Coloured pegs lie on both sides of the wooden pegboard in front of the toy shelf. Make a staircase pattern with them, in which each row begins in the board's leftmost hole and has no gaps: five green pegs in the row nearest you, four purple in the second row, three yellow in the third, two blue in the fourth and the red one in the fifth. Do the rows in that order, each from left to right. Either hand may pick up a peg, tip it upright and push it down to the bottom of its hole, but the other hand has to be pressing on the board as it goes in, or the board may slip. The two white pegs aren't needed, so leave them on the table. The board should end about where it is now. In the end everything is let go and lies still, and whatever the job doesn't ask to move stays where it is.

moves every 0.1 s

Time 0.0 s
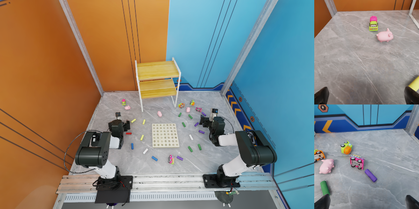C549 R597693387509534593600501490093 L436700381480542589598508518093

R500496500501500500490 L500497499501500500487
R500491500503500500490 L500495498502500500487
R499489500503500500486 L500493498502500500479
R499486500504500500491 L501489499503500500486
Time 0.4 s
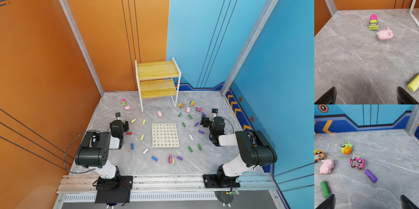C549 R597693387509534594600501490080 L436700380480543588598508518074

R487488501503496500486 L507489505502504499479
R476492501501492500490 L513493509499507499486
R463499500498488500486 L519499513495510498479
R457502499496486500491 L523500517494512498486
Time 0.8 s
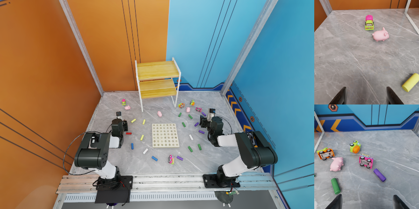C549 R590693386502536593600501498060 L439699382485544588599507514044

R454502499496485500495 L527504518492514498493
R468498502498490500500 L520507511492511499500
R468498501498490499490 L521510508491512499486
R466501498497489499490 L523509507491513498486
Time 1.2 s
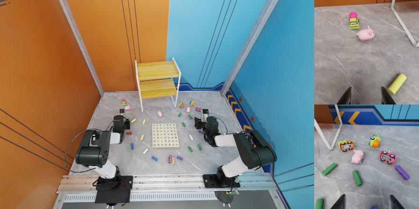C549 R579695385490540591599502510051 L445701385496551586600505502031

R457504496496486498495 L527509510490514498492
R467503497497489499500 L522506509493512498500
R467505496496489499491 L523506507492512498486
R465507493495488498491 L525507505491513497486
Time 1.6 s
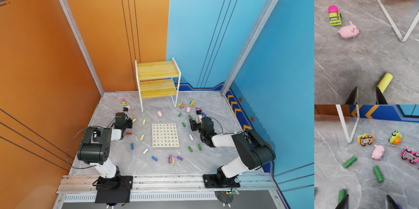C549 R568697382479544587597502523042 L451704388507558581600501491017

R459508491495486498494 L528507507490515497493
R464510492494487498490 L535507505488518495486
R472512493494490498490 L539508503485520494486
R483512497495494497495 L543508498483522493500
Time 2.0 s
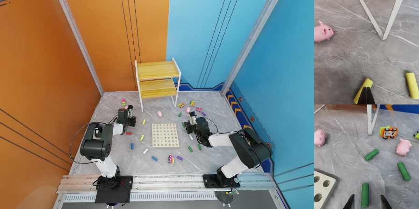C549 R557701378469550581594502535030 L460705391522566572597494476000

R490511500496496498500 L544507495482522492500
R495508502497498498500 L544507489481522491500
R496505503 L544506485480522490500
R496501504 L544503481480522489500
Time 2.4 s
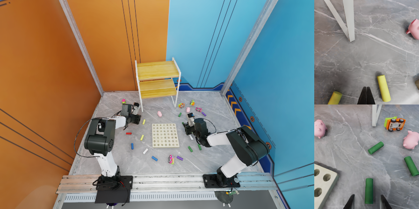C549 R557705378469554578593502536030 L472705391541573555589481459000

R496498504 L543499479480522488500
R496496505 L542495476480521487500
R496495505 L540492475480520486500
R496495505 L530494477484515489500
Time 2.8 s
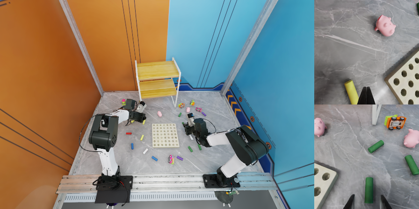C549 R557706377469555578593502536030 L484703388557575534578464448000

R496495505 L526493477485513490500
R496495505 L522493478486512491500
R497496504 L522491481487511491500
R498498501 L519492484489509492500
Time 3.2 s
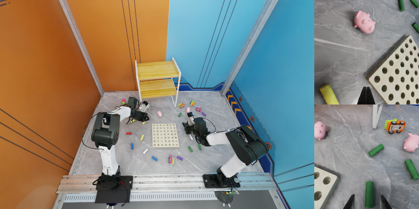C549 R556704379469554578593501537030 L489701385565573521570453446000

L516496484489508492500
L515499486489508493500
L511500488491506494500
L509502490493505496500
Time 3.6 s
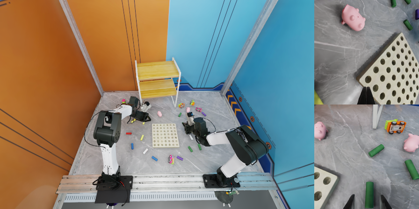C549 R556704379468554578593501537030 L492701383569571513565446447000

L507503491494504497500
L506505493494503497500
L505505494495503497500
L505504495495503497500
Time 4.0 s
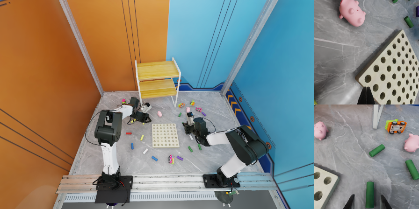C549 R556704379468554578593501537030 L493704382569572510565444448000

L505501495496503497500
L505499496497502498500
L504497495498502498500
L504497496498502498500
L504497496498502498500
L504497496498502497500
L504497496498502498500
L504497496498502498500
L504497496498502498500
L504497496498502497500
L504497496498502497500
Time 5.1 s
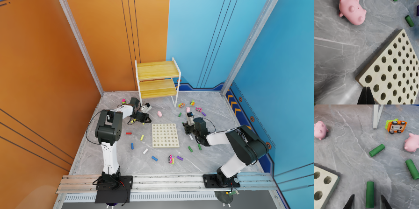C549 R556704379468554578593501537030 L493704381569571509564444448000

L504497496498502498500
L503497496498502498500
L503498496498502498500
L504497497498502498500
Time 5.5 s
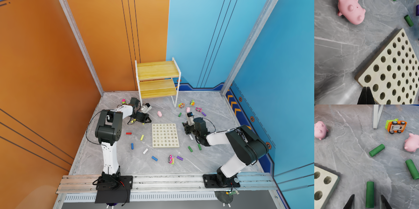C549 R556704379468554578593501537030 L493704381570571508564443448000

L504497497498502498500
L504497497498502498500
L503498497498502498500
L503499497498502498500
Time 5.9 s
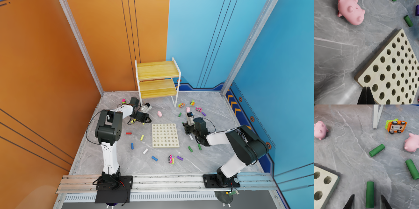C549 R556704379468554578593501537030 L493704381570571508564443448000

L503499497498502498500
L503499497498502498500
L503499497
L503499497
L503499497
L503499497
R501506501498501499500 L506504498
R502513502497501499500 L508509499498502500500
R503518503495501498500 L510512499497503500500
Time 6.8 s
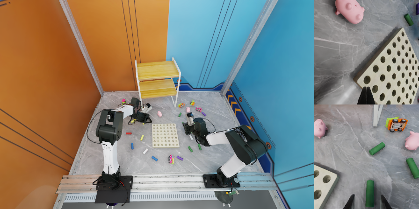C549 R556707378469556577593501537030 L494706381570571506563442448000

R503520503495501498500 L511512500498503500500
R502515505496501498500 L509509501
R502514505497501499500 L507506500499502500500
R502511505 L504505501
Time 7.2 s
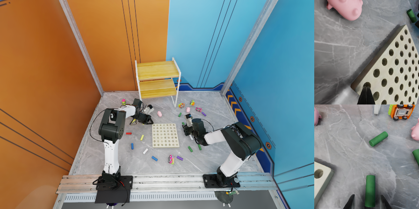C549 R556712378470560574593501537030 L497709380570572503562442448000

R502509504498501499500 L503506502499500500500
R501506505 L501507501
R501505506499501500500 L501507502498500500500
R501506505 L501506502
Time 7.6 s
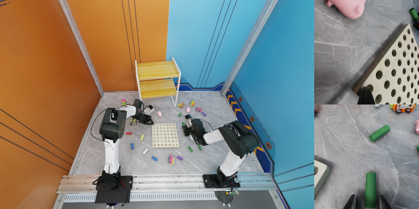C549 R556714378471562573593501537030 L497710381570572502562441449000

R501505504 L501506502
R502505503 L497512497497500503500
R502505502 L493518494495499506500
R503505502499501499477 L491523492494499508500
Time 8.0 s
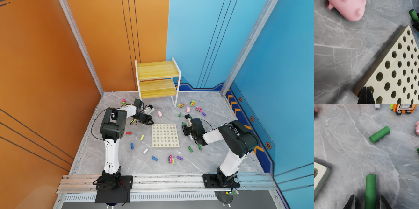C549 R556714379470562573593501537024 L497710381570572502562441449000

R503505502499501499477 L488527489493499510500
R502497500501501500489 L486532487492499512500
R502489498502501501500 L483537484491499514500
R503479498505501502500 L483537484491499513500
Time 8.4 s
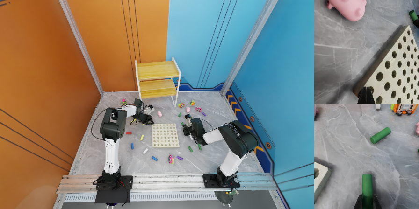C549 R555713379470561573593501537011 L497710381570572501562441449000

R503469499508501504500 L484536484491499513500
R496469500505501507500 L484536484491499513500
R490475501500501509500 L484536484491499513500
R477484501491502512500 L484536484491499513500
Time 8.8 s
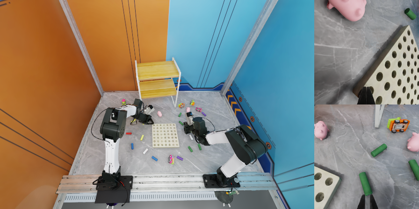C549 R554704379467555576593504537005 L497710381570572501562441449000

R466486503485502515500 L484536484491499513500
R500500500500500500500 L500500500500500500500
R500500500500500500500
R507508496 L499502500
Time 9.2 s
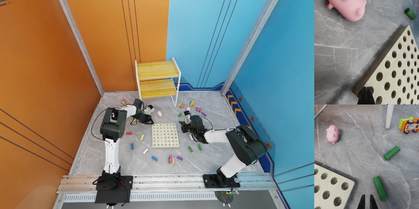C549 R549703378463557573592511539005 L497710381570572501562441449000

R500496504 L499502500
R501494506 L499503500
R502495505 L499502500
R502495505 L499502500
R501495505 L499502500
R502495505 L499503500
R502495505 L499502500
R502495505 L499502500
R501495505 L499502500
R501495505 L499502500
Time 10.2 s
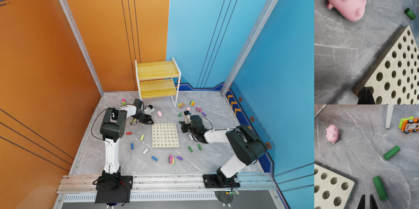C549 R548703379463557573592511539005 L497710381570572501562441449000

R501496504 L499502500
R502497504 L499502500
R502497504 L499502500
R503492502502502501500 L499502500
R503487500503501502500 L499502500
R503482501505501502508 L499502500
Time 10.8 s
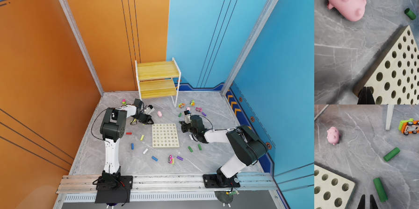C549 R548701379462556574592511539007 L497710381570572501562441449000

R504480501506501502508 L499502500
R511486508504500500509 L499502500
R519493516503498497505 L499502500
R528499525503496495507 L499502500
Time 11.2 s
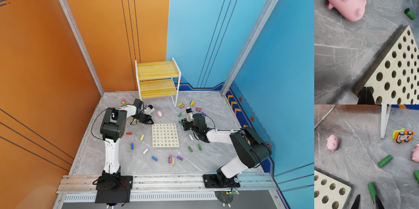C549 R552697382463553576592509539018 L497710381570572501562441449000

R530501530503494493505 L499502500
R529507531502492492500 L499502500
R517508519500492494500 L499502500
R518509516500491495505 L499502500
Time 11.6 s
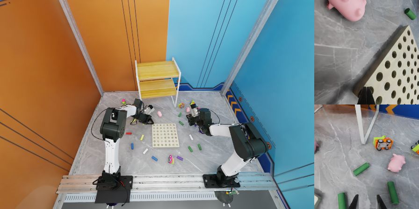C549 R562698392464553577591502541022 L497710381570572501562441449000

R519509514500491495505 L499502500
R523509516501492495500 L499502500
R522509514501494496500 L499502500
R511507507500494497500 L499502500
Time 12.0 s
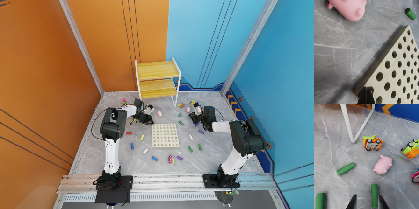C549 R570700396463554575589498545025 L497710381570572501562441449000

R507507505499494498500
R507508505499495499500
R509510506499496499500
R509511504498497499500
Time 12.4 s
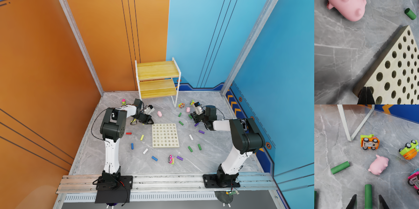C549 R572701398461555574587496548025 L497710381570572501562441449000

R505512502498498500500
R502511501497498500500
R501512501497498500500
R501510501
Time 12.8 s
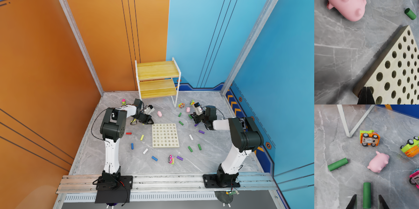C549 R572704398461556573587496550025 L497710381570572501562441449000

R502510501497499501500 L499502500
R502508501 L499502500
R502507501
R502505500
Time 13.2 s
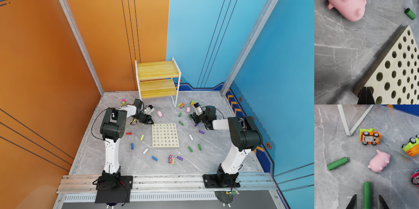C549 R572705399460557572586497550025 L497710381570572501562441449000

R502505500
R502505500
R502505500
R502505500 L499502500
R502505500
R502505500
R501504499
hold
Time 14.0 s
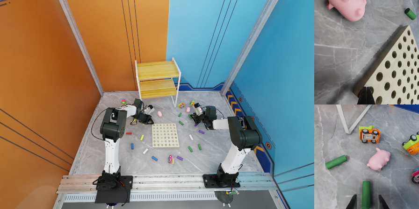C549 R573706399460558571586498550025 L497710381570572501562441449000

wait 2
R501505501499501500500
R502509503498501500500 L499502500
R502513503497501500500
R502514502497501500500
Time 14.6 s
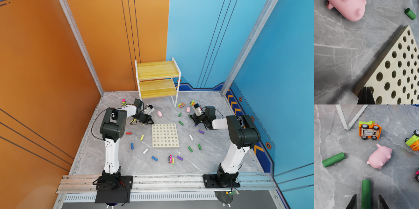C549 R573708399460559570586499550025 L497710381570572501562441449000

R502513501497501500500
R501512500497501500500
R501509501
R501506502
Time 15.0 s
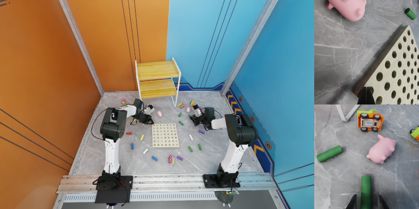C549 R573713398460562567587501550025 L497710381570572501562441449000

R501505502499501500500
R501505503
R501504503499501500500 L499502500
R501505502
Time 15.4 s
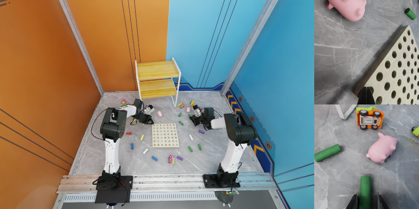C549 R573714399460563567586502550025 L497710381570572501562441449000

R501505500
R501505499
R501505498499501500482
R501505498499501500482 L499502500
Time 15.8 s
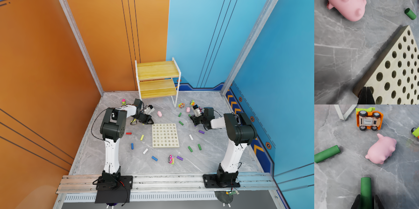C549 R573714399460562567586501550014 L497710381570572501562441449000

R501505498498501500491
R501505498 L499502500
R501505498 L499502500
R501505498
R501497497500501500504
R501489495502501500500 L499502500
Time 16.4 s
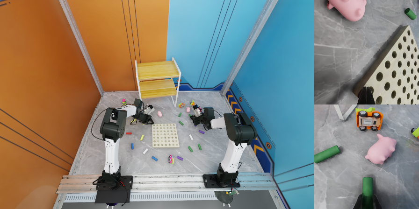C549 R573714399460562567586501550012 L497710381570572501562441449000

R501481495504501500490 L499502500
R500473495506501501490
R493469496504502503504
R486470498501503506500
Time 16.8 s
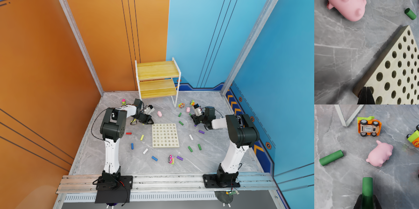C549 R573710399460560569587501549012 L497710381570572501562441449000

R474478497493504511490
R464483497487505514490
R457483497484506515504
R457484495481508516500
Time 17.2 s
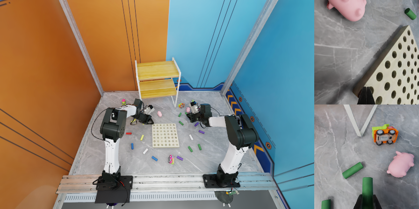C549 R562706399454563563587518546012 L497710381570572501562441449000

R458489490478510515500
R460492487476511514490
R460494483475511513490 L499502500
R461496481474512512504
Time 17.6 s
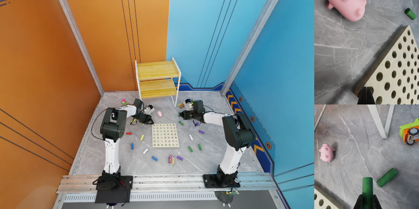C549 R549702396449567553586537536012 L497710381570572501562441449000

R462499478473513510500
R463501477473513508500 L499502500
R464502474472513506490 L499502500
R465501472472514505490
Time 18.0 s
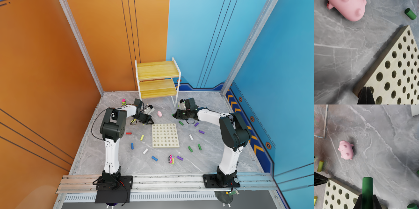C549 R534700390445574539583554515012 L497710381570572501562441449000

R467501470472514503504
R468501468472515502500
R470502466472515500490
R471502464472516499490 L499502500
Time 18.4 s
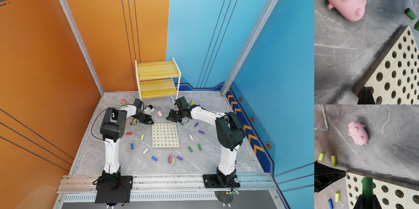C549 R522698381446580525581558491012 L497710381570572501562441449000

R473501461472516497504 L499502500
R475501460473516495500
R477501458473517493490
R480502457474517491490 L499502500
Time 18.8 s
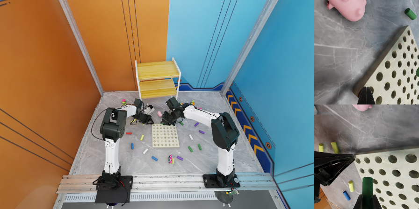C549 R512697372448585513579553470012 L497710381570572501562441449000

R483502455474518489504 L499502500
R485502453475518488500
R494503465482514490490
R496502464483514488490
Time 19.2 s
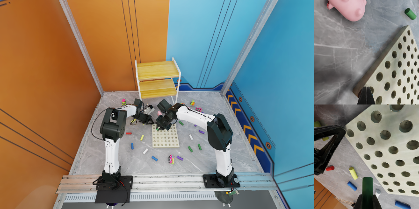C549 R503695359455589498577537448012 L497710381570572501562441449000

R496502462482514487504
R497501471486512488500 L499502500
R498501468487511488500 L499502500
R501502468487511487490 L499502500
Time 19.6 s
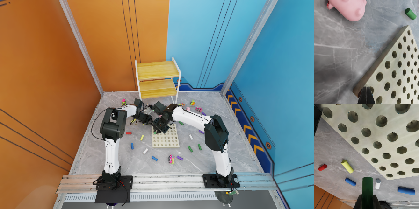C549 R500694351462592490573524436012 L497710381570572501562441449000

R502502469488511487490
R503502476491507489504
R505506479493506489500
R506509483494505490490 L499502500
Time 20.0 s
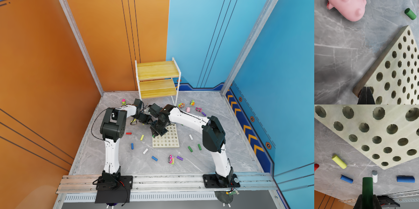C549 R498694345466593485569514429012 L497710381570572501562441449000

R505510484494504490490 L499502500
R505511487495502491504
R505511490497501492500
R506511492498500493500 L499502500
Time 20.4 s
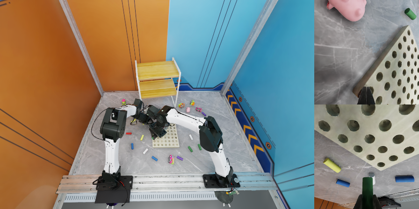C549 R497697343470594482568508427012 L497710381570572501562441449000

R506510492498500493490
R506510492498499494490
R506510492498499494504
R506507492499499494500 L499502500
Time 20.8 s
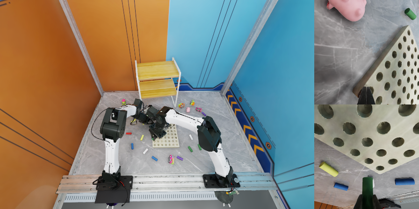C549 R497699343471594481568506427012 L497710381570572501562441449000

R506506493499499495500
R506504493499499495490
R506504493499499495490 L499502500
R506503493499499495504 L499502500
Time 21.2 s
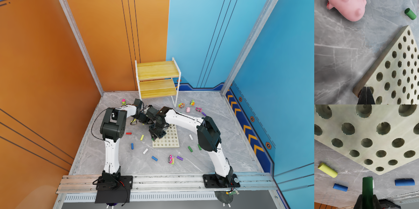C549 R497700343472594481568506427012 L497710381570572501562441449000

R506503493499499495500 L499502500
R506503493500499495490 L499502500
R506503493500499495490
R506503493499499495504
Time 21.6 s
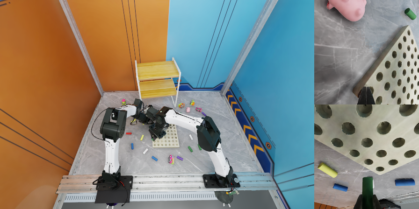C549 R497700343472594481568506427012 L497710381570572501562441449000

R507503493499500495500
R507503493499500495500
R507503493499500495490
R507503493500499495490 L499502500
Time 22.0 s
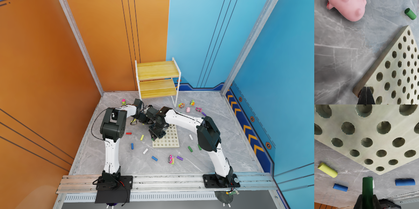C549 R497700343472594481568505427012 L497710381570572501562441449000

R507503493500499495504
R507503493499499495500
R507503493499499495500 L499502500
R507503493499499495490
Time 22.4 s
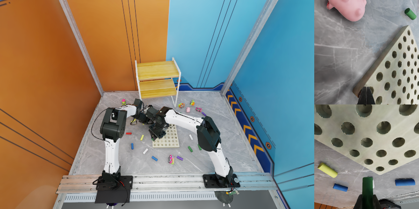C549 R497700343472594481568505427012 L497710381570572501562441449000

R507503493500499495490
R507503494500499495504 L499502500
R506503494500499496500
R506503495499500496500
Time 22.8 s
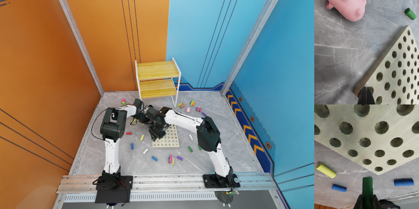C549 R497700342473594481568505427012 L497710381570572501562441449000

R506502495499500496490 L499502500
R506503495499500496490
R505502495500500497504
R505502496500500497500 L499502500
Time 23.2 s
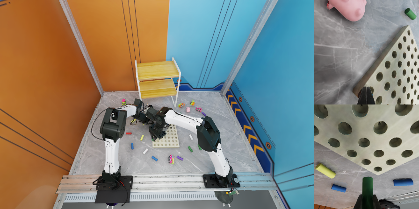C549 R497700342473594480568504427012 L497710381570572501562441449000

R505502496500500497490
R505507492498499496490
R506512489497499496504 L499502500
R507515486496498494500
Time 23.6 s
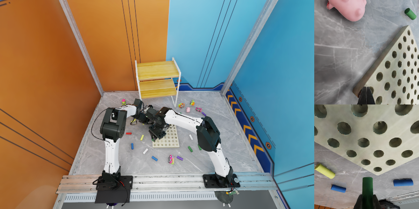C549 R497700342474594480569504427012 L497710381570572501562441449000

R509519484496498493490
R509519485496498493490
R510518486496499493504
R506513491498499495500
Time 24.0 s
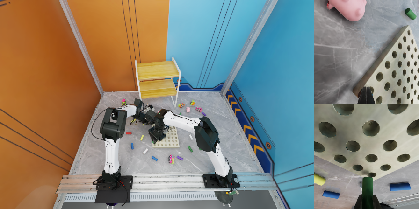C549 R498704339477595477570500428012 L497710381570572501562441449000

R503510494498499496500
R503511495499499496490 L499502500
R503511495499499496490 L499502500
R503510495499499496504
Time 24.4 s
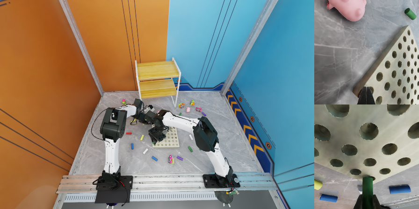C549 R498705339478595477570498428012 L497710381570572501562441449000

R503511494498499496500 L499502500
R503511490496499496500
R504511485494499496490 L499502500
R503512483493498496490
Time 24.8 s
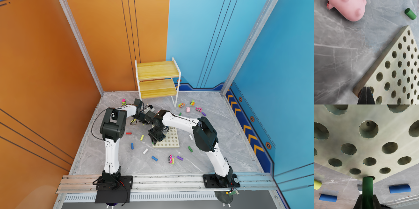C549 R498705339478594476570498428012 L497710381570572501562441449000

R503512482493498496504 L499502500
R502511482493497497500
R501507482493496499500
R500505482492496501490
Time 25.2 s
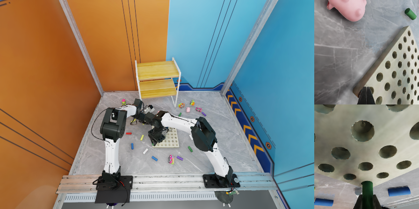C549 R498708337480594473570495429012 L497710381570572501562441449000

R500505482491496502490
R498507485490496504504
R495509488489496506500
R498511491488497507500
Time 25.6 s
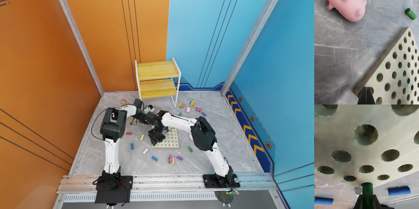C549 R497708337477592469571495430012 L497710381569572501562441449000

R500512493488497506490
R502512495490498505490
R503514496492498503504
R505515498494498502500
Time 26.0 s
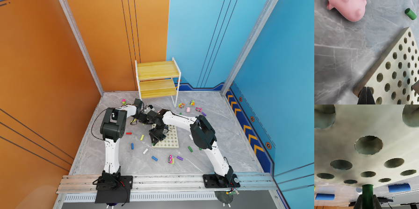C549 R497708338472588463572494430012 L497710381569572501562441449000

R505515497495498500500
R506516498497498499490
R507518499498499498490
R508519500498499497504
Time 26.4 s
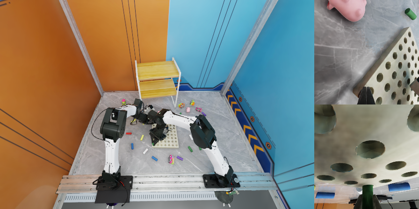C549 R497708338470587460572494431012 L497710381569572501562441449000

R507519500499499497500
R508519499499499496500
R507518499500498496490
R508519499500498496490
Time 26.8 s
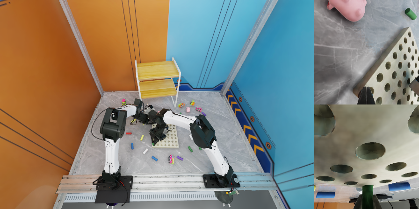C549 R497708338469586460572493431012 L497710381569572501562441449000

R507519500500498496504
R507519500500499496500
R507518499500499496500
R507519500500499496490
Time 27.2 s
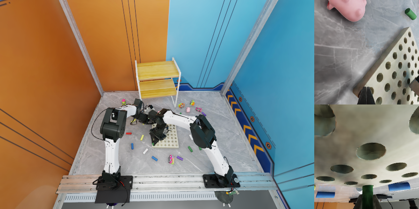C549 R497708338469586460572493431012 L497710381569572501562441449000

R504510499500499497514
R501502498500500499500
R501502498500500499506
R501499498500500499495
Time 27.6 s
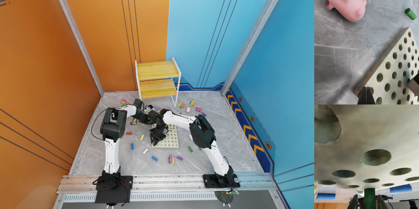C549 R497709339469586460572494431023 L497710381569572501562441449000

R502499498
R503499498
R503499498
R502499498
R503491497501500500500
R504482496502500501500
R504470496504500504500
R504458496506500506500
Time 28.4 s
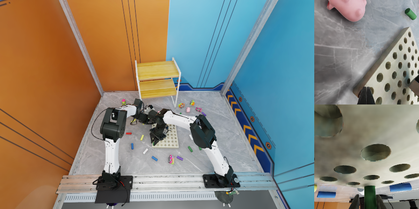C549 R497707339468586461572496431020 L497710381569572501562441449000

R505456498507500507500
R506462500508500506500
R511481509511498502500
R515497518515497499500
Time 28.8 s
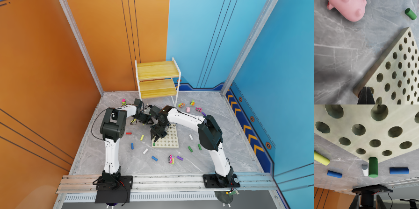C549 R497697339462586467572505431020 L497710381569572501562441449000

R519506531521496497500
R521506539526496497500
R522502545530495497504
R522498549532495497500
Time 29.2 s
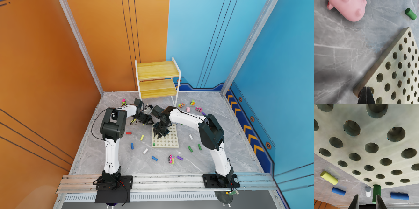C549 R503704349468593484575515435023 L497710381569572501562441449000

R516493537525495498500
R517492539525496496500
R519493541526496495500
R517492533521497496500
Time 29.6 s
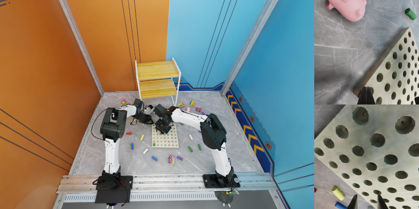C549 R507706359472596502578524442024 L497710381569572501562441449000

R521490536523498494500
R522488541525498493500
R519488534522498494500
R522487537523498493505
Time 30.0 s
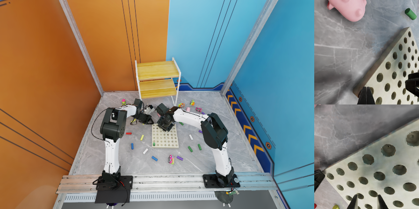C549 R512708369478596517580528448025 L497710381569572501562441449000

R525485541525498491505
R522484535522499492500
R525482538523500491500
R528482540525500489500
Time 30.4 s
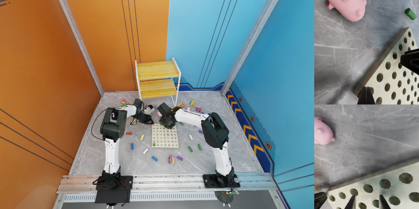C549 R517708376484594530583529453028 L497710381569572501562441449000

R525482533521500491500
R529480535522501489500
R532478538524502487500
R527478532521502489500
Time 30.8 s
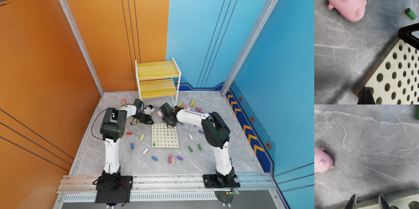C549 R525709386495589546587527458028 L497710381569572501562441449000

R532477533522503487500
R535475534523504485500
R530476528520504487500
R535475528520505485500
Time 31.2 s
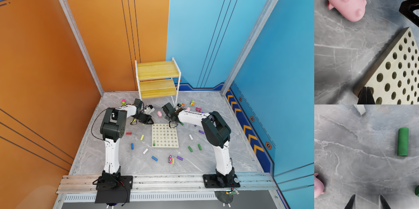C549 R533709393506582558589522459028 L497710381569572501562441449000

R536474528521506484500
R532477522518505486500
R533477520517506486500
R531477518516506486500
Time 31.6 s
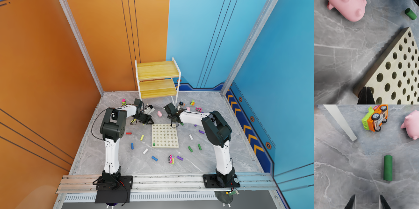C549 R541707399518573566590515459028 L497710381569572501562441449000

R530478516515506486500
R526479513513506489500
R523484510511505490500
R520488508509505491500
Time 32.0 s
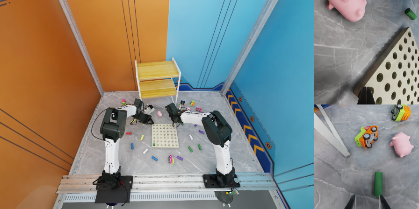C549 R546705402526566571590510458028 L497710381569572501562441449000

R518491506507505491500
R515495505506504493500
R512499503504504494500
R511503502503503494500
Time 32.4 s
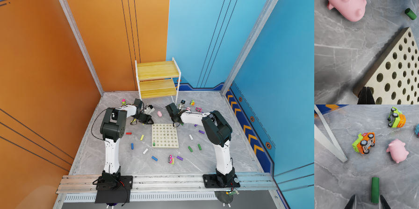C549 R548705403529563572590508457028 L497710381569572501562441449000

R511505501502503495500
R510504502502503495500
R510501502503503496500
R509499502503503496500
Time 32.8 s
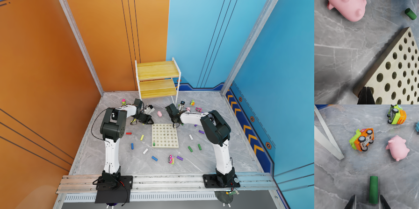C549 R548707403530564571590506457028 L497710381569572501562441449000

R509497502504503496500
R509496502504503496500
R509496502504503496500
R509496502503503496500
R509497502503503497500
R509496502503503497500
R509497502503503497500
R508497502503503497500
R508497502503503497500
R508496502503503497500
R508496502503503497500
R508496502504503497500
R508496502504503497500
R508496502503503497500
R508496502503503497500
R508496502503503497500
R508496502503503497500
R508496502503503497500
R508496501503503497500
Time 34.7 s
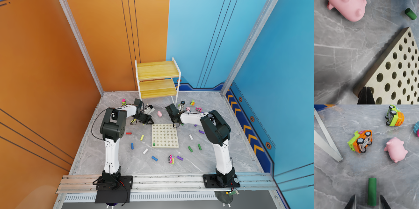C549 R549707403531562572590506456028 L497710381569572501562441449000

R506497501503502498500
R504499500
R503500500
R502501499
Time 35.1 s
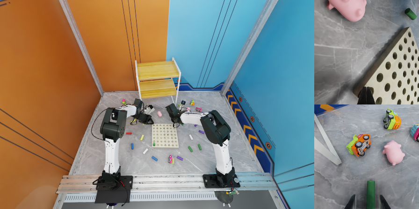C549 R550706404533561572589506455028 L497710381569572501562441449000

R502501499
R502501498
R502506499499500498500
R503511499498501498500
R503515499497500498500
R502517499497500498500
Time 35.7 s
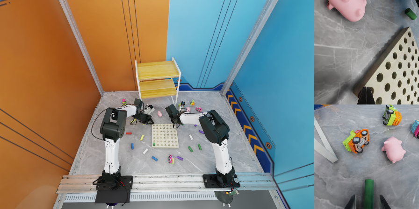C549 R550709403534562571589503454028 L497710381569572501562441449000

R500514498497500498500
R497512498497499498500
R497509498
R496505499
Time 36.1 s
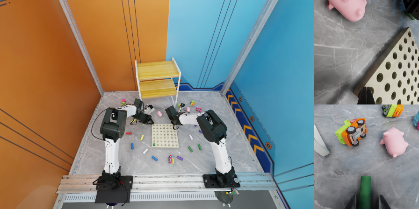C549 R551714403536563569589500454028 L497710381569572501562441449000

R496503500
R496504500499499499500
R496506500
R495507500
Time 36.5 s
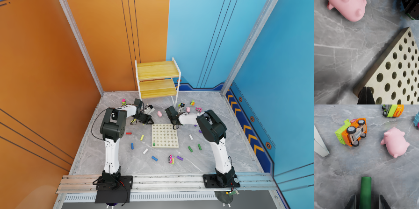C549 R551714403536563569589500454028 L497710381569572501562441449000

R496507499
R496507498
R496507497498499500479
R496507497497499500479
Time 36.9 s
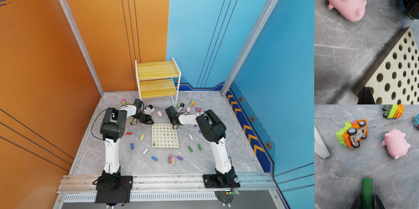C549 R551714404536562570589500454015 L497710381569572501562441449000

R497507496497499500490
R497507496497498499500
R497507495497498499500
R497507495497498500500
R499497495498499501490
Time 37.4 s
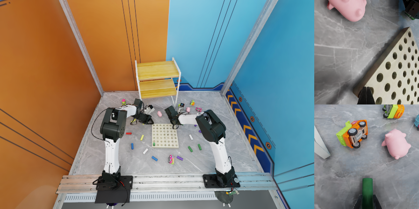C549 R551714404536562570589500454012 L497710381569572501562441449000

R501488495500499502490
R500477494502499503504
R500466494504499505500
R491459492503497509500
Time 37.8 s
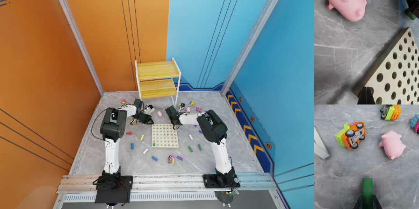C549 R552711403536562570589501454012 L497710381569572501562441449000

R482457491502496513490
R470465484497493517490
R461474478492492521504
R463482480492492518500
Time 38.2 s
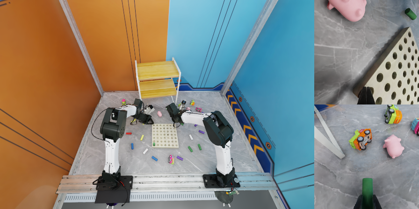C549 R548704401528565570589509456012 L497710381569572501562441449000

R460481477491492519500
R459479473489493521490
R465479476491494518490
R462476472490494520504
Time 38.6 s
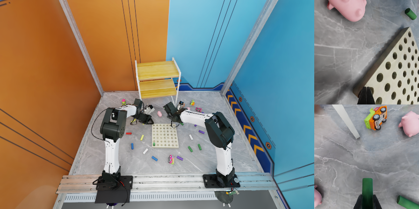C549 R538702395515575565590517459012 L497710381569572501562441449000

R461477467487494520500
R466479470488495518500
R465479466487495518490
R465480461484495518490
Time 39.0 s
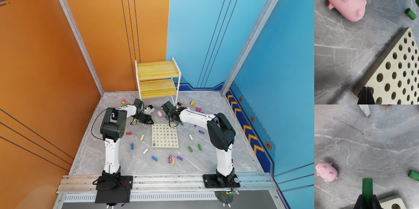C549 R529700387501584555588525460012 L497710381569572501562441449000

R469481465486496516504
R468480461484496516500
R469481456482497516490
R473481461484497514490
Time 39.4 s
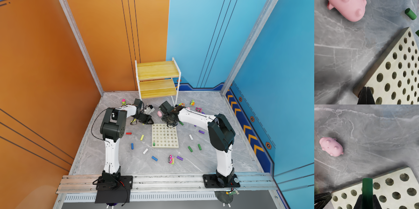C549 R522700378491591542586528457012 L497710381569572501562441449000

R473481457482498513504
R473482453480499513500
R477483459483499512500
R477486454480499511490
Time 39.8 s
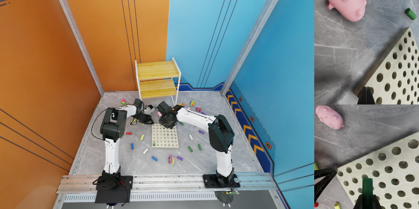C549 R516698369484595528584528453012 L497710381569572501562441449000

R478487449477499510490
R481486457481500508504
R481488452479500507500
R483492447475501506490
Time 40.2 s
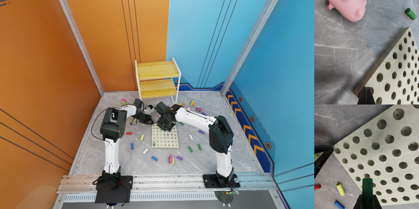C549 R511695359478597513582526448012 L497710381569572501562441449000

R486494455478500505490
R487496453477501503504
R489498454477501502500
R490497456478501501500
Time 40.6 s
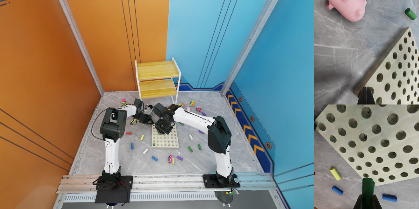C549 R508694351475597499580520444012 L497710381569572501562441449000

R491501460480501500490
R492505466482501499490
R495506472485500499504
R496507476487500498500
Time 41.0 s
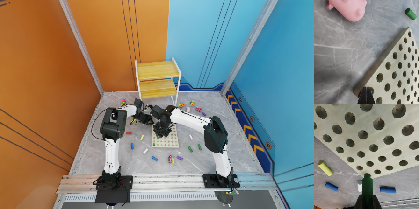C549 R505697344477596488580512441012 L497710381569572501562441449000

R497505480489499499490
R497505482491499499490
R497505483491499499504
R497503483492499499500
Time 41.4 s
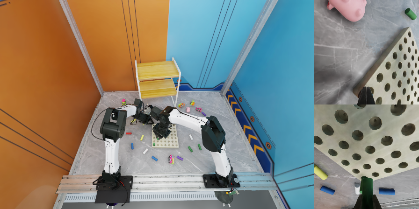C549 R505700344478596484580508440012 L497710381569572501562441449000

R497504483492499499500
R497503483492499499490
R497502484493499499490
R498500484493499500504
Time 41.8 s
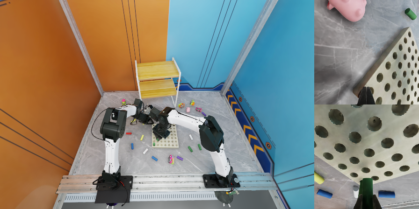C549 R505702343480596483580506440012 L497710381569572501562441449000

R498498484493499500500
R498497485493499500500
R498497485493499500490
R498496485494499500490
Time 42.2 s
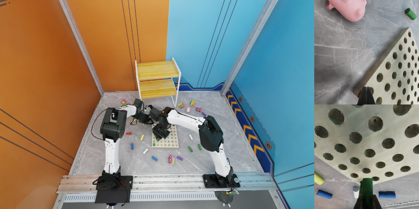C549 R505702343480596483580506440012 L497710381569572501562441449000

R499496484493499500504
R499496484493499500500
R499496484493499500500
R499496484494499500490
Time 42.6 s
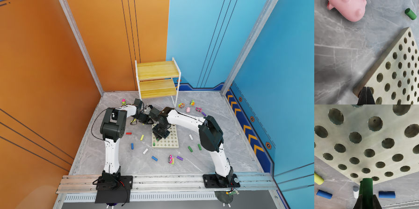C549 R505702343480596483580506440012 L497710381569572501562441449000

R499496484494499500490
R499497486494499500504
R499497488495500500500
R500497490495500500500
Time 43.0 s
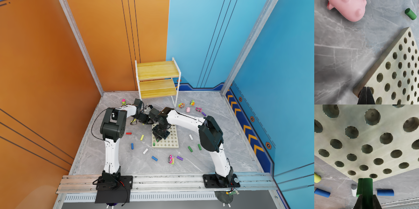C549 R505702342480596481580505441012 L497710381569572501562441449000

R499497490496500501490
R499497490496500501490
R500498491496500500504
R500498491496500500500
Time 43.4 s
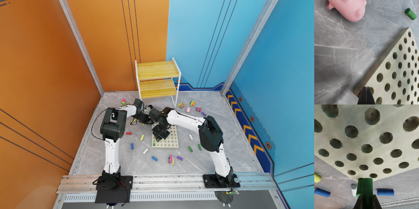C549 R505702342480596481580505440012 L497710381569572501562441449000

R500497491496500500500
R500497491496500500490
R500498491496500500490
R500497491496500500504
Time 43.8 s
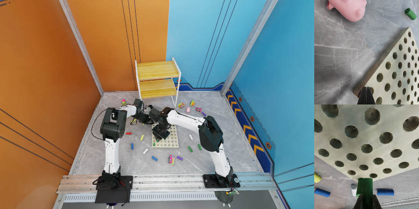C549 R505702342480596481580505440012 L497710381569572501562441449000

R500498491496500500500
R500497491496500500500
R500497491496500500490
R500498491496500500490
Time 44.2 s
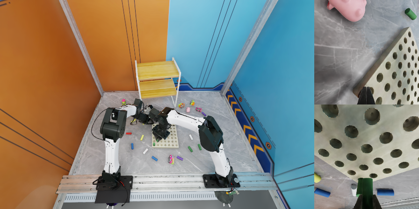C549 R505702342480596481580505440012 L497710381569572501562441449000

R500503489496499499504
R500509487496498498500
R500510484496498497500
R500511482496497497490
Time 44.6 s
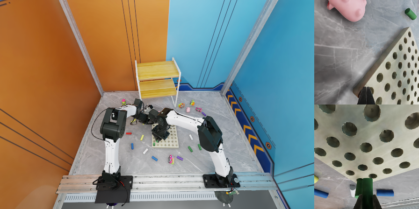C549 R504703340481596480581504441012 L497710381569572501562441449000

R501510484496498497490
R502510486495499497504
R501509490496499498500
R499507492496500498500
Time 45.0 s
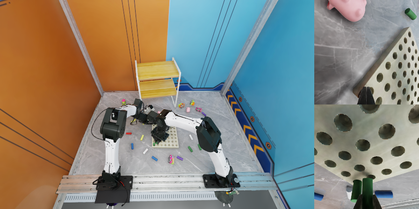C549 R504704339483596479582502443012 L497710381569572501562441449000

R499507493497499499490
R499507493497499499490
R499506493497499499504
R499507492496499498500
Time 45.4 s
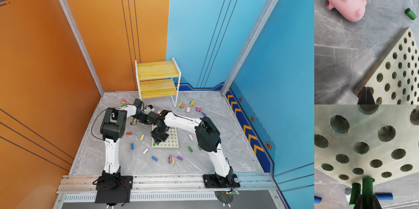C549 R504706339484596478582500443012 L497710381569572501562441449000

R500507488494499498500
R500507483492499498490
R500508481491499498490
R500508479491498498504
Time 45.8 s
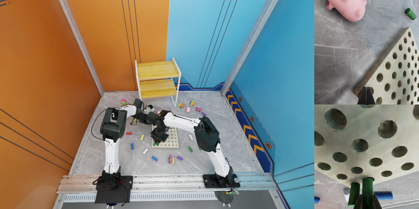C549 R503707337485596475582499443012 L497710381569572501562441449000

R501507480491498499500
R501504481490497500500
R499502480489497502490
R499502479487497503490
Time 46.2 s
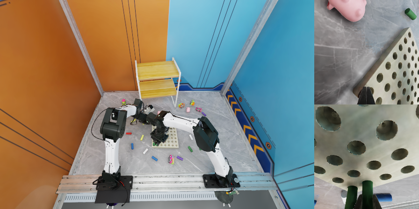C549 R503708337485595474583498444012 L497710381569572501562441449000

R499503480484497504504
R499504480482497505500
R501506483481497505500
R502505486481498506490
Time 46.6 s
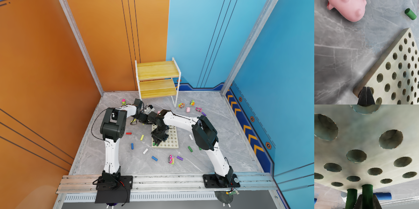C549 R503708337482593468583497444012 L497710381569572501562441449000

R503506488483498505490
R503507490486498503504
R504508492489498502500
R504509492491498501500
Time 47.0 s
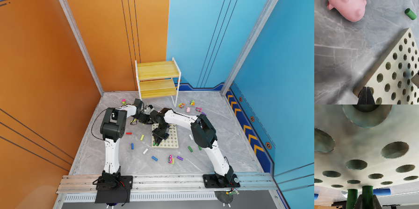C549 R504708338477588458583496445012 L497710381569572501562441449000

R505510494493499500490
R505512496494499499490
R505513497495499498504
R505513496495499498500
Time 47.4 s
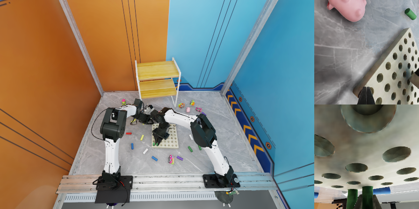C549 R504708338476586456583495445012 L497710381569572501562441449000

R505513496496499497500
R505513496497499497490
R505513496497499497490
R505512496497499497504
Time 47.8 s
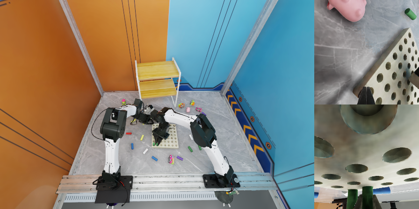C549 R504708338476586455583495445012 L497710381569572501562441449000

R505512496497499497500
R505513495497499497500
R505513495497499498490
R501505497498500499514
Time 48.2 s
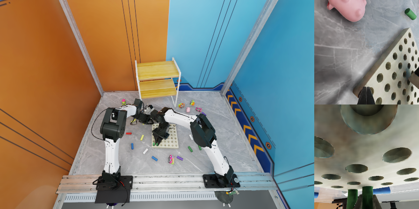C549 R504708338476586455583495445013 L497710381569572501562441449000

R498498498499501501500
R498498498499500501506
R499497497498500501495
R500497496
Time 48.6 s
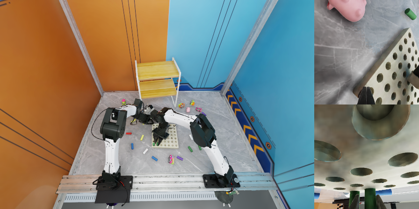C549 R503709338475586456583496445020 L497710381569572501562441449000

R499497496
R500496496
R500497496
R501488495499500501500
R502480494500500503500
R502468494502500505500
R502456493504500507500
R504452493506500508500
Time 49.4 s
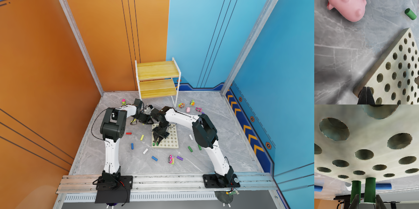C549 R503704339472587459584501445020 L497710381569572501562441449000

R507456492506499507500
R516471491510497503500
R524483490513494499500
R533489491518492497500
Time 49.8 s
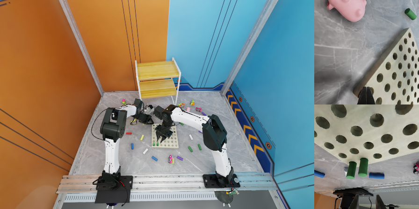C549 R508697337472590467584507447020 L497710381569572501562441449000

R536487494523490497500
R537487496526488497506
R538487498528488497506
R539491501529488496506
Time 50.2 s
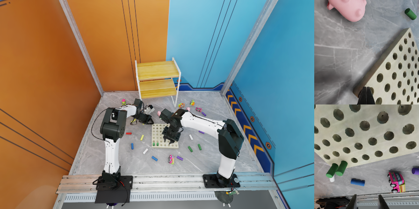C549 R521695335479597486589514457026 L497710381569572501562441449000

R541494502529489494500
R541495504529490494500
R542496506530490493500
R543497507530491493500
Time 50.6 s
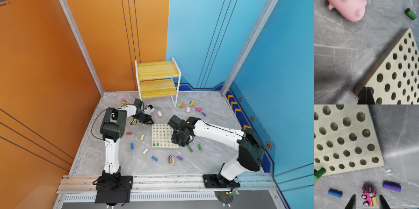C549 R536695333487599510594516470028 L497710381569572501562441449000

R544497508530491492500
R529496509523494495500
R528497509523494494506
R531499509524495493506
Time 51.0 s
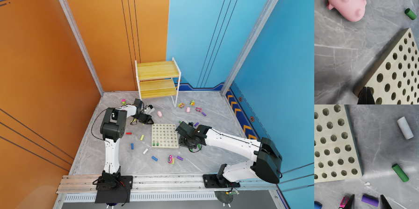C549 R547696334492595531597515479032 L497710381569572501562441449000

R527500506520495494500
R531498507521496493500
R532498509524497493500
R528501506520497494500
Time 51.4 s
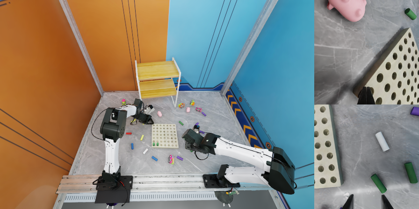C549 R558698334498588547598511485033 L497710381569572501562441449000

R531501506521498493500
R532501509524499492500
R528502507520499493500
R528502506520500493500
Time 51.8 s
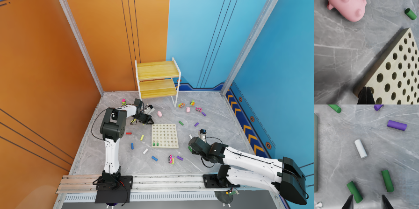C549 R567701333503580560599506487033 L497710381569572501562441449000

R523500508519500494500
R524502506518500494500
R518500506515501495500
R512500506513501496500
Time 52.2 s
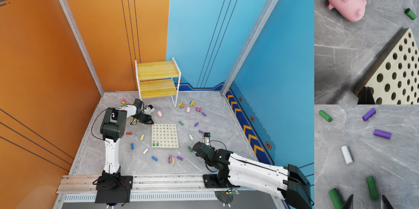C549 R575702334507570572599503488033 L497710381569572501562441449000

R508501506511501497500
R509505504510501497500
R507502504508501499500
R503502504507500500500
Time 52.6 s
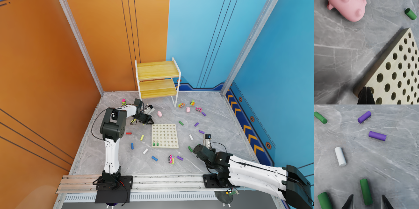C549 R577705334509566575599500488033 L497710381569572501562441449000

R501502505506500501500
R501505504505500500500
R501505503504501500500
R501504503504501500500
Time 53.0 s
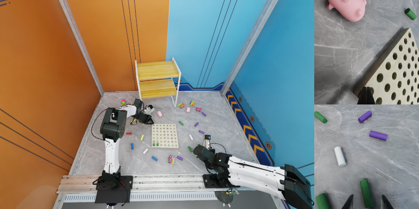C549 R577706335509564576599500488033 L497710381569572501562441449000

R501501503504501501500
R501500503504501501500
R501499503504501501500
R502499502504501501500
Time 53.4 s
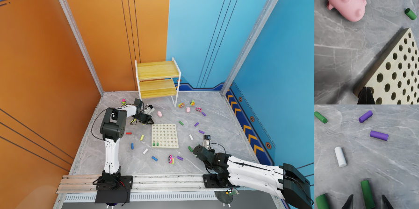C549 R577707335508564576599501488033 L497710381569572501562441449000

R502499502503501500500
R503499501503501500500
R502499502503501500500
R502499502503501500500
R502499502503501500500
R502498502504501500500
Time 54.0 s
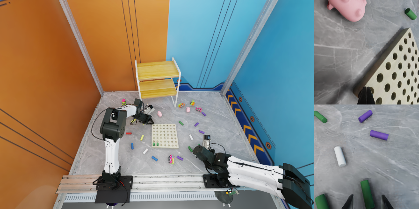C549 R577707335509564576599501488033 L497710381569572501562441449000

R502498502504501500500
R502499501503500500500
hold
hold
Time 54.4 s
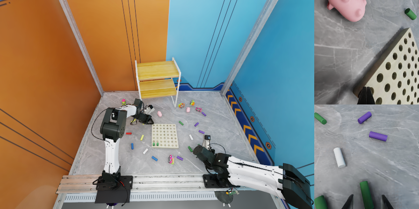C549 R577707335509563577599501488033 L497710381570572501562441449000

hold
hold
hold
hold
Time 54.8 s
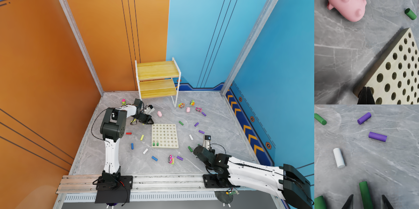C549 R577707336509562578599501488033 L497710381570572501562441449000

hold
hold
hold
hold
R498503503502502503500
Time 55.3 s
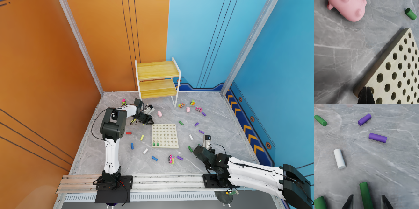C549 R577707336509561578599501488033 L497710381570572501562441449000

R495506505504503505500
R497512504503504504500
R498514502502504504500
R498510502501503504500
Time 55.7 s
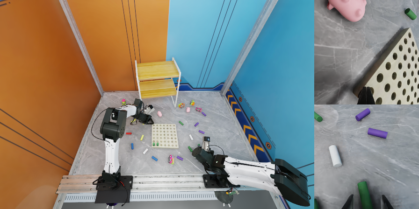C549 R578712336511561579599500486033 L497710381570572501562441449000

R497506502501503504500
R496504502501503504500
R498506501501503503500
R500507500500502501500
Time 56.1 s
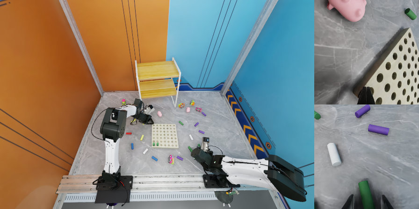C549 R577714336511561578599501485033 L497710381570572501562441449000

R502507500
R501504500
R501503499
R501503498498501500474
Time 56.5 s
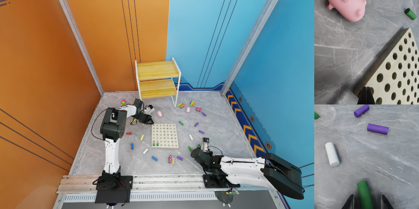C549 R577714336512560579599502484027 L497710381570572501562441449000

R501503498498501500474
R501503498498501500487
R501503498
R501503498
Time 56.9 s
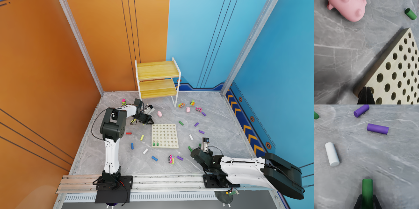C549 R577714336512560579599502484012 L497710381570572501562441449000

R501503498
R499496499498500500504
R498489500
R498482499
R497474500497500500490
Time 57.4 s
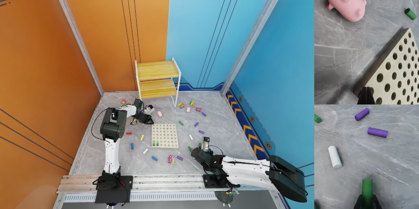C549 R577711337511560580599503484012 L497710381570572501562441449000

R492473499493499501490
R487476497488498501504
R476483497482498503500
R467489496477498505500
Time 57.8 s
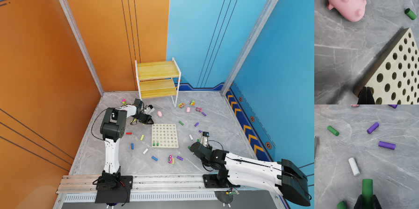C549 R570700338507564577599506486012 L497710381570572501562441449000

R472497495478499505490
R470498494477500507490
R467497493476500509504
R469496495479501509500
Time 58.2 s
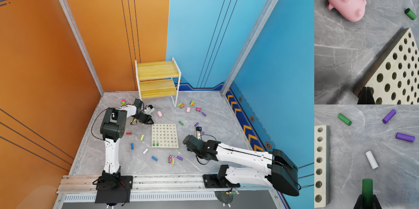C549 R560698339504577564599506486012 L497710381570572501562441449000

R465496495477502509500
R464498493475502509500
R470499493478502507500
R467499492477503509500
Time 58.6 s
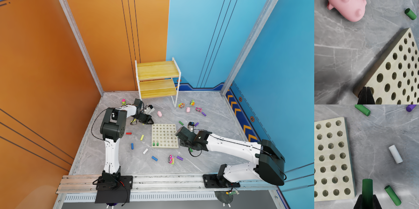C549 R549696340499586551598510485012 L497710381570572501562441449000

R466500490474504509490
R472500492478504507490
R468499491476505508504
R467500489474506508500
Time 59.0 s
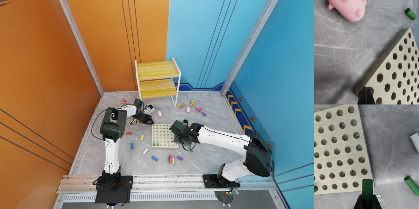C549 R538695341494594534597513479012 L497710381570572501562441449000

R473500491477505506500
R471501490476506507490
R470501488473507507490
R463500490470509507504
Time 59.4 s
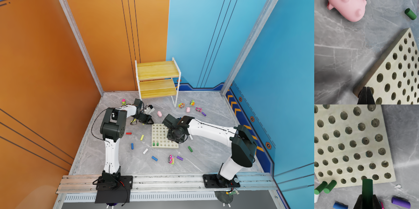C549 R527695341490598517595515473012 L497710381570572501562441449000

R460500490469509508500
R475500486474508506500
R480500484475508505490
R483500484475508504490
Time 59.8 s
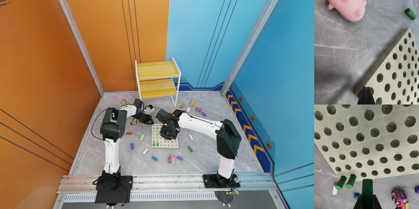C549 R516695342484599499592515464012 L497710381570572501562441449000

R481499488477507504504
R485504488479506502500
R491506486481505500500
R495505486483505499500
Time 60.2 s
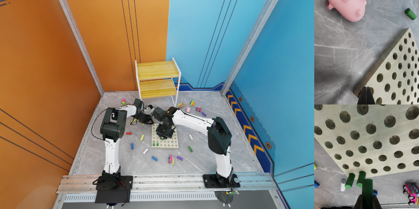C549 R511697342482598488591512459012 L497710381570572501562441449000

R498506487485504499490
R500505488487503499504
R501506489489503498500
R500505490490503498500
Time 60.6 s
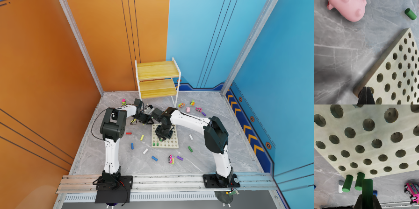C549 R510700341484597484590508458012 L497710381570572501562441449000

R500505491490503498490
R500505490490502499490
R501503490491502499504
R501501490491502499500
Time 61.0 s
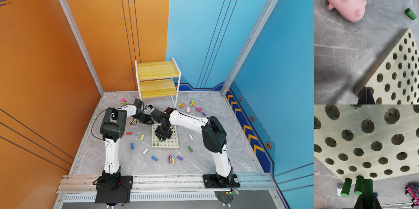C549 R510701341485597483590507458012 L497710381570572501562441449000

R501500490492502500500
R501499490492502500500
R501499490492502500490
R501499491492502500490
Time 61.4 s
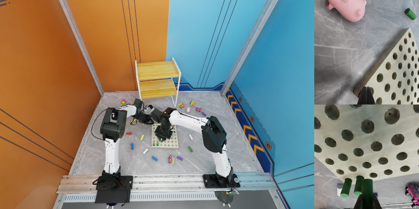C549 R510701341485597483590507458012 L497710381570572501562441449000

R501499491492502500504
R501499490492502500500
R501499490492502500500
R501499490492502500490
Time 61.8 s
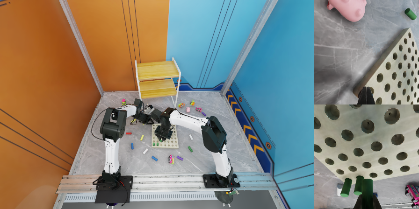C549 R510701341485597483590507458012 L497710381570572501562441449000

R501499491492502500490
R501499491492502500504
R501500491492502499500
R501500493493502499500
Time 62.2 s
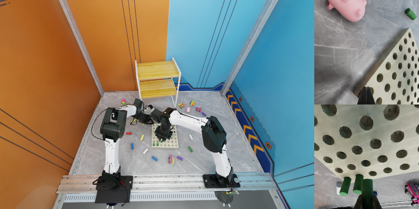C549 R510701340485597481590506457012 L497710381570572501562441449000

R501500493494502499490
R501499494494502500490
R501499494494502500504
R501499494494502500500
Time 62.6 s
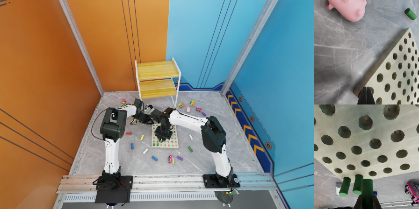C549 R510701340485597480590506457012 L497710381570572501562441449000

R501499494494502500500
R501499494494502500490
R502499495495501499490
R502499497496501499504
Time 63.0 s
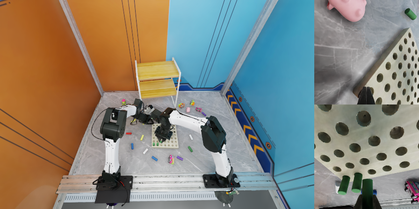C549 R510701339485596479590505457012 L497710381570572501562441449000

R502499497496501499500
R501499497497501500500
R501500497497501500490
R502505497497501498490
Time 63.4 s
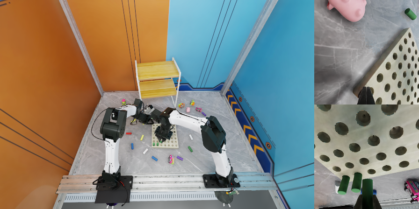C549 R510701339485596478590505457012 L497710381570572501562441449000

R502510497497501497504
R503513497496501497500
R503515496496500496500
R500511497497500497490
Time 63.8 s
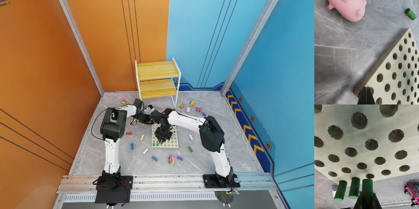C549 R510704339487596477590502457012 L497710381570572501562441449000

R498508499
R497506500498500499504
R497505500
R499506499498500499500
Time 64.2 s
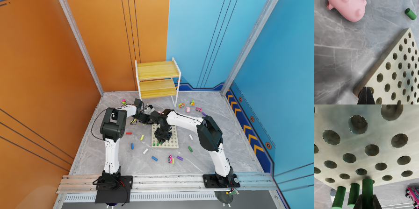C549 R510706339488596476590500457012 L497710381570572501562441449000

R499506498497500499490
R501506494495500498490
R502505489493500498504
R502506486492500498500
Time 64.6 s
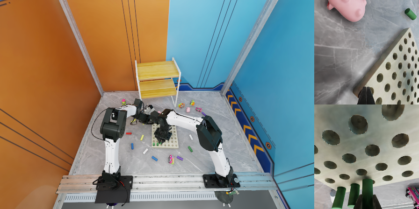C549 R510706339488596475590500457012 L497710381570572501562441449000

R502506484491500497500
R503506483490499498490
R504506483490498498490
R503505484489498499504
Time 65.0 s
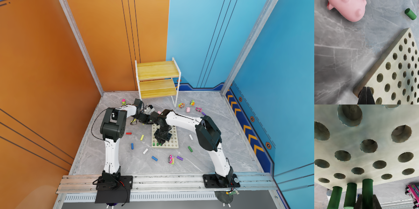C549 R510707336488595470590497457012 L497710381570572501562441449000

R503505484489497499500
R503504486487497500500
R504504487485498500490
R504505490483498501490
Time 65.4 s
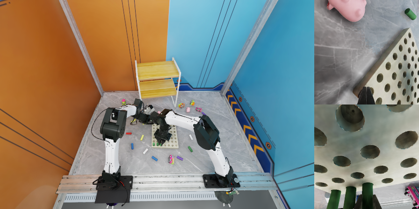C549 R510708337489593466591496458012 L497710381570572501562441449000

R504505492482499502504
R503504494484499502500
R503505496487499502500
R503506498490499502490
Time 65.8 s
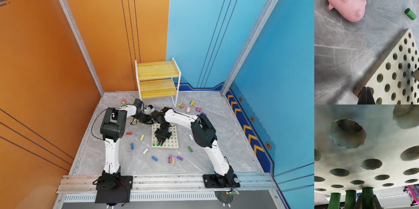C549 R510709337486589456591494459012 L497710381570572501562441449000

R503506498492499501490
R503507500494499500504
R503509503496499499500
R503510505498500499490
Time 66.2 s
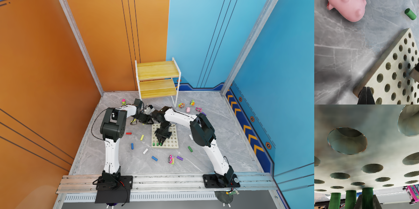C549 R510709337485587453591493460012 L497710381570572501562441449000

R503510505
R503510504499500499504
R503510504
R503510504
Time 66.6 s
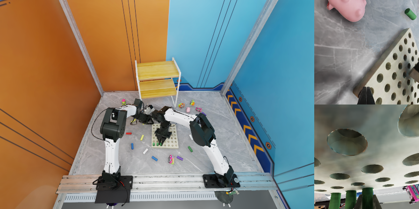C549 R510709337485587452591493460012 L497710381570572501562441449000

R503510504499500499490
R503510504
R503510504499500500504
R503510504
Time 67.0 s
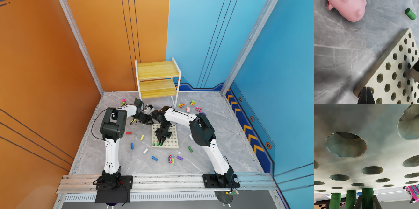C549 R510709338484586451591493459012 L497710381570572501562441449000

R503510504
R502510503500499499490
R502510504
R502509504501499498504
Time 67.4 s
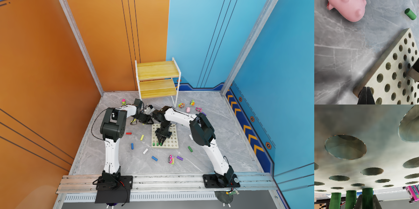C549 R510709338484585450591493459012 L497710381570572501562441449000

R502509503
R502509503
R502509503501499498490
R500503504501501499514
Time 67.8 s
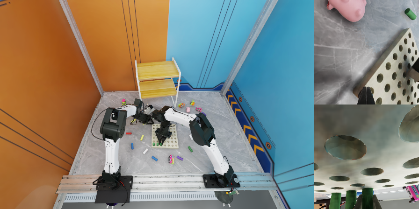C549 R510709338484585450591493459013 L497710381570572501562441449000

R498497505501502500500
R498497504501502500506
R499495502500502501495
R500495499
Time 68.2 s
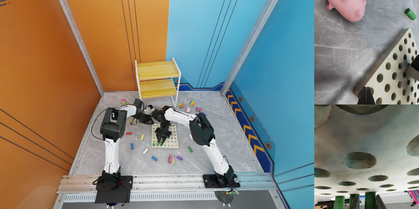C549 R510710339484587453591495459020 L497710381570572501562441449000

R500495498
R500495498
R500494498
R501485497500501501500
R502476496502501503500
R502464496504501505500
R502452496506501508500
R502448496508501508500
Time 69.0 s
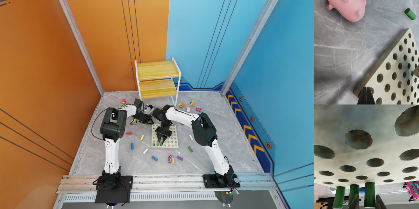C549 R510705339481588456591499459020 L497710381570572501562441449000

R504452495508500508500
R509466492510497505500
R514478489512494502500
R518483488517490501500
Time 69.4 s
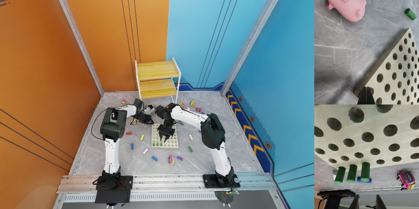C549 R514698339479591464592505461020 L497710381570572501562441449000

R519483489521488501500
R518482490524486502506
R518483493526486503506
R519485496526486502506
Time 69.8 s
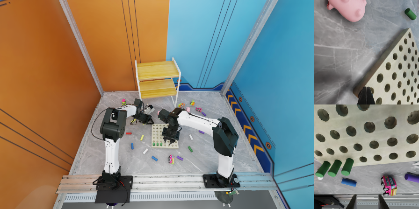C549 R521697334484597480596511474026 L497710381570572501562441449000

R520488498527486502500
R520489499527487502500
R520489500528487501500
R520489502528488501500
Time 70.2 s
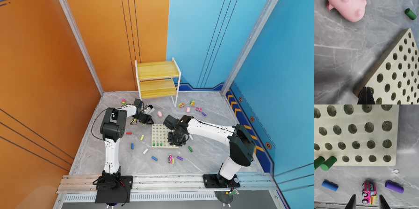C549 R530697332487599501599513490028 L497710381570572501562441449000

R520489504529488501500
R522491505529489501506
R523491506529490501506
R523492507530491501500
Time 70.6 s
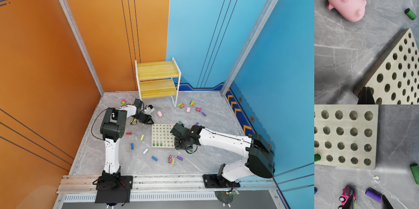C549 R539698330488597523599511504033 L497710381570572501562441449000

R522492508531491502500
R523493508531492502500
R523492510531493502500
R523493511532495502500
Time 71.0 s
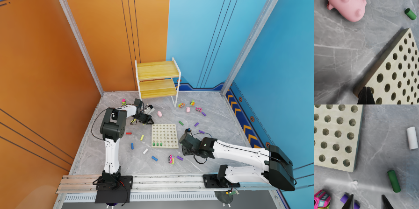C549 R550701329487588546599507515033 L497710381570572501562441449000

R523494512532496502500
R522496511530497502500
R518494512527499502500
R512492512524500503500
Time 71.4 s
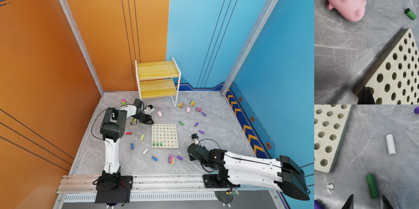C549 R559705330486575565598500521033 L497710381570572501562441449000

R506493511520500504500
R503494509516501504500
R501495508513501505500
R498492507510501505500
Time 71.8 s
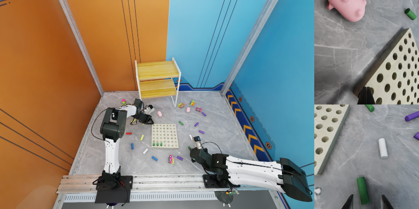C549 R562707331486568572598497521033 L497710381570572501562441449000

R496493506508501505500
R494494506506500505500
R495498505505500505500
R496498504505500505500
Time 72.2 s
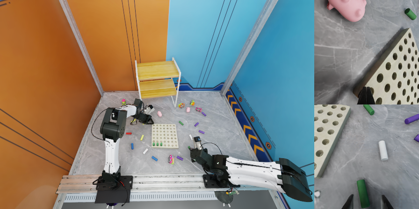C549 R562707332485565574598498521033 L497710381570572501562441449000

R496499503504500504500
R495496503504500505500
R495494503504501505500
R495493503504501505500
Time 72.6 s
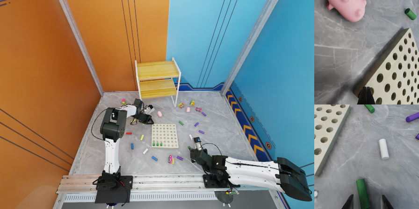C549 R562709332485565575598498522033 L497710381570572501562441449000

R496492503504501504500
R496492504504501504500
R496492503504501504500
R496492503504501505500
R496492503504501505500
R496492503504501505500
R496492503504501504500
R497492503504501504500
R496492503504501504500
R496492503504501505500
R496492503504501504500
R496492503504501505500
R496492503504501505500
R496492503504501505500
R496493503504501504500
R497493503504501504500
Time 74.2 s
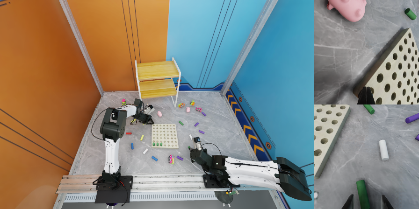C549 R562708332485564575598498521033 L497710381570572501562441449000

R497494502503501504500
R498495502503500503500
R498495501502500503500
R498496501502500503500
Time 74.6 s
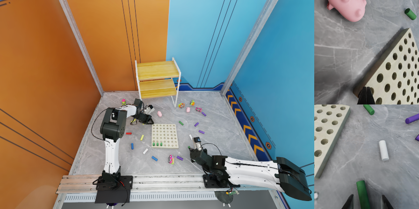C549 R562708332485564576598498521033 L497710381570572501562441449000

R498496501502501503500
R498496501502501502500
R498496501
R493499504503502506500
R488502506505503511500
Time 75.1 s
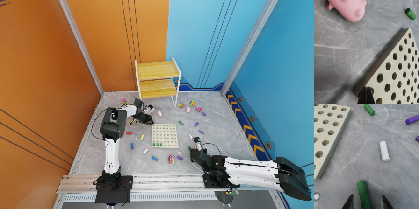C549 R561708333484563576598499521033 L497710381570572501562441449000

R489507505505504510500
R491507503504504509500
R491501503504503509500
R493498503504503508500
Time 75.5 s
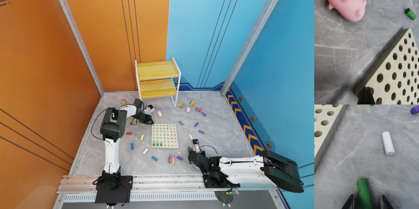C549 R561714332486563576598499519033 L497710381570572501562441449000

R495498503504502506500
R498501501503502504500
R499500500502501503500
hold
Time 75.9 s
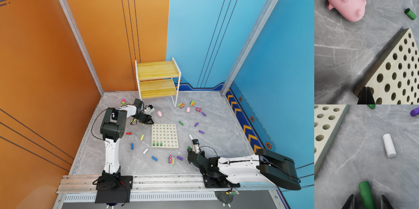C549 R560714333485561578598501518033 L497710381570572501562441449000

R500500499500501502474
R500500499500501502474
R500500499500501502487
hold
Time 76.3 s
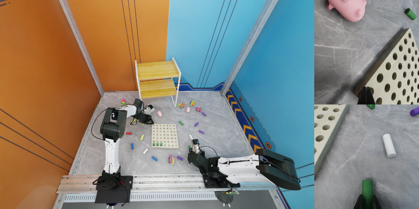C549 R560714333485561578598501518012 L497710381570572501562441449000

hold
hold
R498493499500500501504
R496486500500499501500
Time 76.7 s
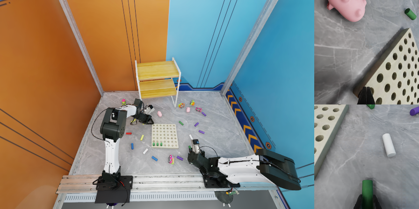C549 R560714333485561578598502517012 L497710381570572501562441449000

R496477500
R495470501
R491470501495499500500
R488474499490499498500
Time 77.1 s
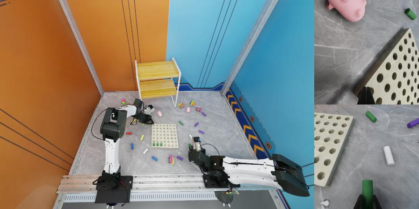C549 R558705334483560578598505518012 L497710381570572501562441449000

R479480499483499498500
R472485498477500499500
R469491497472501499500
R467493496470501501500
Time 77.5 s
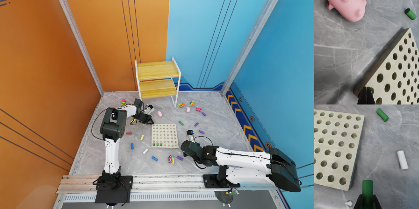C549 R548699335486575565599505515012 L497710381570572501562441449000

R468494495470503502500
R469495494469504503500
R471498493469505503490
R473498493468506503490
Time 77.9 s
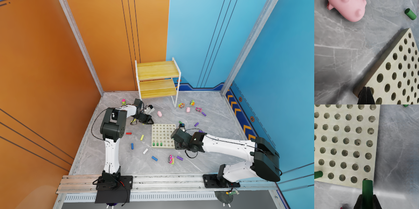C549 R538697337488588547599509509012 L497710381570572501562441449000

R475498492469507503504
R475497492469508503500
R477497492469509503500
R478496492469510503490
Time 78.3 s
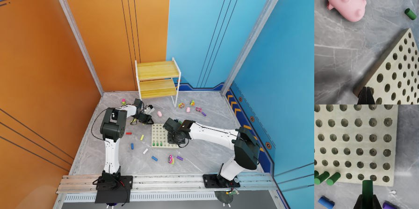C549 R529697339489597523599512498012 L497710381570572501562441449000

R479496492469511503490
R481496491469511503504
R483495491470512503500
R484494491471511503500
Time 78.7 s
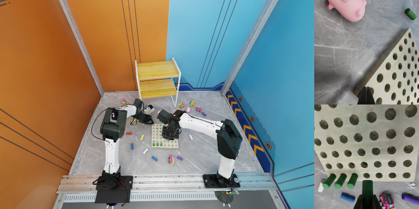C549 R520697342486599498597513481012 L497710381570572501562441449000

R491494488477508502490
R495498486480506500490
R498501485483505499504
R499501488486504499500
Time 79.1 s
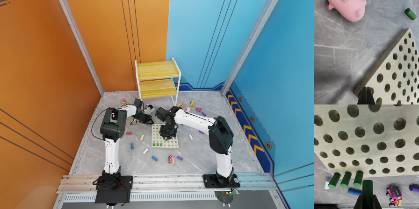C549 R517698341486598485596509474012 L497710381570572501562441449000

R500502490489502499500
R502501490491502499490
R501501492492501499490
R501501492493501499504
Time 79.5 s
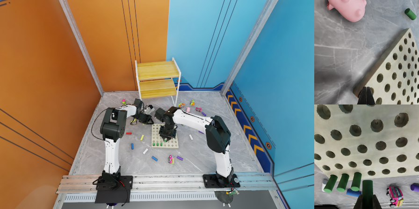C549 R517700340488597481596507473012 L497710381570572501562441449000

R501502492493501499500
R500502492493500499500
R500500492493500499490
R500498492494500499490
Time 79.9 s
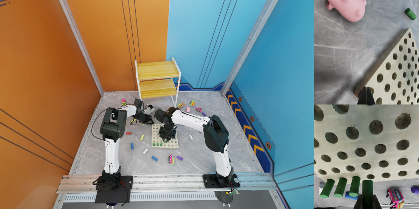C549 R517702340490597479596504473012 L497710381570572501562441449000

R500496492494500500504
R500494492495500501500
R501494493495501501500
R500494493495501500490
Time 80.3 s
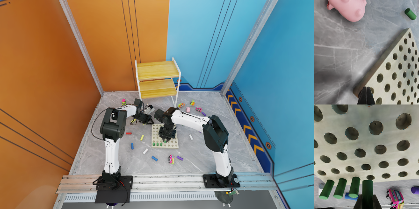C549 R517703340490597479596504473012 L497710381570572501562441449000

R500494492495500500490
R500494492495500501504
R501494493495500500500
R501494493495500500500
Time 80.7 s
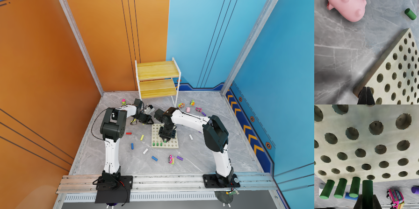C549 R517703340490597479596504472012 L497710381570572501562441449000

R501494492495500500490
R501495492495500501490
R501495493495500500504
R501495493495500500500
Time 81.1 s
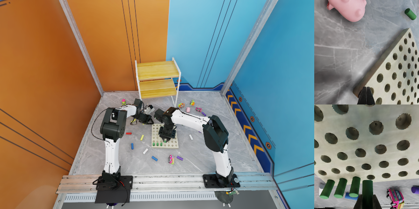C549 R517702340490597479596504472012 L497710381570572501562441449000

R501495492495500500500
R501495492495500501490
R501495492495500501490
R501495492495500500504
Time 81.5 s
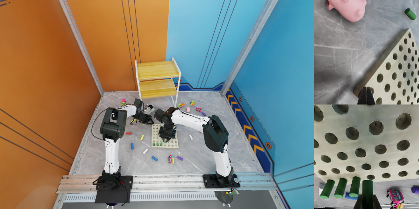C549 R517702340490597479596504472012 L497710381570572501562441449000

R501495492495500500500
R501495492495500500500
R501495493495500500490
R501495492495500500490
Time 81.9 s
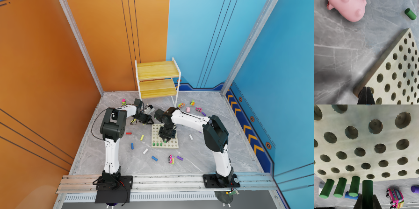C549 R517702340490597478596504472012 L497710381570572501562441449000

R501495493495500501504
R500496494496500501500
R500496494496500501500
R500496495496500500490
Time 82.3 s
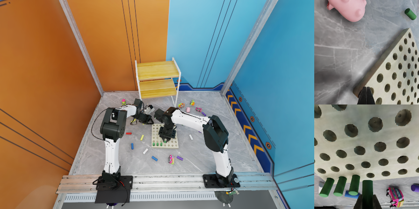C549 R517702339490597478596504472012 L497710381570572501562441449000

R501496495496500500490
R502501493496500499504
R503507491496500497500
R503510490496499497500
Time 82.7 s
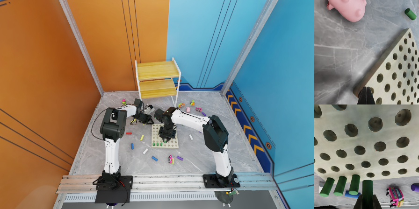C549 R517702339490597477596504472012 L497710381570572501562441449000

R503513490495499496490
R501511492495499497490
R498508494496499498504
R498506496497499499500
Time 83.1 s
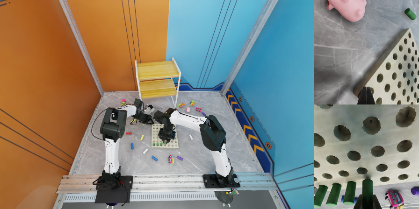C549 R517706338493596475596500472012 L497710381570572501562441449000

R498504496497499499500
R498503496497499499490
R498504496
R499503491495500499504
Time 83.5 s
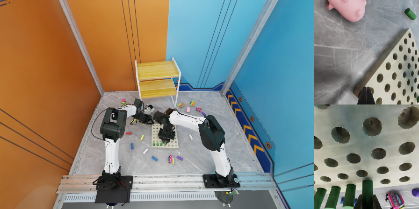C549 R517707338494596474596499472012 L497710381570572501562441449000

R501503486493500498500
R502503483492499498500
R503503481491499497490
R504502480490498497490
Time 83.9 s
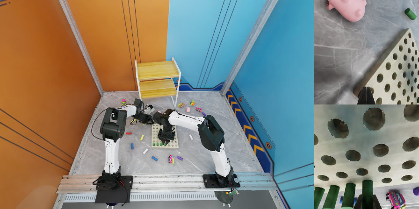C549 R517707337494596472596498473012 L497710381570572501562441449000

R505501479489498497504
R505501481488498498500
R505500482487498498500
R505501483484498499490
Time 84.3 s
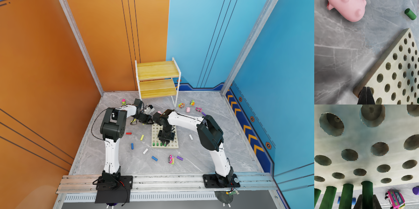C549 R517708336495595470596497474012 L497710381570572501562441449000

R505501483482498499490
R504502486481499500504
R504501489482499501500
R504500492484499501500
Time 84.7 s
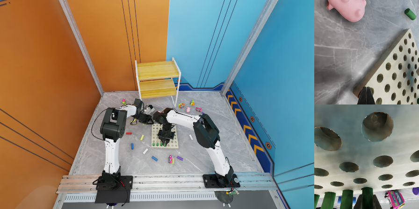C549 R517709337495592461597495475012 L497710381570572501562441449000

R503501494486499501490
R502503496489499501490
R502503496491499501504
R502504498494499501500
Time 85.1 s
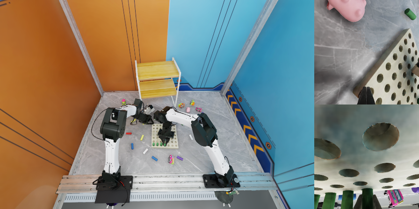C549 R517709337494588454597494475012 L497710381570572501562441449000

R501506501495499500490
R501507503497499500490
R501507503497500500504
R501507502
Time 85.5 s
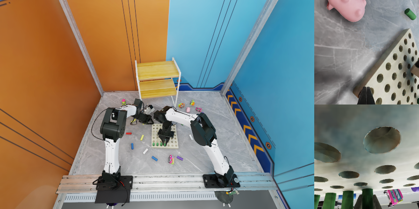C549 R517709337494588452597493476012 L497710381570572501562441449000

R501507502
R501507502498499501490
R501507502
R501507502498499501504
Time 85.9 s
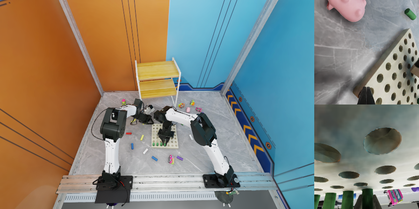C549 R517709337494587452597493476012 L497710381570572501562441449000

R501507502
R501507502
R501507502499500500490
R500506501
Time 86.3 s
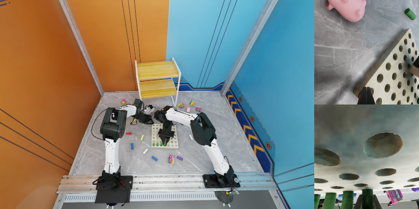C549 R517709337493586450597494476012 L497710381570572501562441449000

R500506501500500499504
R500506501
R499501501500501500514
R498495501
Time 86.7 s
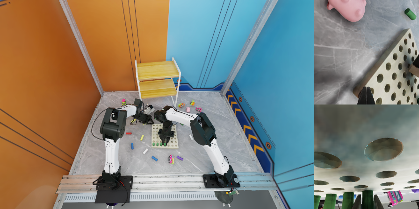C549 R517710338493587451597494476020 L497710381570572501562441449000

R499495500
R500493499499502499495
R501493497499502499495
R501494497
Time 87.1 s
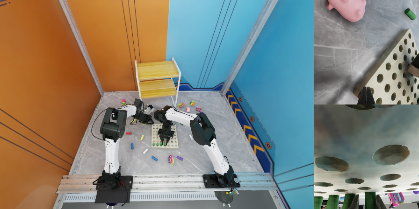C549 R516710338492587451597495476020 L497710381570572501562441449000

R501493497
R502493497
R502493497
R503482496500501501500
R504472495502501503500
R504457494505501506500
R504443494508501508500
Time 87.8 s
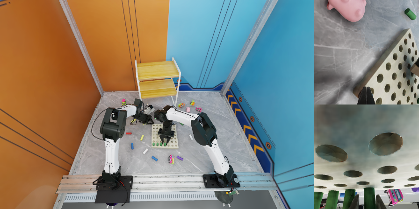C549 R516707338491588453597497476020 L497710381570572501562441449000

R503442497510501510500
R504449497509501510500
R506471503509499510500
R505487511510497512500
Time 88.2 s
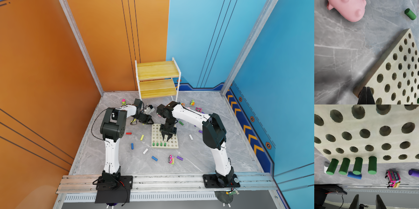C549 R517696339482591462597510476020 L497710381570572501562441449000

R503494521514495515500
R500494527518493519500
R498490531522492521500
R497486533524491522500
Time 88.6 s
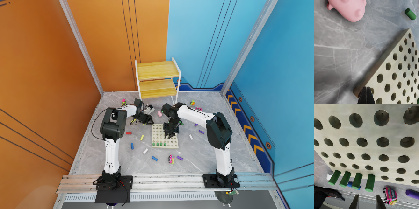C549 R519700346471592472595524482020 L497710381570572501562441449000

R496485535526490521505
R497485536527490520505
R498485535528489519505
R499483535529489518500
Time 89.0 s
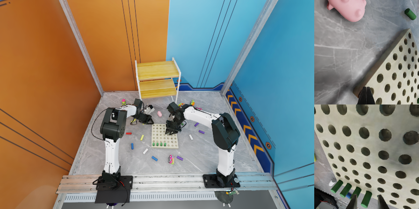C549 R522702355460591487592540496026 L497710381570572501562441449000

R500481537530490517500
R500479538532490517500
R502478537533490516500
R503478537533490514500
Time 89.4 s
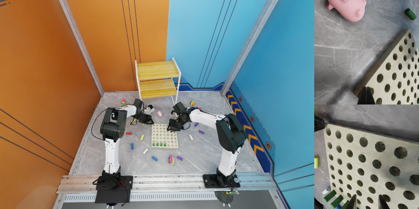C549 R525704363450587504586549513026 L497710381570572501562441449000

R504476536534490513500
R505474536535490512500
R507473534536490511500
R508472535537491510500
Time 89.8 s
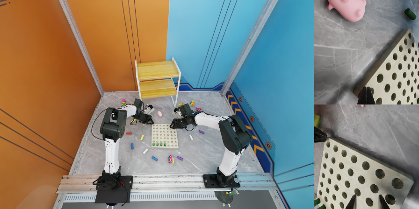C549 R531706371444581520582549530026 L497710381570572501562441449000

R510471533538491508500
R511470532539491507500
R512468530539492505500
R514466529540492504500
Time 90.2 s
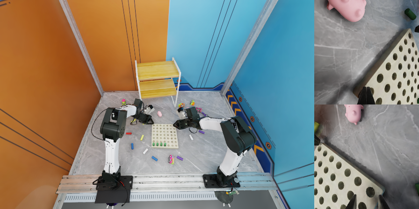C549 R537708376441573534579542545026 L497710381570572501562441449000

R515464526540493503500
R517463524540493501500
R518462521541494500500
R519461519541494499500
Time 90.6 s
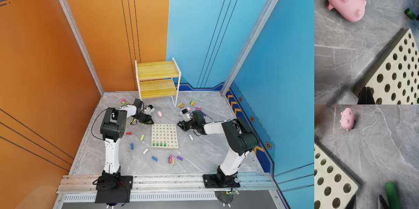C549 R545709380441564550577527558026 L497710381570572501562441449000

R519460516540495498500
R517459514538495497500
R509458513532496498500
R504463512526496499500
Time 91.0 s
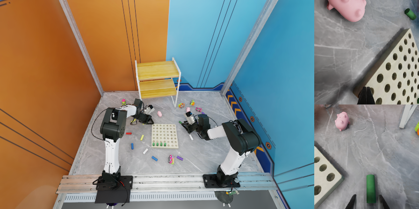C549 R553709381443553562576506565026 L497710381570572501562441449000

R501469511521497500500
R501473509517498501500
R500481506512498501500
R498486505508498502500
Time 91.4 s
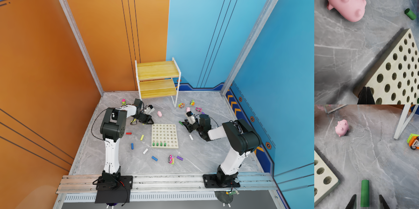C549 R554706383443548566575499566026 L497710381570572501562441449000

R498491504506498502500
R497493503505498502500
R497492504505498502500
R496490504505498502500
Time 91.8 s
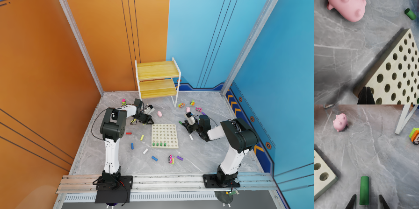C549 R554709383443550565575499566026 L497710381570572501562441449000

R496487504505499503500
R496484505506499503500
R496483505506499503500
R496483505506499503500
R496483505506499503500
R496483505506499503500
R496483505506499503500
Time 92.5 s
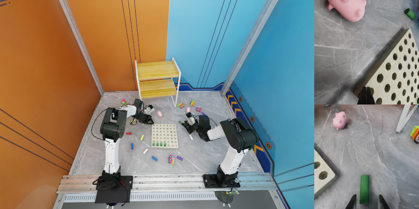C549 R554710382443550565575499566026 L497710381570572501562441449000

R496484505506499503500
R496485504505499503500
R496488503504499502500
R497490502503499502500
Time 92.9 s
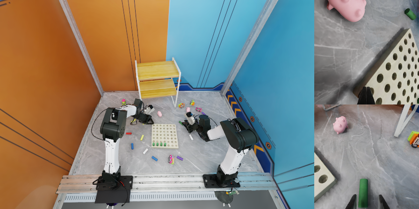C549 R554708383443548567575498566026 L497710381570572501562441449000

R497490501503499502500
R497491501503499502500
R497491501502499502500
R497492500
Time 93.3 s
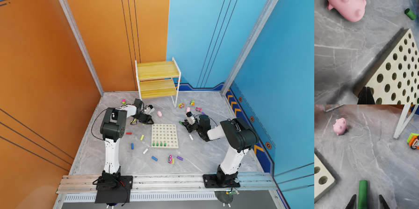C549 R554708384442547567575497566026 L497710381570572501562441449000

R497493500
R497493500
R497493500
R497493500
R497493500
R498493500
R498493500
R499494501
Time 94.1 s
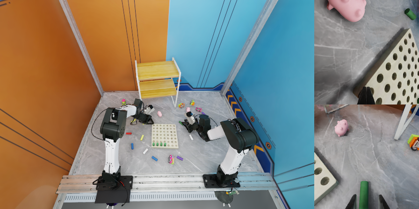C549 R553707384442546567574498567026 L497710381570572501562441449000

R499495501
R499496501
R499496501
R498504502499500500500
R497511503497500499500
R497516503496500499500
R497521502495500499500
R498520500495500499500
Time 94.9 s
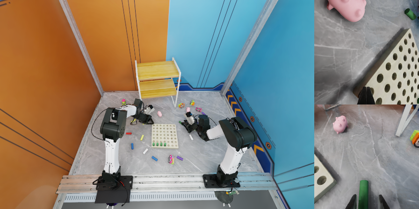C549 R553710384442549565575500567026 L497710381570572501562441449000

R497515500496500499500
R497511502497500499500
R497511503
R498513502497500499500
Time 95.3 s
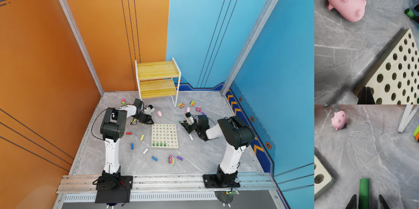C549 R553712384442550564574501567026 L497710381570572501562441449000

R498514500496500499500
R498510501
R498508501
R498508500498500499481
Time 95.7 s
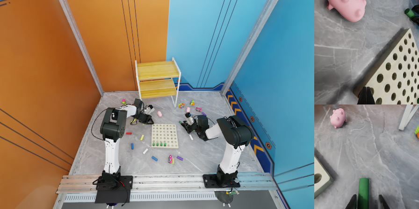C549 R553713384442550564574501567026 L497710381570572501562441449000

R499509499498500499481
R499509499498500499491
R499509499
R499509499
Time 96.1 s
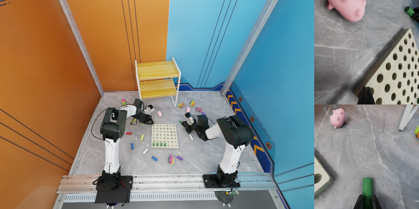C549 R553713384442550564574501567012 L497710381570572501562441449000

R499509499
R500500498499500499504
R503491496501501500500
R503481496503501500500
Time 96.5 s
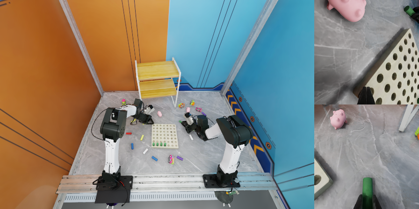C549 R552713385442549564574501567012 L497710381570572501562441449000

R503470496506501501500
R497466497503501503500
R491470497499502504500
R481482494489502504500
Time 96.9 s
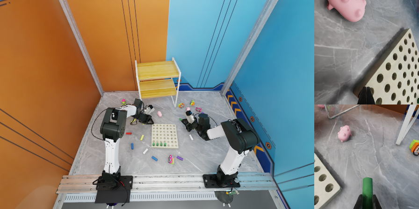C549 R551705384440545566574500567012 L497710381570572501562441449000

R475488495481503504500
R473489494477505504500
R474491491474507503500
R477495483472508501500
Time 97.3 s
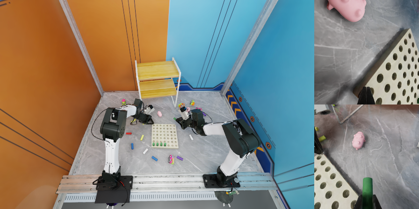C549 R539701383437555556574517565012 L497710381570572501562441449000

R480496479471509499500
R483496475471510497500
R485494473471511496500
R488494469472511494500
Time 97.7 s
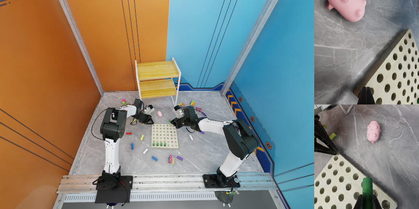C549 R529699377441568542577533555012 L497710381570572501562441449000

R491495467472511492500
R494496464473511490500
R497496462473511489500
R500499460473512486500
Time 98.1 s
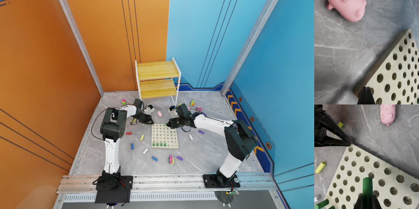C549 R522696368447580529582540540012 L497710381570572501562441449000

R504503458473512484500
R507506456474512482500
R511508454474512480500
R515506453476511478500
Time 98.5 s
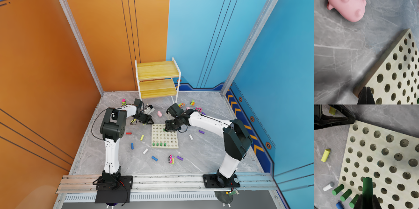C549 R519694356459590513590537525012 L497710381570572501562441449000

R517502454477511476500
R520500455479511475500
R523499457481510475500
R525501466486508479500
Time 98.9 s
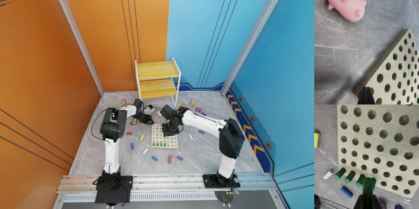C549 R518693347474596501596526514012 L497710381570572501562441449000

R525507472488507480500
R523511478489505482500
R519510484491503485500
R517510487493502487500
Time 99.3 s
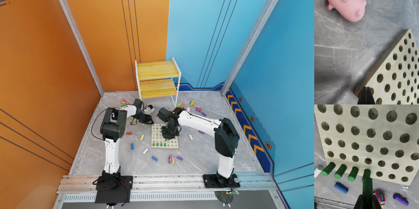C549 R520696341486599492599515507012 L497710381570572501562441449000

R517508490495501489500
R515508491495500490500
R514508492496500491500
R514507493496500491500
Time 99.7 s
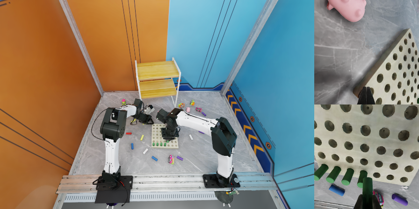C549 R520699340490599490599511506012 L497710381570572501562441449000

R513506493496500492500
R513507492496499492500
R513506492496499492500
R513503493497499493500
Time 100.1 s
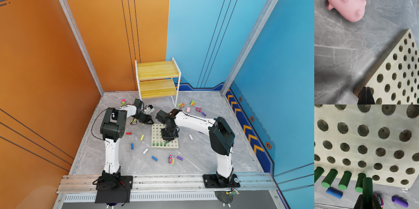C549 R521701340492599488599509506012 L497710381570572501562441449000

R513501493497499493500
R513499494498499493500
R513499493498499493500
R513499493497499493500
R513499493497500494500
R513499494497500494500
R514500493497500494500
R514500493497500494500
R514500493497500494500
R514500493497500494500
R514500493497500494500
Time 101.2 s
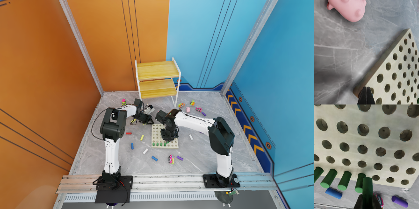C549 R521701339493599488599508506012 L497710381570572501562441449000

R513500494497500494500
R511500495498500495500
R507500497499499496500
R505500498
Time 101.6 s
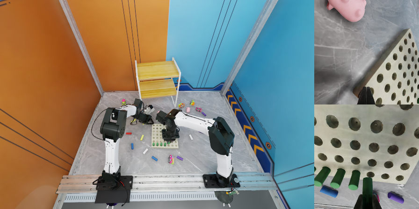C549 R523701338496599486600505506012 L497710381570572501562441449000

R504500499
R503500499
R503500500
R503500500
R503500500
R503500500
R503500499
R502500499
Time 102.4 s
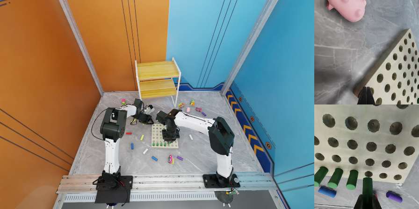C549 R524701338497599486600504506012 L497710381570572501562441449000

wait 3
R499503501
R497507502499500498500
R497509502
R497509501499500498500
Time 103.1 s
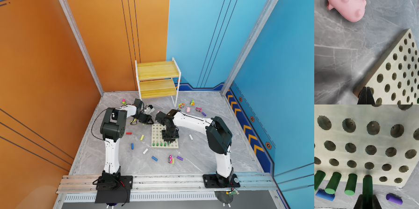C549 R524703338499599485600502506012 L497710381570572501562441449000

R499507500
R498505500499500499500
R498506500
R499507499498500499500
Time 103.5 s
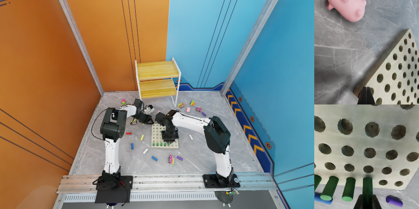C549 R524705338501599484600500506012 L497710381570572501562441449000

R499504494496500499500
R498503489494500500500
R501505484492500499500
R505507480490500497500
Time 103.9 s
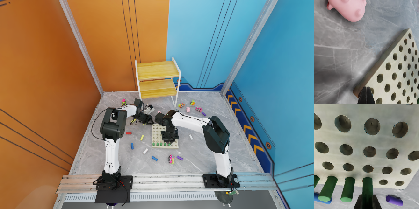C549 R524706337502598481600499506012 L497710381570572501562441449000

R506505481490499497500
R505503482489499498500
R506501482487499497500
R507501479484499496500
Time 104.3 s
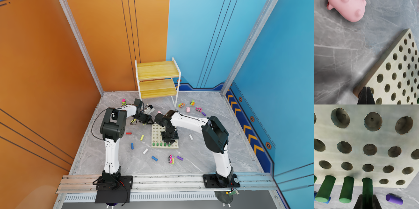C549 R524706337503598478600498507012 L497710381570572501562441449000

R507502480481499496500
R506502481478499496500
R504502486477499496500
R502503490476499497500
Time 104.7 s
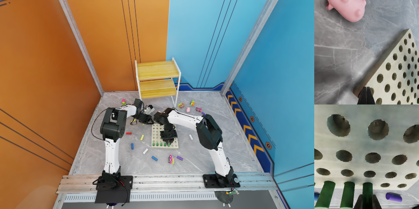C549 R523707337506594467600496508012 L497710381570572501562441449000

R501502493479500498500
R501502496483500499500
R500503498487500500500
R499504498491500500500
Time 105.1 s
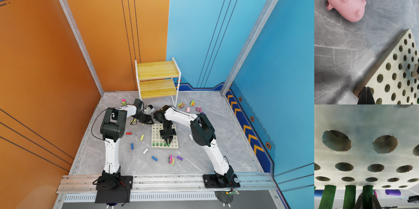C549 R523708338508589455599495509012 L497710381570572501562441449000

R498505500494500501500
R498506502496501502500
R497508505497501502500
R495509507498501503500
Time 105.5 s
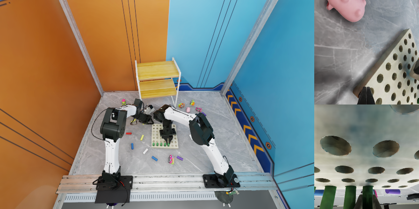C549 R523708338509587452599495509012 L497710381570572501562441449000

R495510508
R495510508500501503500
R495510507501501503500
R495510507501501503500
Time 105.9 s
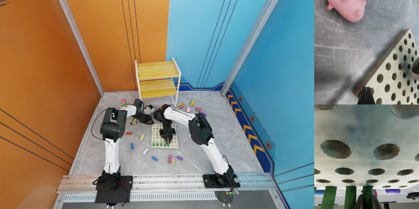C549 R523708339509587451599495509012 L497710381570572501562441449000

R495510507501501503500
R495510507502501503500
R495510507502501503500
R495510507501501503500
R495510507501501503500
R495510507501501503500
R495510507501501503500
R495510507501501503500
R495510507502500503500
R495509507502500503500
R495509506503499503500
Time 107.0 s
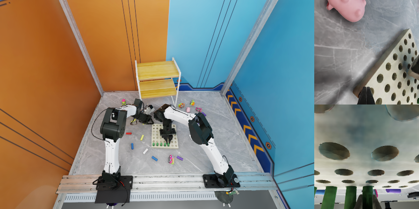C549 R523708339508586450600496508012 L497710381570572501562441449000

R495509506503499503500
R498504505502500501514
R500498503501500500500
R500497502
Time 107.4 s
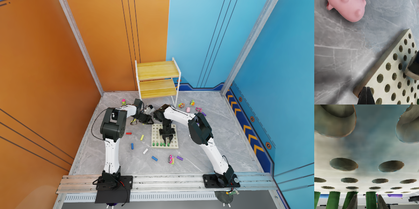C549 R522709340506587451600497508025 L497710381570572501562441449000

R504493498499500498496
R504492496499500498495
R505493495
R505493495
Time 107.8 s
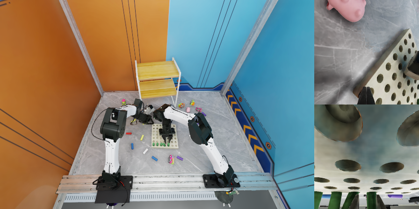C549 R521709341506588452600497508020 L497710381570572501562441449000

R505493495
R505493495
R506483494500500500500
R506473494502500502500
R506461493504500504500
R506450494507500507500
R506452496508501506500
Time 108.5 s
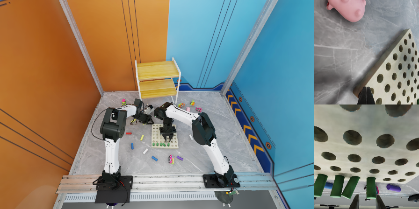C549 R521702341502590457600502508020 L497710381570572501562441449000

R508460496508501505500
R514480504510502499500
R520496512513504495500
R522504524518507494500
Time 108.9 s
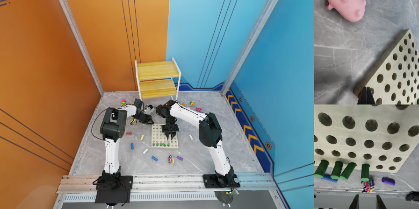C549 R525698341502593464600500507020 L497710381570572501562441449000

R523506532523509494500
R522503537526510495504
R521501540528510495500
R521500541529511495500
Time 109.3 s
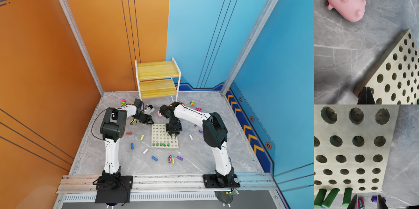C549 R533702350508598483600492498024 L497710381570572501562441449000

R522499541529512495500
R523498541529512495500
R522495541530513495500
R523493540530513495505
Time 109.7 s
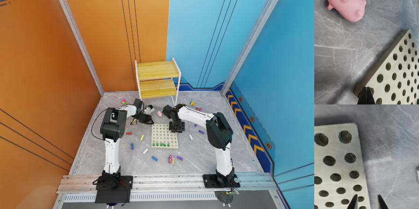C549 R539706358514599501598486487024 L497710381570572501562441449000

R523492540530514495505
R525490539530515496500
R526489538531515496500
R527487536531515496500
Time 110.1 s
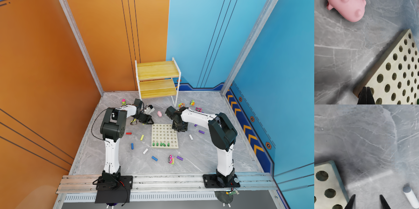C549 R547708366523595520595483472028 L497710381570572501562441449000

R526484535531515496500
R526482534531516496500
R528481532532516496500
R530480529532517496500
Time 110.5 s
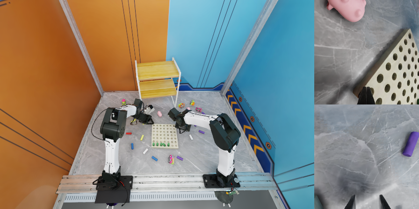C549 R557710373534586537588485456028 L497710381570572501562441449000

R531479527532517496500
R530476526533517497500
R531475523533517497500
R531473520533517496500
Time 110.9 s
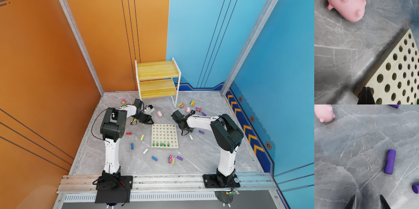C549 R566710377545575549580491441028 L497710381570572501562441449000

R531471518533517496500
R522472515527513498500
R521473512526512498500
R519473510525511498500
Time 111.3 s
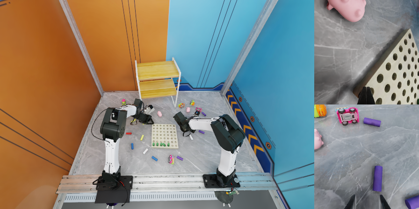C549 R573708379552565555574498433028 L497710381570572501562441449000

R520475507524511498500
R517479506520510498500
R514481506518508498500
R510482506515506498500
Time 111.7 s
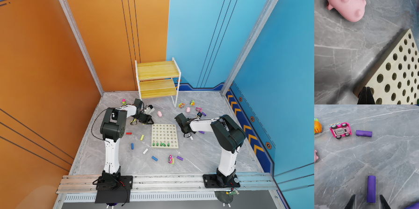C549 R577707380558556559569505428028 L497710381570572501562441449000

R508487504511505498500
R506491504509504498500
R505494503507504498500
R505496503506503497500
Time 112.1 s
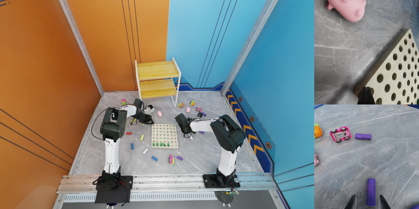C549 R578707380560554560568506427028 L497710381570572501562441449000

R505498503505503497500
R505496503505503497500
R504493503506503498500
R504491504506503498500
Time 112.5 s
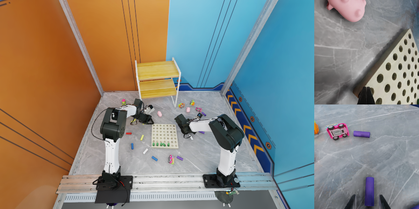C549 R578709380560554559568505426028 L497710381570572501562441449000

R504490504506503498500
R504490504506503498500
R504490504506503498500
R504490504506502498500
R504490504506502498500
R504490504506502498500
R504490504506502498500
R503490504506502498500
R503492503506502498500
R503492502505502499500
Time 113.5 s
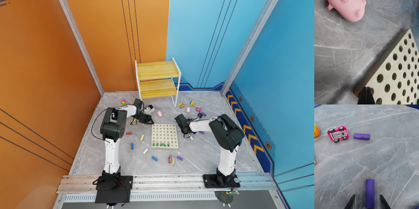C549 R578708380561553559567506426028 L497710381570572501562441449000

R502493502504502499500
R503493502504502499500
R502493502504502499500
R502493502504502499500
R503494502504502499500
R503493502504502499500
R502493502504501499500
R502493502504501499500
R502494502504501499500
R503494501504502499500
R503494501504502499500
R503494501503502498500
R503492500503501499500
R504490499503501500500
R503487499504501501493
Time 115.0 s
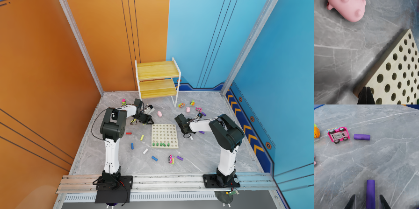C549 R578708381561552560567506426027 L497710381570572501562441449000

R503485499504501501493
R494485499502498504492
R485486499500496506495
R470490497495492509493
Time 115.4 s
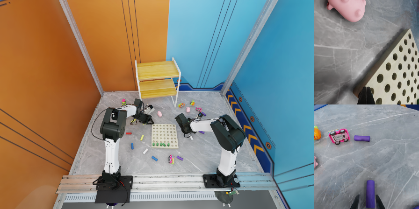C549 R578706380560554559567507426017 L497710381570572501562441449000

R458493497491488512495
R460493498492489511500
R459495494490489512500
R458496490488488512500
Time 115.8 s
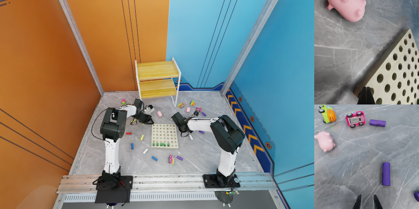C549 R568706380550563560573506432014 L497710381570572501562441449000

R462496490490489511500
R459495486489488512494
R457495483487487512494
R461493485488489511500
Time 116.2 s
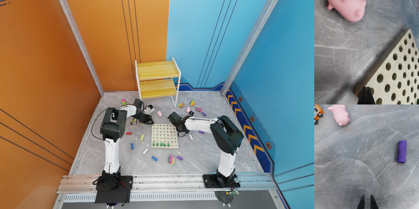C549 R556707376536575555580506440006 L497710381570572501562441449000

R458491482488488511494
R458492478486488511494
R463493478487489510500
R461492475486488510500
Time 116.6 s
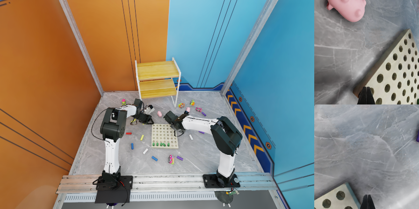C549 R545706371524583549585506447000 L497710381570572501562441449000

R461492471485488510500
R464492472486489509500
R464490469485488510500
R465490465484488510500
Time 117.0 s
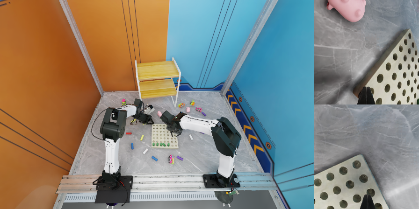C549 R535704364513591540589507455000 L497710381570572501562441449000

R467490467485489509500
R466487463484489509500
R467485461483488509500
R470486462484489508500
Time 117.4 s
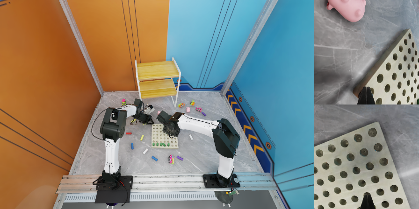C549 R526701356502596529593509463000 L497710381570572501562441449000

R473487460484489507500
R477489461485490506500
R479489464486491506500
R482490469487493505500
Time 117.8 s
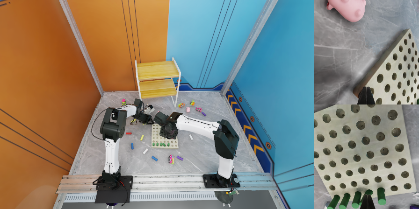C549 R520698347497598518595509469000 L497710381570572501562441449000

R487492477490495504500
R488496480491495503500
R490500480492495502500
R489501480492495502500
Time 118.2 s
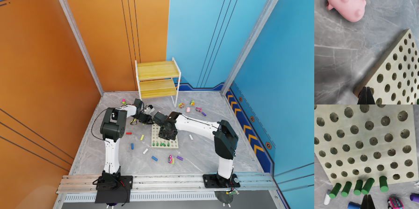C549 R518697343494599511595509471000 L497710381570572501562441449000

R490499484493496502500
R492501488495497501500
R493503491495497500500
R494505492496497500500
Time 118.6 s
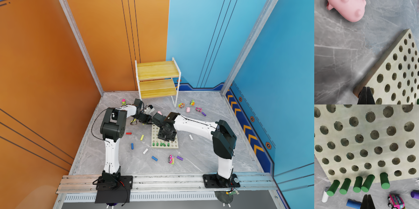C549 R517698341495600507596507472000 L497710381570572501562441449000

R494505492496497500500
R494504492496497500500
R494501493497498501500
R494500493497498501500
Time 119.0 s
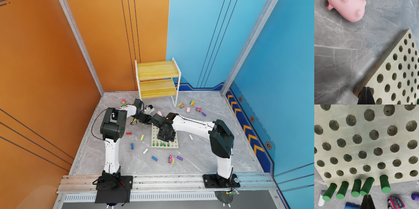C549 R517700341497600505596505472000 L497710381570572501562441449000

R494498493498498502500
R494497493498498502500
R494497493498498502500
R494497493498498502500
R494497493498498502500
R494497493498498502500
R495497494498498502500
R497498496
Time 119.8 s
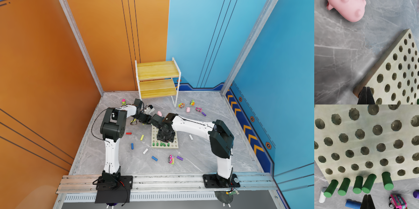C549 R516700339496600504596505473000 L497710381570572501562441449000

R499498498
R500498499
R500498499
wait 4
R498502499
R496505499500499499500
R495507498
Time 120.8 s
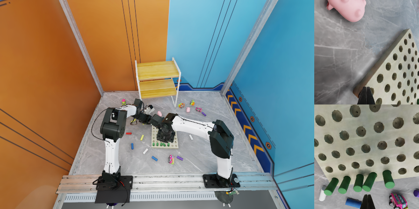C549 R515700339495600503596505474000 L497710381570572501562441449000

R495509497499499498500
R498510498
R499509500499500498500
R500508501
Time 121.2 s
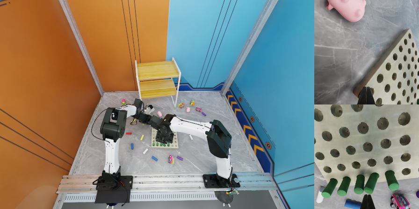C549 R514702338497600502597504475000 L497710381570572501562441449000

R499507501499500498500
R500509500
R501510500499500497500
R502509499
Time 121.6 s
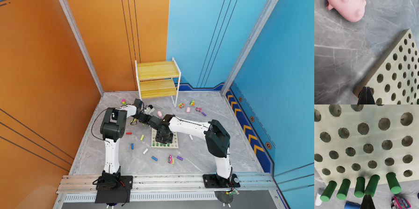C549 R514703338498600501597502475000 L497710381570572501562441449000

R502507499
R502505500
R501504500
R501504500
R501503500
R502503500
R502504500
R502504500
R502504500
R502504500
R502504500
R502504500
R502504500
R502503500
R502503500
R501502500
R501502500
R501502500
R501502500
R501502500
R502502500
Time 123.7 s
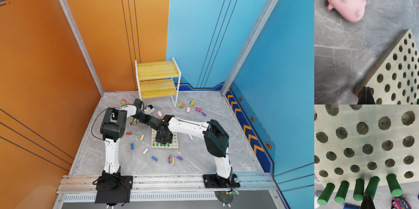C549 R514704338499600501597501476000 L497710381570572501562441449000

R502502500
R502502500
R502502500
R511506501500501495500
R520509501500502492500
R521505502501502493500
R521500500500502494500
R521501498499502495500
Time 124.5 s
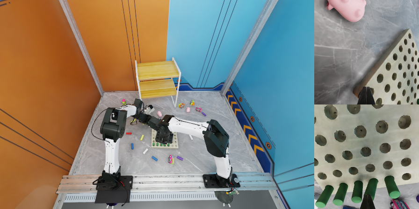C549 R515704338500600502597500476000 L497710381570572501562441449000

R523501498499503495500
R518502498498503498500
R511502499498503501500
R506502500498503502500
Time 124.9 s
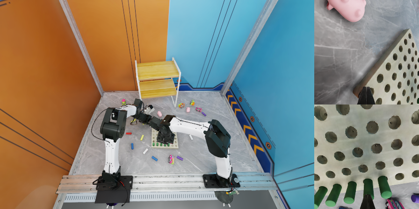C549 R517704338501600502597499475000 L497710381570572501562441449000

R505502500498502503500
R505502500498502502500
R505502500499502502500
R505501500
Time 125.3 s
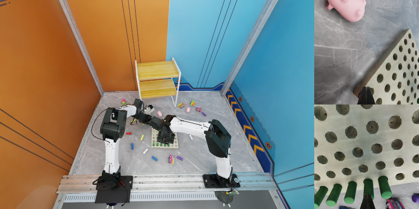C549 R517704338500600502597500474000 L497710381570572501562441449000

R505502500
R503500501499502502500
R501498501500502503500
R500492502500502504500
R500487502501502506500
R500483502502502507500
R500479502503502508500
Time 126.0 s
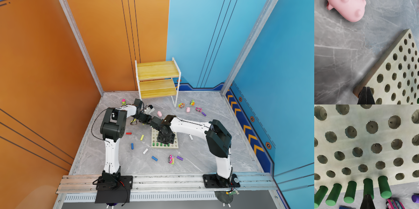C549 R517704338500600502597501474000 L497710381570572501562441449000

R500476502503502508500
R498475503504502509500
R498479503503502508500
R499483502502502507500
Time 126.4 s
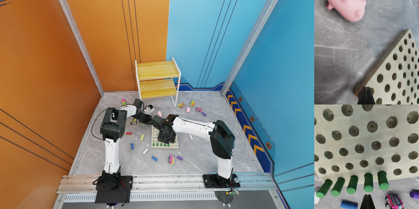C549 R517701338497600504597504474000 L497710381570572501562441449000

R499486502501501506500
R499487502501501506500
R499487502501502506500
R499487503501502506500
R499487503501502506500
R499487503501502506500
R499487502501502506500
R499487502501501506500
R499488502502501505500
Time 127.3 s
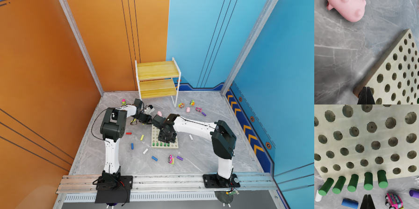C549 R517700338495600504596505474000 L497710381570572501562441449000

R498491502501501504500
R498492501501501504500
R498492501501501504500
R498492501501501504500
R499492501501501504500
R499492501501501504500
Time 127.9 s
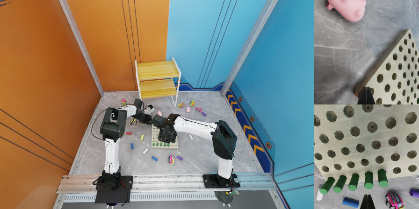C549 R517699338495600504596506474000 L497710381570572501562441449000

R499493502501501503500
R498494502
R499495502
R499495502
R499495502
R499495502
R499495502
R499495502
R499496501
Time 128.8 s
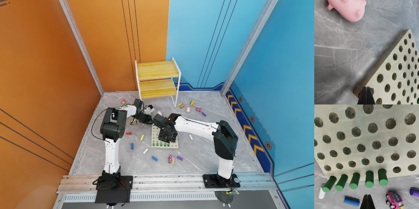C549 R517698338493600505596508473000 L497710381570572501562441449000

R498497501
R499497500
R499497500
R500495501501500501514
R502493501502501501507
R502488502503501502506
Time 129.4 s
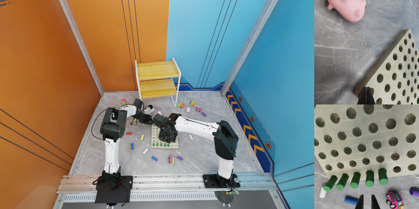C549 R517697338493600505596508473008 L497710381570572501562441449000

R503485502503501503500
R508489511507503502507
R513496519509505500505
R520505530513508496507
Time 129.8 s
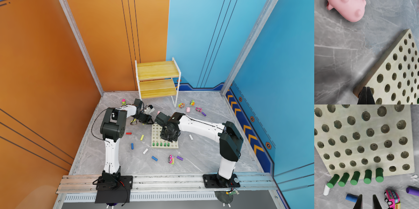C549 R520695341491599509595511471013 L497710381570572501562441449000

R522510539516509494505
R521510539517509494500
R523508540518509494505
R525507542519510493505
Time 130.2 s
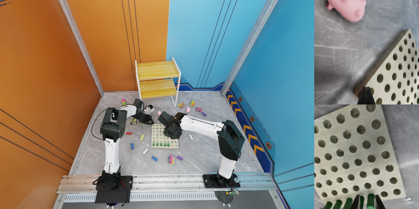C549 R527699350499598522593509465020 L497710381570572501562441449000

R523505539518510494500
R526503540519511493505
R529503540520511492505
R527502535518510492500
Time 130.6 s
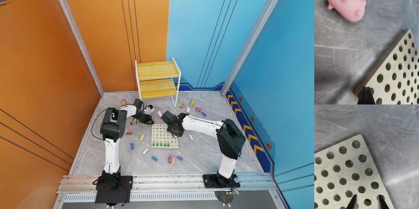C549 R535702360508594535590508457025 L497710381570572501562441449000

R530501535519511492505
R533499536520512491505
R530499531518511492500
R533496531519512491500
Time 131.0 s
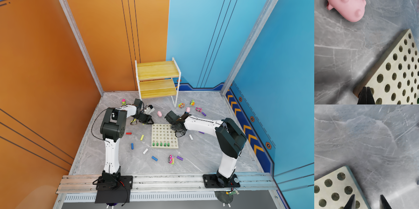C549 R544704367517588544587508451030 L497710381570572501562441449000

R536495531521513490500
R532495527518511491500
R536493525519512490500
R538491525520513489500
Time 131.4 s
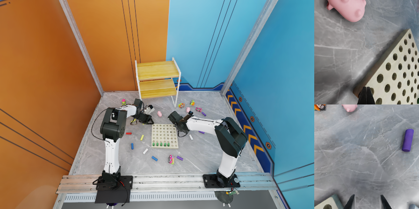C549 R555706373530579554581508443030 L497710381570572501562441449000

R533491521518512490500
R537489519518513489500
R539488518519514489500
R535490514517512490500
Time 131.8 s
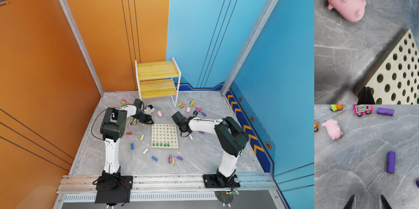C549 R565705377542569559576509435030 L497710381570572501562441449000

R534489512516512489500
R530488510516511490500
R529488509515511490500
R525490506513509491500
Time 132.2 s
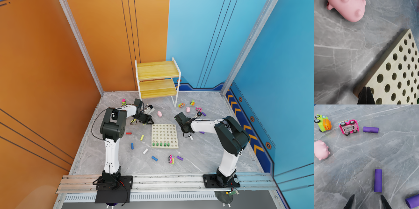C549 R574704379552560561570510430030 L497710381570572501562441449000

R521492506511508492500
R517495505509507492500
R515497504507506492500
R512502503505505492500
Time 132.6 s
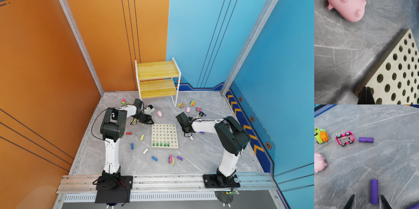C549 R577703381557554562568513428030 L497710381570572501562441449000

R509507501502504493500
R508510500501503493500
R507509500500503493500
R507507501501503494500
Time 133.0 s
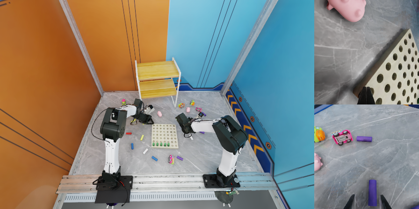C549 R578705380558554561568510427030 L497710381570572501562441449000

R507505501501503494500
R506502501502503495500
R506501502502503495500
R506501502502503495500
R506501502502503495500
R506500502502503495500
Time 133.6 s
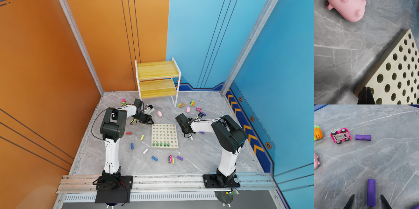C549 R578706380559554561567509427030 L497710381570572501562441449000

R506500502503503495500
R504499502503502496500
R503498502503502496500
R503498502502502497500
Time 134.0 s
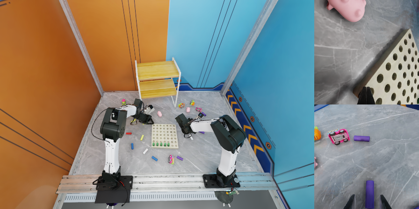C549 R579707380560553560567508426030 L497710381570572501562441449000

R503498502502502497500
R502499502502501497500
R502499502502501497500
R503499502502501497500
R503499501502501497500
R503499501501501497500
R503499501501501497500
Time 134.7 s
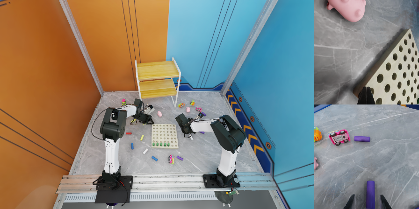C549 R579706380560552561567509426030 L497710381570572501562441449000

R503499501501501496500
R503499501501501496500
R503499501501501496500
R503499501501501496500
R503499501501501497500
R502500501501501497500
hold
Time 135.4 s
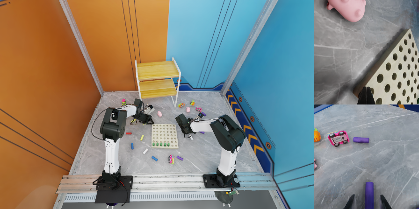C549 R579706380561551560566508426030 L497710381570572501562441449000

hold
hold
hold
hold
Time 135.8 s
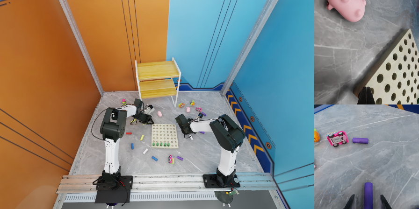C549 R580707380562550560566507425030 L497710381570572501562441449000

R499498501
R499498501
R499498501
R497504502499500500500
R496509503498500499500
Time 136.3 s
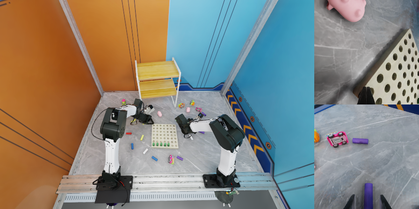C549 R579707381563550560566507425030 L497710381570572501562441449000

R495514502496500498500
R497517499495499497500
R498513498496499497500
R499510498497500498500
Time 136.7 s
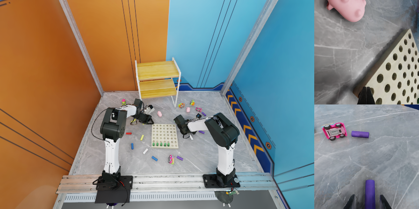C549 R579712381564550558566502425030 L497710381570572501562441449000

R498507499
R498507499498500499500
R499506498
R499506498498500499500
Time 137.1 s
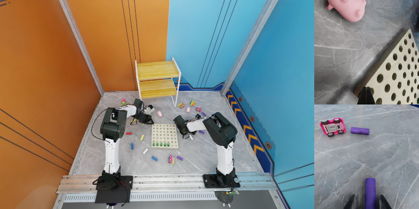C549 R579714381565551557566500425030 L497710381570572501562441449000

R498504498
R498503498
R499503498498499500478
R498503497498499500478
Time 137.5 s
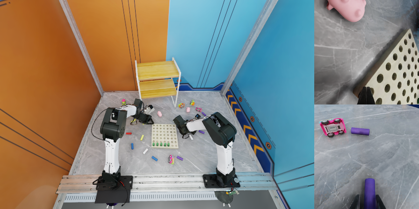C549 R579714382565550557566500425019 L497710381570572501562441449000

R499503497498499500489
R499503497
R499503497
R499503497
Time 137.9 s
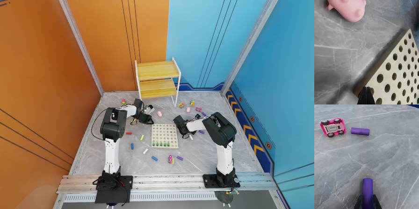C549 R579714382565550557566500425012 L497710381570572501562441449000

R500494496500500501490
R502486495502500503490
R502475495505500505504
R501464495508500507500
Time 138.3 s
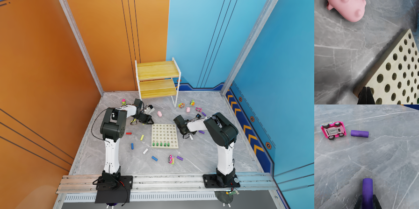C549 R579711381565550558566503425012 L497710381570572501562441449000

R490463498507498511500
R482469500505497514500
R469481500500495517500
R456488502497493522500
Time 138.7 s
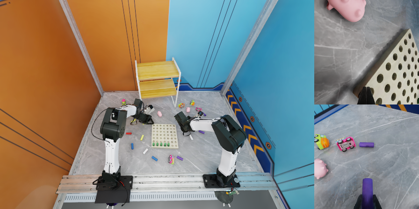C549 R575702383559551562566514426012 L497710381570572501562441449000

R458492501497493521490
R457493497495493522490
R456493494493493522504
R458492494493493521500
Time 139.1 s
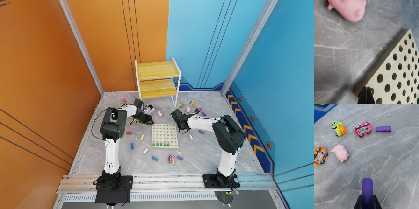C549 R565700384548560564567522429012 L497710381570572501562441449000

R454490492492493522500
R453491488490493523490
R456491487490494521490
R453491484489494521504
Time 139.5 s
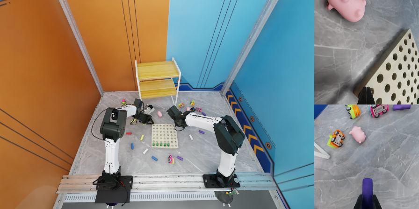C549 R552697384533571563566531431012 L497710381570572501562441449000

R453493480487494521500
R456495479487495519500
R455498476485495519490
R454501473483495518490
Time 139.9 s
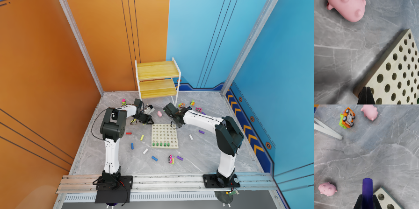C549 R539693381516580558562537431012 L497710381570572501562441449000

R457504473483495516504
R456505469481495516500
R456505465479496516500
R459504466480496515490
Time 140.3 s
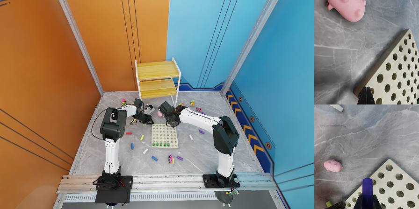C549 R527692376504588548559536428012 L497710381570572501562441449000

R459504462479497514490
R459505459477497513504
R462505460478497512500
R463504457477498511500
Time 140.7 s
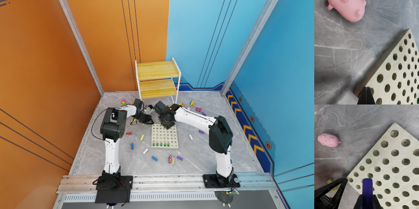C549 R515692368493594534557532424012 L497710381570572501562441449000

R465503453475498511490
R467502456476499510490
R468502453475499509504
R471503452475499507500
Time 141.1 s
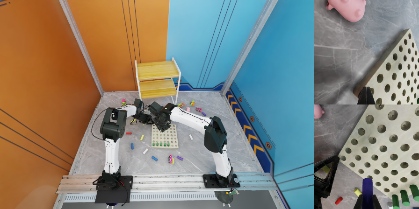C549 R506692360486597518555523420012 L497710381570572501562441449000

R474503454476499506500
R479507459479499504490
R484509464481500502490
R489509470484500501504
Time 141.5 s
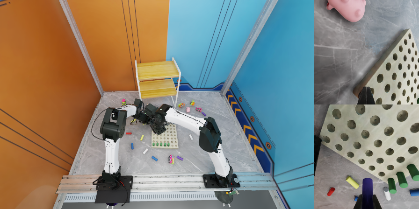C549 R499695353483598505554514417012 L497710381570572501562441449000

R491510475486499501500
R494509479489499501500
R495508482490499501490
R495508483491499500490
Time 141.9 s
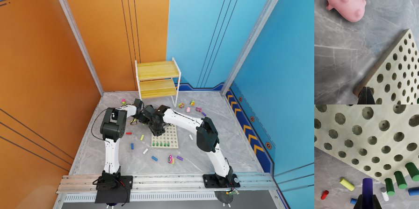C549 R499698351485599500554509416012 L497710381570572501562441449000

R495507483491499500504
R495507484492498500500
R495506483492498500500
R495504483492498501490
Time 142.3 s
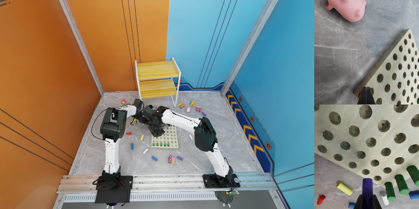C549 R498700350486599499554507416012 L497710381570572501562441449000

R495502484492499501490
R496500484493499502504
R496499485493499502500
R496499484493499502500
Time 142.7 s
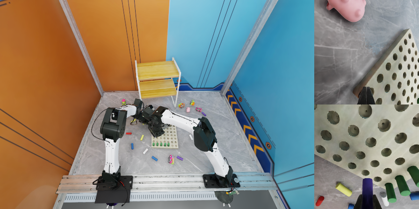C549 R498701350487599499554506416012 L497710381570572501562441449000

R497499484493499502490
R497499485493499502490
R496499484493499502504
R496499484493499502500
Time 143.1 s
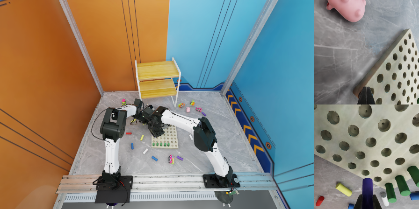C549 R498701350487599499554506416012 L497710381570572501562441449000

R496499484493499502500
R497499484493498502490
R496499485493498502490
R498499486494499501504
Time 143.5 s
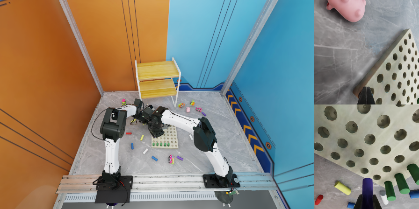C549 R498701349486599497555506416012 L497710381570572501562441449000

R499499488494499501500
R499500488494499501500
R499499489495499501490
R499500489495499501490
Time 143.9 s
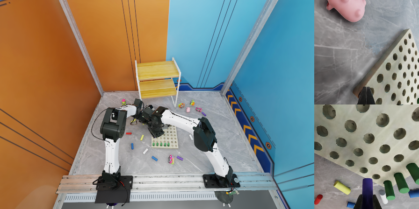C549 R498701349486599497555505416012 L497710381570572501562441449000

R499500489495499501504
R499500489495499501500
R499500489495499501500
R499500489495499501490
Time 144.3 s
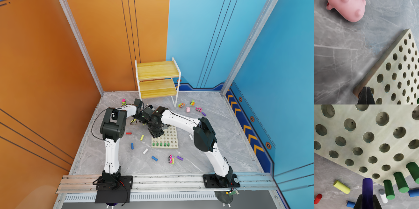C549 R497701349485599496555505416012 L497710381570572501562441449000

R500500490496499500490
R501500492497499500504
R502500495
R502500497
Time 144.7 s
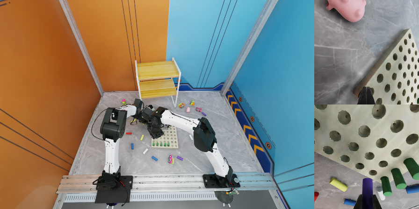C549 R497701347484599493555503417012 L497710381570572501562441449000

R502500498499500499490
R502500498
R503505496499500498504
R503509495498499497500
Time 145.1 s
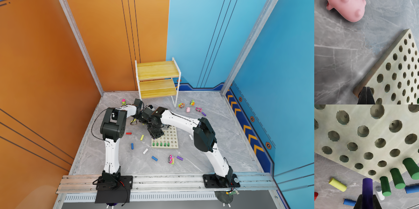C549 R497701347485599493556503417012 L497710381570572501562441449000

R503512494498499496500
R503515494498499496500
R501514496498500497490
R500511499
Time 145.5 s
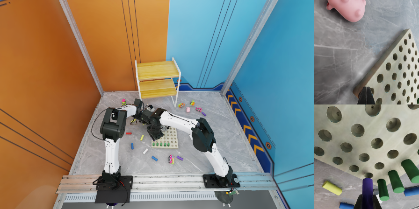C549 R497703345487599492556501417012 L497710381570572501562441449000

R499510501499500498504
R499509501
R498508500
R497506500499500500490
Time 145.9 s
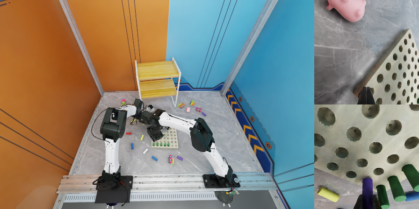C549 R497706345489599490556498417012 L497710381570572501562441449000

R496506498
R495506496498499500504
R491505496498499502500
R488505497498499504500
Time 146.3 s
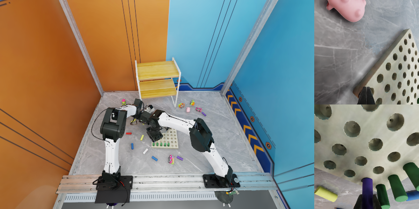C549 R496707344488599489557498418012 L497710381570572501562441449000

R490507497497498504490
R492507496496497504490
R489502495496496507504
R487497495495496510500
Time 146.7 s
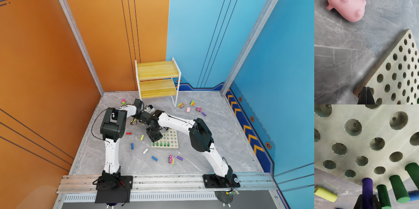C549 R496707344488599488558498418012 L497710381570572501562441449000

R488499495493496513500
R489500495491496514490
R492500497490496515490
R495498499490497516504
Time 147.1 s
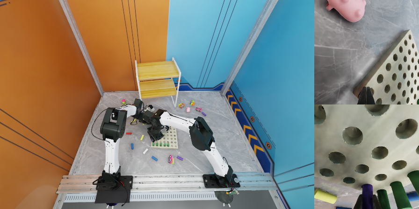C549 R496708344480596481558496419012 L497710381570572501562441449000

R498500500491497514500
R499501501494498512500
R501502502496498508490
R501503502498498506490
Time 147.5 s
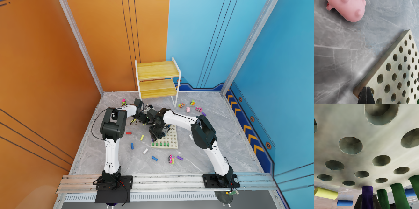C549 R497708345471592474558495419012 L497710381570572501562441449000

R503504503499499503504
R506505504
R508507505501500500500
R508507504501500499490
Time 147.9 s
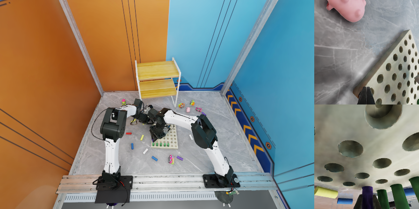C549 R497708345469591473559496419012 L497710381570572501562441449000

R507507503
R507507503501499499504
R507506503
R507507503
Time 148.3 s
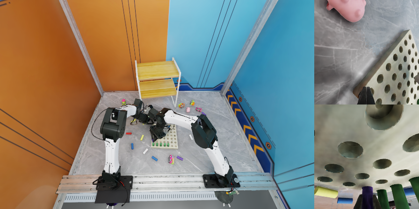C549 R497708345468591472559496419012 L497710381570572501562441449000

R506506502501499498490
R506506502501499498504
R506506502
R506506502
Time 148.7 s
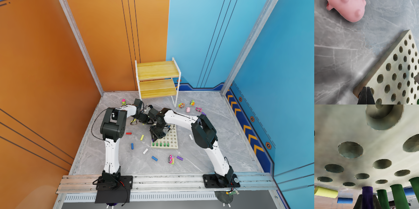C549 R497708345468591472559496419012 L497710381570572501562441449000

R504503502501500499514
R501500502500501500500
R501499502
R500499503500501500495
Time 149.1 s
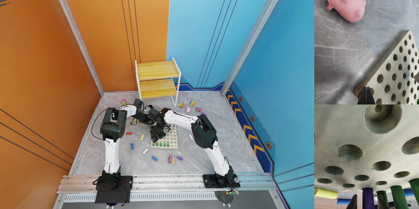C549 R497709345469591472559496419024 L497710381570572501562441449000

R501499503500500500495
R500499503
R500499503
R500499503
R500499503
R501488502502501502500
R501477502504501504500
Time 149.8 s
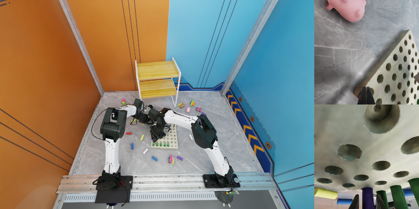C549 R497709345469591472559495419021 L497710381570572501562441449000

R502466502506500506500
R502454502508500508500
R501451503509500509500
R502457501509499508500
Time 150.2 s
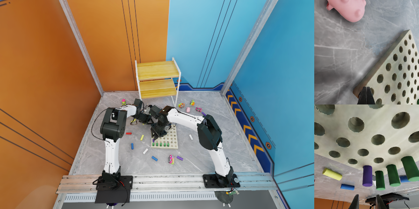C549 R497700345465590476559502419021 L497710381570572501562441449000

R506470496511494506500
R510480493513490504500
R511483490517484504500
R509480490521481506500
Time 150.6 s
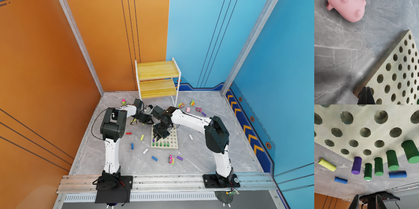C549 R501696341465591480564507423021 L497710381570572501562441449000

R509479491524479507505
R510479493525478507505
R510480494526478507506
R510483496526478507500
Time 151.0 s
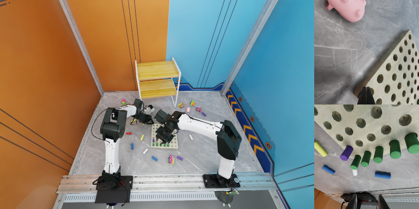C549 R507692334465593489579523443027 L497710381570572501562441449000

R511485496526478506500
R510485497527478506500
R510486498527478506500
R511486498527478505500
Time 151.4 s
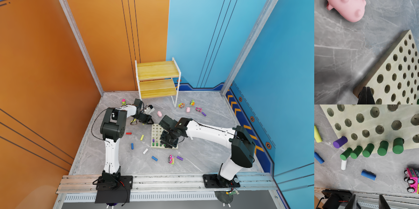C549 R513692328464593499588534467028 L497710381570572501562441449000

R511487499527478505506
R511488499528479505506
R512490500528479505500
R512491500528479504500
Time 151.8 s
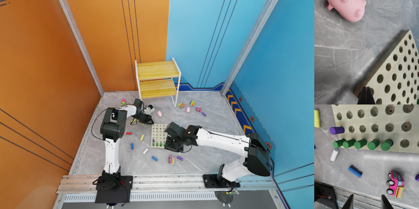C549 R519692324463592508592538490033 L497710381570572501562441449000

R511491502528479504500
R511492503528480504500
R511493503529480504500
R512494504529481503500
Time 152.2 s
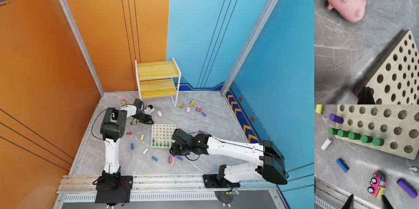C549 R527694320460589520591537520033 L497710381570572501562441449000

R511494504529481503500
R511495506529481503500
R511497506530482502500
R511498506530482502500
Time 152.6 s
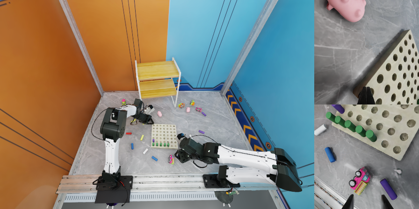C549 R535698317456585530585528545033 L497710381570572501562441449000

R510499507530483502500
R510499508530483502500
R508499509529485502500
R505498510527487502500
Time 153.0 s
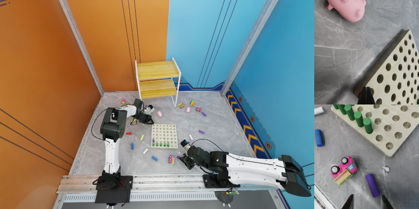C549 R542703316452578540575513565033 L497710381570572501562441449000

R501495511523490503500
R497494511519493504500
R494493511515496505500
R493494510513497505500
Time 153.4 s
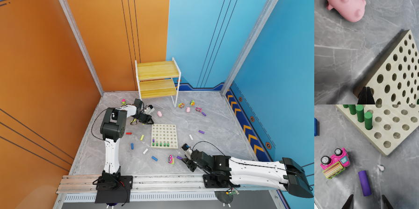C549 R545707316451574545569502572033 L497710381570572501562441449000

R492491510510499506500
R491491509509500507500
R490491509507500507500
R491494508507501507500
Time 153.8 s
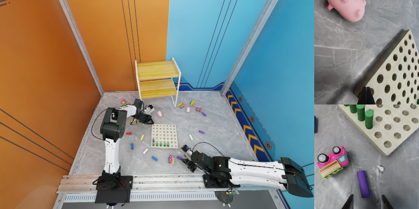C549 R545708316450573547568500573033 L497710381570572501562441449000

R491493508506501507500
R491493508506501507500
R491491508505501507500
R491489508505501507500
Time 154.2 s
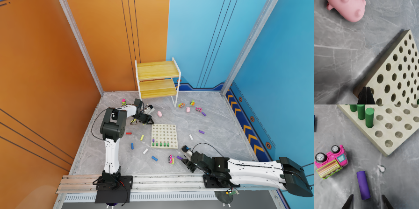C549 R545709316449572547568500573033 L497710381570572501562441449000

R491488508505501507500
R492488508505501506500
R492489508505501506500
R492489507505501506500
R492489507505501506500
R493489507505502506500
R493489508505502506500
R493489508505502506500
R493489507505502506500
R493489508505502506500
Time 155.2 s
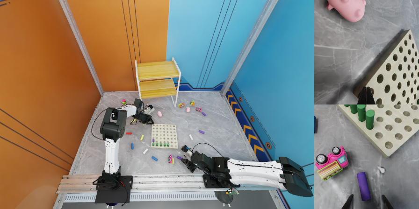C549 R544709317449571548568500574033 L497710381570572501562441449000

R493489507504502506500
R493489507504501506500
R493489507504502506500
R493489507504501506500
R493490507504501506500
R493489507504502506500
R492490506504501506500
R492489507504501506500
R493489508504502506500
R493489507504501506500
R492489507504501506500
R492489506504501506500
R492489506504501506500
R485491510505503510500
R479492514506505514500
R481496515506506514500
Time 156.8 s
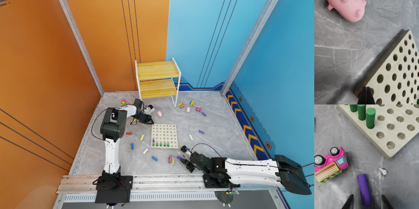C549 R543712317449572548568499573033 L497710381570572501562441449000

R483494514507507514500
R485490512507506514500
R488490509507505513500
R493494507505504510500
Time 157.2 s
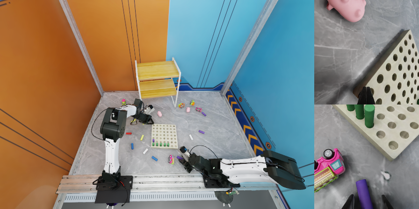C549 R541715318448568551570501571033 L497710381570572501562441449000

R497498505504503506500
R498498504502503505500
R499498504502502504500
R500498503501502503474
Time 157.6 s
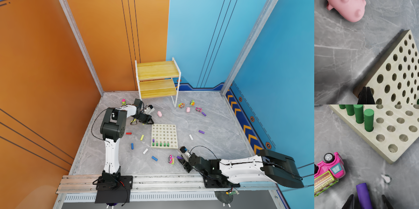C549 R541715319446566553571501570027 L497710381570572501562441449000

R500498503501502503474
R500498502501502503487
R500498502501501503500
R500498502
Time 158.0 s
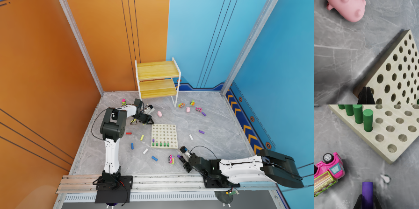C549 R541715319446566553571501570012 L497710381570572501562441449000

R500498502
R498491502
R495484502501500503490
R495475502
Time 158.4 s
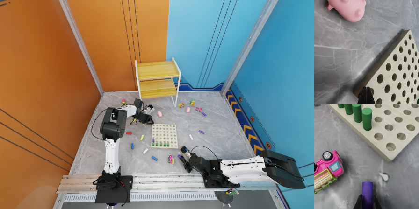C549 R542714319447566553571501570012 L497710381570572501562441449000

R493467502501500503504
R488462504497502504500
R488464504493504503500
R483471505486507502490
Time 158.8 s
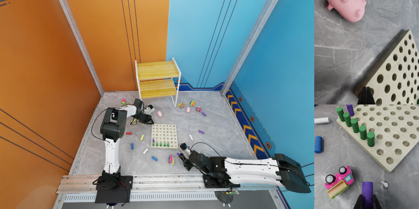C549 R538704319446566552572505569012 L497710381570572501562441449000

R480475507482511502490
R476478508478513503504
R475480508477514504500
R476481509477515504500
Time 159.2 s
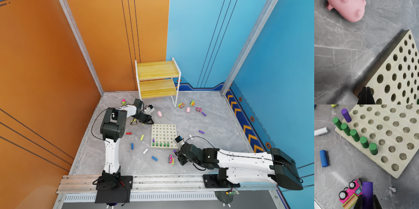C549 R533700321453576544579515559012 L497710381570572501562441449000

R475479510477516505500
R475482510477517504500
R477485510477518504490
R478487510478518503490
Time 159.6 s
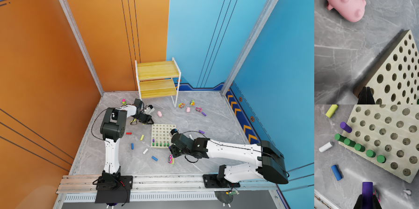C549 R524695325459586532588528538012 L497710381570572501562441449000

R479488511478518503504
R480489512478519502500
R481490513478519502500
R482492513478519501490
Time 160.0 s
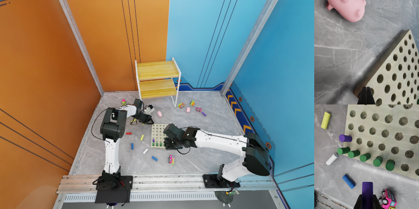C549 R517693330465592520593533514012 L497710381570572501562441449000

R484494513479519501490
R485495512479520500504
R486495512479520500500
R486495513479520500500
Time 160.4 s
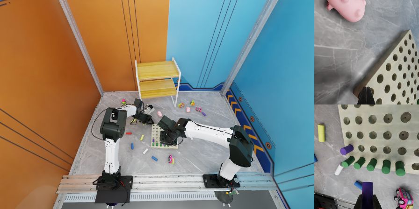C549 R512693334469595507594532489012 L497710381570572501562441449000

R487496514479521499490
R489498513479521498490
R490499512479521498504
R492499511479521498500
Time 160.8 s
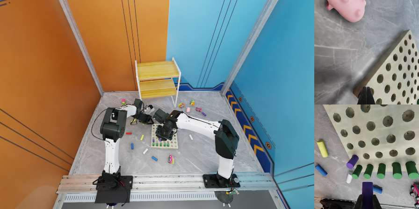C549 R507694340472596495590525464012 L497710381570572501562441449000

R493499512479521498500
R494500512480520497490
R495501511480520497490
R497505506483516496504
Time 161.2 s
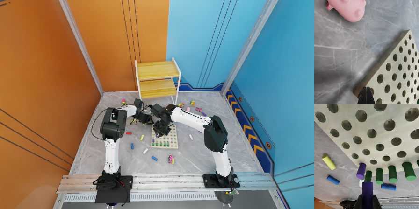C549 R504695346472595484581515444012 L497710381570572501562441449000

R499507501486512496500
R500505498490507497500
R500503497493504498490
R500503498495502499490
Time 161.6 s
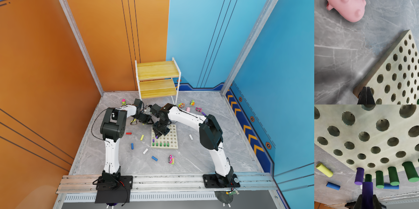C549 R503698345474594478578507438012 L497710381570572501562441449000

R500504499496502499504
R499505500496501499500
R499505500497501499500
R499505500497501499490
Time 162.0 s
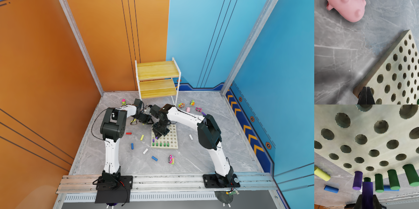C549 R503700345475594476578504437012 L497710381570572501562441449000

hold
R499500500498501500504
hold
hold
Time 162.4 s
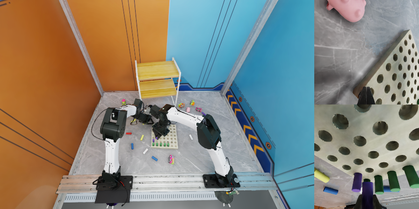C549 R503701345476594476577504437012 L497710381570572501562441449000

R499498500498500500490
hold
R500499500498500500504
hold
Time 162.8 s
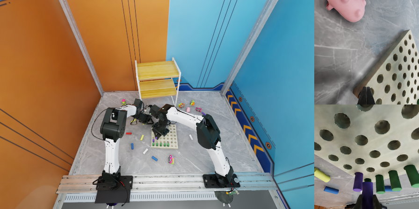C549 R503701345475594475577503437012 L497710381570572501562441449000

hold
R500504501499500499490
R499508502
R499512502499500498504
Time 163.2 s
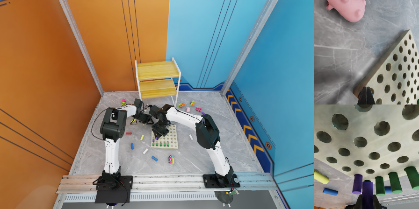C549 R503702345476594474577502437012 L497710381570572501562441449000

R499513502499500497500
R498511502
R498508503500500499490
R498506503
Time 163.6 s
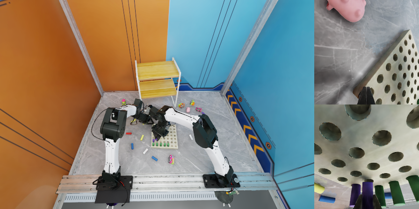C549 R503706345479594472577499437012 L497710381570572501562441449000

R498506503500500499504
R498507502
R498507502
R500506497498500498490
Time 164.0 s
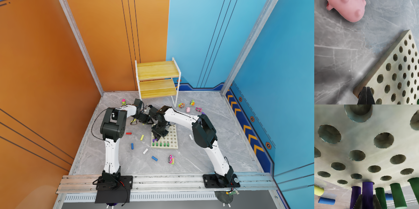C549 R503707345479594472577498437012 L497710381570572501562441449000

R500506493496500498490
R500507491495500498504
R500507490495499498500
R499507488495499499490
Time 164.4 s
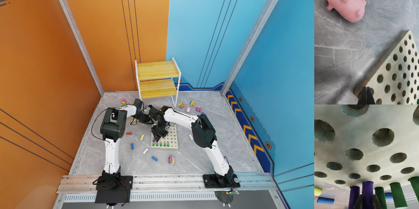C549 R502707344479593469577497436012 L497710381570572501562441449000

R498506488495498499490
R499506490495498500504
R500505491495497500500
R500507491493498501490
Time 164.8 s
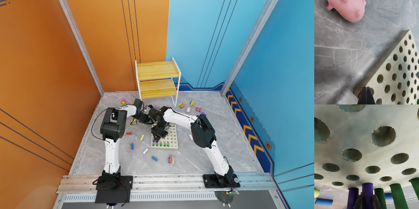C549 R502708343479592468577496437012 L497710381570572501562441449000

R500509492492498501490
R502510494492498502504
R502510496492498502500
R502508496494498501500
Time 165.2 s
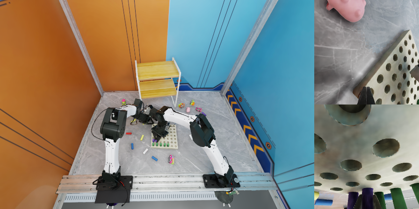C549 R502709344477590464578494437012 L497710381570572501562441449000

R503509498495498500490
R504511500496498500490
R505512501497499499504
R505513501497499499500
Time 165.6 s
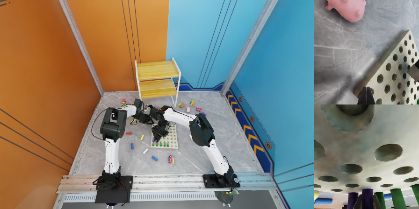C549 R503709344476589461578494438012 L497710381570572501562441449000

R506514504499499498500
R506514503499499497490
R506514503500499497490
R506514503500499497504
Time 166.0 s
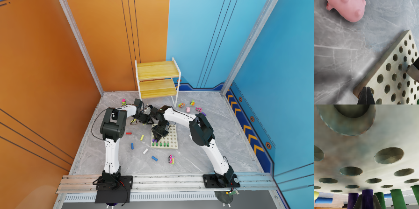C549 R503709344475588460578494438012 L497710381570572501562441449000

R506514503500499497500
R506514503500499497490
R506514503500499497490
R506514503501499496504
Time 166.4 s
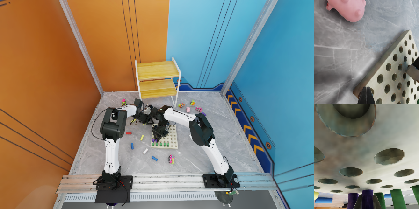C549 R503709344475588460578494438012 L497710381570572501562441449000

R506513503501499496500
R505513502501499497500
R505513502501499497490
R502505504501500499514
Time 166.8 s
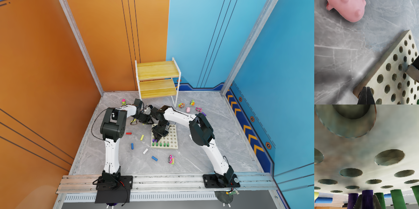C549 R503710344475588459578494438013 L497710381570572501562441449000

R499497505501501500500
R499497505501501500506
R499496505501501501495
R500496503
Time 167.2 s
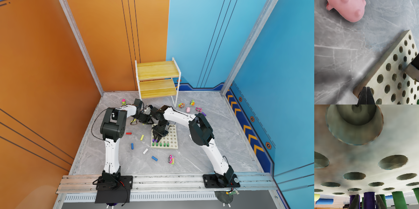C549 R503710345475588460578494438020 L497710381570572501562441449000

R500496503
R500496502
R500496502
R501487502502501502500
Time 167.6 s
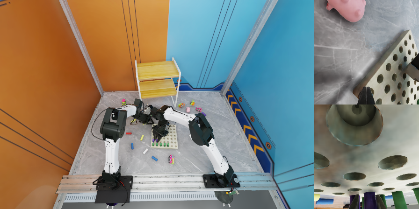C549 R503710345475588460578494438020 L497710381570572501562441449000

R501479501503500503500
R502467501506501505500
R502454501508501507500
R503450503509500509500
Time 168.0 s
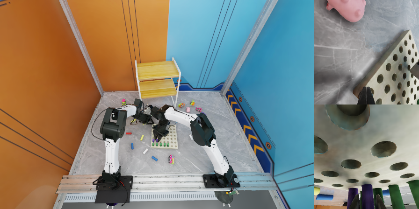C549 R503706344473588462578497438020 L497710381570572501562441449000

R503453507510500510500
R512470517511497512500
R519486527513495514500
R524493536516492517500
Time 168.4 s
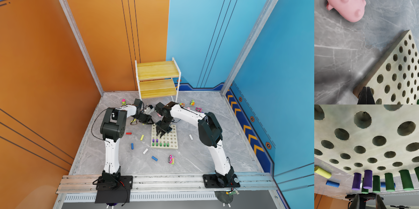C549 R508701349467589468578507438020 L497710381570572501562441449000

R522492540519490519500
R513485533519490519500
R511482532521489519504
R513482532523488519500
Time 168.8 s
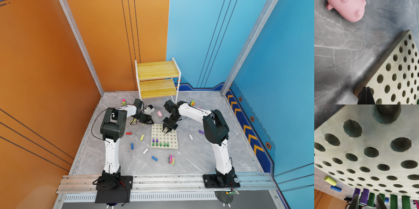C549 R517704359458588477580524445022 L497710381570572501562441449000

R511482528520489517500
R516483531522489516500
R518484532525488516500
R514482526523489515500
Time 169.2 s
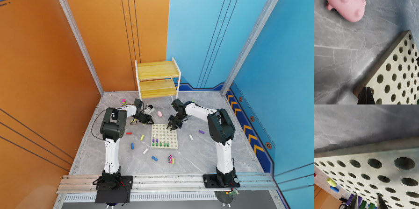C549 R525707367451586486581538455024 L497710381570572501562441449000

R517481529525490514500
R517480532528489514500
R514480526524490512500
R517480529526490511505
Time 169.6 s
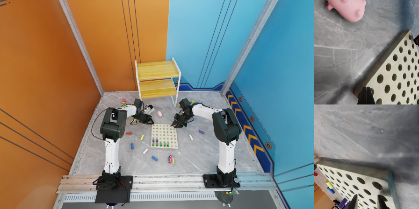C549 R534708374445584496579551467025 L497710381570572501562441449000

R519479531529489511505
R515479525526490509500
R521479528528491507500
R522478529531490507500
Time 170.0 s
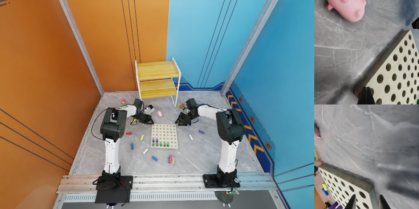C549 R542710380441581507579559481028 L497710381570572501562441449000

R516477524527490506500
R520476527529491505500
R522475530532490505500
R516476523528491504500
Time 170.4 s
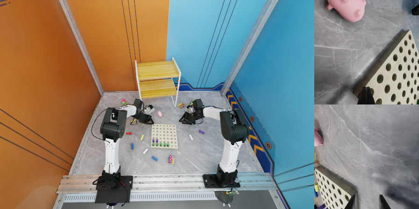C549 R551711385439577518578562496028 L497710381570572501562441449000

R522475525530491503500
R524472527533490501500
R517472522529491501500
R523471525530492500500
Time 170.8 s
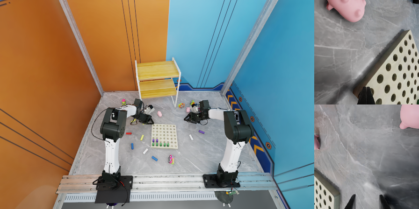C549 R559712389439574528579561509028 L497710381570572501562441449000

R525471526533491498500
R518471521529492499500
R524470522530492497500
R526468523533491495500
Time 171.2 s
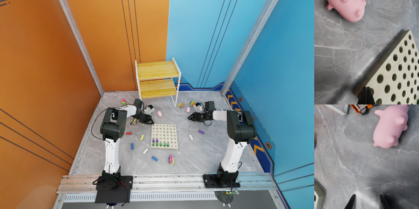C549 R569712394440570540580555524028 L497710381570572501562441449000

R519468520529492496500
R525469520530493494500
R528467521532492493500
R535467521535492490500
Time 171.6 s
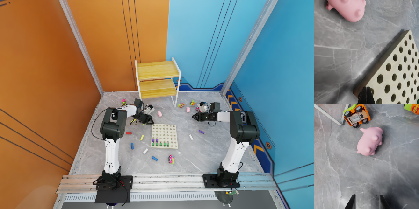C549 R579711398443565550582544537028 L497710381570572501562441449000

R541466521536493488500
R540466519537493485500
R536465517536492484500
R524467514530492487500
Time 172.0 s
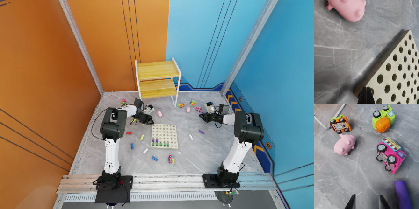C549 R593710401449558564585524546028 L497710381570572501562441449000

R521467513527493488500
R518468511525494489500
R518471508523495489500
R515473507519495491500
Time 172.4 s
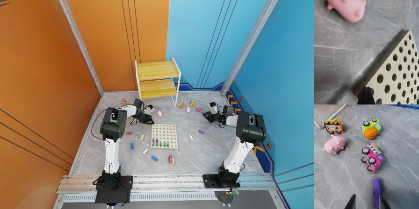C549 R600708403453553570586508551028 L497710381570572501562441449000

R511476507517495492500
R508479507515496494500
R506482506513496495500
R503487505510497497500
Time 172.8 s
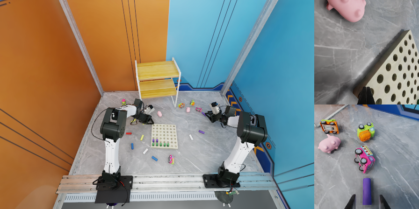C549 R603706404455551573585500553028 L497710381570572501562441449000

R500491504508497498500
R499495503506497499500
R499496503505497500500
R499495503505497500500
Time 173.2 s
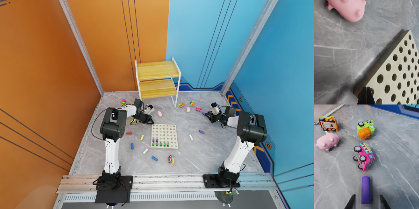C549 R603708404454551573585500553028 L497710381570572501562441449000

R499491504506497500500
R499488504507498500500
R499486505507498500500
R499486505507498500500
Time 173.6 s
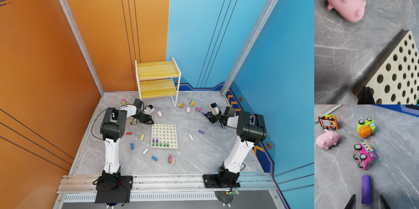C549 R603709404454551573585500553028 L497710381570572501562441449000

R499486504507498500500
R499486504507498500500
R499487504507498500500
R499487504507498500500
R499487504506498500500
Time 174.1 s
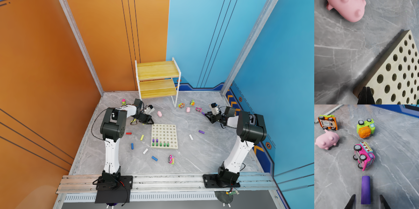C549 R603709404454551573585499553028 L497710381570572501562441449000

R499487504506498500500
R499487503506498500500
R499487503506498500500
R499487503506498500500
R499487503506498500500
R499487503506498500500
R499488503506498500500
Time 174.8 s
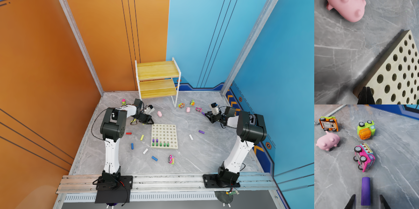C549 R603708404454550573584499554028 L497710381570572501562441449000

R500490503505499500500
R500492502503499500500
R500493501
R500494501
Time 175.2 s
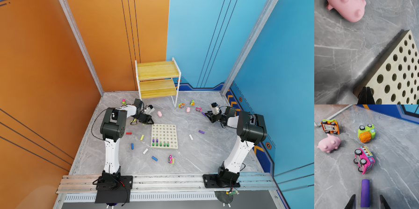C549 R603707405453548574584498555028 L497710381570572501562441449000

R500495501
R500495501
R500495501
R500495501
R500495501
R499502503500500500500
R498509505499500501500
R497514505498500501500
R497519505497499501500
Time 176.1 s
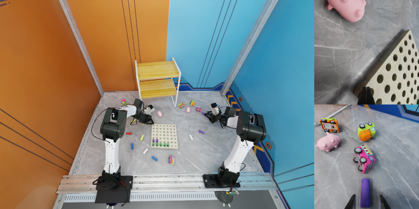C549 R603709404452548573584499555028 L497710381570572501562441449000

R497517505497499501500
R498511507498499501500
R498507507
R498507506499500501500
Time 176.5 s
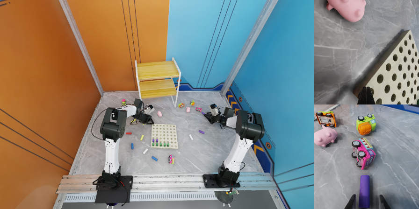C549 R603713405452550572584501555028 L497710381570572501562441449000

R498508504
R498509504498500501500
R498507504
R498505504
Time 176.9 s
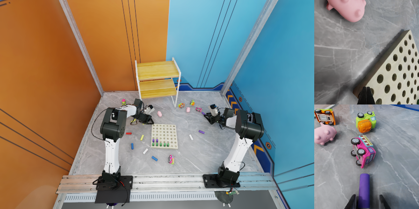C549 R603714405452550572584501555028 L497710381570572501562441449000

R498504504499500500479
R498504504499500500479
R498504503498500501490
R498504502
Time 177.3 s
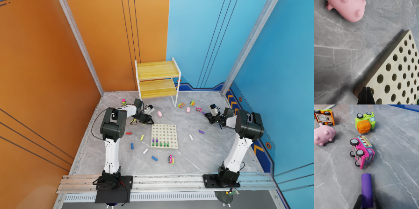C549 R603714405452550572584501555012 L497710381570572501562441449000

R498504502
R497504501
R498495499500500500490
R500486498502500499490
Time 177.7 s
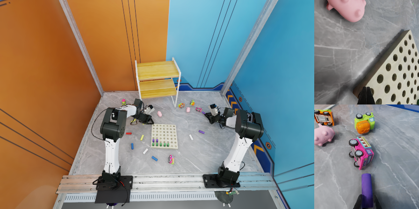C549 R604714406452550572584501555012 L497710381570572501562441449000

R499475497504500499490
R498464497506500498490
R487459498504500501490
R476461499500500504490
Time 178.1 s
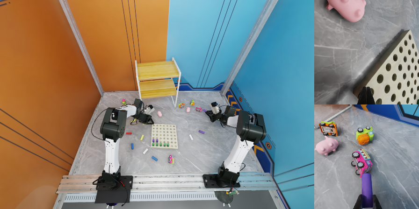C549 R602705406452546575583498555012 L497710381570572501562441449000

R463472498493499508490
R456482497487500511490
R460486498485501511490
R463484498485503510490
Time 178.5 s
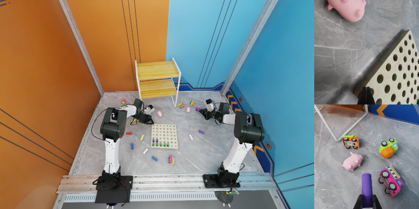C549 R588701405444549567580513558012 L497710381570572501562441449000

R463481498485504509490
R463479496485504509504
R462479494484504508490
R463481492483505508500
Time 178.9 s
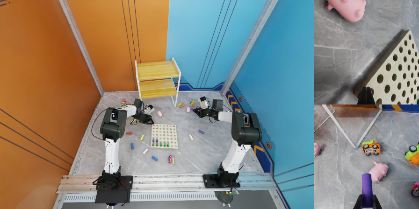C549 R574698404438553558578529556012 L497710381570572501562441449000

R464483491483505507504
R464484488483505506500
R464484486482505505490
R466484485483505505490
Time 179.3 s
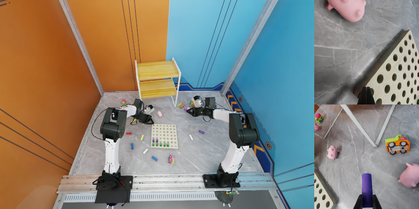C549 R562696400435558549575543550012 L497710381570572501562441449000

R466484484483505504504
R466485482482506503500
R468485482483506502490
R469485479483506501490
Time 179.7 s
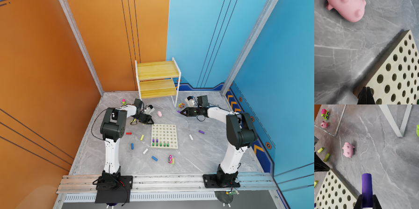C549 R547694394432563537573556538012 L497710381570572501562441449000

R470486477482506501504
R473487477483506500500
R472488475483506499500
R472489473482506498490
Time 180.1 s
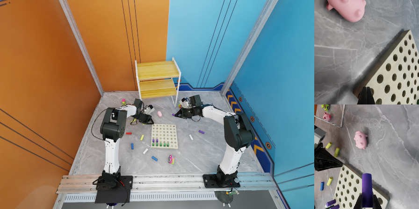C549 R536694386432569526573563525012 L497710381570572501562441449000

R475489474484506497490
R476490472483506496504
R478492470482507495500
R481493471483507495500
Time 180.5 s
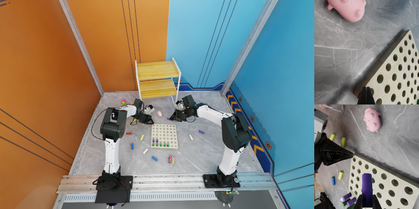C549 R528692378433573516575565513012 L497710381570572501562441449000

R481495468483507493490
R481498466482507492490
R484498469484507492504
R485499466484507490500
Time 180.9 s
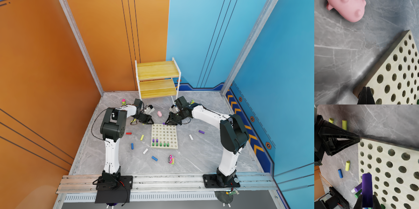C549 R518691366437578504578563499012 L497710381570572501562441449000

R487503464482507488500
R489504466484507488490
R490506464483507487490
R494510464484507486504
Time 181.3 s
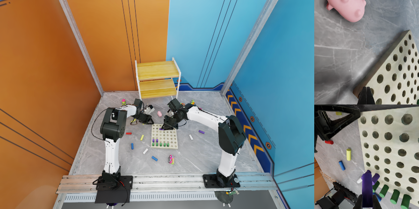C549 R512690355444582493582555487012 L497710381570572501562441449000

R496510468485507486500
R500514473487506486500
R503516480489505486500
R506516486492504488500
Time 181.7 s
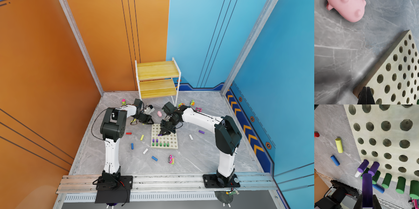C549 R509693347451586484586545477012 L497710381570572501562441449000

R507516491494503490500
R508514494496502491500
R508514496497501492500
R507514496497501493500
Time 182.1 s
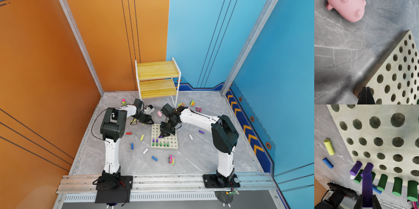C549 R510697346455587481588540474012 L497710381570572501562441449000

R506511497498500494500
R506511497498500494500
R506512496498500494500
R506510496498500494500
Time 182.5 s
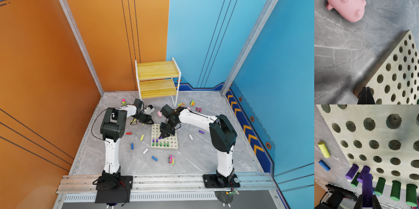C549 R510699346456588480588538473012 L497710381570572501562441449000

R506508497499500494500
R506505497499500495500
R506505497500500495500
R506504497500500495500
R506504497500500495500
R506504497500499495500
R506504497500499495500
R506504497500499495500
R505504497500499495500
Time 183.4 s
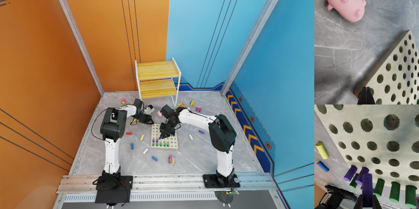C549 R510700346457588479589537472012 L497710381570572501562441449000

R505504497500499495500
R505503497500499496500
R505503498500500497500
R504503498500500497500
R504503498
R504503498500500497500
R504503498
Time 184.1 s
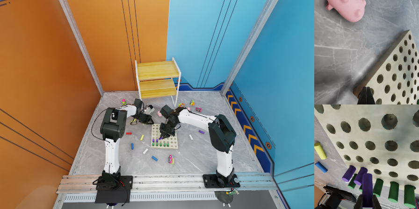C549 R510700345458588479589536472012 L497710381570572501562441449000

R504503498
R504502498
R504502498
R503501499
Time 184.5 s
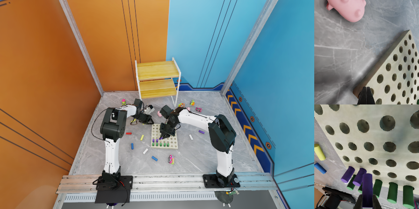C549 R511700346459589480590535473012 L497710381570572501562441449000

R502501499
R501501499
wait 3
R502504497499500499500
R503507494498500498500
R503509493498499497500
R503511492497499497500
R502510495497500497500
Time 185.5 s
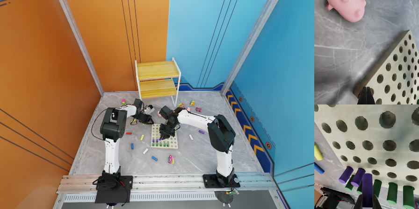C549 R510702344461590479590534473012 L497710381570572501562441449000

R501508498
R501508499
R501507499
R502507499499500498500
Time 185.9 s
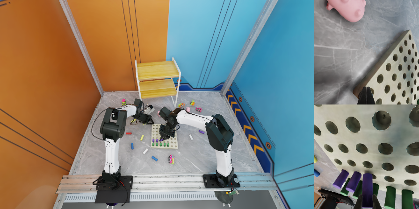C549 R511704344462590477591531473012 L497710381570572501562441449000

R505508499499500496500
R507510495497500495500
R509510492496500494500
R511512485492500494500
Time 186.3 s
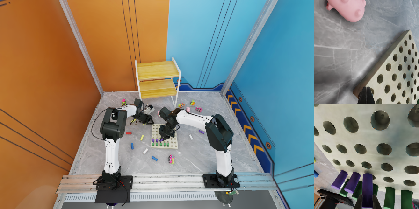C549 R511704344463590477591530473012 L497710381570572501562441449000

R514514478489500493500
R514512479488500492500
R513508480488500492500
R516508480486499491500
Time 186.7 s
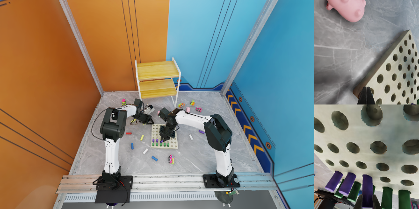C549 R512705342465590474592527472012 L497710381570572501562441449000

R518508479484499489500
R518508480483499489500
R517508481483499489500
R517507481483499489500
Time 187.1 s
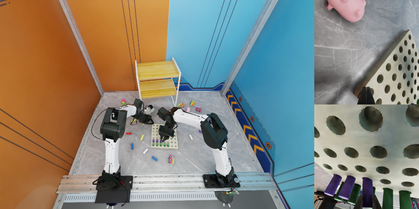C549 R511706343469590469593522471012 L497710381570572501562441449000

R517506482483499488500
R516505484482499488500
R516504485482499488500
R514504487483500489500
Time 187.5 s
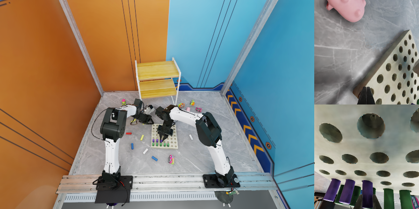C549 R511707343475589461594513470012 L497710381570572501562441449000

R512504489483500490500
R510505492484500491500
R509505494486500492500
R507506496488500493500
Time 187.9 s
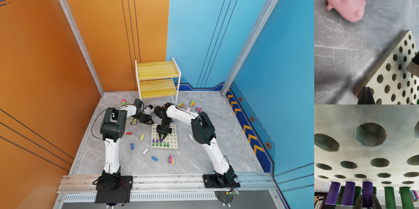C549 R510707344480586453595505469012 L497710381570572501562441449000

R506507498489500494500
R505508500491500495500
R504509502493500497500
R503510504496500499500
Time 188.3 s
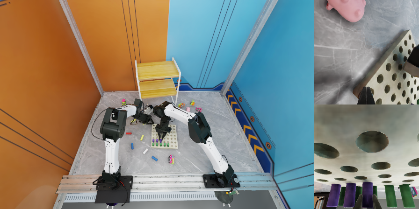C549 R510707345483584448595500469012 L497710381570572501562441449000

R501512506
R500512507
R500512507
R501512506
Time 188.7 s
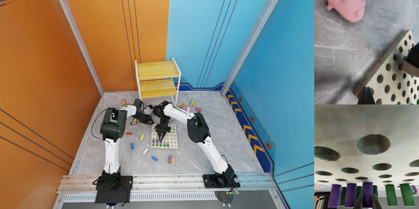C549 R510707345484583447595498469012 L497710381570572501562441449000

R501512506
R501512506
R501513506
R501512506
R501512506
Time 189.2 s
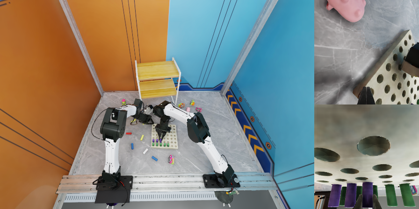C549 R510707345484583446595498469012 L497710381570572501562441449000

R501512506
R501512506
R500505505501500500514
R500497504
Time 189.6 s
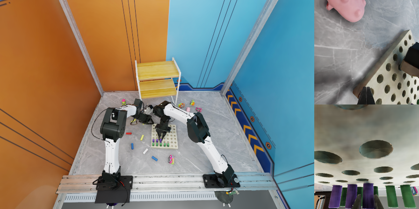C549 R509707345483583446595499469020 L497710381570572501562441449000

R500497503
R502494500500501500495
R504495498499501499495
R505496498
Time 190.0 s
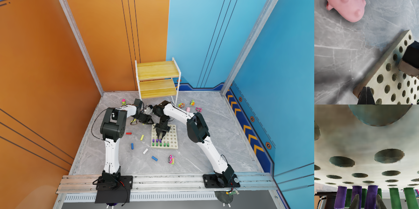C549 R509707347482583448595501469020 L497710381570572501562441449000

R505496497
R505496497
R505495497
R506486496499501500500
R506476496501501501500
R506464496503501503500
R506451496506501506500
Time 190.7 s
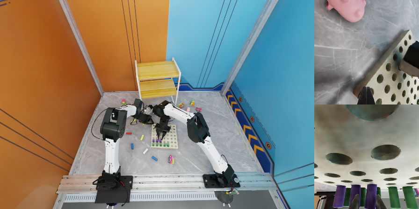C549 R509706346482584448595501469020 L497710381570572501562441449000

R507448498507500508500
R508452500507500508500
R515468508507497511500
R521482515506494514500
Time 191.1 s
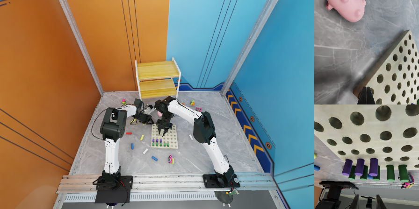C549 R511696348476586454595511471020 L497710381570572501562441449000

R528489522507491519500
R528489527510489524500
R527486526513487526500
R525483525517486528500
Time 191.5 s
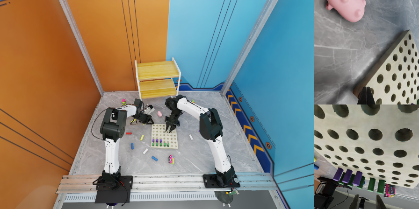C549 R522699357465584457594528478020 L497710381570572501562441449000

R524481523519485528505
R525482521520485528505
R525483520522485527505
R525485519523485525500
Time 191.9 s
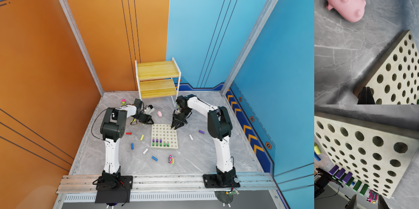C549 R533700364452581466587549494026 L497710381570572501562441449000

R525485517524485524500
R525484516526485523500
R527484514527486522500
R527483512528486521500
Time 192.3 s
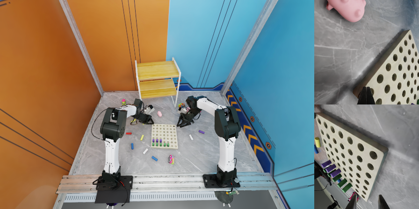C549 R544701369442578475577562514026 L497710381570572501562441449000

R526483511530487520500
R526483510530487519500
R526484508531487518500
R526483508532488516500
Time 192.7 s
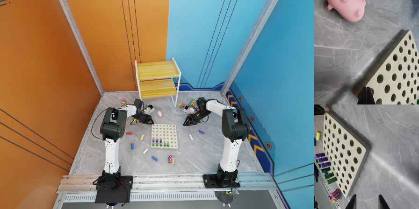C549 R555702371433574488566566536026 L497710381570572501562441449000

R526484505533488515500
R525483503533489513500
R524483502534489512500
R524484501535489510500
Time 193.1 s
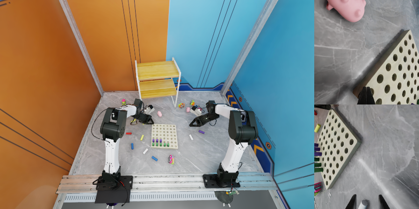C549 R566703372428569501557558558026 L497710381570572501562441449000

R523484500535489509500
R523485499535490508500
R522485498535490506500
R521485496535491505500
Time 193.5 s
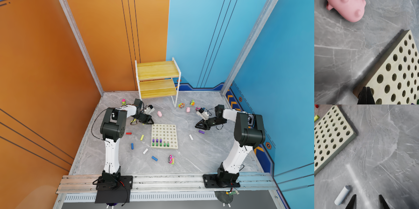C549 R576704371425565514550542576026 L497710381570572501562441449000

R520484495536491503500
R519484494536492502500
R519484493536492500500
R518485492535492499500
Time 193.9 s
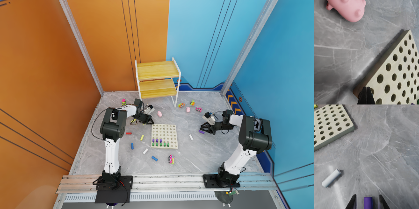C549 R584705368425560528546517587026 L497710381570572501562441449000

R516486492534493498500
R513487492531494498500
R507486494525494499500
R504488497519495501500
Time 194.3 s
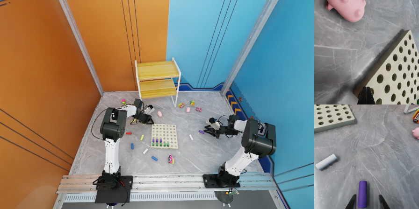C549 R589705366426556539543494590026 L497710381570572501562441449000

R501491498514496502500
R499493496510498503500
R497496495505498505500
R496497496502499506500
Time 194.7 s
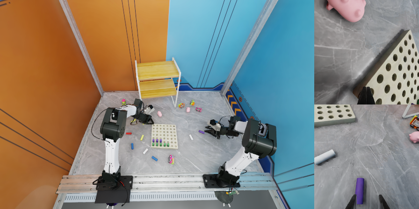C549 R590706366426554541540486591026 L497710381570572501562441449000

R496499497500499507500
R496499498499500507500
R497498498499500507500
R497494500501500506500
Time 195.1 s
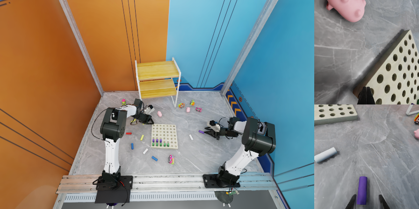C549 R590708365425554539540489591026 L497710381570572501562441449000

R497492500501500506500
R497490501502500505500
R498490501502501505500
R497490500502501505500
R497490500502500505500
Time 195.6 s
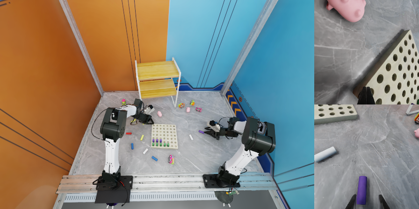C549 R590708365425554539540489591026 L497710381570572501562441449000

R497490500501500505500
R497490499501500506500
R497490499501501506500
R497491499501501506500
R497491499501501506500
R496491499501500506500
R496491498501500506500
R496491498501500506500
R497491498501501506500
R497491498500501506500
R497491498500501506500
R496491498501500506500
R496491498501500506500
R496491498501501506500
R497491498500501506500
R496491498500501506500
R496491498500500506500
R496491498500500506500
R496491498500500506500
R493498498499502507500
R490505497498503509500
R489509495495503511500
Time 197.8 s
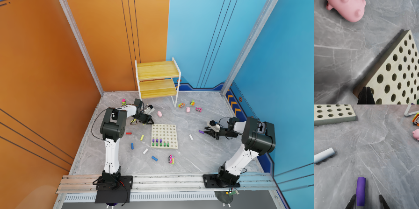C549 R590709365425552540541490591026 L497710381570572501562441449000

R489510493491504512500
R494505498493504511500
R497501502495504510500
R497502499496502508500
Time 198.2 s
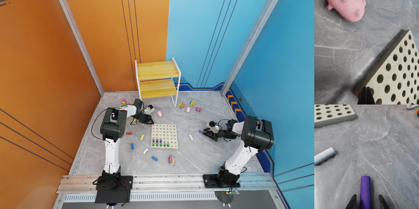C549 R589713365423550539544498590026 L497710381570572501562441449000

R495502496497501507500
R496498497499501505500
R497497498499501504500
R497497498499501504481
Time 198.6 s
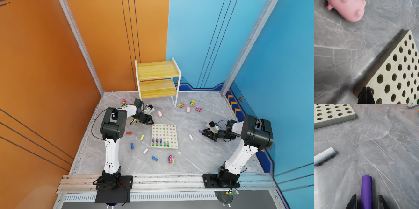C549 R588714365421549538544501590026 L497710381570572501562441449000

R497497497499501504481
R497497497499501504491
R497497498499501504500
R497497497499501504500
R497497497499501504500
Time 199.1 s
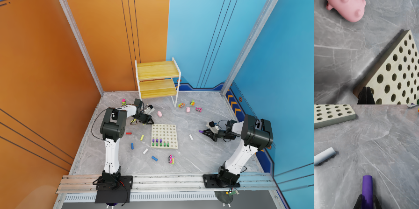C549 R588714365421549538544501590012 L497710381570572501562441449000

R497489498502500501490
R498481499506500499490
R498471499510500497504
R497462498513500495500
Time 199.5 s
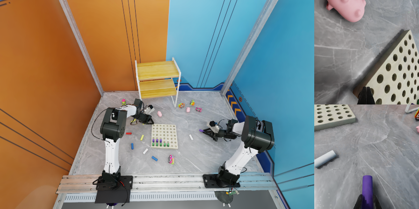C549 R588710365423548541544495590012 L497710381570572501562441449000

R489464500509497493500
R482470502503495492500
R470481504493493490500
R464486506487492488500
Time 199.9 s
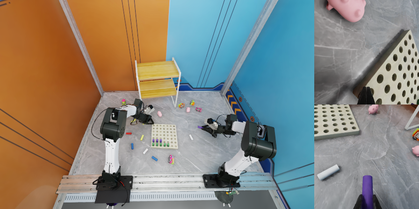C549 R582701367424552538536486592012 L497710381570572501562441449000

R474490505488495489500
R474491502487497487500
R472492499486497485500
R473491499488498486500
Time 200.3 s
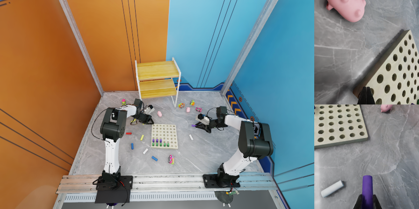C549 R570698369428565524525492596012 L497710381570572501562441449000

R470489498489497485490
R470492494488499483504
R473492495489499483500
R469494492490499482500
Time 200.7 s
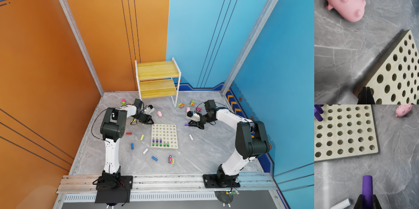C549 R558694368437576513517497599012 L497710381570572501562441449000

R471497490490500481500
R475499489490501481500
R473499487492500480500
R473499486493501478500
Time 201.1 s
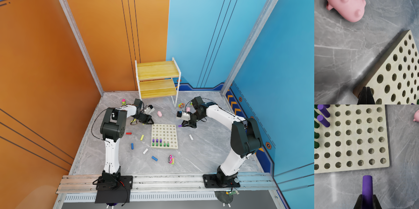C549 R546693365450587504511502599012 L497710381570572501562441449000

R476499486495501480500
R475499484497500479500
R477500483498501478500
R480499485499501479500
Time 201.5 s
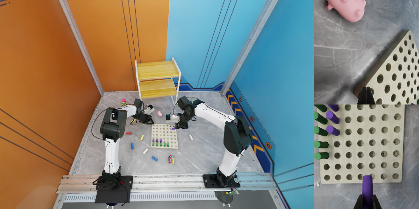C549 R534693360467594499505503600012 L497710381570572501562441449000

R478500481501500479500
R479500480503500478500
R482499481504501479500
R482500479505500480500
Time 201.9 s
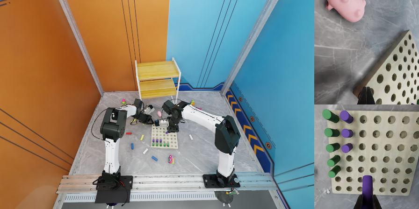C549 R523693353484599500499500600012 L497710381570572501562441449000

R486500480506500481500
R489499482507500482500
R492504485506501483500
R498507490505502485500
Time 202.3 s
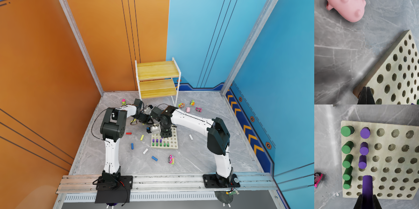C549 R516694346498600503495497600012 L497710381570572501562441449000

R504507495503503488500
R508507499502503490500
R508506502502502493500
R507505502501502494500
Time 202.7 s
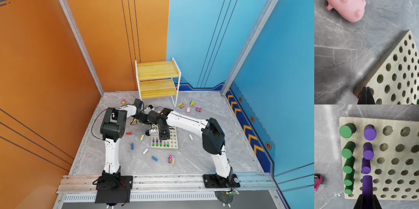C549 R516698345506600503496497600012 L497710381570572501562441449000

R506506502501501495500
R506504501501501495500
R505505501501501496500
R505507501500501495500
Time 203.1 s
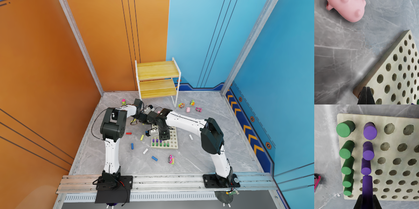C549 R517699346508600503496498600012 L497710381570572501562441449000

R505508501500501496500
R505507501500501496500
R505507501501501496500
R504505501501501497500
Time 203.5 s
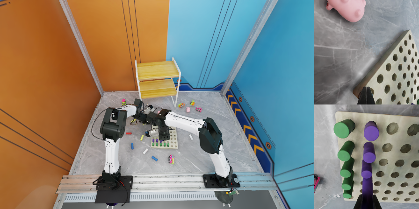C549 R517701345510599501496499600012 L497710381570572501562441449000

R504501501
R504500501
R504500501
R504500501
R504500501
R504500501502501498490
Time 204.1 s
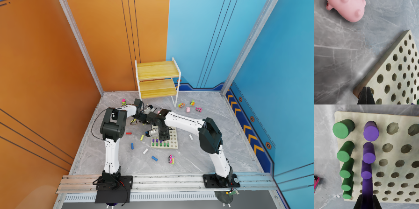C549 R517701346511599502496499600012 L497710381570572501562441449000

R504500501502501498504
R503500501
R503500500
R503500500
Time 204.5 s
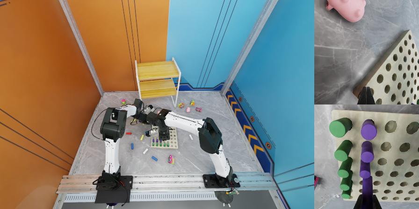C549 R517701346511599502497498600012 L497710381570572501562441449000

R503500500
R502500500
R502500500
R502500500
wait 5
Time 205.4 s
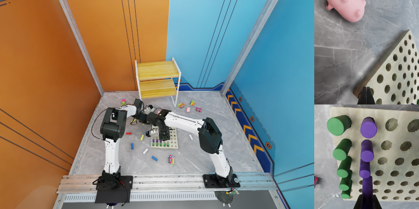C549 R518701346512599503497498600012 L497710381570572501562441449000

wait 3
R501504497499500499500
R502509494498499497500
R502511493497499497500
R501511494497499497500
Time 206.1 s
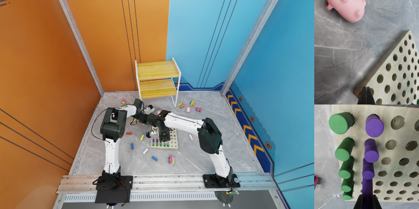C549 R519702345514599502496498600012 L497710381570572501562441449000

R499510498498499497500
R497509500
R498509502
R498508503499501499500
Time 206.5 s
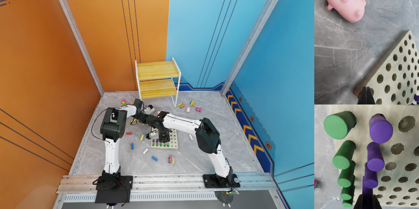C549 R519705344516599501496500600012 L497710381570572501562441449000

R499506503499501499500
R499507503
R503507502498501497500
R506506501497500496500
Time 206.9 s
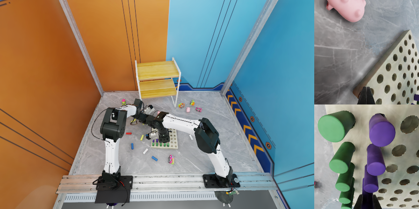C549 R519707344517598500496500600012 L497710381570572501562441449000

R511506498497500494500
R516506495496500492500
R517504495496501491500
R519503496496501489500
R521503494495501486500
R523503493495500484500
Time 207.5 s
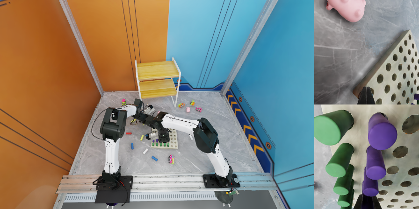C549 R519707344519598500497501600012 L497710381570571501562441449000

R522504493495500482500
R521504493495500480500
R517505494495501479500
R513505495496501480500
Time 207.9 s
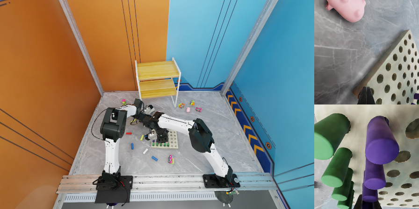C549 R519707345528596499497502600012 L497710381570571501562441449000

R509507497497501483500
R506509498498501486500
R504510498498501489500
R503510499498501491500
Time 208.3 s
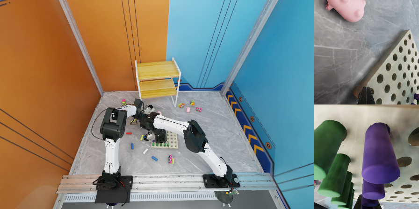C549 R518707345537593499498502600012 L497710381570571501562441449000

R501512499498500494500
R499513500498500496500
R496514501
R494515502499500499500
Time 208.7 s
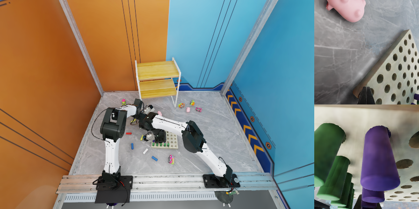C549 R518707345540592498498503600012 L497710381570571501562441449000

R494515502
R494516502
R494515502
R494515502
R494516502
R494516502
R494515502
R494515502
R494515502
R497507502500500500514
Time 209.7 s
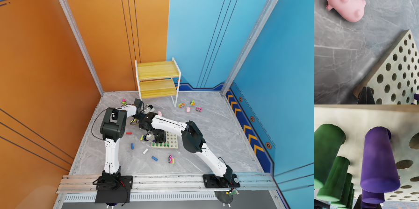C549 R518708345540592498498503600014 L497710381570571501562441449000

R501499502 L499502499
R502498501 L499498498
R504493500500501499495 L499494497501500500500
R506485499500501500495 L500489497502500500500
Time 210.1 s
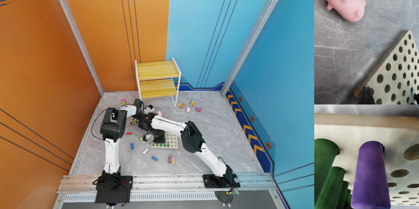C549 R517709345539592499498502600023 L497710381570571501562441449000

R507476498501500501500 L500485497503500500500
R507464497503500504500 L499474498506500499500
R507452497504500506500 L498463498508500498500
R506449498506501508500 L492461502513499497500
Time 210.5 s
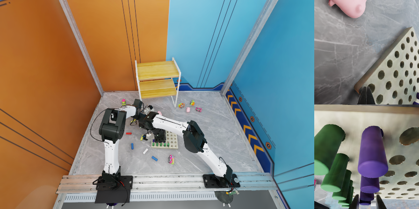C549 R517704345536593501498500600021 L496710380567574504564444448000

R506453499506502508500 L489457508518500495500
R508468499506507507500 L480461517525499494514
R507481500507511508500 L471466527530499494508
R506488501505510506500 L479469525527500494505
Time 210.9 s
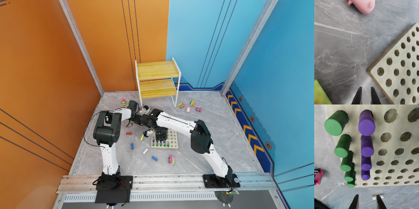C549 R518698345530595504504494600021 L487709380565574515567452444008

R502489503507513509494 L478470526529501495500
R499487505509517513494 L476468526533501496500
R501486504507515511500 L483465522529502495500
R500484506508517514500 L476463525531501497508
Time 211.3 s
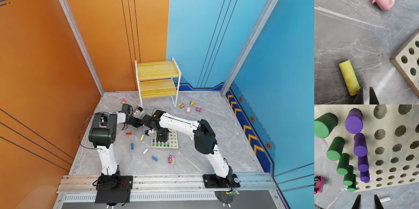C549 R518699345525597507517488598015 L478712382563572529570463439008

R498486507509519516500 L473462527535501499508
R501489505509522517494 L466463522537500501510
R499488506509524518494 L462462521539499503506
R497487508509525520500 L464459520540500505509
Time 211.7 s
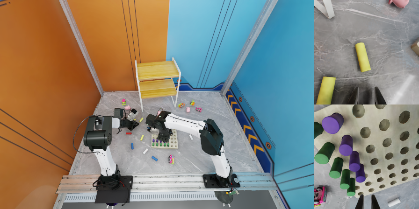C549 R520699345516598510537484592009 L465713383558567546574480436020

R497487508509525520500 L466457518539501507506
R497488508509525521500 L475460518534502506508
R497488508509525521500 L483462518528503504506
R496488508508525522491 L493467518522504502500
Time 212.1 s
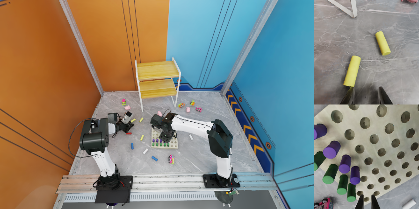C549 R522700345506599515559484579005 L456713383552562559577497436029

R496487509508525523491 L499471517516504500500
R497487508508525523500 L502474515513504499500
R496487508507524524500 L503478513510504498500
R496486508507524524500 L503478512510504497500
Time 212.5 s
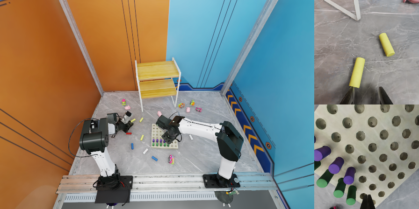C549 R524701345496598520577491563000 L455713384551560561577501436029

R496486509507524525500 L503477512510504497500
R496486508506524525500 L503475512510504497500
R496485508506524525500 L503474512510504497500
R496485508506523526500 L504474512510504497500
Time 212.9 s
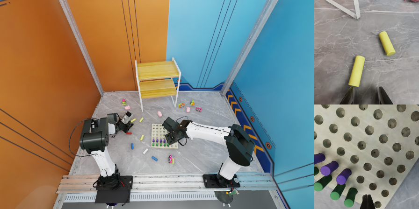C549 R527702344486596525589501546000 L455713384551561561576501436029

R497485508505523527500 L503474512510504497500
R498485508505523527500 L503474512510504497500
R497484508505522527500 L503474512510504497500
R496484508505522528500 L504474512510504497500
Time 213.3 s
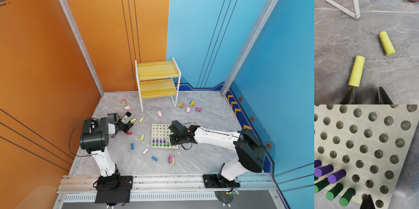C549 R531704343475591532596518523000 L455713384551560561576501435029

R497483507504521528500 L503474512510504497500
R498483507504521529500 L504475511509504497500
R498482507504521530500 L504475511509504497500
R497483506504519529500 L504475510509504497500
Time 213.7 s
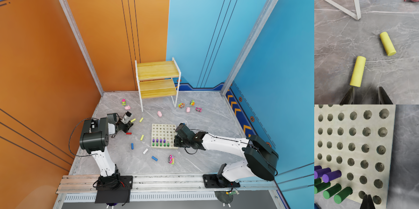C549 R534705341466587537594534505000 L455713384551560562576502435029

R497483506503518529500 L504475510509504497500
R493481509504513523500 L504475510509504497500
R491483510503510518500 L504475510509504496500
R489484511503507514500 L505475511509504496500
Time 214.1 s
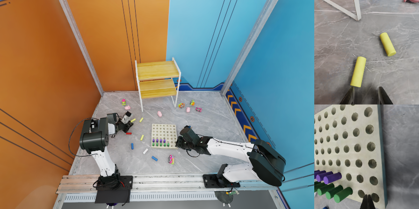C549 R536706340459581542586550490000 L455713385551559562576502435029

R491487509503504512500 L505477510508503497500
R493491507503503508500 L505478509508503497500
R493493507502501506500 L505479508507503497500
R492494508502501505500 L505479508507503497500
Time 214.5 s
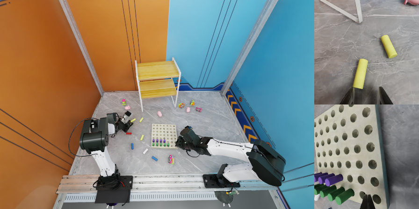C549 R535707340458580542584552486000 L455712385551559563576503435029

R493496508502500504500 L505480507506503497500
R493495508502500504500 L505480507506503497500
R492491508503500505500 L505480507506503497500
R492489509504500505500 L505480507506503497500
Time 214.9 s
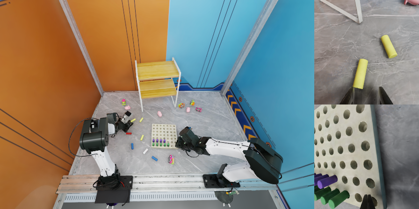C549 R536709340459582541585550485000 L455712385551558563576503435029

R492488509504500506500 L505480507506503497500
R492488509504500506500 L504481506506503497500
R492488509504500505500 L503485505505502498500
R492488508504500505500 L502492503503501499500
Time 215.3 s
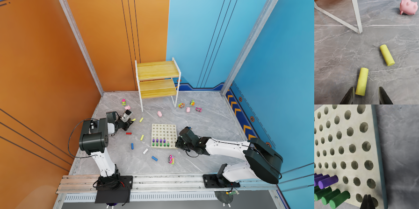C549 R535709340459581541585550485000 L456708387554554564575505433029

R493488508504500505500 L501497501
R492488508504500505500 L501497501
R493488508504500505500 L501498501
R493488508504500505500 L500498501
R493488508504500505500 L501498501
R492488508504500505500 L501498501
R492488508504500505500 L501498501
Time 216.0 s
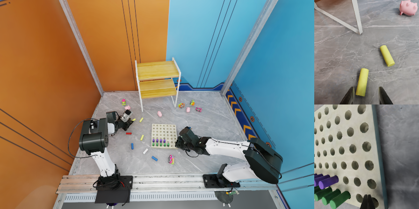C549 R535708340459581542585551486000 L456708387554554564574505433029

R493488508504500505500 L501498501
R494489507503500505500 L501498500
R494489507503500504500 L501498500
R494490507503500504500
R494490507503500504500
R494490506503500504500
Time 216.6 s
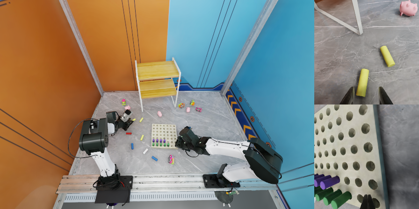C549 R535708340458581542585551486000 L456707387554554565575505434029

R494490506503500504500
R494490507503500504500
R494490507503500504500
R494490506503500504500
R494490507503500504500
R494490506503500504500
R492493508502500502500 L501505501500504500500
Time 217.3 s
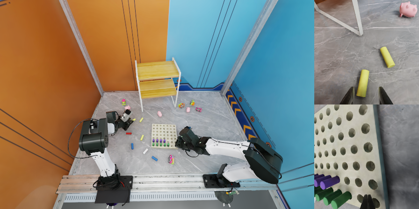C549 R535708340458581542585551486000 L456707387554553565575505434029

R490497510501500500500 L503509502500507499500
R489497511 L503517500496510498500
R488494512 L501528496490511498500
R490493510502501502500 L499529493488511498500
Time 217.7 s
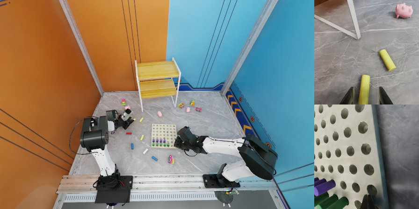C549 R534711341461583540586548484000 L457708390560552560569504428029

R491493509 L499525492488511498500
R492495509502500501500 L499520493490509498500
R494497508 L499519494492507499500
R494498507501500500500 L498518495494505499500
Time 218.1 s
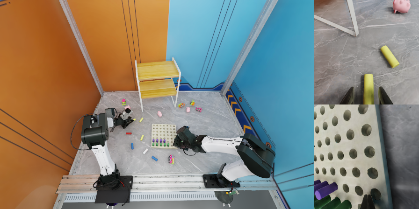C549 R533711342460583540586549484000 L456710391565554554563501423029

R496500505 L498517497496503500500
R502506500498500497500 L498515497497502500500
R508512495496500494500 L499513496496501499500
R513517490494500492500 L499513496496501499478
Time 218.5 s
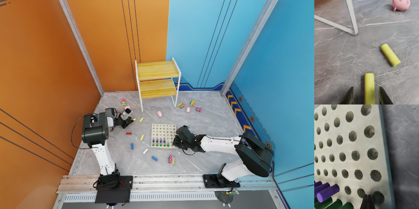C549 R532711343460583540586549484000 L456711391565554553562502422029

R518522486492500490500 L499513496496501499478
R523527482490499487500 L497505495498500501489
R528531477488498485500 L496499494499499503500
R527531478489498485500 L497488494502499503500
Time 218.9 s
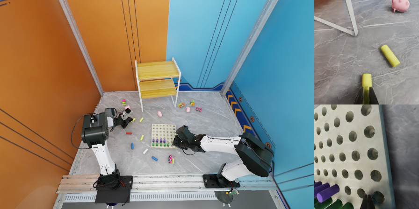C549 R532711343460583540586549484000 L456710391565554553562502422006

R526530478489498485500 L497478493504499504500
R526530478489498486500 L508477493500499505500
R526530478489498486500 L518482493495500507500
R526530478489498486500 L529494490487500509500
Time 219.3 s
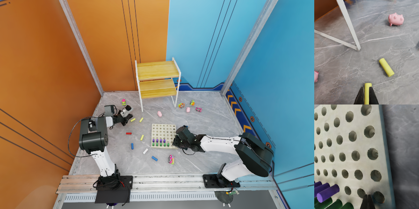C549 R532711343461583540586549484000 L459699391564553556561510421006

R526530478489498486500 L537500488482500511500
R526530478489498486500 L531504489481498511500
R526530478489498486500 L527505484480497514500
R526530478489498486500 L525506479479496516500
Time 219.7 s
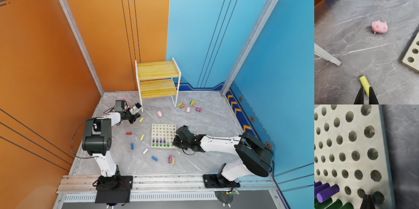C549 R532711343461583540586549484000 L473696389561564546556505417006

R526530478489498486500 L519507479481496515500
R526530478489498486500 L519507474481497517500
R526530478489498486500 L518508470480497519500
R526530478489498486500 L511508474483497518500
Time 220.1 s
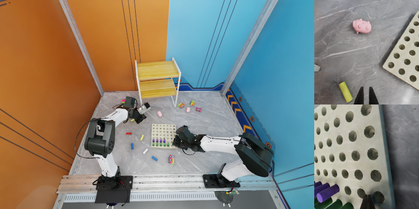C549 R532711343461583540586549484000 L484695384554577535554501416006

R526530478489498486500 L511508469483498520500
R526530478489498486500 L510510465482499523500
R526530478489498486500 L509510460482499526500
R526530478489498486500 L509512457482501528500
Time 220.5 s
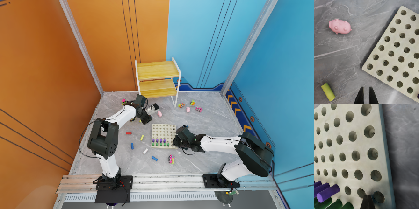C549 R532711343461583540586549484000 L494692376542587525550500413006

R526530478489498486500 L502517455482501530500
R526530478489498486500 L495520456482500532500
R526530478489498486500 L490519457484501534500
R526530478489498486500 L488515458485502535500
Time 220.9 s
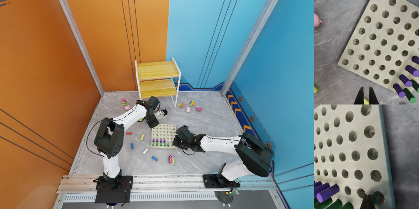C549 R532711343461583540586549484000 L500692365523597513545501411006

R526530478489498486500 L485512460487503534500
R526530478489498486500 L482510462489503534500
R526530478489498486500 L477511471491501528500
R526530478489498486500 L475515478491501525500
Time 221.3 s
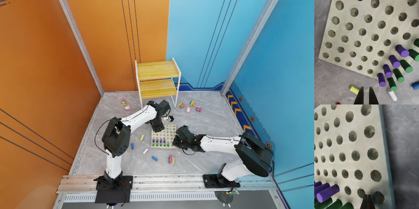C549 R532711343461583540586549484000 L503692356504600506539504408006

R526530478489498486500 L475519483491500523500
R526530478489498486500 L477518488493500520500
R526530478489498486500 L479518490493500517500
R526530478489498486500 L481516491493500515500
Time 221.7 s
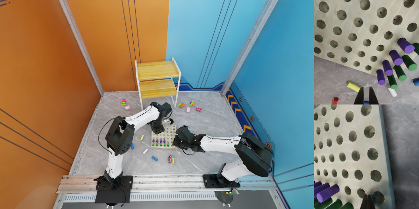C549 R532711343461583540586549484000 L501696354495600502539504408006

R526530478489498486500 L481517492493500514500
R526530478489498486500 L481518493493500514500
R526530478489498486500 L482515493494500513500
R526530478489498486500 L482515493494500513500
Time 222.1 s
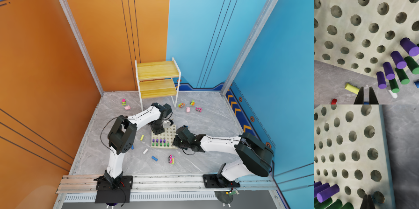C549 R532711343461583540586549484000 L501699354492600499539503408006

R526530478489498486500 L482515492494500513500
R525530478489498486500 L482514492494500513500
R526530478489498486500 L482512493494500512500
R526530478489498486500 L482509493495500512500
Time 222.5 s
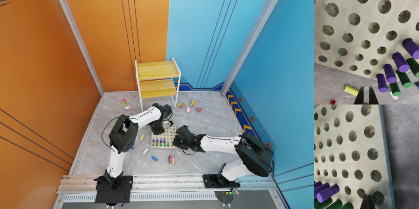C549 R532711343461583540586549484000 L501700354491600498539502408006

R526530478489498486500 L482508493495500511500
R526530478489498486500 L483507493495500511500
R526530478489498486500 L483507493495500511500
R526530478489498486500 L483507492495501511500
R526530478489498486500 L483507492495501511500
R526530478489498486500 L483507492495500511500
R526530478489498486500 L483508492495500511500
R526530478489498486500 L483507492495500511500
R526530478489498486500 L483508492495500511500
R526530478489498486500 L482508492495501511500
R526530478489498486500 L482508492495501511500
R526530478489498486500 L482507492495501511500
R526530478489498486500 L483507492495501511500
R526530478489498486500 L483508492495501511500
R526530478489498486500 L483508492495501511500
R526530478489498486500 L482507492495501511500
R526530478489498486500 L482508492495501511500
R526530478489498486500 L482508492495501511500
R526530478489498486500 L483508492495501511500
R526530478489498486500 L483508492495501511500
R526530478489498486500 L483508492495501511500
R526530478489498486500 L482508492495501511500
R526530478489498486500 L482507492495500511500
R526530478489498486500 L484506493496500510500
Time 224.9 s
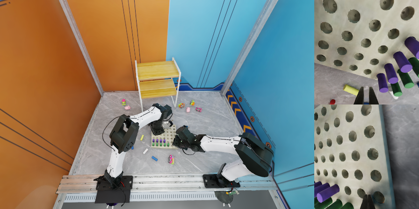C549 R532711343461583540586549484000 L500701354488599497539502408006

R526530478489498486500 L486505493496501509500
R526530478489498486500 L487505493496501508500
R526530478489498486500 L487505494496500508500
R526530478489498486500 L487504494496500508500
R526530478489498486500 L488499493498500506500
R526530478489498486500 L490492492499500503500
R526530478489498486500 L490486493501500501506
R526530478489498486500 L490479493503500500506
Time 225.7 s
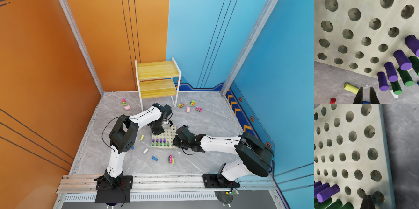C549 R532711343461583540586549484000 L500700354488599498539502408008

R526530478489498486500 L490480498506498497508
R526530478489498486500 L491487504507495495505
R526530478489498486500 L492499513509492492506
R526530478489498486500 L494507523511489489500
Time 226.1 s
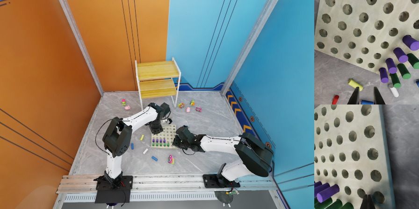C549 R532711343461583540586549484000 L499696355497600507543508410017

R526530478489498486500 L494509530513487486506
R526530478489498486500 L497507535515486483500
R526530478489498486500 L499503538516486481506
R526530478489498486500 L500500540518486480500
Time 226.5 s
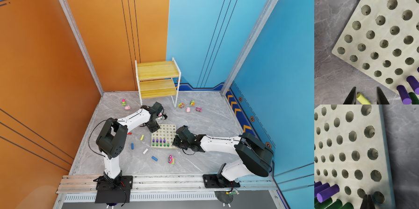C549 R532711343461583540586549484000 L496700364510597520556511418024

R526530478489498486500 L499498540519487480506
R526530478489498486500 L497496541519487480500
R526530478489498486500 L495494542520487479500
R526530478489498486500 L493492543521487479500
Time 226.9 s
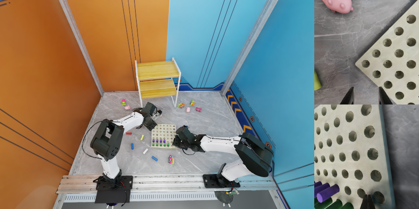C549 R532711343461583540586549484000 L493702374522590537569512429029

R526530478489498486500 L490490541522488479500
R526530478489498486500 L489487541523488479500
R526530478489498486500 L485485540524488479500
R526530478489498486500 L481483538525488479500
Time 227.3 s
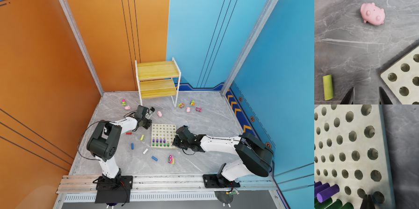C549 R532711343461583540586549484000 L487705383531578554580510441029

R526530478489498486500 L476481534526488479500
R526530478489498486500 L473479530527489479500
R526530478489498486500 L473476524527490481500
R526530478489498486500 L475475520526491483500
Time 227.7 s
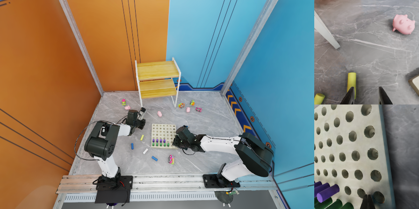C549 R532711343461583540586549484000 L477705388534561571588505454029

R526530478489498486500 L481476516523493486500
R526530478489498486500 L486482512518495490500
R526530478489498486500 L489491509513497492500
R526530478489498486500 L492497506509498495500
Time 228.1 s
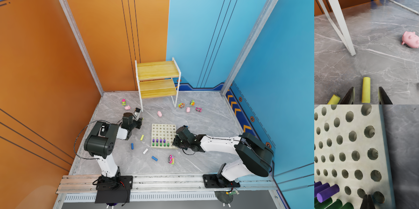C549 R532711343461583540586549484000 L472703390535547581591503459029

R526530478489498486500 L495501504505499497500
R526530478489498486500 L497503503503499498500
R526530478489498486500 L498505502
R526530478489498486500 L497508502500499500500
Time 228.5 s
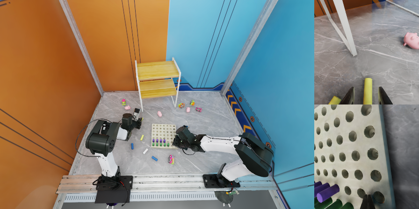C549 R532711343461583540586549484000 L472704391535546582591502460029

R526530478489498486500 L497510501
R526530478489498486500 L497509501499499500500
R526530478489498486500 L497507501
R526530478489498486500 L497504502
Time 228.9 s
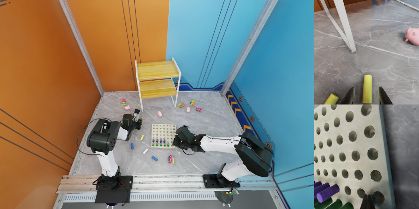C549 R532711343461583540586549484000 L472706390535547581591501460029

R526530478489498486500 L497502502
R526530478489498486500 L497502502
R526530478489498486500 L497502502
R526530478489498486500 L497501502
R526530478489498486500 L497502502
R526530478489498486500 L497502502
R526530478489498486500 L497502502
R526530478489498486500 L497501502
R526530478489498486500 L497501502
R526530478489498486500 L498500502
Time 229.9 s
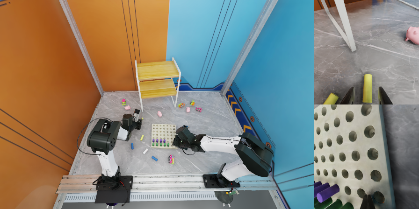C549 R532711343461583540586549484000 L472707390535548581592501460029

R526530478489498486500 L498500502
R526530478489498486500 L498500502
R526530478489498486500 L498500502
R526530478489498486500 L498499502
R526530478489498486500 L498499502
R526530478489498486500 L498499502
R526530478489498486500 L498500501
R526530478489498486500 L498500501
R526530478489498486500 L498500501
R526530478489498486500 L498500501
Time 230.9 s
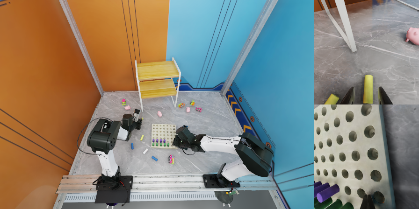C549 R532711343461583540586549484000 L472706391535547581592501460029

R526530478489498486500 L498500501
R526530478489498486500
R526530478489498486500
R526530478489498486500
R526530478489498486500 L500506501499500501500
R526530478489498486500 L502513501497500502500
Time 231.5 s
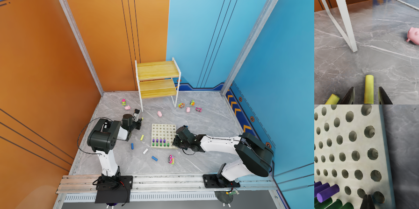C549 R532711343461583540586549484000 L471707391535547581592501460029

R526530478489498486500 L502517501496501502500
R526530478489498486500 L502516501496501502500
R526530478489498486500 L503510503
R526530478489498486500 L503506503
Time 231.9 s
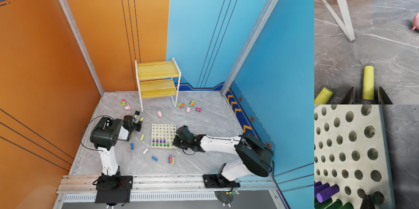C549 R532711343461583540586549484000 L471713390534552578592500460029

R526530478489498486500 L503504504499501501500
R526530478489498486500 L503504504
R526530478489498486500 L503505503
R526530478489498486500 L502507501498501501500
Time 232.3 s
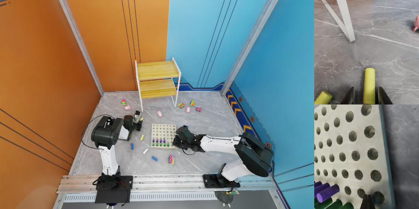C549 R532711343461583540586549484000 L471714391534551579592500460029

R526530478489498486500 L502507500
R526530478489498486500 L502507499497500502500
R526530478489498486500 L502507498497500502478
R526530478489498486500 L502507498497500502478
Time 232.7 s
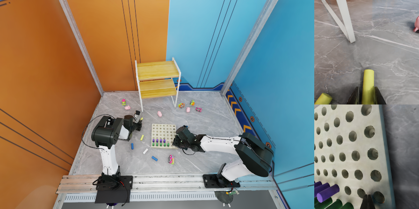C549 R532711343461583540586549484000 L471714391534551579592500460015

R526530478489498486500 L501507498497500502490
R526530478489498486500 L500507498497500502500
R526530478489498486500 L500507498497500502500
R526530478489498486500 L501507498497500502500
R526530478489498486500 L501498497499500501504
R526530478489498486500 L500489496501500501500
R526530478489498486500 L500478496504500500500
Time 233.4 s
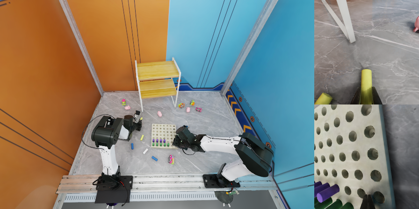C549 R532711343461583540586549484000 L471713391534551579592500460012

R526530478489498486500 L501468495506500500500
R526530478489498486500 L509466498503502502500
R526530478489498486500 L517472499499504504500
R526530478489498486500 L528484497490506509500
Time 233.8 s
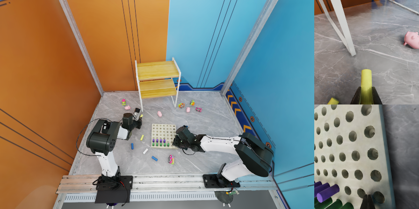C549 R532711343461583540586549484000 L474704391536547580591502458012

R526530478489498486500 L537491494484508513500
R526530478489498486500 L537496486479509516500
R526530478489498486500 L531501478476509519500
R526530478489498486500 L523505468475509521500
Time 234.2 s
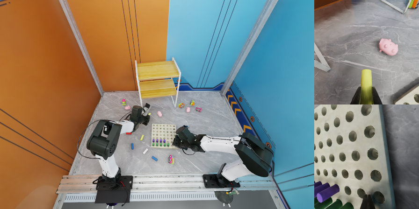C549 R532711343461583540586549484000 L489699391539562568585504447012

R526530478489498486500 L518507461474509522500
R526530478489498486500 L513506455475510523500
R526530478489498486500 L509504453475510524500
R526530478489498486500 L504503451476510525500
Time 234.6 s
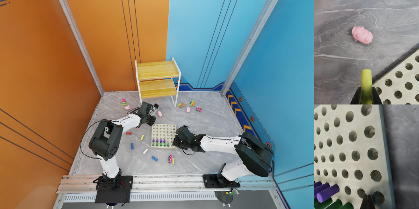C549 R532711343461583540586549484000 L496698384535578551579505438012

R526530478489498486500 L500505450476510525500
R526530478489498486500 L495509447475510526500
R526530478489498486500 L491511445475511527500
R526530478489498486500 L487507444475511528500
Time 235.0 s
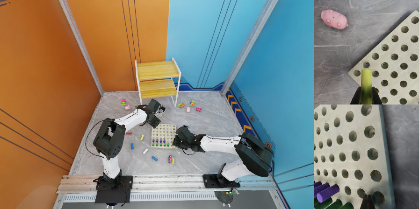C549 R532711343461583540586549484000 L501697374525591533571506429012

R526530478489498486500 L486501444476512528500
R526530478489498486500 L483497445477512528500
R526530478489498486500 L479496447478511527500
R526530478489498486500 L477498456482509523500
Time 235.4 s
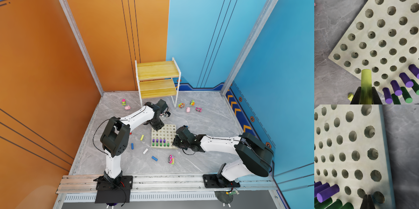C549 R532711343461583540586549484000 L503695361508599512560505420012

R526530478489498486500 L476504463484507521500
R526530478489498486500 L477508469485506519490
R526530478489498486500 L480507476488504516490
R526530478489498486500 L482507480490504514504
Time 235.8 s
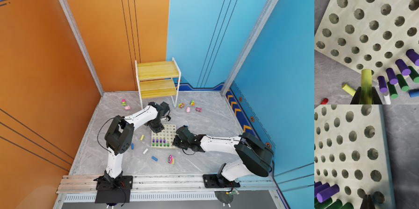C549 R532711343461583540586549484000 L500698356498600502557503418012

R526530478489498486500 L484505483492503512500
R526530478489498486500 L485506485493503511500
R526530478489498486500 L486506486493503510490
R526530478489498486500 L487505487493503509490
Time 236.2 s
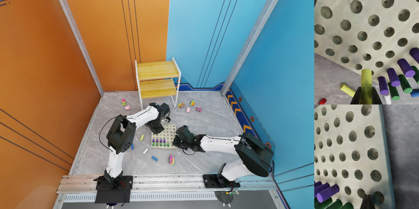C549 R532711343461583540586549484000 L500700356495600499557502418012

R526530478489498486500 L487505487493503509504
R526530478489498486500 L487505487493503509500
R526530478489498486500 L487503487494502509500
R526530478489498486500 L488501487494502508490
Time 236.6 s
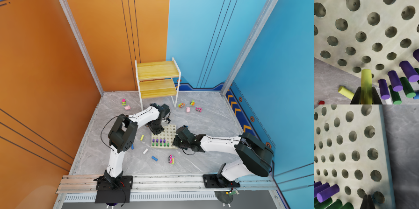C549 R532711343461583540586549484000 L499702355493600497556501417012

R526530478489498486500 L488498487495502508490
R526530478489498486500 L488498488495502508504
R526530478489498486500 L488498488495502508500
R526530478489498486500 L488498488495502508500
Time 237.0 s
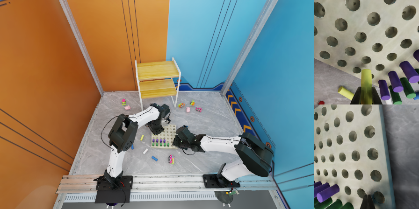C549 R532711343461583540586549484000 L499703355493600497556501417012

R526530478489498486500 L488497487495502508500
R526530478489498486500 L488497488495502508500
R526530478489498486500 L488497488495502507500
R526530478489498486500 L489498488496502507500
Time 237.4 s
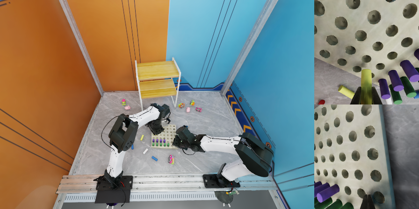C549 R532711343461583540586549484000 L499703355492600497556502417012

R526530478489498486500 L489498488496502506500
R526530478489498486500 L489498488496502506500
R526530478489498486500 L489498488495502506500
R526530478489498486500 L489498488495502506500
R526530478489498486500 L489498488495502506500
R526530478489498486500 L489498488496502506500
R526530478489498486500 L489498488496502506500
R526530478489498486500 L490498489496502506500
R526530478489498486500 L491498490496502505500
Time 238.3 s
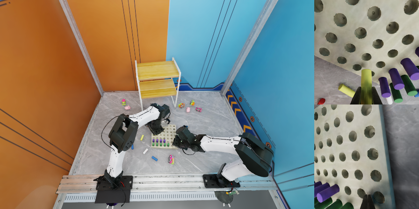C549 R532711343461583540586549484000 L498702355491599496556502417012

R526530478489498486500 L491498490496501505490
R526530478489498486500 L492498490496501505490
R526530478489498486500 L492498491497501505504
R526530478489498486500 L493498491497501504500
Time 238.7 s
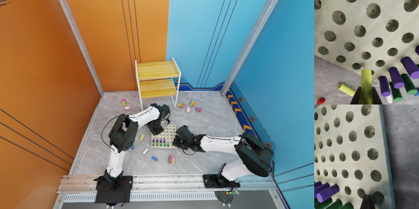C549 R532711343461583540586549484000 L498702354490599496555502417012

R526530478489498486500 L493498491497501504500
R526530478489498486500 L493498491497501504490
R526530478489498486500 L493498491497501504490
R526530478489498486500 L491499489497501504504
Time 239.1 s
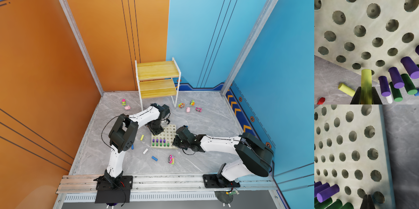C549 R532711343461583540586549484000 L498702354490599495555502417012

R526530478489498486500 L490500487497500504500
R526530478489498486500 L490500485496500504500
R526530478489498486500 L489500484496501504490
R526530478489498486500 L490503485496501504490
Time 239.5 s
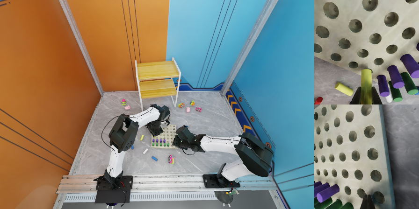C549 R532711343461583540586549484000 L497704353488599494555501417012

R526530478489498486500 L490506485495501505504
R526530478489498486500 L493504490496500504500
R526530478489498486500 L496503495497500503500
R526530478489498486500 L495505495497500504490
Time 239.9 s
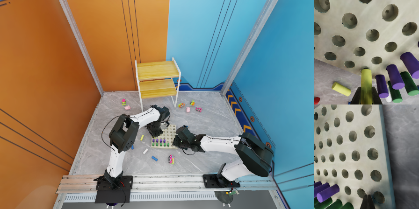C549 R532711343461583540586549484000 L496705351487599492555500416012

R526530478489498486500 L495506495496500504490
R526530478489498486500 L494505493496500505504
R526530478489498486500 L492505491495500505500
R526530478489498486500 L490505489494500506500
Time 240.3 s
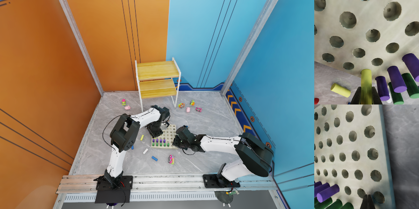C549 R532711343461583540586549484000 L496706351485598491555500416012

R526530478489498486500 L487505487493500508490
R526530478489498486500 L482506484492500509490
R526530478489498486500 L477505481490499510504
R526530478489498486500 L475502480490499512500
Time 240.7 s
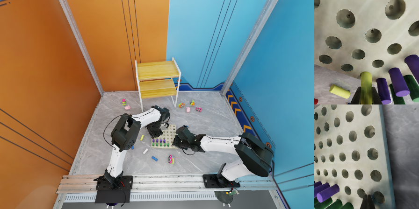C549 R532711343461583540586549484000 L496707351484598490555500416012

R526530478489498486500 L475500478489498513500
R526530478489498486500 L474499475487499516490
R526530478489498486500 L473499473485499518490
R526530478489498486500 L475500475484499520504
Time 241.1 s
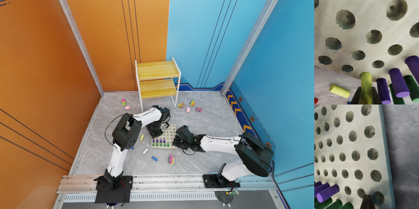C549 R532711343461583540586549484000 L496707351482597487555499417012

R526530478489498486500 L476500478484499522500
R526530478489498486500 L478500480485499521500
R526530478489498486500 L480500482486499519490
R526530478489498486500 L482501484488499517490
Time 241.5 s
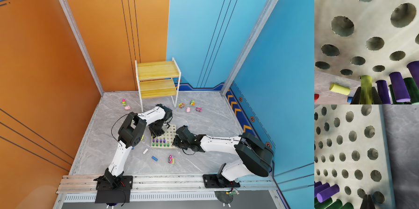C549 R532711343460583540586549484000 L496708351473594481556499417012

R526530478489498486500 L484502486488499516504
R526530478489498486500 L486502488489499515500
R526530478489498486500 L488503490490499514500
R526530478489498486500 L490505491492499513490
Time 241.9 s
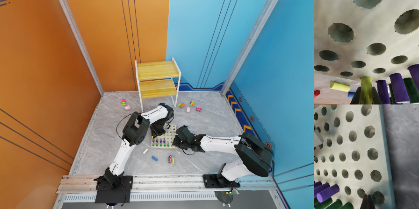C549 R532711343460583540586549484000 L497708351467591476556498417012

R526530478489498486500 L492506492493500512490
R526530478489498486500 L492506492494500510504
R526530478489498486500 L493507494495500508500
R526530478489498486500 L495508495496499506500
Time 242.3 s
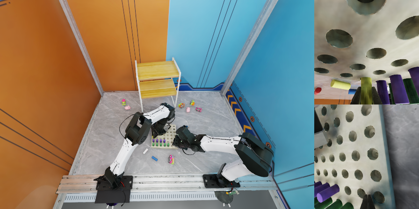C549 R532711343460583540586549484000 L497708352463589474555499417012

R526530478489498486500 L497510497496499506490
R526530478489498486500 L499511499497499505490
R526530478489498486500 L499511498498499504504
R526530478489498486500 L498511498499499504500
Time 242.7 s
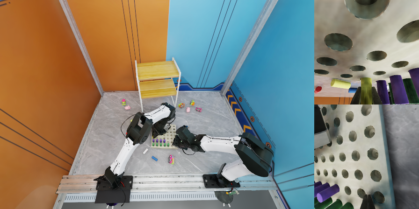C549 R532711343460583540586549484000 L497708352461588473556499417012

R526530478489498486500 L498511498499499503500
R526530478489498486500 L498511498499499503490
R526530478489498486500 L498511498499499503490
R526530478489498486500 L498511498499499503504
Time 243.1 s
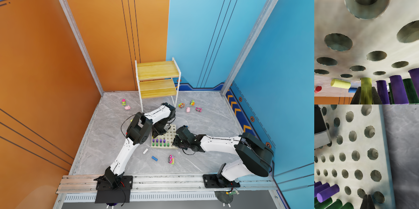C549 R532711343460583540586549484000 L497708352461588473556499417012

R526530478489498486500 L498511498499499503500
R526530478489498486500 L498511498499499503500
R526530478489499486500 L497505497498500503514
R526530478489498486500 L495498495497500503500
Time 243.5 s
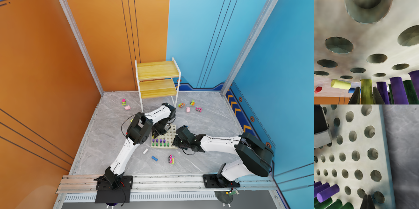C549 R532711343460583540586549484000 L497708352461588473556500417015

R526530478489498486500 L495498494497500503500
R526530478489498486500 L494492493497500503495
R526530478489498486500 L494492493497500503495
R526530478489498486500 L494492493497500503500
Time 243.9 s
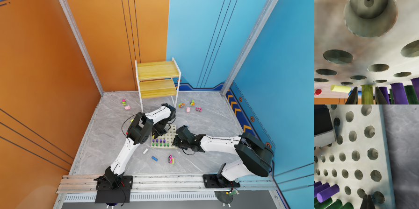C549 R532711343460583540586549484000 L497710352461588473556500417020

R526530478489498486500 L494492493497500503500
R526530478489498486500 L494492493497500503500
R526530478489498486500 L494492493497500503500
R526530478489498486500 L493483492499500502500
R526530478489499486500 L492475491500500500500
R526530478489499486500 L492463491503500498500
R526530478489498486500 L494453493506500495500
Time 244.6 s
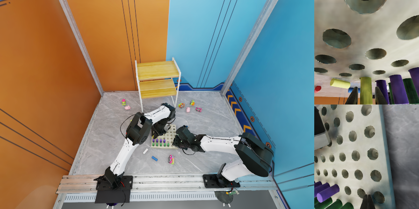C549 R532711343460583540586549484000 L497706351462589475556500417020

R526530478489499486500 L495455495506499494500
R526530478489499486500 L494463496505499494500
R526530478489498486500 L492483501502496491500
R526530478489499486500 L492499507501494488500
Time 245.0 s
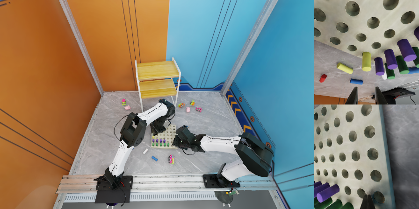C549 R532711343460583540586549484000 L496697351469593480557501418020

R526530478489499486500 L494508518503492481500
R526530478489499486500 L499512530507490475500
R527530478489499486500 L503511537510491470500
R526530478489499486500 L507509542513492468500
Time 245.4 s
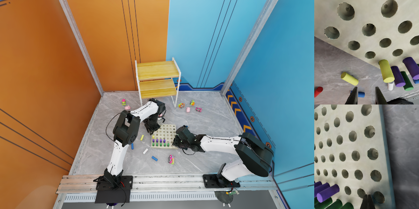C549 R532711343460583540586549484000 L491703357487597479566493425020

R526530478489499486500 L508506544516494468505
R526530478489499486500 L508504547518495468505
R527530479489499486500 L505500548520496468505
R527530479489499486500 L503497551522497468500
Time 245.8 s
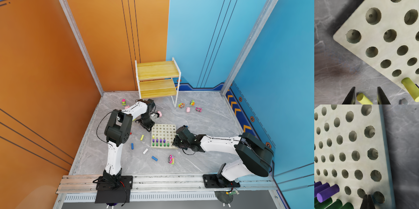C549 R532711343460583540586549484000 L487709366512599488570483431026

R526530478489499486500 L499493552524498469500
R526530478489498486500 L498489553527499470500
R526530478489499486500 L494485553529500471500
R526530478489499486500 L491481552531501473500
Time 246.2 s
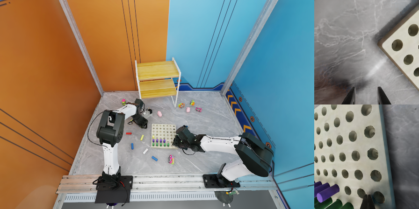C549 R532711343460583540586549484000 L480712375534594505571478433026

R526530478489498486500 L486477551534502474500
R526530478489499486500 L483474549536503476500
R526530478489499486500 L479471544538504478500
R526530478489499486500 L477467542540504480500
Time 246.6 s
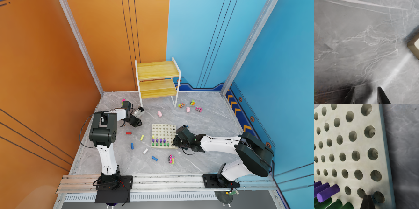C549 R532711343460583540586549484000 L471713383550583525570479432026

R526530478489499486500 L474463537542505483500
R526530478489499486500 L473461533542505485500
R526530478489499486500 L483461528536506490500
R527530479489499486500 L486460523535507492500
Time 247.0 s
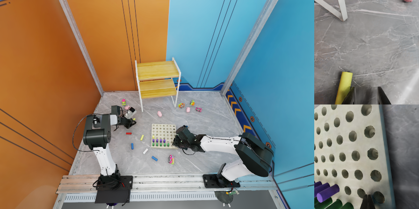C549 R532711343460583540586549484000 L460712387557569544570487430026

R527530479489499486500 L488460519533507494500
R527530479489499486500 L487463515531507495500
R526530478489498486500 L487465515527505496500
R526530478489498486500 L491469514525505497500
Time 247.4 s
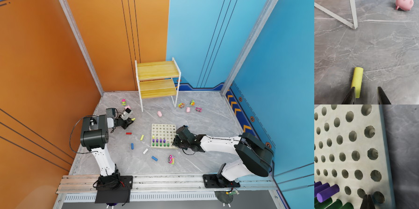C549 R532711343460583540586549484000 L456710388560560553569494428026

R526530478489498486500 L494473511522506498500
R526530478489498486500 L495475509520505498500
R526530478489498486500 L497479510517505499500
R526530478489498486500 L499483510514505499500
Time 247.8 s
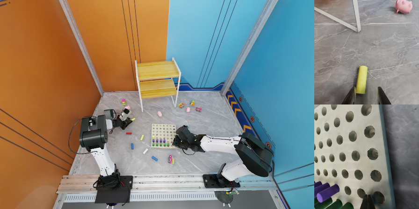C549 R532711343460583540586549484000 L454709388561555557569499427026

R526530478489498486500 L501486510512505499500
R526530478489499486500 L501488509511504498500
R526530478489498486500 L500490509510504498500
R526530478489498486500 L500489509510503498500
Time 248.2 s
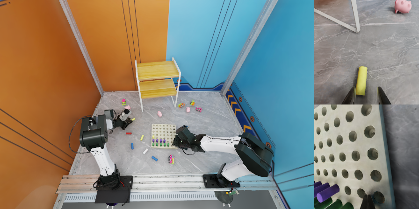C549 R532711343460583540586549484000 L454709388562554557568499427026

R526530478489499486500 L500488509510503499500
R526530478489498486500 L500486509510503499500
R526530478489498486500 L500486509510503499500
R526530478489499486500 L500486508510503499500
R526530478489499486500 L500486508510503499500
R526530478489499486500 L500486508510503499500
R526530478489499486500 L500486508510503499500
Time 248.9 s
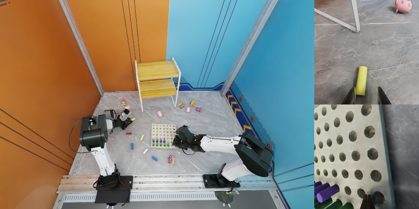C549 R532711343460583540586549484000 L454709389562554557568499426026

R526530478489499486500 L500486509510503499500
R526530478489499486500 L500488508509503499500
R527530478489499486500 L499490506507502499500
R527530479489499486500 L499492505506502500500
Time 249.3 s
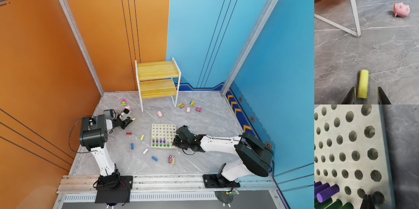C549 R532711343460583540586549484000 L454708389563551558567501426026

R527530478489499486500 L499493505506501500500
R526530478489499486500 L500493505505501500500
R526530478489498486500 L500493505505501500500
R526530478489499486500 L500494504504501500500
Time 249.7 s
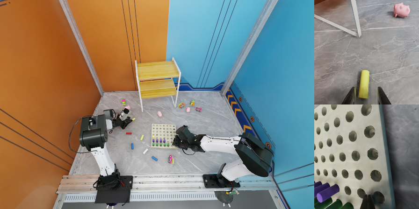C549 R532711343460583540586549484000 L454708390563551558567502426026

R526530478489499486500 L500494504504501500500
R526530478489499486500 L500494504505501500500
R526530478489499486500 L500494504505501500500
R526530478489499486500 L500494504504501500500
R527530478489499486500 L500494504504501500500
R527530479489499486500 L500494504504501500500
R527530479489499486500 L500494504504501500500
R526530478489499486500 L500494504504501500500
R526530478489498486500 L500494504504501500500
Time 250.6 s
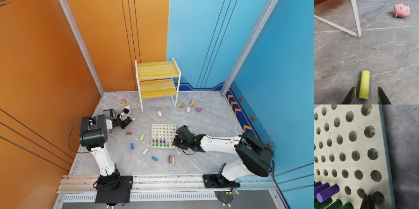C549 R532711343460583540586549484000 L454708390563551558567502425026

R526530478489498486500 L499500506502501500500
R526530478489499486500 L498507508500500500500
R526530478489498486500 L499513509498500500500
R526530478489498486500 L500514509498500500500
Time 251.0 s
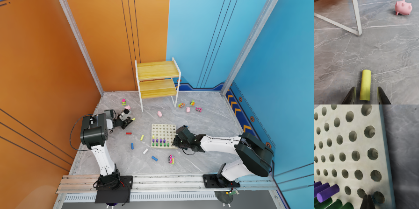C549 R532711343460583540586549484000 L454711391564551557566501425026

R526530478489499486500 L500509508
R526530478489498486500 L500505508500500501500
R526530478489498486500 L500504507
R526530478489499486500 L500505507500500501500
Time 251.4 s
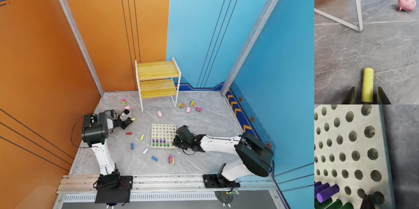C549 R532711343460583540586549484000 L454713391564552556566499425026

R526530478489499486500 L500506505
R526530478489498486500 L500505505499500500500
R526530478489499486500 L500504504
R526530478489499486500 L500504503
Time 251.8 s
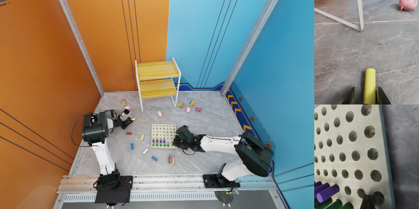C549 R532711343460583540586549484000 L454714392565551556566499425026

R526530478489499486500 L500504502499500501481
R527530478489499486500 L500504502499500501481
R526530478489499486500 L500504502499500501490
R526530478489499486500 L500504502
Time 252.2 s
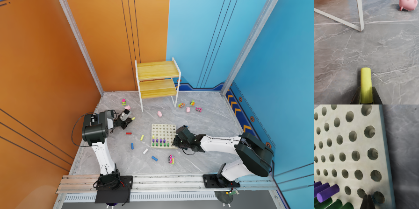C549 R532711343460583540586549484000 L454714392565551556566500425012

R526530478489499486500 L500504502
R527530478489499486500 L500504501
R527530478489499486500 L500495499500499501490
R527530478489499486500 L500486498502499502490
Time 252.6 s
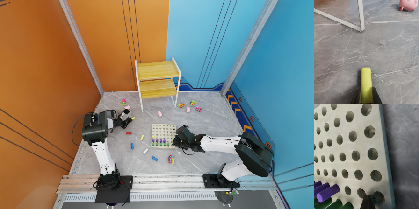C549 R532711343460583540586549484000 L454714393565551556566500425012

R526530478489499486500 L500475497505499502504
R526530478489499486500 L500464497508499503500
R526530478489499486500 L508461499504499502500
R527530478489499486500 L516464500499498501490
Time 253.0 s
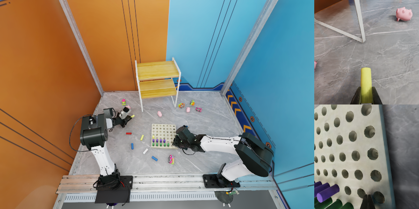C549 R532711343460583540586549484000 L454706393564549559566505425012

R527530479489499486500 L527475499488496500490
R527530478489499486500 L537481500481494499504
R526530478489499486500 L526485501483494500500
R526530478489498486500 L524487496481491501500
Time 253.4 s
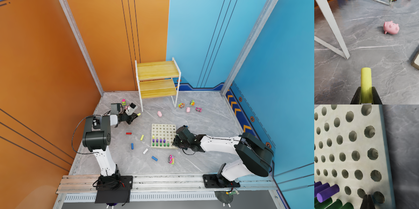C549 R532711343460583540586549484000 L466700393566554552564496423012

R526530478489499486500 L526488491478490502500
R526530478489499486500 L520488492481490502500
R526530478489499486500 L526486489481491503500
R526530478489499486500 L526487485478489504500
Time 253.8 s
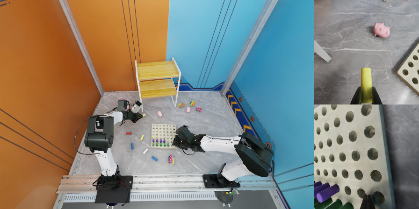C549 R532711343460583540586549484000 L476699390563565542568480429012

R526530478489499486500 L518489488482490504500
R527530478489499486500 L520488483481490506500
R527530479489499486500 L522489478479489508500
R527530479489499486500 L515490482484490508500
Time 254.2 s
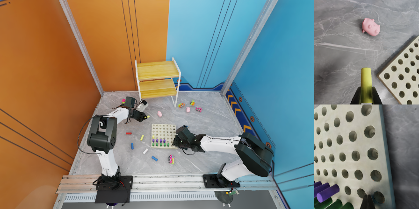C549 R532711343460583540586549484000 L486697386558575532572470438012

R526530478489499486500 L517490477483490510500
R526530478489499486500 L516494471480488512500
R526530478489499486500 L509493478484489510500
R526530478489499486500 L511493475484489512500
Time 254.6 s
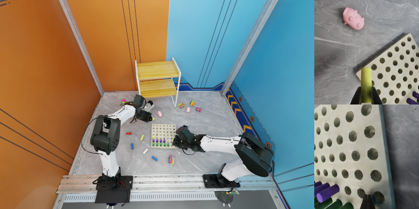C549 R532711343460583540586549484000 L493696380552583523577467445012

R526530478489499486500 L510498468482489515500
R526530478489499486500 L511499463480488519500
R527530478489499486500 L512502458479488522500
R527530479489499486500 L506505454479488525500
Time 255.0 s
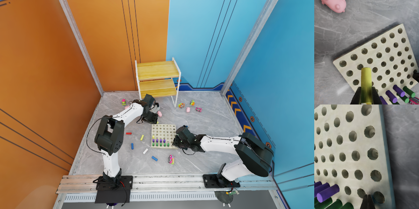C549 R532711343460583540586549484000 L501693371540591512583469454012

R527530478489499486500 L500506453480487528500
R526530478489499486500 L494503454482487529500
R526530478489499486500 L490501458485488528500
R526530478489499486500 L486501468489490524500
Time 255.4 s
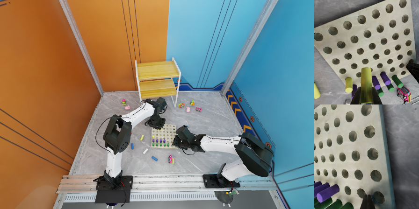C549 R532711343460583540586549484000 L508694358518598496592482465012

R526530478489499486500 L482506475491491521500
R526530478489499486500 L482510480492493520500
R527530478489499486500 L483509485494494516500
R527530479489499486500 L485509489495496514500
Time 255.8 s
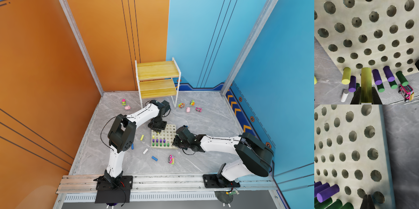C549 R532711343460583540586549484000 L506697353507599490595490470012

R527530478489499486500 L487507492496498511500
R526530478489499486500 L488507493497498510500
R526530478489498486500 L488508494497498509500
R526530478489499486500 L488506494497499509500
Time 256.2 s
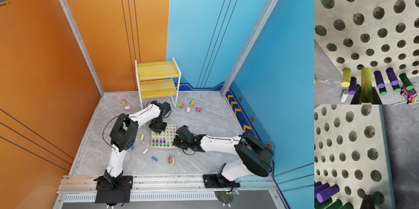C549 R532711343460583540586549484000 L506699353504599487595493471012

R526530478489499486500 L489507493497499509500
R526530478489499486500 L489508493497499509500
R526530478489499486500 L489505493498499508500
R527530478489499486500 L489502494498499508500
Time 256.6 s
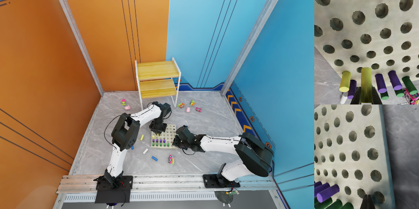C549 R532711343460583540586549484000 L506702352502599485596494471012

R527530478489499486500 L489500495499499507500
R527530478489499486500 L489500495499499507500
R526530478489499486500 L489500495499499507500
R526530478489499486500 L489500495499499507500
R526530478489499486500 L489500495499499507500
R526530478489499486500 L490500495499499506500
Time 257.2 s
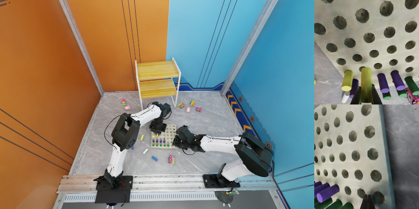C549 R532711343460583540586549484000 L505702352499599485596496471012

R527530479489499486500 L492500495499499505500
R527530479489499486500 L495500497499499503500
R526530478489499486500 L496500497
R526530478489499486500 L497500498
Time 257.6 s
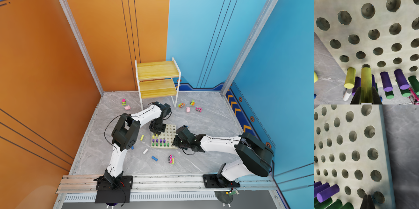C549 R532711343460583540586549484000 L504702351497599485596499472012

R526530478489499486500 L498500498
R527530478489499486500 L498500498
R526530478489499486500 L498500498
R526530478489499486500 L498500498
R526530478489499486500 L498500498
R527530479489499486500 L498500498
R527530479489499486500
R526530478489499486500
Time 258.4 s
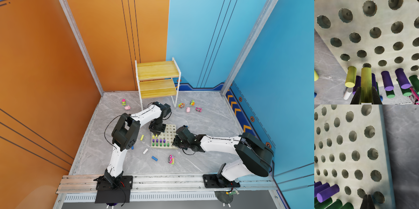C549 R532711343460583540586549484000 L503702351496599484596499472012

R526530478489498486500
R526530478489499486500 L498507497498500502500
R526530478489499486500 L496514494496500504500
R526530478489499486500 L498514497497500503500
R526530478489499486500 L500511499498500502500
R527530478489499486500 L500508500499500502500
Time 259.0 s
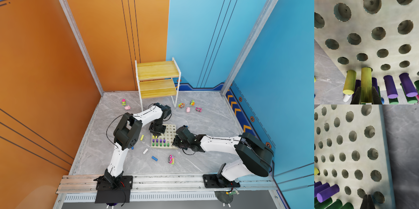C549 R532711343460583540586549484000 L503705350493598482596501472012

R526530478489499486500 L500507501
R527530478489499486500 L500507500498500502500
R526530478489499486500 L499508500
R527530478489499486500 L499508495495499501500
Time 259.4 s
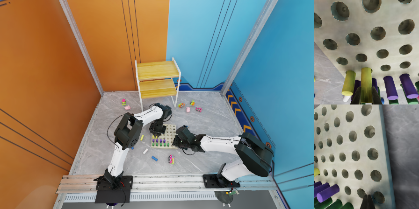C549 R532711343460583540586549484000 L503705350492598481596502472012

R526530478489499486500 L499508490493499500500
R527530478489499486500 L496509485491499502500
R526530478489499486500 L492509481490499503500
R527530478489499486500 L491505480489499504500
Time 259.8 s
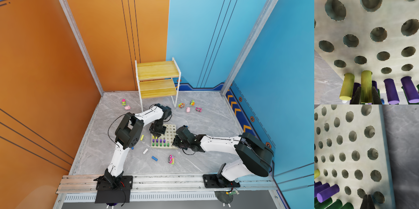C549 R532711343460583540586549484000 L503707349492597479596502472012

R526530478489499486500 L491503479488499505500
R527530478489499486500 L488502477485500506500
R526530478489499486500 L486502476483500507500
R527530478489499486500 L487502477481500507500
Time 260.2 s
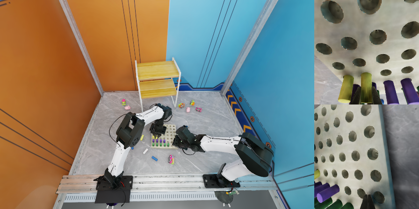C549 R532711343460583540586549484000 L503707350491597477596502472012

R527530478489499486500 L487501478479500508500
R527530478489499486500 L491503481478500508500
R526530478489499486500 L493505485479500507500
R526530478489499486500 L495507489481500505500
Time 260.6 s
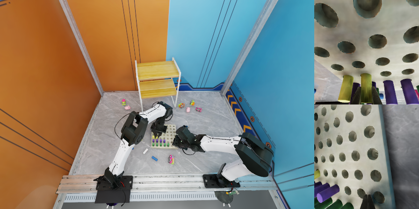C549 R532711343460583540586549484000 L504707350486593467596505471012

R527530478489499486500 L497509493485500504500
R527530479489499486500 L498510495487500502500
R527530478489499486500 L499510495490500501500
R526530478489499486500 L500512497492499500500
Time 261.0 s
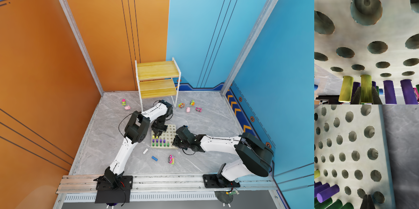C549 R532711343460583540586549484000 L504707350483590461595505470012

R526530478489499486500 L501513500495499500500
R526530478489499486500 L502514502496499499500
R526530478489499486500 L503516504497499498500
R526530478489499486500 L504516504497499498500
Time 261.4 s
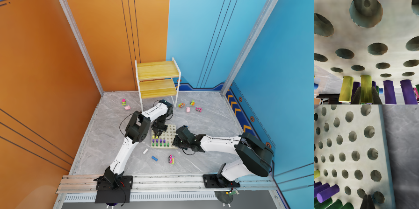C549 R532711343460583540586549484000 L504707350482589459595505470012

R527530478489499486500 L504516504498499498500
R527530479489499486500 L504516504498499498500
R527530479489499486500 L504516504499499497500
R526530478489499486500 L504516504499499497500
R526530478489499486500 L504516504499499497500
R526530478489499486500 L504516504499499497500
R526530478489499486500 L504516504499499497500
R526530478489499486500 L504516504499499497500
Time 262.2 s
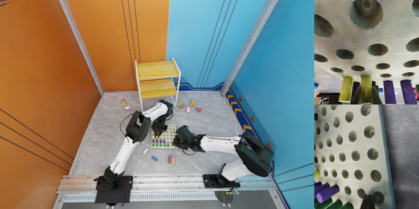C549 R532711343460583540586549484000 L504707350482589458595505470012

R526530478489499486500 L501509502499500499514
R527530478489499486500 L499502500500500501500
R527530479489499486500 L499502500
R527530479489499486500 L498499499499500501495
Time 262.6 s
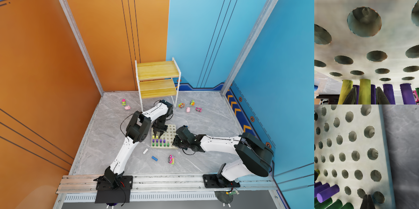C549 R532711343460583540586549484000 L504708351482589459595505470024

R526530478489499486500 L498499499499499501495
R526530478489499486500 L498499498
R526530478489499486500 L498499498
R526530478489499486500 L497499499
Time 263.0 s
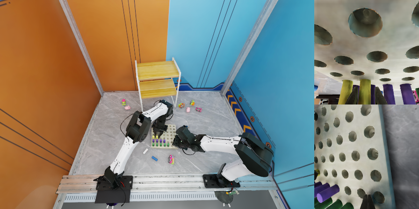C549 R532711343460583540586549484000 L504708351482589459595505471020

R526530478489499486500 L497499499
R527530478489499486500 L497490498500499499500
R527530478489499486500 L497482496502500498500
R527530478489499486500 L496470496504500496500
R526530478489499486500 L497458497507500493500
R526530478489499486500 L498455500510500492500
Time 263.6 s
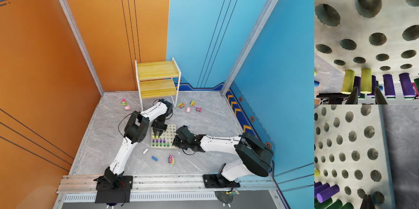C549 R532711343460583540586549484000 L504705350484591461596505471020

R526530478489499486500 L497459499510500492500
R527530478489499486500 L495474502512501492500
R527530478489499486500 L495487507515501491500
R527530478489499486500 L495493513521502489500
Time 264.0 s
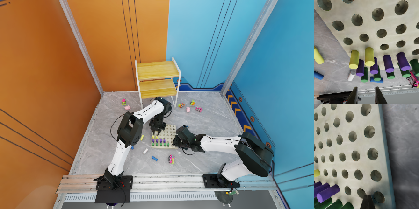C549 R532711343460583540586549484000 L501696349490595471596502470020

R526530478489499486500 L497493519526503486500
R526530478489499486500 L498492524530503485504
R526530478489499486500 L499491528532503484500
R527530478489499486500 L498492530533502484500
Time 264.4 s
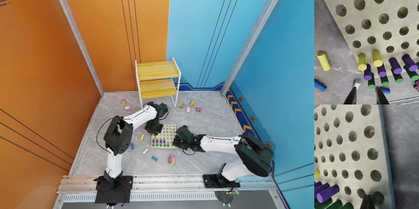C549 R532711343460583540586549484000 L498696349498600493595499468023

R527530478489499486500 L497493531533502484500
R527530478489499486500 L496493530534501484500
R526530478489499486500 L497491531535501485500
R526530478489499486500 L496491529536501485505
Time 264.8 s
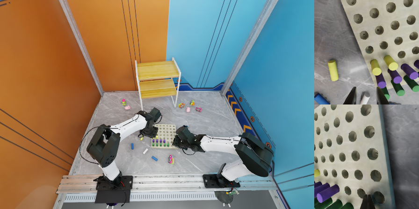C549 R532711343460583540586549484000 L492699350508598517594498467024

R526530478489499486500 L496489530537500485505
R527530478489499486500 L492489528537499485500
R527530478489499486500 L491487527538498485500
R527530478489499486500 L489486524539498486500
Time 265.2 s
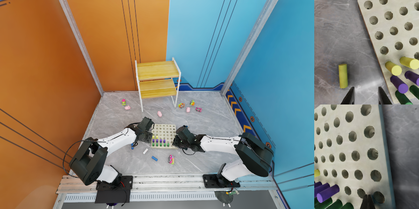C549 R532711343460583540586549484000 L485704349515590541595499468028

R526530478489499486500 L487484522540497486500
R526530478489499486500 L487482520538496486500
R526530478489499486500 L490479520535496487500
R527530479489499486500 L494475521532496488500
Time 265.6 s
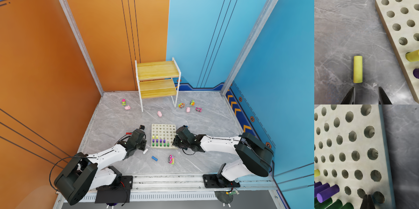C549 R532711343460583540586549484000 L478709346519577561595500470028

R527530478489499486500 L500472522526498490500
R526530478489499486500 L501474521521498492500
R526530478489499486500 L501476519518498493500
R527530478489499486500 L500481515516498495500
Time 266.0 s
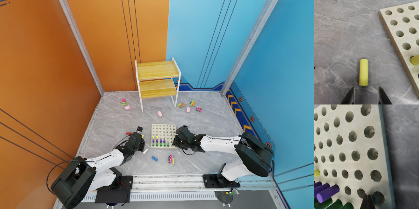C549 R532711343460583540586549484000 L476708347521569569596500472028

R527530478489499486500 L500482513514499495500
R526530478489499486500 L503482515512499496500
R526530478489499486500 L505484515510500496500
R526530478489499486500 L505486515508500497500
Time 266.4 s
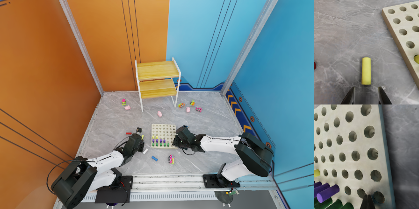C549 R532711343460583540586549484000 L475710347520568571596501472028

R527530478489499486500 L504488514507500498500
R527530478489499486500 L505486514507500497500
R527530479489499486500 L506483515509500497500
R526530478489499486500 L506481516509500496500
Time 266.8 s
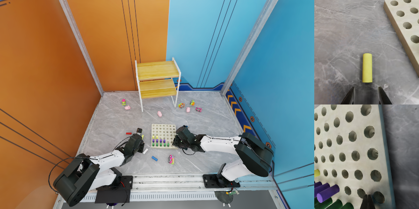C549 R532711343460583540586549484000 L475712347518570569596502472028

R526530478489499486500 L506480516510500496500
R526530478489499486500 L507479516510500495500
R527530478489499486500 L507479516510500495500
R526530478489499486500 L507479516510500495500
R526530478489499486500 L507479516510500495500
R526530478489499486500 L507479516510500495500
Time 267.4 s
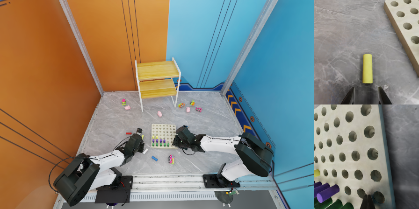C549 R532711343460583540586549484000 L475711347519569569596502472028

R527530479489499486500 L506480515509500496500
R527530479489499486500 L506483513508500496500
R526530478489499486500 L505486510506500497500
R526530478489499486500 L504488508505500497500
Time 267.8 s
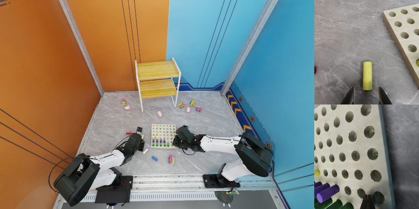C549 R532711343460583540586549484000 L475709349520567572596501472028

R526530478489499486500 L504490507505500498500
R527530478489499486500 L504490507504500498500
R526530478489499486500 L504490506504500498500
R526530478489499486500 L503491506504500498500
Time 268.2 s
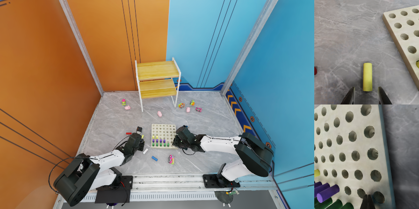C549 R532711343460583540586549484000 L475709350520566572596502472028

R526530478489499486500 L503491506504500498500
R527530478489499486500 L503491506504500498500
R527530479489499486500 L503491505504500498500
R527530478489499486500 L503491505504500498500
R526530478489499486500 L503492505503500498500
R526530478489499486500 L503493504503500498500
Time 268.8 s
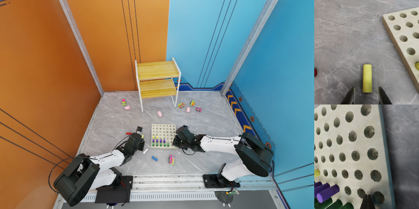C549 R532711343460583540586549484000 L476708350520565573596501472028

R526530478489499486500 L502493504503500498500
R527530478489499486500 L502493504503500498500
R527530478489499486500 L502494504
R527530478489499486500 L503494503
R526530478489499486500 L502494503
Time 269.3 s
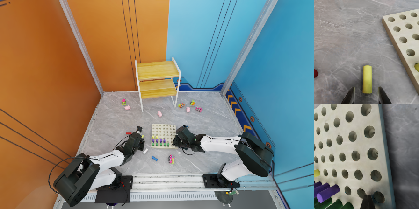C549 R532711343460583540586549484000 L476708350520565573596501472028

R526530478489499486500 L502495503
R526530478489499486500 L502495503
R527530478489499486500 L507501504503502497500
R526530478489499486500 L511507506503504496500
R526530478489499486500 L509512505503504496500
R526530478489499486500 L506514501502504496500
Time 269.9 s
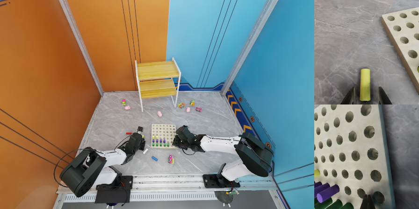C549 R532711343460583540586549484000 L477712352521564574596501471028

R527530479489499486500 L504509500502503496500
R527530479489499486500 L505506499502503496500
R526530478489499486500 L503507497501503497500
R526530478489499486500 L501510495499503499500
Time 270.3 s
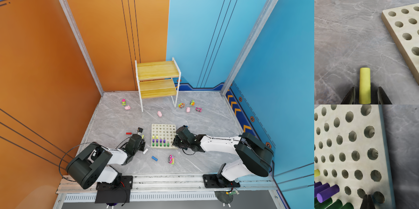C549 R532711343460583540586549484000 L477714352523563574596500471028

R526530478489499486500 L501508495
R527530478489499486500 L501507494
R527530478489499486500 L501507493498502499479
R526530478489499486500 L501507493498502499479
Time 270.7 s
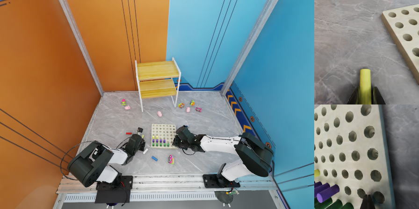C549 R532711343460583540586549484000 L477714352523562575596500470017

R526530478489499486500 L501507493498502499490
R526530478489499486500 L501507493497502500500
R527530478489499486500 L500507493497502500500
R527530478489499486500 L501507493497502500500
R527530478489499486500 L499500496498500500504
R526530478489499486500 L497492499499498501500
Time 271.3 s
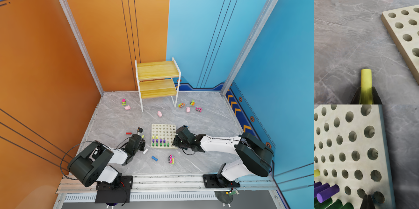C549 R532711343460583540586549484000 L477714352523562575596500470012

R526530478489499486500 L498483499
R526530478489499486500 L499477500
R527530478489499486500 L505478500494499499500
R527530479489499486500 L510485499487500499500
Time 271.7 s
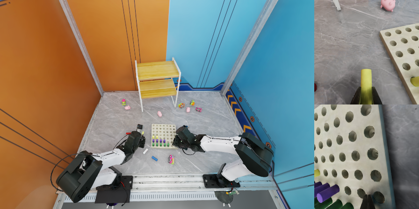C549 R532711343460583540586549484000 L478704355523560577596499472012

R527530478489499486500 L520491501479499498500
R526530478489499486500 L528496500473500496500
R526530478489499486500 L531501496468499495500
R526530478489499486500 L531505490466498495500
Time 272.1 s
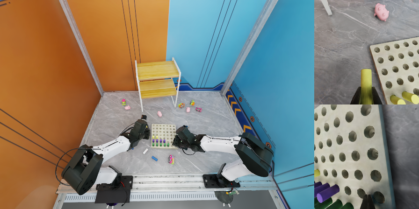C549 R532711343460583540586549484000 L487696361524571566596490475012

R526530478489499486500 L528507485465496496500
R527530478489499486500 L526507482464495497500
R527530478489499486500 L523508479464494498500
R527530478489499486500 L521509476464493499500
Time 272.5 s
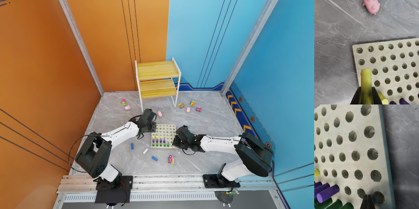C549 R532711343460583540586549484000 L496694364525585546597480485012

R526530478489499486500 L519510472464492501500
R526530478489499486500 L517510471464491502500
R526530478489499486500 L514510469464490504500
R527530478489499486500 L512509467464489505500
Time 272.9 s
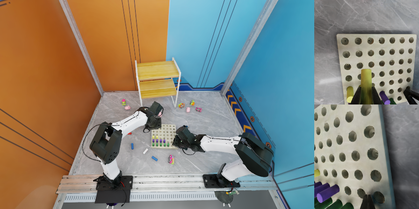C549 R532711343460583540586549484000 L504694363523595524597477499012

R527530479489499486500 L510509465464489506500
R527530478489499486500 L508509464464489507500
R526530478489499486500 L506508462465488509500
R526530478489499486500 L505508461466488510500
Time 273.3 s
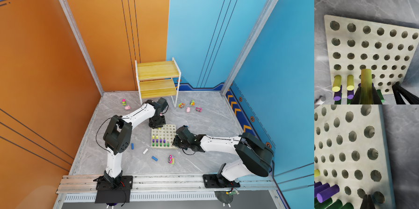C549 R532711343460583540586549484000 L509695361518598501597482514012

R526530478489499486500 L502510461469490510500
R527530478489499486500 L498512463473492510500
R527530478489499486500 L494511467479494508500
R527530478489499486500 L494510470483496507500
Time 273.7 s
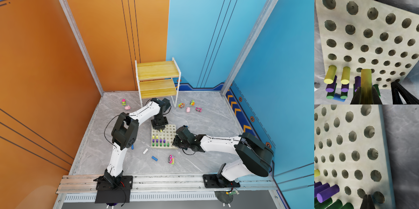C549 R532711343460583540586549484000 L511697357513598487597490522012

R526530478489499486500 L495509474486498506500
R526530478489499486500 L496510476487499506500
R526530478489499486500 L497511478488499505500
R526530478489499486500 L497510478488499505500
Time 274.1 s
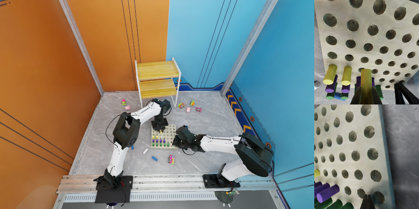C549 R532711343460583540586549484000 L511700356511598483597493523012

R527530478489499486500 L497509479489499505500
R527530479489499486500 L497508479489499504500
R527530478489499486500 L496505480490499504500
R526530478489499486500 L496503480490498504500
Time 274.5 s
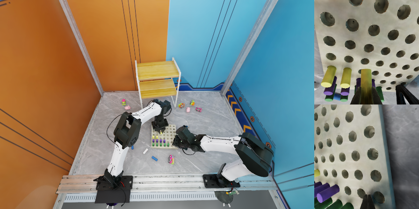C549 R532711343460583540586549484000 L511701356510598482597494523012

R526530478489499486500 L496503481490498504500
R526530478489499486500 L496503481490498504500
R526530478489499486500 L496503481490499504500
R526530478489499486500 L496503480490499504500
R527530478489499486500 L496503480490499504500
R527530479489499486500 L496503480490499504500
R527530478489499486500 L496503480490499504500
R526530478489499486500 L496503480490499504500
R526530478489499486500 L496503480490499504500
R526530478489499486500 L496503480490499504500
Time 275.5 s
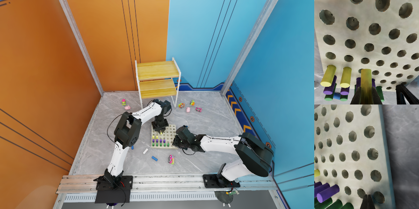C549 R532711343460583540586549484000 L511701355509598480597496523012

R526530478489499486500 L496503482492499503500
R527530478489499486500 L496501487494499502500
R527530478489499486500 L496500492496499502500
R527530478489499486500 L496500493497499502500
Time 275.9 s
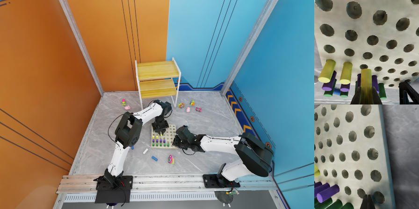C549 R532711343460583540586549484000 L511702352508597476597498524012

R526530478489499486500 L496500494497499502500
R526530478489499486500 L496500495
R526530478489499486500 L496500496
R527530478489499486500 L497500496
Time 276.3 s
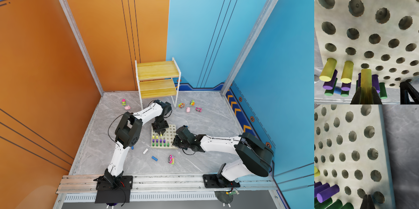C549 R532711343460583540586549484000 L510701352508597475597498524012

R527530478489499486500 L497501496
R527530478489499486500 L497500497
R526530478489499486500 L497500497
R526530478489499486500 L497501497
R526530478489499486500 L496508495497500503500
R527530478489499486500 L495515493496500504490
R527530478489499486500 L497515495496500504490
R527530478489499486500 L498512497497500503504
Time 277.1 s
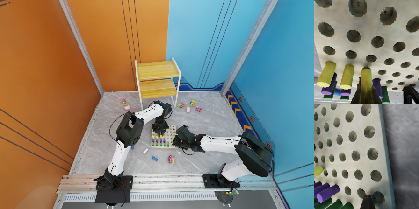C549 R532711343460583540586549484000 L510704351506596473597501524012

R526530478489499486500 L499509498498500502500
R526530478489499486500 L499507499
R526530478489499486500 L498508499499500502500
R527530478489499486500 L498510498498500503500
R527530478489499486500 L497509494496500503490
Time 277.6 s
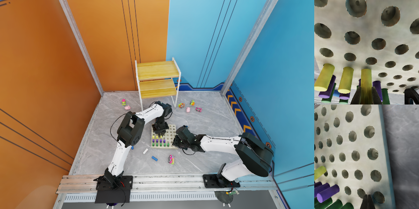C549 R532711343460583540586549484000 L510705351505596471597502524012

R527530478489499486500 L496509490494500504490
R526530478489499486500 L493510485493500504504
R526530478489499486500 L491512481491500506500
R527530478489499486500 L491509482491501505500
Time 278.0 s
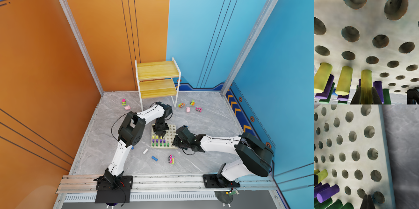C549 R532711343460583540586549484000 L511706349505595468597503523012

R527530478489499486500 L492506483491502504490
R526530478489499486500 L491504481488502504490
R526530478489499486500 L490504480486502504504
R527530478489499486500 L490505481484502504500
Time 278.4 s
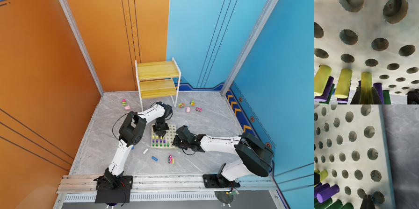C549 R532711343460583540586549484000 L511707349504594467597504522012

R527530479489499486500 L490506482483501503500
R527530478489499486500 L491507486482501503500
R526530478489499486500 L491509489482501503500
R526530478489499486500 L492510493484502502500
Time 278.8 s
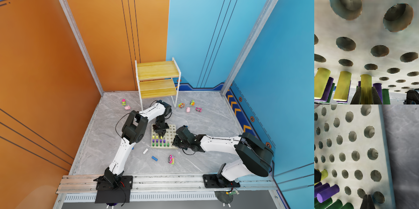C549 R532711343460583540586549484000 L511707350504590458597506522012

R526530478489499486500 L493511495488502502500
R526530478489499486500 L494511496490502501500
R526530478489499486500 L494511496493502502490
R527530478489499486500 L495513498495501501504
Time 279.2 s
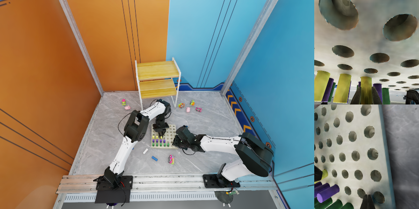C549 R532711343460583540586549484000 L511708350504588452598507520012

R527530478489499486500 L496514501497501501500
R527530478489499486500 L496515503497501501500
R526530478489499486500 L496516505498501501490
R526530478489499486500 L496516504
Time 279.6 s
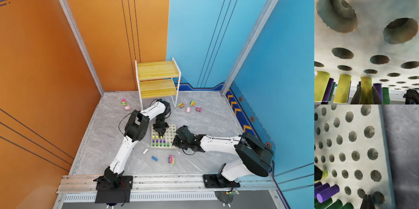C549 R532711343460583540586549484000 L511708350504587450598507520012

R527530478489499486500 L496516504500501501504
R527530478489499486500 L496516504
R527530478489499486500 L496516504
R526530478489499486500 L496516504500501501490
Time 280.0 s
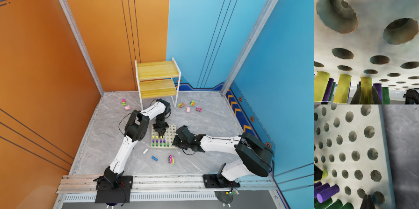C549 R532711343460583540586549484000 L511708350504587450598507520012

R526530478489499486500 L496516504500501501504
R526530478489499486500 L496516504
R527530478489499486500 L496516504
R527530478489499486500 L498509502500500501514
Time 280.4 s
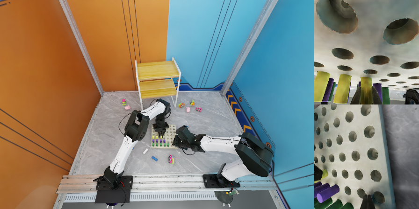C549 R532711343460583540586549484000 L511708351504586450598507520013

R527530478489499486500 L499503500
R526530478489499486500 L499502499500500501505
R526530478489499486500 L497499498499500502495
R526530478489499486500 L496499499
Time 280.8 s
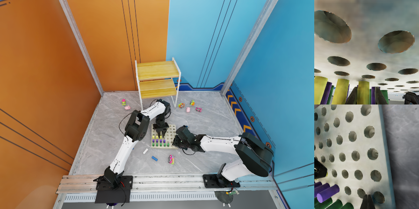C549 R532711343460583540586549484000 L511709351505587451598506520020

R527530478489499486500 L496499499
R527530478489499486500 L496500498
R527530478489499486500 L495500497
R526530478489499486500 L494491497500500501500
R526530478489499486500 L494482496502500500500
R526530478489499486500 L494470495504500498500
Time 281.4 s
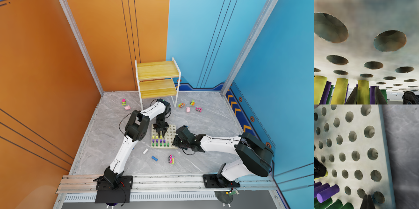C549 R532711343460583540586549484000 L512708351505587451598506520020

R527530478489499486500 L494458495507500496500
R527530478489499486500 L494455496508500494500
R527530478489499486500 L494459495508501494500
R526530478489499486500 L493473493505506492500
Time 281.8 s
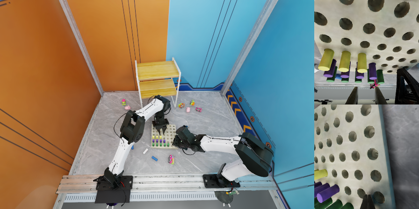C549 R532711343460583540586549484000 L511697351511590459598498520020

R526530478489499486500 L493485491503511490500
R526530478489499486500 L494489492504516487500
R527530478489499486500 L496488493506518483500
R527530478489499486500 L496485494508520480504
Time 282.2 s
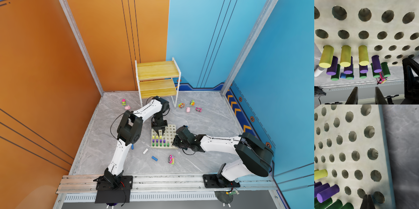C549 R532711343460583540586549484000 L510696348513590458599488506021

R527530478489499486500 L497484495509520479500
R526530478489499486500 L497485496509521478500
R526530478489499486500 L498487496510522478500
R526530478489499486500 L498489495510522479500
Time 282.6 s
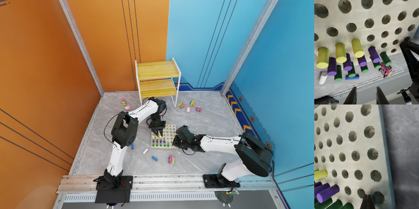C549 R532711343460583540586549484000 L509694346522589461595471486023

R527530478489499486500 L498489495511522479500
R527530478489499486500 L498489495512522478505
R527530478489499486500 L498489495512522478505
R526530478489499486500 L498490495513521478500
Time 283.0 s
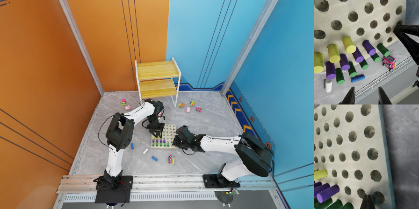C549 R532711343460583540586549484000 L507693343529588462584458465027

R526530478489499486500 L499490496513521479500
R527530478489499486500 L499491494513522479500
R527530478489499486500 L499492495514522479500
R527530478489499486500 L498493494515522479500
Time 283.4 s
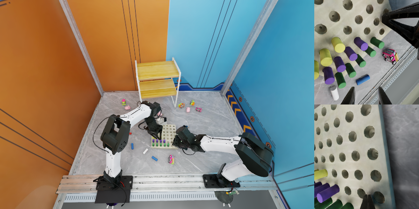C549 R532711343460583540586549484000 L506693341536586464567450446027

R526530478489499486500 L498493494515522478500
R526530478489499486500 L499493494516521478500
R526530478489499486500 L500494494516521478500
R527530478489499486500 L500495493516521479500
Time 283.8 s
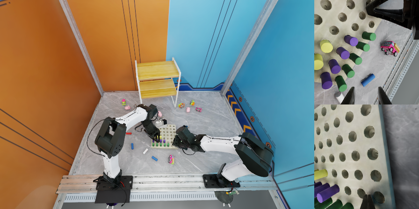C549 R532711343460583540586549484000 L504693337542584466547447429027

R527530478489499486500 L500495493517522479500
R527530478489499486500 L499496493518521478500
R526530478489499486500 L499496493518521478500
R526530478489499486500 L499497493518521478500
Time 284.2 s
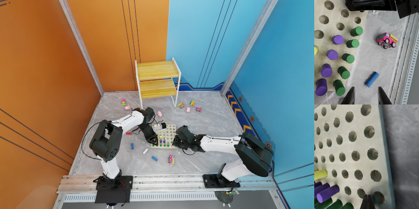C549 R532711343460583540586549484000 L502695334548581467524451416027

R527530478489499486500 L501497493519521478500
R527530479489499486500 L500498492519521479500
R527530478489499486500 L500498491519521479500
R526530478489499486500 L500498492520521479500
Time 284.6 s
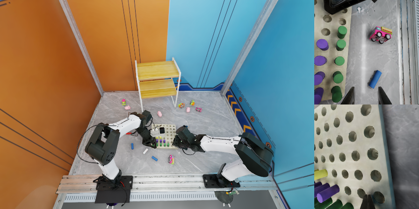C549 R532711343460583540586549484000 L501697330554578468500461408027

R526530478489499486500 L500499491520520478500
R526530478489499486500 L499499490520520478500
R526530478489499486500 L499499490520520478500
R527530478489499486500 L500499490521520479500
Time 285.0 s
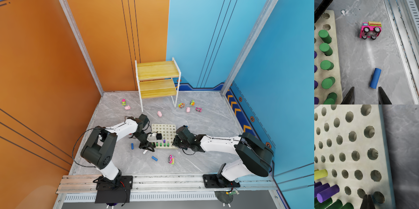C549 R532711343460583540586549484000 L499699327559574468481475405027

R527530478489499486500 L500499490521519479500
R527530478489499486500 L500500489522519479500
R526530478489499486500 L499500489522519478500
R526530478489499486500 L499500488521518479500
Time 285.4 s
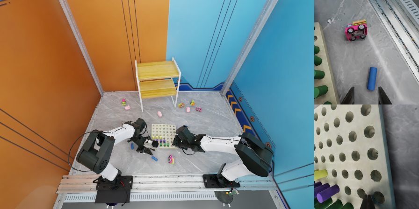C549 R532711343460583540586549484000 L497702322564570469460497408027

R526530478489499486500 L500500489520517480500
R527530478489499486500 L502497493516512484500
R527530478489499486500 L503499496511509487500
R527530478489499486500 L503500498507506489500
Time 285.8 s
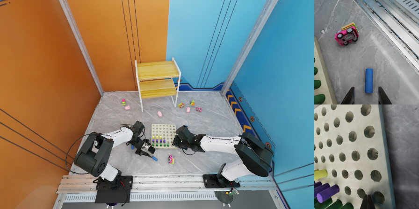C549 R532711343460583540586549484000 L497703320568567470450512415027

R526530478489499486500 L502501498504505491500
R526530478489499486500 L501504497500503494500
R526530478489499486500 L502505498498502495500
R527530478489499486500 L502505498497501496500
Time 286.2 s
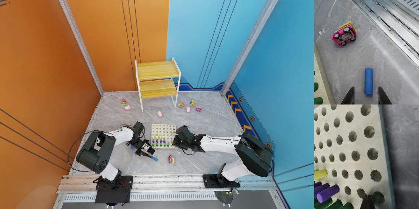C549 R532711343460583540586549484000 L497706319568566468447513416027

R527530478489499486500 L502504499497500496500
R527530478489499486500 L502502499497500496500
R526530478489499486500 L502499500499500496500
R526530478489499486500 L503497500500500495500
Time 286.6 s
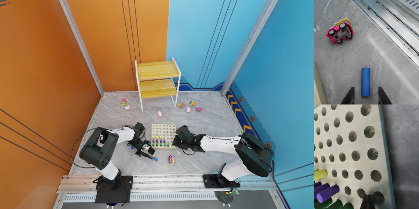C549 R532711343460583540586549484000 L497708319567566466447510416027

R526530478489499486500 L503495501501500495500
R527530478489499486500 L503495501501500495500
R527530478489499486500 L503495501500500495500
R526530478489499486500 L503495501500500495500
R526530478489499486500 L503495501500500495500
R526530478489499486500 L503495501501500495500
R527530478489499486500 L503495501501500495500
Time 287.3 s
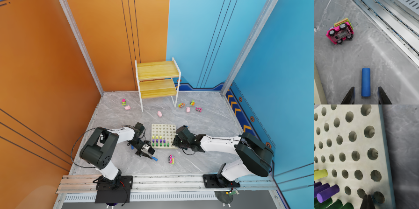C549 R532711343460583540586549484000 L497708319567566465447510416027

R527530478489499486500 L502495501501500495500
R527530478489499486500 L502496501501500496500
R526530478489499486500 L502496501501500496500
R526530478489499486500 L502496501501500496500
R526530478489499486500 L502496500500500496500
R527530478489499486500 L502496500500500496500
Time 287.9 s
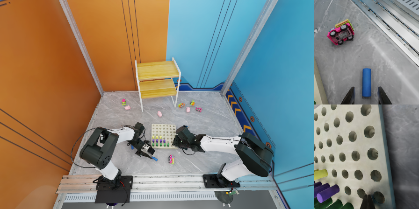C549 R532711343460583540586549484000 L497708319568565466447511416027

R527530478489499486500 L502496500500500497500
R527530478489499486500 L502497501500500497500
R526530478489499486500 L502497501500499497500
R526530478489499486500 L502497500500499497500
R526530478489499486500 L501497500501500497500
R527530478489499486500 L501497500501500497500
R527530479489499486500 L501497500500500497500
R527530478489499486500 L501497500500499497500
R526530478489499486500 L501497500
R526530478489499486500 L501497500500500497500
R526530478489499486500 L502505501496500500500
R527530478489499486500 L503514501492500503500
R527530478489499486500 L503516501491500503500
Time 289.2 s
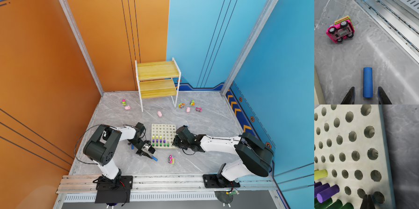C549 R532711343460583540586549484000 L497711320566565462447506416028

R526530478489499486500 L502514499493501502500
R526530478489499486500 L502508500496500501500
R526530478489499486500 L502506500497500501500
R527530478489499486500 L502505500
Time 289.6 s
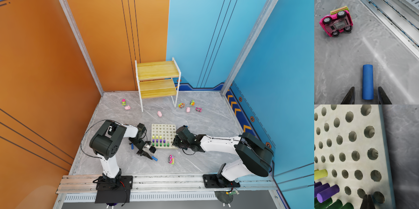C549 R532711343460583540586549484000 L498714320565564459447499415028

R527530478489499486500 L501505500497500500500
R527530478489499486500 L501504499
R526530478489499486500 L500504499
R526530478489499486500 L498504497500500502480
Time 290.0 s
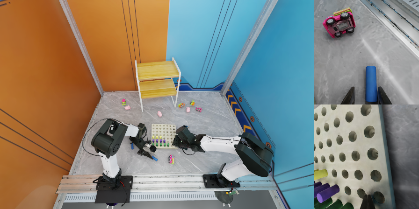C549 R532711343460583540586549484000 L498714320566562458447498415023

R527530478489499486500 L497504497500500502480
R527530478489499486500 L497504497500500502489
R527530478489499486500 L497504497
R526530478489499486500 L497504497
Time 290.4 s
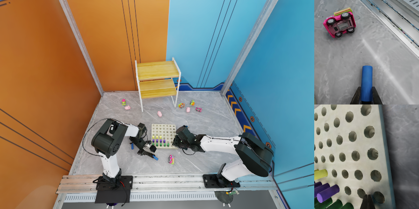C549 R532711343460583540586549484000 L499714321566562458447499415012

R526530478489499486500 L497504497
R526530478489499486500 L496497496503500500490
R527530478489499486500 L496489496506500499490
R527530478489499486500 L496478496512500496504
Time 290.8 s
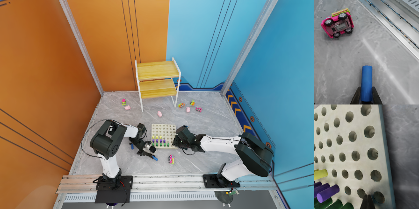C549 R532711343460583540586549484000 L498713320566563460447501415012

R527530478489499486500 L498469498516500494500
R526530478489499486500 L497469500515499498500
R526530478489499486500 L496474501512498503490
R526530478489499486500 L492483503507495512490
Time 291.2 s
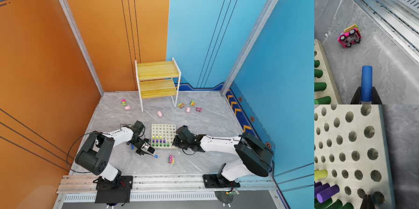C549 R532711343460583540586549484000 L498704321569566471448517416012

R527530478489499486500 L490487505503492518504
R527530478489499486500 L489487511503489522500
R527530478489499486500 L488486514503487524500
R526530478489499486500 L486485516503485524490
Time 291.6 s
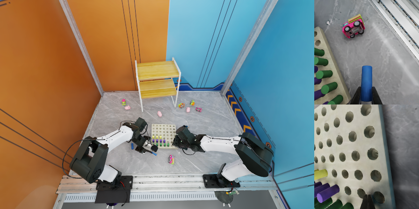C549 R532711343460583540586549484000 L496699323557580479452510413012

R526530478489499486500 L485485517503483525490
R526530478489499486500 L485485520504482525504
R527530478489499486500 L486484522504482524500
R527530478489499486500 L487486525504482524500
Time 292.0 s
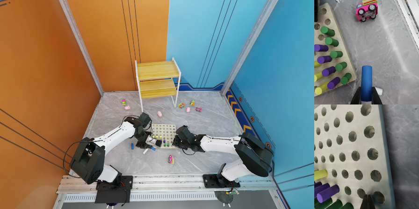C549 R532711343460583540586549484000 L494694328542590487462505408012

R527530478489499486500 L488489526503482525490
R526530478489499486500 L490492528504482525504
R526530478489499486500 L492492530505482525500
R526530478489499486500 L494493533506482525500
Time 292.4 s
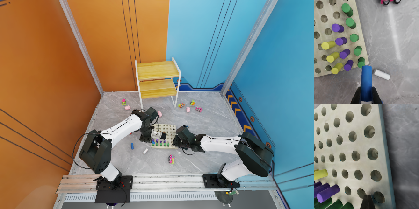C549 R532711343460583540586549484000 L494691338519598495478500402012

R527530478489499486500 L495494535506483525500
R527530478489499486500 L497498536507483525500
R527530478489499486500 L497500536508484525500
R526530478489499486500 L498503535509485524500
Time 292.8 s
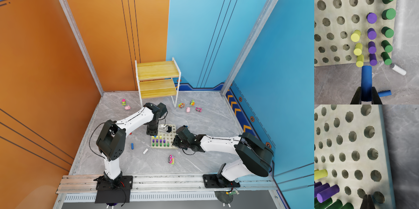C549 R532711343460583540586549484000 L497691350497600501492501400012

R526530478489499486500 L498504532509486523500
R526530478489499486500 L495502523508490518500
R527530478489499486500 L493505516505492515500
R527530478489499486500 L491507511503494513490
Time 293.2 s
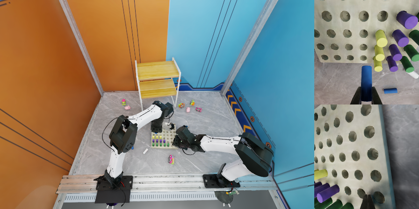C549 R532711343460583540586549484000 L498695357482598504501504400012

R527530478489499486500 L493506509502496511504
R526530478489499486500 L493508506501497509500
R526530478489499486500 L493506503501499507500
R526530478489499486500 L493504503501499506500
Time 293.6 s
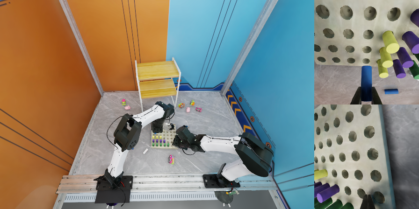C549 R532711343460583540586549484000 L497699358476597502504503400012

R527530478489499486500 L494504503500500506500
R527530478489499486500 L494504502500500505500
R527530478489499486500 L494504502500500505500
R526530478489499486500 L494504502500500505500
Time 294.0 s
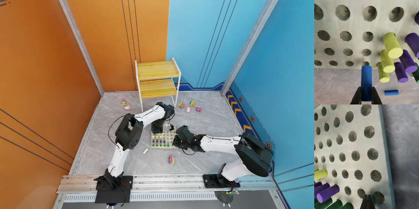C549 R532711343460583540586549484000 L497701358474596501504502400012

R526530478489499486500 L494503502500500505500
R527530478489499486500 L494502502501500504500
R527530478489499486500 L494499503502500504500
R527530478489499486500 L495497503502500503500
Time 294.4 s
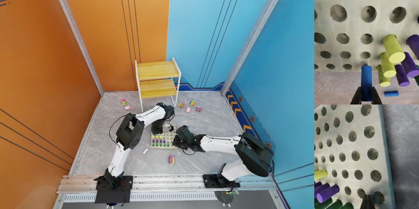C549 R532711343460583540586549484000 L497702358472596499504500400012

R526530478489499486500 L495497503502500503500
R526530478489499486500 L495497503502500503500
R527530478489499486500 L495497503502500503500
R527530478489499486500 L495497503502500503500
R527530478489499486500 L496497502502500503500
R526530478489499486500 L497497501
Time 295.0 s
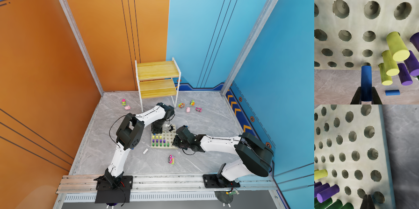C549 R532711343460583540586549484000 L496702358471596501504502400012

R526530478489499486500 L498497501
R526530478489499486500 L499498500
R527530478489499486500 L499498500
R527530478489499486500
R527530478489499486500
R526530478489499486500
R526530478489499486500
R526530478489499486500
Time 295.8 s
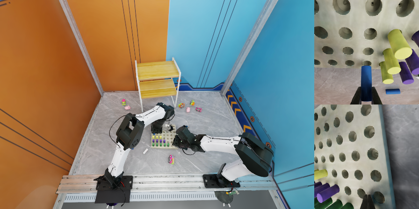C549 R532711343460583540586549484000 L496702359470595501504502400012

R527530478489499486500
R527530478489499486500
R527530478489499486500
R526530478489499486500 L500503500499500500500
R526530478489499486500 L500507500499500501500
R526530478489499486500 L500509500
R527530478489499486500 L500510501498500502500
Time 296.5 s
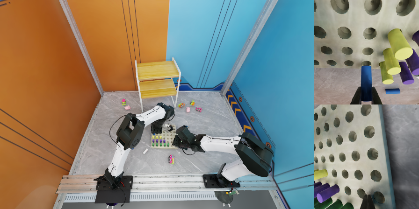C549 R532711343460583540586549484000 L495702358469595501504502400012

R527530478489499486500 L500511502
R527530478489499486500 L500511502498499502500
R526530478489499486500 L499510501
R526530478489499486500 L499508501
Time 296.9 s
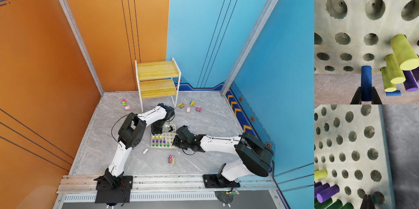C549 R532711343460583540586549484000 L496704359467594499504501400012

R526530478489499486500 L495507499498500503500
R527530478489499486500 L491507498498500505500
R527530478489499486500 L487508495496500507500
R526530478489499486500 L484509492495499508500
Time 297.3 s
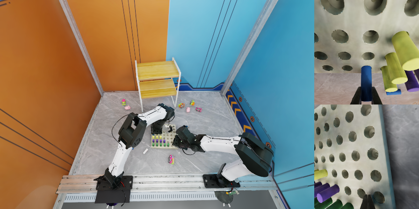C549 R532711343460583540586549484000 L495705359465594499504500400012

R526530478489499486500 L485507493496499508500
R527530478489499486500 L483505494496499509500
R527530478489499486500 L482505493495499511500
R526530478489499486500 L481505492495499513500
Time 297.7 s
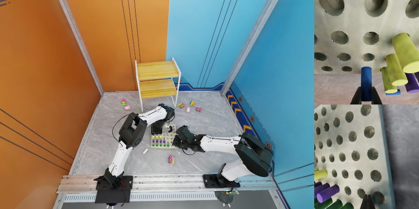C549 R532711343460583540586549484000 L495705359464593498505500400012

R526530478489499486500 L483506492495499516500
R527530478489499486500 L484506492495499517500
R527530478489499486500 L487507494495499518500
R527530478489499486500 L490508495496499517500
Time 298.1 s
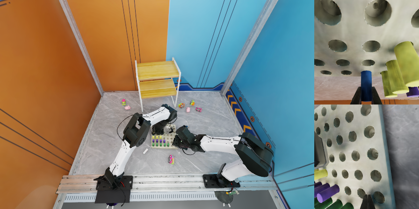C549 R532711343460583540586549484000 L496706359456590497505500400012

R526530478489499486500 L494509496496499515500
R526530478489499486500 L496510497497499512500
R526530478489499486500 L497510497497499509500
R527530478489499486500 L498511498498499506500
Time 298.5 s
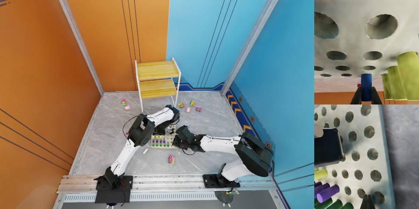C549 R532711343460583540586549484000 L496707359447585497505499400012

R527530478489499486500 L500512498498499504500
R527530478489499486500 L502514499499499502500
R526530478489499486500 L504515500
R526530478489499486500 L504516501
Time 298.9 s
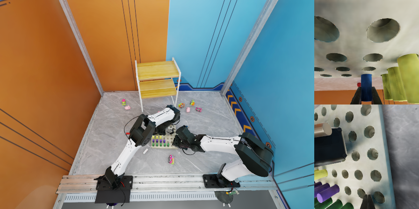C549 R532711343460583540586549484000 L496707359446584496506499400012

R526530478489499486500 L504516502
R527530478489499486500 L503516502
R527530478489499486500 L503516502
R527530478489499486500 L503516502
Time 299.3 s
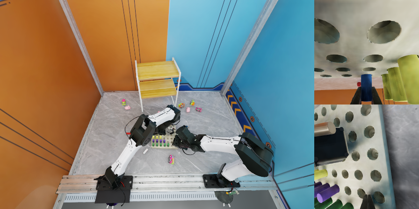C549 R532711343460583540586549484000 L496707359445583495506499400012

R527530478489499486500 L503516502
R527530478489499486500 L503516502
R526530478489499486500 L503516502
R526530478489499486500 L503516501
R526530478489499486500 L503516501
R527530478489499486500 L504516501
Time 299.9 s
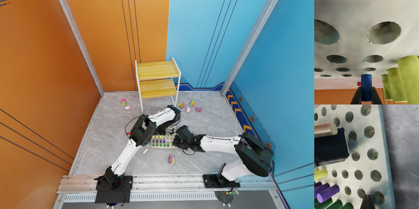C549 R532711343460583540586549484000 L496707359444583496506499400012

R527530478489499486500 L501509501500499499514
R527530478489499486500 L499502500500500501500
R526530478489499486500 L499502499
R526530478489499486500 L497498497499500502496
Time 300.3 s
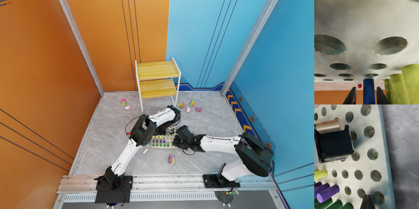C549 R532711343460583540586549484000 L497708359445584497506500400024

R526530478489499486500 L496498498499500502495
R527530478489499486500 L496498498
R527530478489499486500 L496498498
R527530478489499486500 L496498498
R526530478489499486500 L496498498
R526530478489499486500 L496488498500500500500
R526530478489499486500 L496477497502500498500
R527530478489499486500 L496463497505500495500
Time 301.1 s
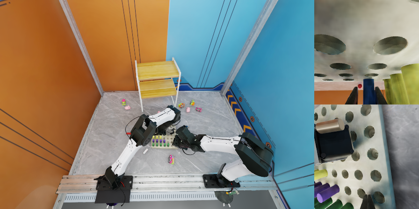C549 R532711343460583540586549484000 L497708359445584497506500400020

R527530478489499486500 L497449496508500492500
R527530478489499486500 L496445496510499491500
R526530478489499486500 L495450495510499491500
R526530478489499486500 L492462493511496494500
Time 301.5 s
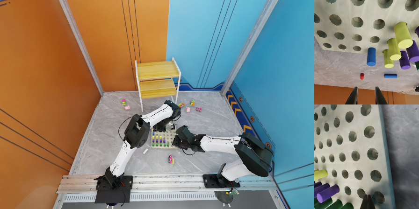C549 R532711343460583540586549484000 L497695360453588505507509401020

R526530478489499486500 L492472493513494495500
R527530478489499486500 L493475494518491493500
R527530478489499486500 L496474496523490491500
R527530478489499486500 L498472498526488488504
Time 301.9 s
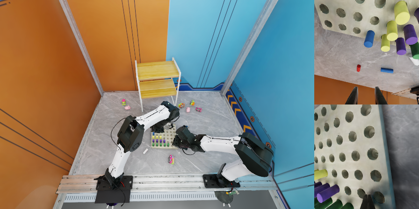C549 R532711343460583540586549484000 L493688355455588513516522404021

R526530478489499486500 L499472500527487486500
R526530478489499486500 L497475501527486485500
R526530478489499486500 L496478501527486485500
R527530478489499486500 L496480501527486484500
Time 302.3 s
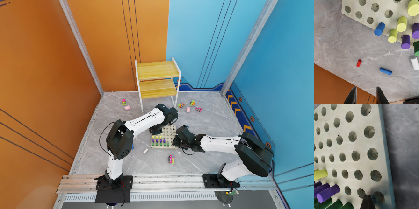C549 R532711343460583540586549484000 L491683353460588525528538412023

R527530478489499486500 L497480501527486483500
R527530478489499486500 L497482501526485482505
R526530478489499486500 L496483501526485481505
R526530478489499486500 L495486501526484481500
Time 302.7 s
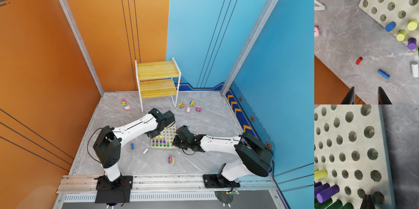C549 R532711343460583540586549484000 L487679349466585540546552428028

R526530478489499486500 L495488500526484480500
R527530478489499486500 L495490501526484480500
R527530478489499486500 L495491501525484479500
R527530478489499486500 L494493502525484478500
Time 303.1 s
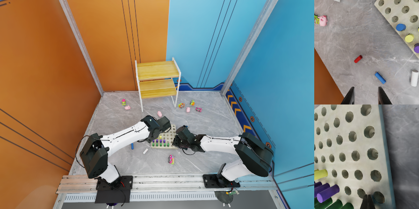C549 R532711343460583540586549484000 L482679346470581551563557447028

R526530478489499486500 L494494501525484478500
R526530478489499486500 L493497501524484477500
R526530478489499486500 L494499501524484477500
R527530478489499486500 L493501501524484476500
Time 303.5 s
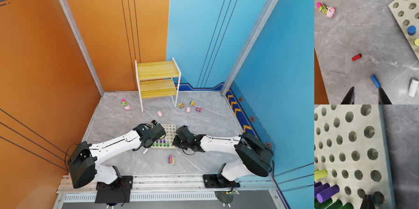C549 R532711343460583540586549484000 L477682343474575560577554467028

R527530478489499486500 L493503501524484476500
R527530478489499486500 L492505501523484475500
R526530478489499486500 L491506501523483475500
R526530478489499486500 L490508501523483474500
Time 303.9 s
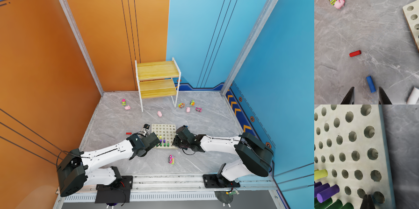C549 R532711343460583540586549484000 L472688339476569569589544487028

R526530478489499486500 L490509500523484474500
R527530478489499486500 L488511500523484473500
R527530478489499486500 L488512500523484473500
R527530478489499486500 L488513500522485473500
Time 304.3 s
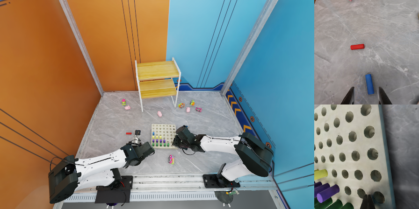C549 R532711343460583540586549484000 L466695336477562575595530504028

R526530478489499486500 L490512501520486475500
R526530478489499486500 L495505503517489479500
R526530478489499486500 L500504505515492482500
R527530478489499486500 L502504506513494486500
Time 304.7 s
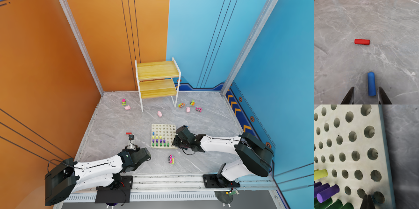C549 R532711343460583540586549484000 L461701335478556580598512518028

R527530478489499486500 L502506505511496488500
R527530478489499486500 L504504506509497490500
R526530478489499486500 L505501506508498492500
R526530478489499486500 L506501506507499493500
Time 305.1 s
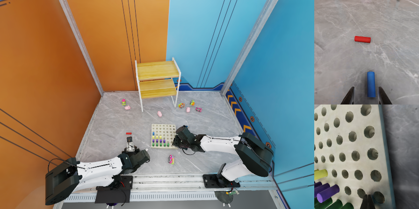C549 R532711343460583540586549484000 L461704335479554581598506521028

R526530478489499486500 L505502505506499495500
R527530478489499486500 L504500505506499495500
R527530478489499486500 L504500505506499496500
R527530478489499486500 L503500505506500495500
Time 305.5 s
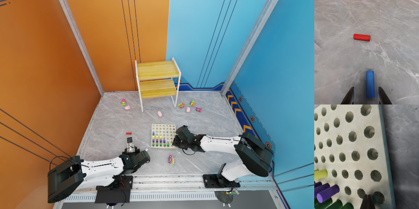C549 R532711343460583540586549484000 L461707335479554582598505522028

R526530478489499486500 L503499504505500496500
R526530478489499486500 L503497504505500496500
R526530478489499486500 L505495505505500496500
R527530478489499486500 L504495504505500497500
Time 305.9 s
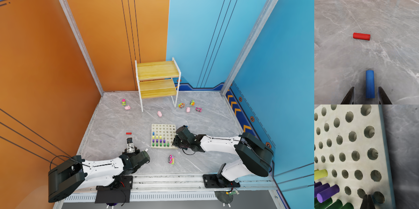C549 R532711343460583540586549484000 L461707335480554582598504522028

R527530478489499486500 L503495504505500497500
R527530478489499486500 L502495504505500497500
R526530478489499486500 L503495504505500497500
R526530478489499486500 L502495504504500498500
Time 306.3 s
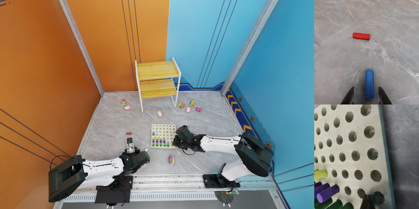C549 R532711343460583540586549484000 L461707335480554582598503522028

R526530478489499486500 L502495504504499498500
R527530478489499486500 L503495504504500497500
R527530478489499486500 L503495504504500497500
R527530478489499486500 L503494504505500497500
R526530478489499486500 L503495504504500497500
R526530478489499486500 L503495504504500497500
R526530478489499486500 L503495504504500498500
R527530478489499486500 L503495503504500498500
R527530478489499486500 L503495504505500497500
R527530478489499486500 L503494504505500497500
R526530478489499486500 L503494504505500497500
R526530478489499486500 L502495504504500498500
R526530478489499486500 L502495504504500498500
R527530478489499486500 L502495504504500498500
R527530478489499486500 L503495504504500497500
R527530478489499486500 L503495503504500498500
R526530478489499486500 L503495503504500498500
R526530478489499486500 L507500507506500495500
R527530478489499486500 L511505510507500493500
R527530478489499486500 L509507510508500493500
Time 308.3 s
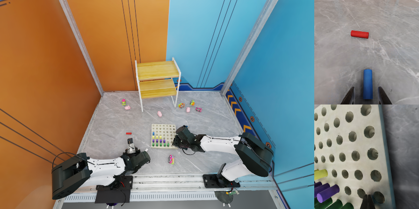C549 R532711343460583540586549484000 L462710335480554582598504522028

R527530478489499486500 L507504509509500493500
R526530478489499486500 L506500507510499492500
R526530478489499486500 L506497507510499492500
R526530478489499486500 L504498505508499494500
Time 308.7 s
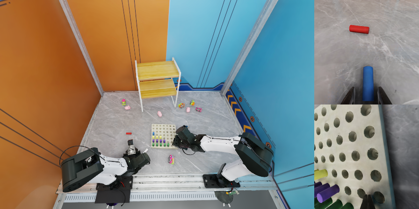C549 R532711343460583540586549484000 L462714336480552583598503522028

R527530478489499486500 L501499503505499496500
R527530478489499486500 L501499502504500497500
R527530478489499486500 L501499501503500497500
R526530478489499486500 L501499501503500498479
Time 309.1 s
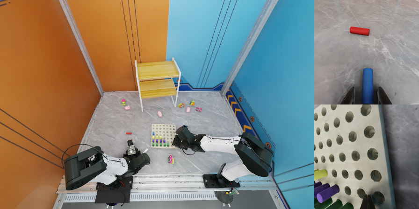C549 R532711343460583540586549484000 L462714336480549585597500523028

R526530478489499486500 L501499501502501498479
R526530478489499486500 L501499501502501498490
R527530478489499486500 L502499500501501497500
R527530478489499486500 L502499500501501497500
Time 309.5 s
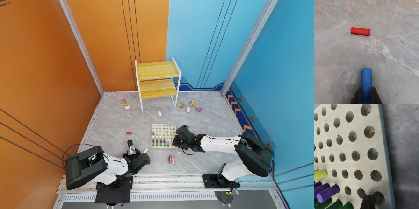C549 R532711343460583540586549484000 L461714336479549585597501523012

R527530478489499486500 L502499500
R526530478489499486500 L505492501501502497504
R526530478489499486500 L509486502500502496500
R526530478489499486500 L509475502500502496500
R527530478489499486500 L509468502499502497500
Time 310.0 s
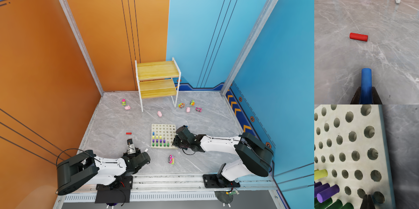C549 R532711343460583540586549484000 L463709337481548586597497523012

R527530478489499486500 L512465503495503497500
R527530478489499486500 L515466503490503498500
R526530478489499486500 L527469507483505497500
R526530478489499486500 L534471511478506496500
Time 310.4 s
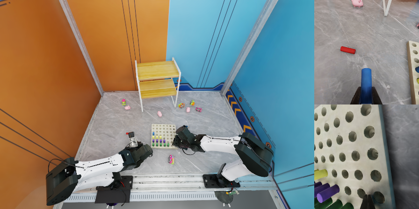C549 R532711343460583540586549484000 L469696339485553584597491523012

R526530478489499486500 L539475512474508495500
R527530478489499486500 L542477511472509493500
R527530478489499486500 L535486506474510494500
R527530478489499486500 L528490503478509494500
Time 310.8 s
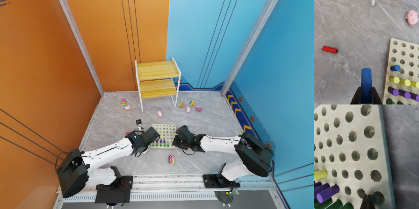C549 R532711343460583540586549484000 L481687346491574567597492522012

R526530478489499486500 L522496500481508495500
R526530478489499486500 L522496501483507495500
R526530478489499486500 L523494504485506494500
R527530478489499486500 L523494505485505494500
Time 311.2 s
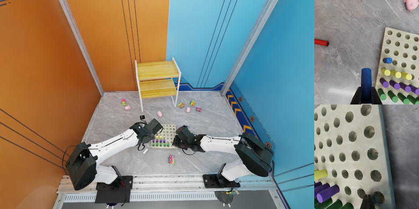C549 R532711343460583540586549484000 L486686347494585552598495520012

R527530478489499486500 L522495506486505494500
R527530478489499486500 L521495506486505494500
R526530478489499486500 L520497506486504493500
R526530478489499486500 L520498507486504493500
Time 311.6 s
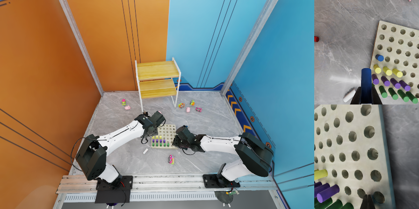C549 R532711343460583540586549484000 L490686349496591540598495520012

R526530478489499486500 L520499507486504493500
R527530478489499486500 L520500506486504493500
R527530478489499486500 L523503509482503492500
R527530478489499486500 L525507512478502492500
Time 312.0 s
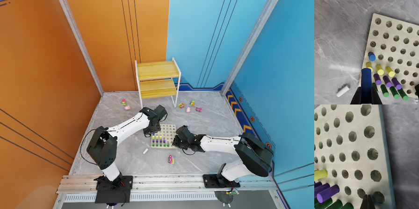C549 R532711343460583540586549484000 L496688353499597523598496522012

R526530478489499486500 L526512514476501491500
R526530478489499486500 L524515511475501490500
R527530478489499486500 L517508502482502491500
R527530478489499486500 L513508498486502493500
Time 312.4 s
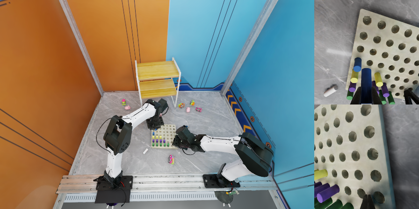C549 R532711343460583540586549484000 L501694358503600501597497525012

R527530478489499486500 L511507495489502494500
R526530478489499486500 L510507498491502495500
R526530478489499486500 L508509500493502496500
R526530478489499486500 L506507500495502497500
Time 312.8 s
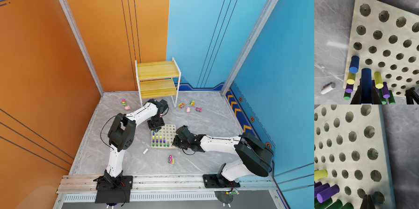C549 R532711343460583540586549484000 L503698357503600492597499525012

R527530478489499486500 L505505500496502497500
R527530478489499486500 L505505501497501497500
R527530478489499486500 L505503501498501496500
R526530478489499486500 L505504501498501497500
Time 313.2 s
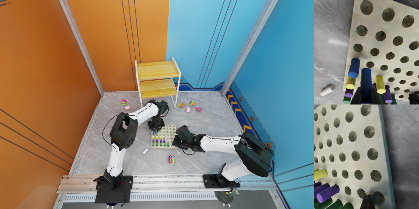C549 R532711343460583540586549484000 L503700357501599489597502525012

R526530478489499486500 L505504501498501497500
R526530478489499486500 L505504501498501497500
R527530478489499486500 L505501501499501496500
R527530478489499486500 L506498502500501496500
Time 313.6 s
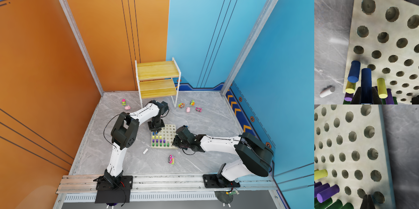C549 R532711343460583540586549484000 L502702357500599487597503525012

R527530478489499486500 L506497502500501496500
R526530478489499486500 L506497502500501495500
R526530478489499486500 L506497502500501495500
R526530478489499486500 L506497502500501495500
R527530478489499486500 L505497502500501496500
R527530478489499486500 L505497502500501496500
R527530478489499486500 L505497502500501496500
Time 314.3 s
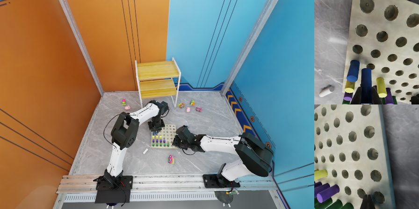C549 R532711343460583540586549484000 L503702356501599486597503525012

R526530478489499486500 L504497502500501496500
R526530478489499486500 L504497503501501496500
R526530478489499486500 L504497503501501497500
R527530478489499486500 L504497503501501497500
R527530478489499486500 L504497503501501497500
R527530478489499486500 L504497503501501497500
R526530478489499486500 L504497503501501497500
R526530478489499486500 L504497503501501497500
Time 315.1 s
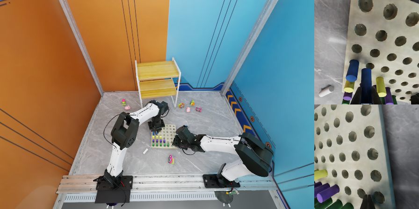C549 R532711343460583540586549484000 L503702356501599486597502524012

R526530478489499486500 L503497503501501497500
R527530478489499486500 L503498503
R527530478489499486500 L502498502
R527530478489499486500 L502498502
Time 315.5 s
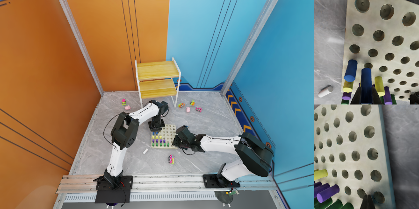C549 R532711343460583540586549484000 L503702356502599486597501524012

R526530478489499486500 L502498502
R526530478489499486500 L501498502
R526530478489499486500 L501498502501500499490
R527530478489499486500 L501498502
R527530478489499486500 L501503503500500500504
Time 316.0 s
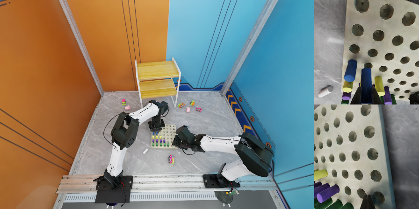C549 R532711343460583540586549484000 L504702356503599486597501524012

R527530478489499486500 L501508504499499502500
R526530478489499486500 L501510503
R526530478489499486500 L500511501498500502500
R526530478489499486500 L499510499498500502500
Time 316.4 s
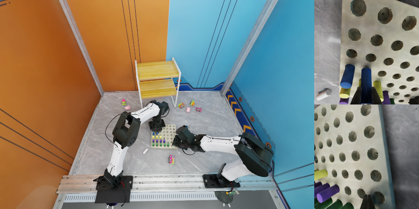C549 R532711343460583540586549484000 L504704357502599485597502523012

R527530478489499486500 L500509499
R527530478489499486500 L501508498498500501500
R527530478489499486500 L501508497497499501490
R526530478489499486500 L500508493495499501504
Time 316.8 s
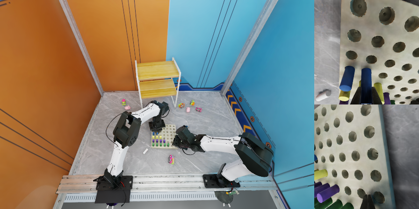C549 R532711343460583540586549484000 L504705357501599484597503523012

R526530478489499486500 L498509489494500502500
R527530478489499486500 L496511484492500503500
R527530478489499486500 L494512480490500504490
R527530478489499486500 L494510480490500504490
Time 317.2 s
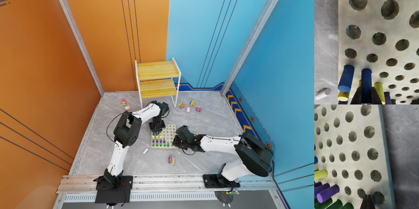C549 R532711343460583540586549484000 L504706356501598481597503524012

R526530478489499486500 L495507481489501503504
R526530478489499486500 L495506480487501502500
R526530478489499486500 L495506477485501502500
R527530478489499486500 L495506478482501501500
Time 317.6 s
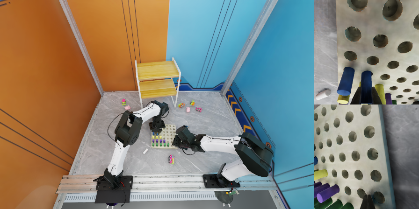C549 R532711343460583540586549484000 L504707356501598479597504523012

R527530478489499486500 L496505478480501501500
R527530478489499486500 L496506483479501501500
R526530478489499486500 L496506486479501500500
R526530478489499486500 L496506490482501499500
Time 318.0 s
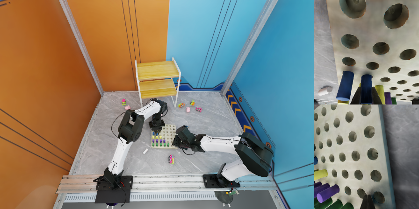C549 R532711343460583540586549484000 L504707357503594466597505522012

R526530478489499486500 L496508493485501499500
R527530478489499486500 L497509495488501500500
R527530478489499486500 L497509495491501501500
R527530478489499486500 L498510498494500501500
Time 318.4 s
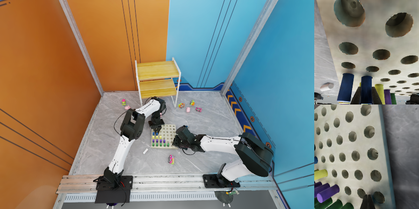C549 R532711343460583540586549484000 L504707357504591458598505521012

R526530478489499486500 L498512500496500501490
R526530478489499486500 L498513503
R526530478489499486500 L498514505499500501504
R527530478489499486500 L498514505
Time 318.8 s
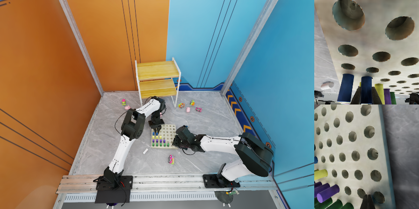C549 R532711343460583540586549484000 L504707358505590456598505521012

R527530478489499486500 L499514505
R527530478489499486500 L499514504501500501490
R526530478489499486500 L499514504
R526530478489499486500 L499514504501500501504
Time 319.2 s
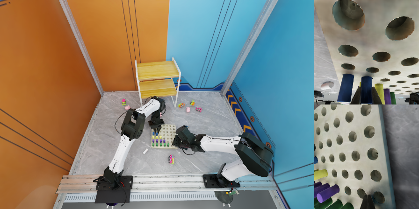C549 R532711343460583540586549484000 L504707358505590456598505521012

R526530478489499486500 L499514504
R527530478489499486500 L499514504
R527530478489499486500 L499513504500500501490
R527530478489499486500 L499513503
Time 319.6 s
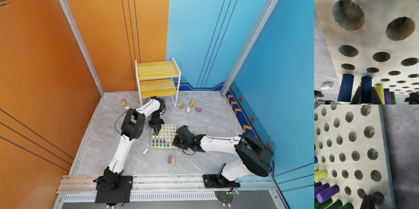C549 R532711343460583540586549484000 L504707358505589456598505521012

R526530478489499486500 L499508502500500501514
R526530478489499486500 L498503500
R526530478489499486500 L498502500500500502507
R527530478489499486500 L496496495
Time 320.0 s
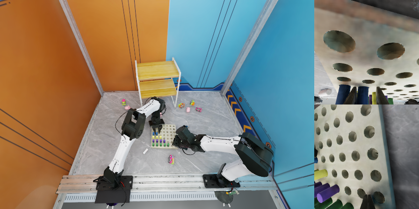C549 R532711343460583540586549484000 L504710360506591458598503521022

R527530478489499486500 L496494494498500502500
R527530478489499486500 L496494493498500502500
R526530478489499486500 L496494493497500502500
R526530478489499486500 L495494493497500502500
R527530478489499486500 L495484492499500501500
R527530478489499486500 L495475492501500500500
R527530478489499486500 L495463491504500498500
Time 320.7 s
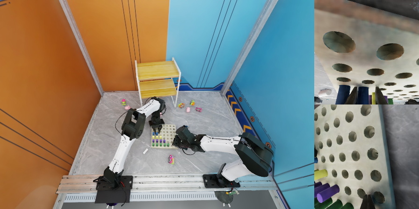C549 R532711343460583540586549484000 L504710360506591458598503521021

R526530478489499486500 L495451492507500496500
R526530478489499486500 L495448494508501495500
R526530478489499486500 L494452495508501494500
R527530478489499486500 L487469496505506492500
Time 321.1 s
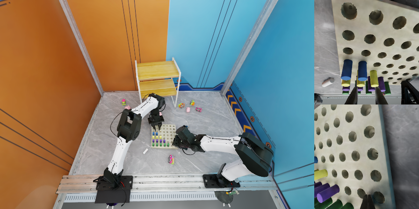C549 R532711343460583540586549484000 L504699360511593466598496520021

R527530478489499486500 L481482497502511490500
R527530478489499486500 L477488502502516486500
R526530478489499486500 L477488504504519483500
R526530478489499486500 L479485503506521480500
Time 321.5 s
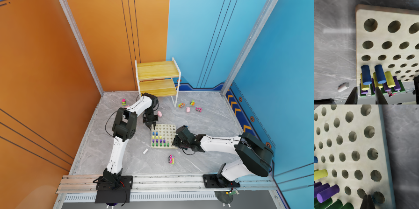C549 R532711343460583540586549484000 L495701362516592465599486508021

R526530478489499486500 L481483502508523478500
R527530478489499486500 L483482502510524477505
R527530478489499486500 L483484502511524477505
R527530478489499486500 L484485502512524478500
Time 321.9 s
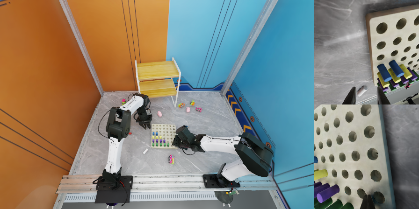C549 R532711343460583540586549484000 L487701364526591467594469488025

R526530478489499486500 L484485502513524478500
R526530478489499486500 L485484501514523478500
R526530478489499486500 L485484500516523478500
R527530478489499486500 L485484500517523479500
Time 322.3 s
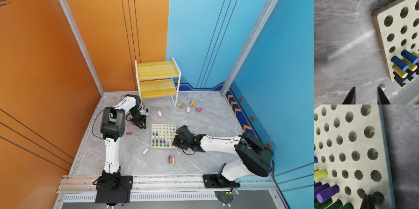C549 R532711343460583540586549484000 L479703366536589471583456466025

R527530478489499486500 L485484500518523479500
R527530478489499486500 L486484500519522479505
R526530478489499486500 L486484499520522480500
R526530478489499486500 L487484499521521481500
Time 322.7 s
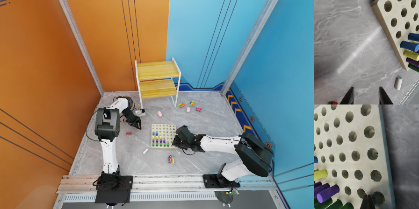C549 R532711343460583540586549484000 L471704366545586476567450445029

R526530478489499486500 L488483499523521481500
R527530478489499486500 L489483499524521482500
R527530478489499486500 L488484498524521482500
R527530478489499486500 L489484498525520483500
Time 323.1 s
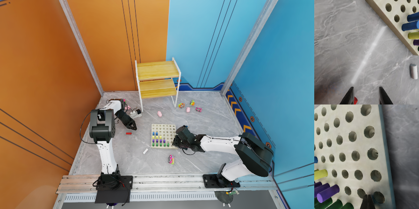C549 R532711343460583540586549484000 L464705366552583483549454426029

R526530478489499486500 L489484498526520484500
R526530478489499486500 L490483497527519485500
R526530478489499486500 L490482498528519486500
R527530478489499486500 L490482497529518487500
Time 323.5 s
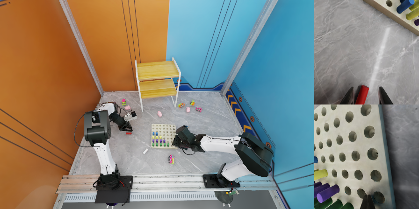C549 R532711343460583540586549484000 L457705365559580492532467411029

R527530478489499486500 L491483497529518488500
R527530478489499486500 L491483496530518489500
R526530478489499486500 L492483497530517489500
R526530478489499486500 L492484496530516490500
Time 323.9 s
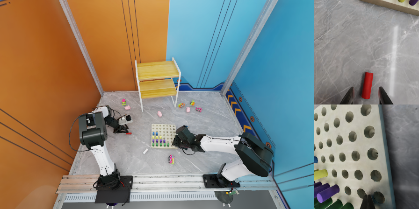C549 R532711343460583540586549484000 L451706364564577501516488402029

R527530478489499486500 L493484497529515491500
R527530478489499486500 L499483498522512493500
R527530478489499486500 L503485500517509493500
R526530478489499486500 L506488500512507493500
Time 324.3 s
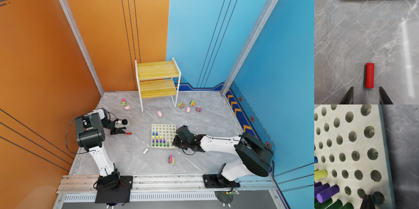C549 R532711343460583540586549484000 L448706363566574508505506400029

R526530478489499486500 L506489498508505494500
R526530478489499486500 L506491498504502494500
R527530478489499486500 L508494498501501493500
R527530478489499486500 L508496497499500493500
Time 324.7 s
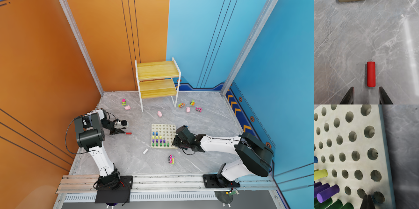C549 R532711343460583540586549484000 L447707364567574509502510400029

R527530478489499486500 L508498497498500493500
R526530478489499486500 L508497498498500493500
R526530478489499486500 L507494498499499493500
R526530478489499486500 L507491499500499494500
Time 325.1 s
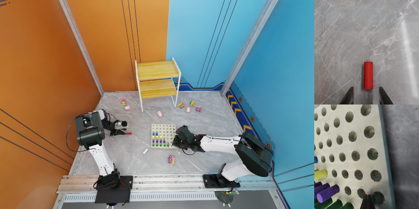C549 R532711343460583540586549484000 L447709363568573506501507400029

R527530478489499486500 L507489500501499494500
R527530478489499486500 L507489500501499494500
R527530478489499486500 L507489499501499494500
R526530478489499486500 L507489499501499494500
R526530478489499486500 L508489499501499494500
R526530478489499486500 L508489499500499494500
R527530478489499486500 L508489498500499494500
R527530478489499486500 L508488498500499494500
R527530478489499486500 L508488498500499494500
R526530478489499486500 L508488498500499494500
R526530478489499486500 L508489498500499494500
R526530478489499486500 L508489498500499494500
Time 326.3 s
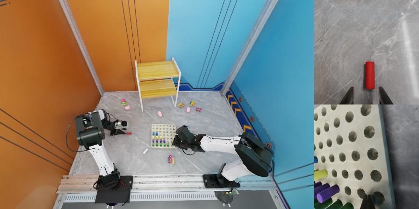C549 R532711343460583540586549484000 L447709363568573507502508400029

R527530478489499486500 L507489498500499495500
R527530478489499486500 L506490497500500495500
R527530478489499486500 L506490497500500495500
R526530478489499486500 L506491497499500496500
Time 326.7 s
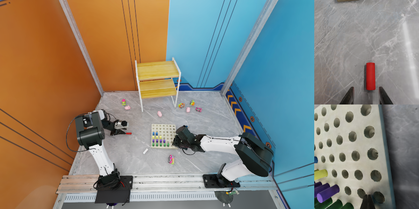C549 R532711343460583540586549484000 L448709364569572508502509400029

R526530478489499486500 L506491497499499496500
R526530478489499486500 L506491497499499496500
R527530478489499486500 L505491497499499496500
R527530478489499486500 L505491497499499496500
R527530478489499486500 L505491497499499496500
R526530478489499486500 L506491497499499496500
R526530478489499486500 L506491497499499496500
R526530478489499486500 L505492497499499496500
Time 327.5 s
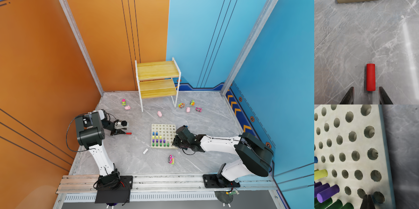C549 R532711343460583540586549484000 L448709364570571508502509400029

R527530478489499486500 L504492497499500497500
R527530478489499486500 L504492497499500497500
R527530478489499486500 L504493497
R526530478489499486500 L504493498
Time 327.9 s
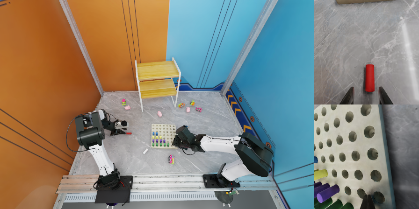C549 R532711343460583540586549484000 L448708363570571507502508400029

R526530478489499486500 L503493498
R526530478489499486500 L505502499497500498500
R527530478489499486500 L506511499495501498500
R527530478489499486500 L507514499494502497500
R527530478489499486500 L507514499494502498500
R526530478489499486500 L505508501496501498500
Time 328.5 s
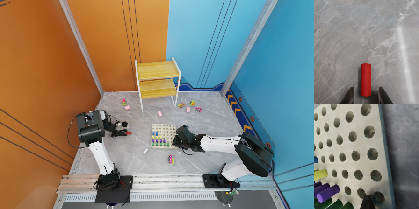C549 R532711343460583540586549484000 L449713362572570503502502400029

R526530478489499486500 L504504502
R526530478489499486500 L503503503
R527530478489499486500 L503503502498501499500
R527530478489499486500 L503503502
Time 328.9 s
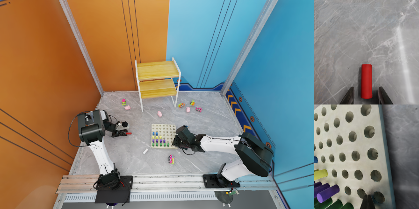C549 R532711343460583540586549484000 L449714363572569502502500400029

R527530478489499486500 L503503501
R526530478489499486500 L503503500499501500478
R526530478489499486500 L503503499499501500478
R526530478489499486500 L503503499498501500489
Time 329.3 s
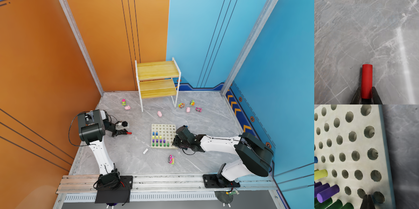C549 R532711343460583540586549484000 L449714363573568502502501400012

R527530478489499486500 L502503498
R527530478489499486500 L502503498
R527530478489499486500 L502503498
R526530478489499486500 L502496497500501501490
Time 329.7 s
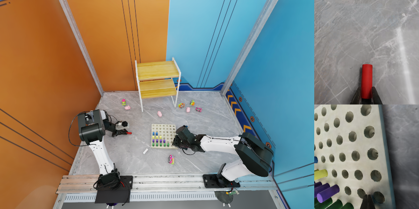C549 R532711343460583540586549484000 L449714363573568502502501400012

R526530478489499486500 L502489496502500502490
R526530478489499486500 L502481495505500503504
R527530478489499486500 L502473496508500504500
R527530478489499486500 L504471499505498505500
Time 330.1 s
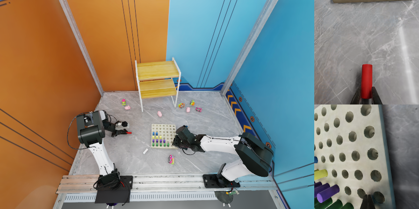C549 R532711343460583540586549484000 L449711362572569504502504400012

R527530478489499486500 L506475501500496504490
R526530478489499486500 L510485500490491504490
R527530478489499486500 L512492500483488503504
R526530478489499486500 L513493501479485504500
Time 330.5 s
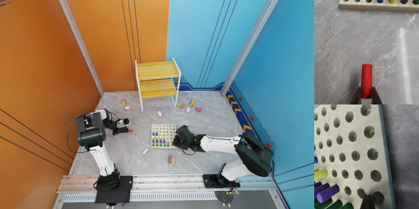C549 R532711343460583540586549484000 L452706363570571506508501400012

R526530478489499486500 L512492503478483505500
R526530478489499486500 L512492503477482506500
R527530478489499486500 L512493502476481506490
R527530478489499486500 L512493501476480506490
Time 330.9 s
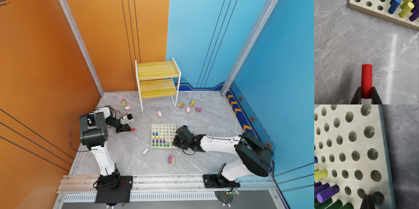C549 R532711343460583540586549484000 L457705365567574502526479406012

R527530478489499486500 L512494501476479507504
R526530478489499486500 L512495501476479507500
R526530478489499486500 L512495502477479508500
R527530478489499486500 L512495502478479508500
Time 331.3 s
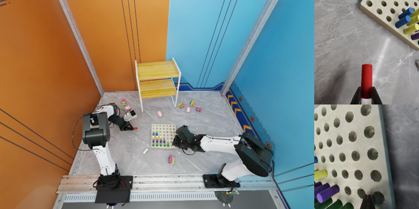C549 R532711343460583540586549484000 L461703366564577498544461419012

R527530478489499486500 L512496502478479508500
R527530478489499486500 L512497501478479509500
R526530478489499486500 L512497502478478509500
R526530478489499486500 L512498501478478510500
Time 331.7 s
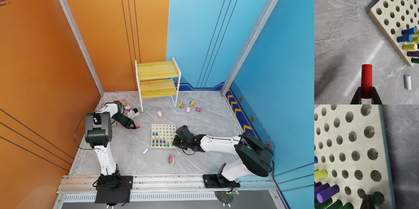C549 R532711343460583540586549484000 L466702366560580494560450438012

R526530478489499486500 L512498501479477510500
R527530478489499486500 L512498501479477510500
R527530478489499486500 L513498501480477510500
R527530478489499486500 L513498501481477511500
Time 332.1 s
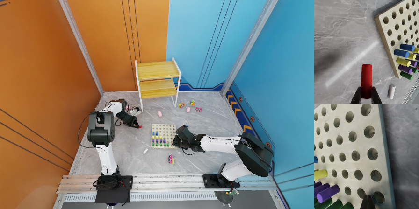C549 R532711343460583540586549484000 L471701367557582491574444463012

R526530478489499486500 L513498501481476511500
R526530478489499486500 L513497501482476512500
R526530478489499486500 L513497501482476512500
R527530478489499486500 L513497501483475512500
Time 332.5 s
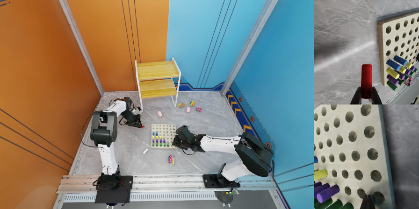C549 R532711343460583540586549484000 L476700367552584488584447489012

R527530478489499486500 L513498500483475512500
R527530478489499486500 L512498500484475512500
R526530478489499486500 L513497500485475512500
R526530478489499486500 L513497500485474513500
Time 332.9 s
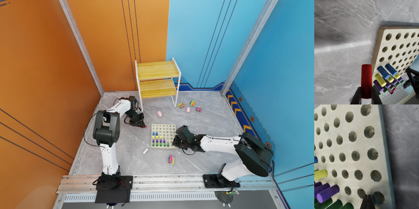C549 R532711343460583540586549484000 L482699367548586486587454516012

R526530478489499486500 L513496500486474513500
R527530478489499486500 L513496500486474513500
R527530478489499486500 L513496499486473513500
R527530478489499486500 L513497499487473513500
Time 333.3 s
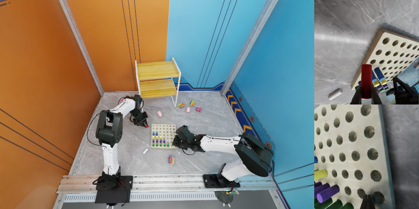C549 R532711343460583540586549484000 L487698367544588485585464539012

R526530478489499486500 L513497498487473513500
R526530478489499486500 L514496498488472513500
R526530478489499486500 L514495498489472512500
R527530478489499486500 L513496497489472512500
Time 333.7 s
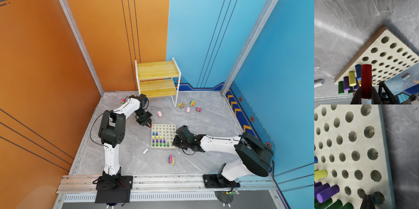C549 R532711343460583540586549484000 L493696366540590484574479564012

R527530478489499486500 L513496497490473512500
R527530478489499486500 L510501498491478511500
R526530478489499486500 L507506498492484510500
R526530478489499486500 L502507499494489508500
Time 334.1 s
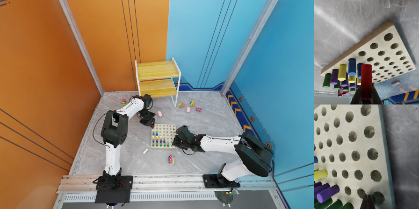C549 R532711343460583540586549484000 L497696365537591483562489578012

R526530478489499486500 L499508499496493507500
R527530478489499486500 L498507499497496506500
R527530478489499486500 L499507499498498506500
R527530478489499486500 L500507499498500505500
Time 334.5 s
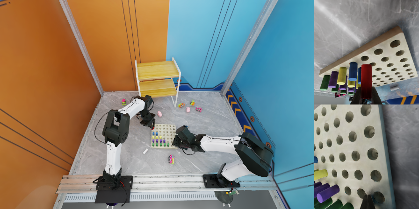C549 R532711343460583540586549484000 L498699365535591480558495581012

R526530478489499486500 L500507499498500505500
R526530478489499486500 L500506499499500505500
R526530478489499486500 L499503499499500504500
R527530478489499486500 L499501499500500504500
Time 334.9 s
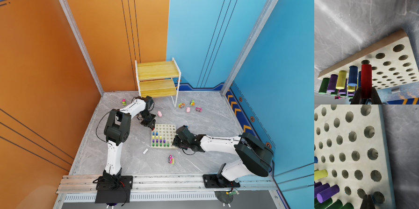C549 R532711343460583540586549484000 L498701365534591478558497581012

R527530478489499486500 L499500499500500504500
R527530478489499486500 L499500500500500504500
R526530478489499486500 L499500500500500504500
R526530478489499486500 L499500499500500504500
R526530478489499486500 L499500499500500504500
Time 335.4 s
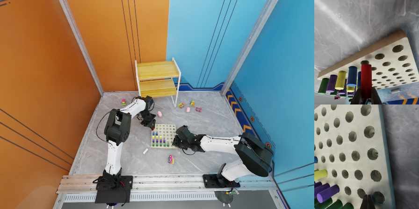C549 R532711343460583540586549484000 L498701365534591478558497581011

R527530478489499486500 L498500499500500504500
R527530478489499486500 L498500499500500504500
R527530478489499486500 L498500499500500504500
R526530478489499486500 L498500499500500504500
R526530478489499486500 L498500499500500504500
R526530478489499486500 L499500499500500503500
R527530478489499486500
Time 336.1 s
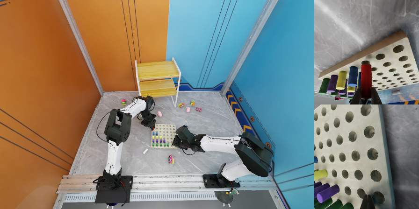C549 R532711343460583540586549484000 L498701365532592478559499581012

R527530478489499486500
R527530478489499486500
R526530478489499486500 L501503498499501501500
R526530478489499486500 L503507497
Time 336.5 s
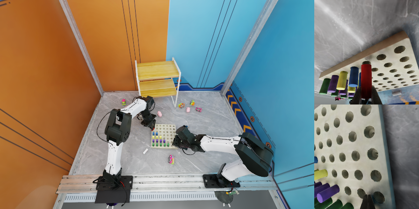C549 R532711343460583540586549484000 L498702365531592478559500581012

R526530478489499486500 L503509497498501501500
R527530478489499486500 L503509498
R527530478489499486500 L501509499498500501500
R527530478489499486500 L501508500
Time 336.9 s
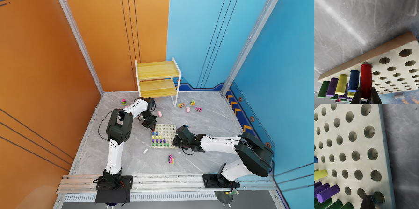C549 R532711343460583540586549484000 L499704364530592476559502581012

R526530478489499486500 L500508500498500501500
R526530478489499486500 L500510499
R526530478489499486500 L502508495496500500500
R527530478489499486500 L504508491495500498500
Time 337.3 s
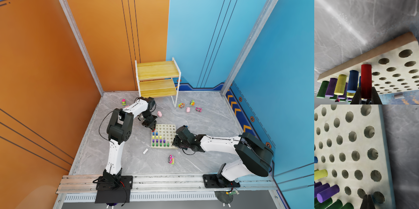C549 R532711343460583540586549484000 L499704364530592475559503581012

R527530478489499486500 L506508489494501498500
R527530478489499486500 L505507488493501498500
R526530478489499486500 L504506488493501497500
R526530478489499486500 L504503487492502495500
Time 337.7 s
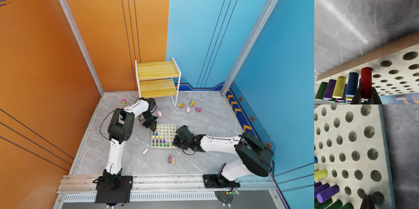C549 R532711343460583540586549484000 L500705363530591473560504580012

R527530478489499486500 L505503485491502494500
R527530478489499486500 L506503484489502493500
R527530478489499486500 L505503484487502491500
R526530478489499486500 L504503485485502490500
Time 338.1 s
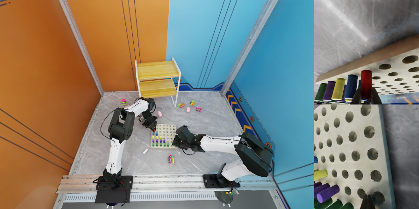C549 R532711343460583540586549484000 L500706364533590470561504579012

R526530478489499486500 L502504488484502488500
R526530478489499486500 L500506491485502488500
R527530478489499486500 L499507493487502489500
R527530478489499486500 L498509495490502492500
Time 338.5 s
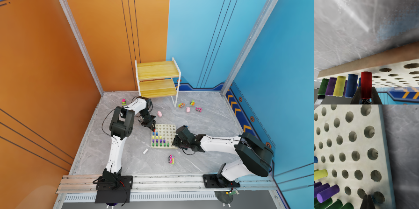C549 R532711343460583540586549484000 L499706364541583461561506579012

R527530478489499486500 L497510497492502494500
R526530478489499486500 L497511497494502496500
R526530478489499486500 L496512498496501497500
R526530478489499486500 L496514500
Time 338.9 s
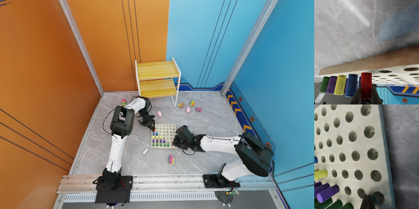C549 R532711343460583540586549484000 L499706364544579458562507578012

R527530478489499486500 L495516502
R527530478489499486500 L496516501499501500500
R527530478489499486500 L496516501
R526530478489499486500 L496516501
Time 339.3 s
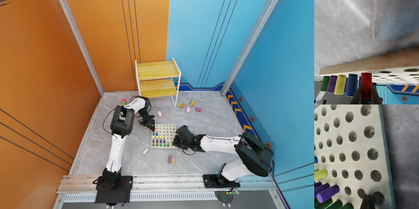C549 R532711343460583540586549484000 L499706365545578457562507578012

R526530478489499486500 L496516501
R526530478489499486500 L496516501
R527530478489499486500 L496516501
R527530478489499486500 L496516501
R527530478489499486500 L496516501
R526530478489499486500 L496516501
R520522485492499489500 L498509500500501501514
R513515492495500493500 L500503500500500501500
R507502498499501498500 L500502500499500501505
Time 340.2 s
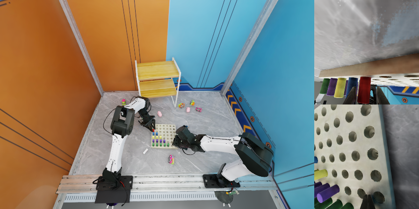C549 R532711343460583540586549484000 L498707365544578457562508578024

R501490504503501503500
R502491504503501502500
R502487504504501503500 L498492497501499499500
R501482504505501505500 L497483495502499499500
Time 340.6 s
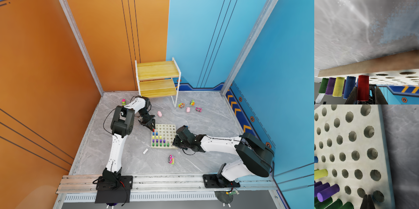C549 R532710343460582540586549485000 L498707365545579457562507578021

R502472504507501507500 L498472494506500498500
R502464504509501509500 L499459496510500496500
R513463505508501508500 L497455497511499496500
R524467506506501505500 L494459498510498496500
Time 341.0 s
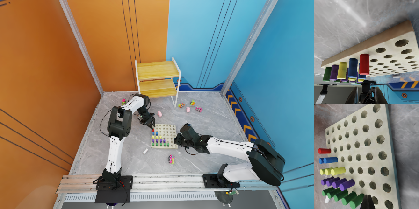C549 R534701344454576547581557487000 L498698365547581464562499578021

R536478504502500499522 L484473495505495498507
R541486499499498495522 L475484494501493499507
R540493494497496494516 L471488496499491500505
R540494489496495494524 L467486497500490499509
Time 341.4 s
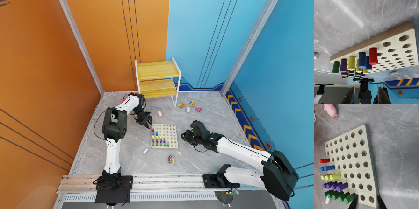C549 R547696347458577549582555483027 L492694364549581467557499582029

R540494484495494494524 L465484494501489499509
R538494482495494494512 L465483492501489499505
R536494478495494495500 L463483491501488499509
R530494477495493497500 L465486490501488500509
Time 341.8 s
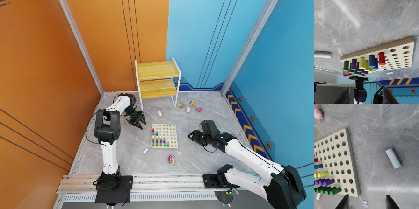C549 R561694343463581545584550480045 L480691363553581473546500589042

R525493477496493498500 L468488488500489500505
R515495482497493499500 L479490490501493500500
R506495487499494500500 L484491491501494499500
R501495491500494501500 L486492489501494499500
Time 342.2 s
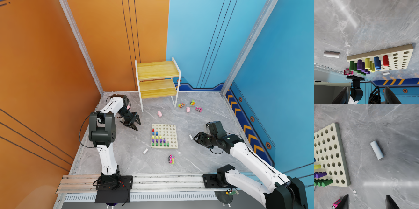C549 R566694339464584541586547480045 L473690361554581477538501593044

R500494495501496501500 L484492489501494499500
R501493497502497501500 L485491491501494499500
R500493498502497501500 L489491493502495499500
R500493498502497502500 L491493492501496499500
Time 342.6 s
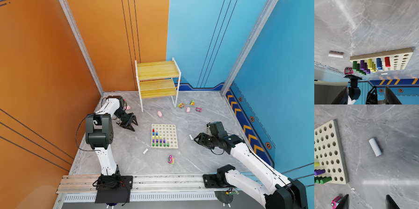C549 R567694337463584540586547480045 L469689359556580479533502595044

R500493499502497502500 L492493492501496499500
R499493499502497502500 L491493492501496499500
R498493500502497501500 L491493492501496499500
R498493500502497501500 L494493493501497499500
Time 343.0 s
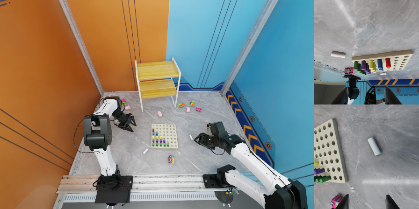C549 R568694337463584539586547480045 L466689358556580481529502596044

R498493501503498502500 L497494494
R498492501503498502500 L499494494
R497492501503498502500 L499494494
R497493501503498502500 L499494494
R498493501503498502500 L499494494
R498493501503498502500 L499494494
R498493501503498502500 L499494495
R497493501502498502500 L499494495
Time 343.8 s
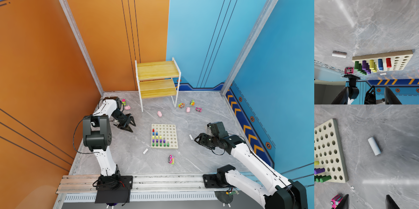C549 R568694337463584539586547480045 L466689357556580481529502596044

R498493501502498502500 L499494496
R498494501502498501500 L499496497
R498494501502498501500 L499497497
R498494502502498501500 L500496496
R498494502502498501500 L500497496
R498494502 L500496496
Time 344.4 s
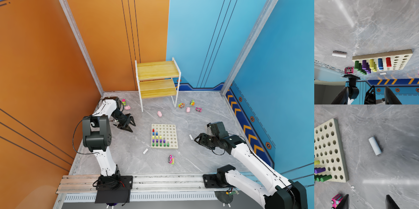C549 R568693337462584539586547481045 L466688357556580481529502596044

R498494502 L500496497
R498494502 L500496497
R498494502 L500496497
R499494502 L500496497
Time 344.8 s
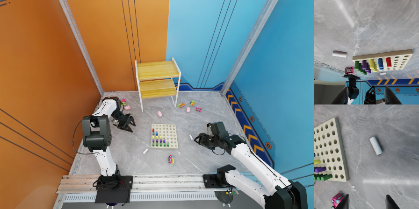C549 R567693337462584539586548482045 L466688357556580481529502596044

R499495502 L500496497
R500497501 L500496497
L500496498
L500498499
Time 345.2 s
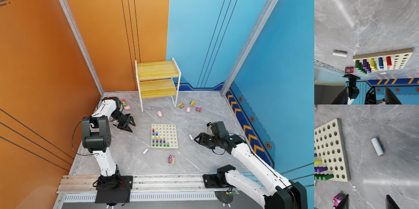C549 R567692337461583540586548483045 L466688356556581482528501596044

hold
hold
hold
hold
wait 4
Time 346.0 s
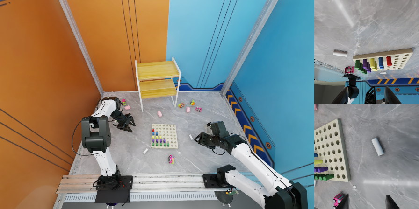C549 R567692337461583540586548483045 L466688356557580482528501596044

hold
hold
hold
hold
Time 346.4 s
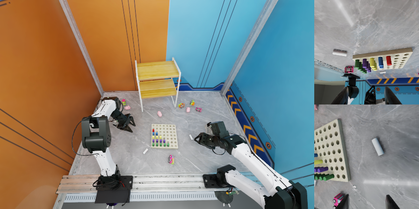C549 R567692337461583540586548483045 L466687356557580482528501596044

hold
hold
hold
hold
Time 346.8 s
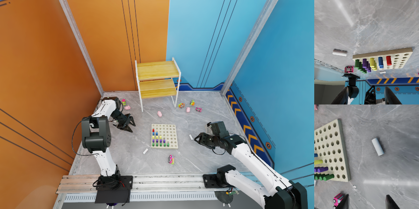C549 R567692337461583540586548483045 L466687356557580482528501596044

done
